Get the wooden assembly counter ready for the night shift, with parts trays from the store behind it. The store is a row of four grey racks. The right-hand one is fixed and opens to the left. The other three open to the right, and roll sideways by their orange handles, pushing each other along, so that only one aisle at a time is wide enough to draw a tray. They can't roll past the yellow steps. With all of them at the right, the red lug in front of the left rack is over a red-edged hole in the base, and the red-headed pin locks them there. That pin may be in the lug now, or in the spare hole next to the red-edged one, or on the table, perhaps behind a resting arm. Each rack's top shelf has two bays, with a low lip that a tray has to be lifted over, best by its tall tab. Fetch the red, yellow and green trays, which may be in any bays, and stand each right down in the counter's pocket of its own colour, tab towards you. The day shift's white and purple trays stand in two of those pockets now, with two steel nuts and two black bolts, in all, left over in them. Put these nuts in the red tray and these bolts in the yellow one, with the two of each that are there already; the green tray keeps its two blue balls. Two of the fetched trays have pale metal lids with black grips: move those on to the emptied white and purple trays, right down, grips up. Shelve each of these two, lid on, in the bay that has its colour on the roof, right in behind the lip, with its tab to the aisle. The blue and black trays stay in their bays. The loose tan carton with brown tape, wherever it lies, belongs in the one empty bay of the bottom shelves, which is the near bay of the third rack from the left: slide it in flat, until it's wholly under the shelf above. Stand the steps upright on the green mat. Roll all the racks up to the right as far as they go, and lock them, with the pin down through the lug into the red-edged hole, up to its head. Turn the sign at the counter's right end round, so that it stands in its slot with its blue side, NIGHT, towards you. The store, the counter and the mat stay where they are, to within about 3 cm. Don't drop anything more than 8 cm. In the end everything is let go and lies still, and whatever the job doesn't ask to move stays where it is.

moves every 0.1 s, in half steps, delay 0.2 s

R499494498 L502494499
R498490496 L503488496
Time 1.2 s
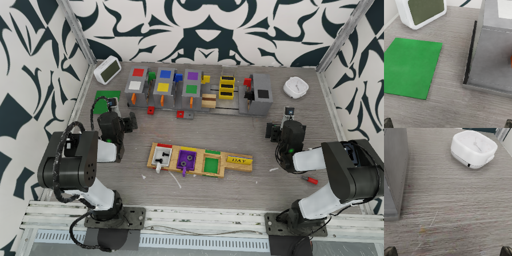C560 R594696373526545586596482481092 L427694383486541590599500515092

R496468493 L503460489
R496444488 L503428485
R496406479 L509384475
R492384472 L515364468500502500500
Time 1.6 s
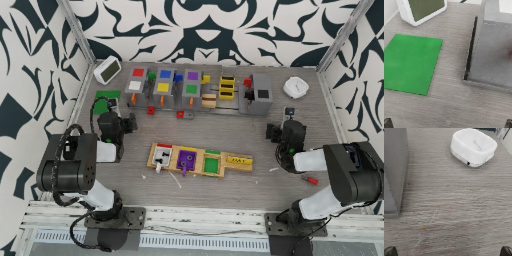C560 R594695372526546585596481481092 L427693381486542590599500515092

R474374468495500503460 L538364460490504498460
R462380461487500505460 L557378453479506499460
R437410456475498508466 L585414442466510500467
R425432451467498510487 L597440436457510500487
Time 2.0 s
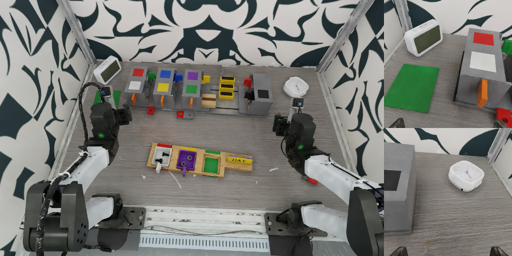C560 R591673370523539589597484482064 L431668378489535593599499512063

R413450450464498514493 L602454431454508502493
R411452450464500514500 L599454430454506503500
R410452452467502515500 L582458437460502505500
R412454456467504515500 L568466444463498506500
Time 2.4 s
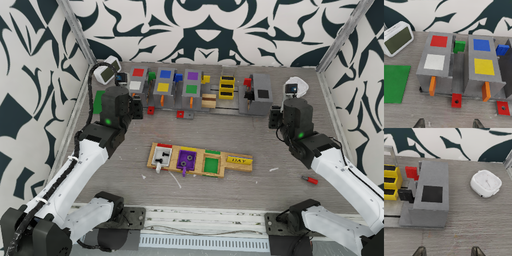C560 R577658367513547587599488491041 L449654372500546589600498501040

R430460460471506513500 L540480455470496507500
R443462464476508510500 L524484463476494506500
R466474470480510506500 L502492474485492506500
R479482477486510503500 L497492481489492506500
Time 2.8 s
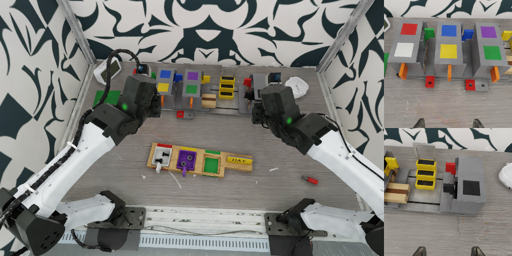C560 R556646361502560580600497500041 L467645364507561579600498493040

R496490484489510501500 L492494489496494505500
R502492487494508501500 L493490495499494503500
R507490492497508499500 L492486497
R507490496500506500500 L493486499
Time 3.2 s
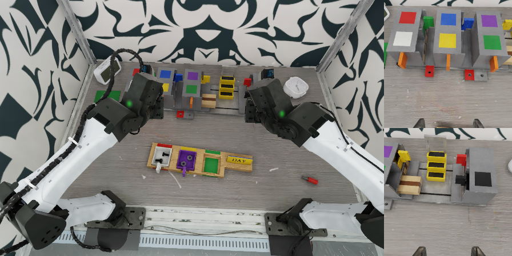C560 R550644359500566575600500500041 L468645362505566575600499494040

R506488499502506499500 L493484499
R505488502502506499500 L496484500
R505488502502506499500 L496484500
R505488502 L496490500
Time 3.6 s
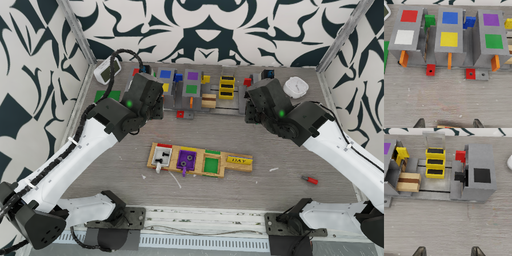C560 R550644358501567574600500499041 L467645361504566575600499495040

R504494500 L497498499
R503498501 L498500501
hold
hold
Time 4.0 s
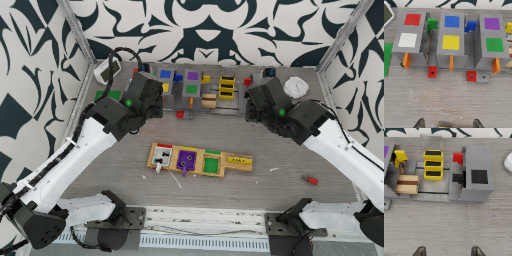C560 R551643358503567574600500497041 L467643361503565576600500496040

hold
R502502499499502503500 L496504500498502501500
R505504497497506504500 L491510500
R514516488489516508500 L480534492496508502500
R522526482482528514500 L472558485492516502500
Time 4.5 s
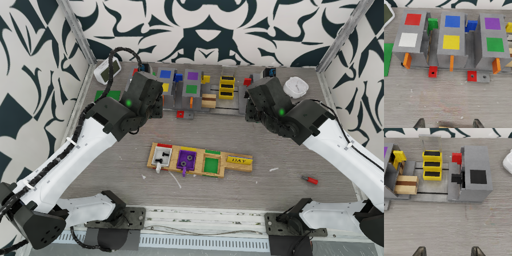C560 R551643358503567574600500496041 L467643361503565576600500497040

R534544471468544521500 L457596473488526502500
R542558460458556528500 L453614466485536501500
R548568450451564532500 L482618462488554499500
R550576440447568537500 L518612461493570495500
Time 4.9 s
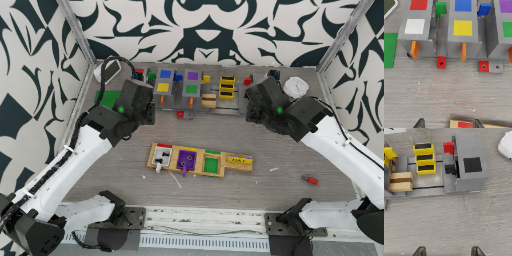C560 R553646356509573568598506482041 L458654359502570571600502495040

R548578432445568538500 L592580465502588490500
R545576430444570540500 L648552468511600486500
R542574429443570541500 L683528470517604480500
R538576426443570541500 L686524468518602477500
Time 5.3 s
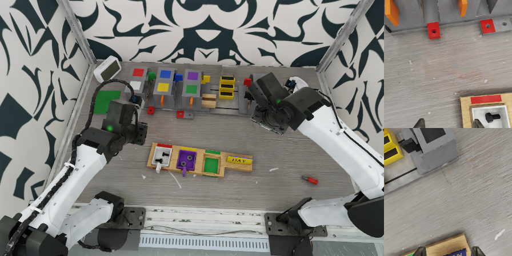C560 R562655350516587547584513448041 L458673352519576562595501470040

R532574427443564538500 L678528466516598478490
R527572425444558536500 L675526463516596478490
R517562433450544530500 L676522461518598477495
R508550442459534526500 L675520459518598475500
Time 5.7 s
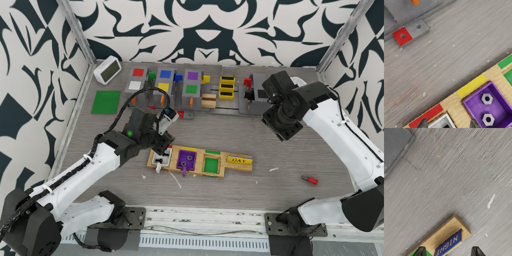C560 R569663344511597522558512419041 L484679347551573546570496429033

R499538451467522519500 L670512459517596473500
R498530456473514514500 L669494462520594469500
R496526462478508509500 L654480467521586467500
R499522462481504507500 L634478467517578468500
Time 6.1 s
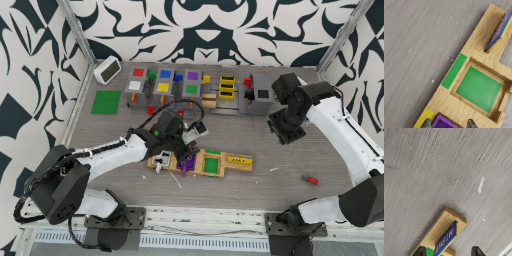C560 R571667340503599510541508409041 L508689341569570518532493406031

R500520466482502505500 L598482467513562473500
R501518468482502505500 L574484468509550478500
R500518469484502504500 L545486470506538481500
R500518469484502504500 L532486474503530485500
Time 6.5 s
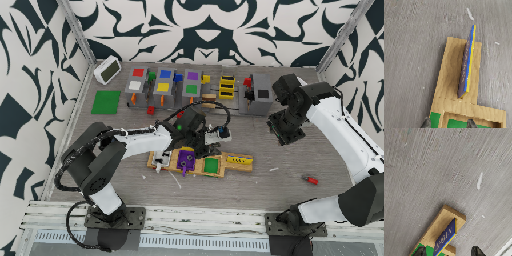C560 R571668340501600508540507408041 L527690339577564499500497400031

R501514472486500503500 L518488479502522487500
R501508481490500503500 L514488479501518488500
R502504490 L510490479499514489500
R499502494 L510490479499514489500
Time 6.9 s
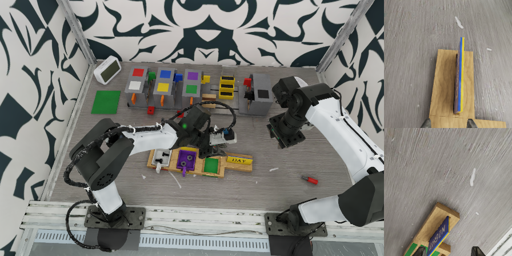C560 R571670337500600502538502408041 L531689338579561493491500400031

L509490482497512490500
L509492482497512490500
L507494483498510492500
L504496487499508494500
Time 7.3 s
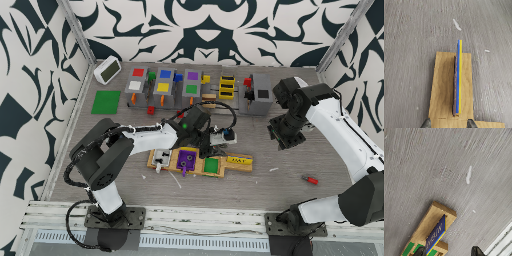C560 R571670336499600500538501408041 L532689337580560492489500401031

L502502490
L497506495
L495508496
L494510497
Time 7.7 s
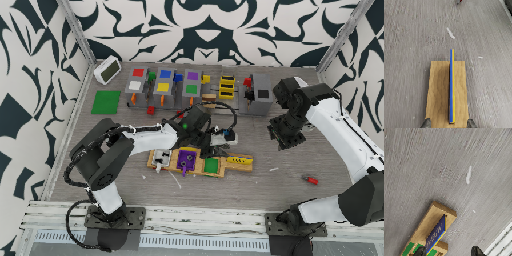C560 R571670336499600500538501408041 L533687336582557489486501401031

L495508498
L496506500
L498502501
hold
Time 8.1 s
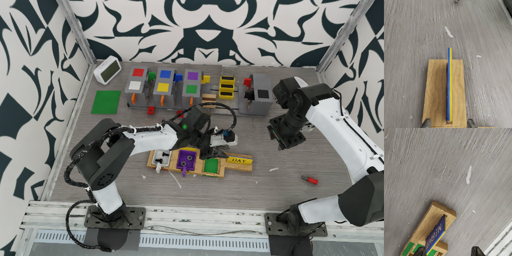C560 R571670336499600500538501408041 L533688335581557488485500401031

L501506502499498503492
L505510502499498503492
L515524499499500503495
L523536497
L529538499
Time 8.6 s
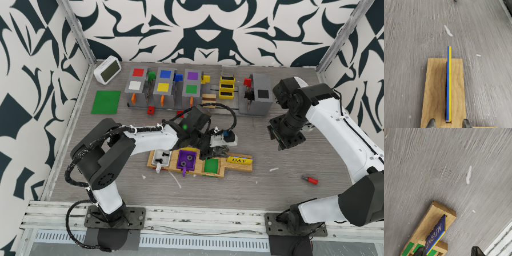C560 R571670336499600500538501408041 L533689335581557487485500401023

L529534503
L522522509504494498500
L517512511504494498500
L511504512504494498500
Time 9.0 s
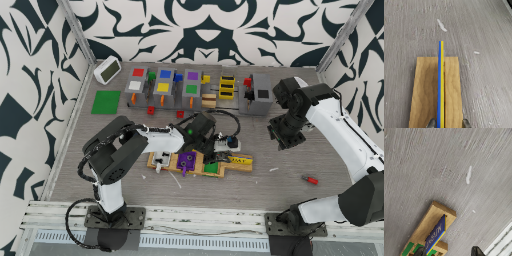C560 R571670336499600500538501408041 L537696332580558484482498402023

L506500512502494499500
L506498511502494499500
L503500510500494500500
L502500508501494502500
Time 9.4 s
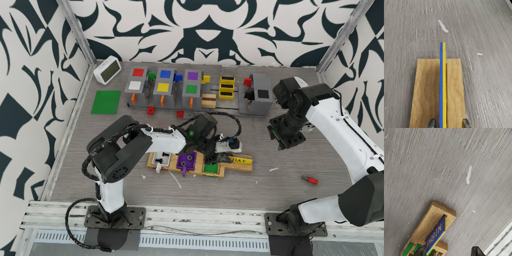C560 R571670336499600500538501408041 L538697333581557485482500402023

L502502508501494502500
L501502506501494502500
L500502504
hold
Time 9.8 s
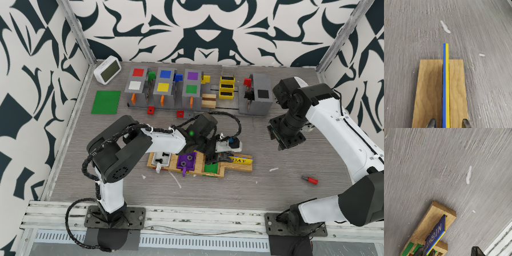C560 R571670336499600500538501408041 L538696334581557486483500401023

hold
hold
L500498500500500500478
L500498500500500500478
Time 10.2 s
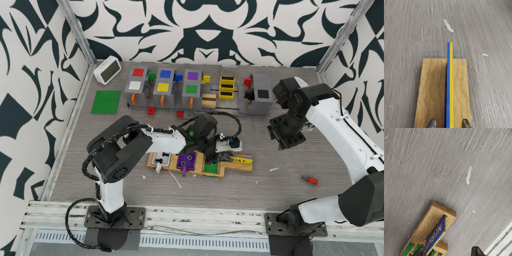C560 R571670336499600500538501408041 L538697334581557488485500401023

L500498500500500500493
hold
hold
hold
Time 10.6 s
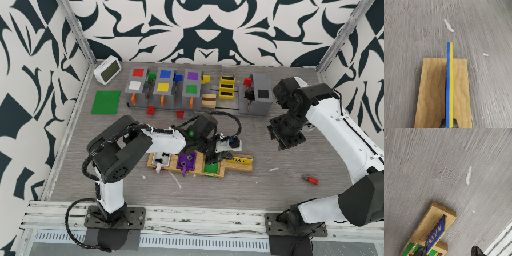C560 R571670336499600500538501408041 L538697334581557488485500401005

L502494499
L502488499
L502470499
L502452499
L500440500
L502428499
L502432499
L502442499
L503456501
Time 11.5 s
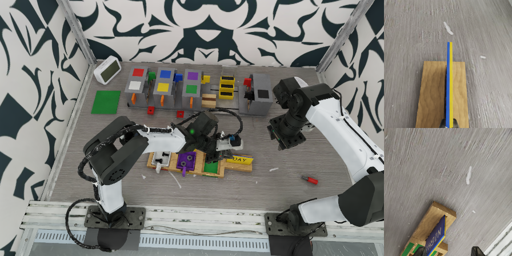C560 R571670336499600500538501408041 L538693334580559488485499401005

L504462503
L507460505503502494496
L508458507505502493496
L508460507504502491496
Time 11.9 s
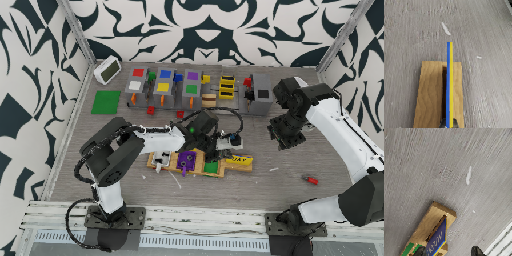C560 R571670336499600500538501408041 L537692333579560487485497401005

L504472503503502494496
L500490500
hold
hold
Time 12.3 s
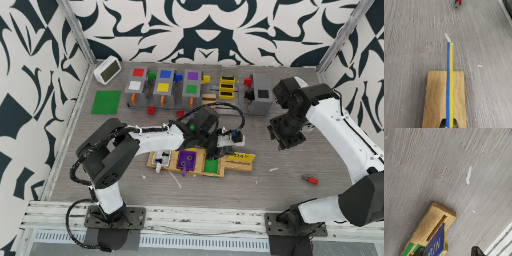C560 R571670336499600500538501408041 L538687334581558488485500401005

hold
hold
hold
hold
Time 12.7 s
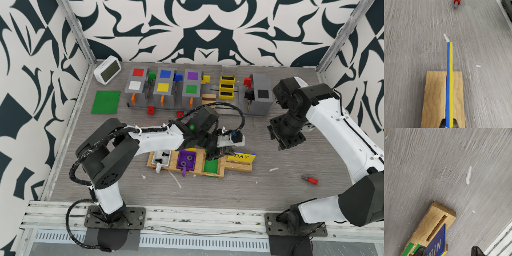C560 R571670336499600500538501408041 L538687334581558487485500401005

R494502501 L502502499500494500496
R487502500499502503500 L503500496500490500496
R465508498497508511500 L502496495500468500496
R441514495493514517500 L500494491500448500496
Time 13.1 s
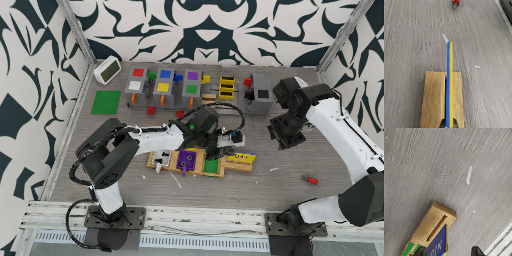C560 R571670336499600501538501408041 L538686333581557487485499401005

R415522492491522525500 L498492492500440500496
R397528493487528532500 L498488505501436497496
R407528494486528530489 L499492523503446496496
R419524497487526527489 L494498528503454496496
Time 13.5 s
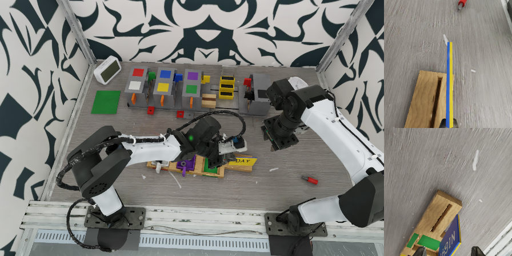C560 R563672335493600500535503406041 L539686328581558499500498400005

R445516499490520521494 L494500528503468496496
R462512500491514514500 L493500522504476498496
R475510499491510509500 L492498515504484498496
R481508499492506506500 L493498513504488498496
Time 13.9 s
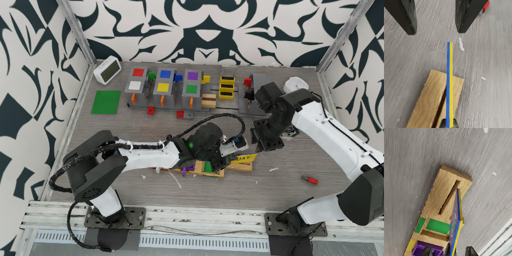C560 R554674334482598499525503403031 L539685330580558512516498401005

R486508498494504505500 L494498510503490496496
R487508498493502504500 L497498506503492496496
R489508497493502504500 L497500504502494499496
R489508497493502504500
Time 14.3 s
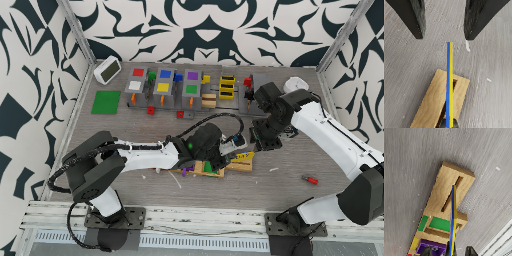C560 R553674335481598499523503403031 L539685331580558516520499402005

R492506497495500503500
R495504498
R497502499
hold
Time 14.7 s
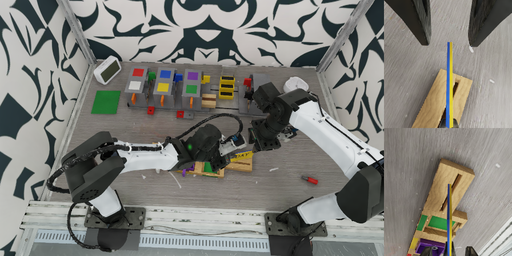C560 R552675334479598497522501402031 L538685332580557518523500403005

hold
hold
R500504500500500500492
R500510500500500500492
R499526498500500500495
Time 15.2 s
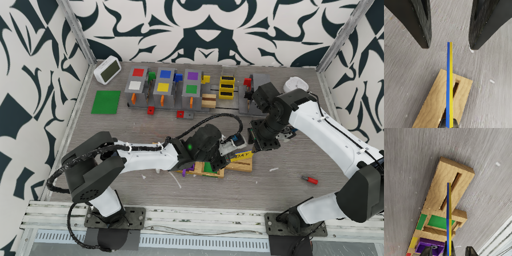C560 R551675334479598496522501402029 L538685332580557519523500403005

R499538498
R499542498
R497538504
R497526506
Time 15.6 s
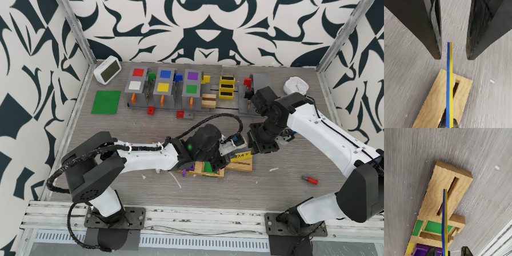C560 R552680333480598495522499403023 L538685332580557519523500403005

R496516509
R496506509
R498502505
hold
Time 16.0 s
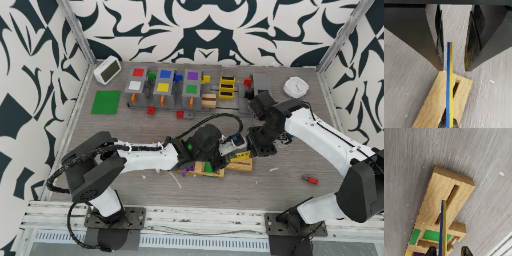C560 R551684333479598495522500403023 L538685332580557519523500403005

hold
hold
hold
hold
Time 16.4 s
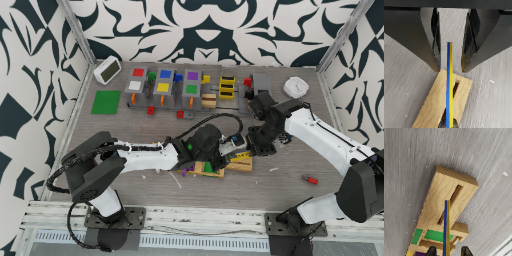C560 R551684334479598496522501403023 L538685332580557519523500403005

R500500500499500498477
R500498500499500498477
R500498500499500498492
hold
hold
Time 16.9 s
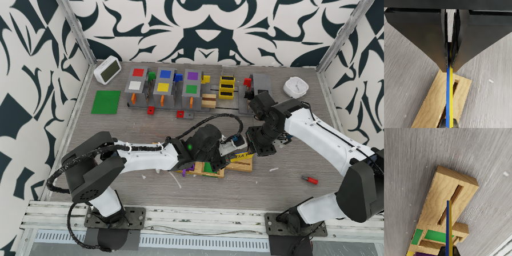C560 R551685334479598496522501402004 L538685331580557518522500402005

hold
hold
hold
hold
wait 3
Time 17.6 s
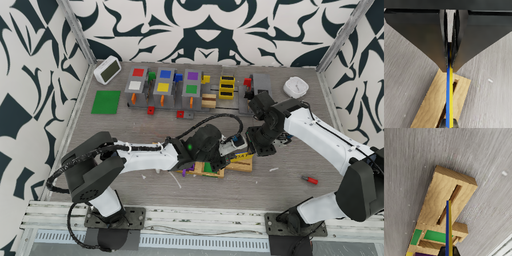C560 R551685334479598495522500402004 L538685331580557518522499402005

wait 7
L499502503500500500526
L501500502500500500526
L501502502500500500519
hold
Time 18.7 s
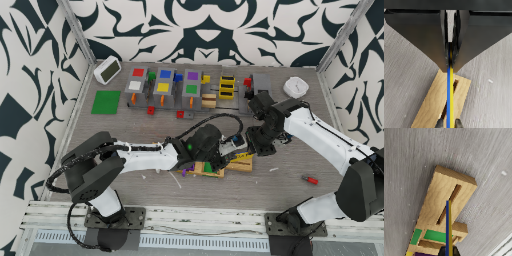C560 R551684333479598495522500403005 L538685331580557518522500402020

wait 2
L496498500
L490494503
L467480497
L445464490500500500500
L407450503498486501500
L384446520497472504500
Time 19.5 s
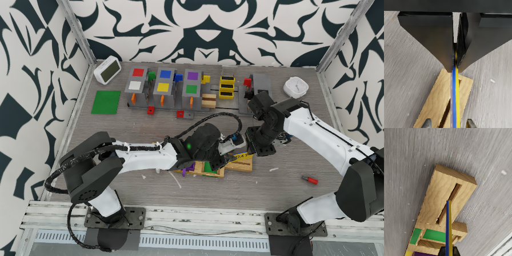C560 R551684333479598495523500403005 L537683332580557519524500403030

L368464550491452509500
L364482573487436514500
R498502501500494500496 L364498584483428515500
R499500503502490499496 L362502590481422516500
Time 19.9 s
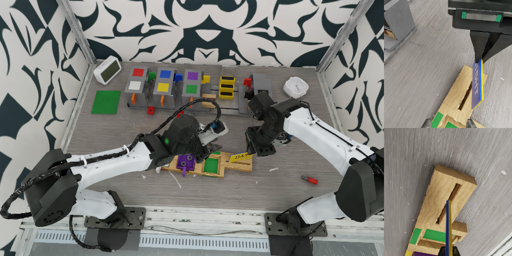C560 R551684333479598495523500403005 L521670338578553534539501408030

R497500506504472498497 L365490591484422513500
R496498509504454495496 L370474592487422509500
R491494514506420490497 L385466582492430506500
R489494514509392486497 L396468570492438506500
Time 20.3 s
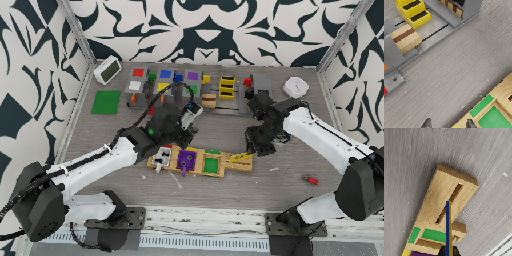C560 R550684334480598495529501404004 L500669353557560556571499430030

R489494513510366484497 L419480549492452506500
R491496509511350483497 L437490535492464506500
R490498503511342486497 L459502521492476506500
R488500499511336487497 L472510512492484506500
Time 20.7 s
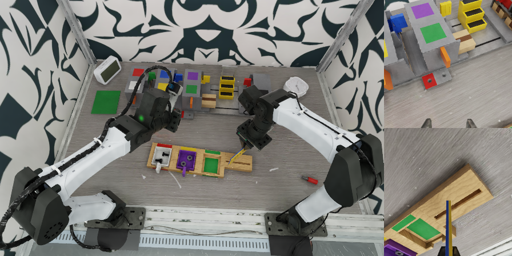C560 R547683338487599492571504430005 L486662365537561570589499454030

R487500496508334489496 L485508506493490504500
R483500493504334491496 L488504504495492503500
R486502491500344491496 L493502504496494502500
R489502488495354491496 L493502504
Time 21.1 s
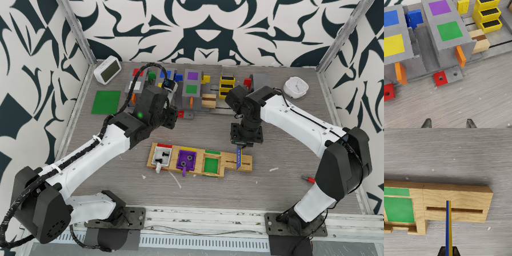C560 R543683339497600492600503500005 L483662367532563571592499460030

R494504485495372491496 L493502504
R496508484495384491496 L495502503
R500512482498392492496 L495502503
R502518483498396492496 L496502502
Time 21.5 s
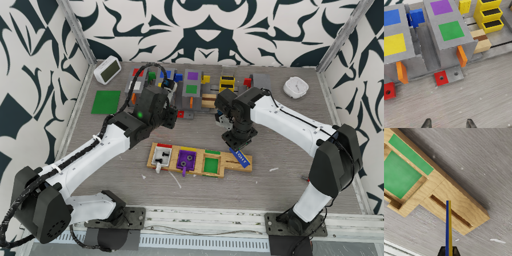C560 R539683338504600493577501564005 L482662367531563571592499461030

R506522481498406492496
R507524483499414494496
R509522491502438499496
R509520495503456505496
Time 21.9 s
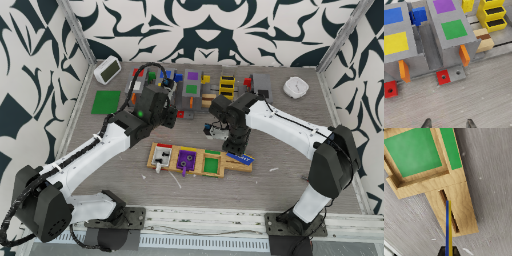C560 R538685336510599495539501592005 L482663367529564571593500462030

R509512500504474507496
R505506502505486506496
R503500501505492504496
R506500499504496503496
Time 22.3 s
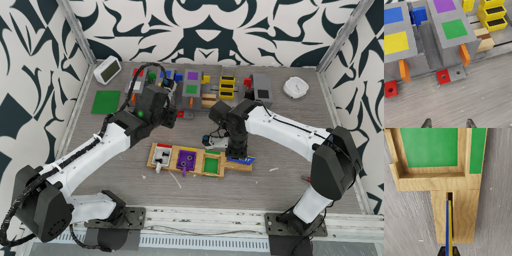C560 R538689334510599497518501598005 L482663367529564571593500462030

R508498498
R509498495
R509496495
R507496496
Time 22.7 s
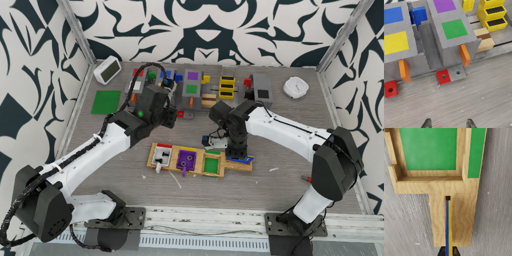C560 R538689335508600499516500599005 L482663367529564571593500462030

R504498500
hold
hold
hold
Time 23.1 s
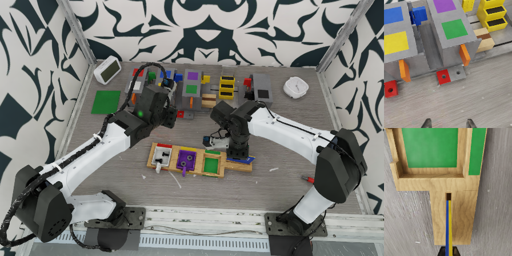C560 R539689334508600499515500599005 L482663367529564571593500462030

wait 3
R500504500
R500508500
R500512500
R499514503
R499514503
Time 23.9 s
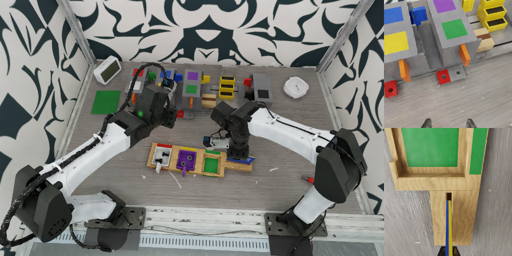C560 R539689334508600499515500599005 L482663367529564571593500462030

R497512504
R499512503
R499508503
R501508502
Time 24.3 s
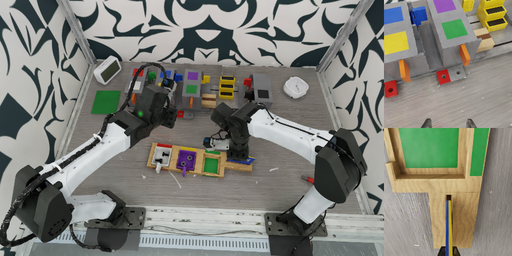C560 R539691334508600500515499599005 L482663367529564571593500462030

R500506500
R500506500
R500506500
R500506500
R502506499
R504506498
R506506499498500496496
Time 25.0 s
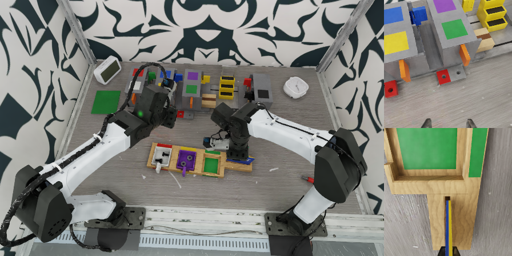C560 R539691335508600500515499599005 L482663367529564571593500462030

R508506498499500494496
R504510498499500489496
R498514496497500486496
R494514497497500481496
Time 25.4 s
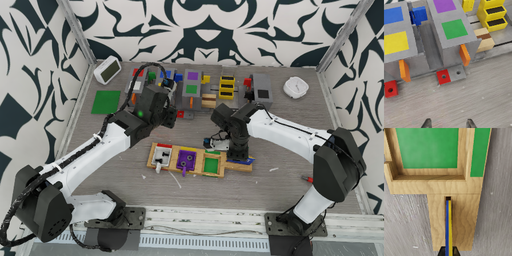C560 R539692335509600499515500599005 L482663367529564571593500462030

R496512497498502479496
R497504499500502482496
R497504499500504487496
R497504499499504489496
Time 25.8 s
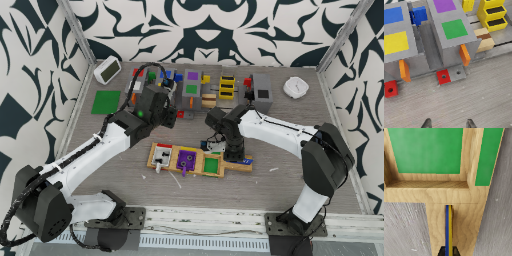C560 R538696335516599497514500599005 L482663367529564571593500462030

R499504498500502491496
R500502500499502494496
hold
hold
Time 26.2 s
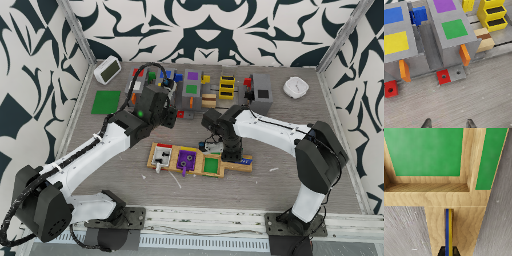C560 R538696335520598497514500599005 L482663367529564571593500462030

hold
hold
hold
hold
hold
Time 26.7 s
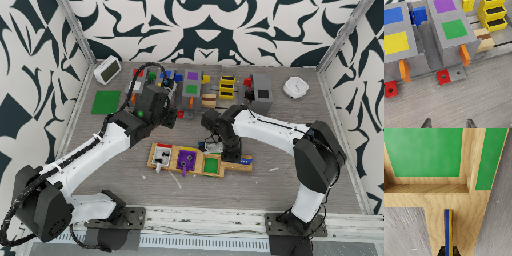C560 R538696335521598497515500599005 L482663367529564571593500462030

hold
R501500497502500499520
R501500497500500500520
R501500497500500500516
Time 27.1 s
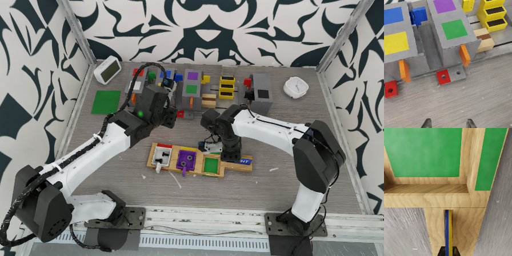C560 R538697335521598497515500599006 L482663367529564571593500462030

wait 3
R501494497 L505502502
R501488497 L512502505502500499500
R501464497 L533504521508498498500
R501442497 L549504538512492498500
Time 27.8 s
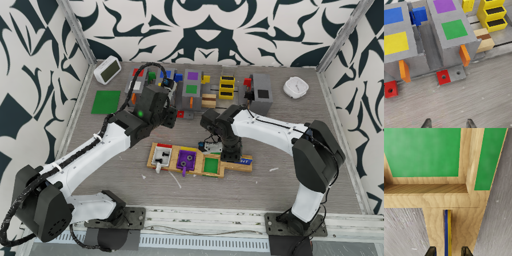C560 R538697335522598497515500599023 L482663367529564571593500462030

R517422511504506512500 L582506563521486493500
R537412524509510522500 L602502584529480491500
R576416537515518537500 L612496599535476489500
R604426552519524549500 L613488606540472486500
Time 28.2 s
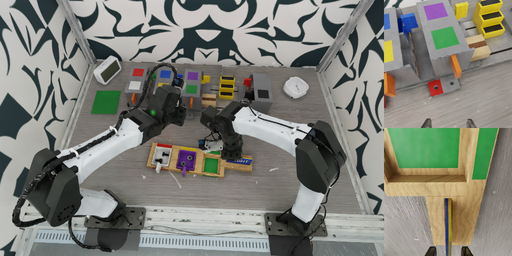C560 R539691335522598497516499599023 L491667373528561574593501463030

R619446555521524557500 L612478606544470484500
R610460564524520564500 L609476606543470482500
R596466572530514566500 L609478601542470485540
R586464575532510567500 L605482599540470486540
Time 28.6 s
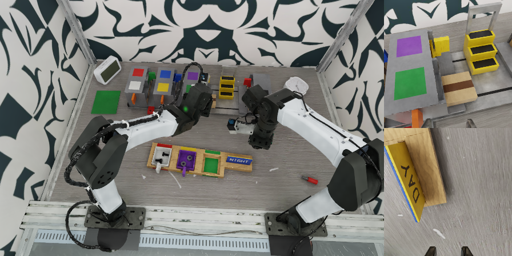C560 R560681342502600503537497593023 L512670389523548584596503472030

R568462570534506561500 L594486586536472488534
R556458564535502554500 L581492573531476491515
R531462551532496544500 L556492552524480494508
R515466546527494535500 L540494538519484497500
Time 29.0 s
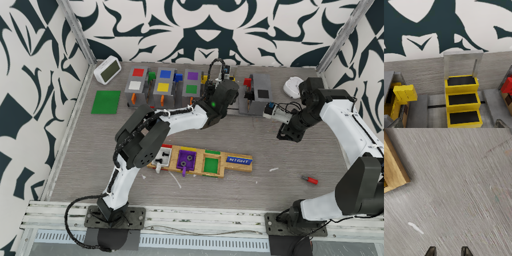C560 R581678350477596514554501584023 L531670406516530594599500483079

R503468541525492526500 L521496518512488501500
R497468538524492519500 L511500508506490503500
R494470532521494514500 L504506500503494505500
R494472528519494510500 L503508496501496506500
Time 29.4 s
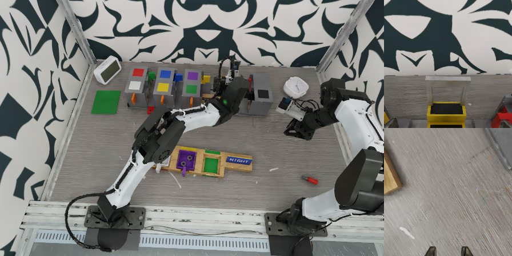C560 R585677353464591519556505583023 L538669413511521597599497490084

R494474528517496507500 L503514494499498507500
R496476527517496507500 L503516494499498507500
R498476526514496506500 L503516494499498507500
R499480523513498504500 L503516494499498507500
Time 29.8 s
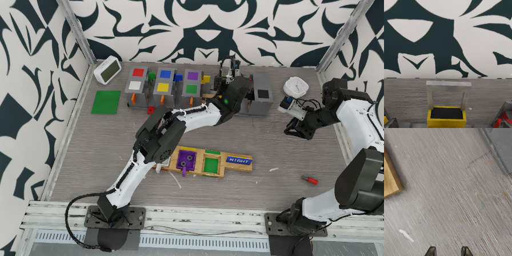C560 R585676354461590521554504584023 L538668414509519598600496491084

R498488514508498503500 L503514494499500507500
R498496505 L502508495
hold
hold
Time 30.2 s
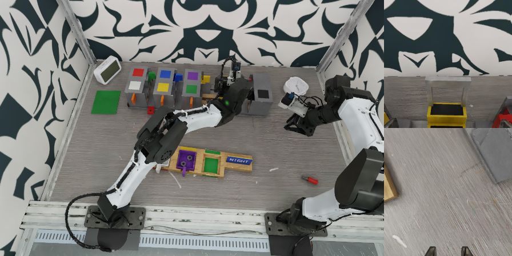C560 R585673357459588525554501584023 L539669413509520598600499492084

L497504499
hold
L497504499
hold
L497504499
L497504499
L497504499
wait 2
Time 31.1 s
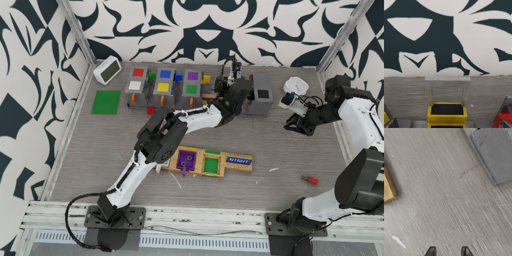C560 R584673357458587526553500585023 L539669413508519598600500491084

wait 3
L497498508
L495500516
L498504530
L504510543
L507516562
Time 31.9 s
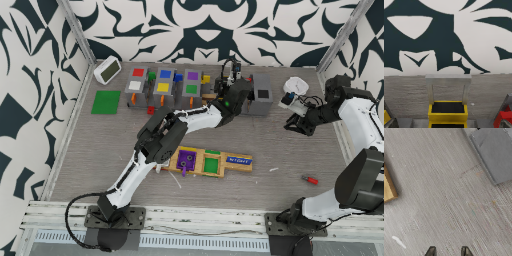C560 R584673357458587526553500585023 L539670413508520598600500492084

L510522567
L511526569497502504500
L513528568
L512526557496504505500
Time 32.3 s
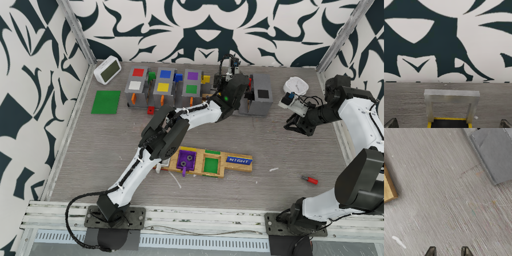C560 R584673357458587526553500585023 L539671420507518598600498493084

L511526546496504505500
L509522529494504505500
L508516520496504505500
L507512510496504505500
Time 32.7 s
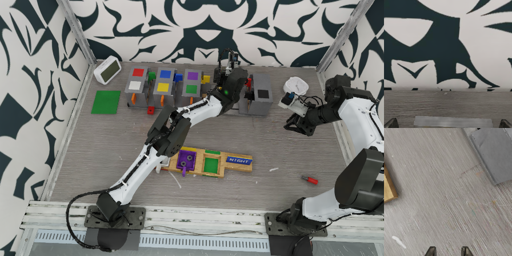C560 R584673357458587526553500585023 L539674431506518598600498494084

L506508508497504504500
L505508506
L505508506
L505508504
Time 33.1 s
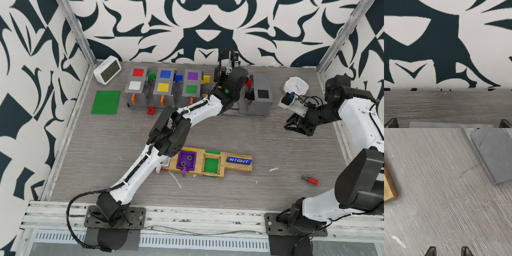C560 R585673357459587526553500585023 L540675432507519598600499493084

L505508504
L503506505
L500504504
hold
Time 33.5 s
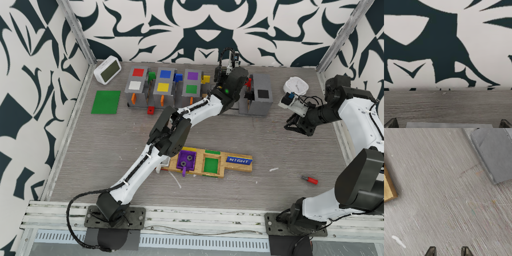C560 R585673357459587526553500585023 L540676432507519598600500493084

hold
hold
hold
hold
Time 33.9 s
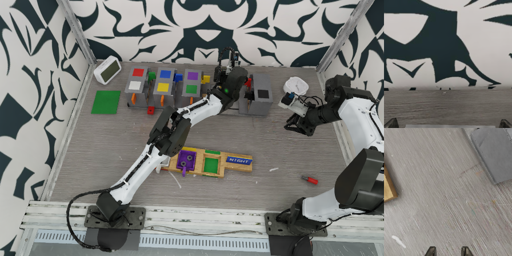C560 R585673357459587526553500585023 L540676433508520598600500492084

L502498499500500500466
L502498499500500500466
L502498499500500500482
L502498499499500498487
L500498500499500498487
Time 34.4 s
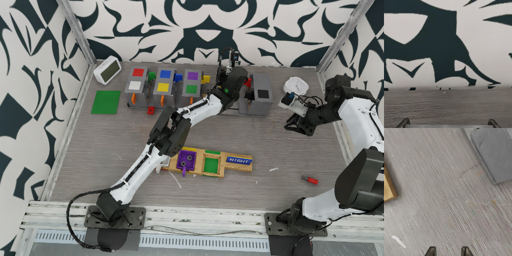C560 R585673357459587526553500585023 L540677433508520598600500492064

L500498500501500497487
L501494497
L503490496
L503476494
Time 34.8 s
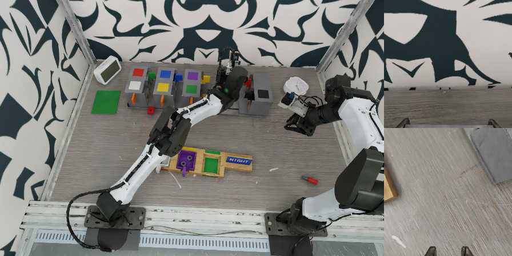C560 R585673357459587526553500585023 L540677433508520598600501492064

L503462492
L500452491
L500442491
L500440491
L500438491
L500438491506500495490
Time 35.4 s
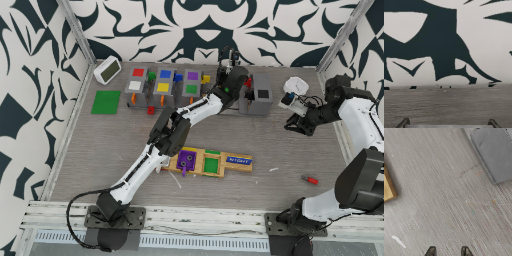C560 R585673357459587526553500585023 L540677433508522597600501492064

L500438491506500495490
L500438491506500495490
L500438491506500495490
L500438491506500495490
L500438491506500495490
L500440491506500495490
L501442493508500494490
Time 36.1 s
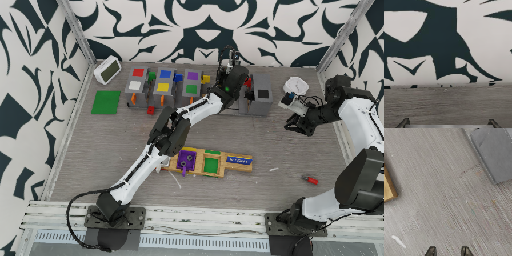C560 R585673357459587526553500585023 L540676432507523597600502492064

L501444497509500491490
L500452500509498491490
L497470504507498492490
L497486504506498495490
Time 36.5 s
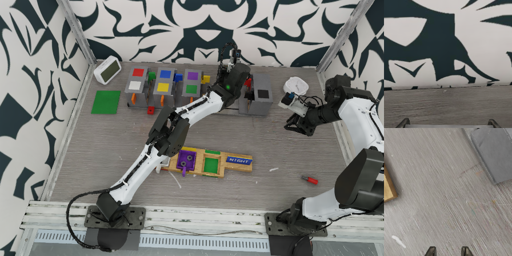C560 R585673357459587526553500585023 L540672431508523597600502491064

L498496505504498495490
L498496505
L497502504
L497504504
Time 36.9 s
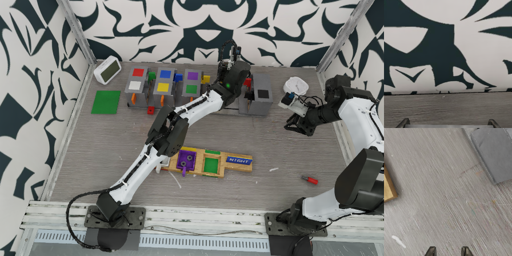C560 R585673357459587526553500585023 L541669431509521597600500491064

L499506503
L498506501
L498508501
L498508501
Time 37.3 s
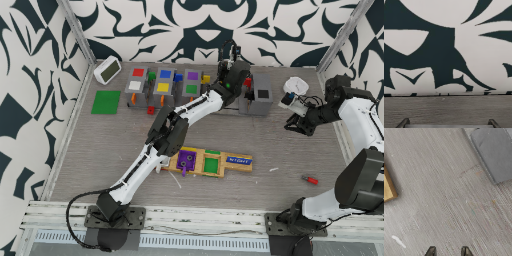C560 R585673357459587526553500585023 L540668431508520598600500492064

L500508500
L500508500
L500504496
L498500492
L499482471
L497456452
L498426418
L499400394507500492490
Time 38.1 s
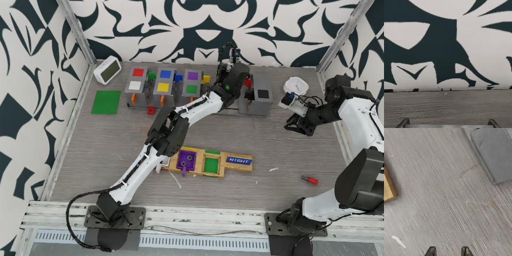C560 R585673357459587526553500585023 L539672430507523597600502492064

L497410369508500489490
L492434355508500489490
L481472350505498493490
L472496350503496496490
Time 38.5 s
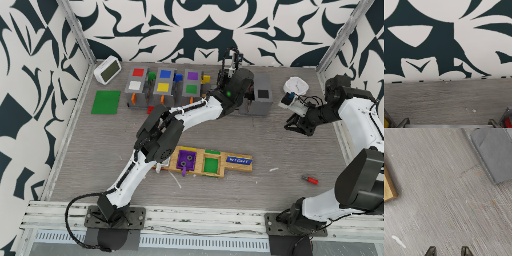C560 R585673357459587526553500585023 L539662413509523597600503490064

L445506364503494496490
L418502378502492495490
L381496413503490494490
L360490442503488494490
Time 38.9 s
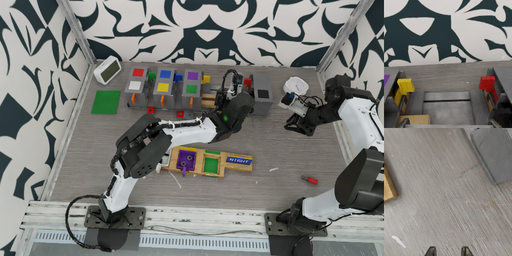C560 R585673357459587526553500585023 L534662387511523597599503488064

L345492475504488495490
L342500494504490498490
L347508505501494502490
L357514507
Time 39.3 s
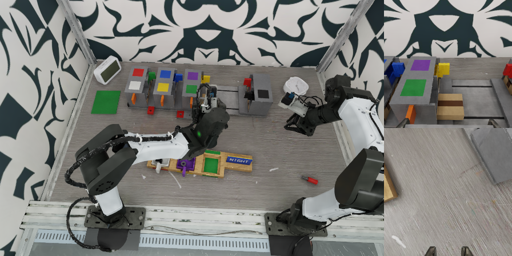C560 R585673357459587526553500585023 L511660376507520598600499493064

L365516505498506505490
L369516505498510505490
L374518505497512508490
L379520506496514509490
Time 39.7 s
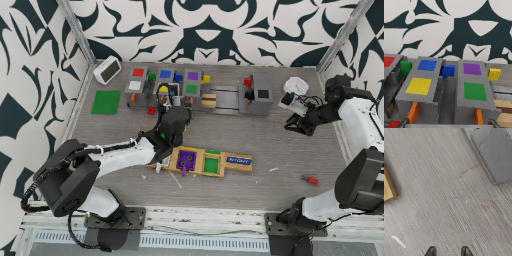C560 R585673357459587526553500585023 L482659377500519598600497501064

L384520506496516509490
L387522507495518507490
L388526506493520508490
L391528507491522509490
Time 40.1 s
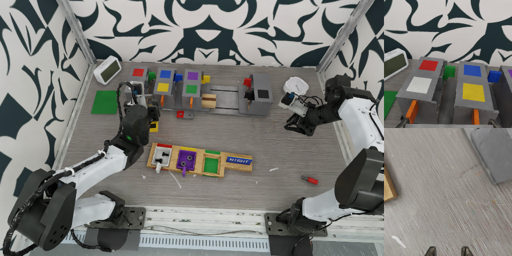C560 R585673357459587526553500585023 L454658378495517598600497506064

L396532509490524507490
L401534513490526507490
L405538529489528506490
L408538548491530505490
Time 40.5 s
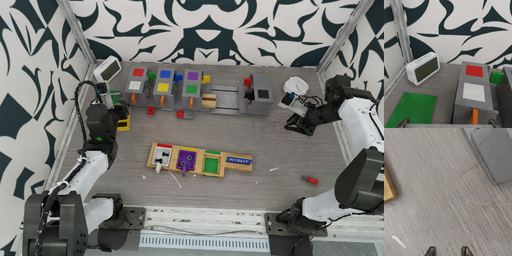C560 R585673357459587526553500585023 L427658379489516598599499511064

L425526586497530504490
L439502617507528505490
L474492649514526506490
L495496660514524506490
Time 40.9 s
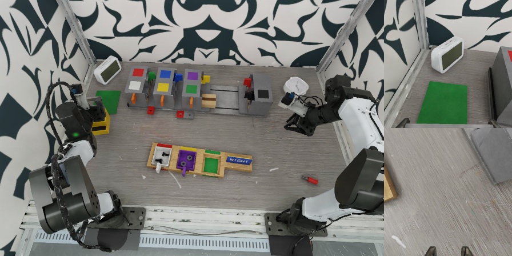C560 R585673357459587526553500585023 L406669384490527596599498511064

L508508649512518505490
L512518636509516504490
L510524601505510502490
L504528577505506502490
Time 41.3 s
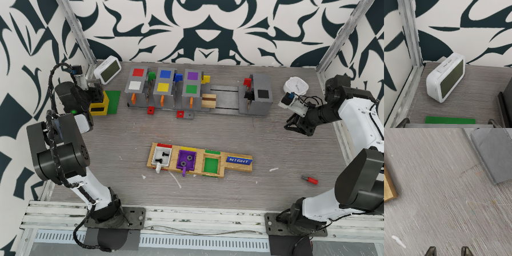C560 R585673357459587526553500585023 L402670408497523597600499503064

L504524547
L505520536
L507512526
L507506521
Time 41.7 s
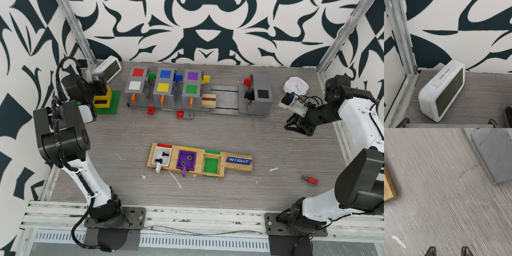C560 R585673357459587526553500585023 L402673417499522598600500502064

L508506520503506501490
L507508519
L507508519
L509510518
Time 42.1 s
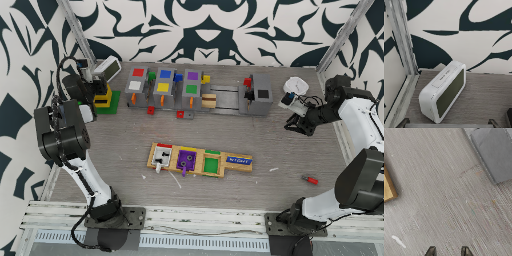C560 R585673357459587526553500585023 L402673418498521598600500502064

L509510513
L509508509
L507502505
L504496503
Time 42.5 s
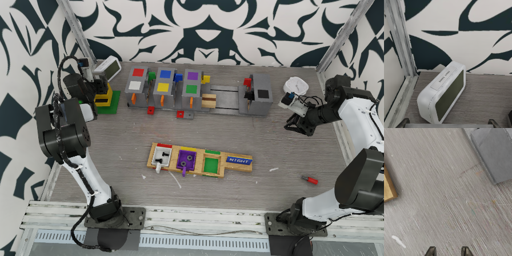C560 R585673357459587526553500585023 L402675420499521598600500501064

L503494501
hold
hold
hold
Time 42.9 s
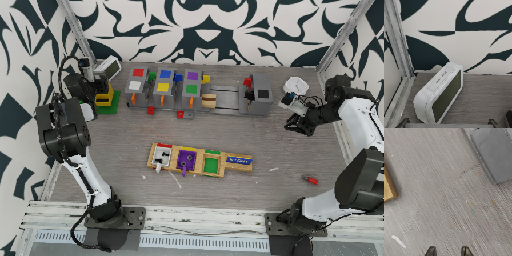C560 R585673357459587526553500585023 L403674421501521598600500499064

hold
L499506498
L497510499
L496520497
L496530497500498500490
L497534495
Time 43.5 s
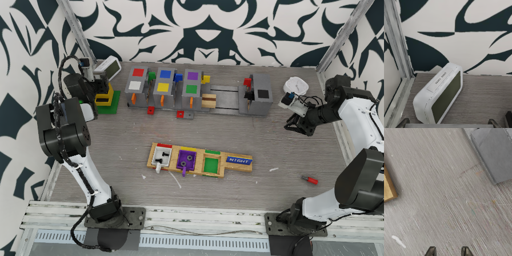C560 R585673357459587526553500585023 L403674421501520598600500499064

L496536493
L498530492
L499530489
L499528489
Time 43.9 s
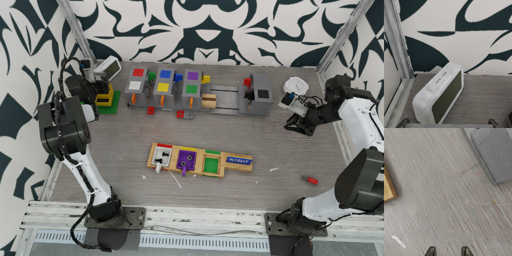C560 R585673357459587526553500585023 L403676422501518598600501499064

L498528488495498498490
L500530487494498497490
L500530487494498497490
L499530489494498497490
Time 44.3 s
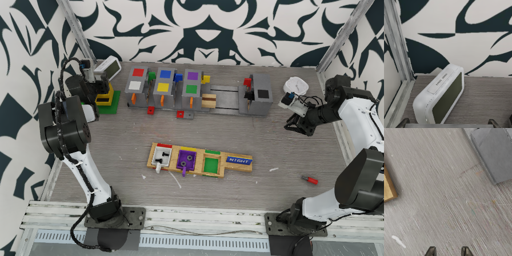C560 R585673357459587526553500585023 L403676422501517599600501499064

L496520493
L496508497
L499506498
L499506498
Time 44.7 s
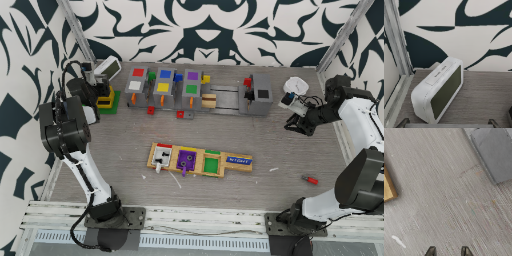C560 R585673357459587526553500585023 L403679421501519598600501499064

L499506498
L499506498
L499506498
L499506498
L499506498
L500506500
L500506500
L499506498
L499506498497500499521
L500506500497500499521
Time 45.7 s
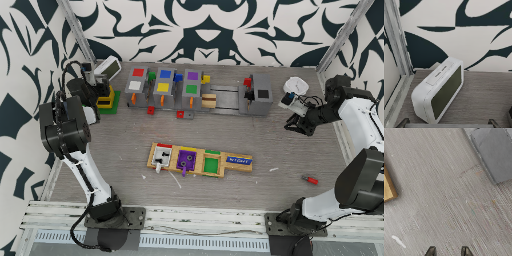C560 R585673357459587526553500585023 L403679420501519598600500499064

L502506499497500499515
L502508499
L499508498
L499508498
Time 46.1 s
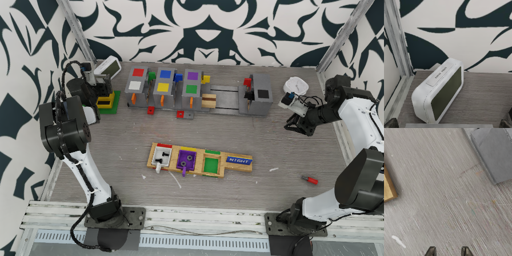C560 R585673357459587526553500585023 L403678421501518598600500499083

R495500503501496502500 L499506494
R491502505501492502500 L497502490
R474504516501482502500 L498490474
R457506527502476504500 L499476460
R419508549503472505500 L506450438496500502500
R391510563503472505500 L512424428497502504500
R373510577504474507495 L546422420486506503500
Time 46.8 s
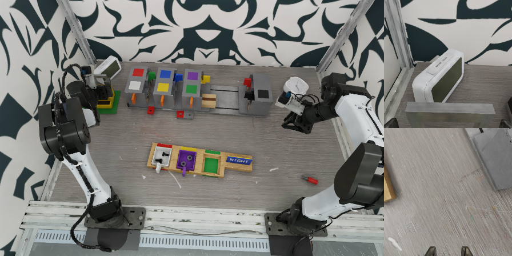C560 R582674360457588522547501588023 L403681416500522598600499500083

R371510585504482507495 L573442415472508503500
R374510588504486507500 L592470409458508502500
R374510588504488507500 L600496405446508501500
R377514589504488507500 L584518409444504500460
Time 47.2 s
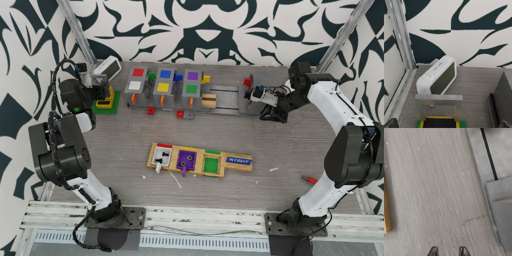C560 R562677371453587514531501595019 L409666405500525597600500500083

R380520590503488505500 L566528414445500502460
R394530591503486505500 L542526433456498502476
R407536589500484504500 L528510449468498503500
R442548580497486504500 L514498466479498504500
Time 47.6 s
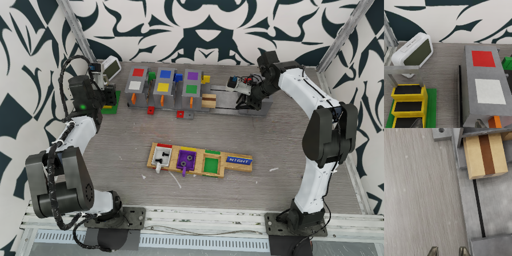C560 R542680385450586511521499598019 L424665393505545589600499495043

R469556570496484505500 L509488478488500502500
R485550544495484503500 L505482488495500503500
R492540529496486505500 L503476494
R496522509495490503500 L503472496
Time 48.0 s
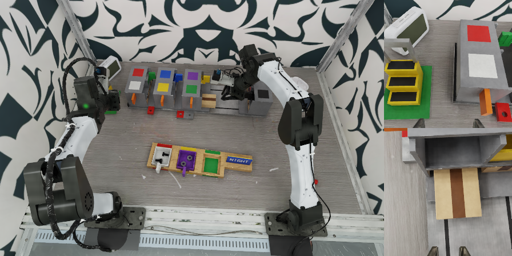C560 R531688401448585509514498599019 L426668388504556583600499496041

R496510502496492505500 L504470498
R495502496496494505500 L503468501
R496504493496496505500 L503470501
R496506493496496505500 L503484501
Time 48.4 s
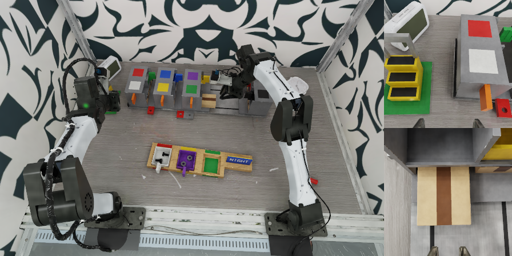C560 R531692405448585507510498600019 L426669387503557582600499497041

R497506495496498505500 L502498499
R495506496496498505500 L502504499
R496506497 L499504498
R496504497
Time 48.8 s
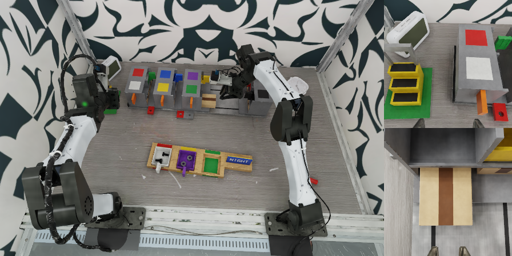C560 R531692404448585506508498600019 L427664387503555583600500496041

hold
hold
hold
hold
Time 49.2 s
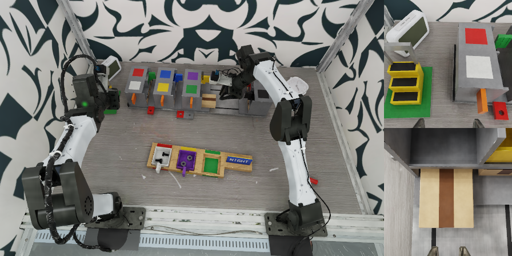C560 R530693404446584505508500600019 L427665387503555583600500496041

hold
R497504499
R495508498
R495520498
R491532496
R490534498
R489530501
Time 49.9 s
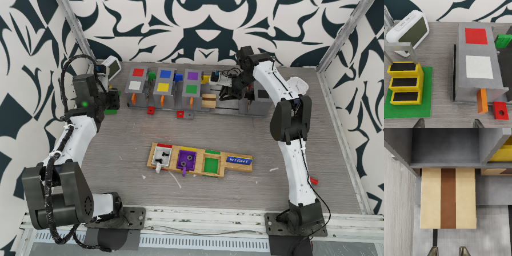C560 R530695404446584503508501600019 L427665387503555583600500496041

R491520505
R491514505
R493504504
R494504501
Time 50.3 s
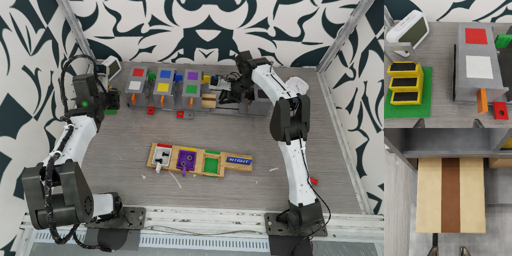C560 R530699404446584503508502600019 L427665387503555583600500496041

R495504498
R495502498
R495500498
R495500498
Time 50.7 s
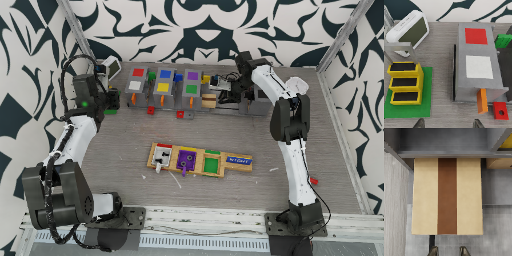C560 R530700404446584504508501600019 L427665387503555583600500496041

R494498497
R495496498
R496492500
R499488503
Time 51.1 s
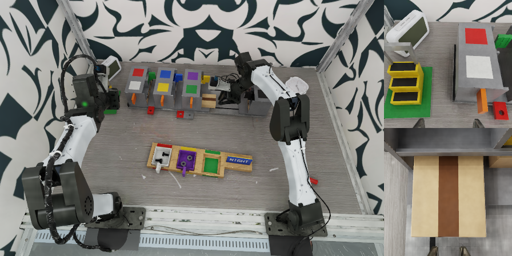C560 R530701404446584503508501600019 L427665387503555583600500496041

R502488504
R502488504
R502488504
R499488503
R495490503502500504500
R487490505504500507500
R478490505503500510500
R468490503502500512500
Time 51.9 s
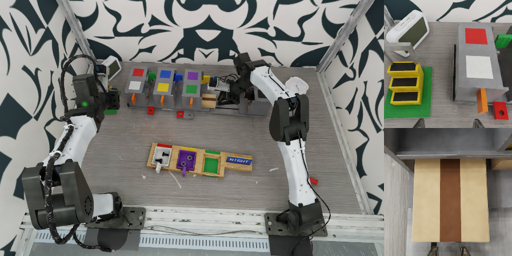C560 R529701404446584503508501600019 L427665387503555583600500496041

R458490502503498514500
R453492500501498515500
R450494499502498517500
R449494502502498517500
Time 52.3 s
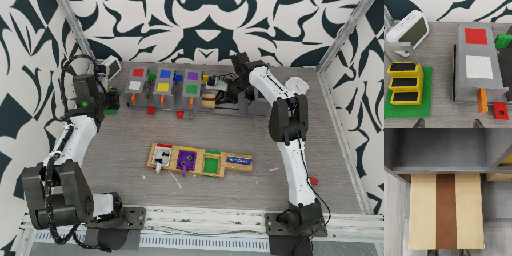C560 R526701405444582505509500600019 L427665387503555583600500496041

R449498502502498517500
R450494503505498518500
R450500503505498518500
R454502503504498516500
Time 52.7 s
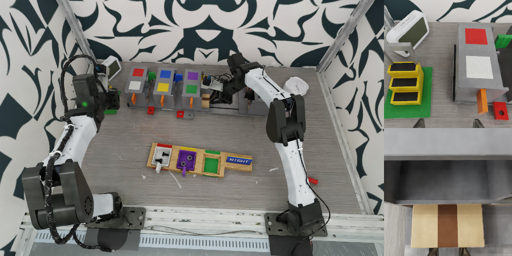C560 R520700405439579506509499600019 L427665387503555583600500496041

R455494505506498515500
R461492507507498514500
R468496503506498512500
R475496504503498510500
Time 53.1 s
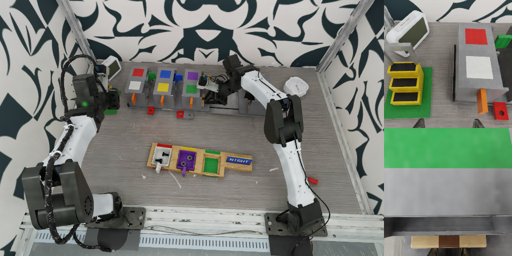C560 R515701405436577507509498600019 L427665387503555583600500496041

R479492504505498509500
R483492502504498507500
R483492502504496507500
R487494500501496506500
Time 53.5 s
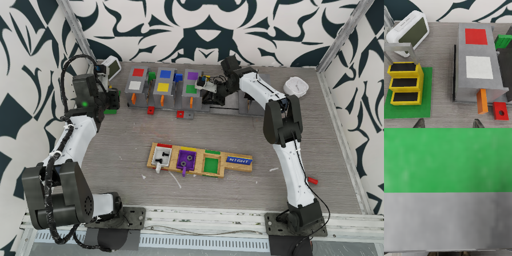C560 R512702406434575509509497600019 L427665387503555583600500496041

R488494499501496506500
R488494499501496506500
R489494501503498505500
R489494501503498505500
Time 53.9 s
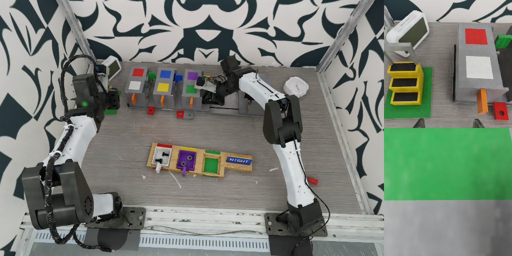C560 R512701406434574509509496600019 L427665387503555583600500496041

R489494501
R491496500
R491496500
R491494500
R491494500
R491494500
R491496500
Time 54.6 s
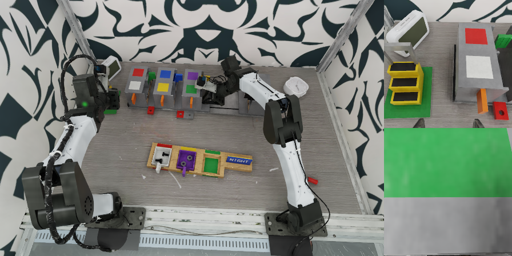C560 R512701406432573509509497600019 L427665387503555583600500496041

R491494500
R491496500
R488494502
R486496503
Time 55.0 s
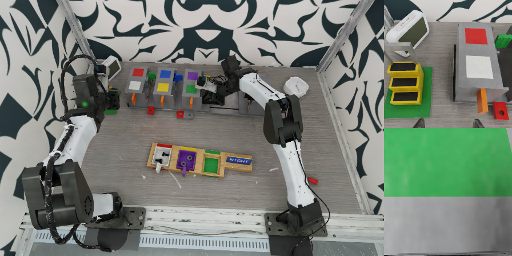C560 R512701406432573509509497600019 L427665387503555583600500496041

R486496503
R486494503
R493494504504498498500
R503494505
R526494502500498491500
R547492500499498485500
R578490498495500478500
R606496492491502469500
R625490489486504464500
R638482489484506461500
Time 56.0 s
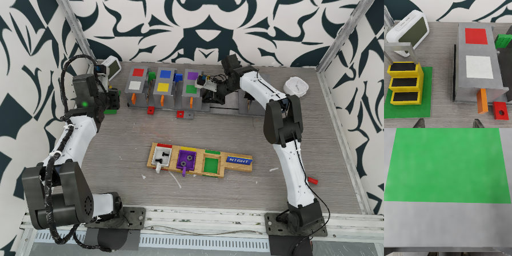C560 R512699405433574508506495600019 L427665387503555583600500496041

R622472491487508466500
R599476482484506470500
R578494473482506473500
R568504476483506475500
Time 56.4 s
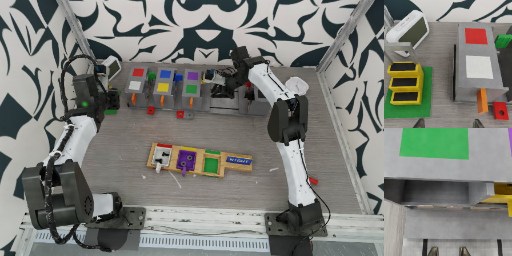C560 R522692407437577509506494600019 L427665387503555583600500496041

R564524476483506475500
R562526481484506477500
R561524487486506478500
R560524489489506479500
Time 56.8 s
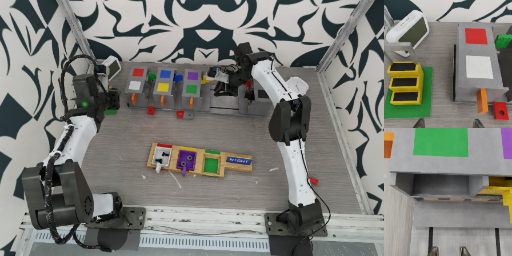C560 R524688406439579507506496600019 L427665387503555583600500496041

R557530488489506479500
R559532487486506478500
R551530485487506480500
R543526487487506484500
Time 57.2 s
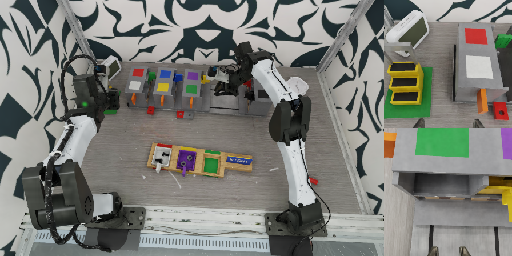C560 R524687406439579507505495600019 L427665387503555583600500496041

R529522487489504488500
R513518486490502494500
R502514490494500497500
R497510495
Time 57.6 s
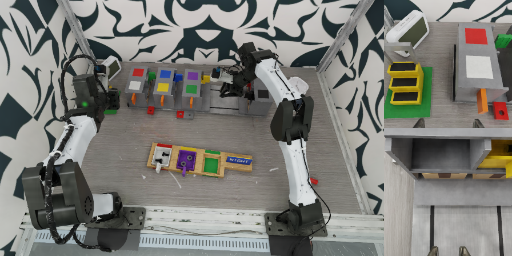C560 R531690405446584506508498600019 L427665387503555583600500496041

R496508497
R495508498
R496508500
R497506499
R499508498
R499508498
R499506498
hold
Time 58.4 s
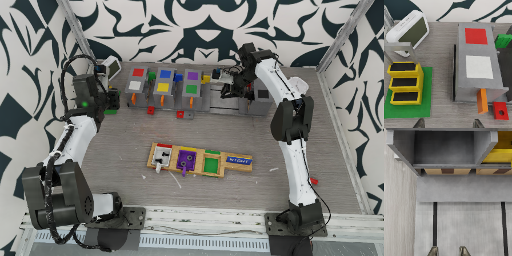C560 R532690404447585505508499600019 L427665387503555583600500496041

hold
hold
hold
hold
hold
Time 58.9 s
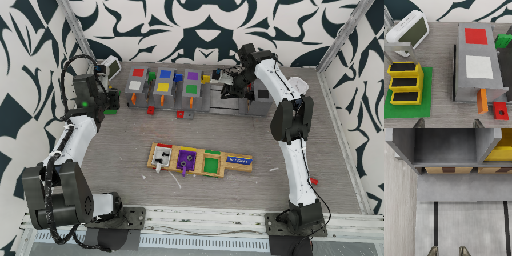C560 R532691404447585504508500600019 L427665387503555583600500496041

hold
R494494501501502502500
R491490500501504502500
R488470506502518504500
R484446513505530506500
R474406525512550510500
R468360539524568512500
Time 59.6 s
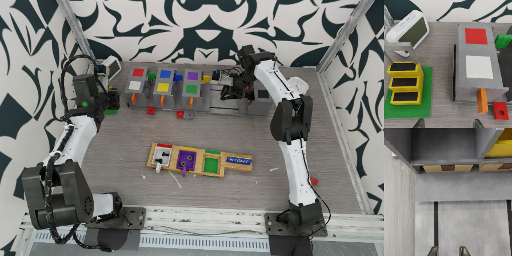C560 R531694404447585504512503599019 L427665387503555583600500496041

R463348555532582513500
R464360566535592516500
R468396573532600517500
R475426574529604517500
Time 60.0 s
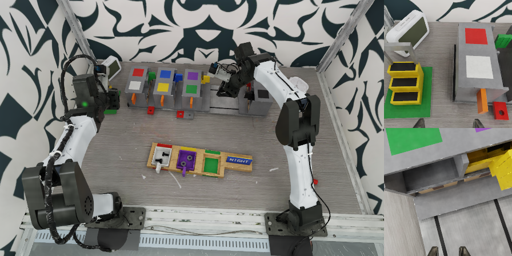C560 R527684404449583520539501592019 L427665387503555583600500496041

R479436576530608518500
R482430577534610518500
R485418575540612520516
R490416575541612522516
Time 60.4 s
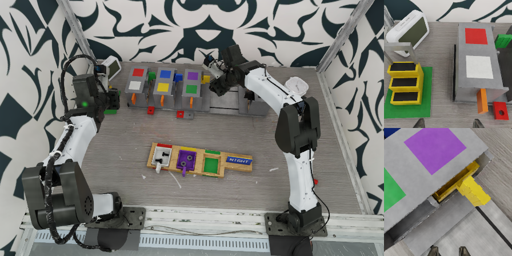C560 R521683409463581544574497567019 L427665387503555583600500496041

R493426573539610523509
R496438574538608521500
R507464557531588516500
R519484537523568510500
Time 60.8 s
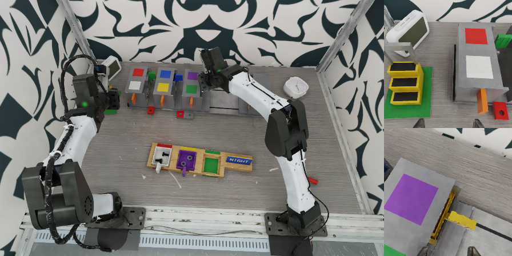C560 R515678415481575564595496532034 L427665387503555583600500496041

R531486520516546505500
R526472520516532505500
R521470518515522503500
R518470518514516502500
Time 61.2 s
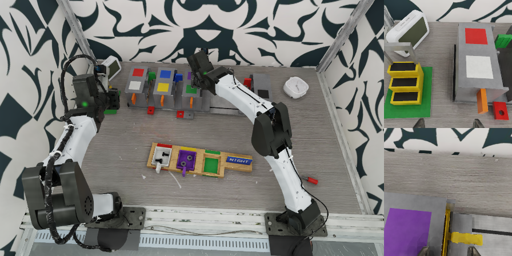C560 R512680419499569572600499502034 L427665387503555583600500496041

R515470517513514500500
R515470515513512500500
R513470516513512500500
R513470516513512500500
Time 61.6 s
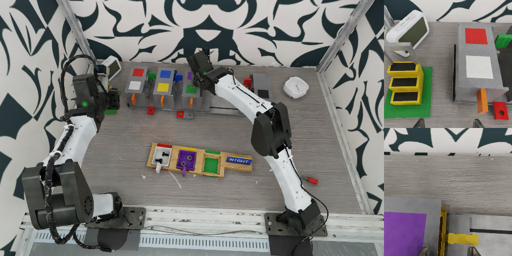C560 R513680420502569573600500497034 L427665387503555583600500496041

R510472515512510501500
R506472512511508503500
R501478511508504503500
R499484507506502503500
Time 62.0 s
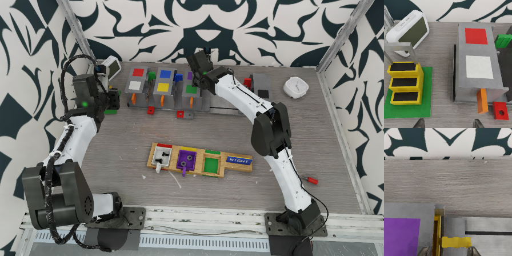C560 R515679421505567574600499494034 L427665387503555583600500496041

R498488505
R497492504
R498496501
hold
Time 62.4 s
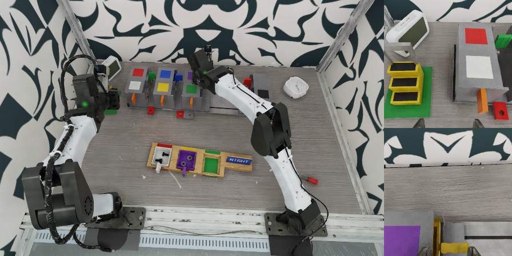C560 R515677422506564576600500492034 L427665387503555583600500496041

hold
R508500503
R517504507
R517504507
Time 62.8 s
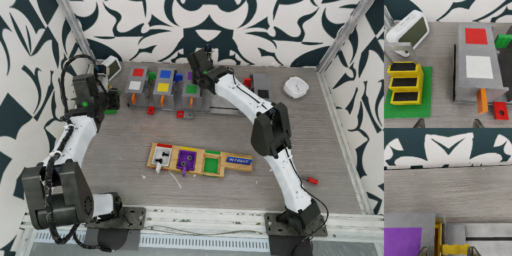C560 R515676422506564577600501492034 L427665387503555583600500496041

R513504502
hold
R495498494497494499500
R494498492497494499500
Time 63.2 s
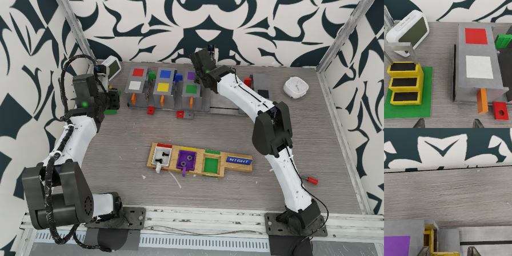C560 R517677424507564577599501490034 L427665387503555583600500496041

R494498492497494499500
R495502494
R495504496
R497508499
R496512502
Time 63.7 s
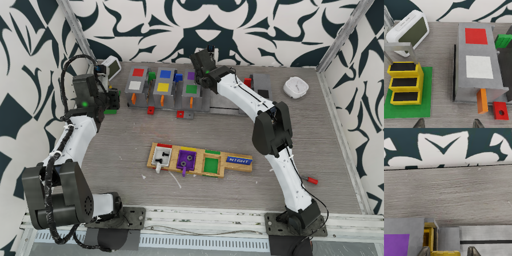C560 R517678423507565576600500491034 L427665387503555583600500496041

R496510502
R496506505
R496498505
R497498504
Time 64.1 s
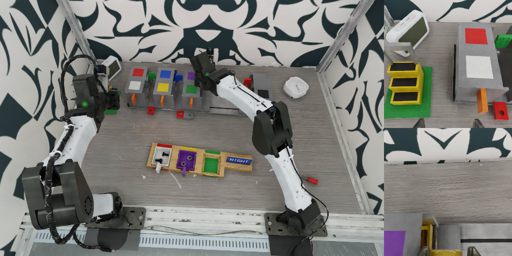C560 R517681423506565576600500492034 L427665387503555583600500496041

hold
hold
hold
hold
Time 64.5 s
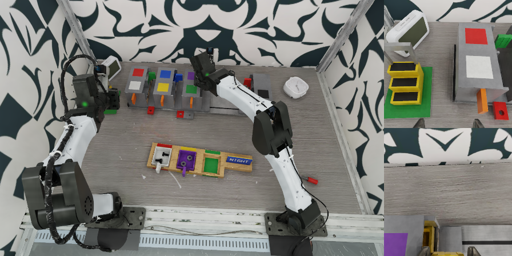C560 R517681424506564576600501492034 L427665387503555583600500496041

R500500500500500500466
R500500500500500500466
R500500500500500500474
R500500500500500500474
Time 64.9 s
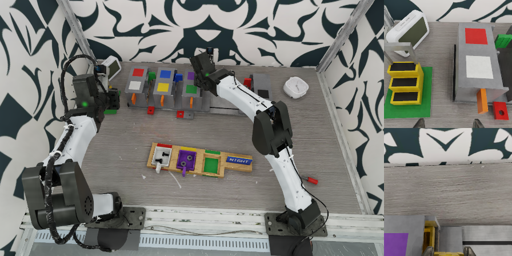C560 R517681424506564576600501492027 L427665387503555583600500496041

R500500500500500500474
R497496499
R495492498498500496490
R492484497499500494490
R490476498500500491490
R494482501501500493490
R498496501500502491490
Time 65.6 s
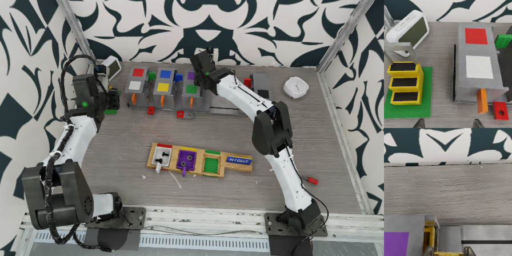C560 R517680423506565576600500492027 L427665387503555583600500496041

R499508498497502490490
R497508499498504492490
R498506501499504494490
R498504501502504495490
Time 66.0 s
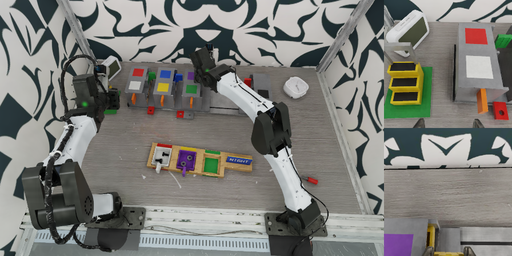C560 R517677424506565576600499493027 L427665387503555583600500496041

R498504501502504495490
R498504501
hold
hold
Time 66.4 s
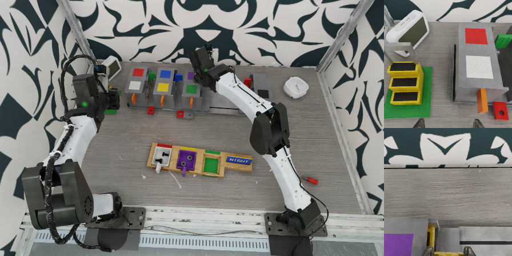C560 R516677424508565576600497493027 L427665387503555583600500496041

hold
R501496502
hold
hold
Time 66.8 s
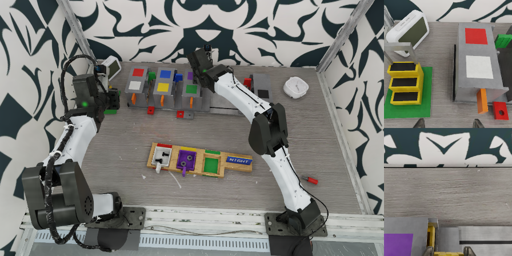C560 R516678424509565576600495492027 L427665387503555583600500496041

hold
R505500502
R511500503
R518502500
R521504496
R534500491501500506490
R548490489503498510490
R566490488499498507490
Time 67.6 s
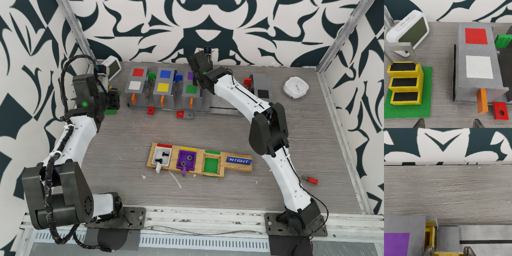C560 R517680423509564576600496491027 L427665387503555583600500496041

R579490491
R576490490
R570490488499494503490
R571486490499494503490
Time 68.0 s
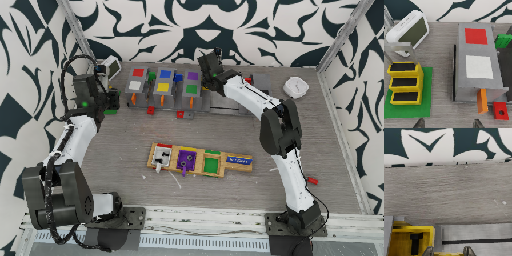C560 R525680423509564576599499489027 L427665387503555583600500496041

R573484493499492503490
R563482495499492503490
R554480495501494502490
R528468497505492504490
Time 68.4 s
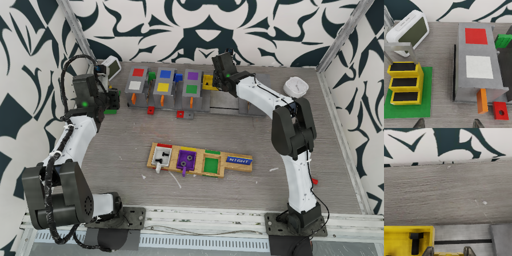C560 R537681422509565575599499489027 L427665387503555583600500496041

R508456498508490507490
R497450499511490508490
R493452499509492509490
R492456497509492509490
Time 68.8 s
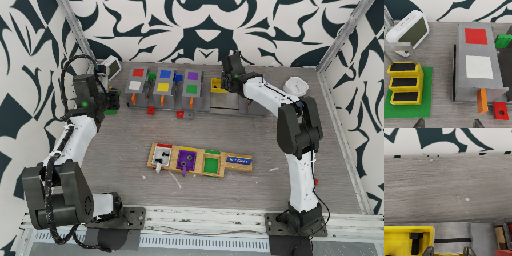C560 R544684422511567573599496489027 L427665387503555583600500496041

R494460497508494507490
R494460497508494507490
R494460497508494507490
R495462498508494507490
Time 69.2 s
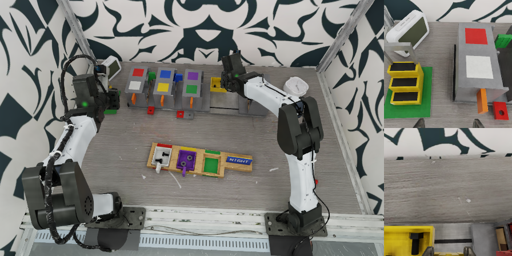C560 R544683422510567574599497490027 L427665387503555583600500496041

R496472502507496505490
R498490501
R501506502
R504514498
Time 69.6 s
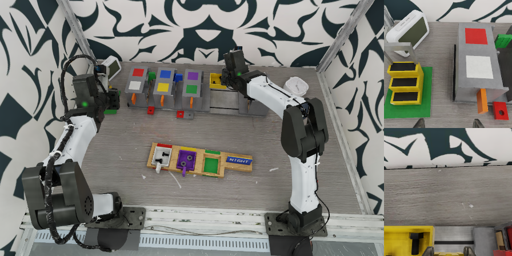C560 R543677421506564577600501492027 L427665387503555583600500496041

R504510500
R502510499
R500508500
R500506500
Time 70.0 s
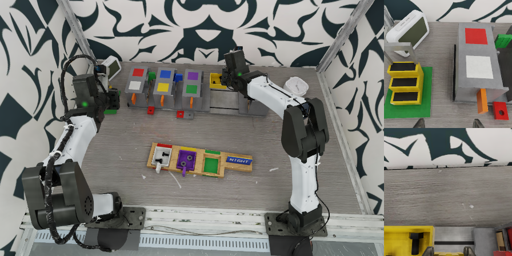C560 R543677421505564577600501492027 L427665387503555583600500496041

R500506500
R500506500
R500506500
R500506500
R498502501
R498496501498500496490
R495490482
R494484463
R493484427
R494476397
R487462385
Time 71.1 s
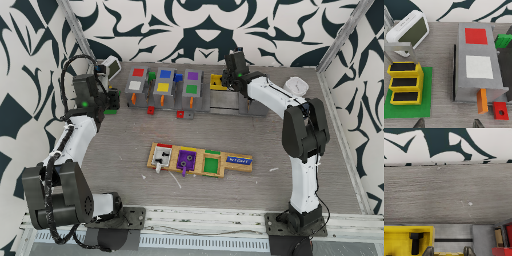C560 R544679419506566575600499492027 L427665387503555583600500496041

R486452390510504506490
R491456396511508508490
R496466396508508507490
R497478394507510505490
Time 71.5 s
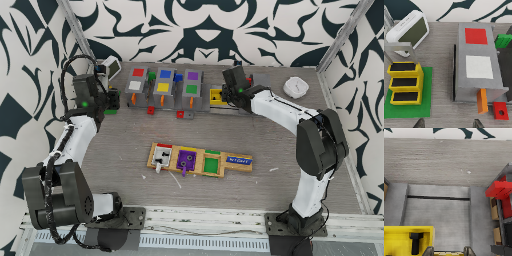C560 R542677399505568574600497496027 L427665387503555583600500496041

R496486392506510503490
R492522398506510503490
R490556404504510503490
R492578421504510503490
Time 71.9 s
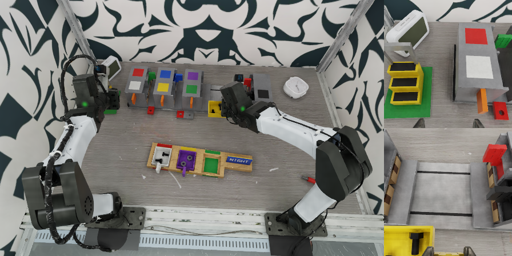C560 R539675381503566575600500496027 L427665387503555583600500496041

R492576432504510503490
R493546456509510504490
R493524474512510505490
R497510490512510505490
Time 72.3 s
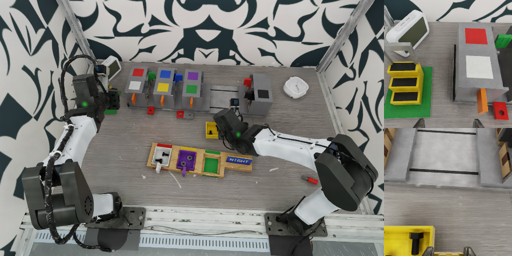C560 R537689366504569573600498497027 L427665387503555583600500496041

R503504496508510503490
R506502499507510501490
R508502498504508498490
R508504498503508496490
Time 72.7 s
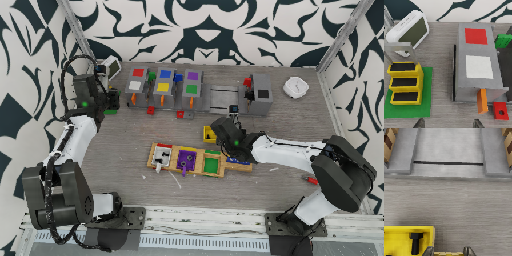C560 R535691364502566575600501496027 L427665387503555583600500496041

R510506497503506496490
R510506497503506496490
R508506498503506496490
R508504498500504496490
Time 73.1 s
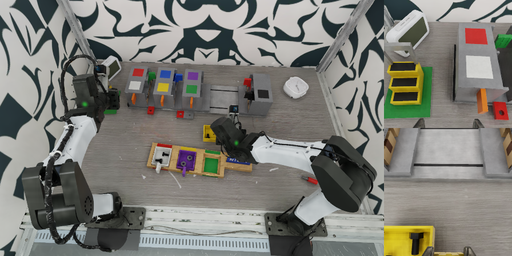C560 R535691364503565576600502495027 L427665387503555583600500496041

R506504499
R504506498
R504506498
R503506496
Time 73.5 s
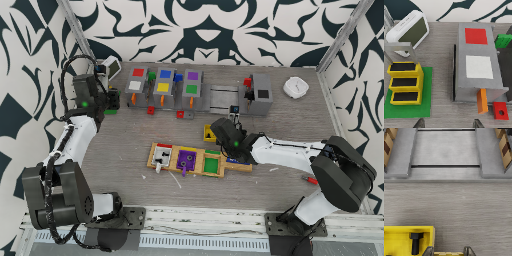C560 R536691364504564576600502493027 L427665387503555583600500496041

R501506497
hold
hold
hold
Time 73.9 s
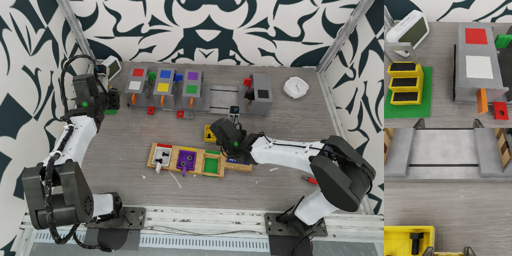C560 R536691364505565576600501492027 L427665387503555583600500496041

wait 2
R498496501
R498496501
R498496501
R498496501
R497502504
R497506504
R497516504
R497524504
R497524504
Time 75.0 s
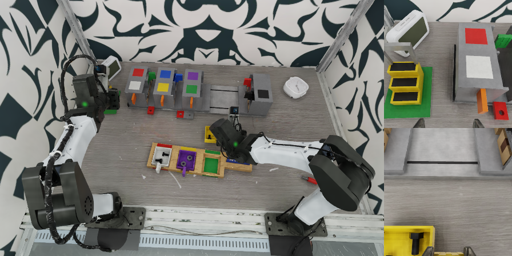C560 R537692363506566575600499493027 L427665387503555583600500496041

R500524500
R502520499
R502516499
R500512500
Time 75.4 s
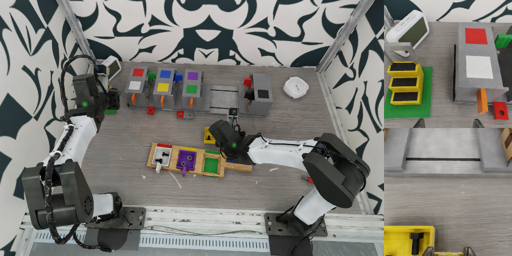C560 R536695364506566575600499493027 L427665387503555583600500496041

R500510500
R502510499
R504510498
R504510498
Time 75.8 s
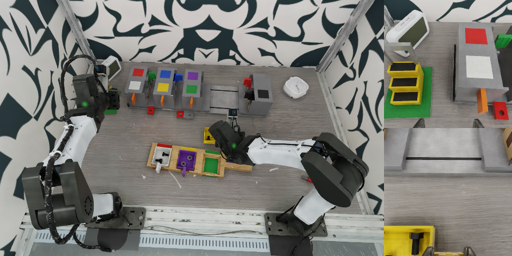C560 R536696364506565576600500493027 L427665387503555583600500496041

R504508498
R500506500
R500504500
R502504499
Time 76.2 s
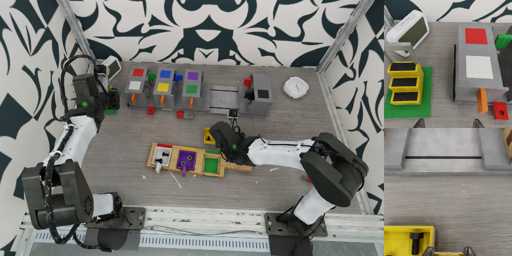C560 R536696364505565576600500493027 L427665387503555583600500496041

R504504498
R504504498
R501504497
R501504497
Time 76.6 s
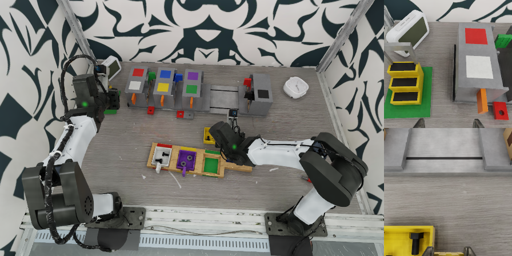C560 R536696364505565576600501493027 L427665387503555583600500496041

R501504497
R503504496
R501504497
R501502497499500498520
R501504497499500498520
R504502498499500498518
R504502498
hold
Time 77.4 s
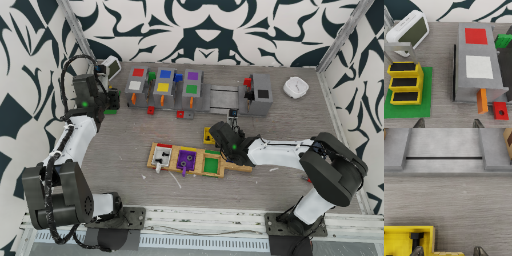C560 R536696364505565576600501493045 L427665387503555583600500496041

hold
R502494499 L505502502
R502488499 L510504502
R503462501 L533510503497500499500
R501436502 L554518504
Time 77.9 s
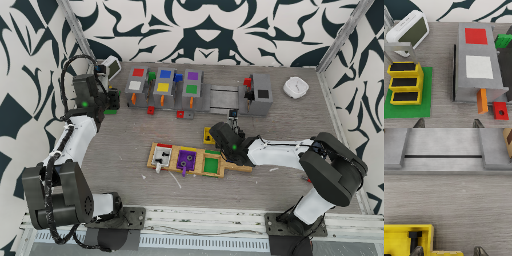C560 R536697363506565576600500493045 L427665387504555583600500496041

R528414501 L590528505493500499500
R554400499504500507500 L610538504489498501500
R596410489 L622544504487494500495
R628432477496496502500 L619544508488490502500
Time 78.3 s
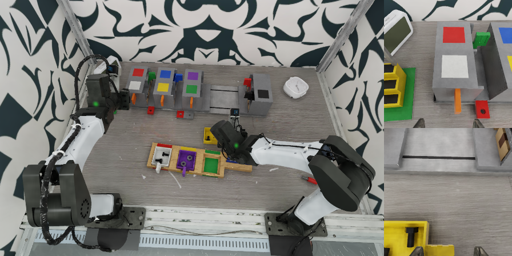C560 R539691362506566575600499493045 L439666387508557582600500490041

R640454466492492497500 L599536512491488500500
R635458464489488497500 L583524516496486500500
R626456466490484498500 L554512517500484500500
R619458465490480498500 L538506516502486499500
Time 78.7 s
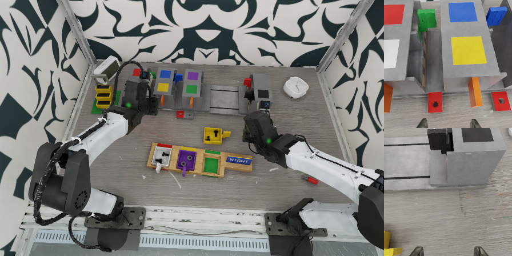C560 R562679360509565575599501487045 L462675386512564576599499485036

R604466466490478498500 L520500517504488500500
R586472466490474498500 L508494516504488500500
R552478475491472500500 L501490515504490500500
R528472485496474500500 L501488515504492500500
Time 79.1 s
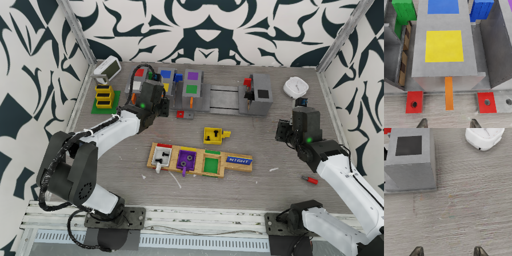C560 R586672356511567573599500484045 L469679386510565575599499488036

R503464496503476501500 L500488513504494500500
R491460505508478503500 L499490512504494503500
R489462508511484503500 L499492512504496503500
R489462510511488503500 L499492512
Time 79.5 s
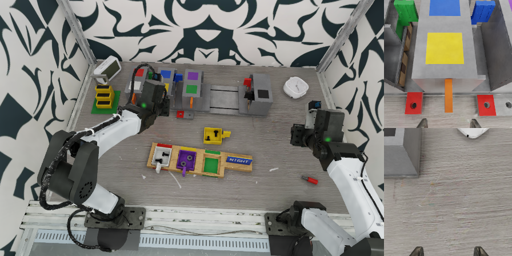C560 R595673352508573568599498490045 L469679387509565576599499490036

R489460513513492502500 L500494509
R490460512513494502500 L500496504
R491460514513494502500 L499496503
R493464513513496502500
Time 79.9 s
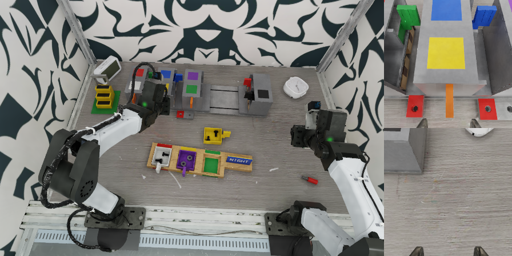C560 R594673351505574567600499494045 L469678388507564576600500491036

R496478509508498503500
R497492504
R499496503
R502496504
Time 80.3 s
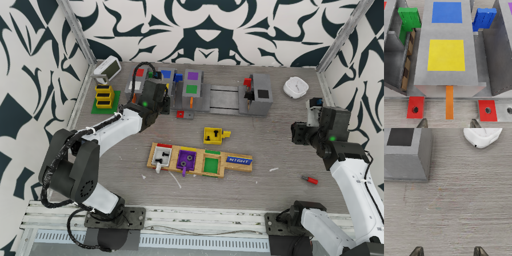C560 R593669352503571571600500496045 L469677388507564577600500491036

R502496504
R502496504
R502496504
R501498502
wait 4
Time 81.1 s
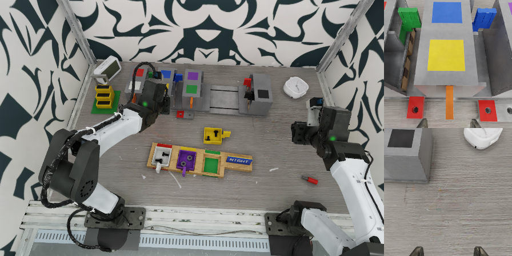C560 R593669353503570571600500496045 L469677388507564577600500491036

hold
L500506504500500500486
L497510508500498500486
L499526519500500500493
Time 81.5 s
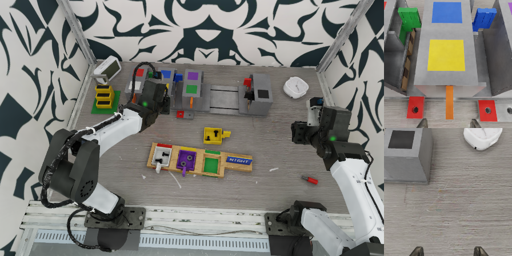C560 R593668353503570572600500496045 L469677388507564577600500491033

L500538527
L500542531
L504540529
L506526520
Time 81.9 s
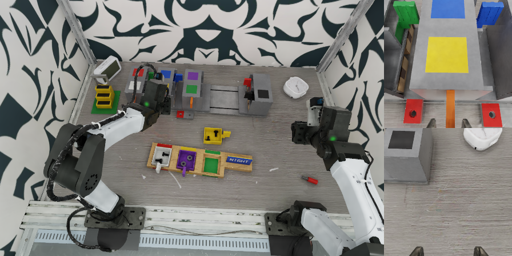C560 R593668353503570572600500496045 L469682391506565576600501492022

L505514513
L504504507
L502504504
L500506500
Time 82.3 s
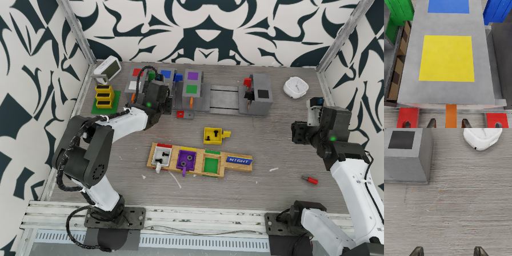C560 R593668353503570572600500496045 L470686394506564577600500493022

L501508497
L501508497
L501508497
L498508496
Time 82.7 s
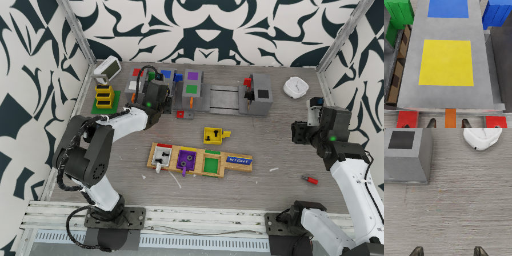C560 R593668353503570572600500496045 L470686395506563577600500493022

L498508496
L498508496
L499508494
L499508494
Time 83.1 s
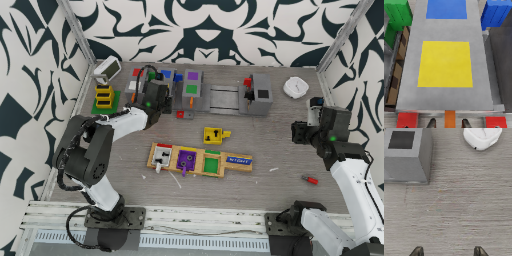C560 R593668353503570572600500496045 L470686395507563577600500491022

L497508495
L498504496
hold
hold
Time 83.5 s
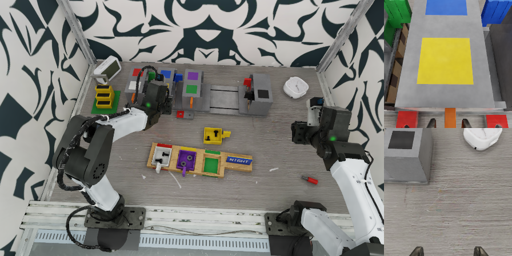C560 R593668353503570572600500496045 L470687395507563577600500491022

L500500500500498500478
L500500500500498500478
L500500500500498500493
L497500499501498502493
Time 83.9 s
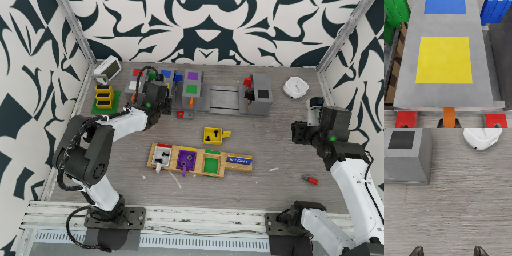C560 R593668353503570572600500496045 L470687394507564577600500491008

L497500499501500502493
L506500499
L514500497
L536500495
L554500495
L579500492
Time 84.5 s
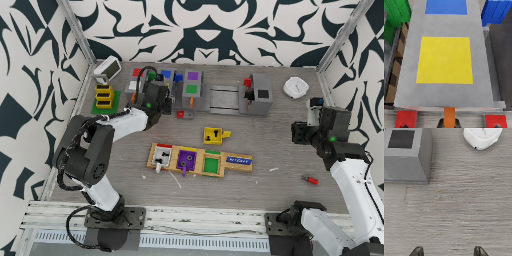C560 R593668353503570572600500496045 L470687394507563577600499492008

L601500490
L608500491497502499493
L608500491
L605500490
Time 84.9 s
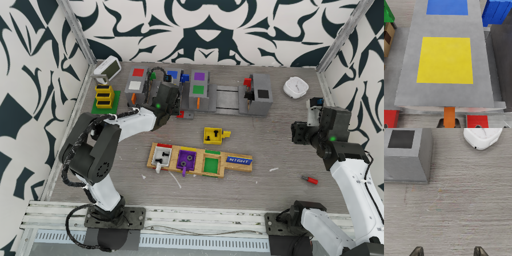C560 R593668353503570572600500496045 L479687394506563578600500493008

L605500490
L596500490
L588500492
L569500494
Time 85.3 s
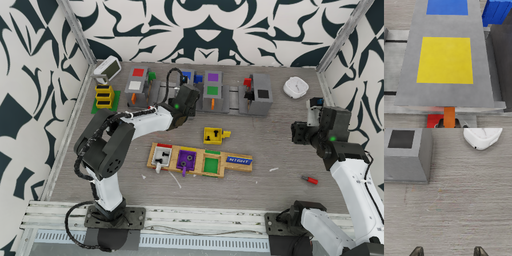C560 R593668353503570572600500496045 L494687393505563578600500493008

L555500494
L540500495
L534500496
L528500497
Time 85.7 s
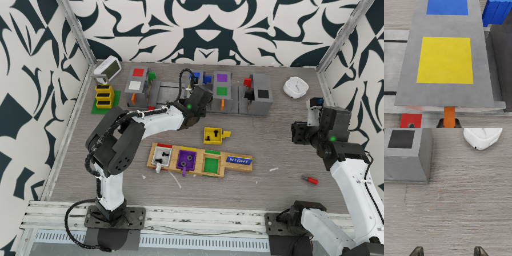C560 R593668353503570572600500496045 L502687392505563578600500493008

L523500497
L525500496
L526500498
L524500499
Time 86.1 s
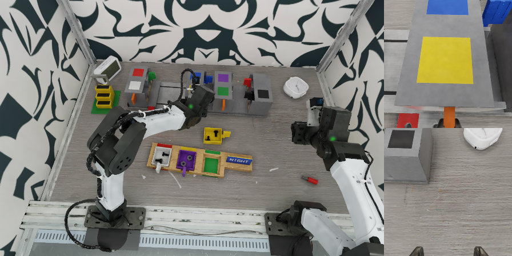C560 R593668353503570572600500496045 L503687392505563577600500493008

L523500497
L523500497
L524500499
L523500497
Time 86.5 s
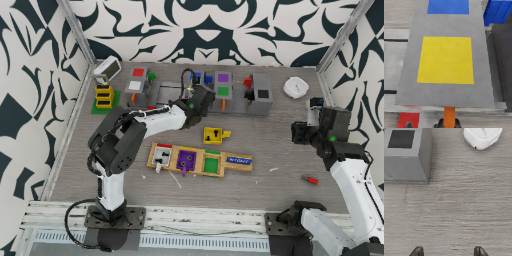C560 R593668353503570572600500496045 L503687392504564577600501494008

L523500497
L523500497
L523500497
L523500497
L516500501501504497493
L510500502
L505500502
L501500502
L501500502501504497523
L501500502501504497523
L501500502501504497517
L497502499
L496502497
hold
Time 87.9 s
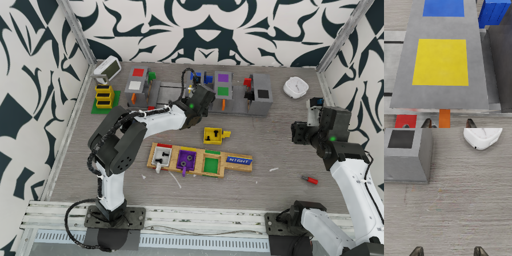C560 R593668353503570572600500496045 L503687392506563577600500492030

L501490497
L502484495
L501460488
L498438483
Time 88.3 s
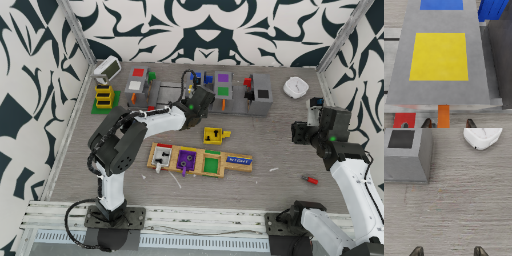C560 R593668353503570572600500496045 L504688392507564577600500491030

L476406492499498498500
L461374507
L432376542500498496500
L403400569496498497500
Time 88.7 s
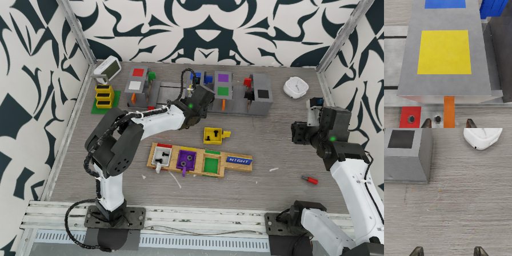C560 R593668353503570572600500496045 L502684390506565575600502490030

L385442582490500503500
L389468580487504505500
L399484579487508505500
L407500582484512504500
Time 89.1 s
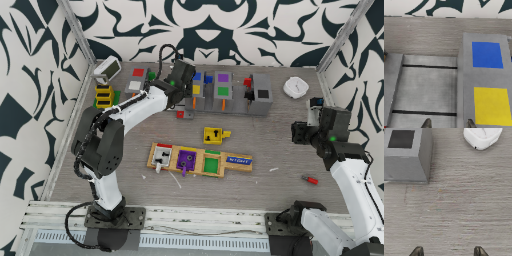C560 R593668353503570572600500496045 L486669403504565576600499496030

L411518580482512505505
L413524579484512504505
L430528566486512503500
L445530555489510501500
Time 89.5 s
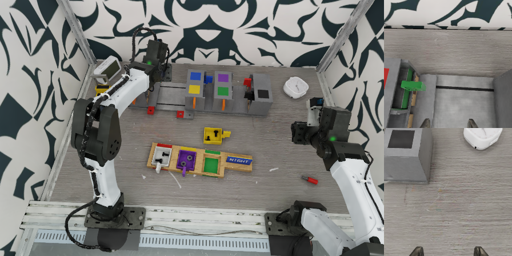C560 R593668353503570572600500496045 L467669418503569572600500496033

L470532534491510500500
L486530521495508498500
L503520510497506499500
L506508508
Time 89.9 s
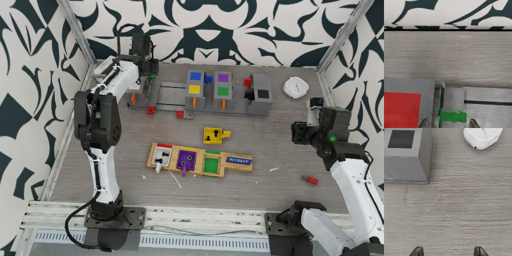C560 R593668353503570572600500496045 L456675426503573568600501495034

L506502508
L504502507
L504502507
L503502505
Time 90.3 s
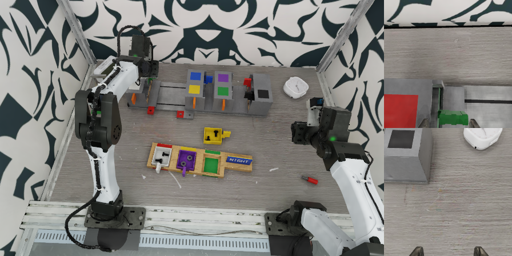C560 R593668353503570572600500496045 L456677427504574567600501493034

L503502505
L502498504
L500496504
L500492504
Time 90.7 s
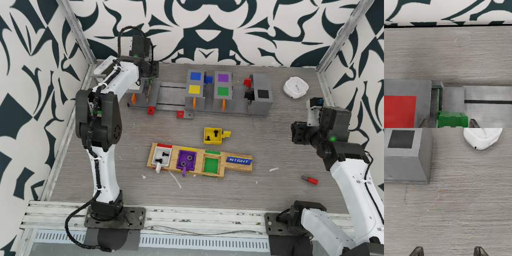C560 R593668353503570572600500496045 L456678427505574567600501493034

L500492504
L502494504
L501494502
L501496502
hold
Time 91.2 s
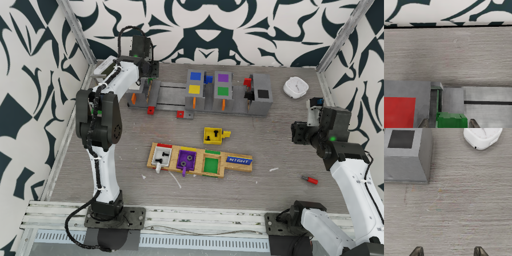C560 R593668353503570572600500496045 L456678427505574567600500492034

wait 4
L505502497
L510504497
L510504497
L510504497
L507506496
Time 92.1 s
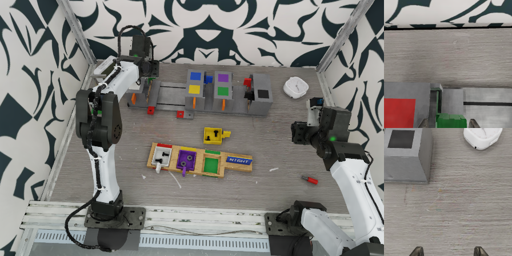C560 R593669353503570572600500496045 L456677427505573568600500492034

L505504497
L504506498
L501506497
L499510498
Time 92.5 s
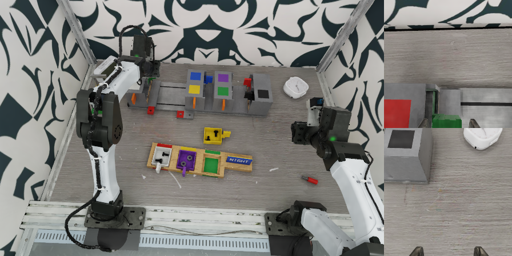C560 R593669353503570572600500496045 L457677427506573568600500492034

L497514499
L498524501
L496534502
L496536500
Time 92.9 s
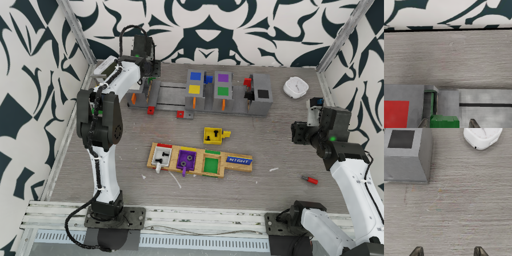C560 R593669353503570572600500496045 L458677428506573568600500492034

L495534498
L495522496
L495514496
L495516494
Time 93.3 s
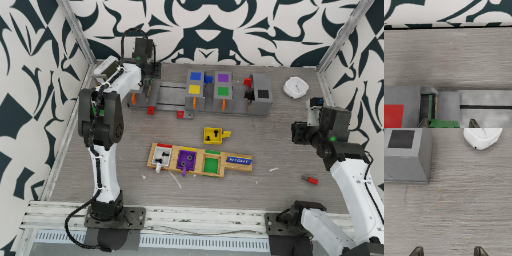C560 R593669353503570572600500496045 L458680429506573568600500492034

L495516494
L495516494
L494514492
L495514491494500501500
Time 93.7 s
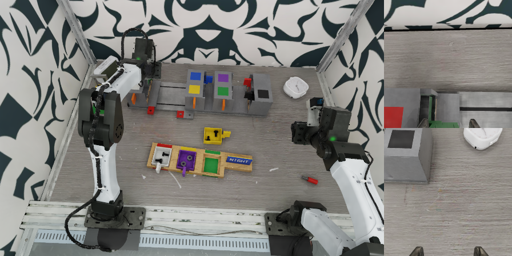C560 R593669353503570572600500496046 L458680429506572569600500492034

L495514491494500501500
L497514490494500501500
L497514490494500501500
L499514489494500501500
L499514489494500501500
L499512489494500501500
L497508490494500501500
L499504489494500501500
L498492488494500501500
L499482485494500501500
L499480485494500501500
L498476483494500501500
L497476486
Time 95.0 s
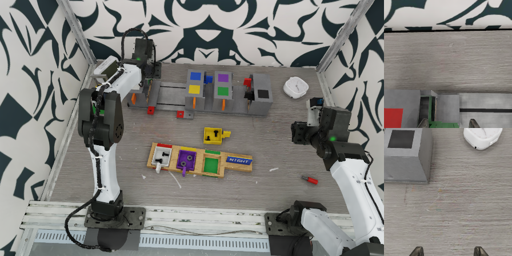C560 R593669353503570572600500496046 L458680429506572569600500492034

L498476488
L499476489
L499476489
L497476490
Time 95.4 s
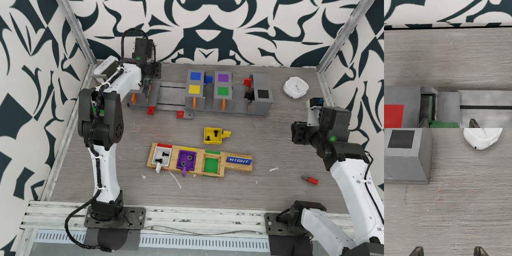C560 R593669353503570572600500496046 L458680428506573568600500492034

L498476492
L498478492
L500466504506500499500
L505452522516500496500
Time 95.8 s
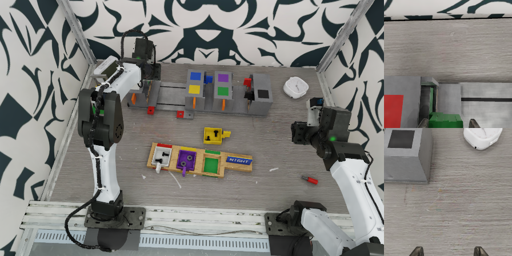C560 R593669353503570572600500496046 L457682425505577563600501492034

L505450527519500497500
L504452525519500497500
L504460521516500496500
L502470517512500498500
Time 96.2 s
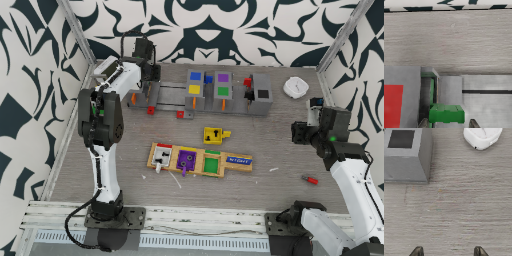C560 R593669353503570572600500496046 L457682424505578562600501492034

L502482512508500498500
L502494508
hold
L502504499
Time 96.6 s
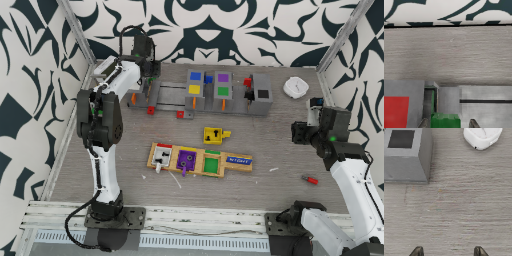C560 R593669353503570572600500496046 L458677427506574567600500492034

L500506500
L500506500
L500506500
L502506499
L502506499
L500506500
L499504498
L499504498
L495506498
L489508497500504500500
L491508496
L491510496
L494512492
L497514490
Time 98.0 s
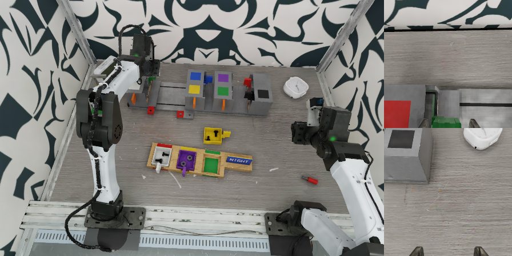C560 R593669353503570572600500496046 L457676428506573568600499492034

L497514490496504505500
L497514490496504505500
L495510491
L496508493
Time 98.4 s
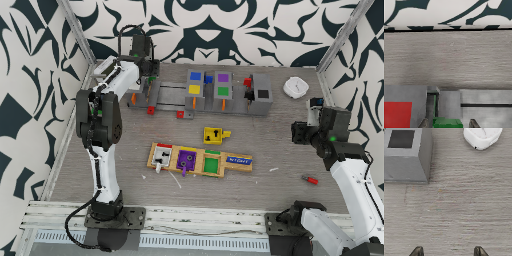C560 R593669353503570572600500496046 L457677428507573568600499491034

L497502495
L498498496
L498498496
hold
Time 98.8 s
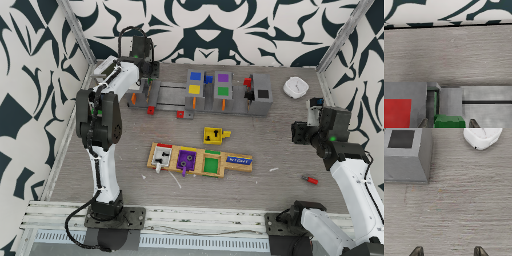C560 R593669353503570572600500496046 L457678427506574567599500490034

hold
hold
hold
hold
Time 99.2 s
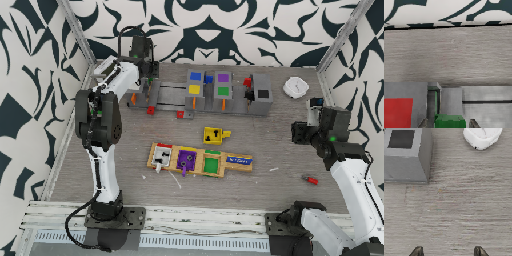C560 R593669353503570572600500496046 L457678427506574567599501490034

L502506499
L503510501
L505518502
L507526505
L508524507
L508518511
L506514512
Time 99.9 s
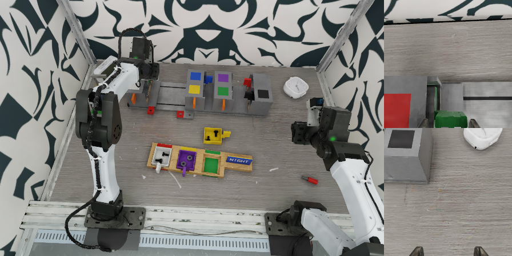C560 R593669353503570572600500496046 L456680426506575566599501490034

L506512512
L506514511
L506514511
L505514509
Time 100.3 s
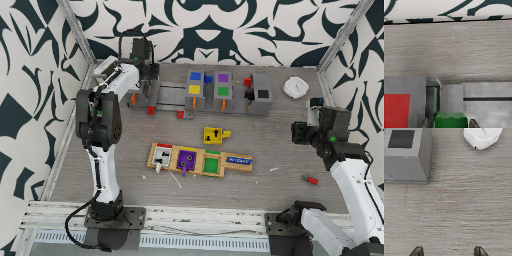C560 R593669353503570572600500496046 L457680426506574566599501490034

L505514509
L503518505
L502518504
L503518501
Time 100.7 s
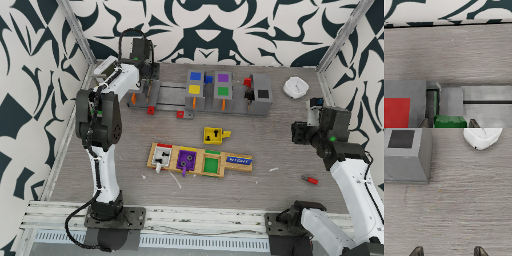C560 R593669353503570572600500496046 L457680427507573568599500490034

L502518499
L502514499
L502506499
hold
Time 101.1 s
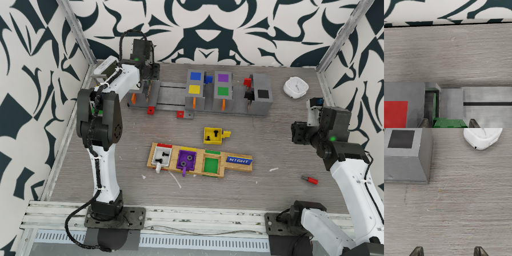C560 R593669353503570572600500496046 L457681428506573568600500490034

hold
hold
L502500499500500500466
L502500499500500500466
L502500499500500500474
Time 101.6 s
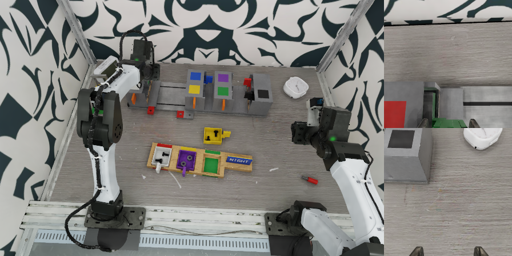C560 R593669353503570572600500496046 L457682428507574567600500490031

L502500499500500500474
L500500500500500500474
L496496502500498496490
L492492502499498494490
L491488505498496492490
L491484505500496491490
L496486505500496491490
L496486505498498492490
L495486503499498494490
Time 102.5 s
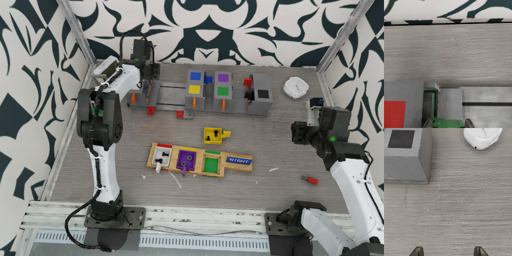C560 R593669353503570572600500496046 L457682428507574567600499491027

L495488503499500494490
L496488502
L496488502
L496488502
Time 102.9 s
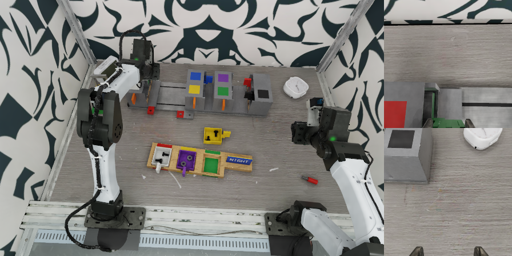C560 R593669353503570572600500496046 L457681428507574567600498492027

L497490504
L499492503
L499494503
L496494502
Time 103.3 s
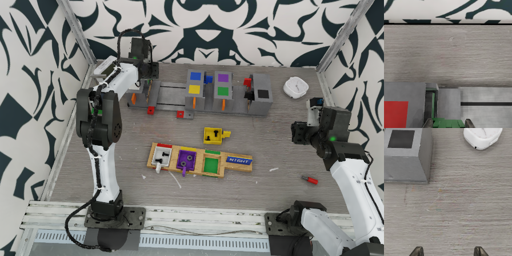C560 R593669353503570572600500496046 L457681428509574566600495491027

L496494502
L497494504
L497494504
L499494503
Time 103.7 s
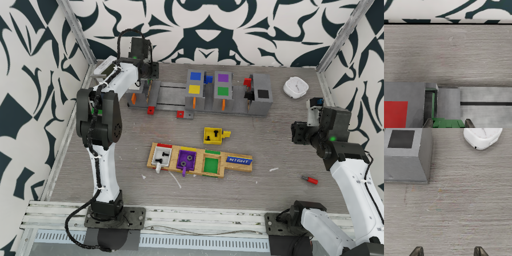C560 R593669353503570572600500496046 L457681428509574566599495491027

L499496503
L499496503
L499496503
L499496503
L499496503
L499496503
L499496503
L499496503
hold
L505496502
L512498501
L519498501
L522498502
L538502503502500504490
L551506503501500506490
L563512499501498506490
L568510496
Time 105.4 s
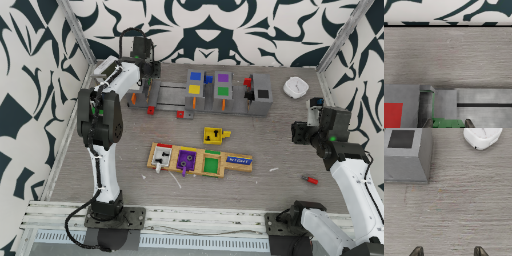C560 R593669353503570572600500496046 L459680428509574567600496491027

L571506497
L566504497
L567502494
L571500493
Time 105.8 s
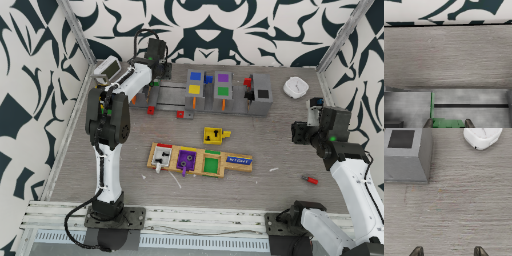C560 R593669353503570572600500496046 L470681427507574567600498491027

L563500492
L553500493
L527508491496496505490
L510514493494496505490
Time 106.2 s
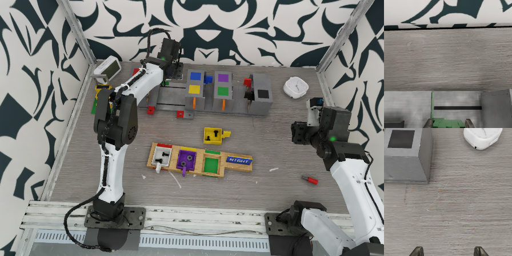C560 R593669353503570572600500496046 L481679427508572569599498490027

L500520491494496505490
L498520492493496504490
L498520492495496503490
L500518491495496503490
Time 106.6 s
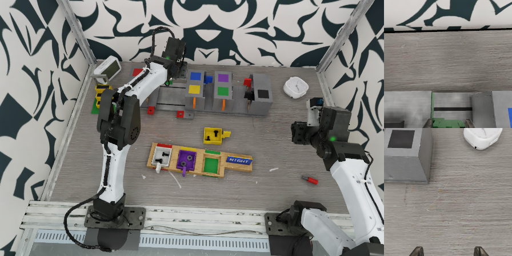C560 R593669353503570572600500496046 L484678427508572569600498490027

L500518491496498505490
L501518493496498505490
L501518493495498503490
L501516493
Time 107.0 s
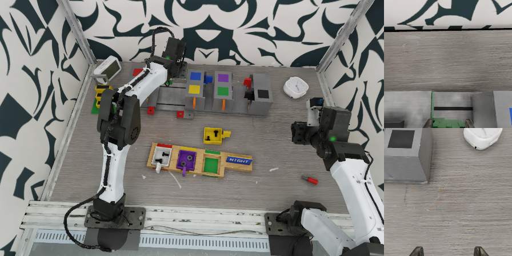C560 R593669353503570572600500496046 L484678427507572569600498491027

L499512494
L498504496
hold
hold
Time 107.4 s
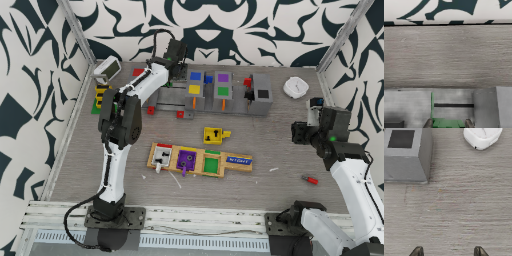C560 R593669353503570572600500496046 L484680426506574567600499492027

L497494499
L494490501
L495478487
L498466474501502497490
L496462437
L494458402
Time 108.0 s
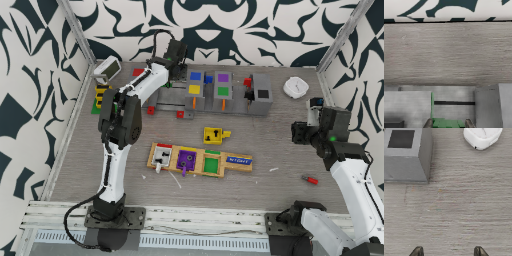C560 R593669353503570572600500496046 L483681425505575566600500492027

L495444381509500495490
L499426390517500493490
L497428398520498492490
L493442400517498493490
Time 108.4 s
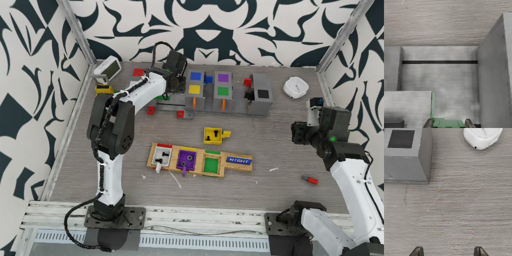C560 R593669353503570572600500496046 L482683408504579561600502490027

L493456395515500494490
L497462394512504496490
L521472392512528498490
L542480395512550501490
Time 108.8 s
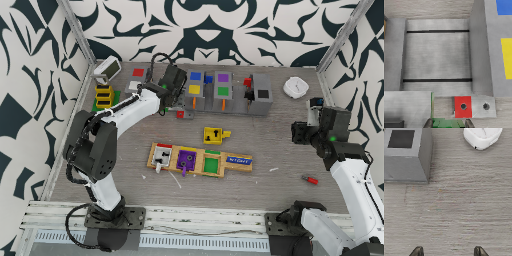C560 R593669353503570572600500496046 L482679389506577563599502489027

L564492388510570502490
L580496380508584503490
L591496372508588503490
L595492367509590500490
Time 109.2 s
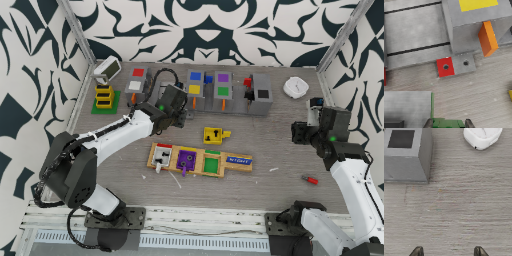C560 R593669353503570572600500496046 L487679370518577561594504467027

L597492366509588500490
L592494364506584499490
L589498364504584500490
L586500363504586500490
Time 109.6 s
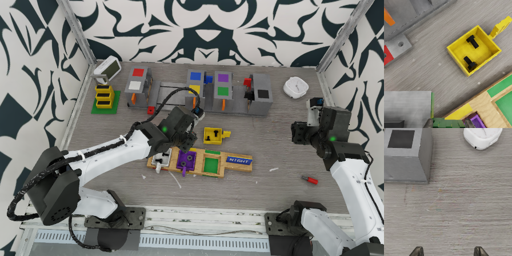C560 R593669353503570572600500496046 L500681348540578549571507430027

L576506373505590502490
L567510382504592503490
L548520414504592503490
L534532440503592505490
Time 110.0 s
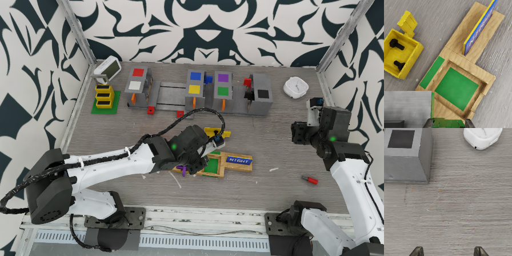C560 R593669353503570572600500496046 L513683328554579530536510407027

L524532458502576504490
L521526467504560500490
L519506472503540494490
L517498480503526492490
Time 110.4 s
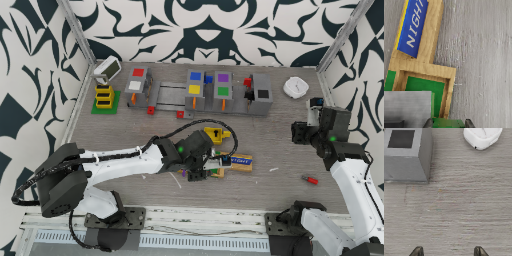C560 R593669353503570572600500496046 L517690319555583508499511401027

L514492488500516491490
L512492489498514492490
L512494489498512492490
L512494489498510492490
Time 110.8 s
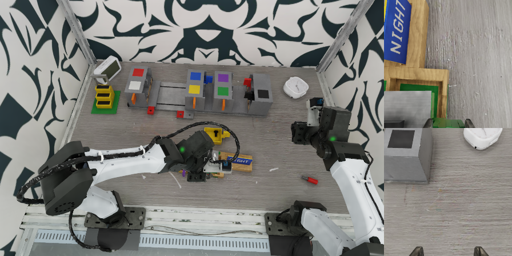C560 R593669353503570572600500496046 L517691318555583505490513401027

L511492490496510493490
L509494491496508493490
L506496495497506495490
L505498497
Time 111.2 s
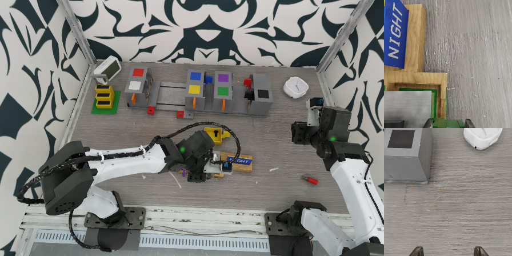C560 R593669353503570572600500496046 L518691317557582503486513402027

hold
hold
L497504499
L496502500
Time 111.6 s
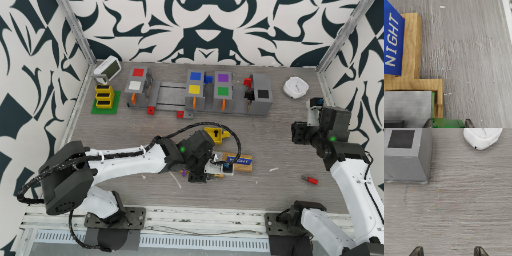C560 R593669353503570572600500496046 L520690316559581501484512402027

L496502500
L496502500
L497502499
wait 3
L497506504
L497510504
L497514504
L498514505
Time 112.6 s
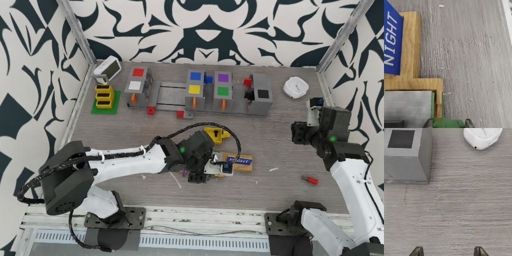C560 R593669353503570572600500496046 L519691316559581500484512402027

L501510506
L503506505
L502502504
L502502504
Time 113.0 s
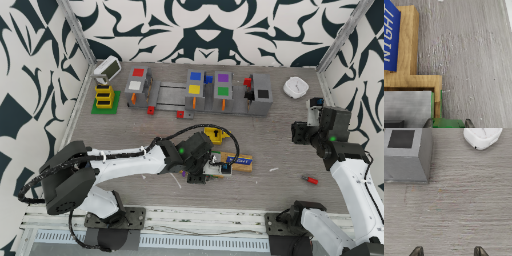C560 R593669353503570572600500496046 L519693316558581500484512402027

L502502504
L502502504
L504502500
L504502495
L506500495
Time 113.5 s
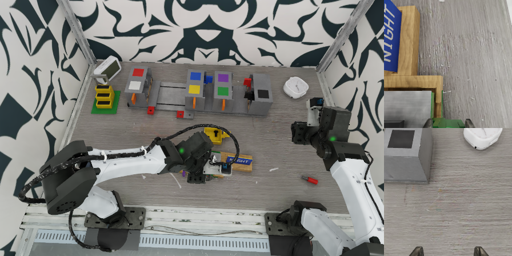C560 R593669353503570572600500496046 L519693317558581501484512402027

L508500494
L507502496496498497490
L506502499493498495490
L502502504486498489490
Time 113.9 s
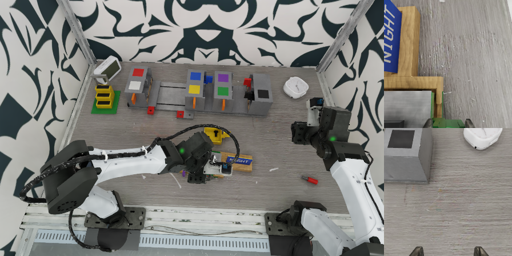C560 R593669353503570572600500496046 L519693317559581501484512402027

L498502505479500486490
L496502509478500484490
L497504504481504485490
L496512502486504489490
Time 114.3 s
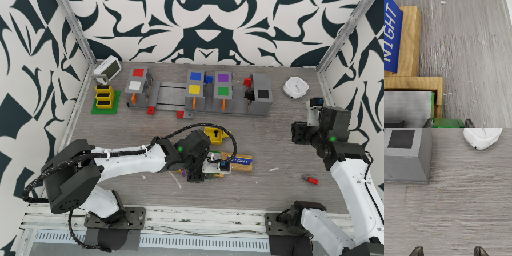C560 R593669353503570572600500496046 L519694318562578497485507401027

L498516501490502494490
L499512498495502496490
L499510498
L499506498
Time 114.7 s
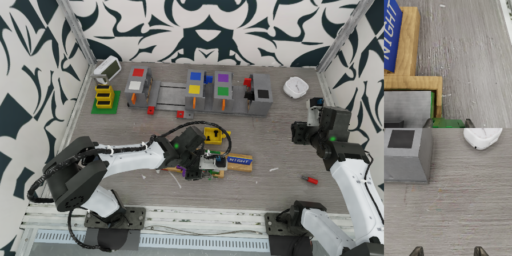C560 R593669353503570572600500496046 L518695318566574491485501401027

L499506498
L499506498
L499506498
L499506498
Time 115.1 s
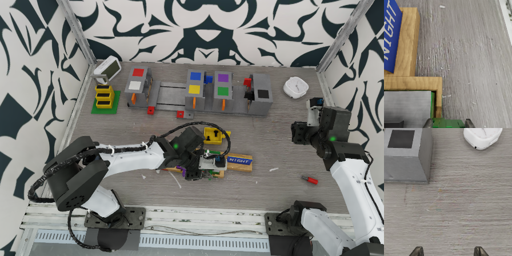C560 R593669353503570572600500496046 L518696318567573490485501401027

L499506498
L499506498
L499506498
L499506498
L499506498
L499506498
L499506498
L499506498
L497506499499500503516
L497506499499500503516
L496506497499500503514
L496498497
L500492500
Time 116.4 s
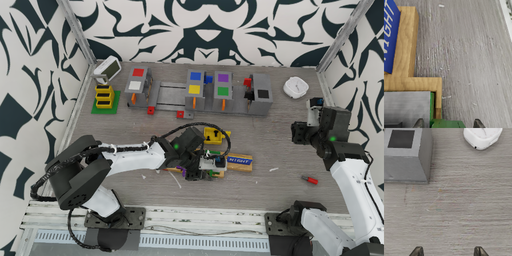C560 R593669353503570572600500496046 L519697318567574490484500401042

L500492500
L498486501
L498482501
L498460501
L501438502
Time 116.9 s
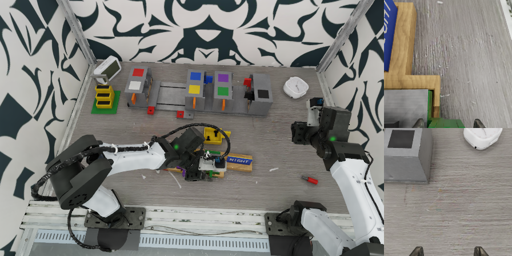C560 R593669353503570572600500496046 L518698318566574489484500401042

L481414507
L459406512
L413430514
L382458507497502504500
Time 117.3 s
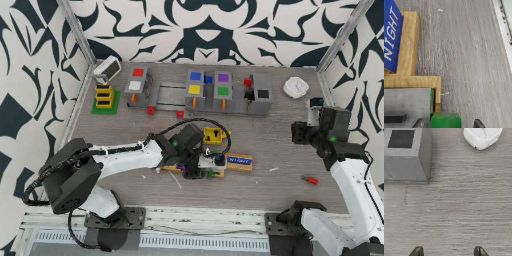C560 R593669353503570572600500496046 L517690319567574490485501401042

L379496497496506505500
L390528483492510506500
L422546471489514506500
L449540472492514502500
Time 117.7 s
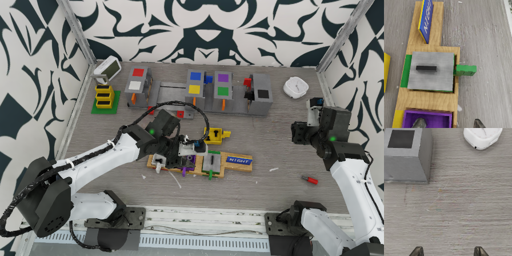C560 R593669353503570572600500496046 L500683325568574497491505401042

L475520477495514498506
L487508480495510496506
L496500484495508496500
L498500483494506497500
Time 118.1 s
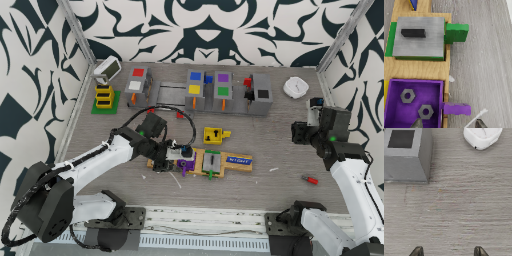C560 R593669353503570572600500496046 L491689324565576494488502401046

L500498482494504497500
L498498483494504497500
L498498483492502497500
L500498487494502497500
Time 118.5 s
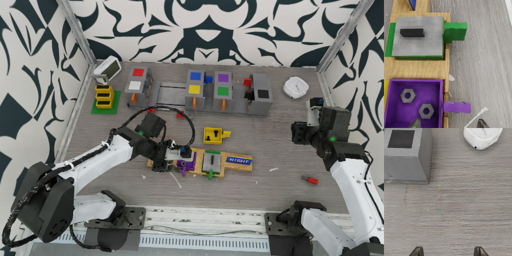C560 R593669353503570572600500496046 L491689324565576493486503401047

L500498491
L499498494
hold
hold
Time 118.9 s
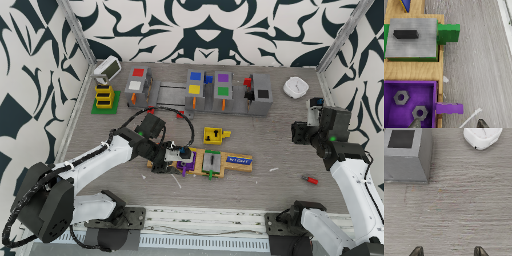C560 R593669353503570572600500496046 L491689322566574490485500401047

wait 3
L504504500
L508508498
L517518498
L525524501
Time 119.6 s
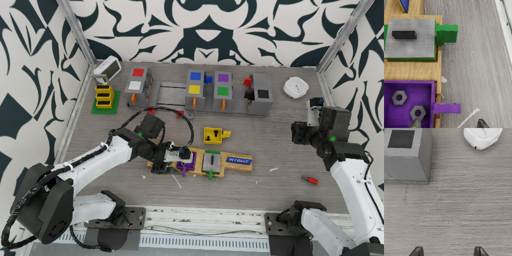C560 R593669353503570572600500496046 L491689322566574490485500401047

L525530505
L519536510
L512530514
L510522515
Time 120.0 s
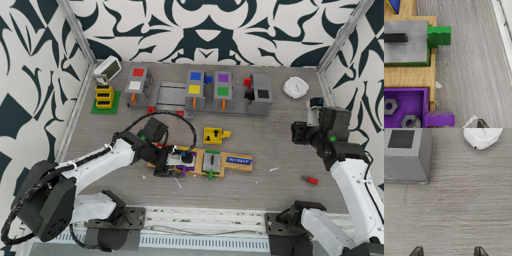C560 R593669353503570572600500496046 L493693320567574488483499401047

L510512515
L509510513
L506510511
L503510510
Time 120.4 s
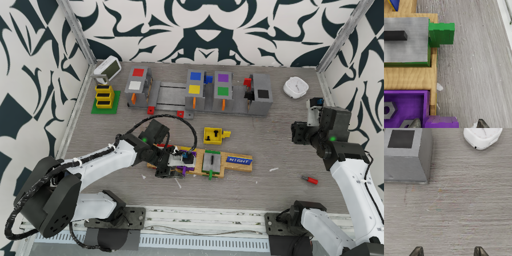C560 R593669353503570572600500496046 L494695320567573489484500401047

L502510508500496504500
L502510508500496504500
L502510508
L501506506
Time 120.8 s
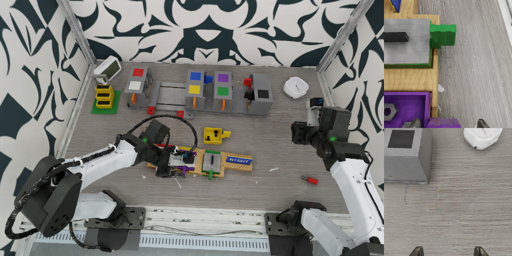C560 R593669353503570572600500496046 L495695321567573489484500401047

L500502504
hold
hold
hold
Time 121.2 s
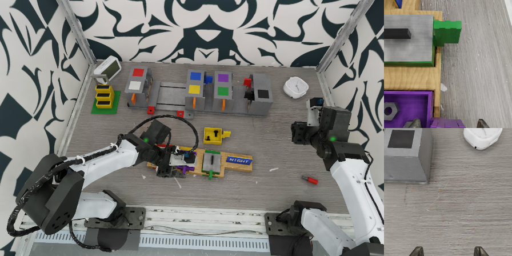C560 R593669353503570572600500496046 L495696321567574490485500401047

hold
L500500500500502500460
L500500500500502500460
L500498500500500500473
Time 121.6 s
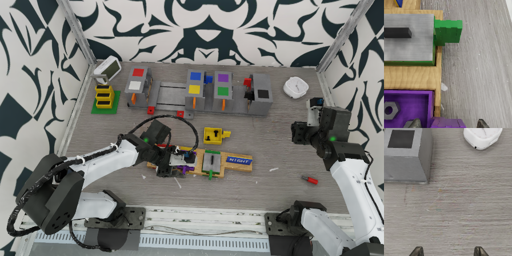C560 R593669353503570572600500496046 L495696321566574490486500401037

L500498500500500500474
L500498500500500500474
hold
L500494500
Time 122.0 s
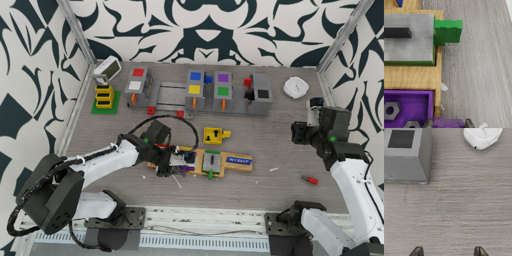C560 R593669353503570572600500496046 L495696321566574490486500401027

L500488500
L500464500
L500442500
L503422514502488499490
L505412527503474496490
L509424552501448497490
L511438573499426498490
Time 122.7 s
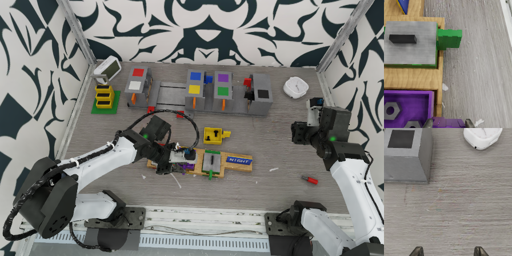C560 R593669353503570572600500496046 L495690322566575492488499401027

L514452596501412497490
L518454621503402494490
L521452640511396490490
L526452653512394489490
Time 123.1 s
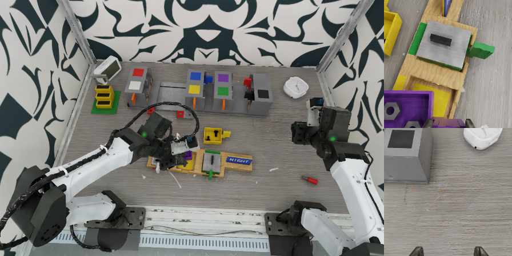C560 R593669353503570572600500496046 L495685329562578509519496402028

L524460654514394488490
L520462652517392489490
L517470640519392488490
L513478629519390488490
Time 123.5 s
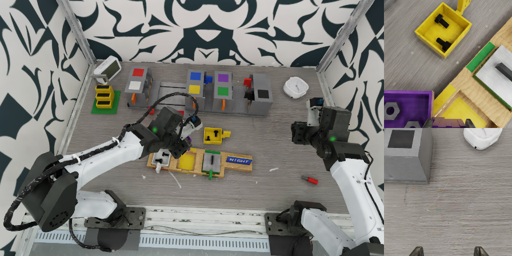C560 R593669353503570572600500496046 L498686346549580535561498421028

L504496604520394487490
L498510582520400487490
L492508558520416487490
L494498548520430490490
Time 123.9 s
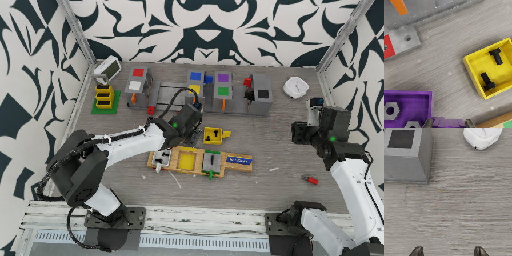C560 R593669353503570572600500496046 L500691359525580554590501456028

L495480543521450489490
L500472538520464490490
L496472531517476493490
L499472528515482494490
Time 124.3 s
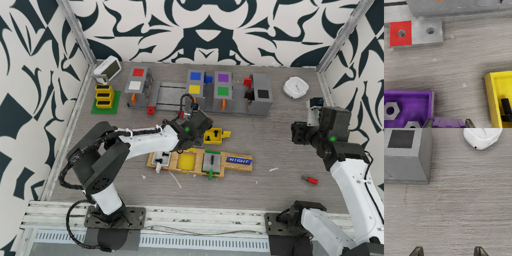C560 R593669353503570572600500496046 L500696363510579561599501483028

L501472524514488497490
L503472523514490497490
L503472523514492497490
L503476519512494498490
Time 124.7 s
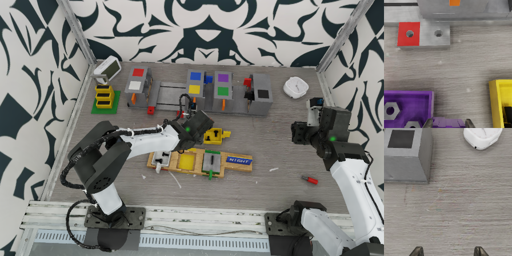C560 R593669353503570572600500496046 L499696364507578563599500489027

L500484513508496498490
L499490507
L502494504
hold
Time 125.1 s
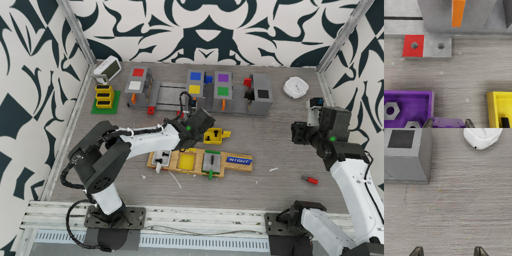C560 R593669353503570572600500496046 L499693366506574567600500492027

hold
hold
hold
hold
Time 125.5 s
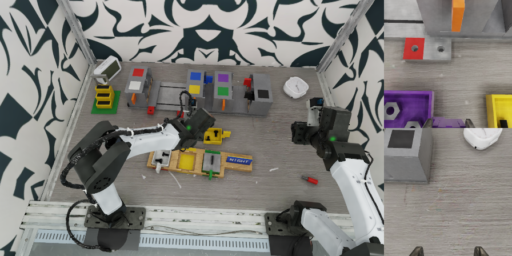C560 R593669353503570572600500496046 L499692367506574567600499492028

L499506498
L499510498
L499520498
L498530496
L495538496
L491542491
L490540489496500505490
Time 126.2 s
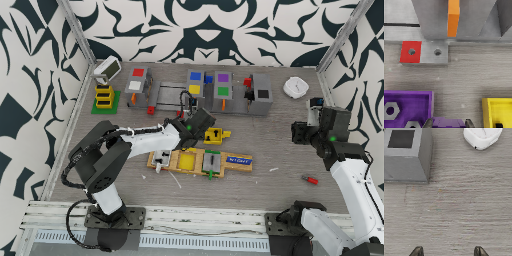C560 R593669353503570572600500496046 L500692367507573569600498492028

L490534489496500505490
L490528489
L488526490
L487524489497500506490
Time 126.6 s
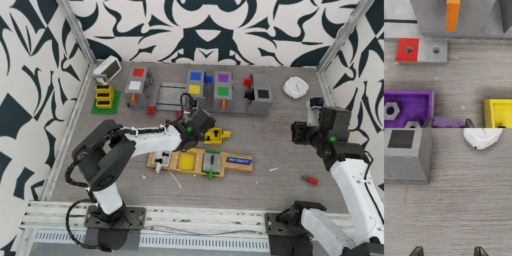C560 R593669353503570572600500496046 L501695368507572569600498492028

L487526489497500506490
L487526489497500506490
L488522490496500505490
L494512492
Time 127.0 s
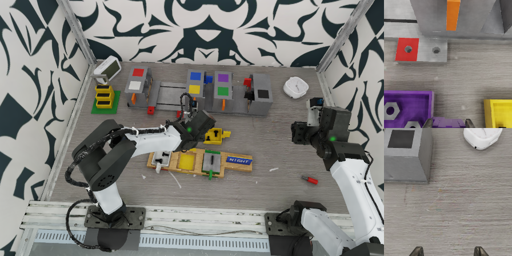C560 R593669353503570572600500496046 L501695368507572569600497492028

L498504496
L498504496
L498504496
L498504496
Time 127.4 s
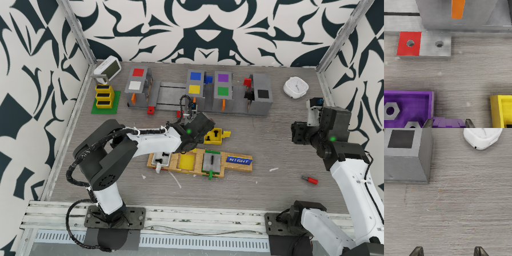C560 R593669353503570572600500496046 L500697367506573568600499493028

L498504496
L498504496
L496504497
L498504496
L498504496
L498504496
L498504496498502501519
L498504496498502501519
L498504496498502501517
L505492504
L507490505
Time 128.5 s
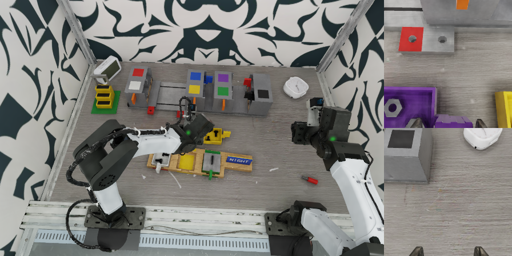C560 R593669353503570572600500496046 L499699366505574568600500493045

L507490505
L507482505
L507476505
L507452505
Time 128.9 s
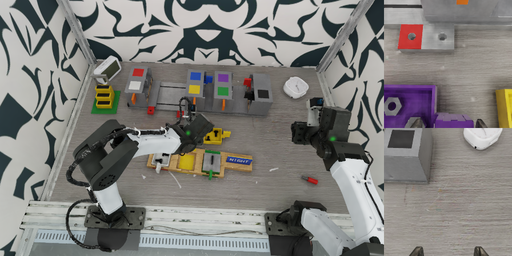C560 R593669353503570572600500496046 L499699365505574567600500492045

L507426505
L542420498
L575424493
L615452479
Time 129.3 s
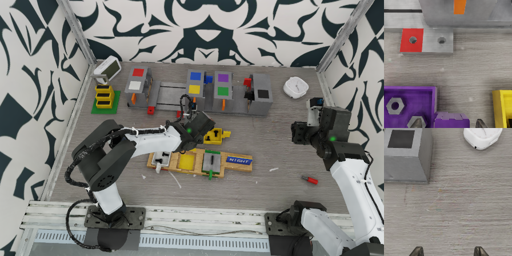C560 R593669353503570572600500496046 L500695366505575566600501492045

L630486473
L619516472496492509500
L600520475497490511500
L564516485500488509500
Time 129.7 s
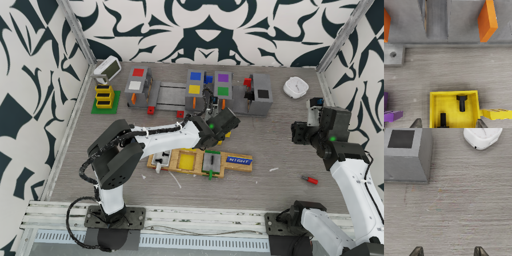C560 R593669353503570572600500496046 L518685364512573568599495487045

L541514492504488507500
L512516498504490507500
L499514503504490507500
L493508504504492507500
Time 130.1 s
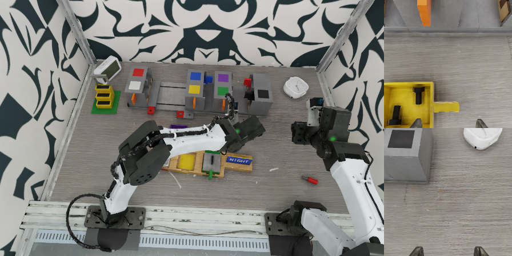C560 R593669353503570572600500496046 L536689360510575566599496489045

L496502505505494506500
L497498506505496506500
L498500505505496506500
L498500505505498504500
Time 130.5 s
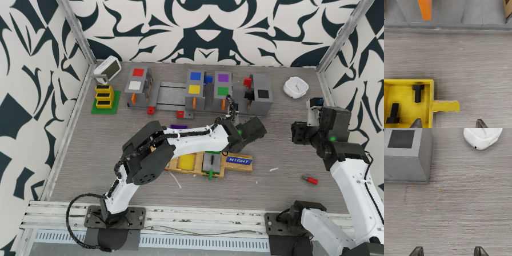C560 R593669353503570572600500496046 L535690359508575565600497491045

L498502505505498504500
L496502502505498504500
hold
hold
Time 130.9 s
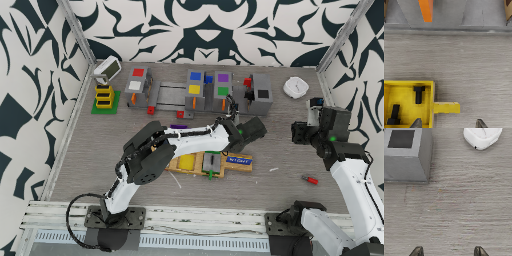C560 R593669353503570572600500496046 L535690360507575566600498492045

hold
hold
hold
hold
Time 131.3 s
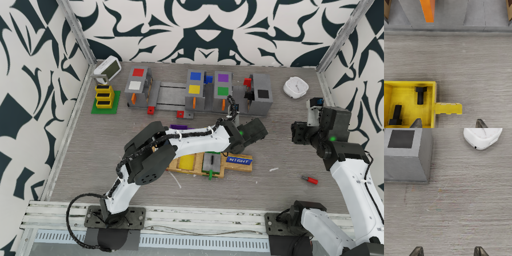C560 R593669353503570572600500496046 L535690360505574567600500492045

hold
L499504507
L499508512
L499518519
L501526524
L503534523
L501538520
L502532512
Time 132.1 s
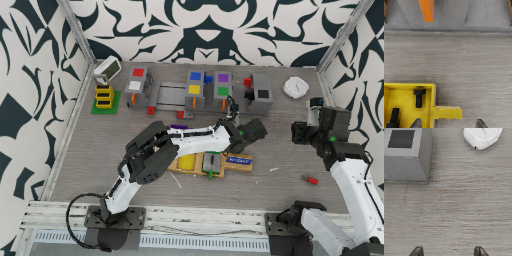C560 R593669353503570572600500496046 L535692361505574567600500493045

L501526506
L496522502
L494522501
L493520499
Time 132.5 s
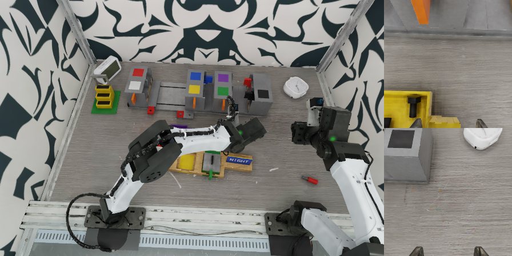C560 R593669353503570572600500496046 L536695363506573568600498493045

L493520499
L491520500
L493518499
L497512499
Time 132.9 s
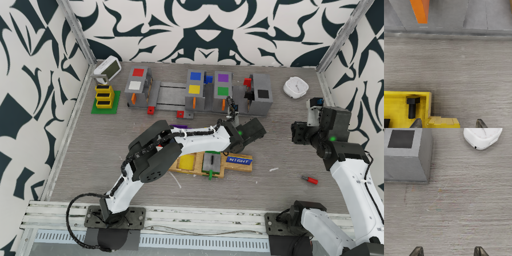C560 R593669353503570572600500496046 L536695363506573568600499493045

L504504498
L504502498
hold
hold
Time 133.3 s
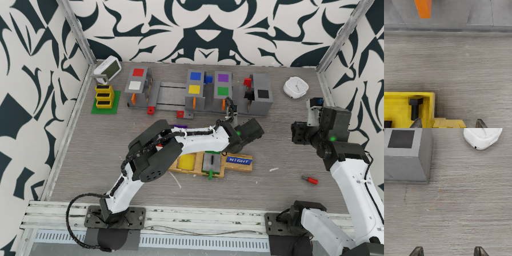C560 R593669353503570572600500496046 L535697364506574568600500492045

hold
hold
L499500498501500502460
L500500500500500500460
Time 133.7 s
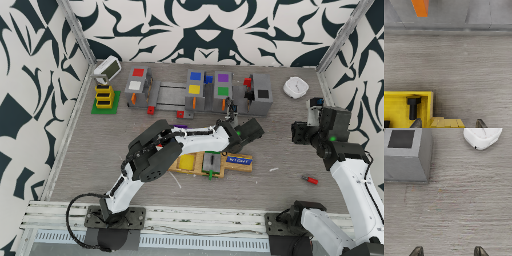C560 R593669353503570572600500496046 L535697364506574567600499492045

L500500500500500500474
L500500500500500500474
L500500500500500500474
L500494500
L500490500
L499468498
L499448498
L500424482501512502490
L502400470503522501490
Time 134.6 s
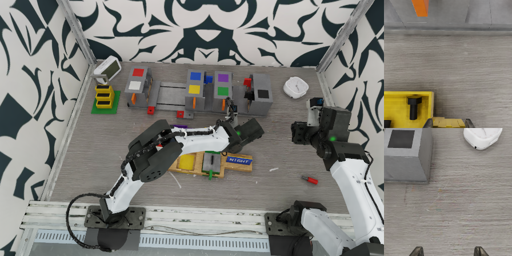C560 R593669353503570572600500496046 L535697363506574567600500492027

L497380447504546500490
L492364423506566499490
L473380413507582501490
L466400421508590498490
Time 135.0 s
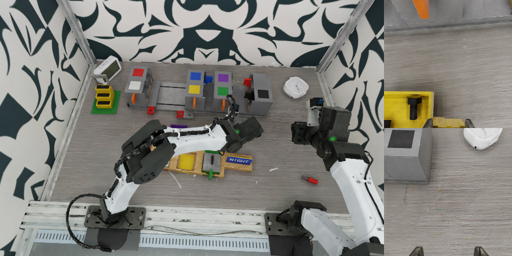C560 R593669353503570572600500496046 L533691359510576564598505480027

L452426430508594498490
L449440432508598498490
L444448439509598495490
L443452437511602494490
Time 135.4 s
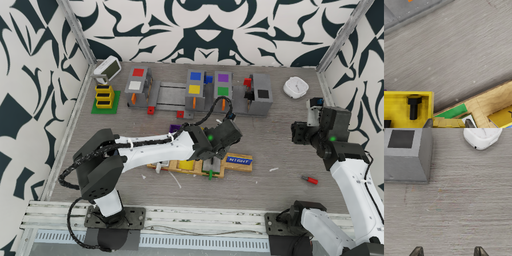C560 R593669353503570572600500496046 L522682345530579553581508442027

L444464432510604493490
L443474426510608493490
L448496421509606495490
L451512415507604496490
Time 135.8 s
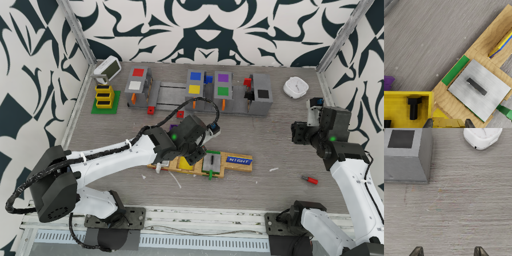C560 R593669353503570572600500496046 L507681337547581534549508413027

L465522419507592496490
L474522428508580494490
L491512444509562491490
L503506458510546488490
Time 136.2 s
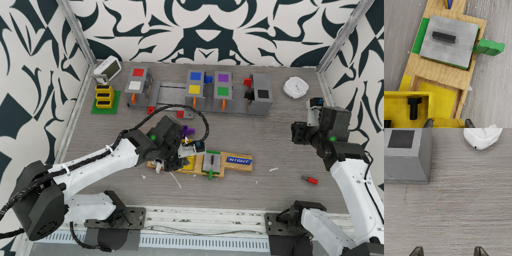C560 R593669353503570572600500496046 L496688327553584511508508401027

L511494474509528486490
L517486485509518486490
L521474496510510484490
L520474499508508485490
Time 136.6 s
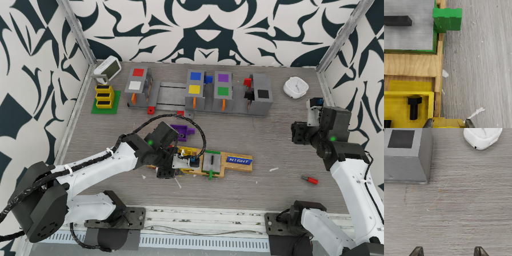C560 R593669353503570572600500496046 L493694320552585500488508401027

L520474499506506486490
L520474499504506487490
L519474497504506487490
L517474498504506487490
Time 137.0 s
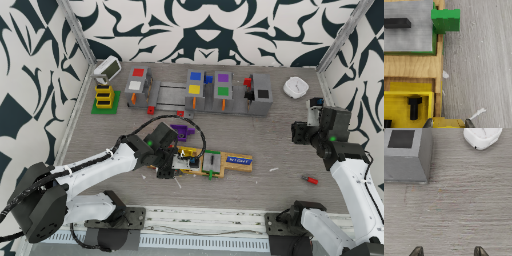C560 R593669353503570572600500496046 L493694321553585501487509401027

L513478500503504489490
L509488500502502495490
L505494502
L503496501
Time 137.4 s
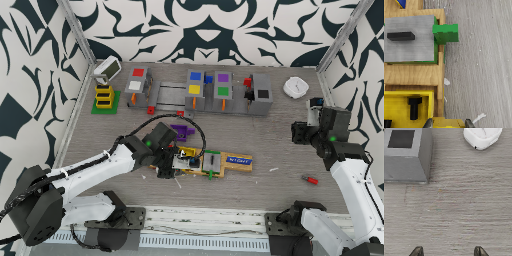C560 R593669353503570572600500496046 L495691320558582501485512402027

L502498504
L502498504
L502498504
L502498504
L502498504
L502496504
L502498504
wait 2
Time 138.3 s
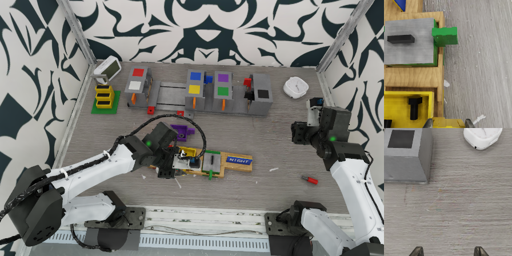C560 R593669353503570572600500496046 L495691320558581501485512402027

hold
hold
hold
hold
hold
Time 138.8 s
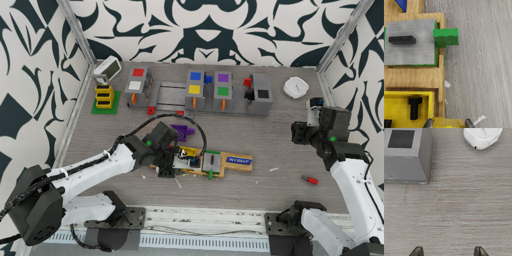C560 R593669353503570572600500496046 L495691320558581501485512402027

L500504500
L499510498
L499514498
L496518497
L495520496
L493520495
L491522491
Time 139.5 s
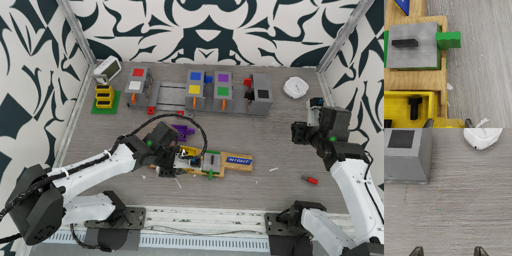C560 R593669353503570572600500496046 L496690321559581502485513402027

L489522492
L488522490
L488522490
L491518491
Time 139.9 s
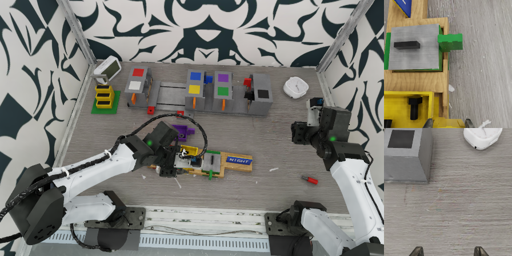C560 R593669353503570572600500496046 L497690321559580502485514402027

L495510496
L503504496
L505502497
L504504500496500497490
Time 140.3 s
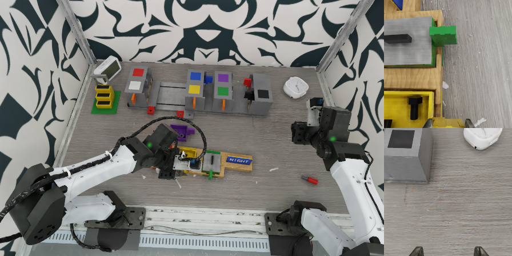C560 R593669353503570572600500496046 L496693320558581501485512402027

L502504504495500494490
L497504506486500489490
L496504505480502483490
L496502505479504482490
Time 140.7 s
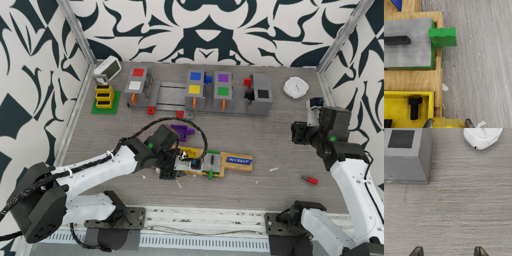C560 R593669353503570572600500496046 L496693320559581500486511402027

L496502502482508482490
L496508500489508488490
L496514500494506492490
L496512497497506495490
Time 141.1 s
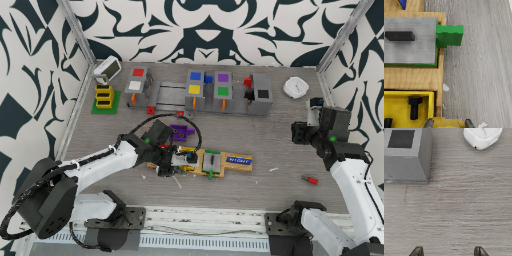C560 R593669353503570572600500496046 L495694321564577494487503401027

L496510497497504495490
L498506496
L498506496
L498506496
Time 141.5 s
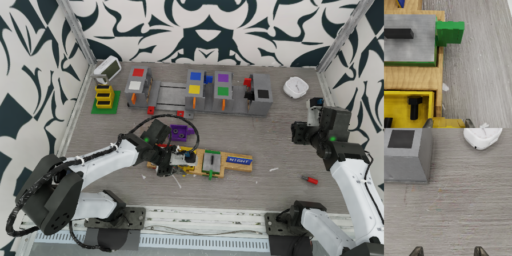C560 R593669353503570572600500496046 L495696322566575491486500401027

L498506496
L498504496
L496504497
L496506497
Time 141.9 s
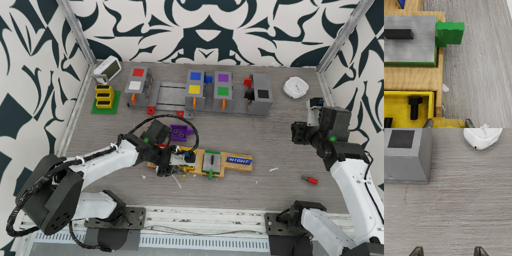C560 R593669353503570572600500496046 L495696322567574491486500401027

L496504497
L498504496
L498506496
L498504496
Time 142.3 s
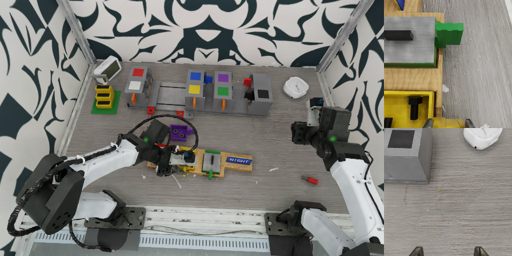C560 R593669353503570572600500496046 L495696322567573490485501401027

L496504497
L496504497
L496504497499500503516
L496504497497500504516
L496504497497500504514
L500496500
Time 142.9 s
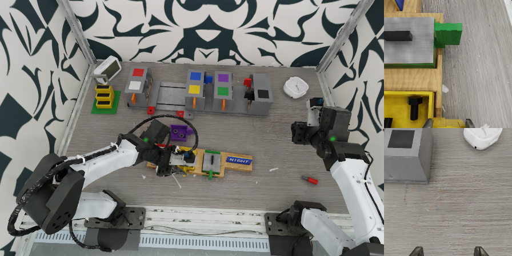C560 R593669353503570572600500496046 L495696321567573490484500401035

L501492502
L501492502
L502486504
L502480504
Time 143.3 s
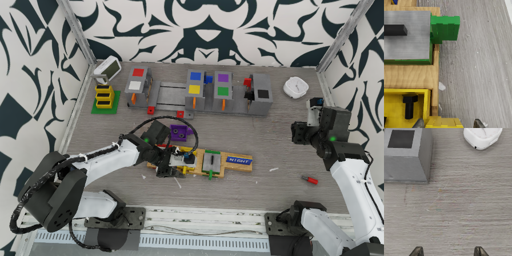C560 R593669353503570572600500496046 L494698321566574489484499401042

L502454508
L501432511
L471424531502500512500
L437434544498502526500
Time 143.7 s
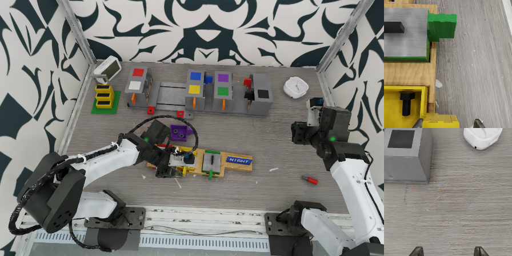C560 R593669353503570572600500496046 L494696321565575488484498401042

L399464557493504542500
L376498551484508551500
L386540528480510553500
L407562512481514550500
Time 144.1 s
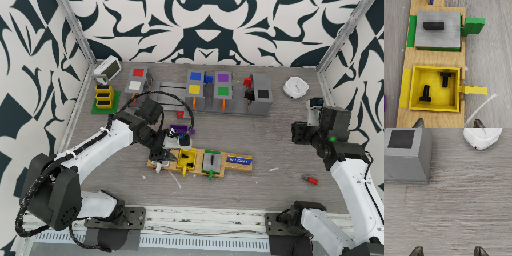C560 R593669353503570572600500496046 L488684331560579493488501401042

L443564494486514539491
L467556492490510528491
L484534495498506517495
L491524496497504511500
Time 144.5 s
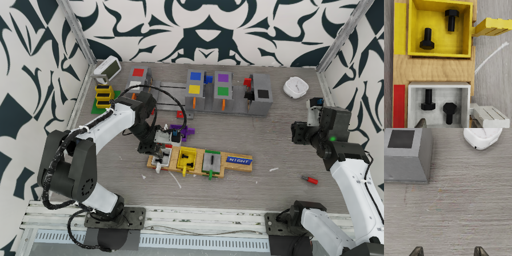C560 R593669353503570572600500496046 L473693337538591484487488402036

L495518494497504506500
L495514491496502505500
L497510490496502505500
L496510488495502503500
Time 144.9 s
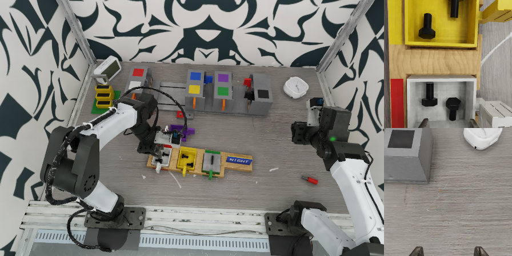C560 R593669353503570572600500496046 L471695338534593484486488402033

L498510488495502503500
L498508488495502503500
L500506491
L499502494
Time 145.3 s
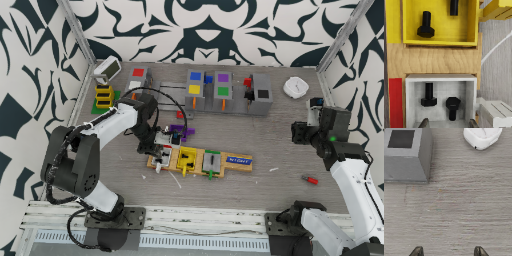C560 R593669353503570572600500496046 L471696337533593484485488402033

L498502496
hold
hold
hold
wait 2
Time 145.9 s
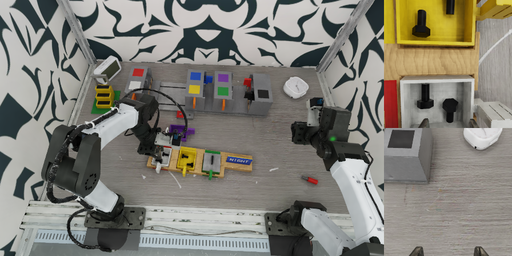C560 R593669353503570572600500496046 L471697337532593482485486402033

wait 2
L498504501500500500493
L496508500500500500493
L496520500
L496530505502502499500
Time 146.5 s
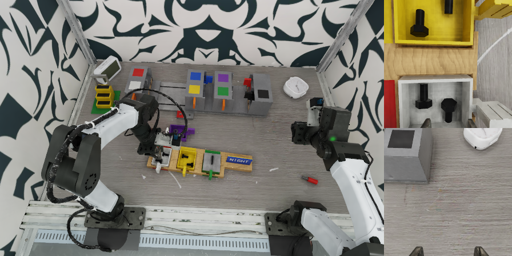C560 R593669353503570572600500496046 L471697336532593482485486402029

L499528503
L502522504
L503512505505500497500
L505506509507500496500
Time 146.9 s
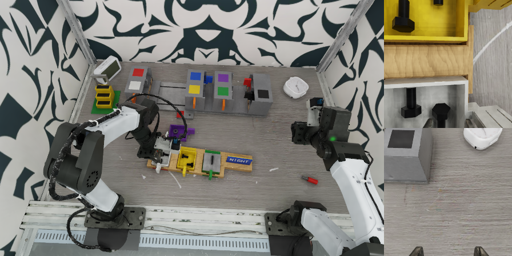C560 R593669353503570572600500496046 L470701334531593478483483403027

L503502510507500496500
L503502510507500496500
L503502510507500496500
L505502509507500496500
L505502509507500496500
L504502507
L504502507
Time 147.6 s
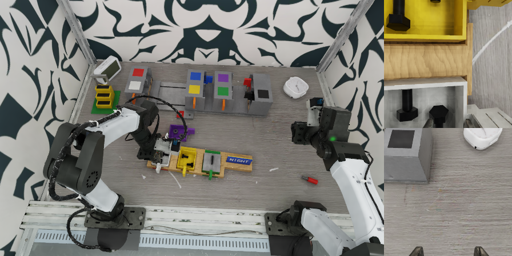C560 R593669353503570572600500496046 L470702333531593479483483403027

L504502507
L504502507
L504502507
L504502507
L504502507
L504502507
L504502507
L504502507
L504504507
L502506508
L502512508
L503518510
L503524510
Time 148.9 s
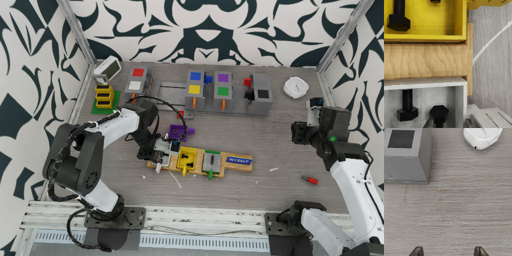C560 R593669353503570572600500496046 L470702333531593479483484403027

L502528512504498500500
L500530513
L500532513
L500532513
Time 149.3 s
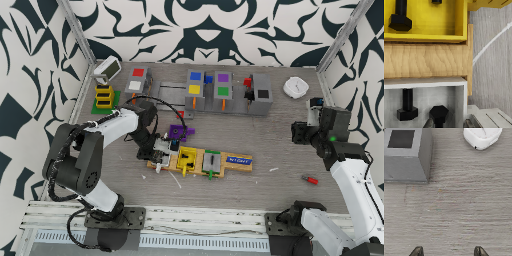C560 R593669353503570572600500496046 L470702333533592479484483403027

L500532513506500503500
L500532513506500503500
L500532513506500503500
L500532513505500504500
L500532513505500504500
L500532513505500504500
L500532513505500504500
L500532513506500503500
L500532513506500503500
L500532513505500504500
L500532513505500504500
L500532513505500504500
L500526513505500504500
L502522512505502504500
L502508512506502503500
L502498512506502503500
L503494514505502504500
L503490514505502504500
L503492514506502503500
L504492516505500502500
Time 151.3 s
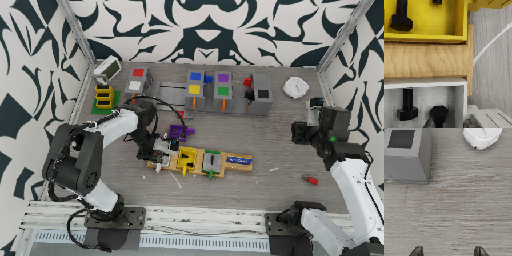C560 R593669353503570572600500496046 L470702333533592479484484403027

L504492516
L504492516
L504492516
L504492516
L503492514
L504492512
L502496504
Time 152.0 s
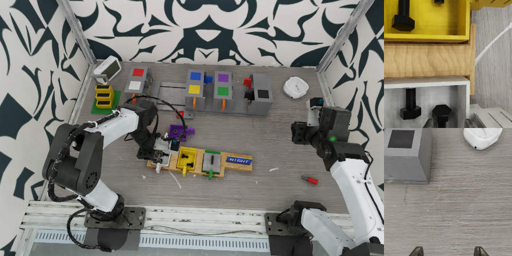C560 R593669353503570572600500496046 L470702335532593481484485402027

hold
hold
hold
L501502497
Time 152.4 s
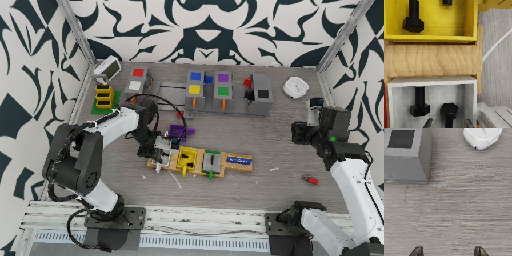C560 R593669353503570572600500496046 L470701336532593482484487402027

L501504497
L500508496
L500512496
L502518495
L501524493
L499526489
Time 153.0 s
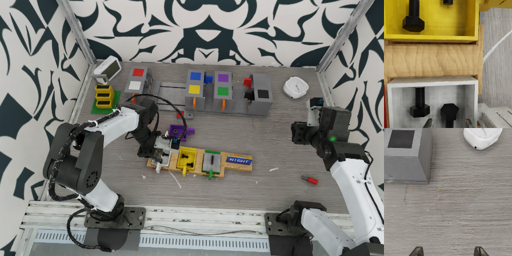C560 R593669353503570572600500496046 L470701336532593482484487402027

L499526489
L500522491
L500518491
L499514489
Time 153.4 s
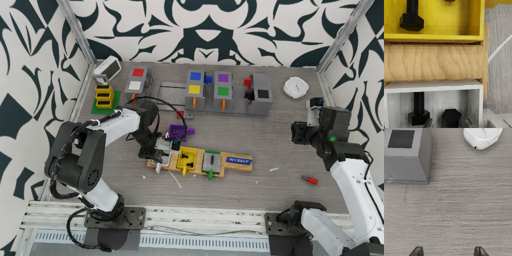C560 R593669353503570572600500496046 L471704336532593482484487402027

L499512489
L497510490
L497510490
L497510490
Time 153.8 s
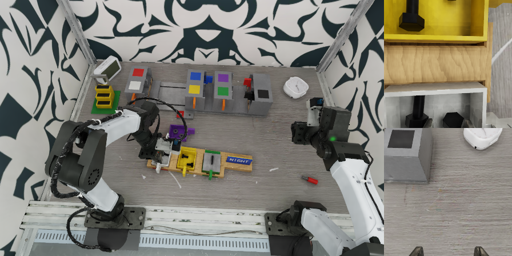C560 R593669353503570572600500496046 L471705336532593483484487402027

L497508490
L499504494
hold
hold
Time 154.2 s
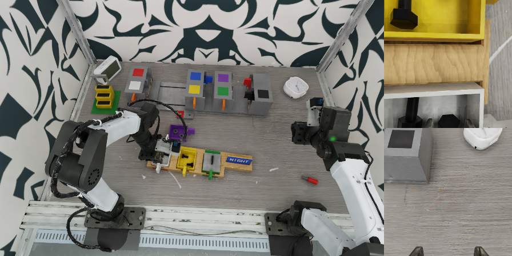C560 R593669353503570572600500496046 L470706335532593482484486402027

hold
L501500497498500501474
L501500497498500501474
L501498497500500500484
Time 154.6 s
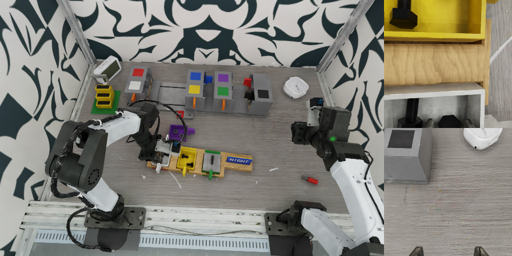C560 R593669353503570572600500496046 L470706335532593482484486402022

L499498498500500500484
L499500498500500500484
L500492500
L500486500
L500464500
L502440504
L514414511
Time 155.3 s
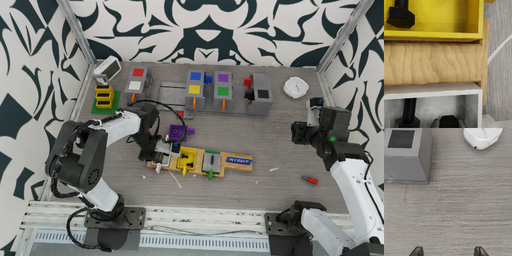C560 R593669353503570572600500496046 L470706334531593481484485402017

L527398513505500497490
L569412507
L604430500
L620470496
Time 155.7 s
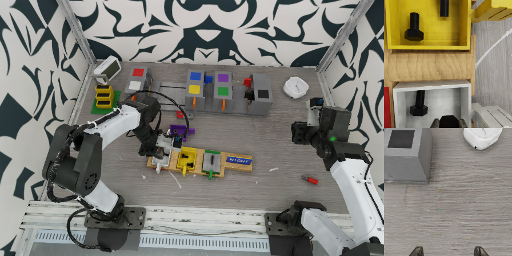C560 R593669353503570572600500496046 L473696336531593481483486402017

L615506505497490499490
L585530512499486498490
L566534522503488496490
L547516530508490494490
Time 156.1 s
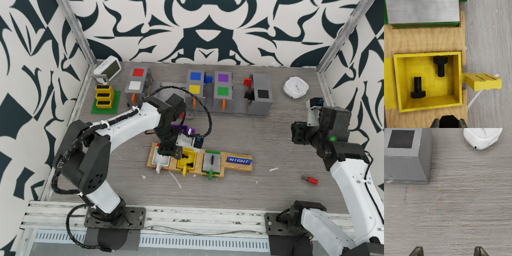C560 R593669353503570572600500496046 L490693332529593478480483403017

L533506528510492493490
L524498524510494493490
L517494520508496494490
L514494518506498495490
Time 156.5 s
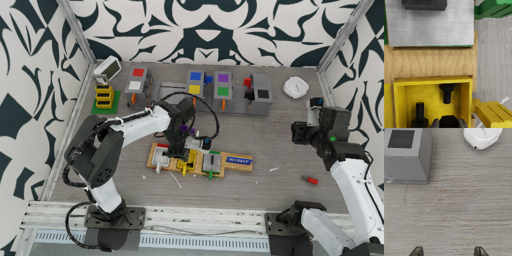C560 R593669353503570572600500496046 L495698333529593478484482403017

L510494515506500495490
L510494515506500495490
L509494513504500495490
L507494510
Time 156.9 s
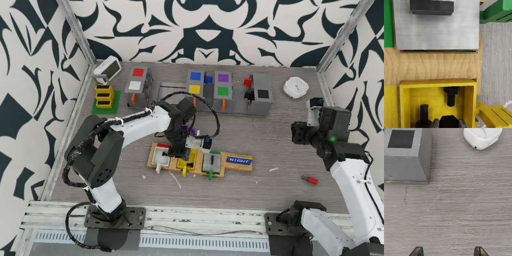C560 R593669353503570572600500496046 L496698334530593480485484403017

L506494508
L504494507
L504496507
L502498504
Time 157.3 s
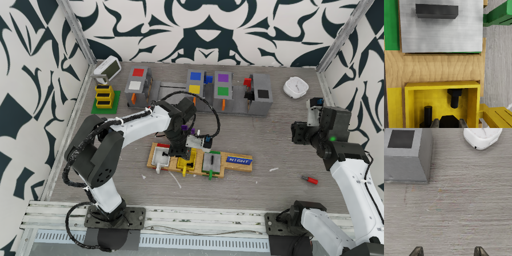C560 R593669353503570572600500496046 L497697335531593481485485402017

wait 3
L506500499
L511500499
L508500498
L505500497
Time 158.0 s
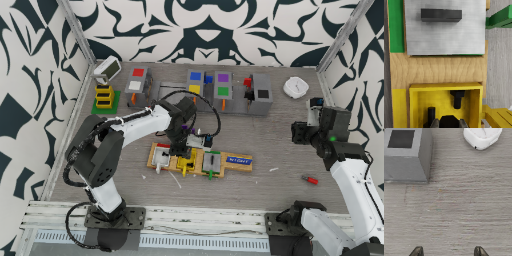C560 R593669353503570572600500496046 L497697335532593481485486402017

L504504495
L503506496
L503518496
L502528495
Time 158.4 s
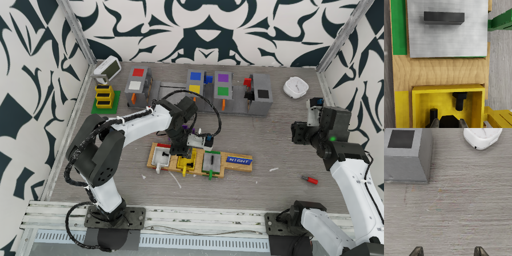C560 R593669353503570572600500496046 L498697336532593482484486402017

L501536493
L497542490
L495536487
L496528488
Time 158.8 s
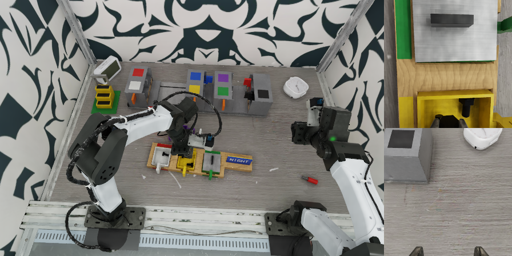C560 R593669353503570572600500496046 L499700337533593482484487402017

L496518488
L496516488
L493514486497500504514
L492514484496500505507
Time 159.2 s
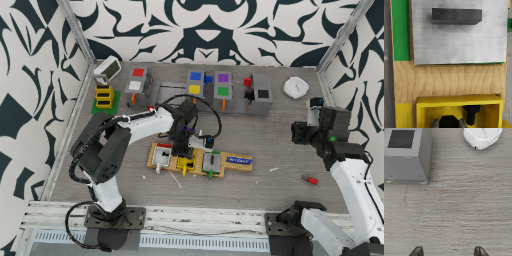C560 R593669353503570572600500496046 L499702337533593483484488402017

L491514482496500505505
L491514482
L493512486
L496506493
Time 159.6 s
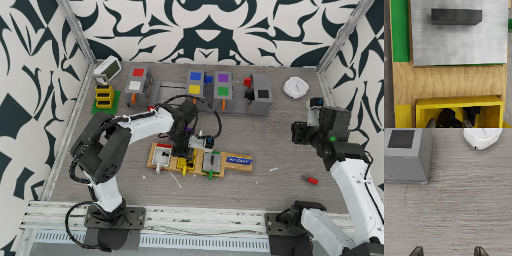C560 R593669353503570572600500496046 L499703337533593482484487402024

hold
L497496499
L497492499
L497472499
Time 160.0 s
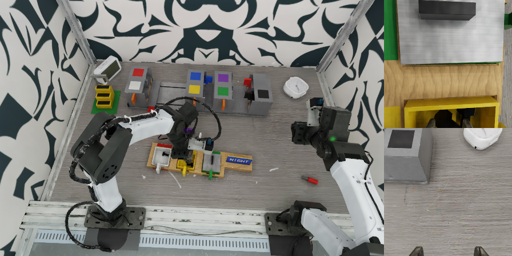C560 R593669353503570572600500496046 L499704336532593481484486402024

L497454499
L482434505504500500500
L469416514510502497500
L429424523518502495500
L398442533524504494500
L391482529525506496500
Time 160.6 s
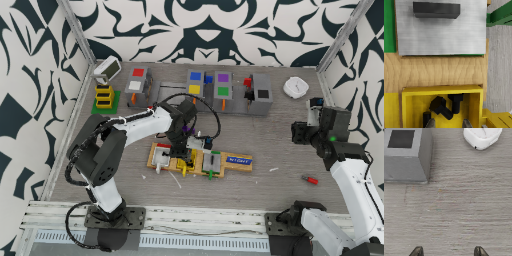C560 R593669353503570572600500496046 L497699334531593480485484402024

L399518519521510501500
L433532514517514502500
L458528519519514501500
L480512522520512499500
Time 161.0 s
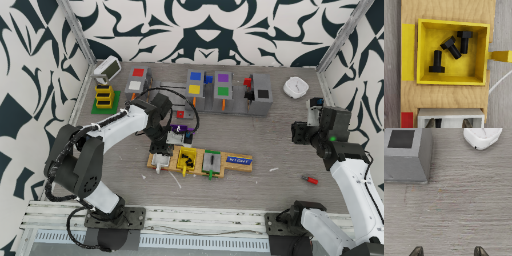C560 R593669353503570572600500496046 L480696338534593488488491401024

L486506521518508500500
L490498519513506500500
L491492518512504501500
L491490514510502502500
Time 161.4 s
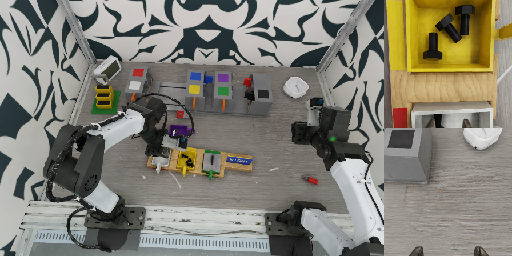C560 R593669353503570572600500496046 L477700339534593489483495402024

L490490512510502502500
L492490511508502503500
L492490511508502503500
L492490511508502503500
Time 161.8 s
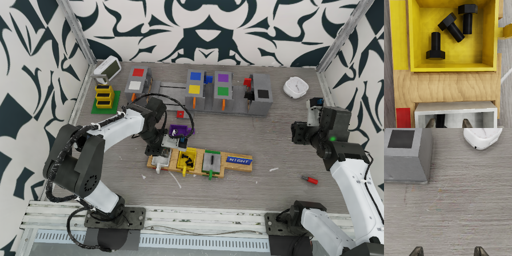C560 R593669353503570572600500496046 L477701339534593490483496402024

L495492507507502501500
L498494505
L499496503
hold
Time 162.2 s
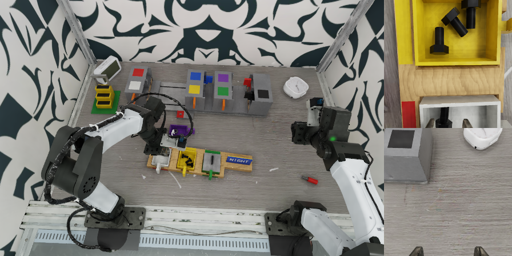C560 R593669353503570572600500496046 L476700340533594493482499402024

hold
L503502501499500503494
L504504498501502506494
L503506501502506512500
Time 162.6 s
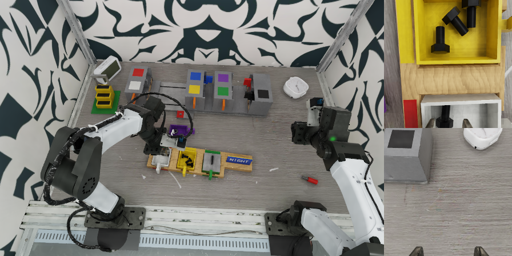C560 R593669353503570572600500496046 L476699341533594494481500402022

L501508502503508519500
L501508502501506520500
L501510502500504518500
L497512499498502513500
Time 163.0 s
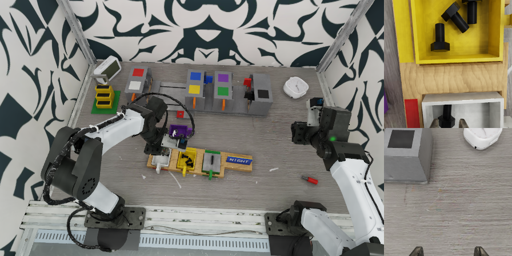C560 R593669353503570572600500496046 L476699341529596496478502402018

L496512497496500509500
L499508498494498505500
L501508497496498505500
L504508498495498503500
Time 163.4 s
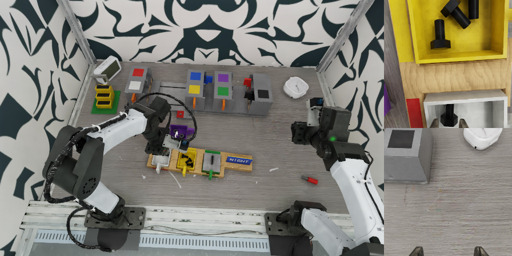C560 R593669353503570572600500496046 L475700342524597497476503403018

L504506498
L502504499
hold
hold
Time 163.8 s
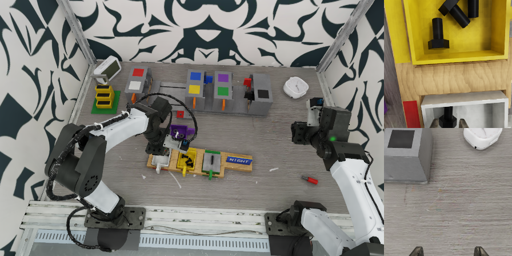C560 R593669353503570572600500496046 L475701341522597495477501403018

hold
L502502499
L502504499
L502510499
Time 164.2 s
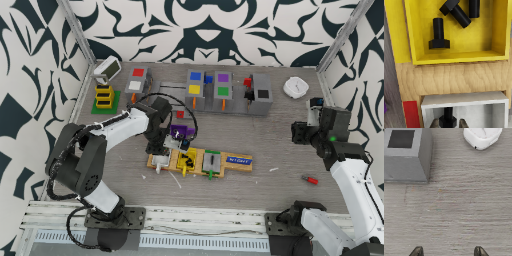C560 R593669353503570572600500496046 L476701341522597495477500403018

L502516499
L501522497
L500528496
L499532494
L498532492
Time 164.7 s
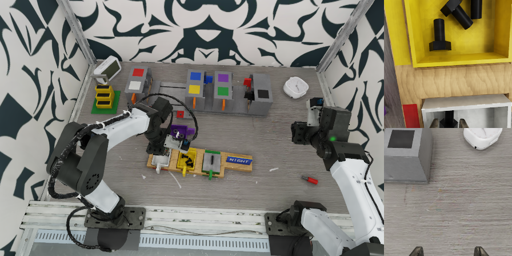C560 R593669353503570572600500496046 L476702342522597495477500403018

L499526494
L499522494
L498518492
L497516490
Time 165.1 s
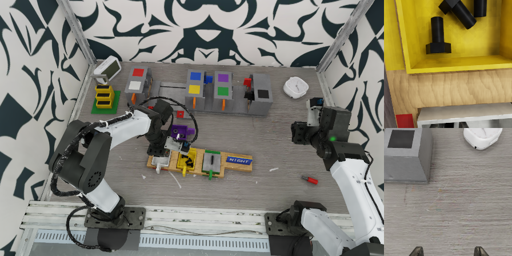C560 R593669353503570572600500496046 L476705342522597495477500403018

L497514490
L496512493
L495512491
L496512493
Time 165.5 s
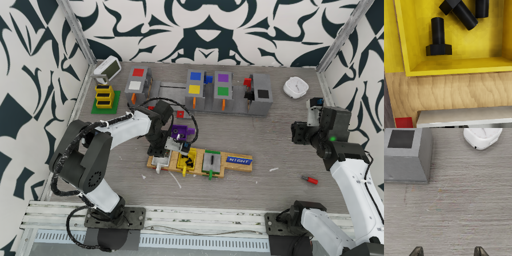C560 R593669353503570572600500496046 L476705342522597495477500403018

L496510493
L498506496
hold
hold
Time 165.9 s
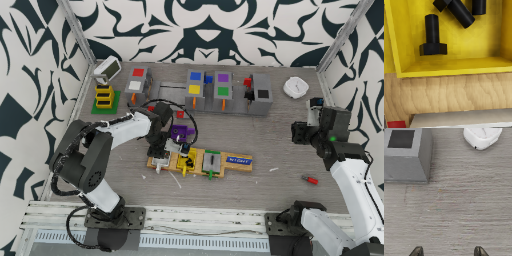C560 R593669353503570572600500496046 L476707341522597495477500403018

hold
hold
L499500498500502500482
L499500498500502500482
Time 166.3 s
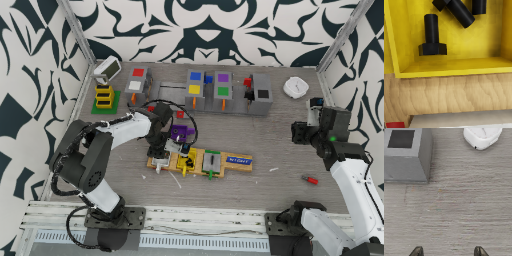C560 R593669353503570572600500496046 L476707341522597495477500403018

L499500498499502503493
L499500498499502503493
L499500498498502501493
L500494500
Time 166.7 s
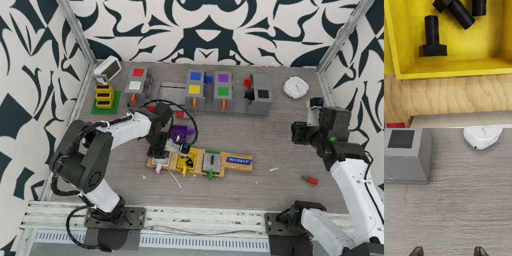C560 R593669353503570572600500496046 L476707341522597495477500403008

L500490500
L499472503
L499452503
L507428505502498499493
L516410505
L547410496505494497493
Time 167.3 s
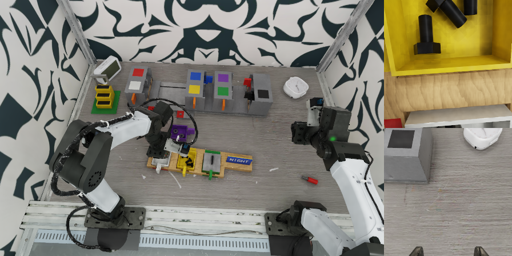C560 R593669353503570572600500496046 L476705340521597492477497403008

L575416484504490498493
L587454477502484499493
L585486481502480499493
L559512492500478500493
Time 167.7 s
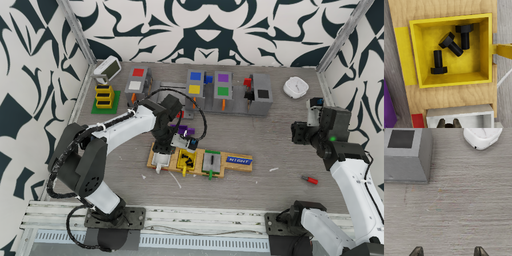C560 R593669353503570572600500496046 L484695339522597494474500403008

L543520505502480499493
L529510517505482497493
L521502518506486495493
L514498513504492495493
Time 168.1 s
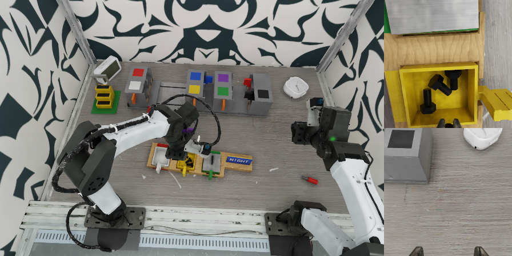C560 R593669353503570572600500496046 L493697334520598492480497402008

L510498511505494497493
L506498508504494498493
L506496508504496498493
L505496506
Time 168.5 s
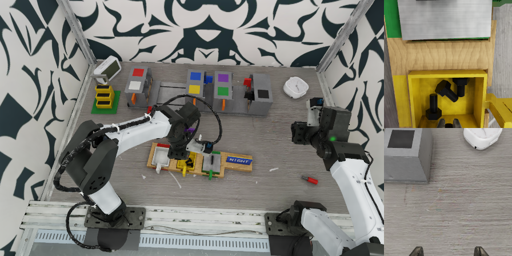C560 R593669353503570572600500496046 L494697336521598494482498402008

L504496507
L505496506
L505498504
L502498504
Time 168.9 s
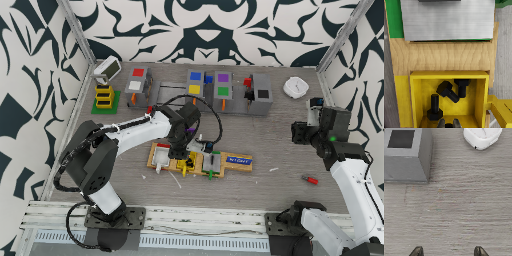C560 R593669353503570572600500496046 L495697336521598495483498401008

L502498504
hold
hold
L500498500500496500493
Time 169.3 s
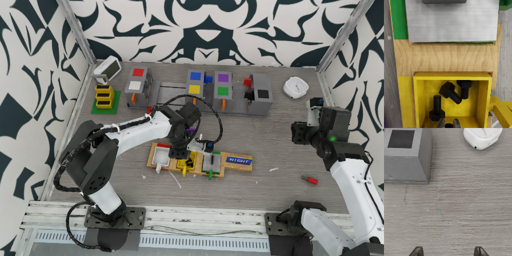C560 R593669353503570572600500496046 L495697336522598496484499401008

L500500500499492503493
L500500500500478509493
L500502500498464514493
L497506499496446522493
L496506502495432530493
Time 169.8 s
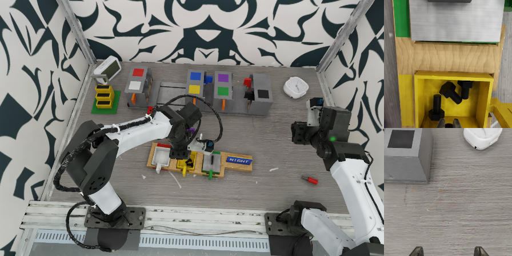C560 R593669353503570572600500496046 L495697336520598497490499401008

L493510504495428530493
L490512503497430529493
L487520500498448522493
L488524499499466516493
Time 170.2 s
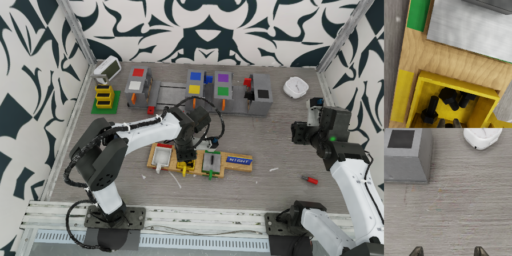C560 R593669353503570572600500496046 L496699336509600499518498402008

L491518500500482509493
L493514499501490506493
L493510499500496504493
L492510497
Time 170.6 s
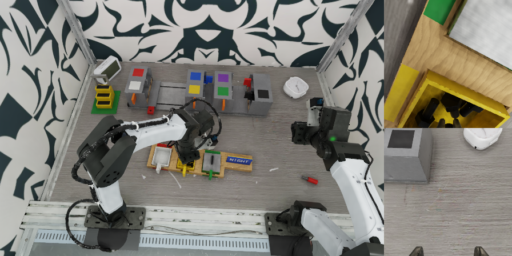C560 R593669353503570572600500496046 L495702336503600500534499406008

L491508496498498505516
L490510494498500505516
L490508494498500505513
L490508494
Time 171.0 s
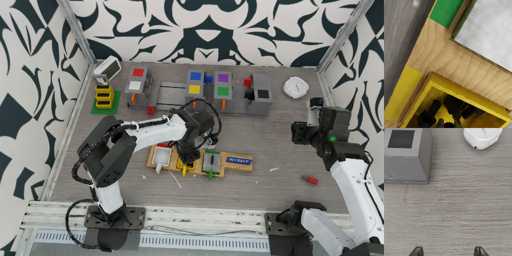C560 R593669353503570572600500496046 L496702336503600500536499407016

L491508496
L494506497
L495498498
L496490500
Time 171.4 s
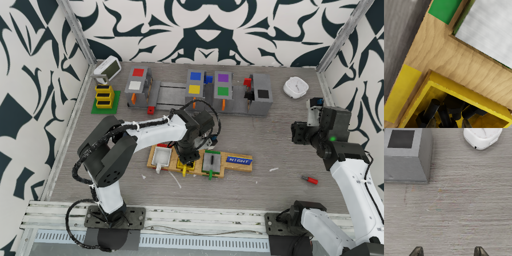C560 R593669353503570572600500496046 L495703336502600500536500407023

L496468502
L498448505
L515424508504484495500
L531408507511470490500
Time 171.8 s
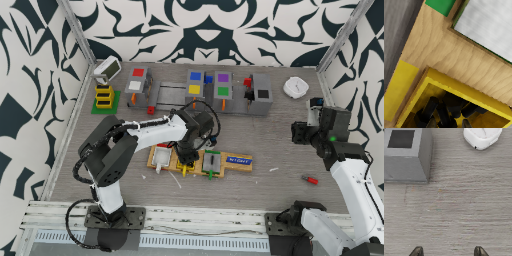C560 R593669353503570572600500496046 L494703335500600499536499407023

L546412501517448485500
L555418496521430480500
L560434498524416476500
L564448503526408475500
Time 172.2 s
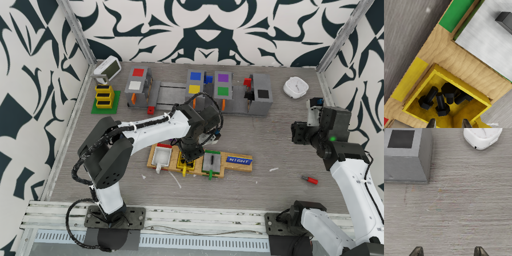C560 R593669353503570572600500496046 L499695335502600503548502412023

L567460508529404474500
L573466514532402470500
L574480520532406470500
L570496522528410472500
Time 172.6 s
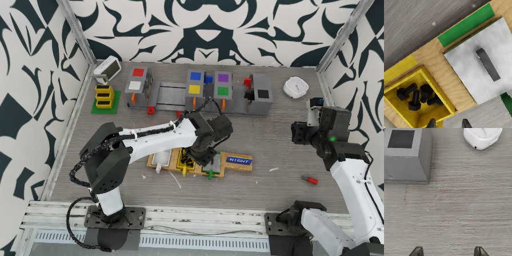C560 R593669353503570572600500496046 L507691331504599514578506438023

L558502524524426476500
L546500523521440480500
L533488524518458482500
L528482524514470484500
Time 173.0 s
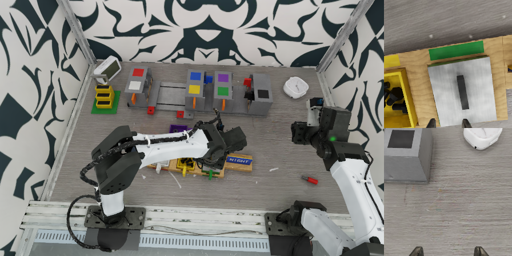C560 R593669353503570572600500496046 L515694331503596527596505471023

L520480521511482487500
L518480518509490491500
L517480516508494494500
L516480514508496494500
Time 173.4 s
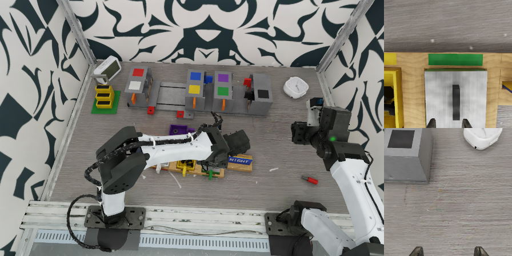C560 R593669353503570572600500496046 L517694332503595531599502485023

L515482515506498495500
L510484511506498495500
L506490508
L503494505
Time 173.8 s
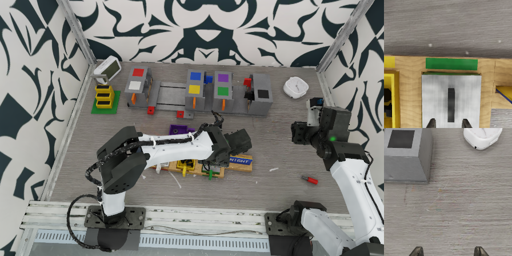C560 R593669353503570572600500496046 L519693333504594533599500487023

L502494504
L501496502
L501496502
L501496502
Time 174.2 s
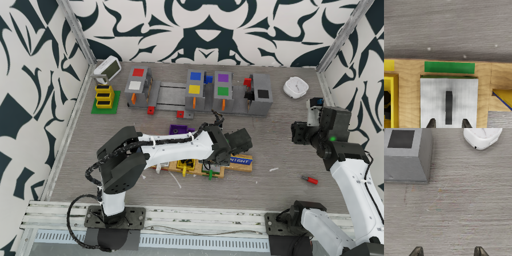C560 R593669353503570572600500496046 L519693334505594534599500487023

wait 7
L500502500
L500506500
L500520500
L497532499
L493544499
L489554497497502506500
L491548496497502506500
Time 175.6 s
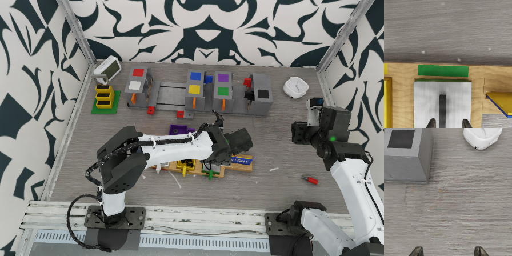C560 R593669353503570572600500496046 L521693334507593535599497487023

L492542497497502506500
L489540497497502508500
L486540494496502509500
L486538494496502509500
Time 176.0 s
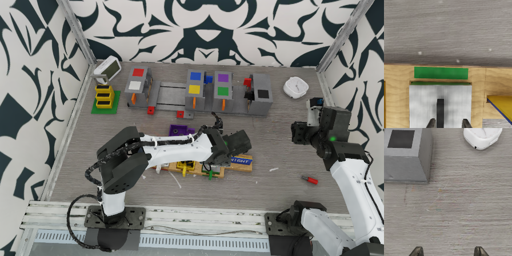C560 R593669353503570572600500496046 L521695335509593536599495487023

L483538493495502512500
L484536495495502512500
L486530494496502509500
L489518497497502506500
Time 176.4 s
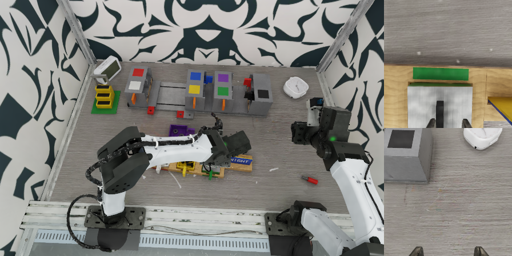C560 R593669353503570572600500496046 L521697335508593536599496487023

L496506497
hold
hold
hold
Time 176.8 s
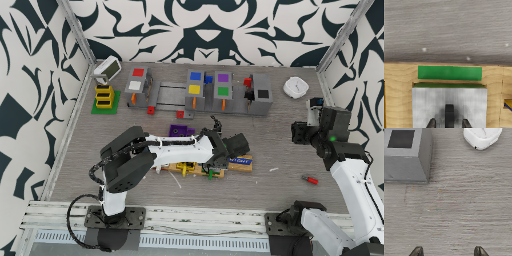C560 R593669353503570572600500496046 L519700334505594535599500487023

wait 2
L502498499500500500477
L502498499500500500477
L502498499499500498493
L502498499500500500495
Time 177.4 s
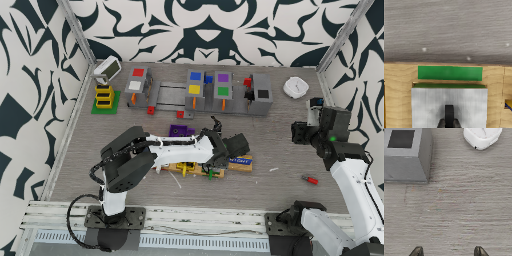C560 R593669353503570572600500496046 L519700334505594534599500486007

L502498499500500500495
L502498499500500500495
L500494500
L500488500
L500474500
L503460501
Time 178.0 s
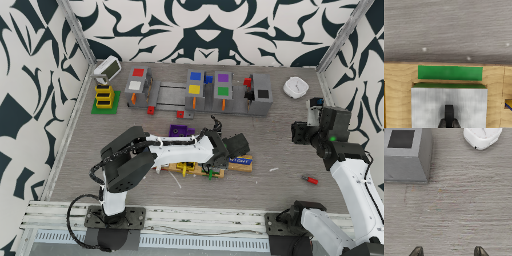C560 R593669353503570572600500496046 L519700334505594534599500486007

L498434505
L492414511
L449412515503500496495
L408414518
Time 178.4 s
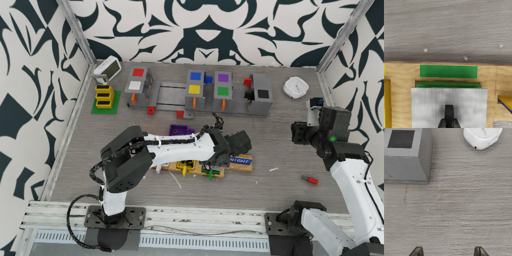C560 R593669353503570572600500496046 L520696334504594534599501486007

L364432521504500495495
L346454521
L344484520504504498495
L354498522504508495495
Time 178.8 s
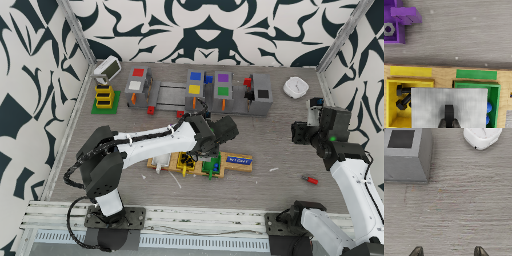C560 R593669353503570572600500496046 L506685339505594535599499489007

L380512520507510492495
L403518521509512491495
L440528515509514491495
L464534512509514491495
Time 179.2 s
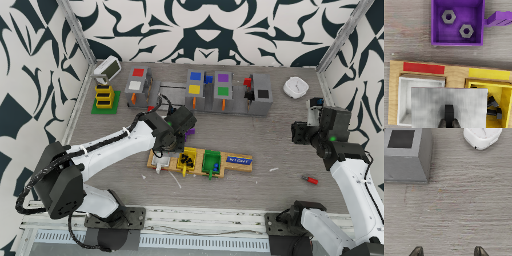C560 R593669353503570572600500496046 L479686342503594534600500493007

L491534505509512491495
L506530499511510490495
L512518498512506489495
L511512499512504489495
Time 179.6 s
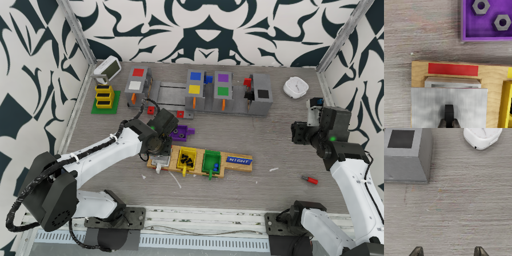C560 R593669353503570572600500496046 L471693341504594533599500489007

L512502501512504489495
L513498502512502489495
L513494502511502490495
L511492503509502491495
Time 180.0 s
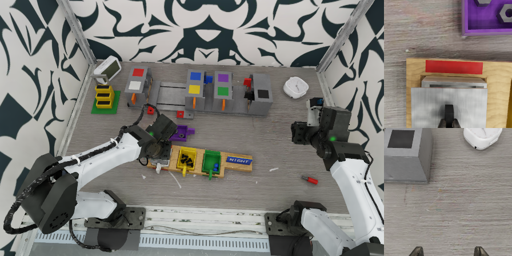C560 R593669353503570572600500496046 L471697340506594534599498488007

L509492504510502493495
L509492504508502494495
L508492503508500494495
L506492503506500495495
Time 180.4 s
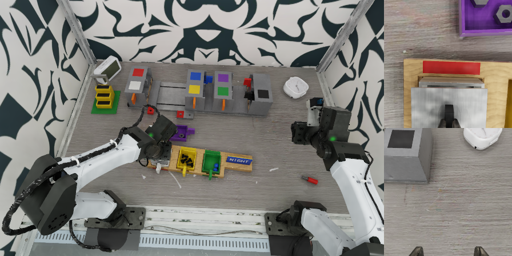C560 R593669353503570572600500496046 L471697340507593535599497487007

L504496503
hold
hold
hold
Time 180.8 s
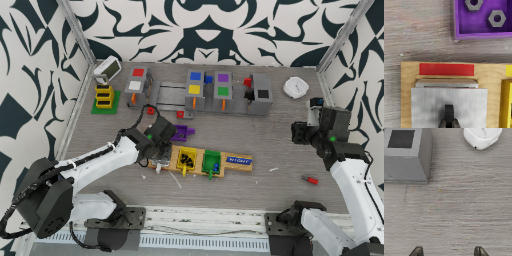C560 R593669353503570572600500496046 L472696341510592538599495486007

hold
L497504499
L497506499
L496510497
L497508499
L497506499
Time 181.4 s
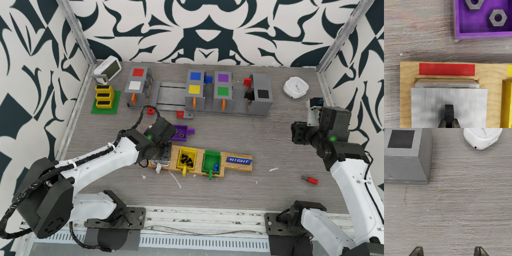C560 R593669353503570572600500496046 L472697340510592538599495486007

hold
hold
hold
hold
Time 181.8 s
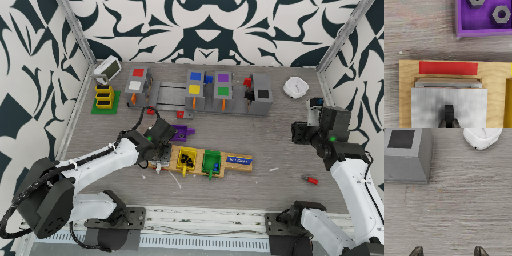C560 R593669353503570572600500496046 L472698340509592538599495486007

hold
L498502501
L498504501
L497508499499502503495
L498510496
L499514498495500507495
L500516500493500508495
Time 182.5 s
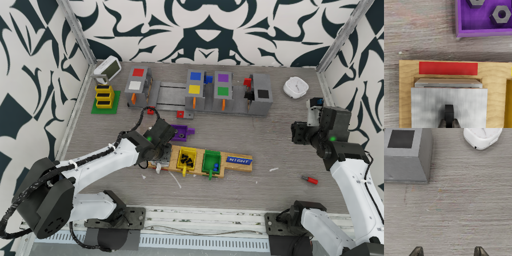C560 R593669353503570572600500496046 L472698340510592538599495486007

L501516502492500511495
L502510504494500510495
L502504504495500507495
L502504504496500505495
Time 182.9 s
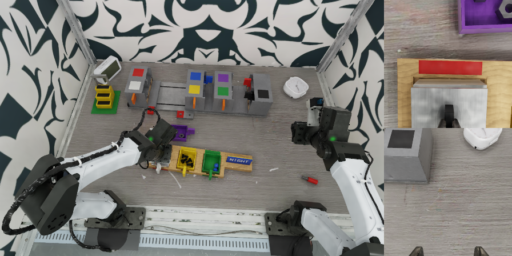C560 R593669353503570572600500496046 L471700340507593536599497486007

L502504504
L502504504
hold
hold
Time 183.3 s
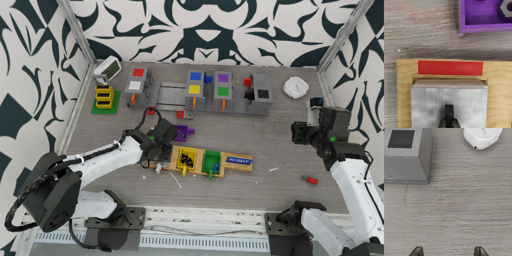C560 R593669353503570572600500496046 L471700340506594535599499486007

hold
hold
hold
L499502498501500502514
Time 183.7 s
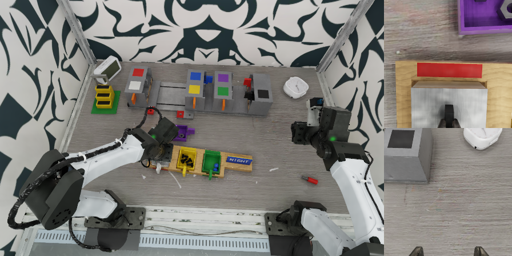C560 R593669353503570572600500496046 L472700340505594534599499486007

L499502498501500502514
L499502498501500502512
hold
hold
hold
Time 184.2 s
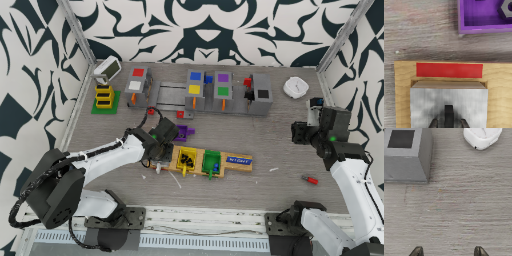C560 R593669353503570572600500496046 L472701340505594534599500486019

L497494499
L497488499
L496466500
L495444498500502500500
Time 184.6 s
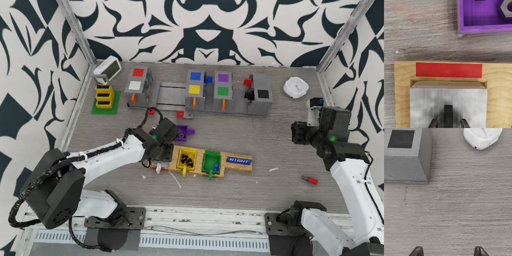C560 R593669353503570572600500496046 L472701340505594534599500486020

L495424494493526499500
L494416488486548498500
L491432473479570499500
L491450457477586499500
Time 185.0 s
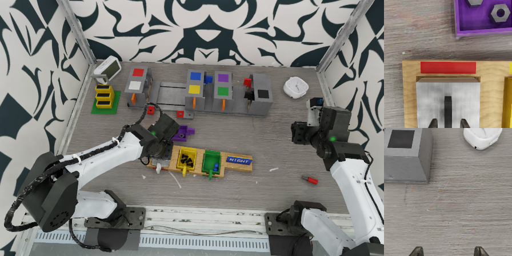C560 R593669353503570572600500496046 L472696340505594534599500484020

L496468448480596492500
L498472449485602483500
L503474453492602475500
L510476454497604468500
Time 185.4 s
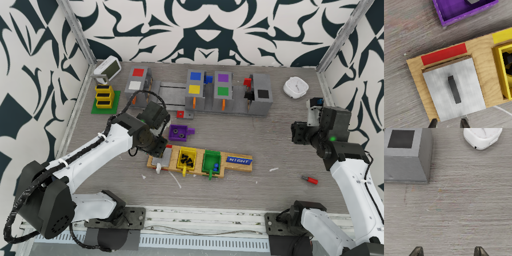C560 R593669353503570572600500496046 L469688339513596523589498455020

L514480454503604462500
L514484454507604458500
L513490451513602455528
L513498448515600451528
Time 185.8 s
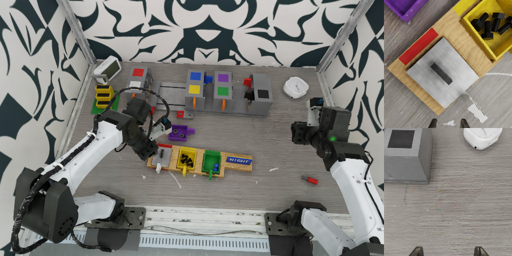C560 R593669353503570572600500496046 L466686334531595508558487419020

L515504447522594448514
L519508450528586445500
L521506458527570448500
L524500467525556453500
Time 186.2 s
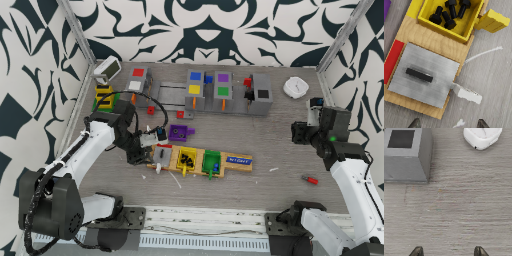C560 R593669353503570572600500496046 L465688330548588498518487402048

L525492478519540463500
L523488484513528468500
L520486487507516474500
L518486486502510478500
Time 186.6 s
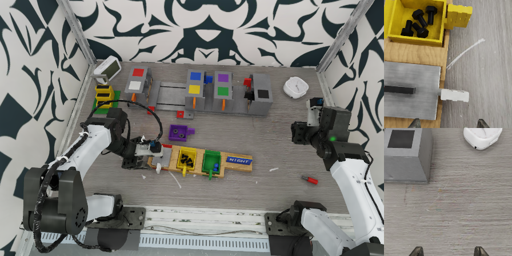C560 R593669353503570572600500496046 L465691327559581493492497400048

L518486486500506482500
L518486486498504483500
L514488488494502485500
L511490490494500489500
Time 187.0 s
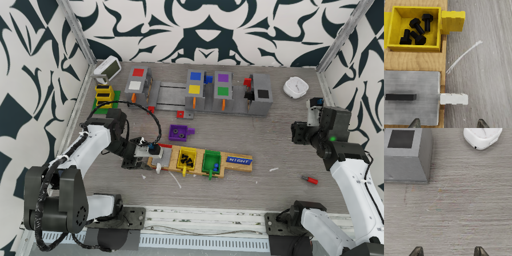C560 R593669353503570572600500496046 L466691327562578492486501401048

L507492492496498493500
L503496494
L502498495
hold
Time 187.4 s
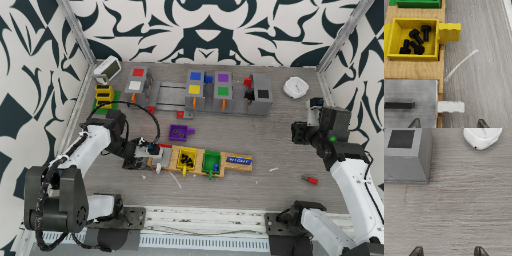C560 R593669353503570572600500496046 L467689325566575491485501401048

hold
hold
hold
hold
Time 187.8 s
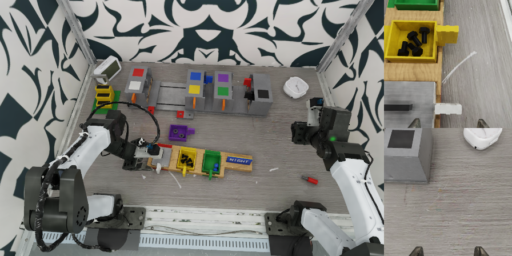C560 R593669353503570572600500496046 L468689325567574491486501401048

hold
hold
L503506501
L507508501
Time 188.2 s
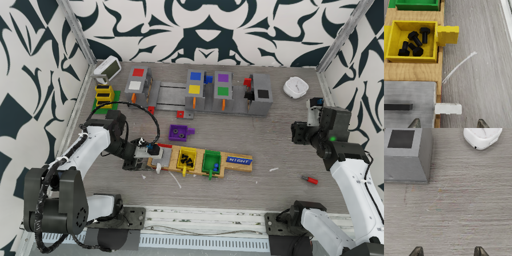C560 R593669353503570572600500496046 L468689325567574491486501401048

L516518501
L522524504
L519530506
L514532513
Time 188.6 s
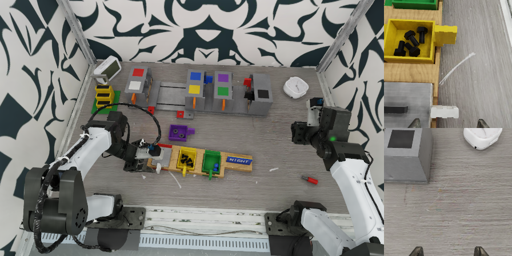C560 R593669353503570572600500496046 L469691324567574490487498401048

L508524516
L507518517
L506512515
L504510512
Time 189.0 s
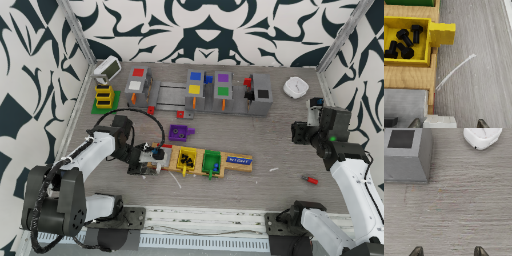C560 R593669353503570572600500496046 L470695323566574490487498401048

L503508510
L502506508
L501506506
L501506506
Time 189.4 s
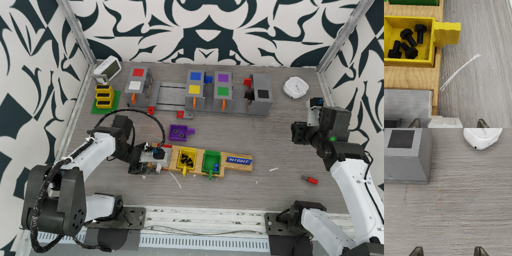C560 R593669353503570572600500496046 L471695324567574492488500401048

L503504505
L502502504
L500502504
hold
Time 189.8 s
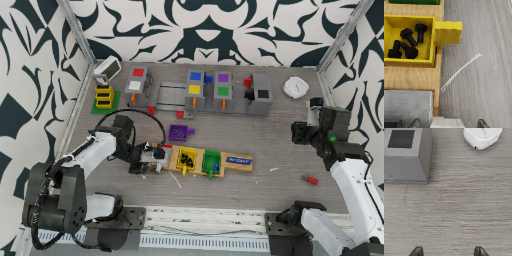C560 R593669353503570572600500496046 L471696324567574492487500401048

hold
hold
hold
L498500501500500500460
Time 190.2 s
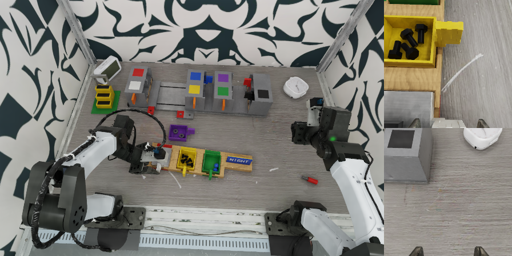C560 R593669353503570572600500496046 L471696325567574491487500401048

L498498501500500500460
L498498501500500500473
L500500500500502500474
L500500500500502500474
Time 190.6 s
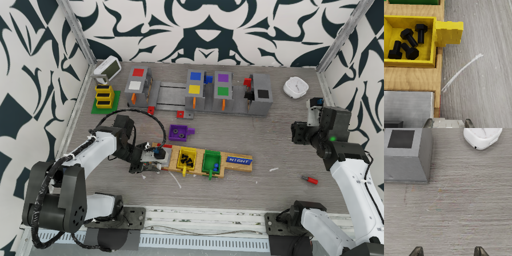C560 R593669353503570572600500496046 L471696325567574491487500401027

L500500500500502500474
L500492500
L500486500
L500464500
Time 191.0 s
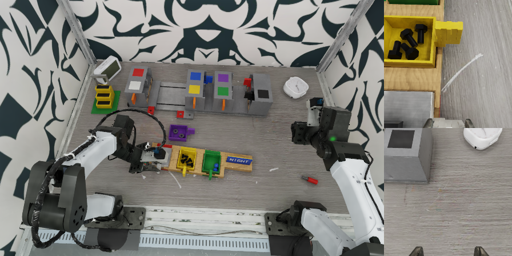C560 R593669353503570572600500496046 L471696325567574491486501401027

L500442500
L504430516500486500490
L507426530502474499490
L511440560500448500490
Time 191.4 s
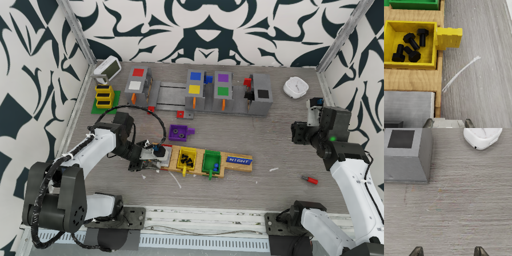C560 R593669353503570572600500496046 L471692325566574491486500401027

L516454587499426498490
L521462611501410497490
L521462631504400495490
L519462641506394495490
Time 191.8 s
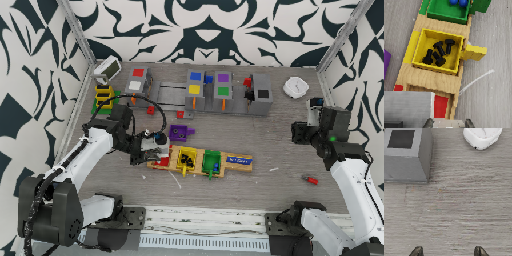C560 R593669353503570572600500496046 L473685332566575504509498400027

L518460648508390494490
L517454654511388494490
L514448662514386493490
L511434668520384492490
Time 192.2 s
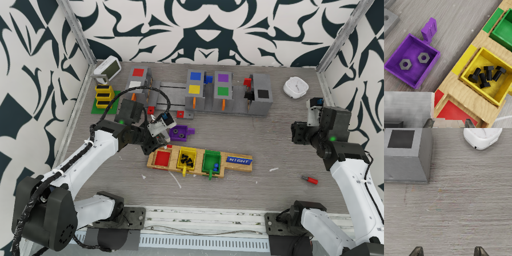C560 R593669353503570572600500496046 L477684347555578529551496414027

L507426670525382492490
L505426666525386492490
L504428665527390491490
L496440662527410491490
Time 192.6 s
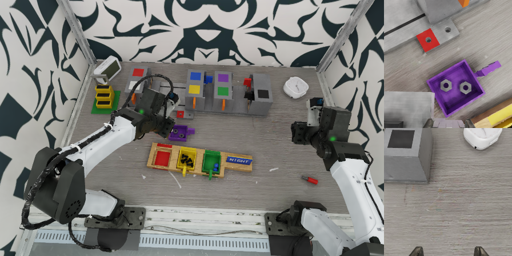C560 R593669353503570572600500496046 L480682366532581549585499447027

L488452655523432492490
L483466642520460494490
L483472633518482495490
L477476604519506497490
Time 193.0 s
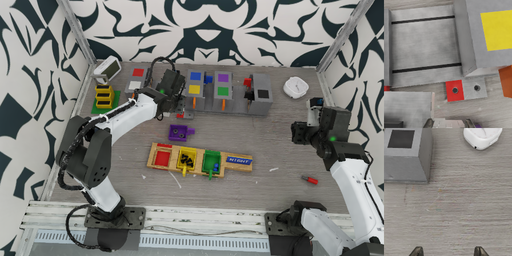C560 R593669353503570572600500496046 L484679385513579560598500479027

L481476580519526497490
L478472554519528497490
L478466545521524496490
L483470536521516496490
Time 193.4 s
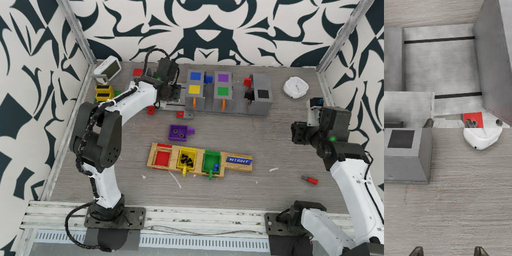C560 R593669353503570572600500496046 L478683400512580559598499481027

L486476530521510496490
L488480524520506499490
L486476525521502501490
L487470527521498501490
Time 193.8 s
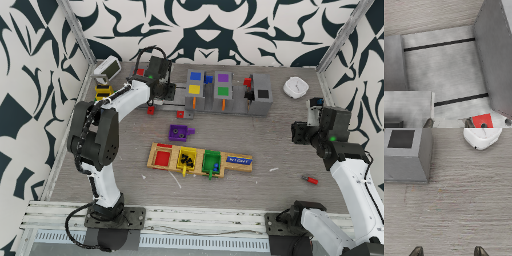C560 R593669353503570572600500496046 L476684402519579558596497473027

L486466530521496501490
L486464530521494501490
L486464530521494501490
L485464528521494501490
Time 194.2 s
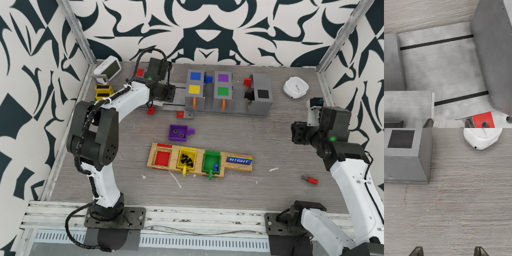C560 R593669353503570572600500496046 L476685402520579558596497471027

L485464528521494501490
L486464525518494500490
L486466521516494501490
L488470515512496501490
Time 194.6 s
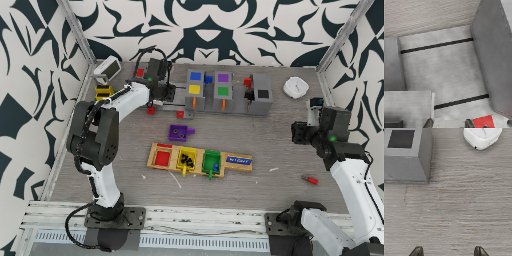C560 R593669353503570572600500496046 L476684403521577560595497470027

L486476512510496502490
L488482506506496503490
L488490504
L506504495
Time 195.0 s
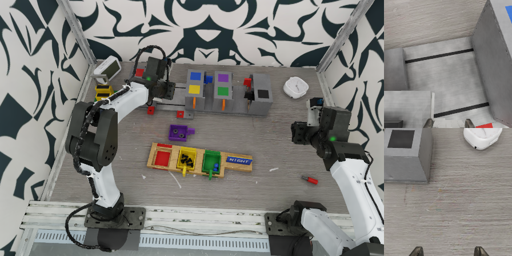C560 R593669353503570572600500496046 L474681405520574565596499472027

L511508494
L511508494
L511508494
L509506495
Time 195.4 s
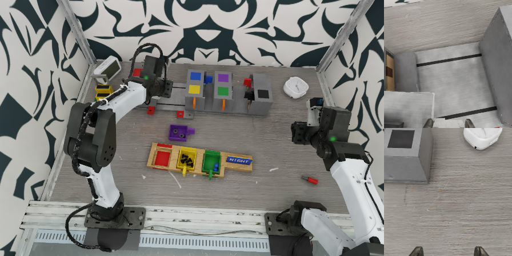C560 R593669353503570572600500496046 L473680406518573566596500473027

L508508494
L508506494
L508506494
L506506495
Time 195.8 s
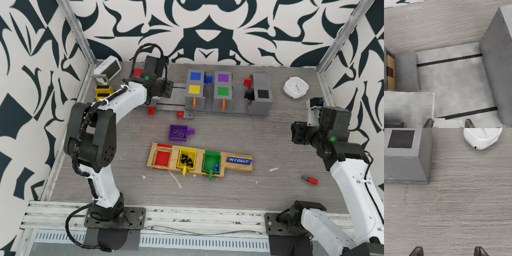C560 R593669353503570572600500496046 L473680406517573566596501474027

L504506495
L503508494
L504508491
L504510487
L503514480
L503512480
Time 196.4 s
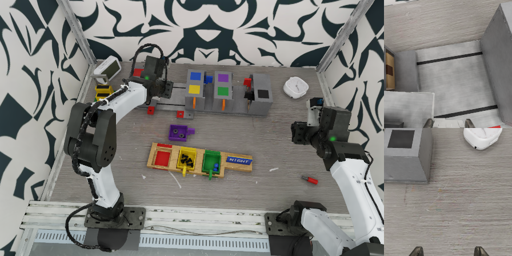C560 R593669353503570572600500496046 L473680406517574566596501473027

L505502484
L506502486
L506502486
L506504486
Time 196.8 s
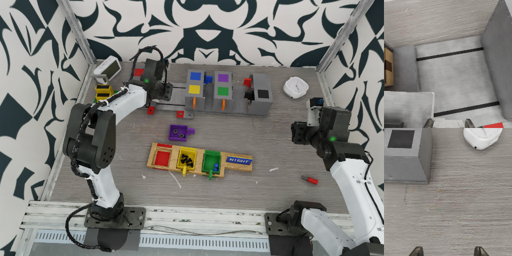C560 R593669353503570572600500496046 L472682404517573566596502473027

L506504486
L506504486
L506502486
L505504488
L505504488495500498490
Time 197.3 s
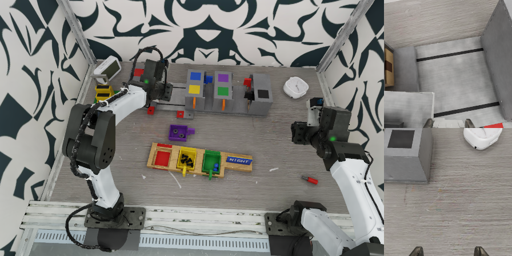C560 R593669353503570572600500496046 L472682404517573566596502473027

L499508489495500498490
L491510491495500498490
L486514494495498498490
L479518495493496499490
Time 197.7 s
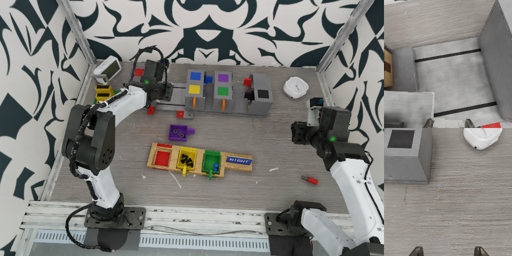C560 R593669353503570572600500496046 L473681404518572567596501473027

L478520500493492499490
L474522507493486499490
L469522514493480499490
L465522520493474499490
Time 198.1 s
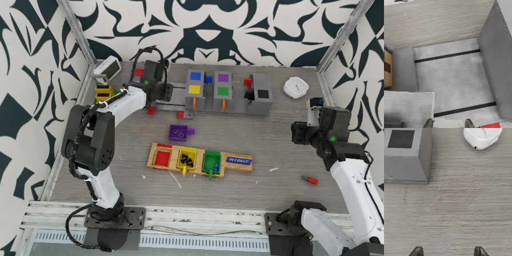C560 R593669353503570572600500496046 L473681404518572567596501473027

L464522526491468500490
L460524532492464502490
L455524530491466505490
L451524528492470506490
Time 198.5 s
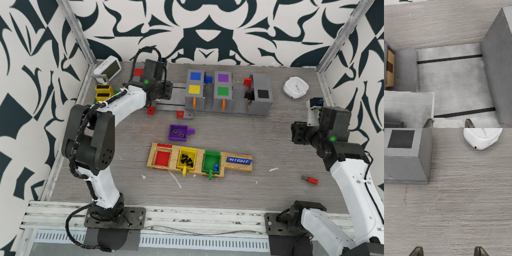C560 R593669353503570572600500496046 L472680405516571569598497479027

L457522522492478506490
L458522519493482508490
L464524517493486508490
L467526515493488508490
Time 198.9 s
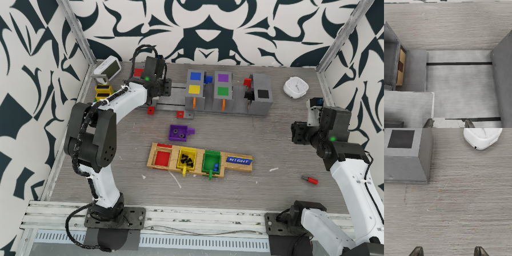C560 R593669353503570572600500496046 L470680407511571569599496488027

L471526513493490508490
L471526513493490508490
L471526513493490508490
L476524510495492507490
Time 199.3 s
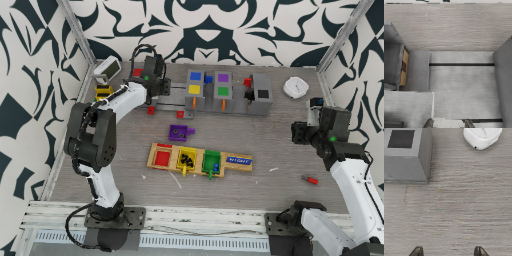C560 R593669353503570572600500496046 L469679408510571569599496490027

L481516507498494505490
L483512507500494504490
L483510507500494504490
L483510507500494504490
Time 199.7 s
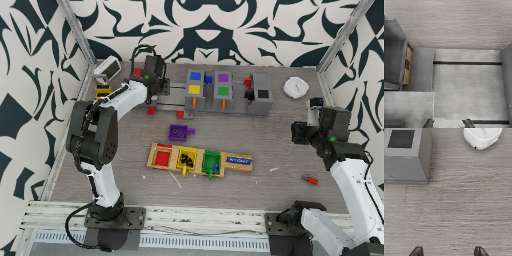C560 R593669353503570572600500496046 L468681408508573568600498492027

L485510506500496504490
L485510506500496504490
L485510506500496504490
L485510506500496504490
L485510506500496504490
L485510506500496504490
L485510506500496504490
L484510504500496504490
L485510506
L482508505500496504490
L482506505500496504490
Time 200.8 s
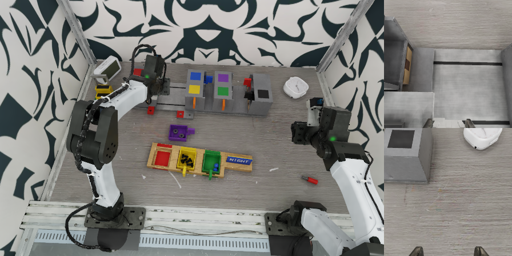C560 R593669353503570572600500496046 L468681409507574567600498492028

L479504504500496504490
L478502505500496504490
L478502505500496504490
L479502504500496504490
L479502504500496504490
L479502504500496504490
L479502504500496504490
L479502504
L479502504
L479502504
L479502504
L479502504
L479502504
L479502504
L479502504
L486502503
L489502501
L495502503500498504490
L501502502
L505502502
L512502501502500504490
L513500500
L515500499
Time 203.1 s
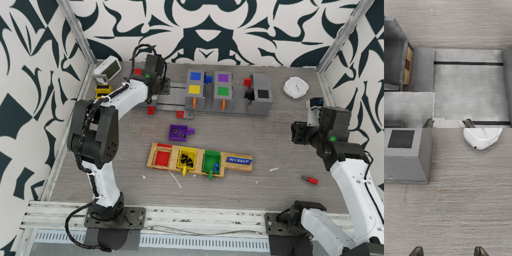C560 R593669353503570572600500496046 L468681409507574567600498492028

L515500499
L515498499
L515498499
L515498499
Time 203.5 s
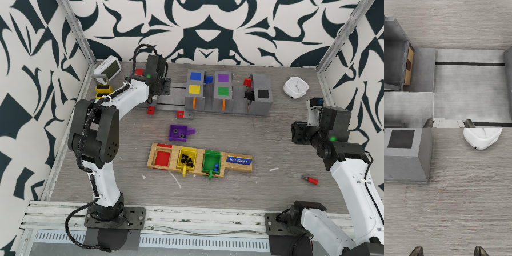C560 R593669353503570572600500496046 L468682409505574567600500493028

L512498498
L512498498
L512498498
L512498498
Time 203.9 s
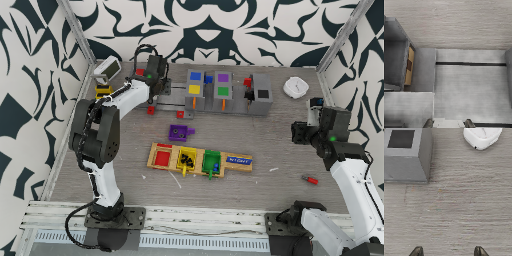C560 R593669353503570572600500496046 L468682409504574567600501493028

L512498498
L512496498
L511498499
L511496499
L511496499
L511498499
L509498500
L506498499
L506498499
L506498499
L506498499
L504498500
L504498500
L504498500
L504498500
L503498501
L503498501
L504498500
L504498500
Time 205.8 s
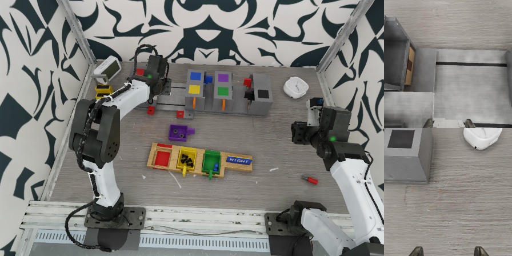C560 R593669353503570572600500496046 L468682409503574567600501494028

hold
hold
L496498500
L488496502
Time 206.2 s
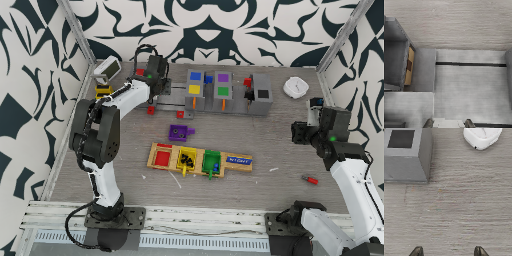C560 R593669353503570572600500496046 L468682409504574567600501494028

L477494499
L469490496502504499490
L455490496
L445490495502504504490
L439492496502504508490
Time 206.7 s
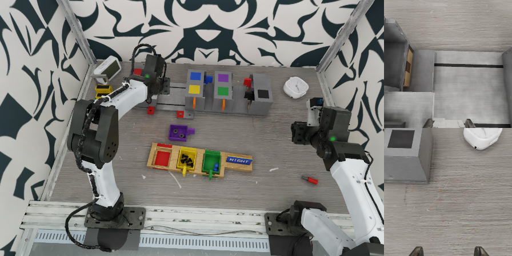C560 R593669353503570572600500496046 L468681409507573568600498492028

L436492495500504509490
L443492494501504511490
L448490495501504511490
L461490493501504511490
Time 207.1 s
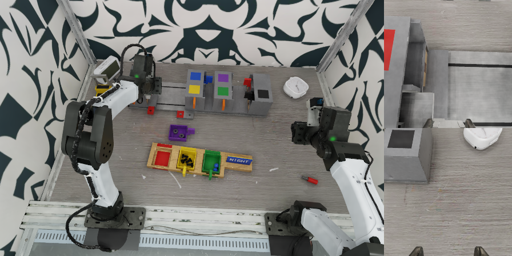C560 R593669353503570572600500496046 L460681410509573568600495492028

L469490493501504511490
L478488491503502510490
L480488492503502510490
L481488494502500508490
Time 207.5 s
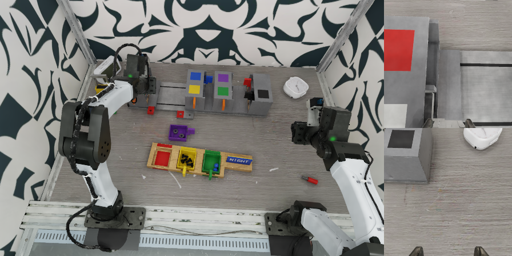C560 R593669353503570572600500496046 L455682410509573568599496491028

L479488495502498508490
L484490495500498509490
L486494494500498509490
L490500494499498507490
L491508496497496508490
L491510496497496508490
L491512496497496508490
L491512496497496508490
L491512496497496508490
L489512497497496508490
L489512497497496508490
L489512497497496508490
L489510497497496508490
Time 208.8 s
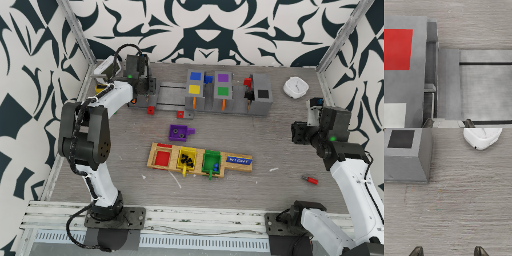C560 R593669353503570572600500496046 L455682410510573568599496489028

L491510496497496506490
L492508497497498504490
L492508497
L492508497
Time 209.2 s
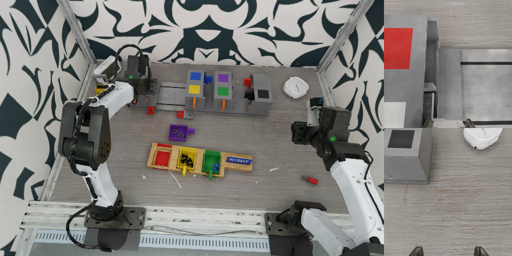C560 R593669353503570572600500496046 L455682409508573568599498490028

L492506497
L492506497
L494506497
L494506497
L494506497
L495506498
L495506498
L495506498
L495506498
L495506498
L495506498
L495506498
L499502498
L504500498
L504500500498498501514
L504500498498498501510
L504500498498498501509
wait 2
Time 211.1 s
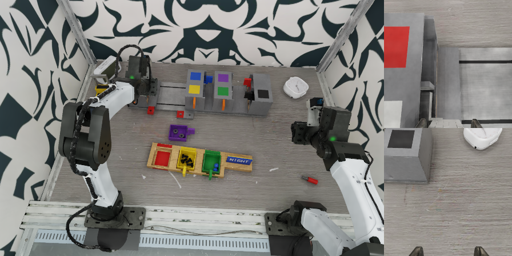C560 R593669353503570572600500496046 L456682409508573568599499489037

hold
R493500504 L498494501
R488500506 L496488502
R468498517 L494470501
R449498529 L493454499
R418492547505504502500 L486432487
R400482563512510501500 L482410478504500500500
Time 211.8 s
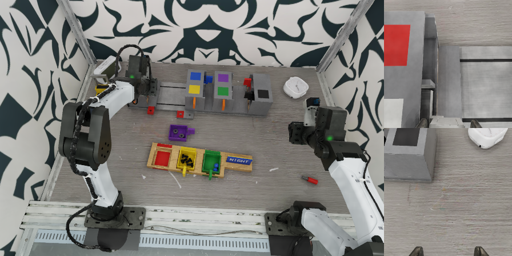C560 R590670353501571570600500498046 L456682408507575566599499490037

R387474577516514501490 L457412443508502498500
R387470581517520502490 L436416416512506498500
R390470584518524504494 L442424397519514493500
R390472584521524505500 L463434393520524490500
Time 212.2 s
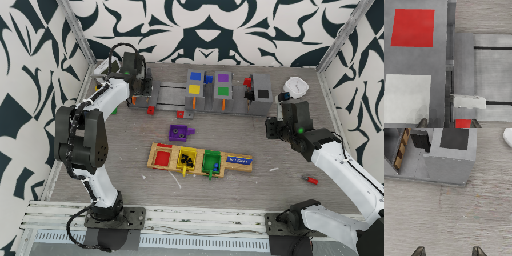C560 R570672360498573569600499504040 L447679402501579562600503495037

R391484581519522506500 L473440401523530488500
R391494577518522504500 L478442406523532488500
R403506569515520503500 L486442417523534488500
R414514560515518503500 L495444430523536488500
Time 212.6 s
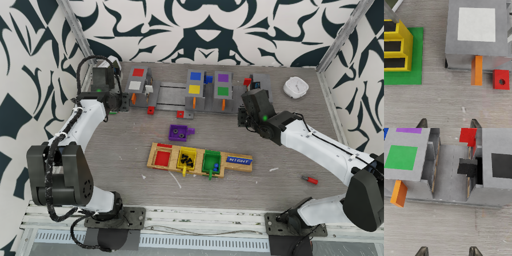C560 R549672372501570571600499500037 L431676381498579561600505497037

R443512547513516504500 L513450455523536488500
R461506538513514502500 L525456471521534489500
R478494527511512503500 L538458491521532489500
R484488522510508502500 L542456503521530489500
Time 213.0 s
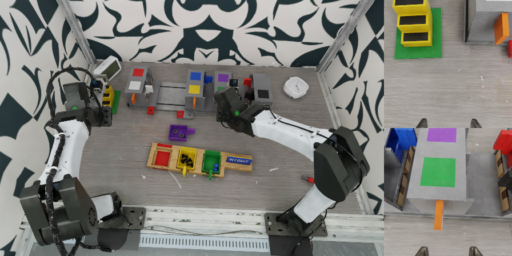C560 R535678380503568573600499496037 L421673367500578563600504495037

R494488514507508501500 L543456514523526488500
R498490513506506499500 L543456518524524490500
R498492510506506499500 L542454521524522490500
R499494507506506499500 L541452522524520490500
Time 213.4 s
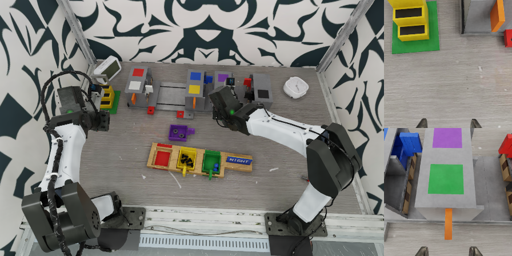C560 R532677382504567575600501494037 L421674363503579562600503491037

R499494507506504499500 L542452524524520490500
R499496507504504500500 L537456524522518491500
R501496506 L529464521519516493500
R500498504 L524474517514512493500
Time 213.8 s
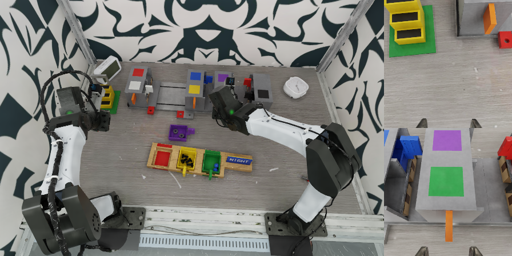C560 R532677382504566575600501493037 L422672364506577564599502488037

R499496503 L517482511509508495500
R498496501 L511488508505504497500
L505492504
L499496503
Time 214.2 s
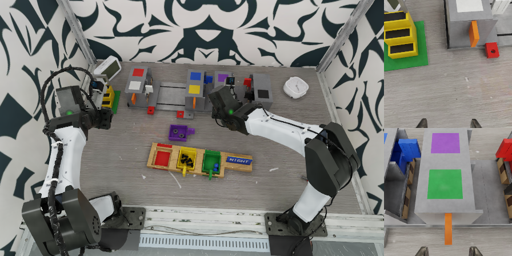C560 R532677383506565576600501492037 L425669366512572568598500483037

L496496502
L496496502
L496496502
hold
hold
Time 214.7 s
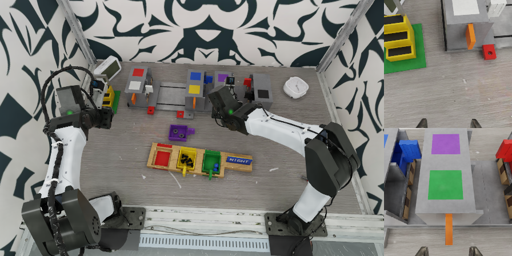C560 R532677383506565576600501492037 L426668366513572569598500482037

hold
hold
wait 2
R503506505499500498485 L499504498
R505510509499500498485 L499504498
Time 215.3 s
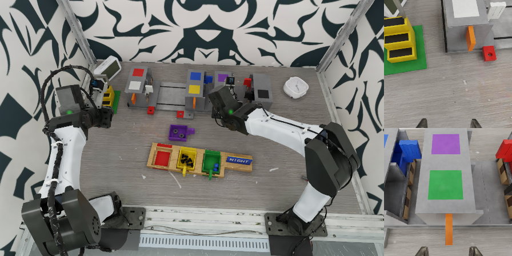C560 R532677383506565576600501492037 L426668366513571569598500482037

R506528520499500498492
R507542530 L499504498
R504548534
R507548535
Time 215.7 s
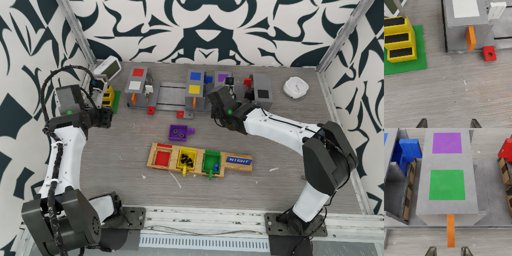C560 R531678384506565576600501492023 L426668366512571569598500482037

R504534525
R499522516
R500512509
R500510504
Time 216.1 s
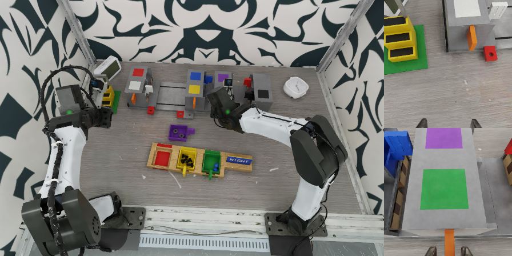C560 R532685389507564576600500490023 L426668366512571569598501483037

R503512501
R503512501
R504514500
R504514500
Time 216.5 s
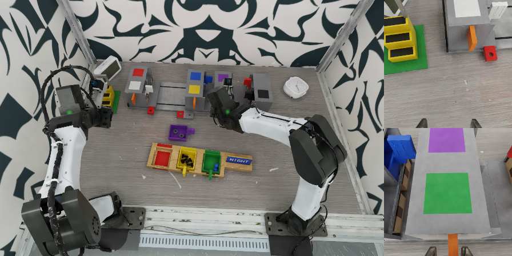C560 R532684389507563577600501491023 L426668366512571569598501482037

R504512500
R504512498
R503510496
R502508495
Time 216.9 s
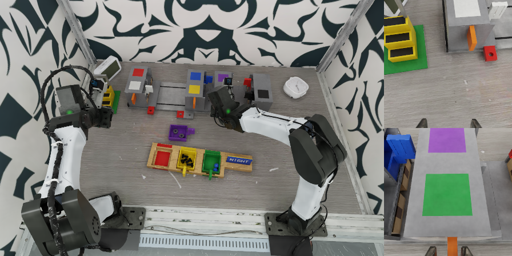C560 R532685390506564577600501492023 L426668366512571569598501482037

R504508495
R503506496
hold
hold
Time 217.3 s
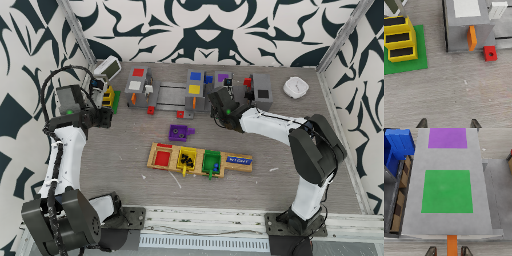C560 R532686389505565576600500493023 L426668366512571569598501482037

R500498500502500499477
R500500500502500499477
R500500500501500502492
R497500499501500502493
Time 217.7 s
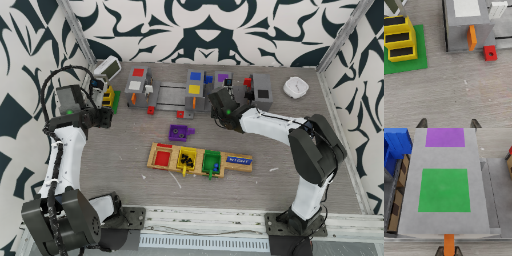C560 R533686389506565576600500492008 L426668366512571569598501482037

R497500499500500500493
R497498499500500500493
R488500499
R481498499501498502493
R462498501
R444498504
R418498507
R401498509
R396498509
R398498508
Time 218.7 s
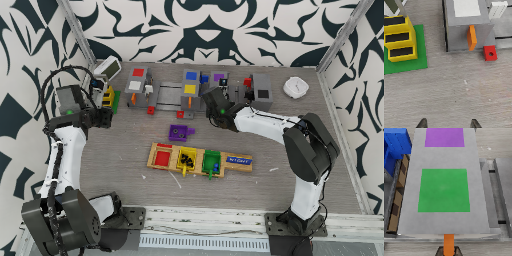C560 R526686390506565576600500492008 L426668366512571569598500482037

R400498507
R401498509
R409498507
R418498507
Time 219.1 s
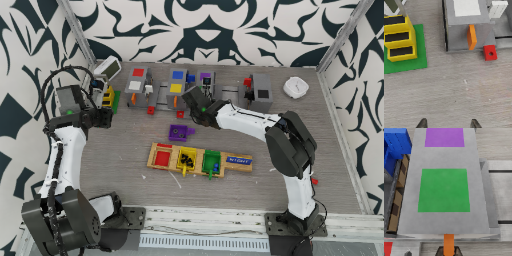C560 R514686391506565576600500492008 L426668366512572569598500482037

R437498505
R450498503
R465498502
R472498503
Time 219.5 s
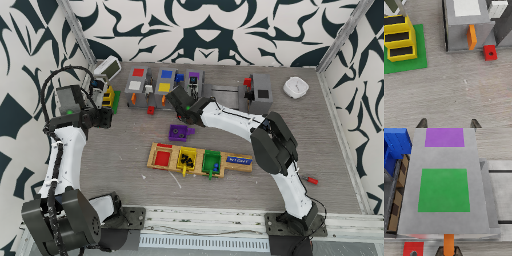C560 R501686392506565576600500492008 L426668366512572569598500482037

R474498502
R474498502
R474498502
R472498503
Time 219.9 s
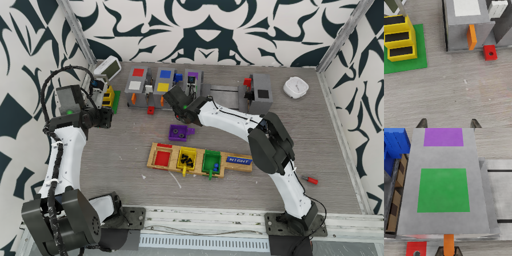C560 R500686392508565575600499491008 L426668366512572569598500482037

R474498502
R474498502
R472498503
R472498503
R474498502
R474498502
R474498502
R474498502
R472498503
R478498505
R483498507
R489498506
R494498505
R496498505
R497498504
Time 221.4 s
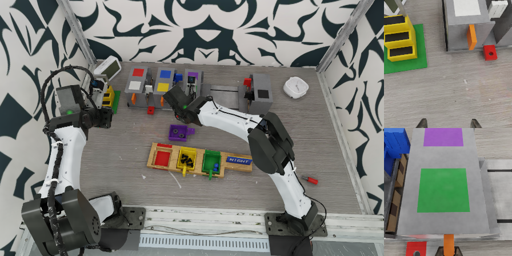C560 R500686392508565575600499491008 L426668366512572569598500482037

R495498503502498504523
R494498501501498502523
R493498499501498502518
hold
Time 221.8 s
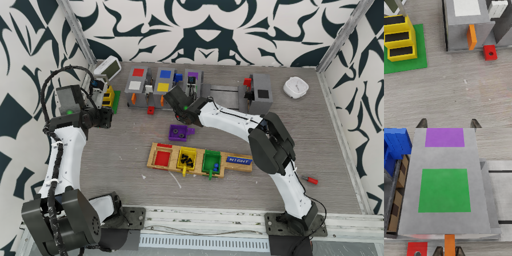C560 R500686392506564576600500491020 L426668366512572569598500482037

hold
R503502496
R502496495
R500490491
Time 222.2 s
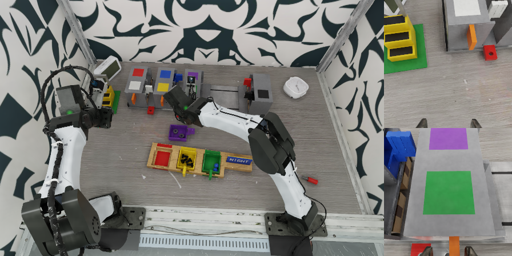C560 R499686392505564577600501492029 L426668366512572569598500482037

R499460485
R501434477
R526402489
R550372501
R594370530505502504500
R625382554507502505500
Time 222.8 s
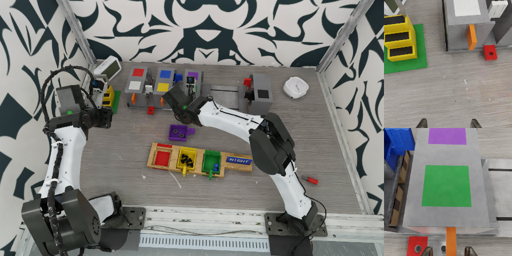C560 R500684390507566575600498493029 L426668366512572569598500482037

R650420567
R649454569
R630470568503492501500
R618466567506490503500
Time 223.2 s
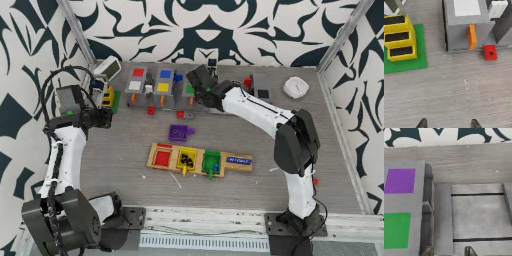C560 R521671399510566575599499488029 L426668366512572569598500482037

R615464569510488506506
R613462570513488507506
R597468565513488507500
R580476558513488507500
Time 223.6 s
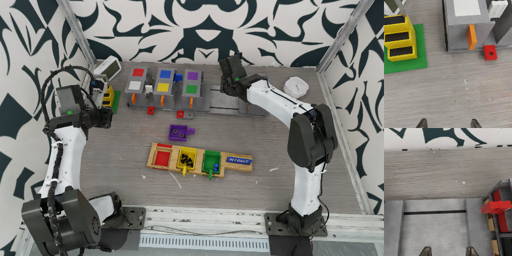C560 R545675410511568572599496488033 L426668366512572569598500482037

R544486540512488505500
R519502528511490503500
R497506515509490504500
R489504513506492503500
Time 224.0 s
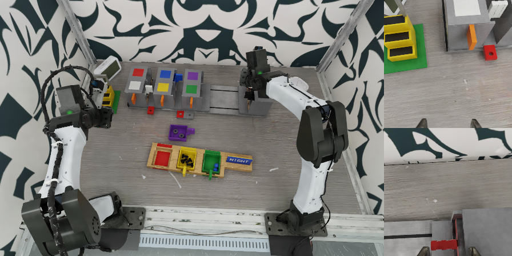C560 R562675418510567574599498488034 L426668366512572569598500482037

R489498510506496503500
R489492510506496503500
R493490508506498503500
R495492507505498502500
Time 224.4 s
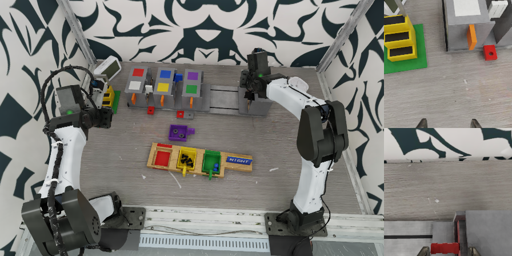C560 R561677418507566575600499491034 L426668366512572569598500482037

R494492505
R494492505
R496494505
R497494504
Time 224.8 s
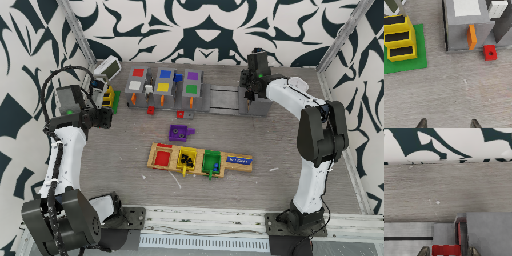C560 R561677418507565575600499492034 L426668366512572569598500482037

R499496503
R498498501
hold
R498504501
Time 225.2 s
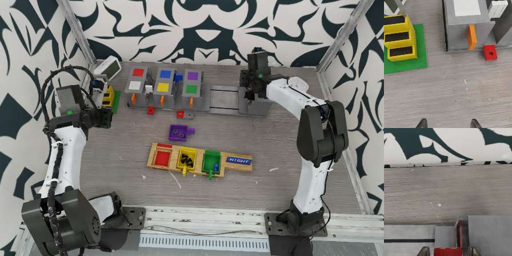C560 R560676419506564576600500492034 L426668366512572569598500482037

R499508503
R499520503
R497530504
R498534501
R499526503
R499514503
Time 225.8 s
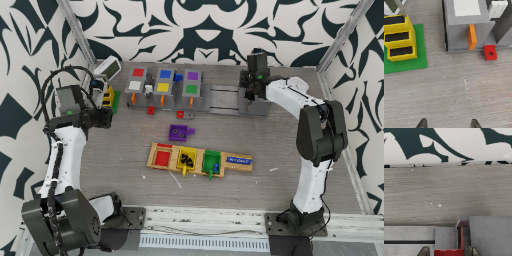C560 R560679419506564577600500492034 L426668366512572569598500482037

R497504504
hold
R500504500
R500506500
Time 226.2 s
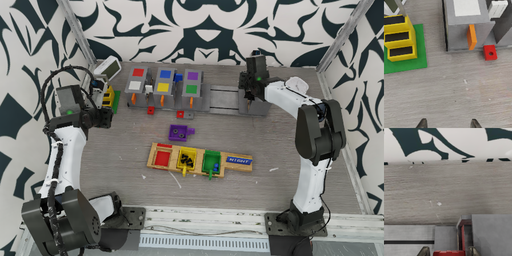C560 R560680420506564577600500492034 L426668366512572569598500482037

R499506498
R499506498
R499504498
hold
hold
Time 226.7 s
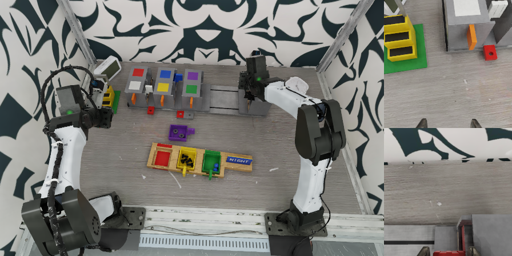C560 R560681420506564577600500492034 L426668366512572569598500482037

hold
R500500500500500500466
R500500500500500500466
R502500499500500500474
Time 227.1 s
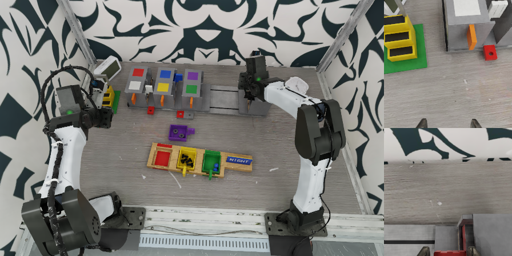C560 R560681420506564576600500492034 L426668366512572569598500482037

R502500499500500500474
R502500499500500500474
R505496502500500504490
R510492502499502507490
R510488502500502509490
R503486501501500511490
R504486500501500511490
R504486500500500509490
R504486498499500507490
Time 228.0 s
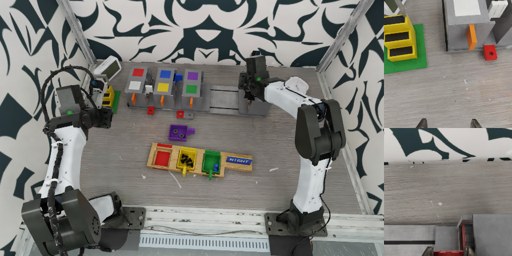C560 R560681420506564577600501492027 L426668366512572569598500482037

R504486498501500506490
R504486500501500506490
R504486500501500506490
R504488498501500506490
R501490497
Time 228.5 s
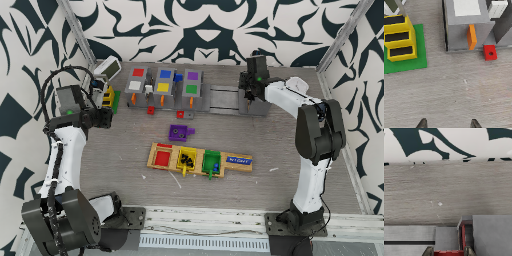C560 R560681420505564577600502492027 L426668366512572569598500482037

R501492497
R499492498
R499494498
R499494498
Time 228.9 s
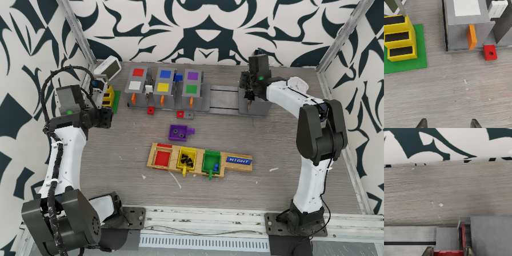C560 R561680420503564577600505492027 L426668366512572569598500482037

R499494498
R499494498
R499496498
R499496498
R498496501
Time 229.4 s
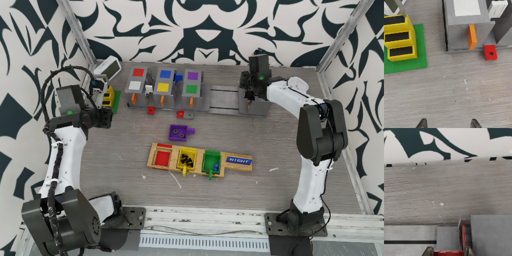C560 R561680420502565576600505492027 L426668366512572569598500482037

R498496501
R499496503
R501496502
R496496502
R490498503
R484498504
R479500504
R465504507500502496490
R455508508501502493490
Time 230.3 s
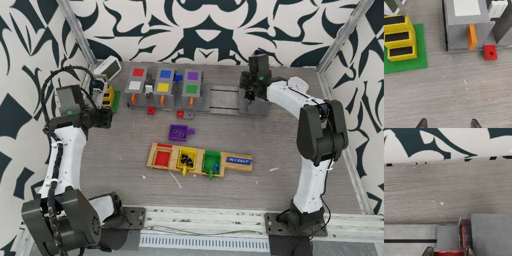C560 R560680419503565576600505492027 L426668366512572569598500482037

R436510511499500494490
R428518513499500494490
R421516512
R426516514
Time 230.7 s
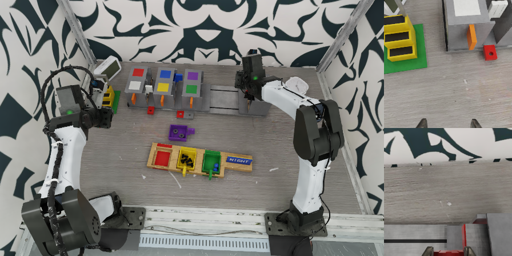C560 R556679419504564577600503492027 L426668366512572569598500482037

R433514514498506496490
R436512515498508496490
R449512515499508494490
R460512514499508494490
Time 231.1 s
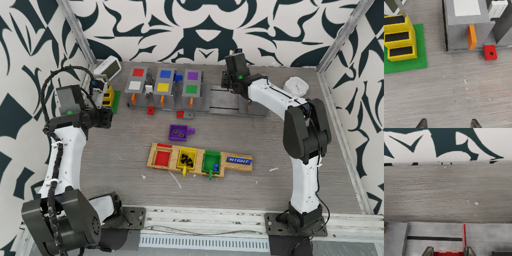C560 R540678420501564577600503496027 L426668366512572569598500482037

R480516513499508494490
R491518514499508494490
R500520513499508494490
R502520512499508494490
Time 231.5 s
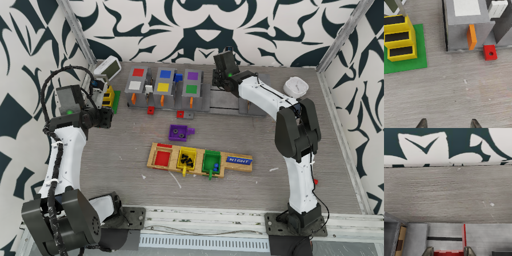C560 R533677420502564577600503495027 L426668366512572569598500482037

R500518513499506494490
R500518513500506496490
R498518514502504495490
R498518514502504495490
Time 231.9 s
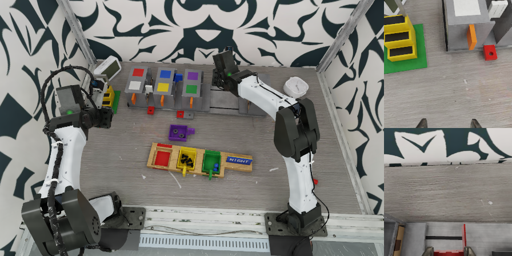C560 R533677420503565576600503494027 L426668366512572569598500482037

R499516512
R499506507
R500496504
R500490504
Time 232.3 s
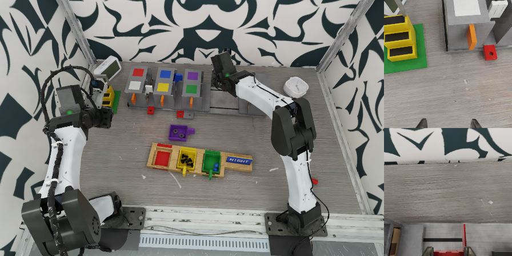C560 R533680421506565575600500492027 L426668366512572569598500482037

R498492505
R497494504
R499496503
hold
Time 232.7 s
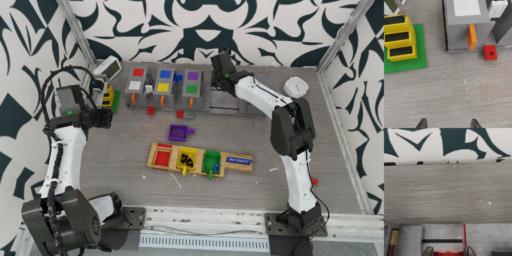C560 R533680422506565576600500492027 L426668366512572569598500482037

hold
hold
hold
hold
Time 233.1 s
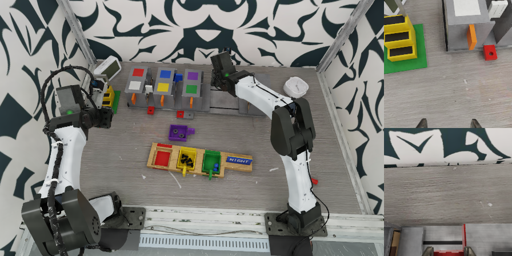C560 R533679422506564576600500492027 L426668366512572569598500482037

hold
R504498498
R504492500
R507474501499500503490
R506454499
R500420496
R495394491498498501490
R484396461496486497490
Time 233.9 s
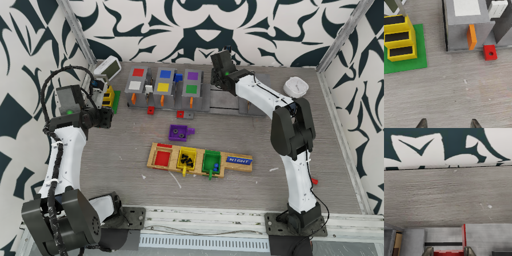C560 R533677423506564577600501492027 L426668366512572569598500482037

R478416428495476494490
R465458381489460488490
R447466354490448489490
R430472347494440492490
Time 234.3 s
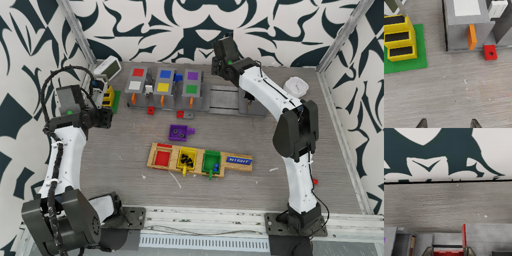C560 R531663420503562578600500496027 L426668366512572569598500482037

R418470360501436497490
R411480368504434500490
R409492372504434498490
R405500374502434499490
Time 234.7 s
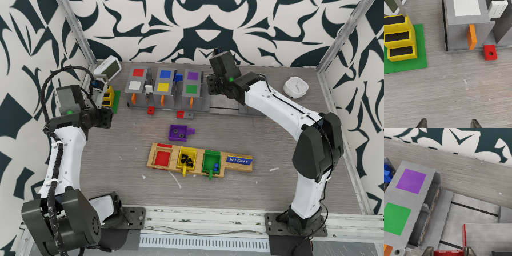C560 R522661396486567573597494524027 L426668366512572569598500482037

R403502374502434499490
R403504374503434501490
R404506372503434501490
R404508372503434501490
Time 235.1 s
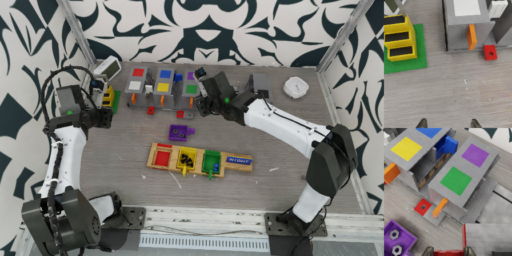C560 R509664379468568566586492550027 L426668366512572569598500482037

R404510372500434500490
R405516374500434500490
R409520372500436500490
R411534373499438498490
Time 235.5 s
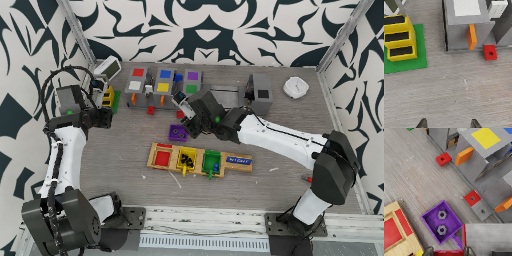C560 R494668360451570553566490575027 L426668366512572569598500482037

R412548374498438496490
R420570390495444496490
R430588404495452496490
R449588423495462496490
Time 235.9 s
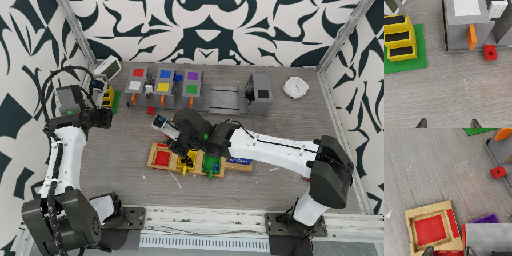C560 R477671339437569535537487592027 L426668366512572569598500482037

R459578438496470497490
R471558457497478499490
R479548468498484501490
R490536476497488499490
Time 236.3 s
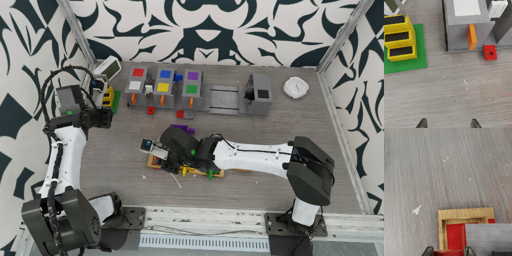C560 R469684329435572523521487597027 L426668366512572569598500482037

R496530479497490499490
R500522482496492497490
R501520484495494498490
R502520483495494498490
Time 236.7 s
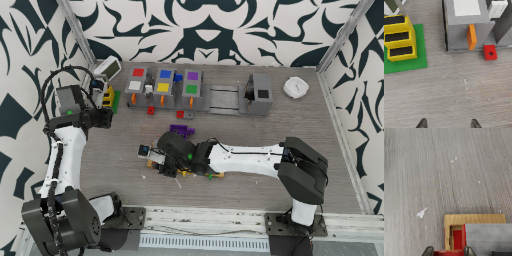C560 R467687327434572522517486597027 L426668366512572569598500482037

R502520483495494498490
R502520483495494498490
R502518483495494498490
R501512488495496498490
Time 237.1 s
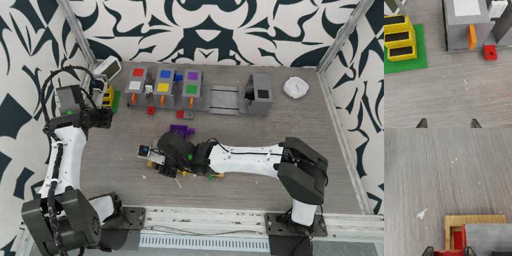C560 R467687327434572522517486597027 L426668366512572569598500482037

R499506494
hold
hold
hold
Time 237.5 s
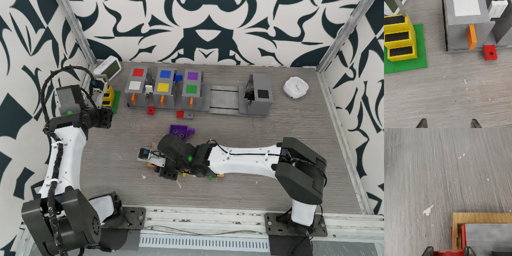C560 R467690325434573519515488598027 L426668366512572569598500482037

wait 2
R500504500
R500508500
R499514498
R500516496
R501514497
R501510497
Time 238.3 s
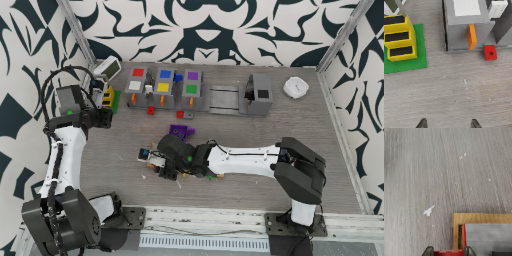C560 R467690325434573519515488598027 L426668366512572569598500482037

R501504502
hold
R503504501
R503504501
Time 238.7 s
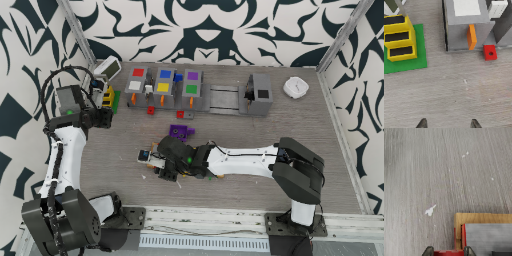C560 R466691325434573518514488598027 L426668366512572569598500482037

R503504501
R500502500
R496502500
R493502499
R495502503497500504490
R496500505493500508490
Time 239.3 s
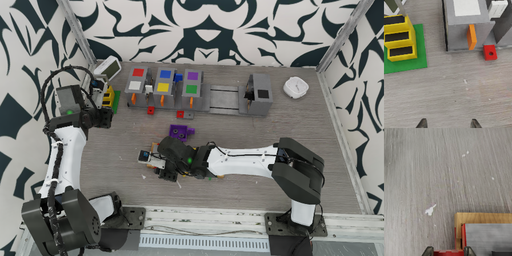C560 R467692325434573519514488598027 L426668366512572569598500482037

R499498507488500515490
R504500507484498522490
R506498503482496523490
R505494504484496522490
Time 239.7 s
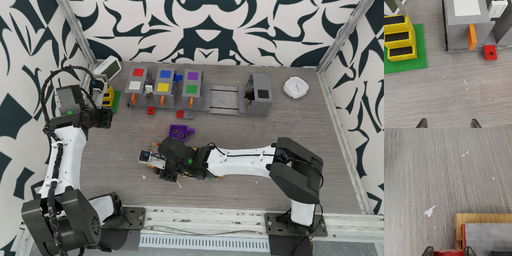C560 R467694325432571518515489598027 L426668366512572569598500482037

R504496500488496515490
R504502498490498512490
R503504496493498508490
R503506496494498505490
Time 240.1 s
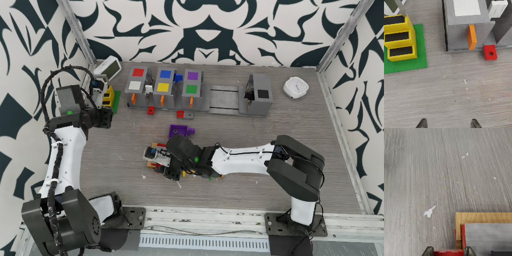C560 R468695326426566513515497599027 L426668366512572569598500482037

R503506496
R503506496
R503506496
R503506496
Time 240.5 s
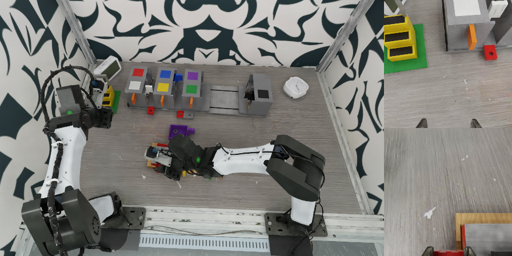C560 R468695326424564513515498599027 L426668366512572569598500482037

R503506496
R503506496
R503508496
R502506495
R502506495
R503508496
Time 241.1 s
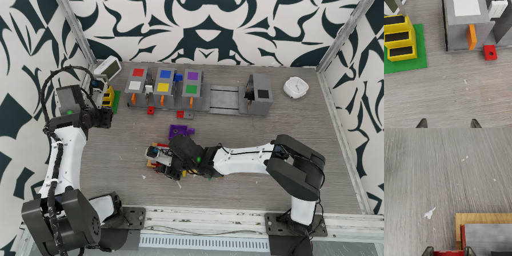C560 R468695326424563512515499599027 L426668366512572569598500482037

R502508499
R502508499
R502508499
R503508501500500496515
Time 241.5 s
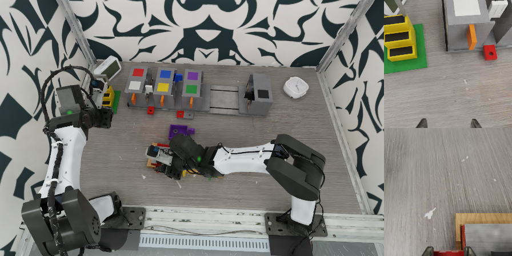C560 R468695327423563511515500599027 L426668366512572569598500482037

R503508501500500496515
R503508501500500496514
R501496502
R499488503
R499486503
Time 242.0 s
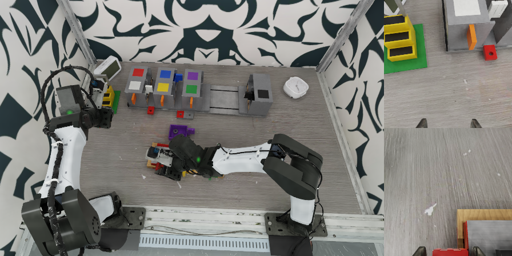C560 R468697326425565510514501599041 L426668366512572569598500482037

R497480504
R497474504
R496450505
R494428505505502504500
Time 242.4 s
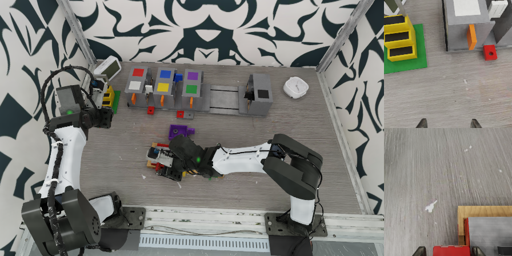C560 R469698326426566510514501599041 L426668366512572569598500482037

R493406513504518507500
R494398519503532505500
R498424526499556503500
R501452533495574498500
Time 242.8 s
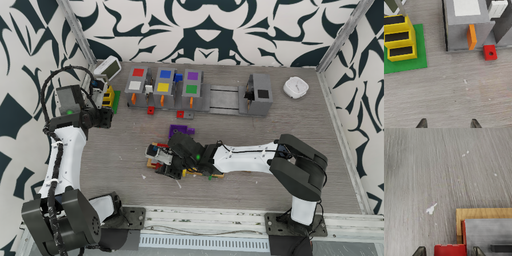C560 R469692326426566512517501599041 L426668366512572569598500482037

R509476538491588496500
R512482545491596496500
R514488553491602496481
R520502555492604493481
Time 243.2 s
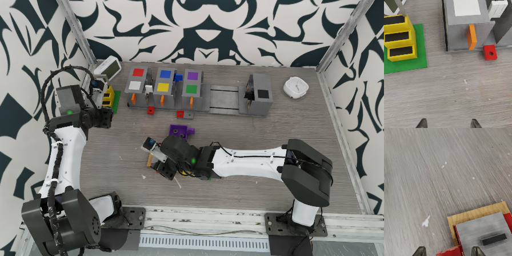C560 R467685328433568531545504589041 L426668366512572569598500482037

R529516552491604491489
R536518547492604489500
R541520544494602488500
R544522540494602488500
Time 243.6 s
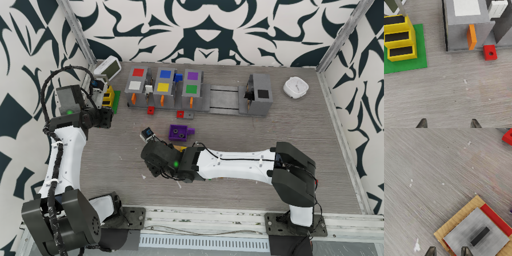C560 R466683333453571552579507561023 L426668366512572569598500482037

R552534539494598485500
R557542536495594482500
R561542527499578480500
R564534519501562479500
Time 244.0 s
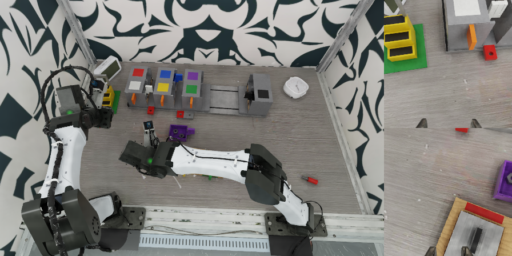C560 R464685339477575562596509525023 L426668366512572569598500482037

R565520512502544478500
R553508511504530482500
R546502510507520483500
R537500510508512485500
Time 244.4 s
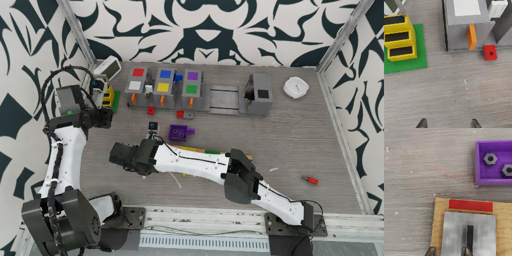C560 R466691340498579561600507494023 L426668366512572569598500482037

R531502511511508486500
R527502513511506486500
R524502512511506487500
R522504511510504488500
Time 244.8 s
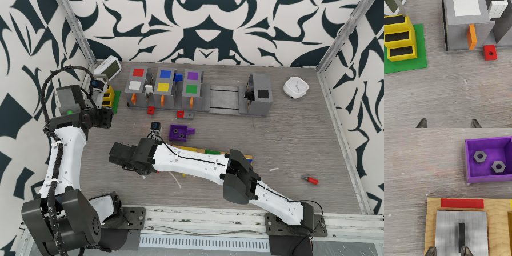C560 R468690340503580560599505488023 L426668366512572569598500482037

R514502509507502492500
R507500505
R505502502
R503504501
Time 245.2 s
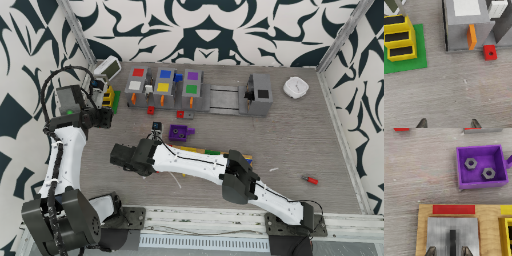C560 R471690341508577563599502486023 L426668366512572569598500482037

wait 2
R500506500
R500512500
R500524500
R496530502
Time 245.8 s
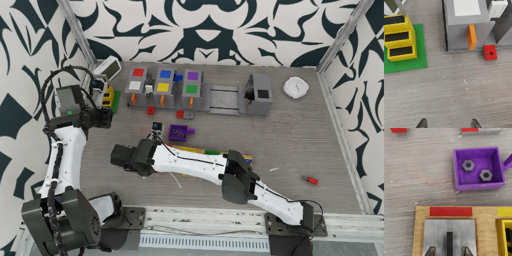C560 R472691341509576564599500486023 L426668366512572569598500482037

R496532505
R491526505499502507500
R491516505500500509500
R488508504500500509500
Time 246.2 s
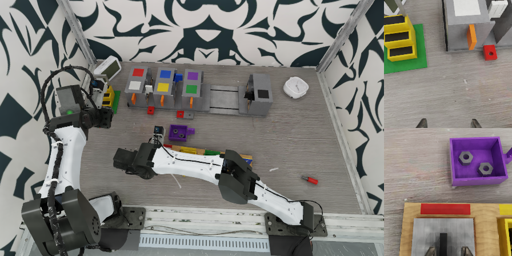C560 R473697341511577563599497486023 L426668366512572569598500482037

R492504502499500507500
R491496500497500508500
R493496499497500506500
R495496498498500505500
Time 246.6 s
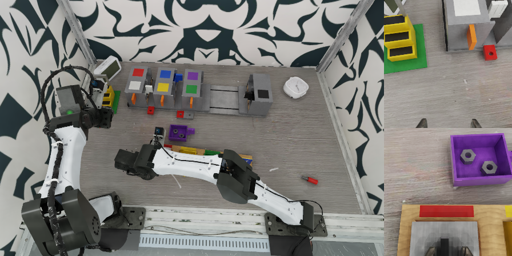C560 R473699342511576564599498485023 L426668366512572569598500482037

R495498498
R495498498
R496498497
R498498496
R498496496
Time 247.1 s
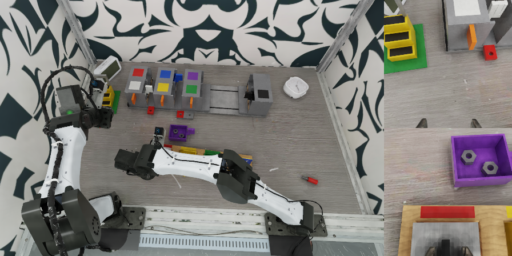C560 R472699342511576565599499485023 L426668366512572569598500482037

R498498496
R498498496
R498498496
R498498496
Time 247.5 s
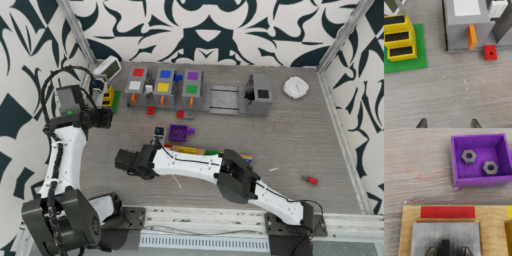C560 R472699342510576565599499485023 L426668366512572569598500482037

R498496496
R498498496
R498498496
R498496496498498501477
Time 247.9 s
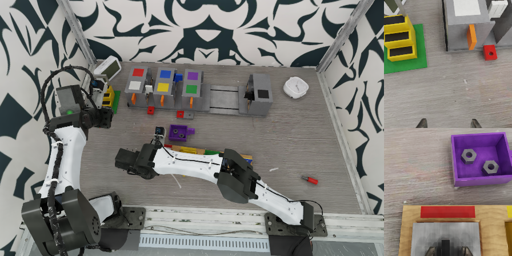C560 R472699342510576564599500485023 L426668366512572569598500482037

R499498498498500501477
R502496499499500498492
R500498500502500499495
R498498501502500499495
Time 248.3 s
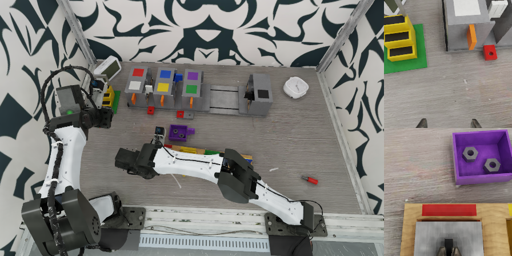C560 R472699342509577563599501485006 L426668366512572569598500482037

R499498503502500499495
R500492504 L503502501500504500500
R500488504 L507504501498506501500
R500476504 L523510501494516505500
R499464507 L538518500489526510500
R502452508 L567532499481542516500
R507446510 L582538498476554524500
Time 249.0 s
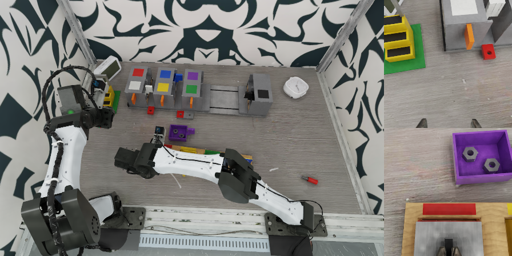C560 R472698342509578562599501485006 L428669366514573567598501479037

R530444509 L594540499473564530491
R548438511502500495495 L595544496471568535491
R568432514503494496495 L593546492469570536495
R575424515504490500495 L591548489467572537500
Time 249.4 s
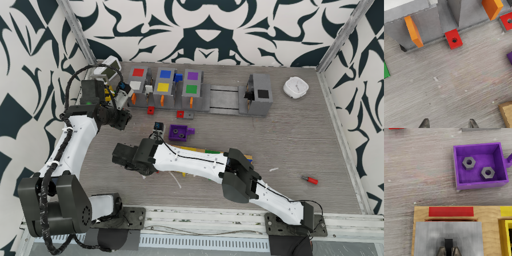C560 R472692342508578562599502485006 L441675367524580555589504455033

R588436522506472503495 L588548488467572537500
R591450527507456505495 L587550486467572537500
R601462533508442507495 L587552482467572537500
R595460543510432511495 L584554479466572538500
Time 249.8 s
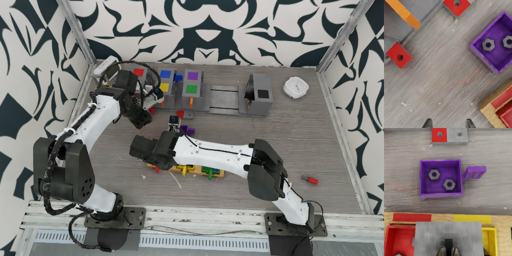C560 R490684342509579561599496491006 L461683367527592528561507421028

R588456547512424514495 L577558476466572538500
R584456549514418513495 L572558474466570538500
R580456546513416511495 L557556470467562535500
R581458543514412509495 L543550471470554534500
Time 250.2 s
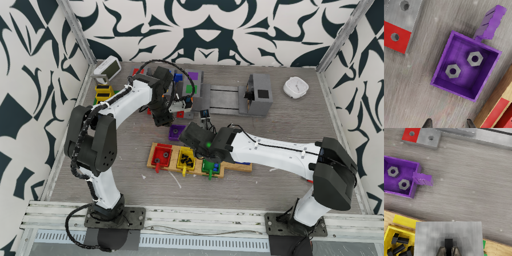C560 R515681346492581558599497517006 L479691368519598506526501403028

R579462535513410507495 L520538469474542527500
R578466529513410504495 L505526470478532523500
R562472520513414504495 L490516472481522519500
R550478510511418503495 L485510476484514517500
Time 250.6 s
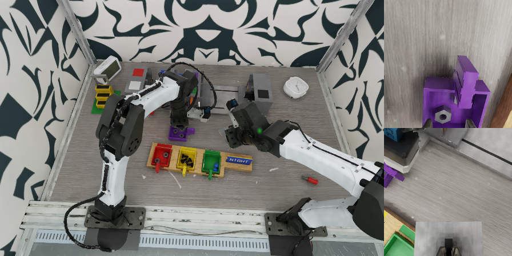C560 R537676354472580553589501546006 L491699368508599493500493400028

R529488496508430503495 L483508475487510514500
R514486493508442503495 L481506476489506513500
R496482497509456504495 L482506478488504511500
R488480504509468504495 L482506478488504511500
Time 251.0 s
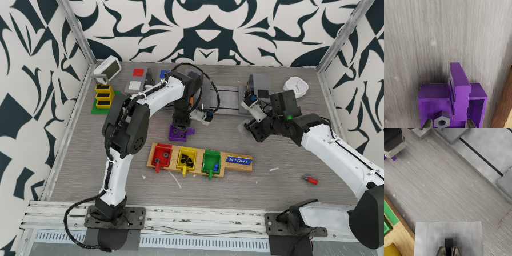C560 R551675357458580544573501568006 L491699367504599491494491401028

R483484507507478505495 L483506480489504510500
R488488511506486503495 L484506481491504509500
R488488511506490503495 L488504486492502506500
R489488514506492503495 L494502492496502505500
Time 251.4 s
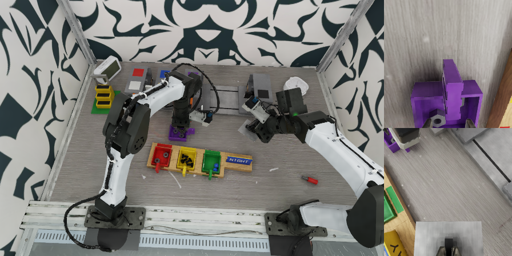C560 R551674355452579539564501577006 L490700366502599488493488401028

R488488515505492506495 L498502496
R488488515505494506495
R491488514505496504495
R492490511506496503495
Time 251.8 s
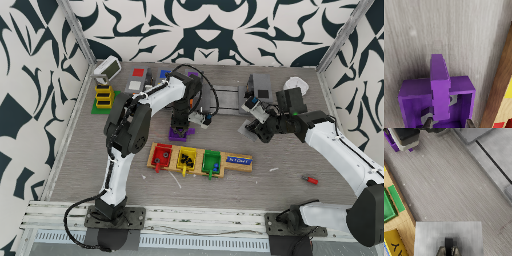C560 R550674355451579538562501578006 L489700364499599485492485401028

R496492509505498502495
R497496508
R500498504
hold
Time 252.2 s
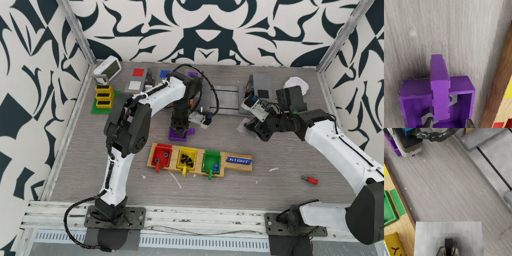C560 R549673356449577538560501580006 L489700364499599485492485401028

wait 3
L500502500
L500506500
L499512498
L500520496
L498526492
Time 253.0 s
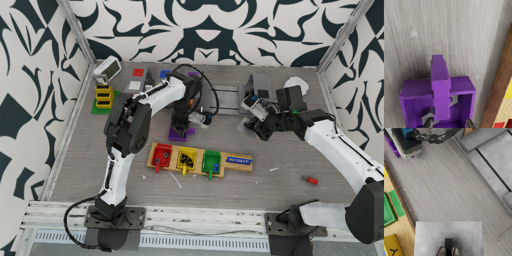C560 R549673357449577538560500580006 L489700364499599486492486401028

L496532488
L497528490
L498522492
L498516492
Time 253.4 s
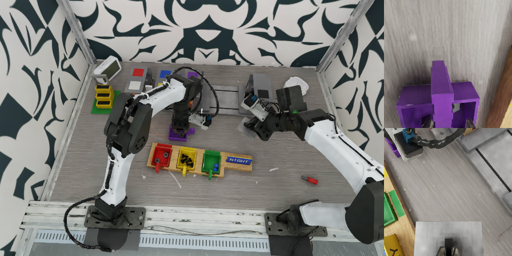C560 R549673357449577538560500580006 L489703364499599486492486401028

L496514493
L495512491
L495510491
L495510491
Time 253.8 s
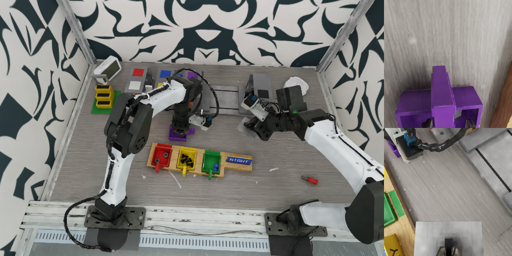C560 R549673357449577538560500580006 L490704364500599487491487401028

L495508491
L497506495
hold
hold
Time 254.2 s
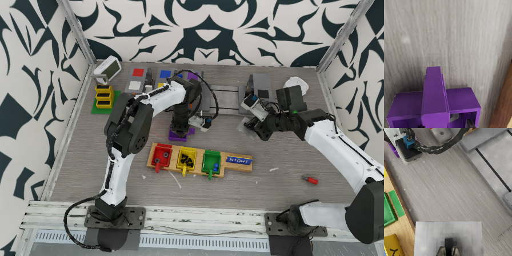C560 R549673357449577538560500580006 L489705363499599486491486401028

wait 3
L499502498
L500506500
L500510500
L500512500
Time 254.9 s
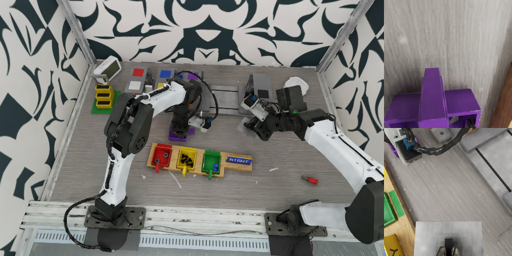C560 R549673357449577538560500580006 L489706363499599486492486401028

L500514500
L500512500
L500510500
L500508500
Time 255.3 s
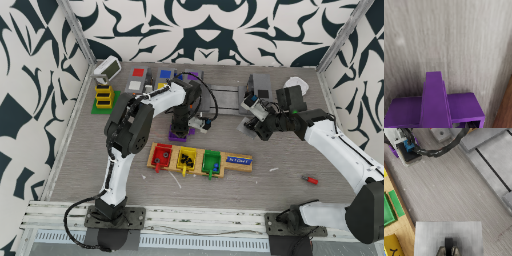C560 R549673357449577538560500580006 L489707363499599486492486401028

L500508500
L500506500
L500506500
L500506500
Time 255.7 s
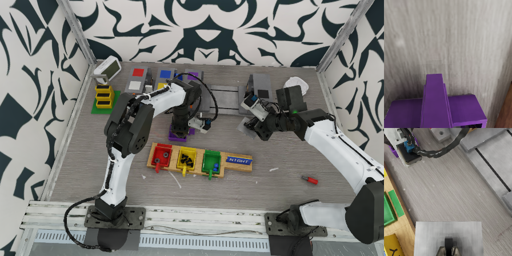C560 R549673357449577538560500580006 L489707363499599486492486401028

L500504500
hold
hold
hold
hold
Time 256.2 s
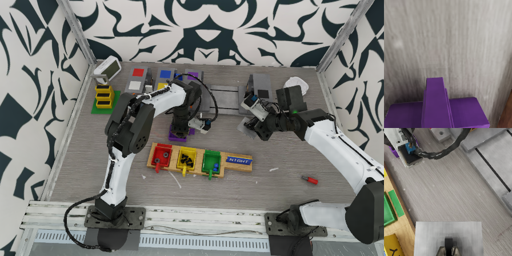C560 R549673357449577538560500580007 L489708363499599486492486401028

L500500500500502500472
L500500500500502500472
L500500500500502500482
L500498500500500500482
L500498500500500500482
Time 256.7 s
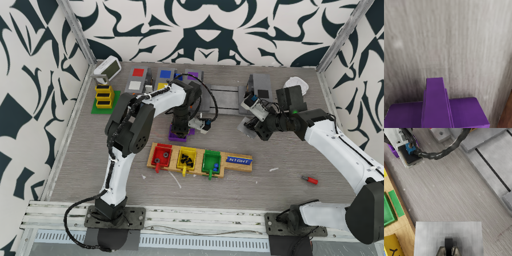C560 R549673357449577539560500580007 L489708363499599486492486401019

L500494500
L500488500
L500468500
L499448498
L499424498
L496408497
L473404474502502499490
L449402450
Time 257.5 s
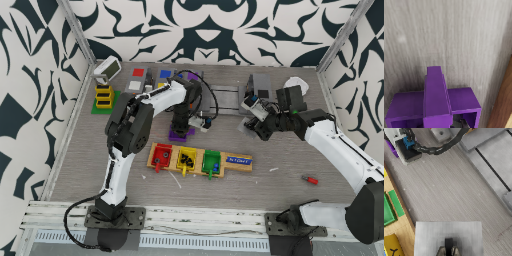C560 R549673357449577538560500580007 L489704363498599485492484402019

L420418420503506496490
L404442401504510498490
L406484409502510499490
L424512431505510497490
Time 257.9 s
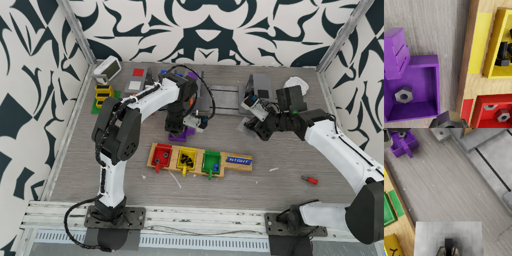C560 R549673357449577538560500580007 L484695357498599484491484402019

L452524464509510495490
L469524484511508494490
L486508503512506494490
L493500508512504494490
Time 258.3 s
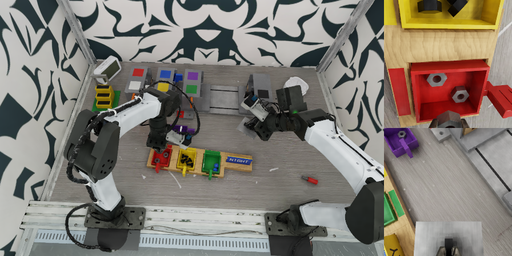C560 R549673357449577538560500580007 L469696340495598480488479403019

L497492511512502494490
L496488509511502494490
L495486507509502495490
L495486507508502498490
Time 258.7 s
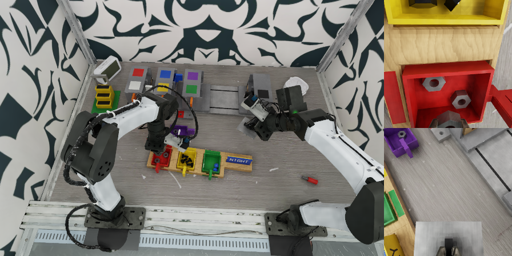C560 R549673357449577538560500580007 L469699340497598482486481403019

L496486505508502498490
L496486505508502498490
L496488505505502497490
L496494502
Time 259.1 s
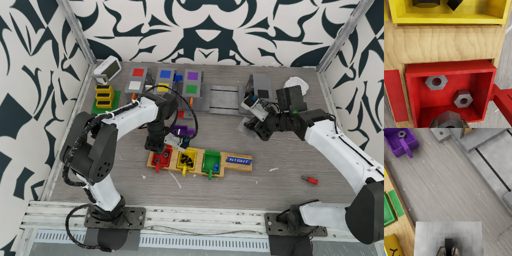C560 R549673357449577538560500580007 L468698340497599484486483402019

hold
hold
hold
hold
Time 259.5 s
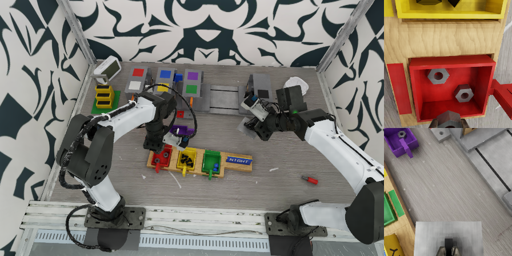C560 R549673357449577538560500580007 L468697341498599485485485402019

L500504500
L500508500
L502520499
L502530499
L504536498
L504540500500502500490
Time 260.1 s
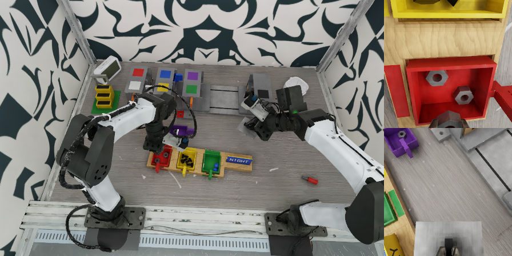C560 R549673357449577538560500580007 L468698340498599485485485402019

L504534503
L505528504
L505522504
L503518501
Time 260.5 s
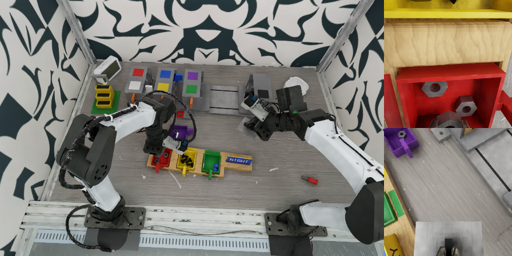C560 R549673357449577538560500580007 L467702340499599487484486402019

L500516500496500502514
L501516497495500503509
L500514496495500503508
L500512496
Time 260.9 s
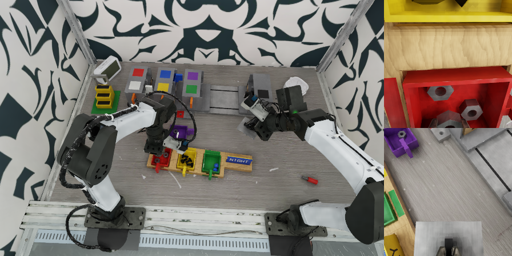C560 R549673357449577538560500580007 L468703341499599488484488402024

L499506498
hold
hold
L500496500
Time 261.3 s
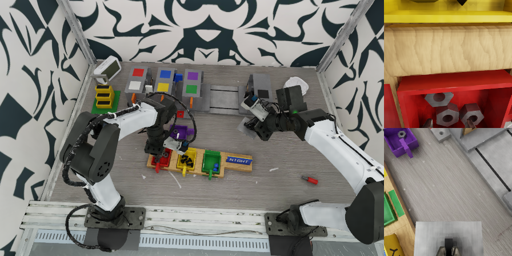C560 R549673357449577538560500580007 L468705340498599486484486402028

L500490500
L500472500
L500454500
L506432512504498500500
L513416525510498497500
L530416557521496496500
L542424582527492495500
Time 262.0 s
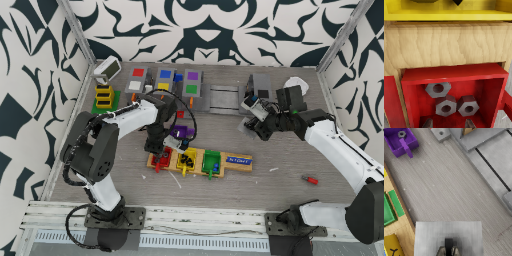C560 R549673357449577538560500580007 L468701341497599485484485402028

L555452602534490496500
L557488610535488498500
L549526594529488499500
L543542586528488497500
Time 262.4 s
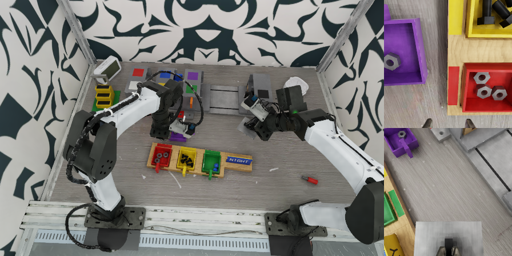C560 R549673357449577538560500580007 L475691354501600498485498401028

L535532572526490493500
L529522559523492492500
L523510544519494493500
L516506530513494495500
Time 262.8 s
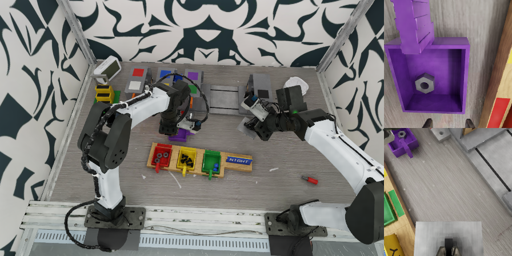C560 R549673357449577538560500580007 L479699362499600505488505401028

L512504519508494498500
L509500513506496499500
L507498510505496497500
L507496510505496497500
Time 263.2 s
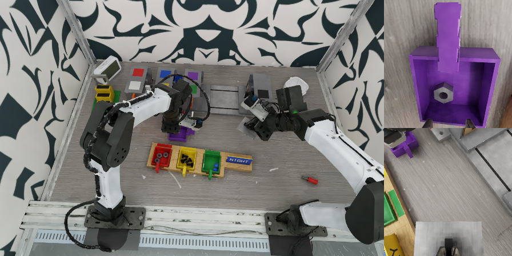C560 R549673357449577538560500580007 L481700367501599511490511401028

L507494510505496497500
L504496507
L503496505
L502496504
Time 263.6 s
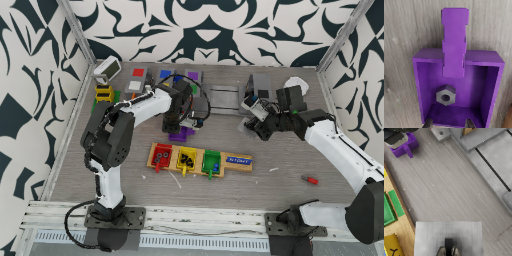C560 R549673357449577538560500580007 L482701367501599512491512401028

L501496502
hold
hold
hold
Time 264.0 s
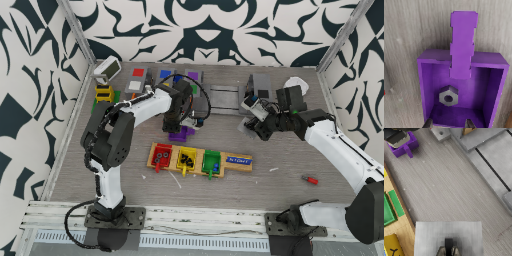C560 R549673357449577538560500580007 L482701368501599513491513401028

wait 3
L503500501
L503502501
L504510503
L504518503
L504524503
L503530501
L503530501
L501528502
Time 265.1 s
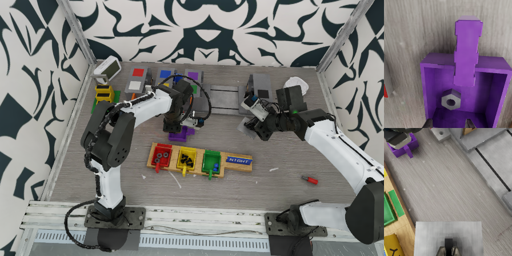C560 R549673357449577538560500580007 L483701368502599514491515401028

L500522500
L499518498
L498516496
L498516496
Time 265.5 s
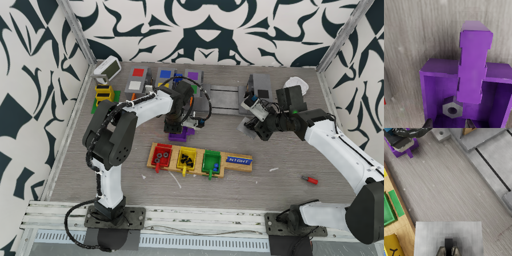C560 R549673357449577538560500580007 L483703369502599515491515402028

L495516496
L495514496
L496510497
hold
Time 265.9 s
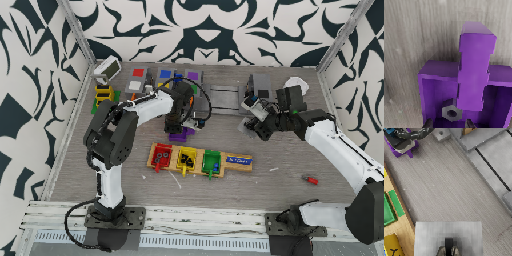C560 R549673357449577538560500580007 L483704369502599514491514401028

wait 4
L498502501
L498506501
L496512502
L496514502
L496514502
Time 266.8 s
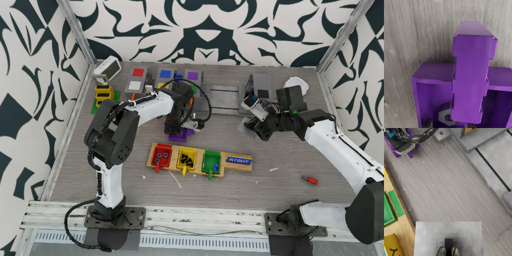C560 R549673357449577538560500580007 L483705369501599513491514401028

L499510503
L499508503
L499504503
hold
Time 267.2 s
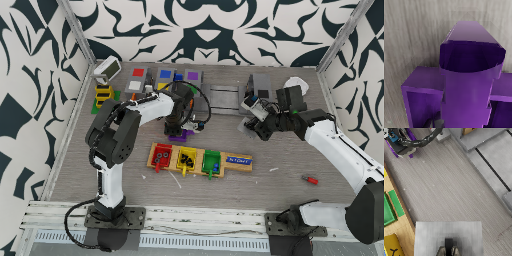C560 R549673357449577538560500580007 L483708368501599513491513401028

hold
hold
L498500501500500500472
L500500500500500500472
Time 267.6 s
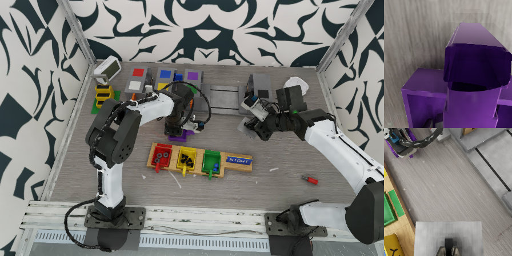C560 R549673357449577538560500580007 L483708369501599513491513401028

L500500500500500500482
L500500500500500500482
L500500500500500500482
L500494500
L500490500
L500468500
L499448498
L500420496
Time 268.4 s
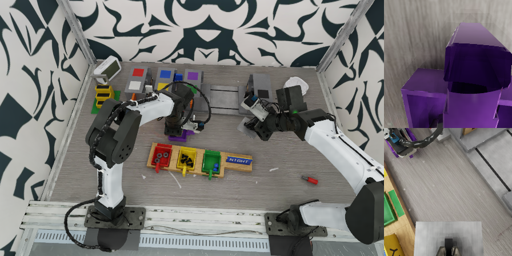C560 R549673357449577538560500580007 L483708368501599513491513401019

L504398495
L495392464505502497490
L485392429505504497490
L470420387504506498490
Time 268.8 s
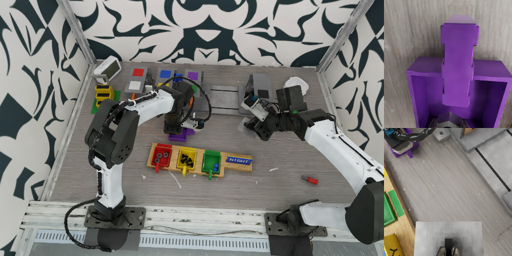C560 R549673357449577538560500580007 L482702368500599511491511401019

L466452356500508500490
L466486360498508501490
L470502382501506497490
L483508423
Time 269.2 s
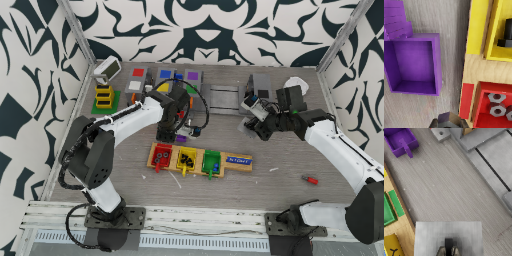C560 R549673357449577538560500580007 L478693351501599512487512402019

L492508450506500495490
L504500478508498494490
L507494492508498494490
L509488500508498494490
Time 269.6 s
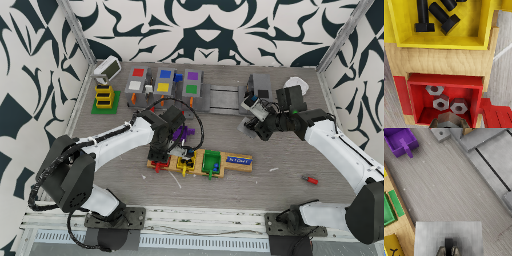C560 R549673357449577538560500580007 L473696336500600510483509402019

L508484503508498494490
L508484503506500495490
L505484502506500495490
L504484500505500497490
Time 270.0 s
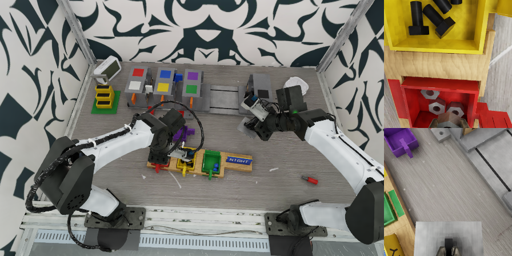C560 R549673357449577538560500580007 L473697335500599511484510402019

L504486500505500497490
L504492498
hold
hold
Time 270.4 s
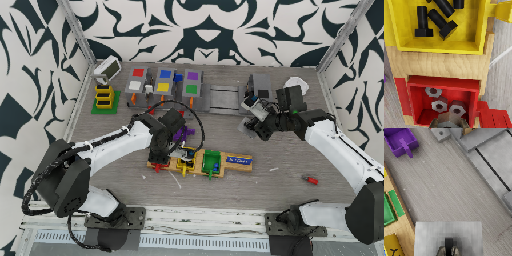C560 R549673357449577538560500580007 L474695335502599513484513402019

hold
L498502501
L496506502
L496516502
L495526503
L496536505
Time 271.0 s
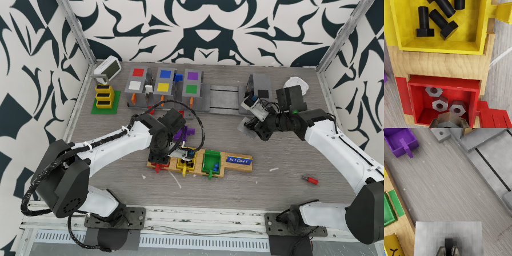C560 R549673357449577538560500580007 L474695335502599513484514402019

L497542506
L497542508
L498542510
L500532509
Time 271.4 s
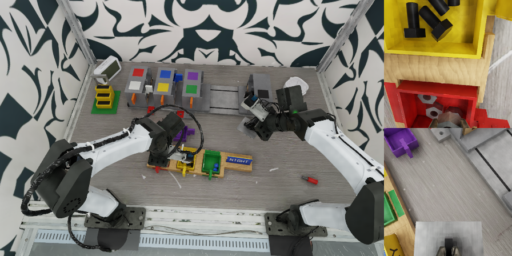C560 R549673357449577538560500580007 L473699335502599513485514402019

L500526509
L499518507
L498516505
L497514504496502502514
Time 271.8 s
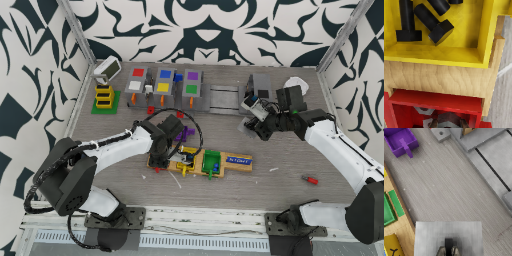C560 R549673357449577538560500580007 L473702335503599514485515402019

L496514502496502502506
L496514502
L497514499
L496514497
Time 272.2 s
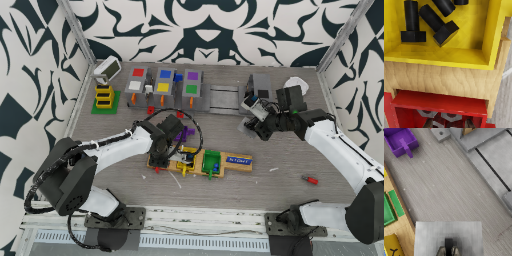C560 R549673357449577538560500580007 L473703336503599515486515402026

L498508496
L498506496
R492500502 L498498496
R485500501500496500494 L500492496
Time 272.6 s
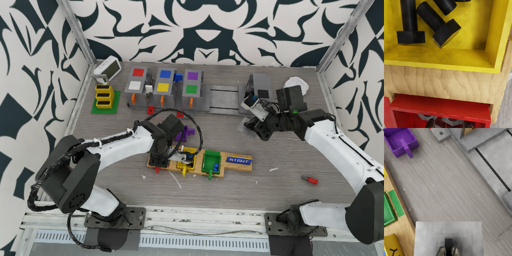C560 R549673357449577538560500580007 L473704336502599514484515402024

R458500506501490502494 L500468496
R434500512501486502494 L500446496
R392500522504476503494 L501430502504486491500
R365498532504472503494 L502420508512470480500
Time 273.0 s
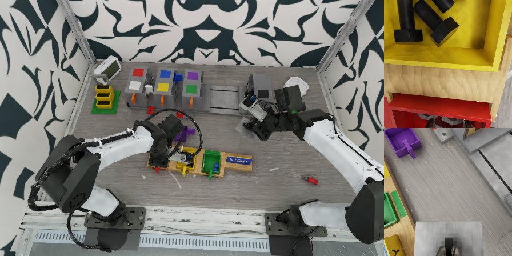C560 R547672356448577537558500581007 L473703336501599513484513402024

R349496538506470503495 L496432518519448467500
R343496541506470503495 L491446527524434458500
R345502540507470505494 L475458542525424453500
R344508538506470503494 L466464556526422450500
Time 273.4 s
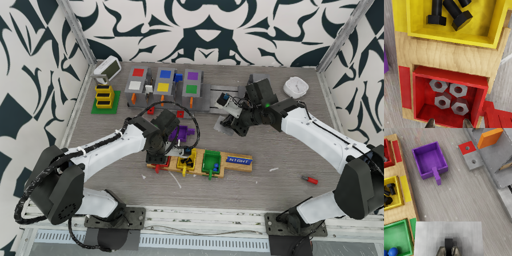C560 R525673359442577527542500591007 L471695337507598519499519402024

R350530533506468503494 L457456578529420447500
R352548527506468503494 L456446593532422445500
R375568520504470503494 L452440602537424445500
R391576516504472503495 L450436607539426446500
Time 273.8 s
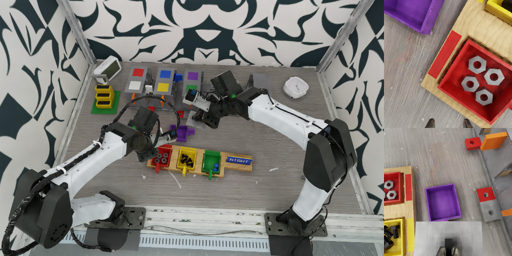C560 R500674365437575518526498597007 L462692343514593533541525412024

R420562510503478505494 L449434619539426446512
R437546508504482507495 L448430631541426445512
R454524503504488507495 L453430644542428447506
R463512503504490507495 L459430655542432451500
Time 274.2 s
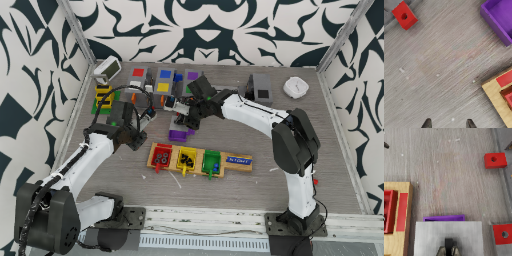C560 R485686368436576511514498599006 L450688357515585551578522441033

R473506500503492505495 L470422655543440457500
R478506498500494504495 L476412654546446463500
R482510496500494504495 L481412629543458471500
R484512495499494503495 L480420605538464478500
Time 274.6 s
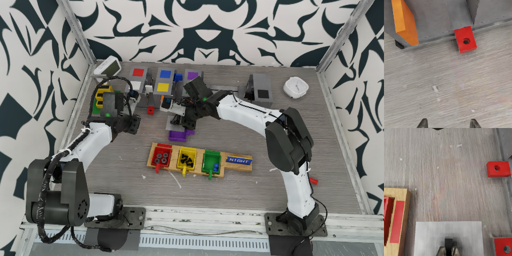C560 R482687369435575511511496599006 L443688374511578562595509471036

R486514494499494503495 L484428578532474483500
R486514494 L488434563528480488500
R488512495 L492438549526488493500
R491506496 L494442541524490494500
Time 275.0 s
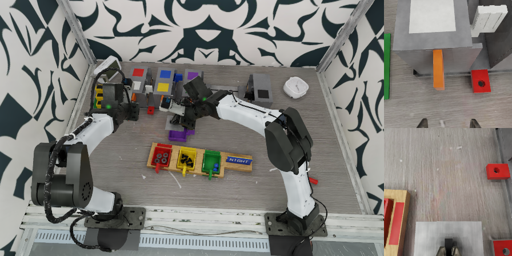C560 R481688369434575510511496599006 L441685384509572569599501486036

R496498500 L494444537523492497500
R496494502 L494446537521494498500
R499496503 L495446534521494498500
L496452531520496499500
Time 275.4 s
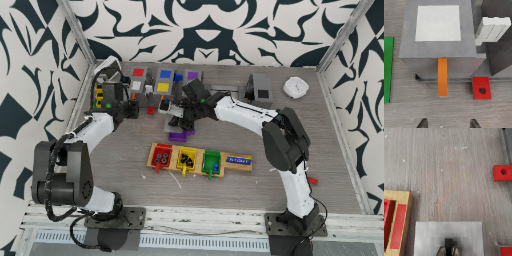C560 R480689368433574509509496600006 L441684386508570571599499489036

L498464522513496500500
L498480510507498501500
L499490503
L500496500
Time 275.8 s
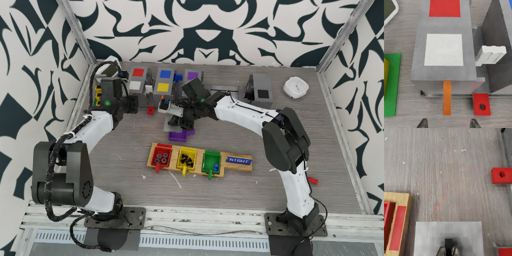C560 R479689368433574509509496600007 L440678390507564576600500491036

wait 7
R504506503
R506510503500502500495
R508522503
R510532502
R514542497
R516546496
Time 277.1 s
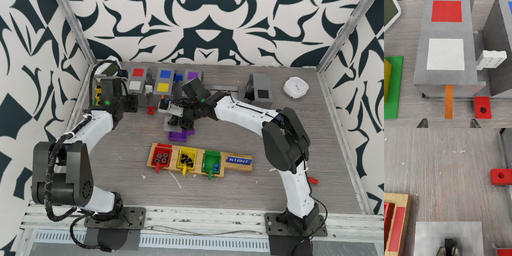C560 R479689368433573509509495600007 L440678390507564577600500492036

R517540498
R515534499
R513526500
R511520499
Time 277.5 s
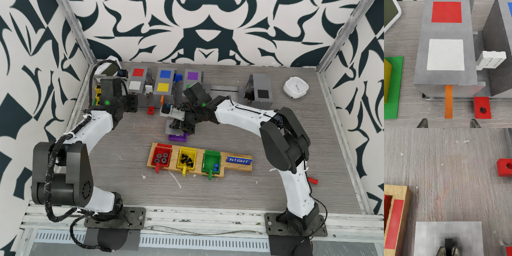C560 R481694368433574509509496600006 L440677390507564577600500492036

R508516498
R508514498
R507514496
R507514496
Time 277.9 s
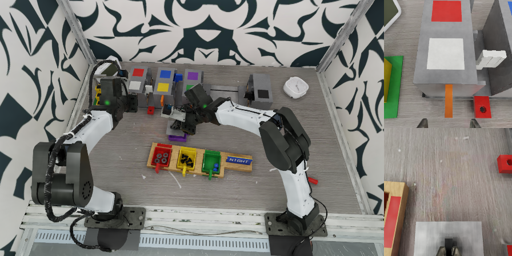C560 R481695368433573510509495599006 L440677390506564577600500492036

R509514495
R508512498
R506506499
hold
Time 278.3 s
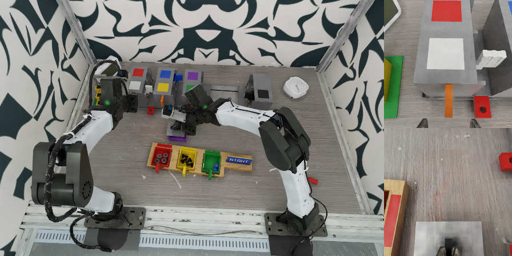C560 R482696367433574509509496600006 L440678390506564577600500492036

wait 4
R502504499
R504506498
R505510497
R505508497
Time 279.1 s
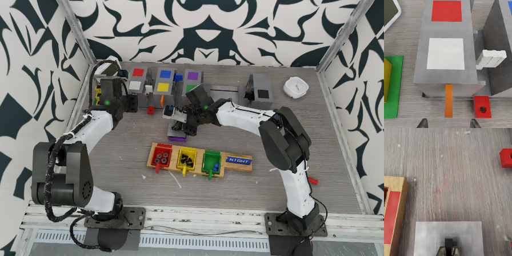C560 R483697367433574509509496600006 L440678390506564577600500492036

R503504501
R502498504
R500494504
R499494503
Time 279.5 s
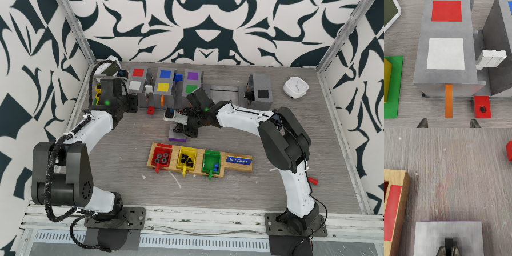C560 R483699366434574508509497600006 L440678390506564577600500492036

R499494503
R501496502
hold
R500500500
R502504499
R503508496
R501512497495500496495
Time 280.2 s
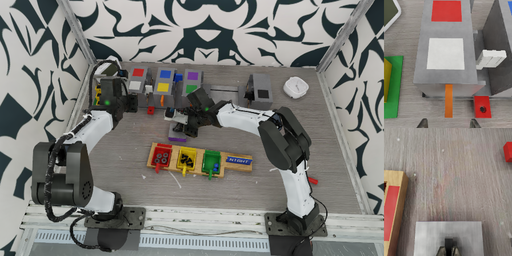C560 R484699367433574509509496600006 L440678390506564577600500492036

R500512500493500495495
R500512500492500493495
R498514501492500493495
R500512500492500493495
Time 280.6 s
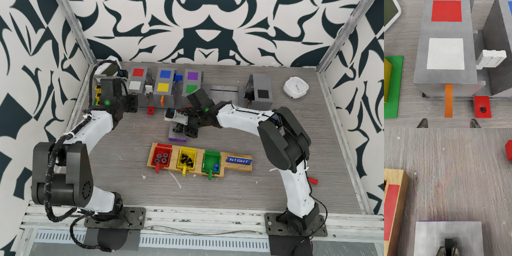C560 R483700367433574508509497600006 L440678390506564577600500492036

R502510499493500495495
R502510499495500494495
R504510498495502496495
R502508499495502496495
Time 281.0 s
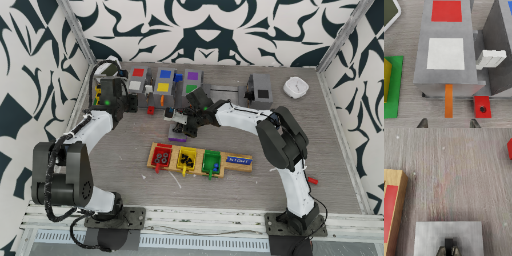C560 R483700367434575507508498600006 L440677390506564577600500492036

R502508499
R502508499
R502508499
R502506499
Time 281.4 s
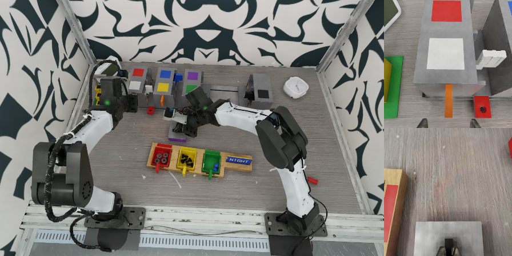C560 R483701367435575506508499600006 L440677390506564577600500492036

R502506499
R502506499
R502506499
R502506499
R502506499
R502506499
R502506499
R502506499
R502506499501500497514
R503506501501500497514
R503504501501500497512
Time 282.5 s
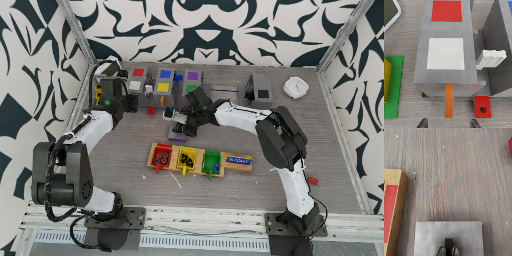C560 R483701367435576506509500600007 L440677390506564577600500492036

R505504497
R504504498
R505504497
R505498497
R505494497
R505472497
R505450497
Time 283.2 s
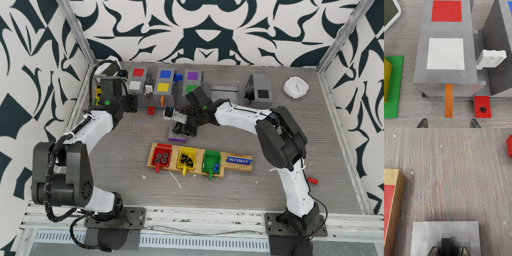C560 R483701368435576507509499600019 L440677390506564577600500492036

R504424495501510502500
R500396496505522506500
R505386497511546512500
R508380498515566517500
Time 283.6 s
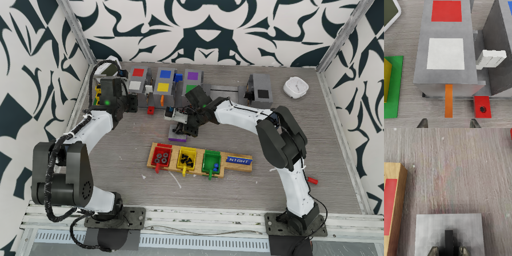C560 R485701367439579505512502599019 L440677390506564577600500492036

R508394503518580522500
R505406518522590525500
R508418528523596526500
R511420530525600527500
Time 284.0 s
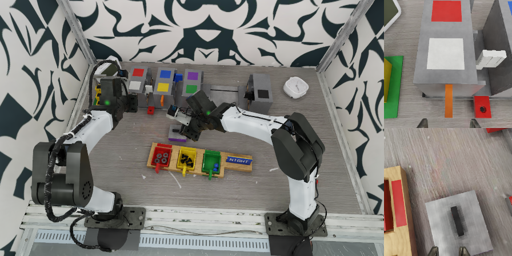C560 R490694362446581523539500592019 L440677390506564577600500492036

R514418531527602531500
R517418529530602532500
R522422529530604532529
R527430526530604532529
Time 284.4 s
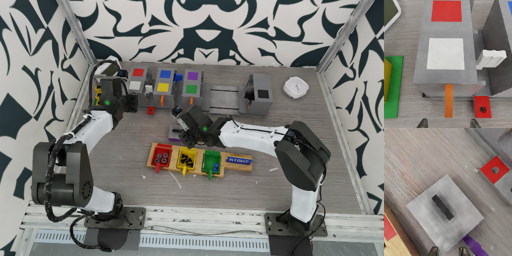C560 R493694361463579548574493567019 L440677390506564577600500492036

R530446523526600529515
R529464521525598526500
R525476518523582522500
R525480514519566519500
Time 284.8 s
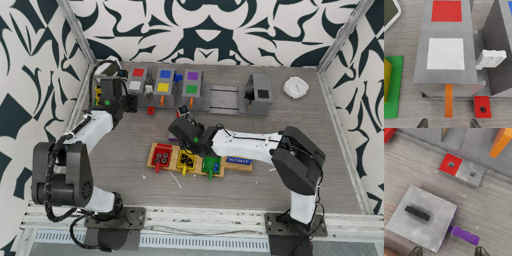C560 R497691361486572568596493528047 L440677390506564577600500492036

R521472510517546516500
R511462512517534516500
R501458511516522514500
R497460511514514513500
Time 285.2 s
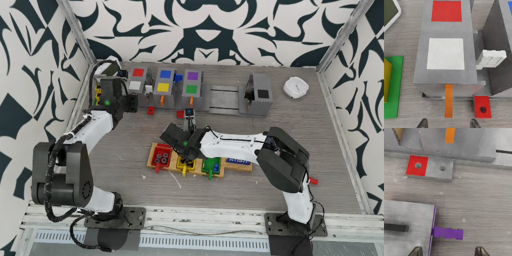C560 R500694361505569572600494499047 L440677390506564577600500492036

R494462510513508511500
R489462510513506511500
R489462510513504511500
R488464511510504511500
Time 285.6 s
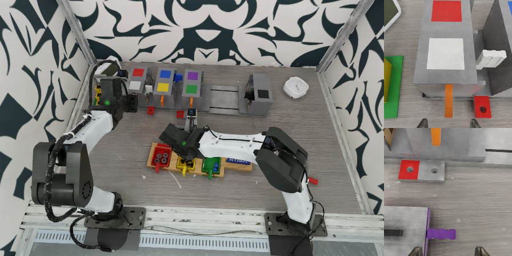C560 R502694361508568573600495493047 L440677390506564577600500492036

R489470508509502509500
R490472507507502510500
R495482503505500506500
R498486501
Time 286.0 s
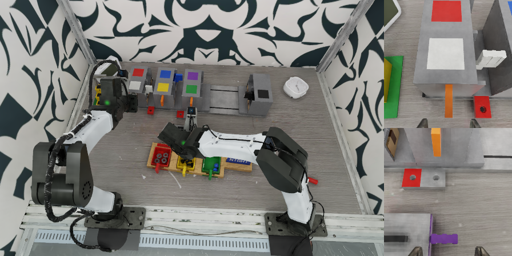C560 R501692362508566575600498491047 L440677390506564577600500492036

R500488500
R502492499
hold
R504506498
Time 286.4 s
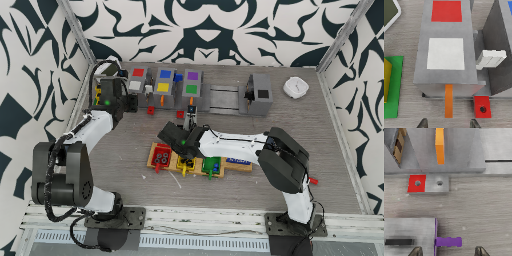C560 R500689363507564576600501491047 L440677390506564577600500492036

R505510497
R504510495
R504508498
R502504499
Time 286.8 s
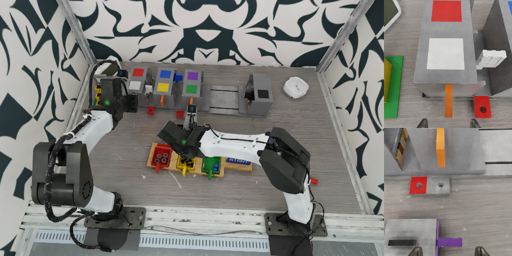C560 R500689363506564577600501491047 L440677390506564577600500492036

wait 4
R502506504
R503510510
R505520518
R503530523
R500540522
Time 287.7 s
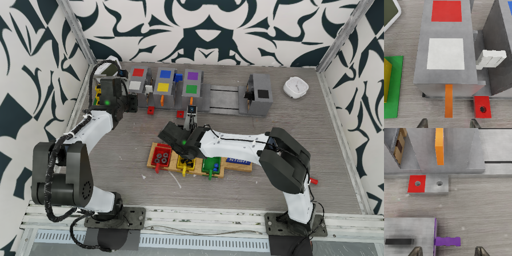C560 R500689363506564577600500491047 L440677390506564577600500492036

R501548520
R499552512
R499550507494500497500
R498540505495500498500
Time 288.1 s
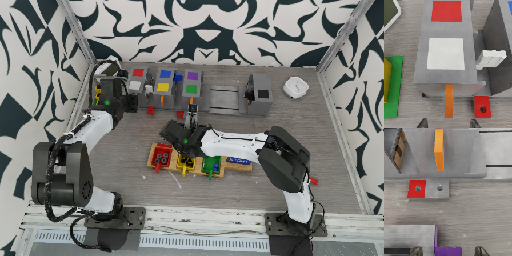C560 R500691365506563578600502491047 L440677390506564577600500492036

R498532505
R498530505
R498530505
R500530504
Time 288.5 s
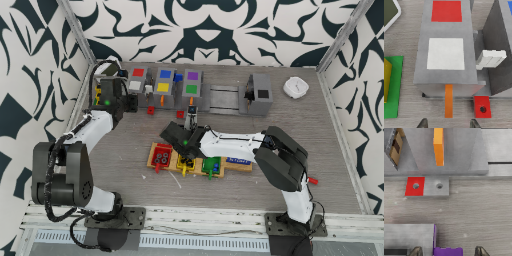C560 R500692365506563578600501491047 L440677390506564577600500492036

R499528503495500498500
R498516501
R496506500
R496500500
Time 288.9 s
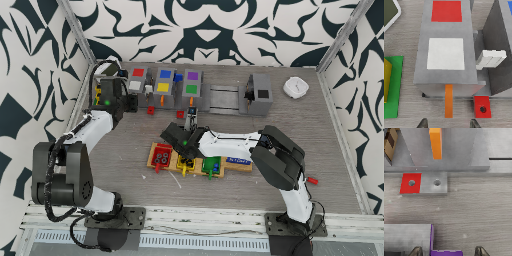C560 R501696366507564577600500491047 L440677390506564577600500492036

hold
hold
hold
R498498501500500500460
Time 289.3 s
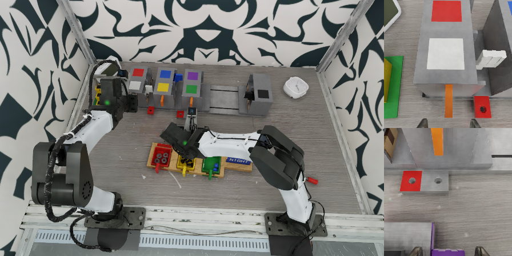C560 R500697366506565576600500491047 L440677390506564577600500492036

R498498501500500500460
R498498501500500500472
R498498501500500500474
R498498501500500500474
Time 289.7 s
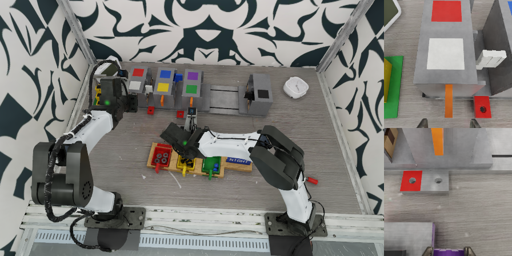C560 R500697366506565576600500492027 L440677390506564577600500492036

R498498501500500500474
R501492502
R500486500
R502464499
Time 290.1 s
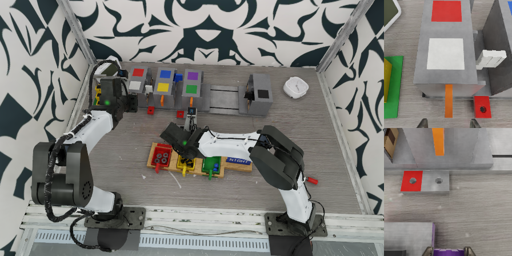C560 R500697366506565576600500492027 L440677390506564577600500492036

R503440501
R525420496
R548402489
R597396483
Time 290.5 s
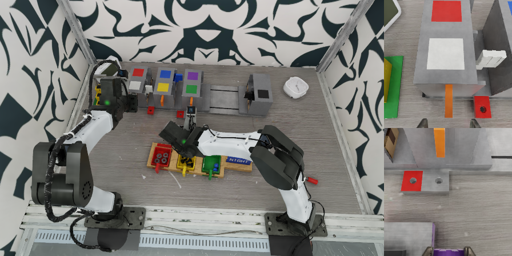C560 R500695366507566575600498492027 L440677390506564577600500492036

R632402481
R654424497
R649438517
R621448559506496503490
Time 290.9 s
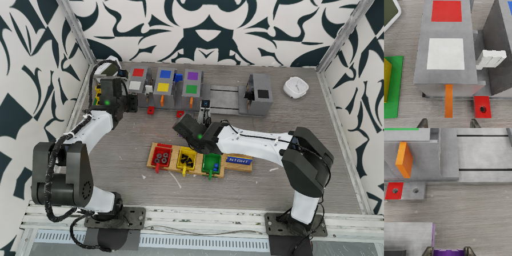C560 R515683364508566575600499490027 L440677390506564577600500492036

R596450590506492503490
R556458613507488505490
R529466616509486504490
R497468625510486506490
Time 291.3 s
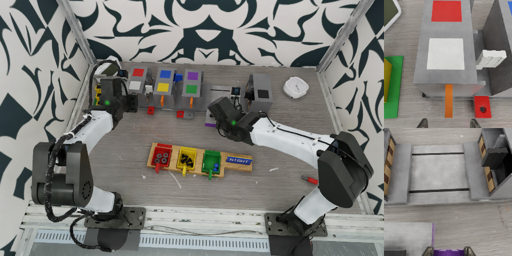C560 R537678371512567573599498486027 L440677390506564577600500492036

R484476630510486506490
R481480629510488506490
R486478629512490505490
R489478618512500505490
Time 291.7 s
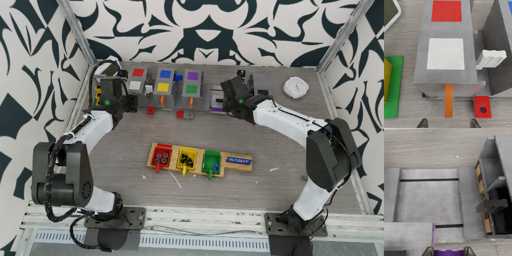C560 R543678392511568573599496488027 L440677390506564577600500492036

R486478607513510507490
R475482583511520508490
R474488563508530507490
R472490537505528506490
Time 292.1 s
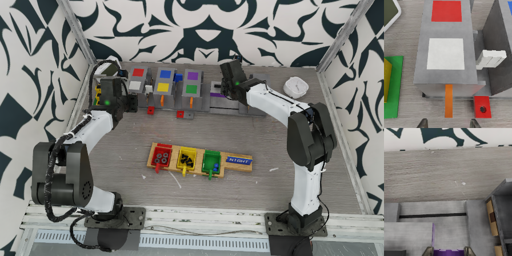C560 R542679412512566574599498487027 L440677390506564577600500492036

R466490518504522503490
R468492499504514503490
R470492495505510502490
R486492494507508501490
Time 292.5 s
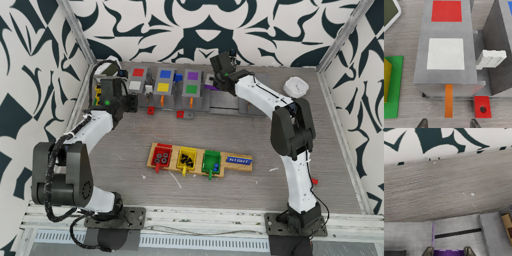C560 R537680419518566573597499477027 L440677390506564577600500492036

R493492499507508501490
R496492500505506502490
R496492500505506502490
R496492500504504500490
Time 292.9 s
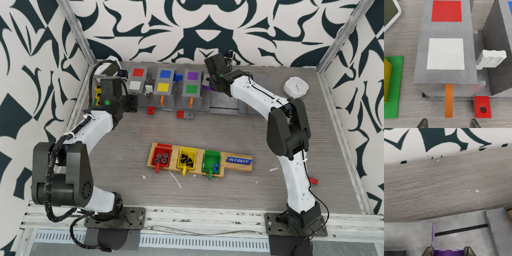C560 R535681418519566572597500475027 L440677390506564577600500492036

R496492500504504500490
R496492500504504500490
R496492500
R498492501
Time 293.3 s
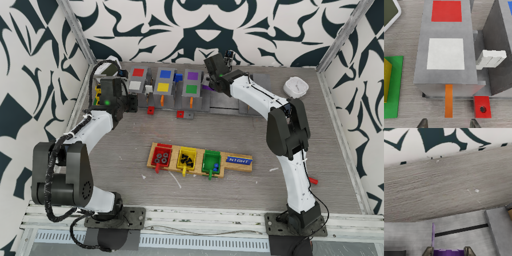C560 R535681418520566573597500474027 L440677390506564577600500492036

R498492501
R499492503
R501494502
R499494503
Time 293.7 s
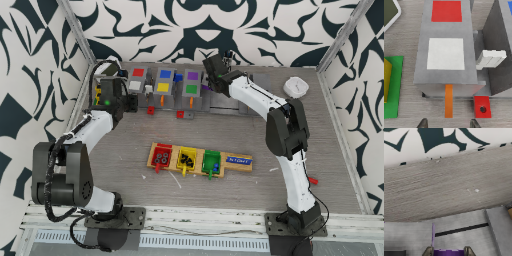C560 R535681418521565573596500473027 L440677390506564577600500492036

R501496502
R501496502
R498496501
R501496502
R500496500
R498496501
R498496501
R498496501
R500496500
R501496502
R497498499
R496500497
R494504489
R495508482
R496510479
R499506480
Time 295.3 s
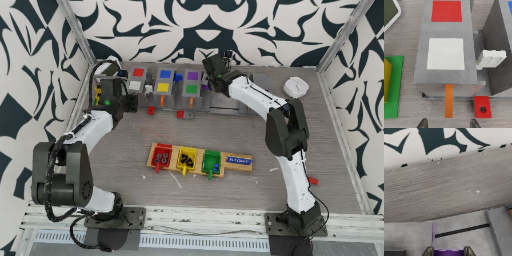C560 R534680418520565573596501473027 L440677390506564577600500492036

R500506482
R500506482495496498490
R501506484495496498490
R501506484495496498490
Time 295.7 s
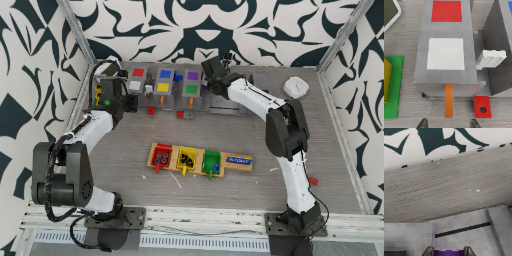C560 R534681418521563575596502471027 L440677390506564577600500492036

R501506484494496497490
R500506487494496497490
R500506491495496498490
R501506493495496498490
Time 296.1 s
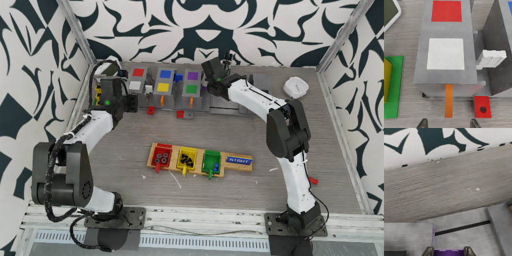C560 R534681417521563575596502471027 L440677390506564577600500492036

R499508494495498498490
R497508495
R491512496495496498490
R487516498495496498490
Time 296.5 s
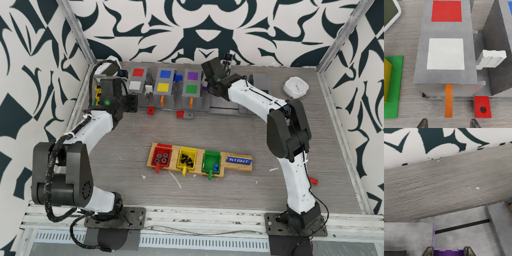C560 R534681416521563575596502472027 L440677390506564577600500492036

R484518504495490498490
R480520510495486498490
R476520519496478497490
R471522526495474498490
R466522531496468500490
R464522535496466500490
R460520532498470501490
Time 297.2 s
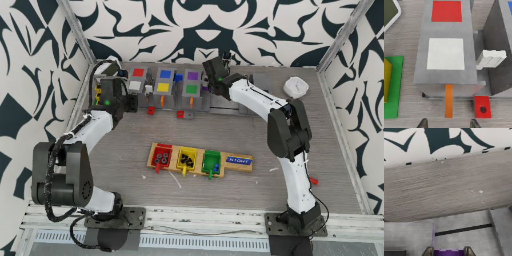C560 R533681418517564575598500478027 L440677390506564577600500492036

R457518529499474503490
R456518523500482504490
R457518518501486506490
R463518515501490506490
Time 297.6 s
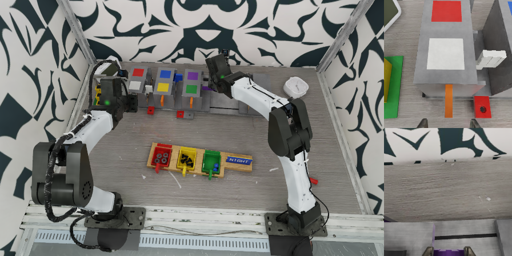C560 R531680420510564576599498488027 L440677390506564577600500492036

R467518515501492506490
R469518514501492506490
R469518514501492506490
R469518514501494506490
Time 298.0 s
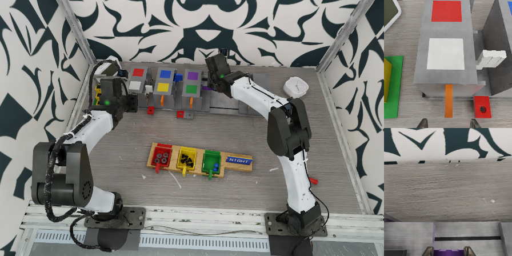C560 R530680421509565576600498490027 L440677390506564577600500492036

R469518514501494506490
R474518511500494504490
R490516507
R502514504
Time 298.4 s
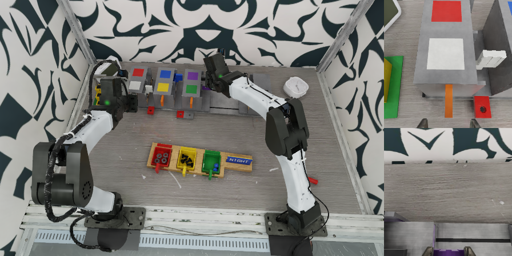C560 R527681422505565576600500494027 L440677390506564577600500492036

R504514503
R505514502
R507512501
R509512500
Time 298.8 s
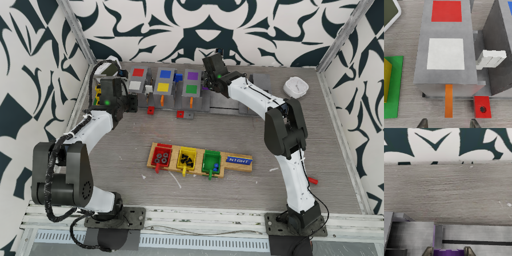C560 R525681422502564577600502495027 L440677390506564577600500492036

R508512498
R508512498
R508512498
R508512498
R508512498
R503510496498504496490
R499508494498506496490
R489504492498508496490
R477500490495508496490
R463500490496508497490
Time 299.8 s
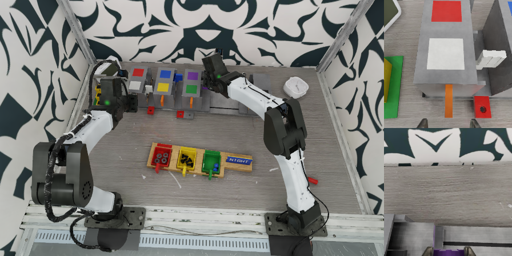C560 R525681423503564577600502495027 L440677390506564577600500492036

R451502492498506501490
R446502492
R451502492497504504490
R465502489496504505490
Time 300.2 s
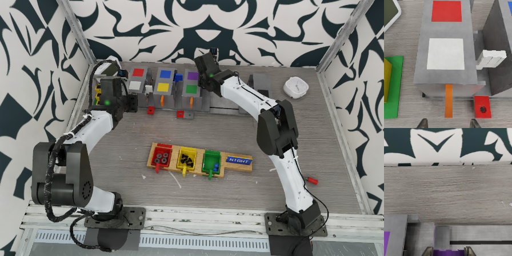C560 R520681423508563577600498492027 L440677390506564577600500492036

R474502489497502506490
R484502490497502506490
R484502490497500506490
R484500490498500505490
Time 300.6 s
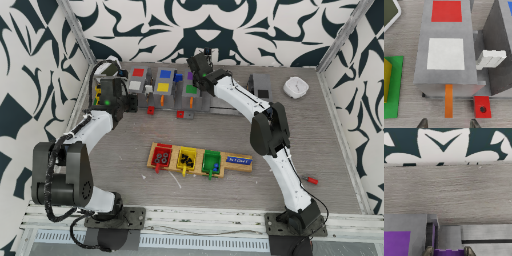C560 R516681423509563577599497490027 L440677390506564577600500492036

R484502490498500505490
R488506495499498507490
R494508497499496507490
R495508498499496507490
R494508497499496507490
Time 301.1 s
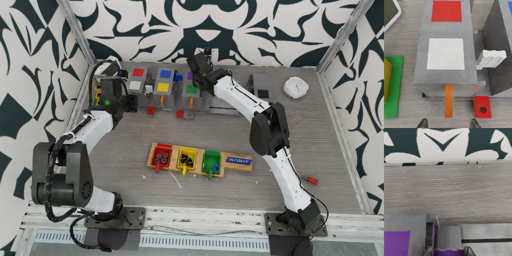C560 R516681423510564576599497490027 L440677390506564577600500492036

R494508497498496505490
R494506497498496505490
R494506497498496505490
R494506497498496505490
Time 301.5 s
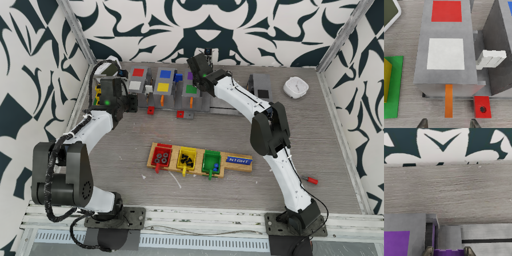C560 R516681423509563577599498490027 L440677390506564577600500492036

R494506497498496505490
R492506497498496505490
R492506497498496505490
R492506497498496505490
R492506497498496505490
R492508497498496505490
R492506497498496505490
R498504501498496505490
R504502503498498505490
R504502503498498505514
R501502502498498505511
R498502501498496505509
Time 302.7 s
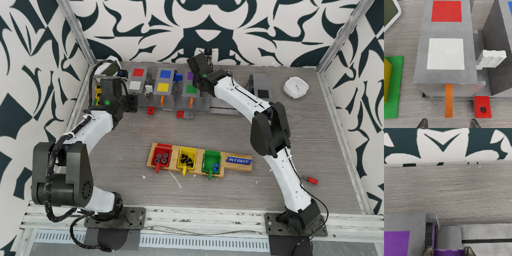C560 R516681423509563577599498490027 L440677390506564577600500492036

R493502499497494506500
R489500497498494505500
R491498496498496505500
R491494496498496505500
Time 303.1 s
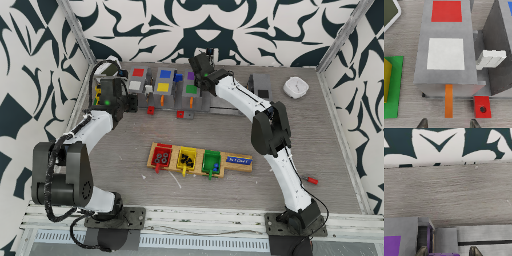C560 R518682424510564577599498488037 L440677390506564577600500492036

R488490495498496505500
R487474493498496505500
R486458489498496505500
R486432482498496505500
R489404479500496504500
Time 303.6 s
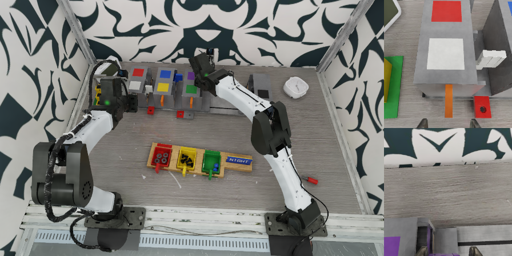C560 R518682424510564576599498489037 L440677390506564577600500492036

R514402457500496504500
R544406441502496504500
R568418426500498504500
R564394433509496509500
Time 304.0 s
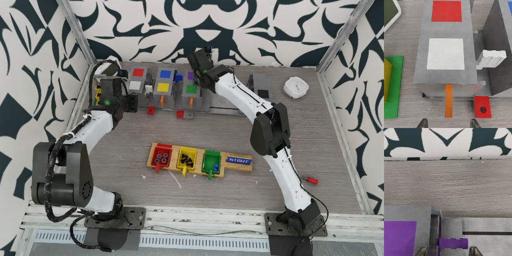C560 R517680419507569572600497493037 L440677390506564577600500492036

R549396456513496511500
R536400479517498511500
R522404500522500511500
R517412502521500510500
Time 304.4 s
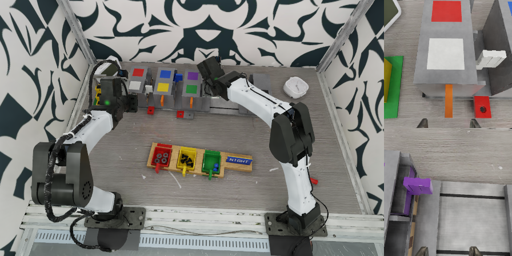C560 R525679405506576565600495496037 L440677390506564577600500492036

R513414507521502510500
R511410512521502510500
R512406514522504509500
R512404514522504509500
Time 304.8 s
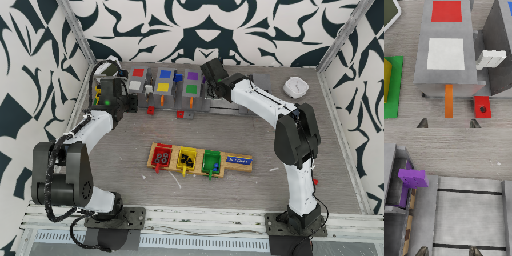C560 R526680403504576564600496498037 L440677390506564577600500492036

R512404514522504509500
R512404514522504509500
R512410514522504507500
R509430513516504505500
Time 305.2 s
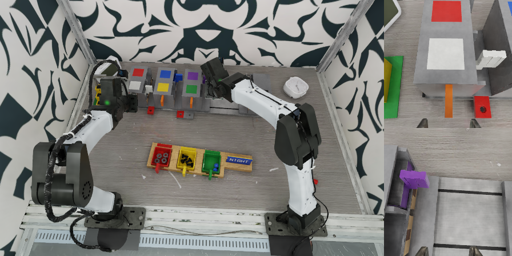C560 R526678403504576565600497498037 L440677390506564577600500492036

R506458511513502502500
R502484508
hold
hold
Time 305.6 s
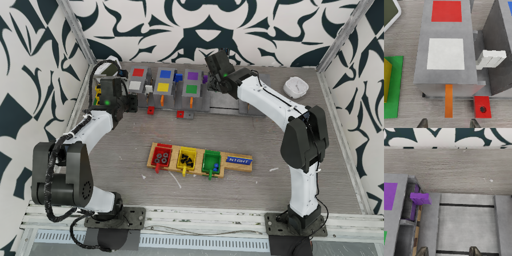C560 R527668405502570571600501497037 L440677390506564577600500492036

R501504497
R501504497
R501504497
R501504497
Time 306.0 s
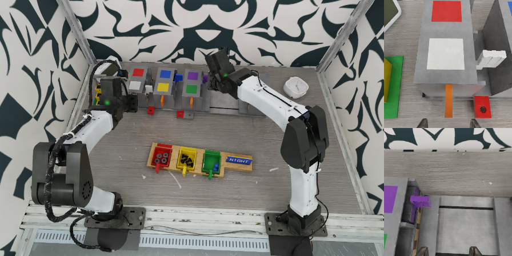C560 R527667405502569572600501496037 L440677390506564577600500492036

R501506497
R501506497
R501506497
hold
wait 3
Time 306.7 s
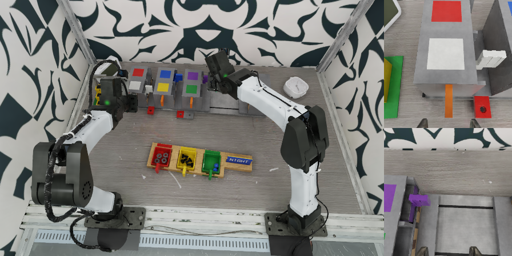C560 R528668405502569572600500496037 L440677390506564577600500492036

R502500495498502501500 L502506504500500500486
R504502491497504504500 L501510506500500500486
R519508472495512507500 L503526519500500500493
R532514454492520511500 L504544529
R555522424488532520500 L504556534
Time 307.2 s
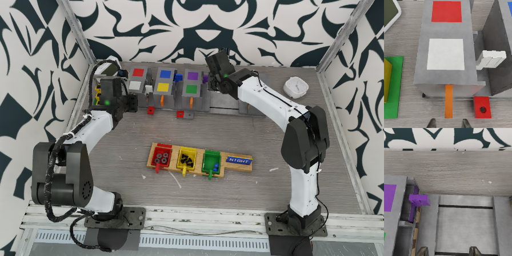C560 R528668405502570572600501496037 L440677391506564577600500492022

R570524405487544527500 L503554532
R586530388485554532500 L502534526
R593530384483560536500 L503522519
R598536381479564538500 L501514511
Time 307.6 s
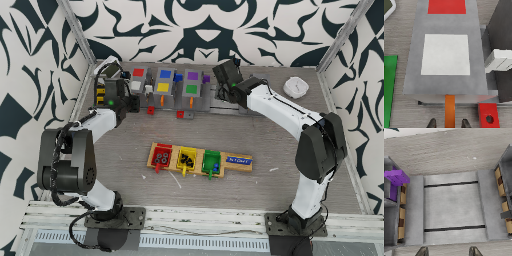C560 R536671392506574567598508482037 L440685395506565576600500492022

R600540380476568540500 L501512506
R601546378472570542500 L502514504
R599550374469570545500 L501516502
R600550371468572546500 L503518501
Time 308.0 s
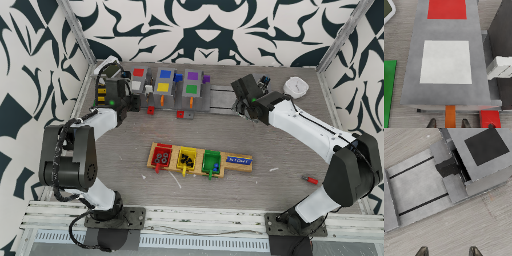C560 R553673374511579560585524453037 L440685396507563577600500492022

R599550370466572547500 L502516499
R598550368464572548500 L502510499
R597552366461572550500 L501506497
R594556365459572551500 L501504497
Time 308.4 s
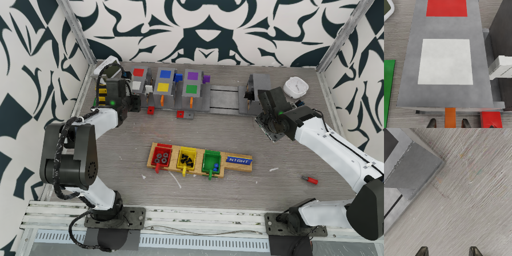C560 R571676356512586550555536425037 L441686397506563577600500492022

R588558366458570553500 L501504497
R580564368457568556500
R574566374458564558500
R564574388459558560500
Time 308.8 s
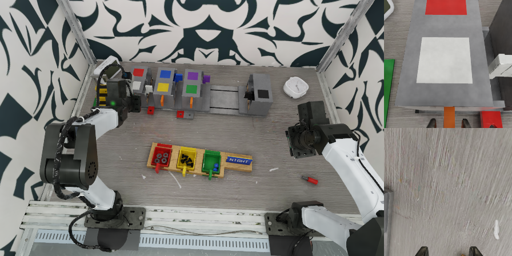C560 R591681339509593537510536407037 L441686397506564577600500492022

R553578403464554561500
R536576422470542559500
R524570438476536553500
R507550458483524545500
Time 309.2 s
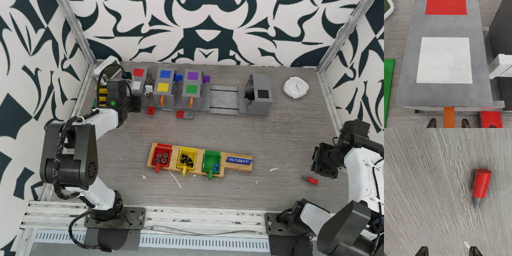C560 R609690323499597522463520409037 L441686397506564577600500492022

R497538472488516538500
R486526482491508530500
R482518487492504524500
R477512490493500522500
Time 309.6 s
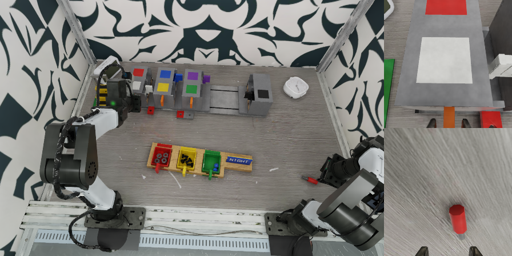C560 R615697317488598517447508416037 L441686397506564577600500492022

R475510491495500521500
R473508491494500519500
R473508491492500520500
R472508490492500520500
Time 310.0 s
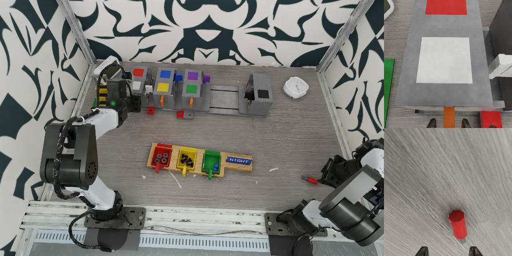C560 R616698317486598517445507417037 L441686397506564577600500492022

R472508490492500520500
R475506491493500517500
R480502492495498512500
R487500496497498508500
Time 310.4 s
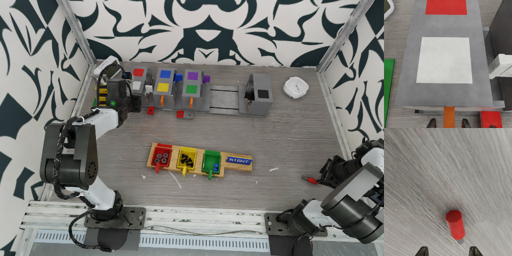C560 R615699316483597516445504417037 L441686397506564577600500492022

R494498497
hold
hold
R504498503
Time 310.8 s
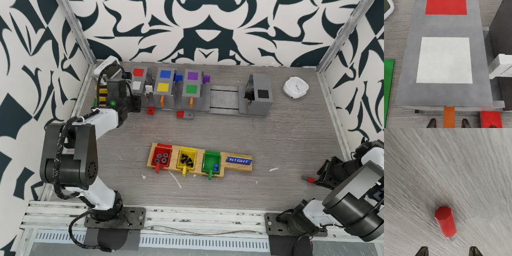C560 R612699315478596514445500416037 L441686397506564577600500492022

R504498503
R504498503
R504500503
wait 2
L500500500500502500478
L500500500500502500478
L500500500500502500493
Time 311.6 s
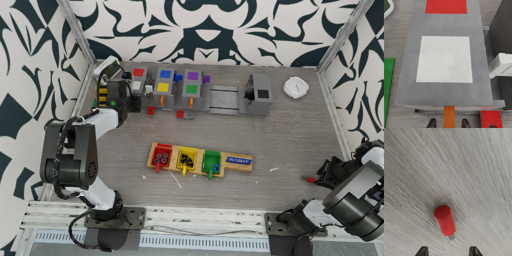C560 R612699315477596514445500416037 L441687397506564577600500492015

L500500500500502500493
L498500501500502500493
R501502502499498498495 L504500500
R501506502499496498495 L511502499
R501516502499490498500 L529500499
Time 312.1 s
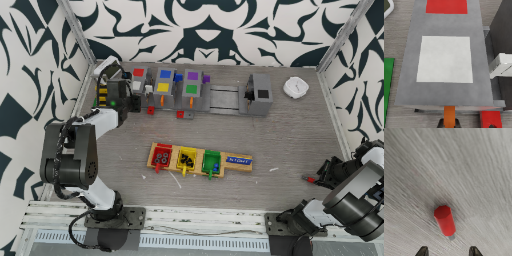C560 R612699315477596514445500416037 L441687397506564577600500492008

R503524501499486498500 L546500497
R500534500499478498500 L570500495
R496542497500472500500 L591500493
R493542495500472500500 L611500492500506496493
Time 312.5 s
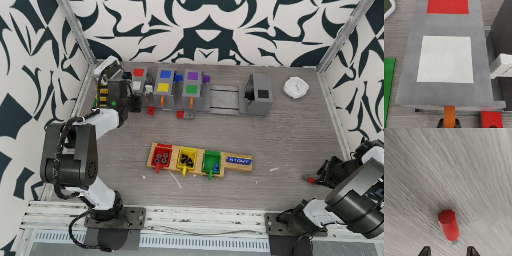C560 R613701316477596514448500415033 L441687397504564577600501494008

R492540493498474501500 L619500490499508494493
R492530493499480498500 L619500490499508494492
R492522493499484498500 L617500491499508494492
R490516489497488499500 L617500491499508494492
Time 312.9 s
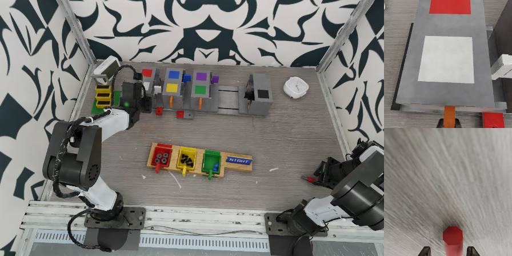C560 R614706317475596512457501410033 L451687396502563577600503496009

R490512489496492500500 L617500491499508494492
R489512488496494500500 L608500491499508494492
R489512488496496502500 L600500493499508494492
R491510487496496502500 L587500493499508494492
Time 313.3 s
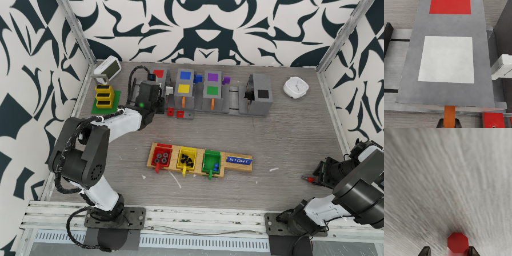C560 R614707318476596512461502408033 L464687395502563577600503496009

R492508489 L579500495499508494492
R494504492 L571500494499508494492
R495504496 L568500496499508494492
R496502497 L561500495499508494493
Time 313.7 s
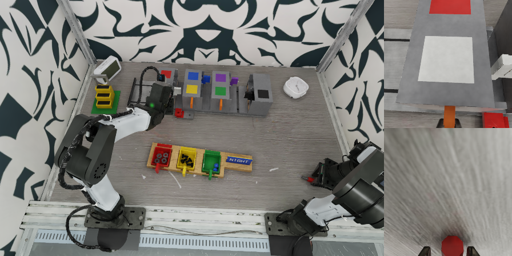C560 R613708316475596511463501407033 L471687394502563577600503496009

L555500496499508494492
L551500498499508494492
L553500497499508494492
L542500498499508494492
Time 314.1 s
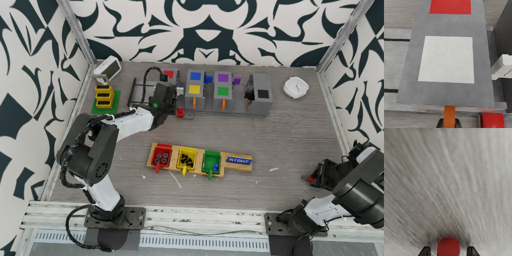C560 R613708316475596510463500407033 L473687394501563577600503496009

L531500500499508494492
L525500501499510494492
L519500501499508494492
L521500501499508494492
L521500501499508494492
L521500501499508494492
L521500501499508494492
L521500501499508494492
L521500501499508494492
L521500501499508494492
L521500501499508494492
L521500501499508494492
L521500501499508494492
L521500501499508494492
L521500501499508494492
L521500501499508494492
R500500500500500500467 L514500502499508494492
R500500500500500500468 L508500503499508494492
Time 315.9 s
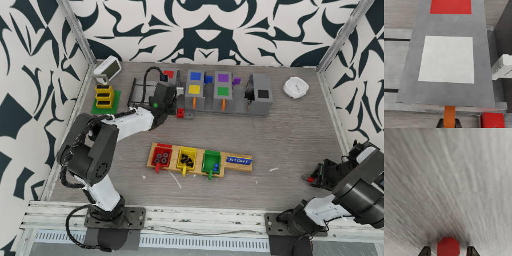C560 R613708316475596510463500407033 L473687394501563577600503496009

R500500500500500500485 L505500502499508494492
R500500500500500500485 L503500501500508496492
R500500500500500500485 L507500501500508496522
L507500501500508496522
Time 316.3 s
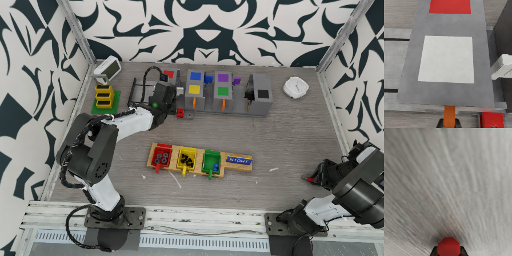C560 R613708316475596510463500407016 L473687394502564577600502495009

L507500501501506497517
L504496503
L500496504
L500494504
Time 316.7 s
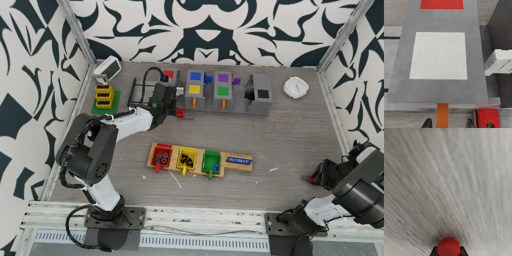C560 R613708316475596510463500407016 L474687393506565576600501492029

R502494499 L501490502
R502488499 L502486499
R500466500 L503466492
R500446500 L501446484
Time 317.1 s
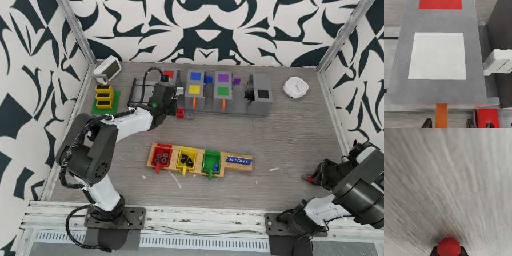C560 R613708316475596510463500407016 L474687394507565576600500491029

R487428514501490493490 L477422469502514499511
R474422523500480487490 L456398458504528498511
R440428536497460477490 L429412447504552500506
R419434544495450469490 L413450437500572504500
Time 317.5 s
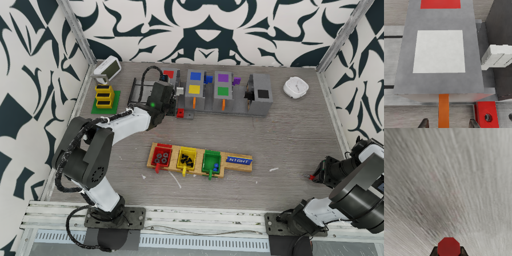C560 R613703316476597510464501407016 L474685392507566575599501490034

R404438554498442461490 L420492429493586508500
R403440561504442455490 L439504426490596507500
R402448567512448453490 L464498426493594504500
R399454570520452451490 L479486430498588501500
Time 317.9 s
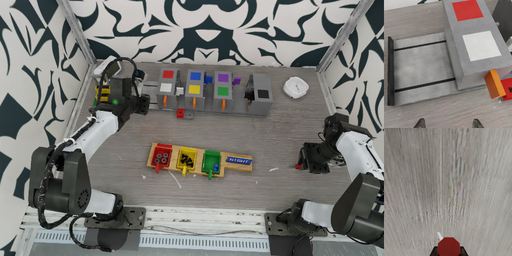C560 R595693326489599503504504400016 L453674386525565572594501466040

R396464572527456452490 L498472449504572498500
R393468580534458453490 L508476460503558496500
R389470589543462457490 L515484468499542494500
R383468597549462461490 L516486474499532494500
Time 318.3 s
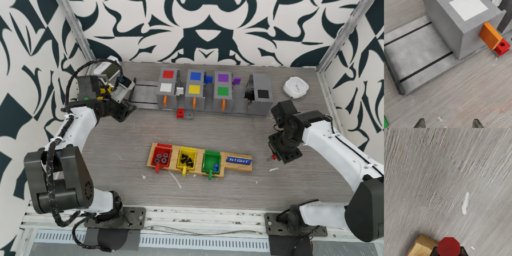C560 R577688333505600507539505408016 L443675379543568560580502440040

R378470599554460465490 L515484481499520494500
R375468601557458466490 L514484488499514494500
R370468601559458470490 L514482493499510494500
R367466603559456470490 L513482495501506493500
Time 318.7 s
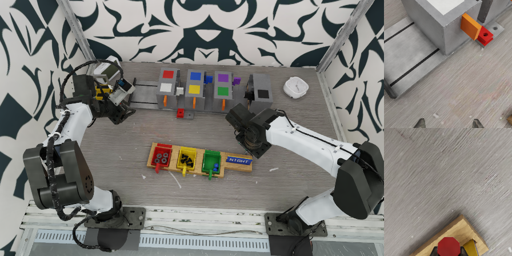C560 R553688343521594529569507428016 L444675375552568551569503427040

R363464605559452471490 L512482496501504493500
R360464604562450472490 L512482496500504491500
R361462606563450474490 L509482495499504494500
R361460606562450477490 L505486497
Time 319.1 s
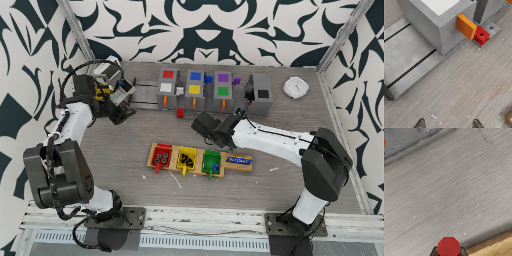C560 R534688352523584550585508447016 L444675375553568551567502426040

R369456609562454481490 L504492498
R373454607562456486490
R384454615562458490490
R386454620565458495490
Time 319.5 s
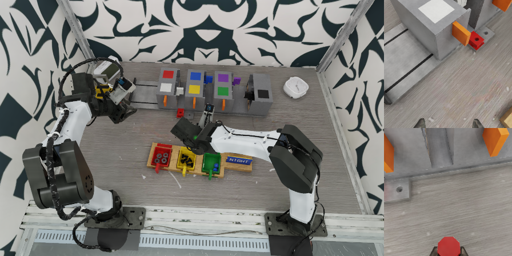C560 R512691365514566574598502479016 L446673375556566549566500425040

R401454621564460503490
R415454619564462510490
R440454601554470513490
R448452581544474515490
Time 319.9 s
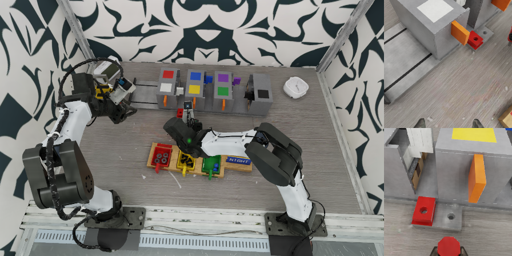C560 R496694379498548588600497504016 L446673374556567549566500425040

R455446553535482516490
R463442537529486517490
R472442528523492518490
R476444524519494519490
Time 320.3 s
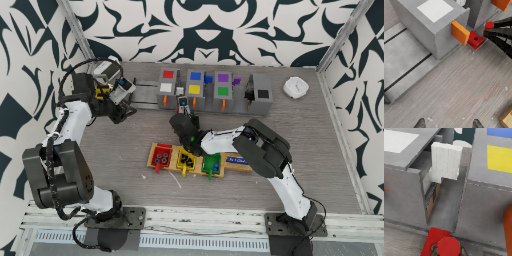C560 R492696388488536592599494515016 L446673374556567549566500425040

R474446520518496522490
R478450518516496521490
R478452518516498521490
R479454516513498520490
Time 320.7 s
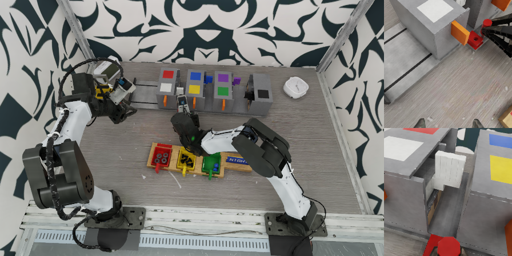C560 R492695390487533593598492517016 L446673374556567549566500425040

R480456513512498519490
R482460509511498517490
R493478504506500511490
R503498501
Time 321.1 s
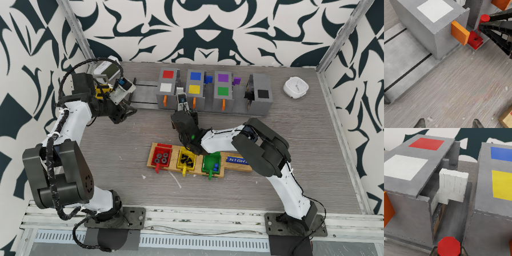C560 R489690392483528594598498518016 L446673374556567549566500425040

R506504499
R506506499
R506506499
R506506499
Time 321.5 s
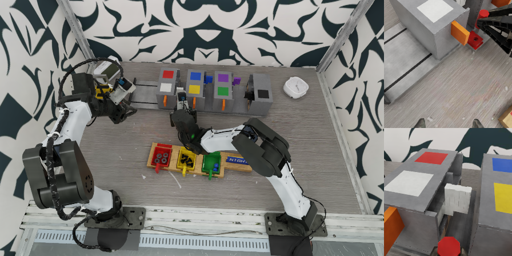C560 R488688392481525595598502519016 L446673374556567549566500425040

R506506499
R506506499
R506506499
R506504499
R506504499
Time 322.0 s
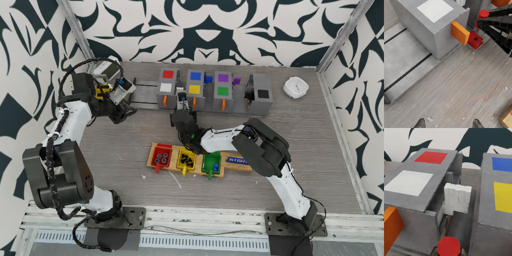C560 R488688392482526595598502519016 L446673374556567549566500425040

R504502500
hold
hold
hold
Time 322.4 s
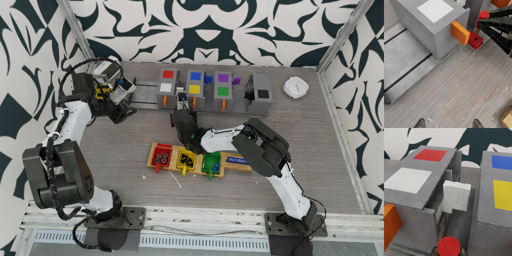C560 R489689392482526595598501518016 L446673374556567549566500425040

hold
R501504497
R499506498
R498516496
R497522495502500499490
R495526494
R495528494
R495524494
R495516494
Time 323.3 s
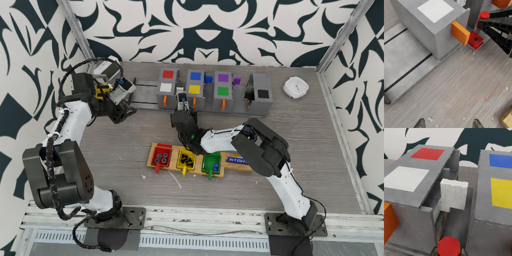C560 R489690392483526595599500517016 L446673374556567549566500425040

R494512497
R494510497
R494512497
R494510497
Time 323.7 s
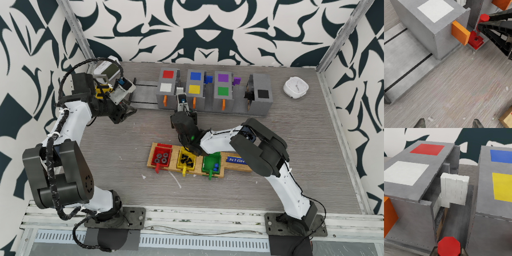C560 R489691392483526595599500517016 L446673374556567549566500425040

R496508497
hold
hold
hold
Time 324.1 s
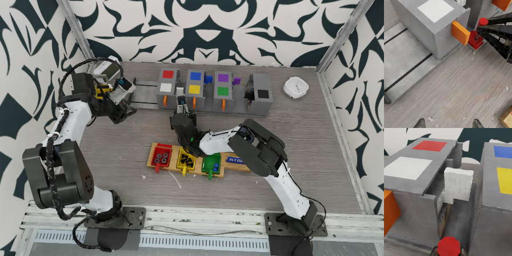C560 R488693391483526595598501518016 L446673374556567549566500425040

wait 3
R501504502
R501508502
R502510504
R502514504
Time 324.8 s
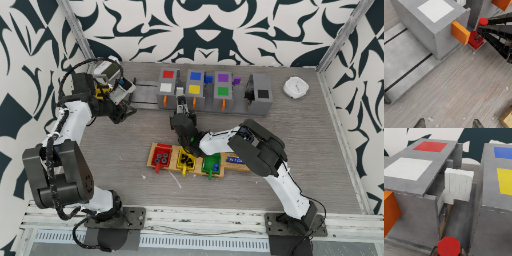C560 R488693391483526595598501518016 L446673374556567549566500425040

R503514505
R503518505
R502524504
R501526502
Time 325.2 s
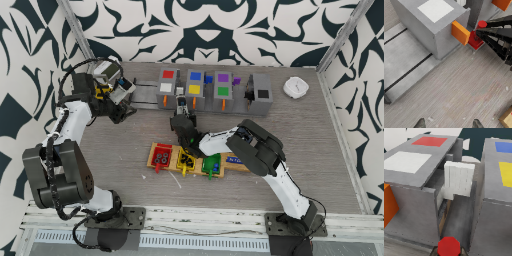C560 R488695391483525595598500518016 L446673374556567549566500425040

R501522502
R501516502
R501512502
R501508502
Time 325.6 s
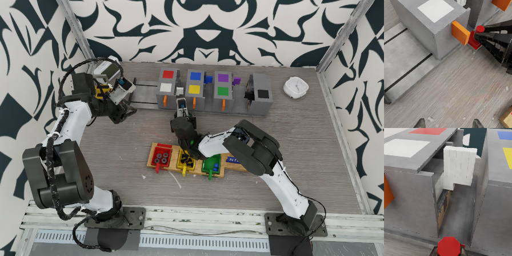C560 R488698391483525595598500517016 L446673374556567549566500425040

R501506502
R501506502
R501506502
R501506502
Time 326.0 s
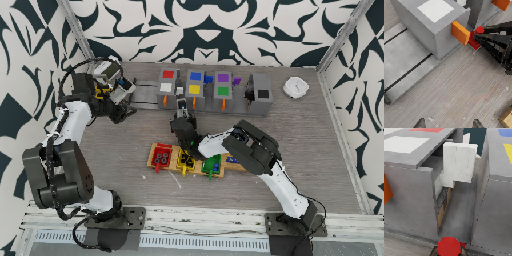C560 R488699391483525595598501517016 L446673374556567549566500425040

R500506500
R500506500
R497506499
R497506499
R497506499
R497506499
R497506499
R497504499
R499504498500498500514
R500504500500498500513
R500504500500498500511
R503492501
R501488502
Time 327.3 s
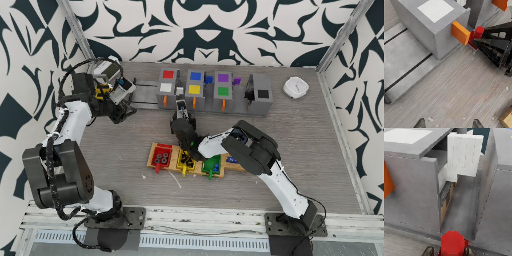C560 R488701391481526595598500519028 L446673374556567549566500425040

R501488502
R502486495
R501484488
R505476466
R513468451
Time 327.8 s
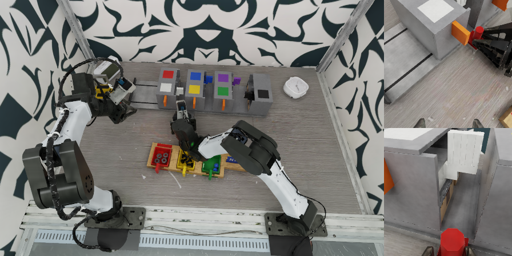C560 R488701391481526595598500520028 L446673374556567549566500425040

R517444433500504500522
R518416430502506504522
R519370425501506506512
R526344419499504507500
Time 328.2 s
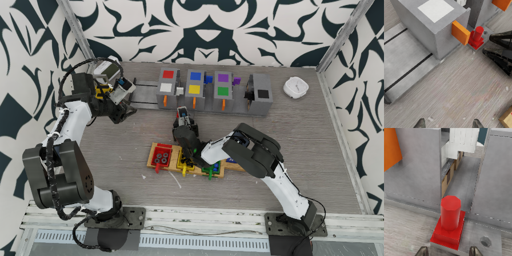C560 R490702383480529593597497522043 L446673374556567549566500425040

R548356405484498499511
R566386393468490490511
R583428382450482478506
R589460372437474470500
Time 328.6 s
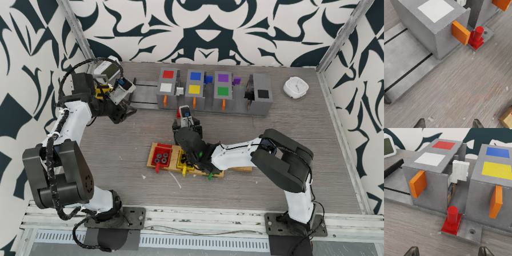C560 R493681369476531592597500525056 L446673374556567549566500425040

R594488365430470464500
R599504361425468460500
R591506372431468462500
R580494382438472467500
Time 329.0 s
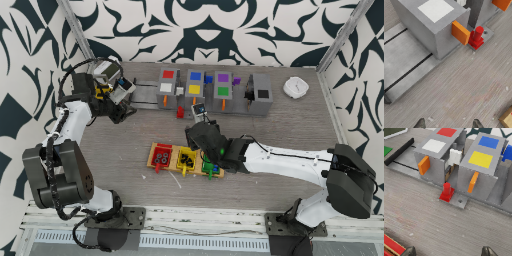C560 R505668352469555578593499538059 L446673374556567549566500425040

R566490405451478476500
R554488422460484480500
R540490447473490487500
R529486465482494491500
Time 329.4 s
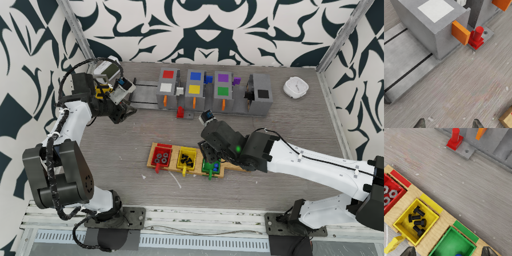C560 R514668337469578555586499551059 L446673374556567549566500425040

R521480480491496496500
R514474488
R509470495
R508470498
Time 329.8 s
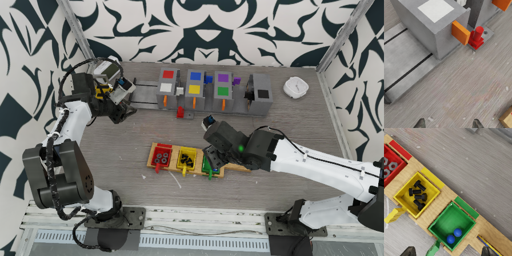C560 R518670331472585545584499554059 L446673374556567549566500425040

R507468501
R507468501505502504500
R505472502
R504484500
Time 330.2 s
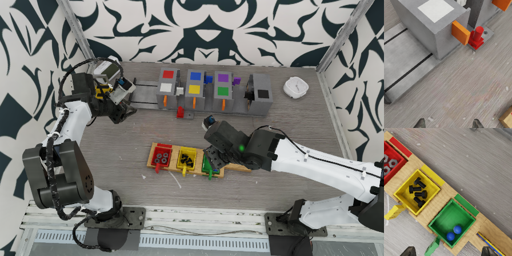C560 R518669331472585544584500555059 L446673374556567549566500425040

R503496501
hold
hold
hold
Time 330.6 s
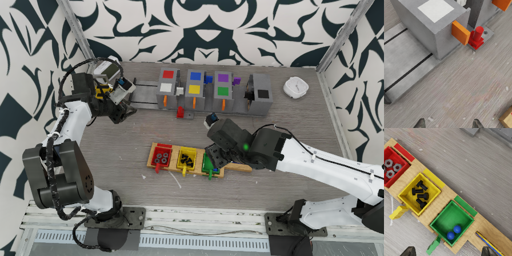C560 R519666331470584545584501554059 L446673374556567549566500425040

hold
hold
hold
hold
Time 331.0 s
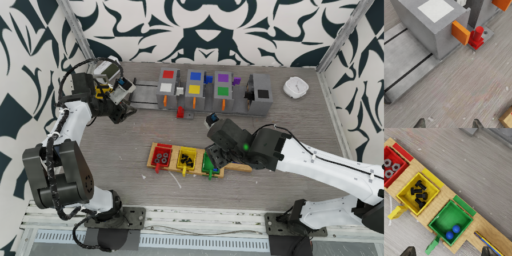C560 R519666331471584545584500554059 L446673374556567549566500425040

hold
hold
hold
hold
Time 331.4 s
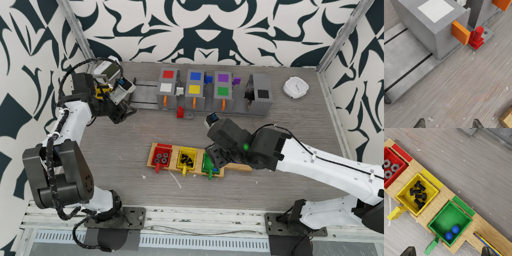C560 R519666331471584546584500554059 L446673374556567549566500425040

hold
hold
hold
hold
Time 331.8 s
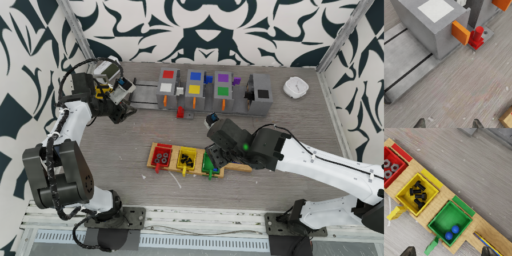C560 R519666331471584546584500554059 L446673374556567549566500425040

hold
hold
hold
hold
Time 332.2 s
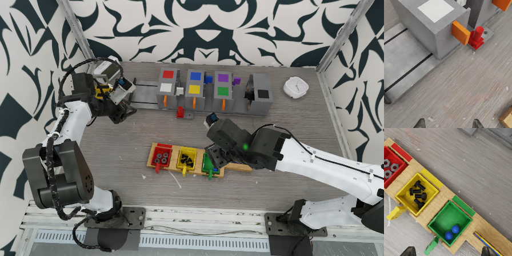C560 R519667331471584546584500554059 L446673375556567549566500425040

done
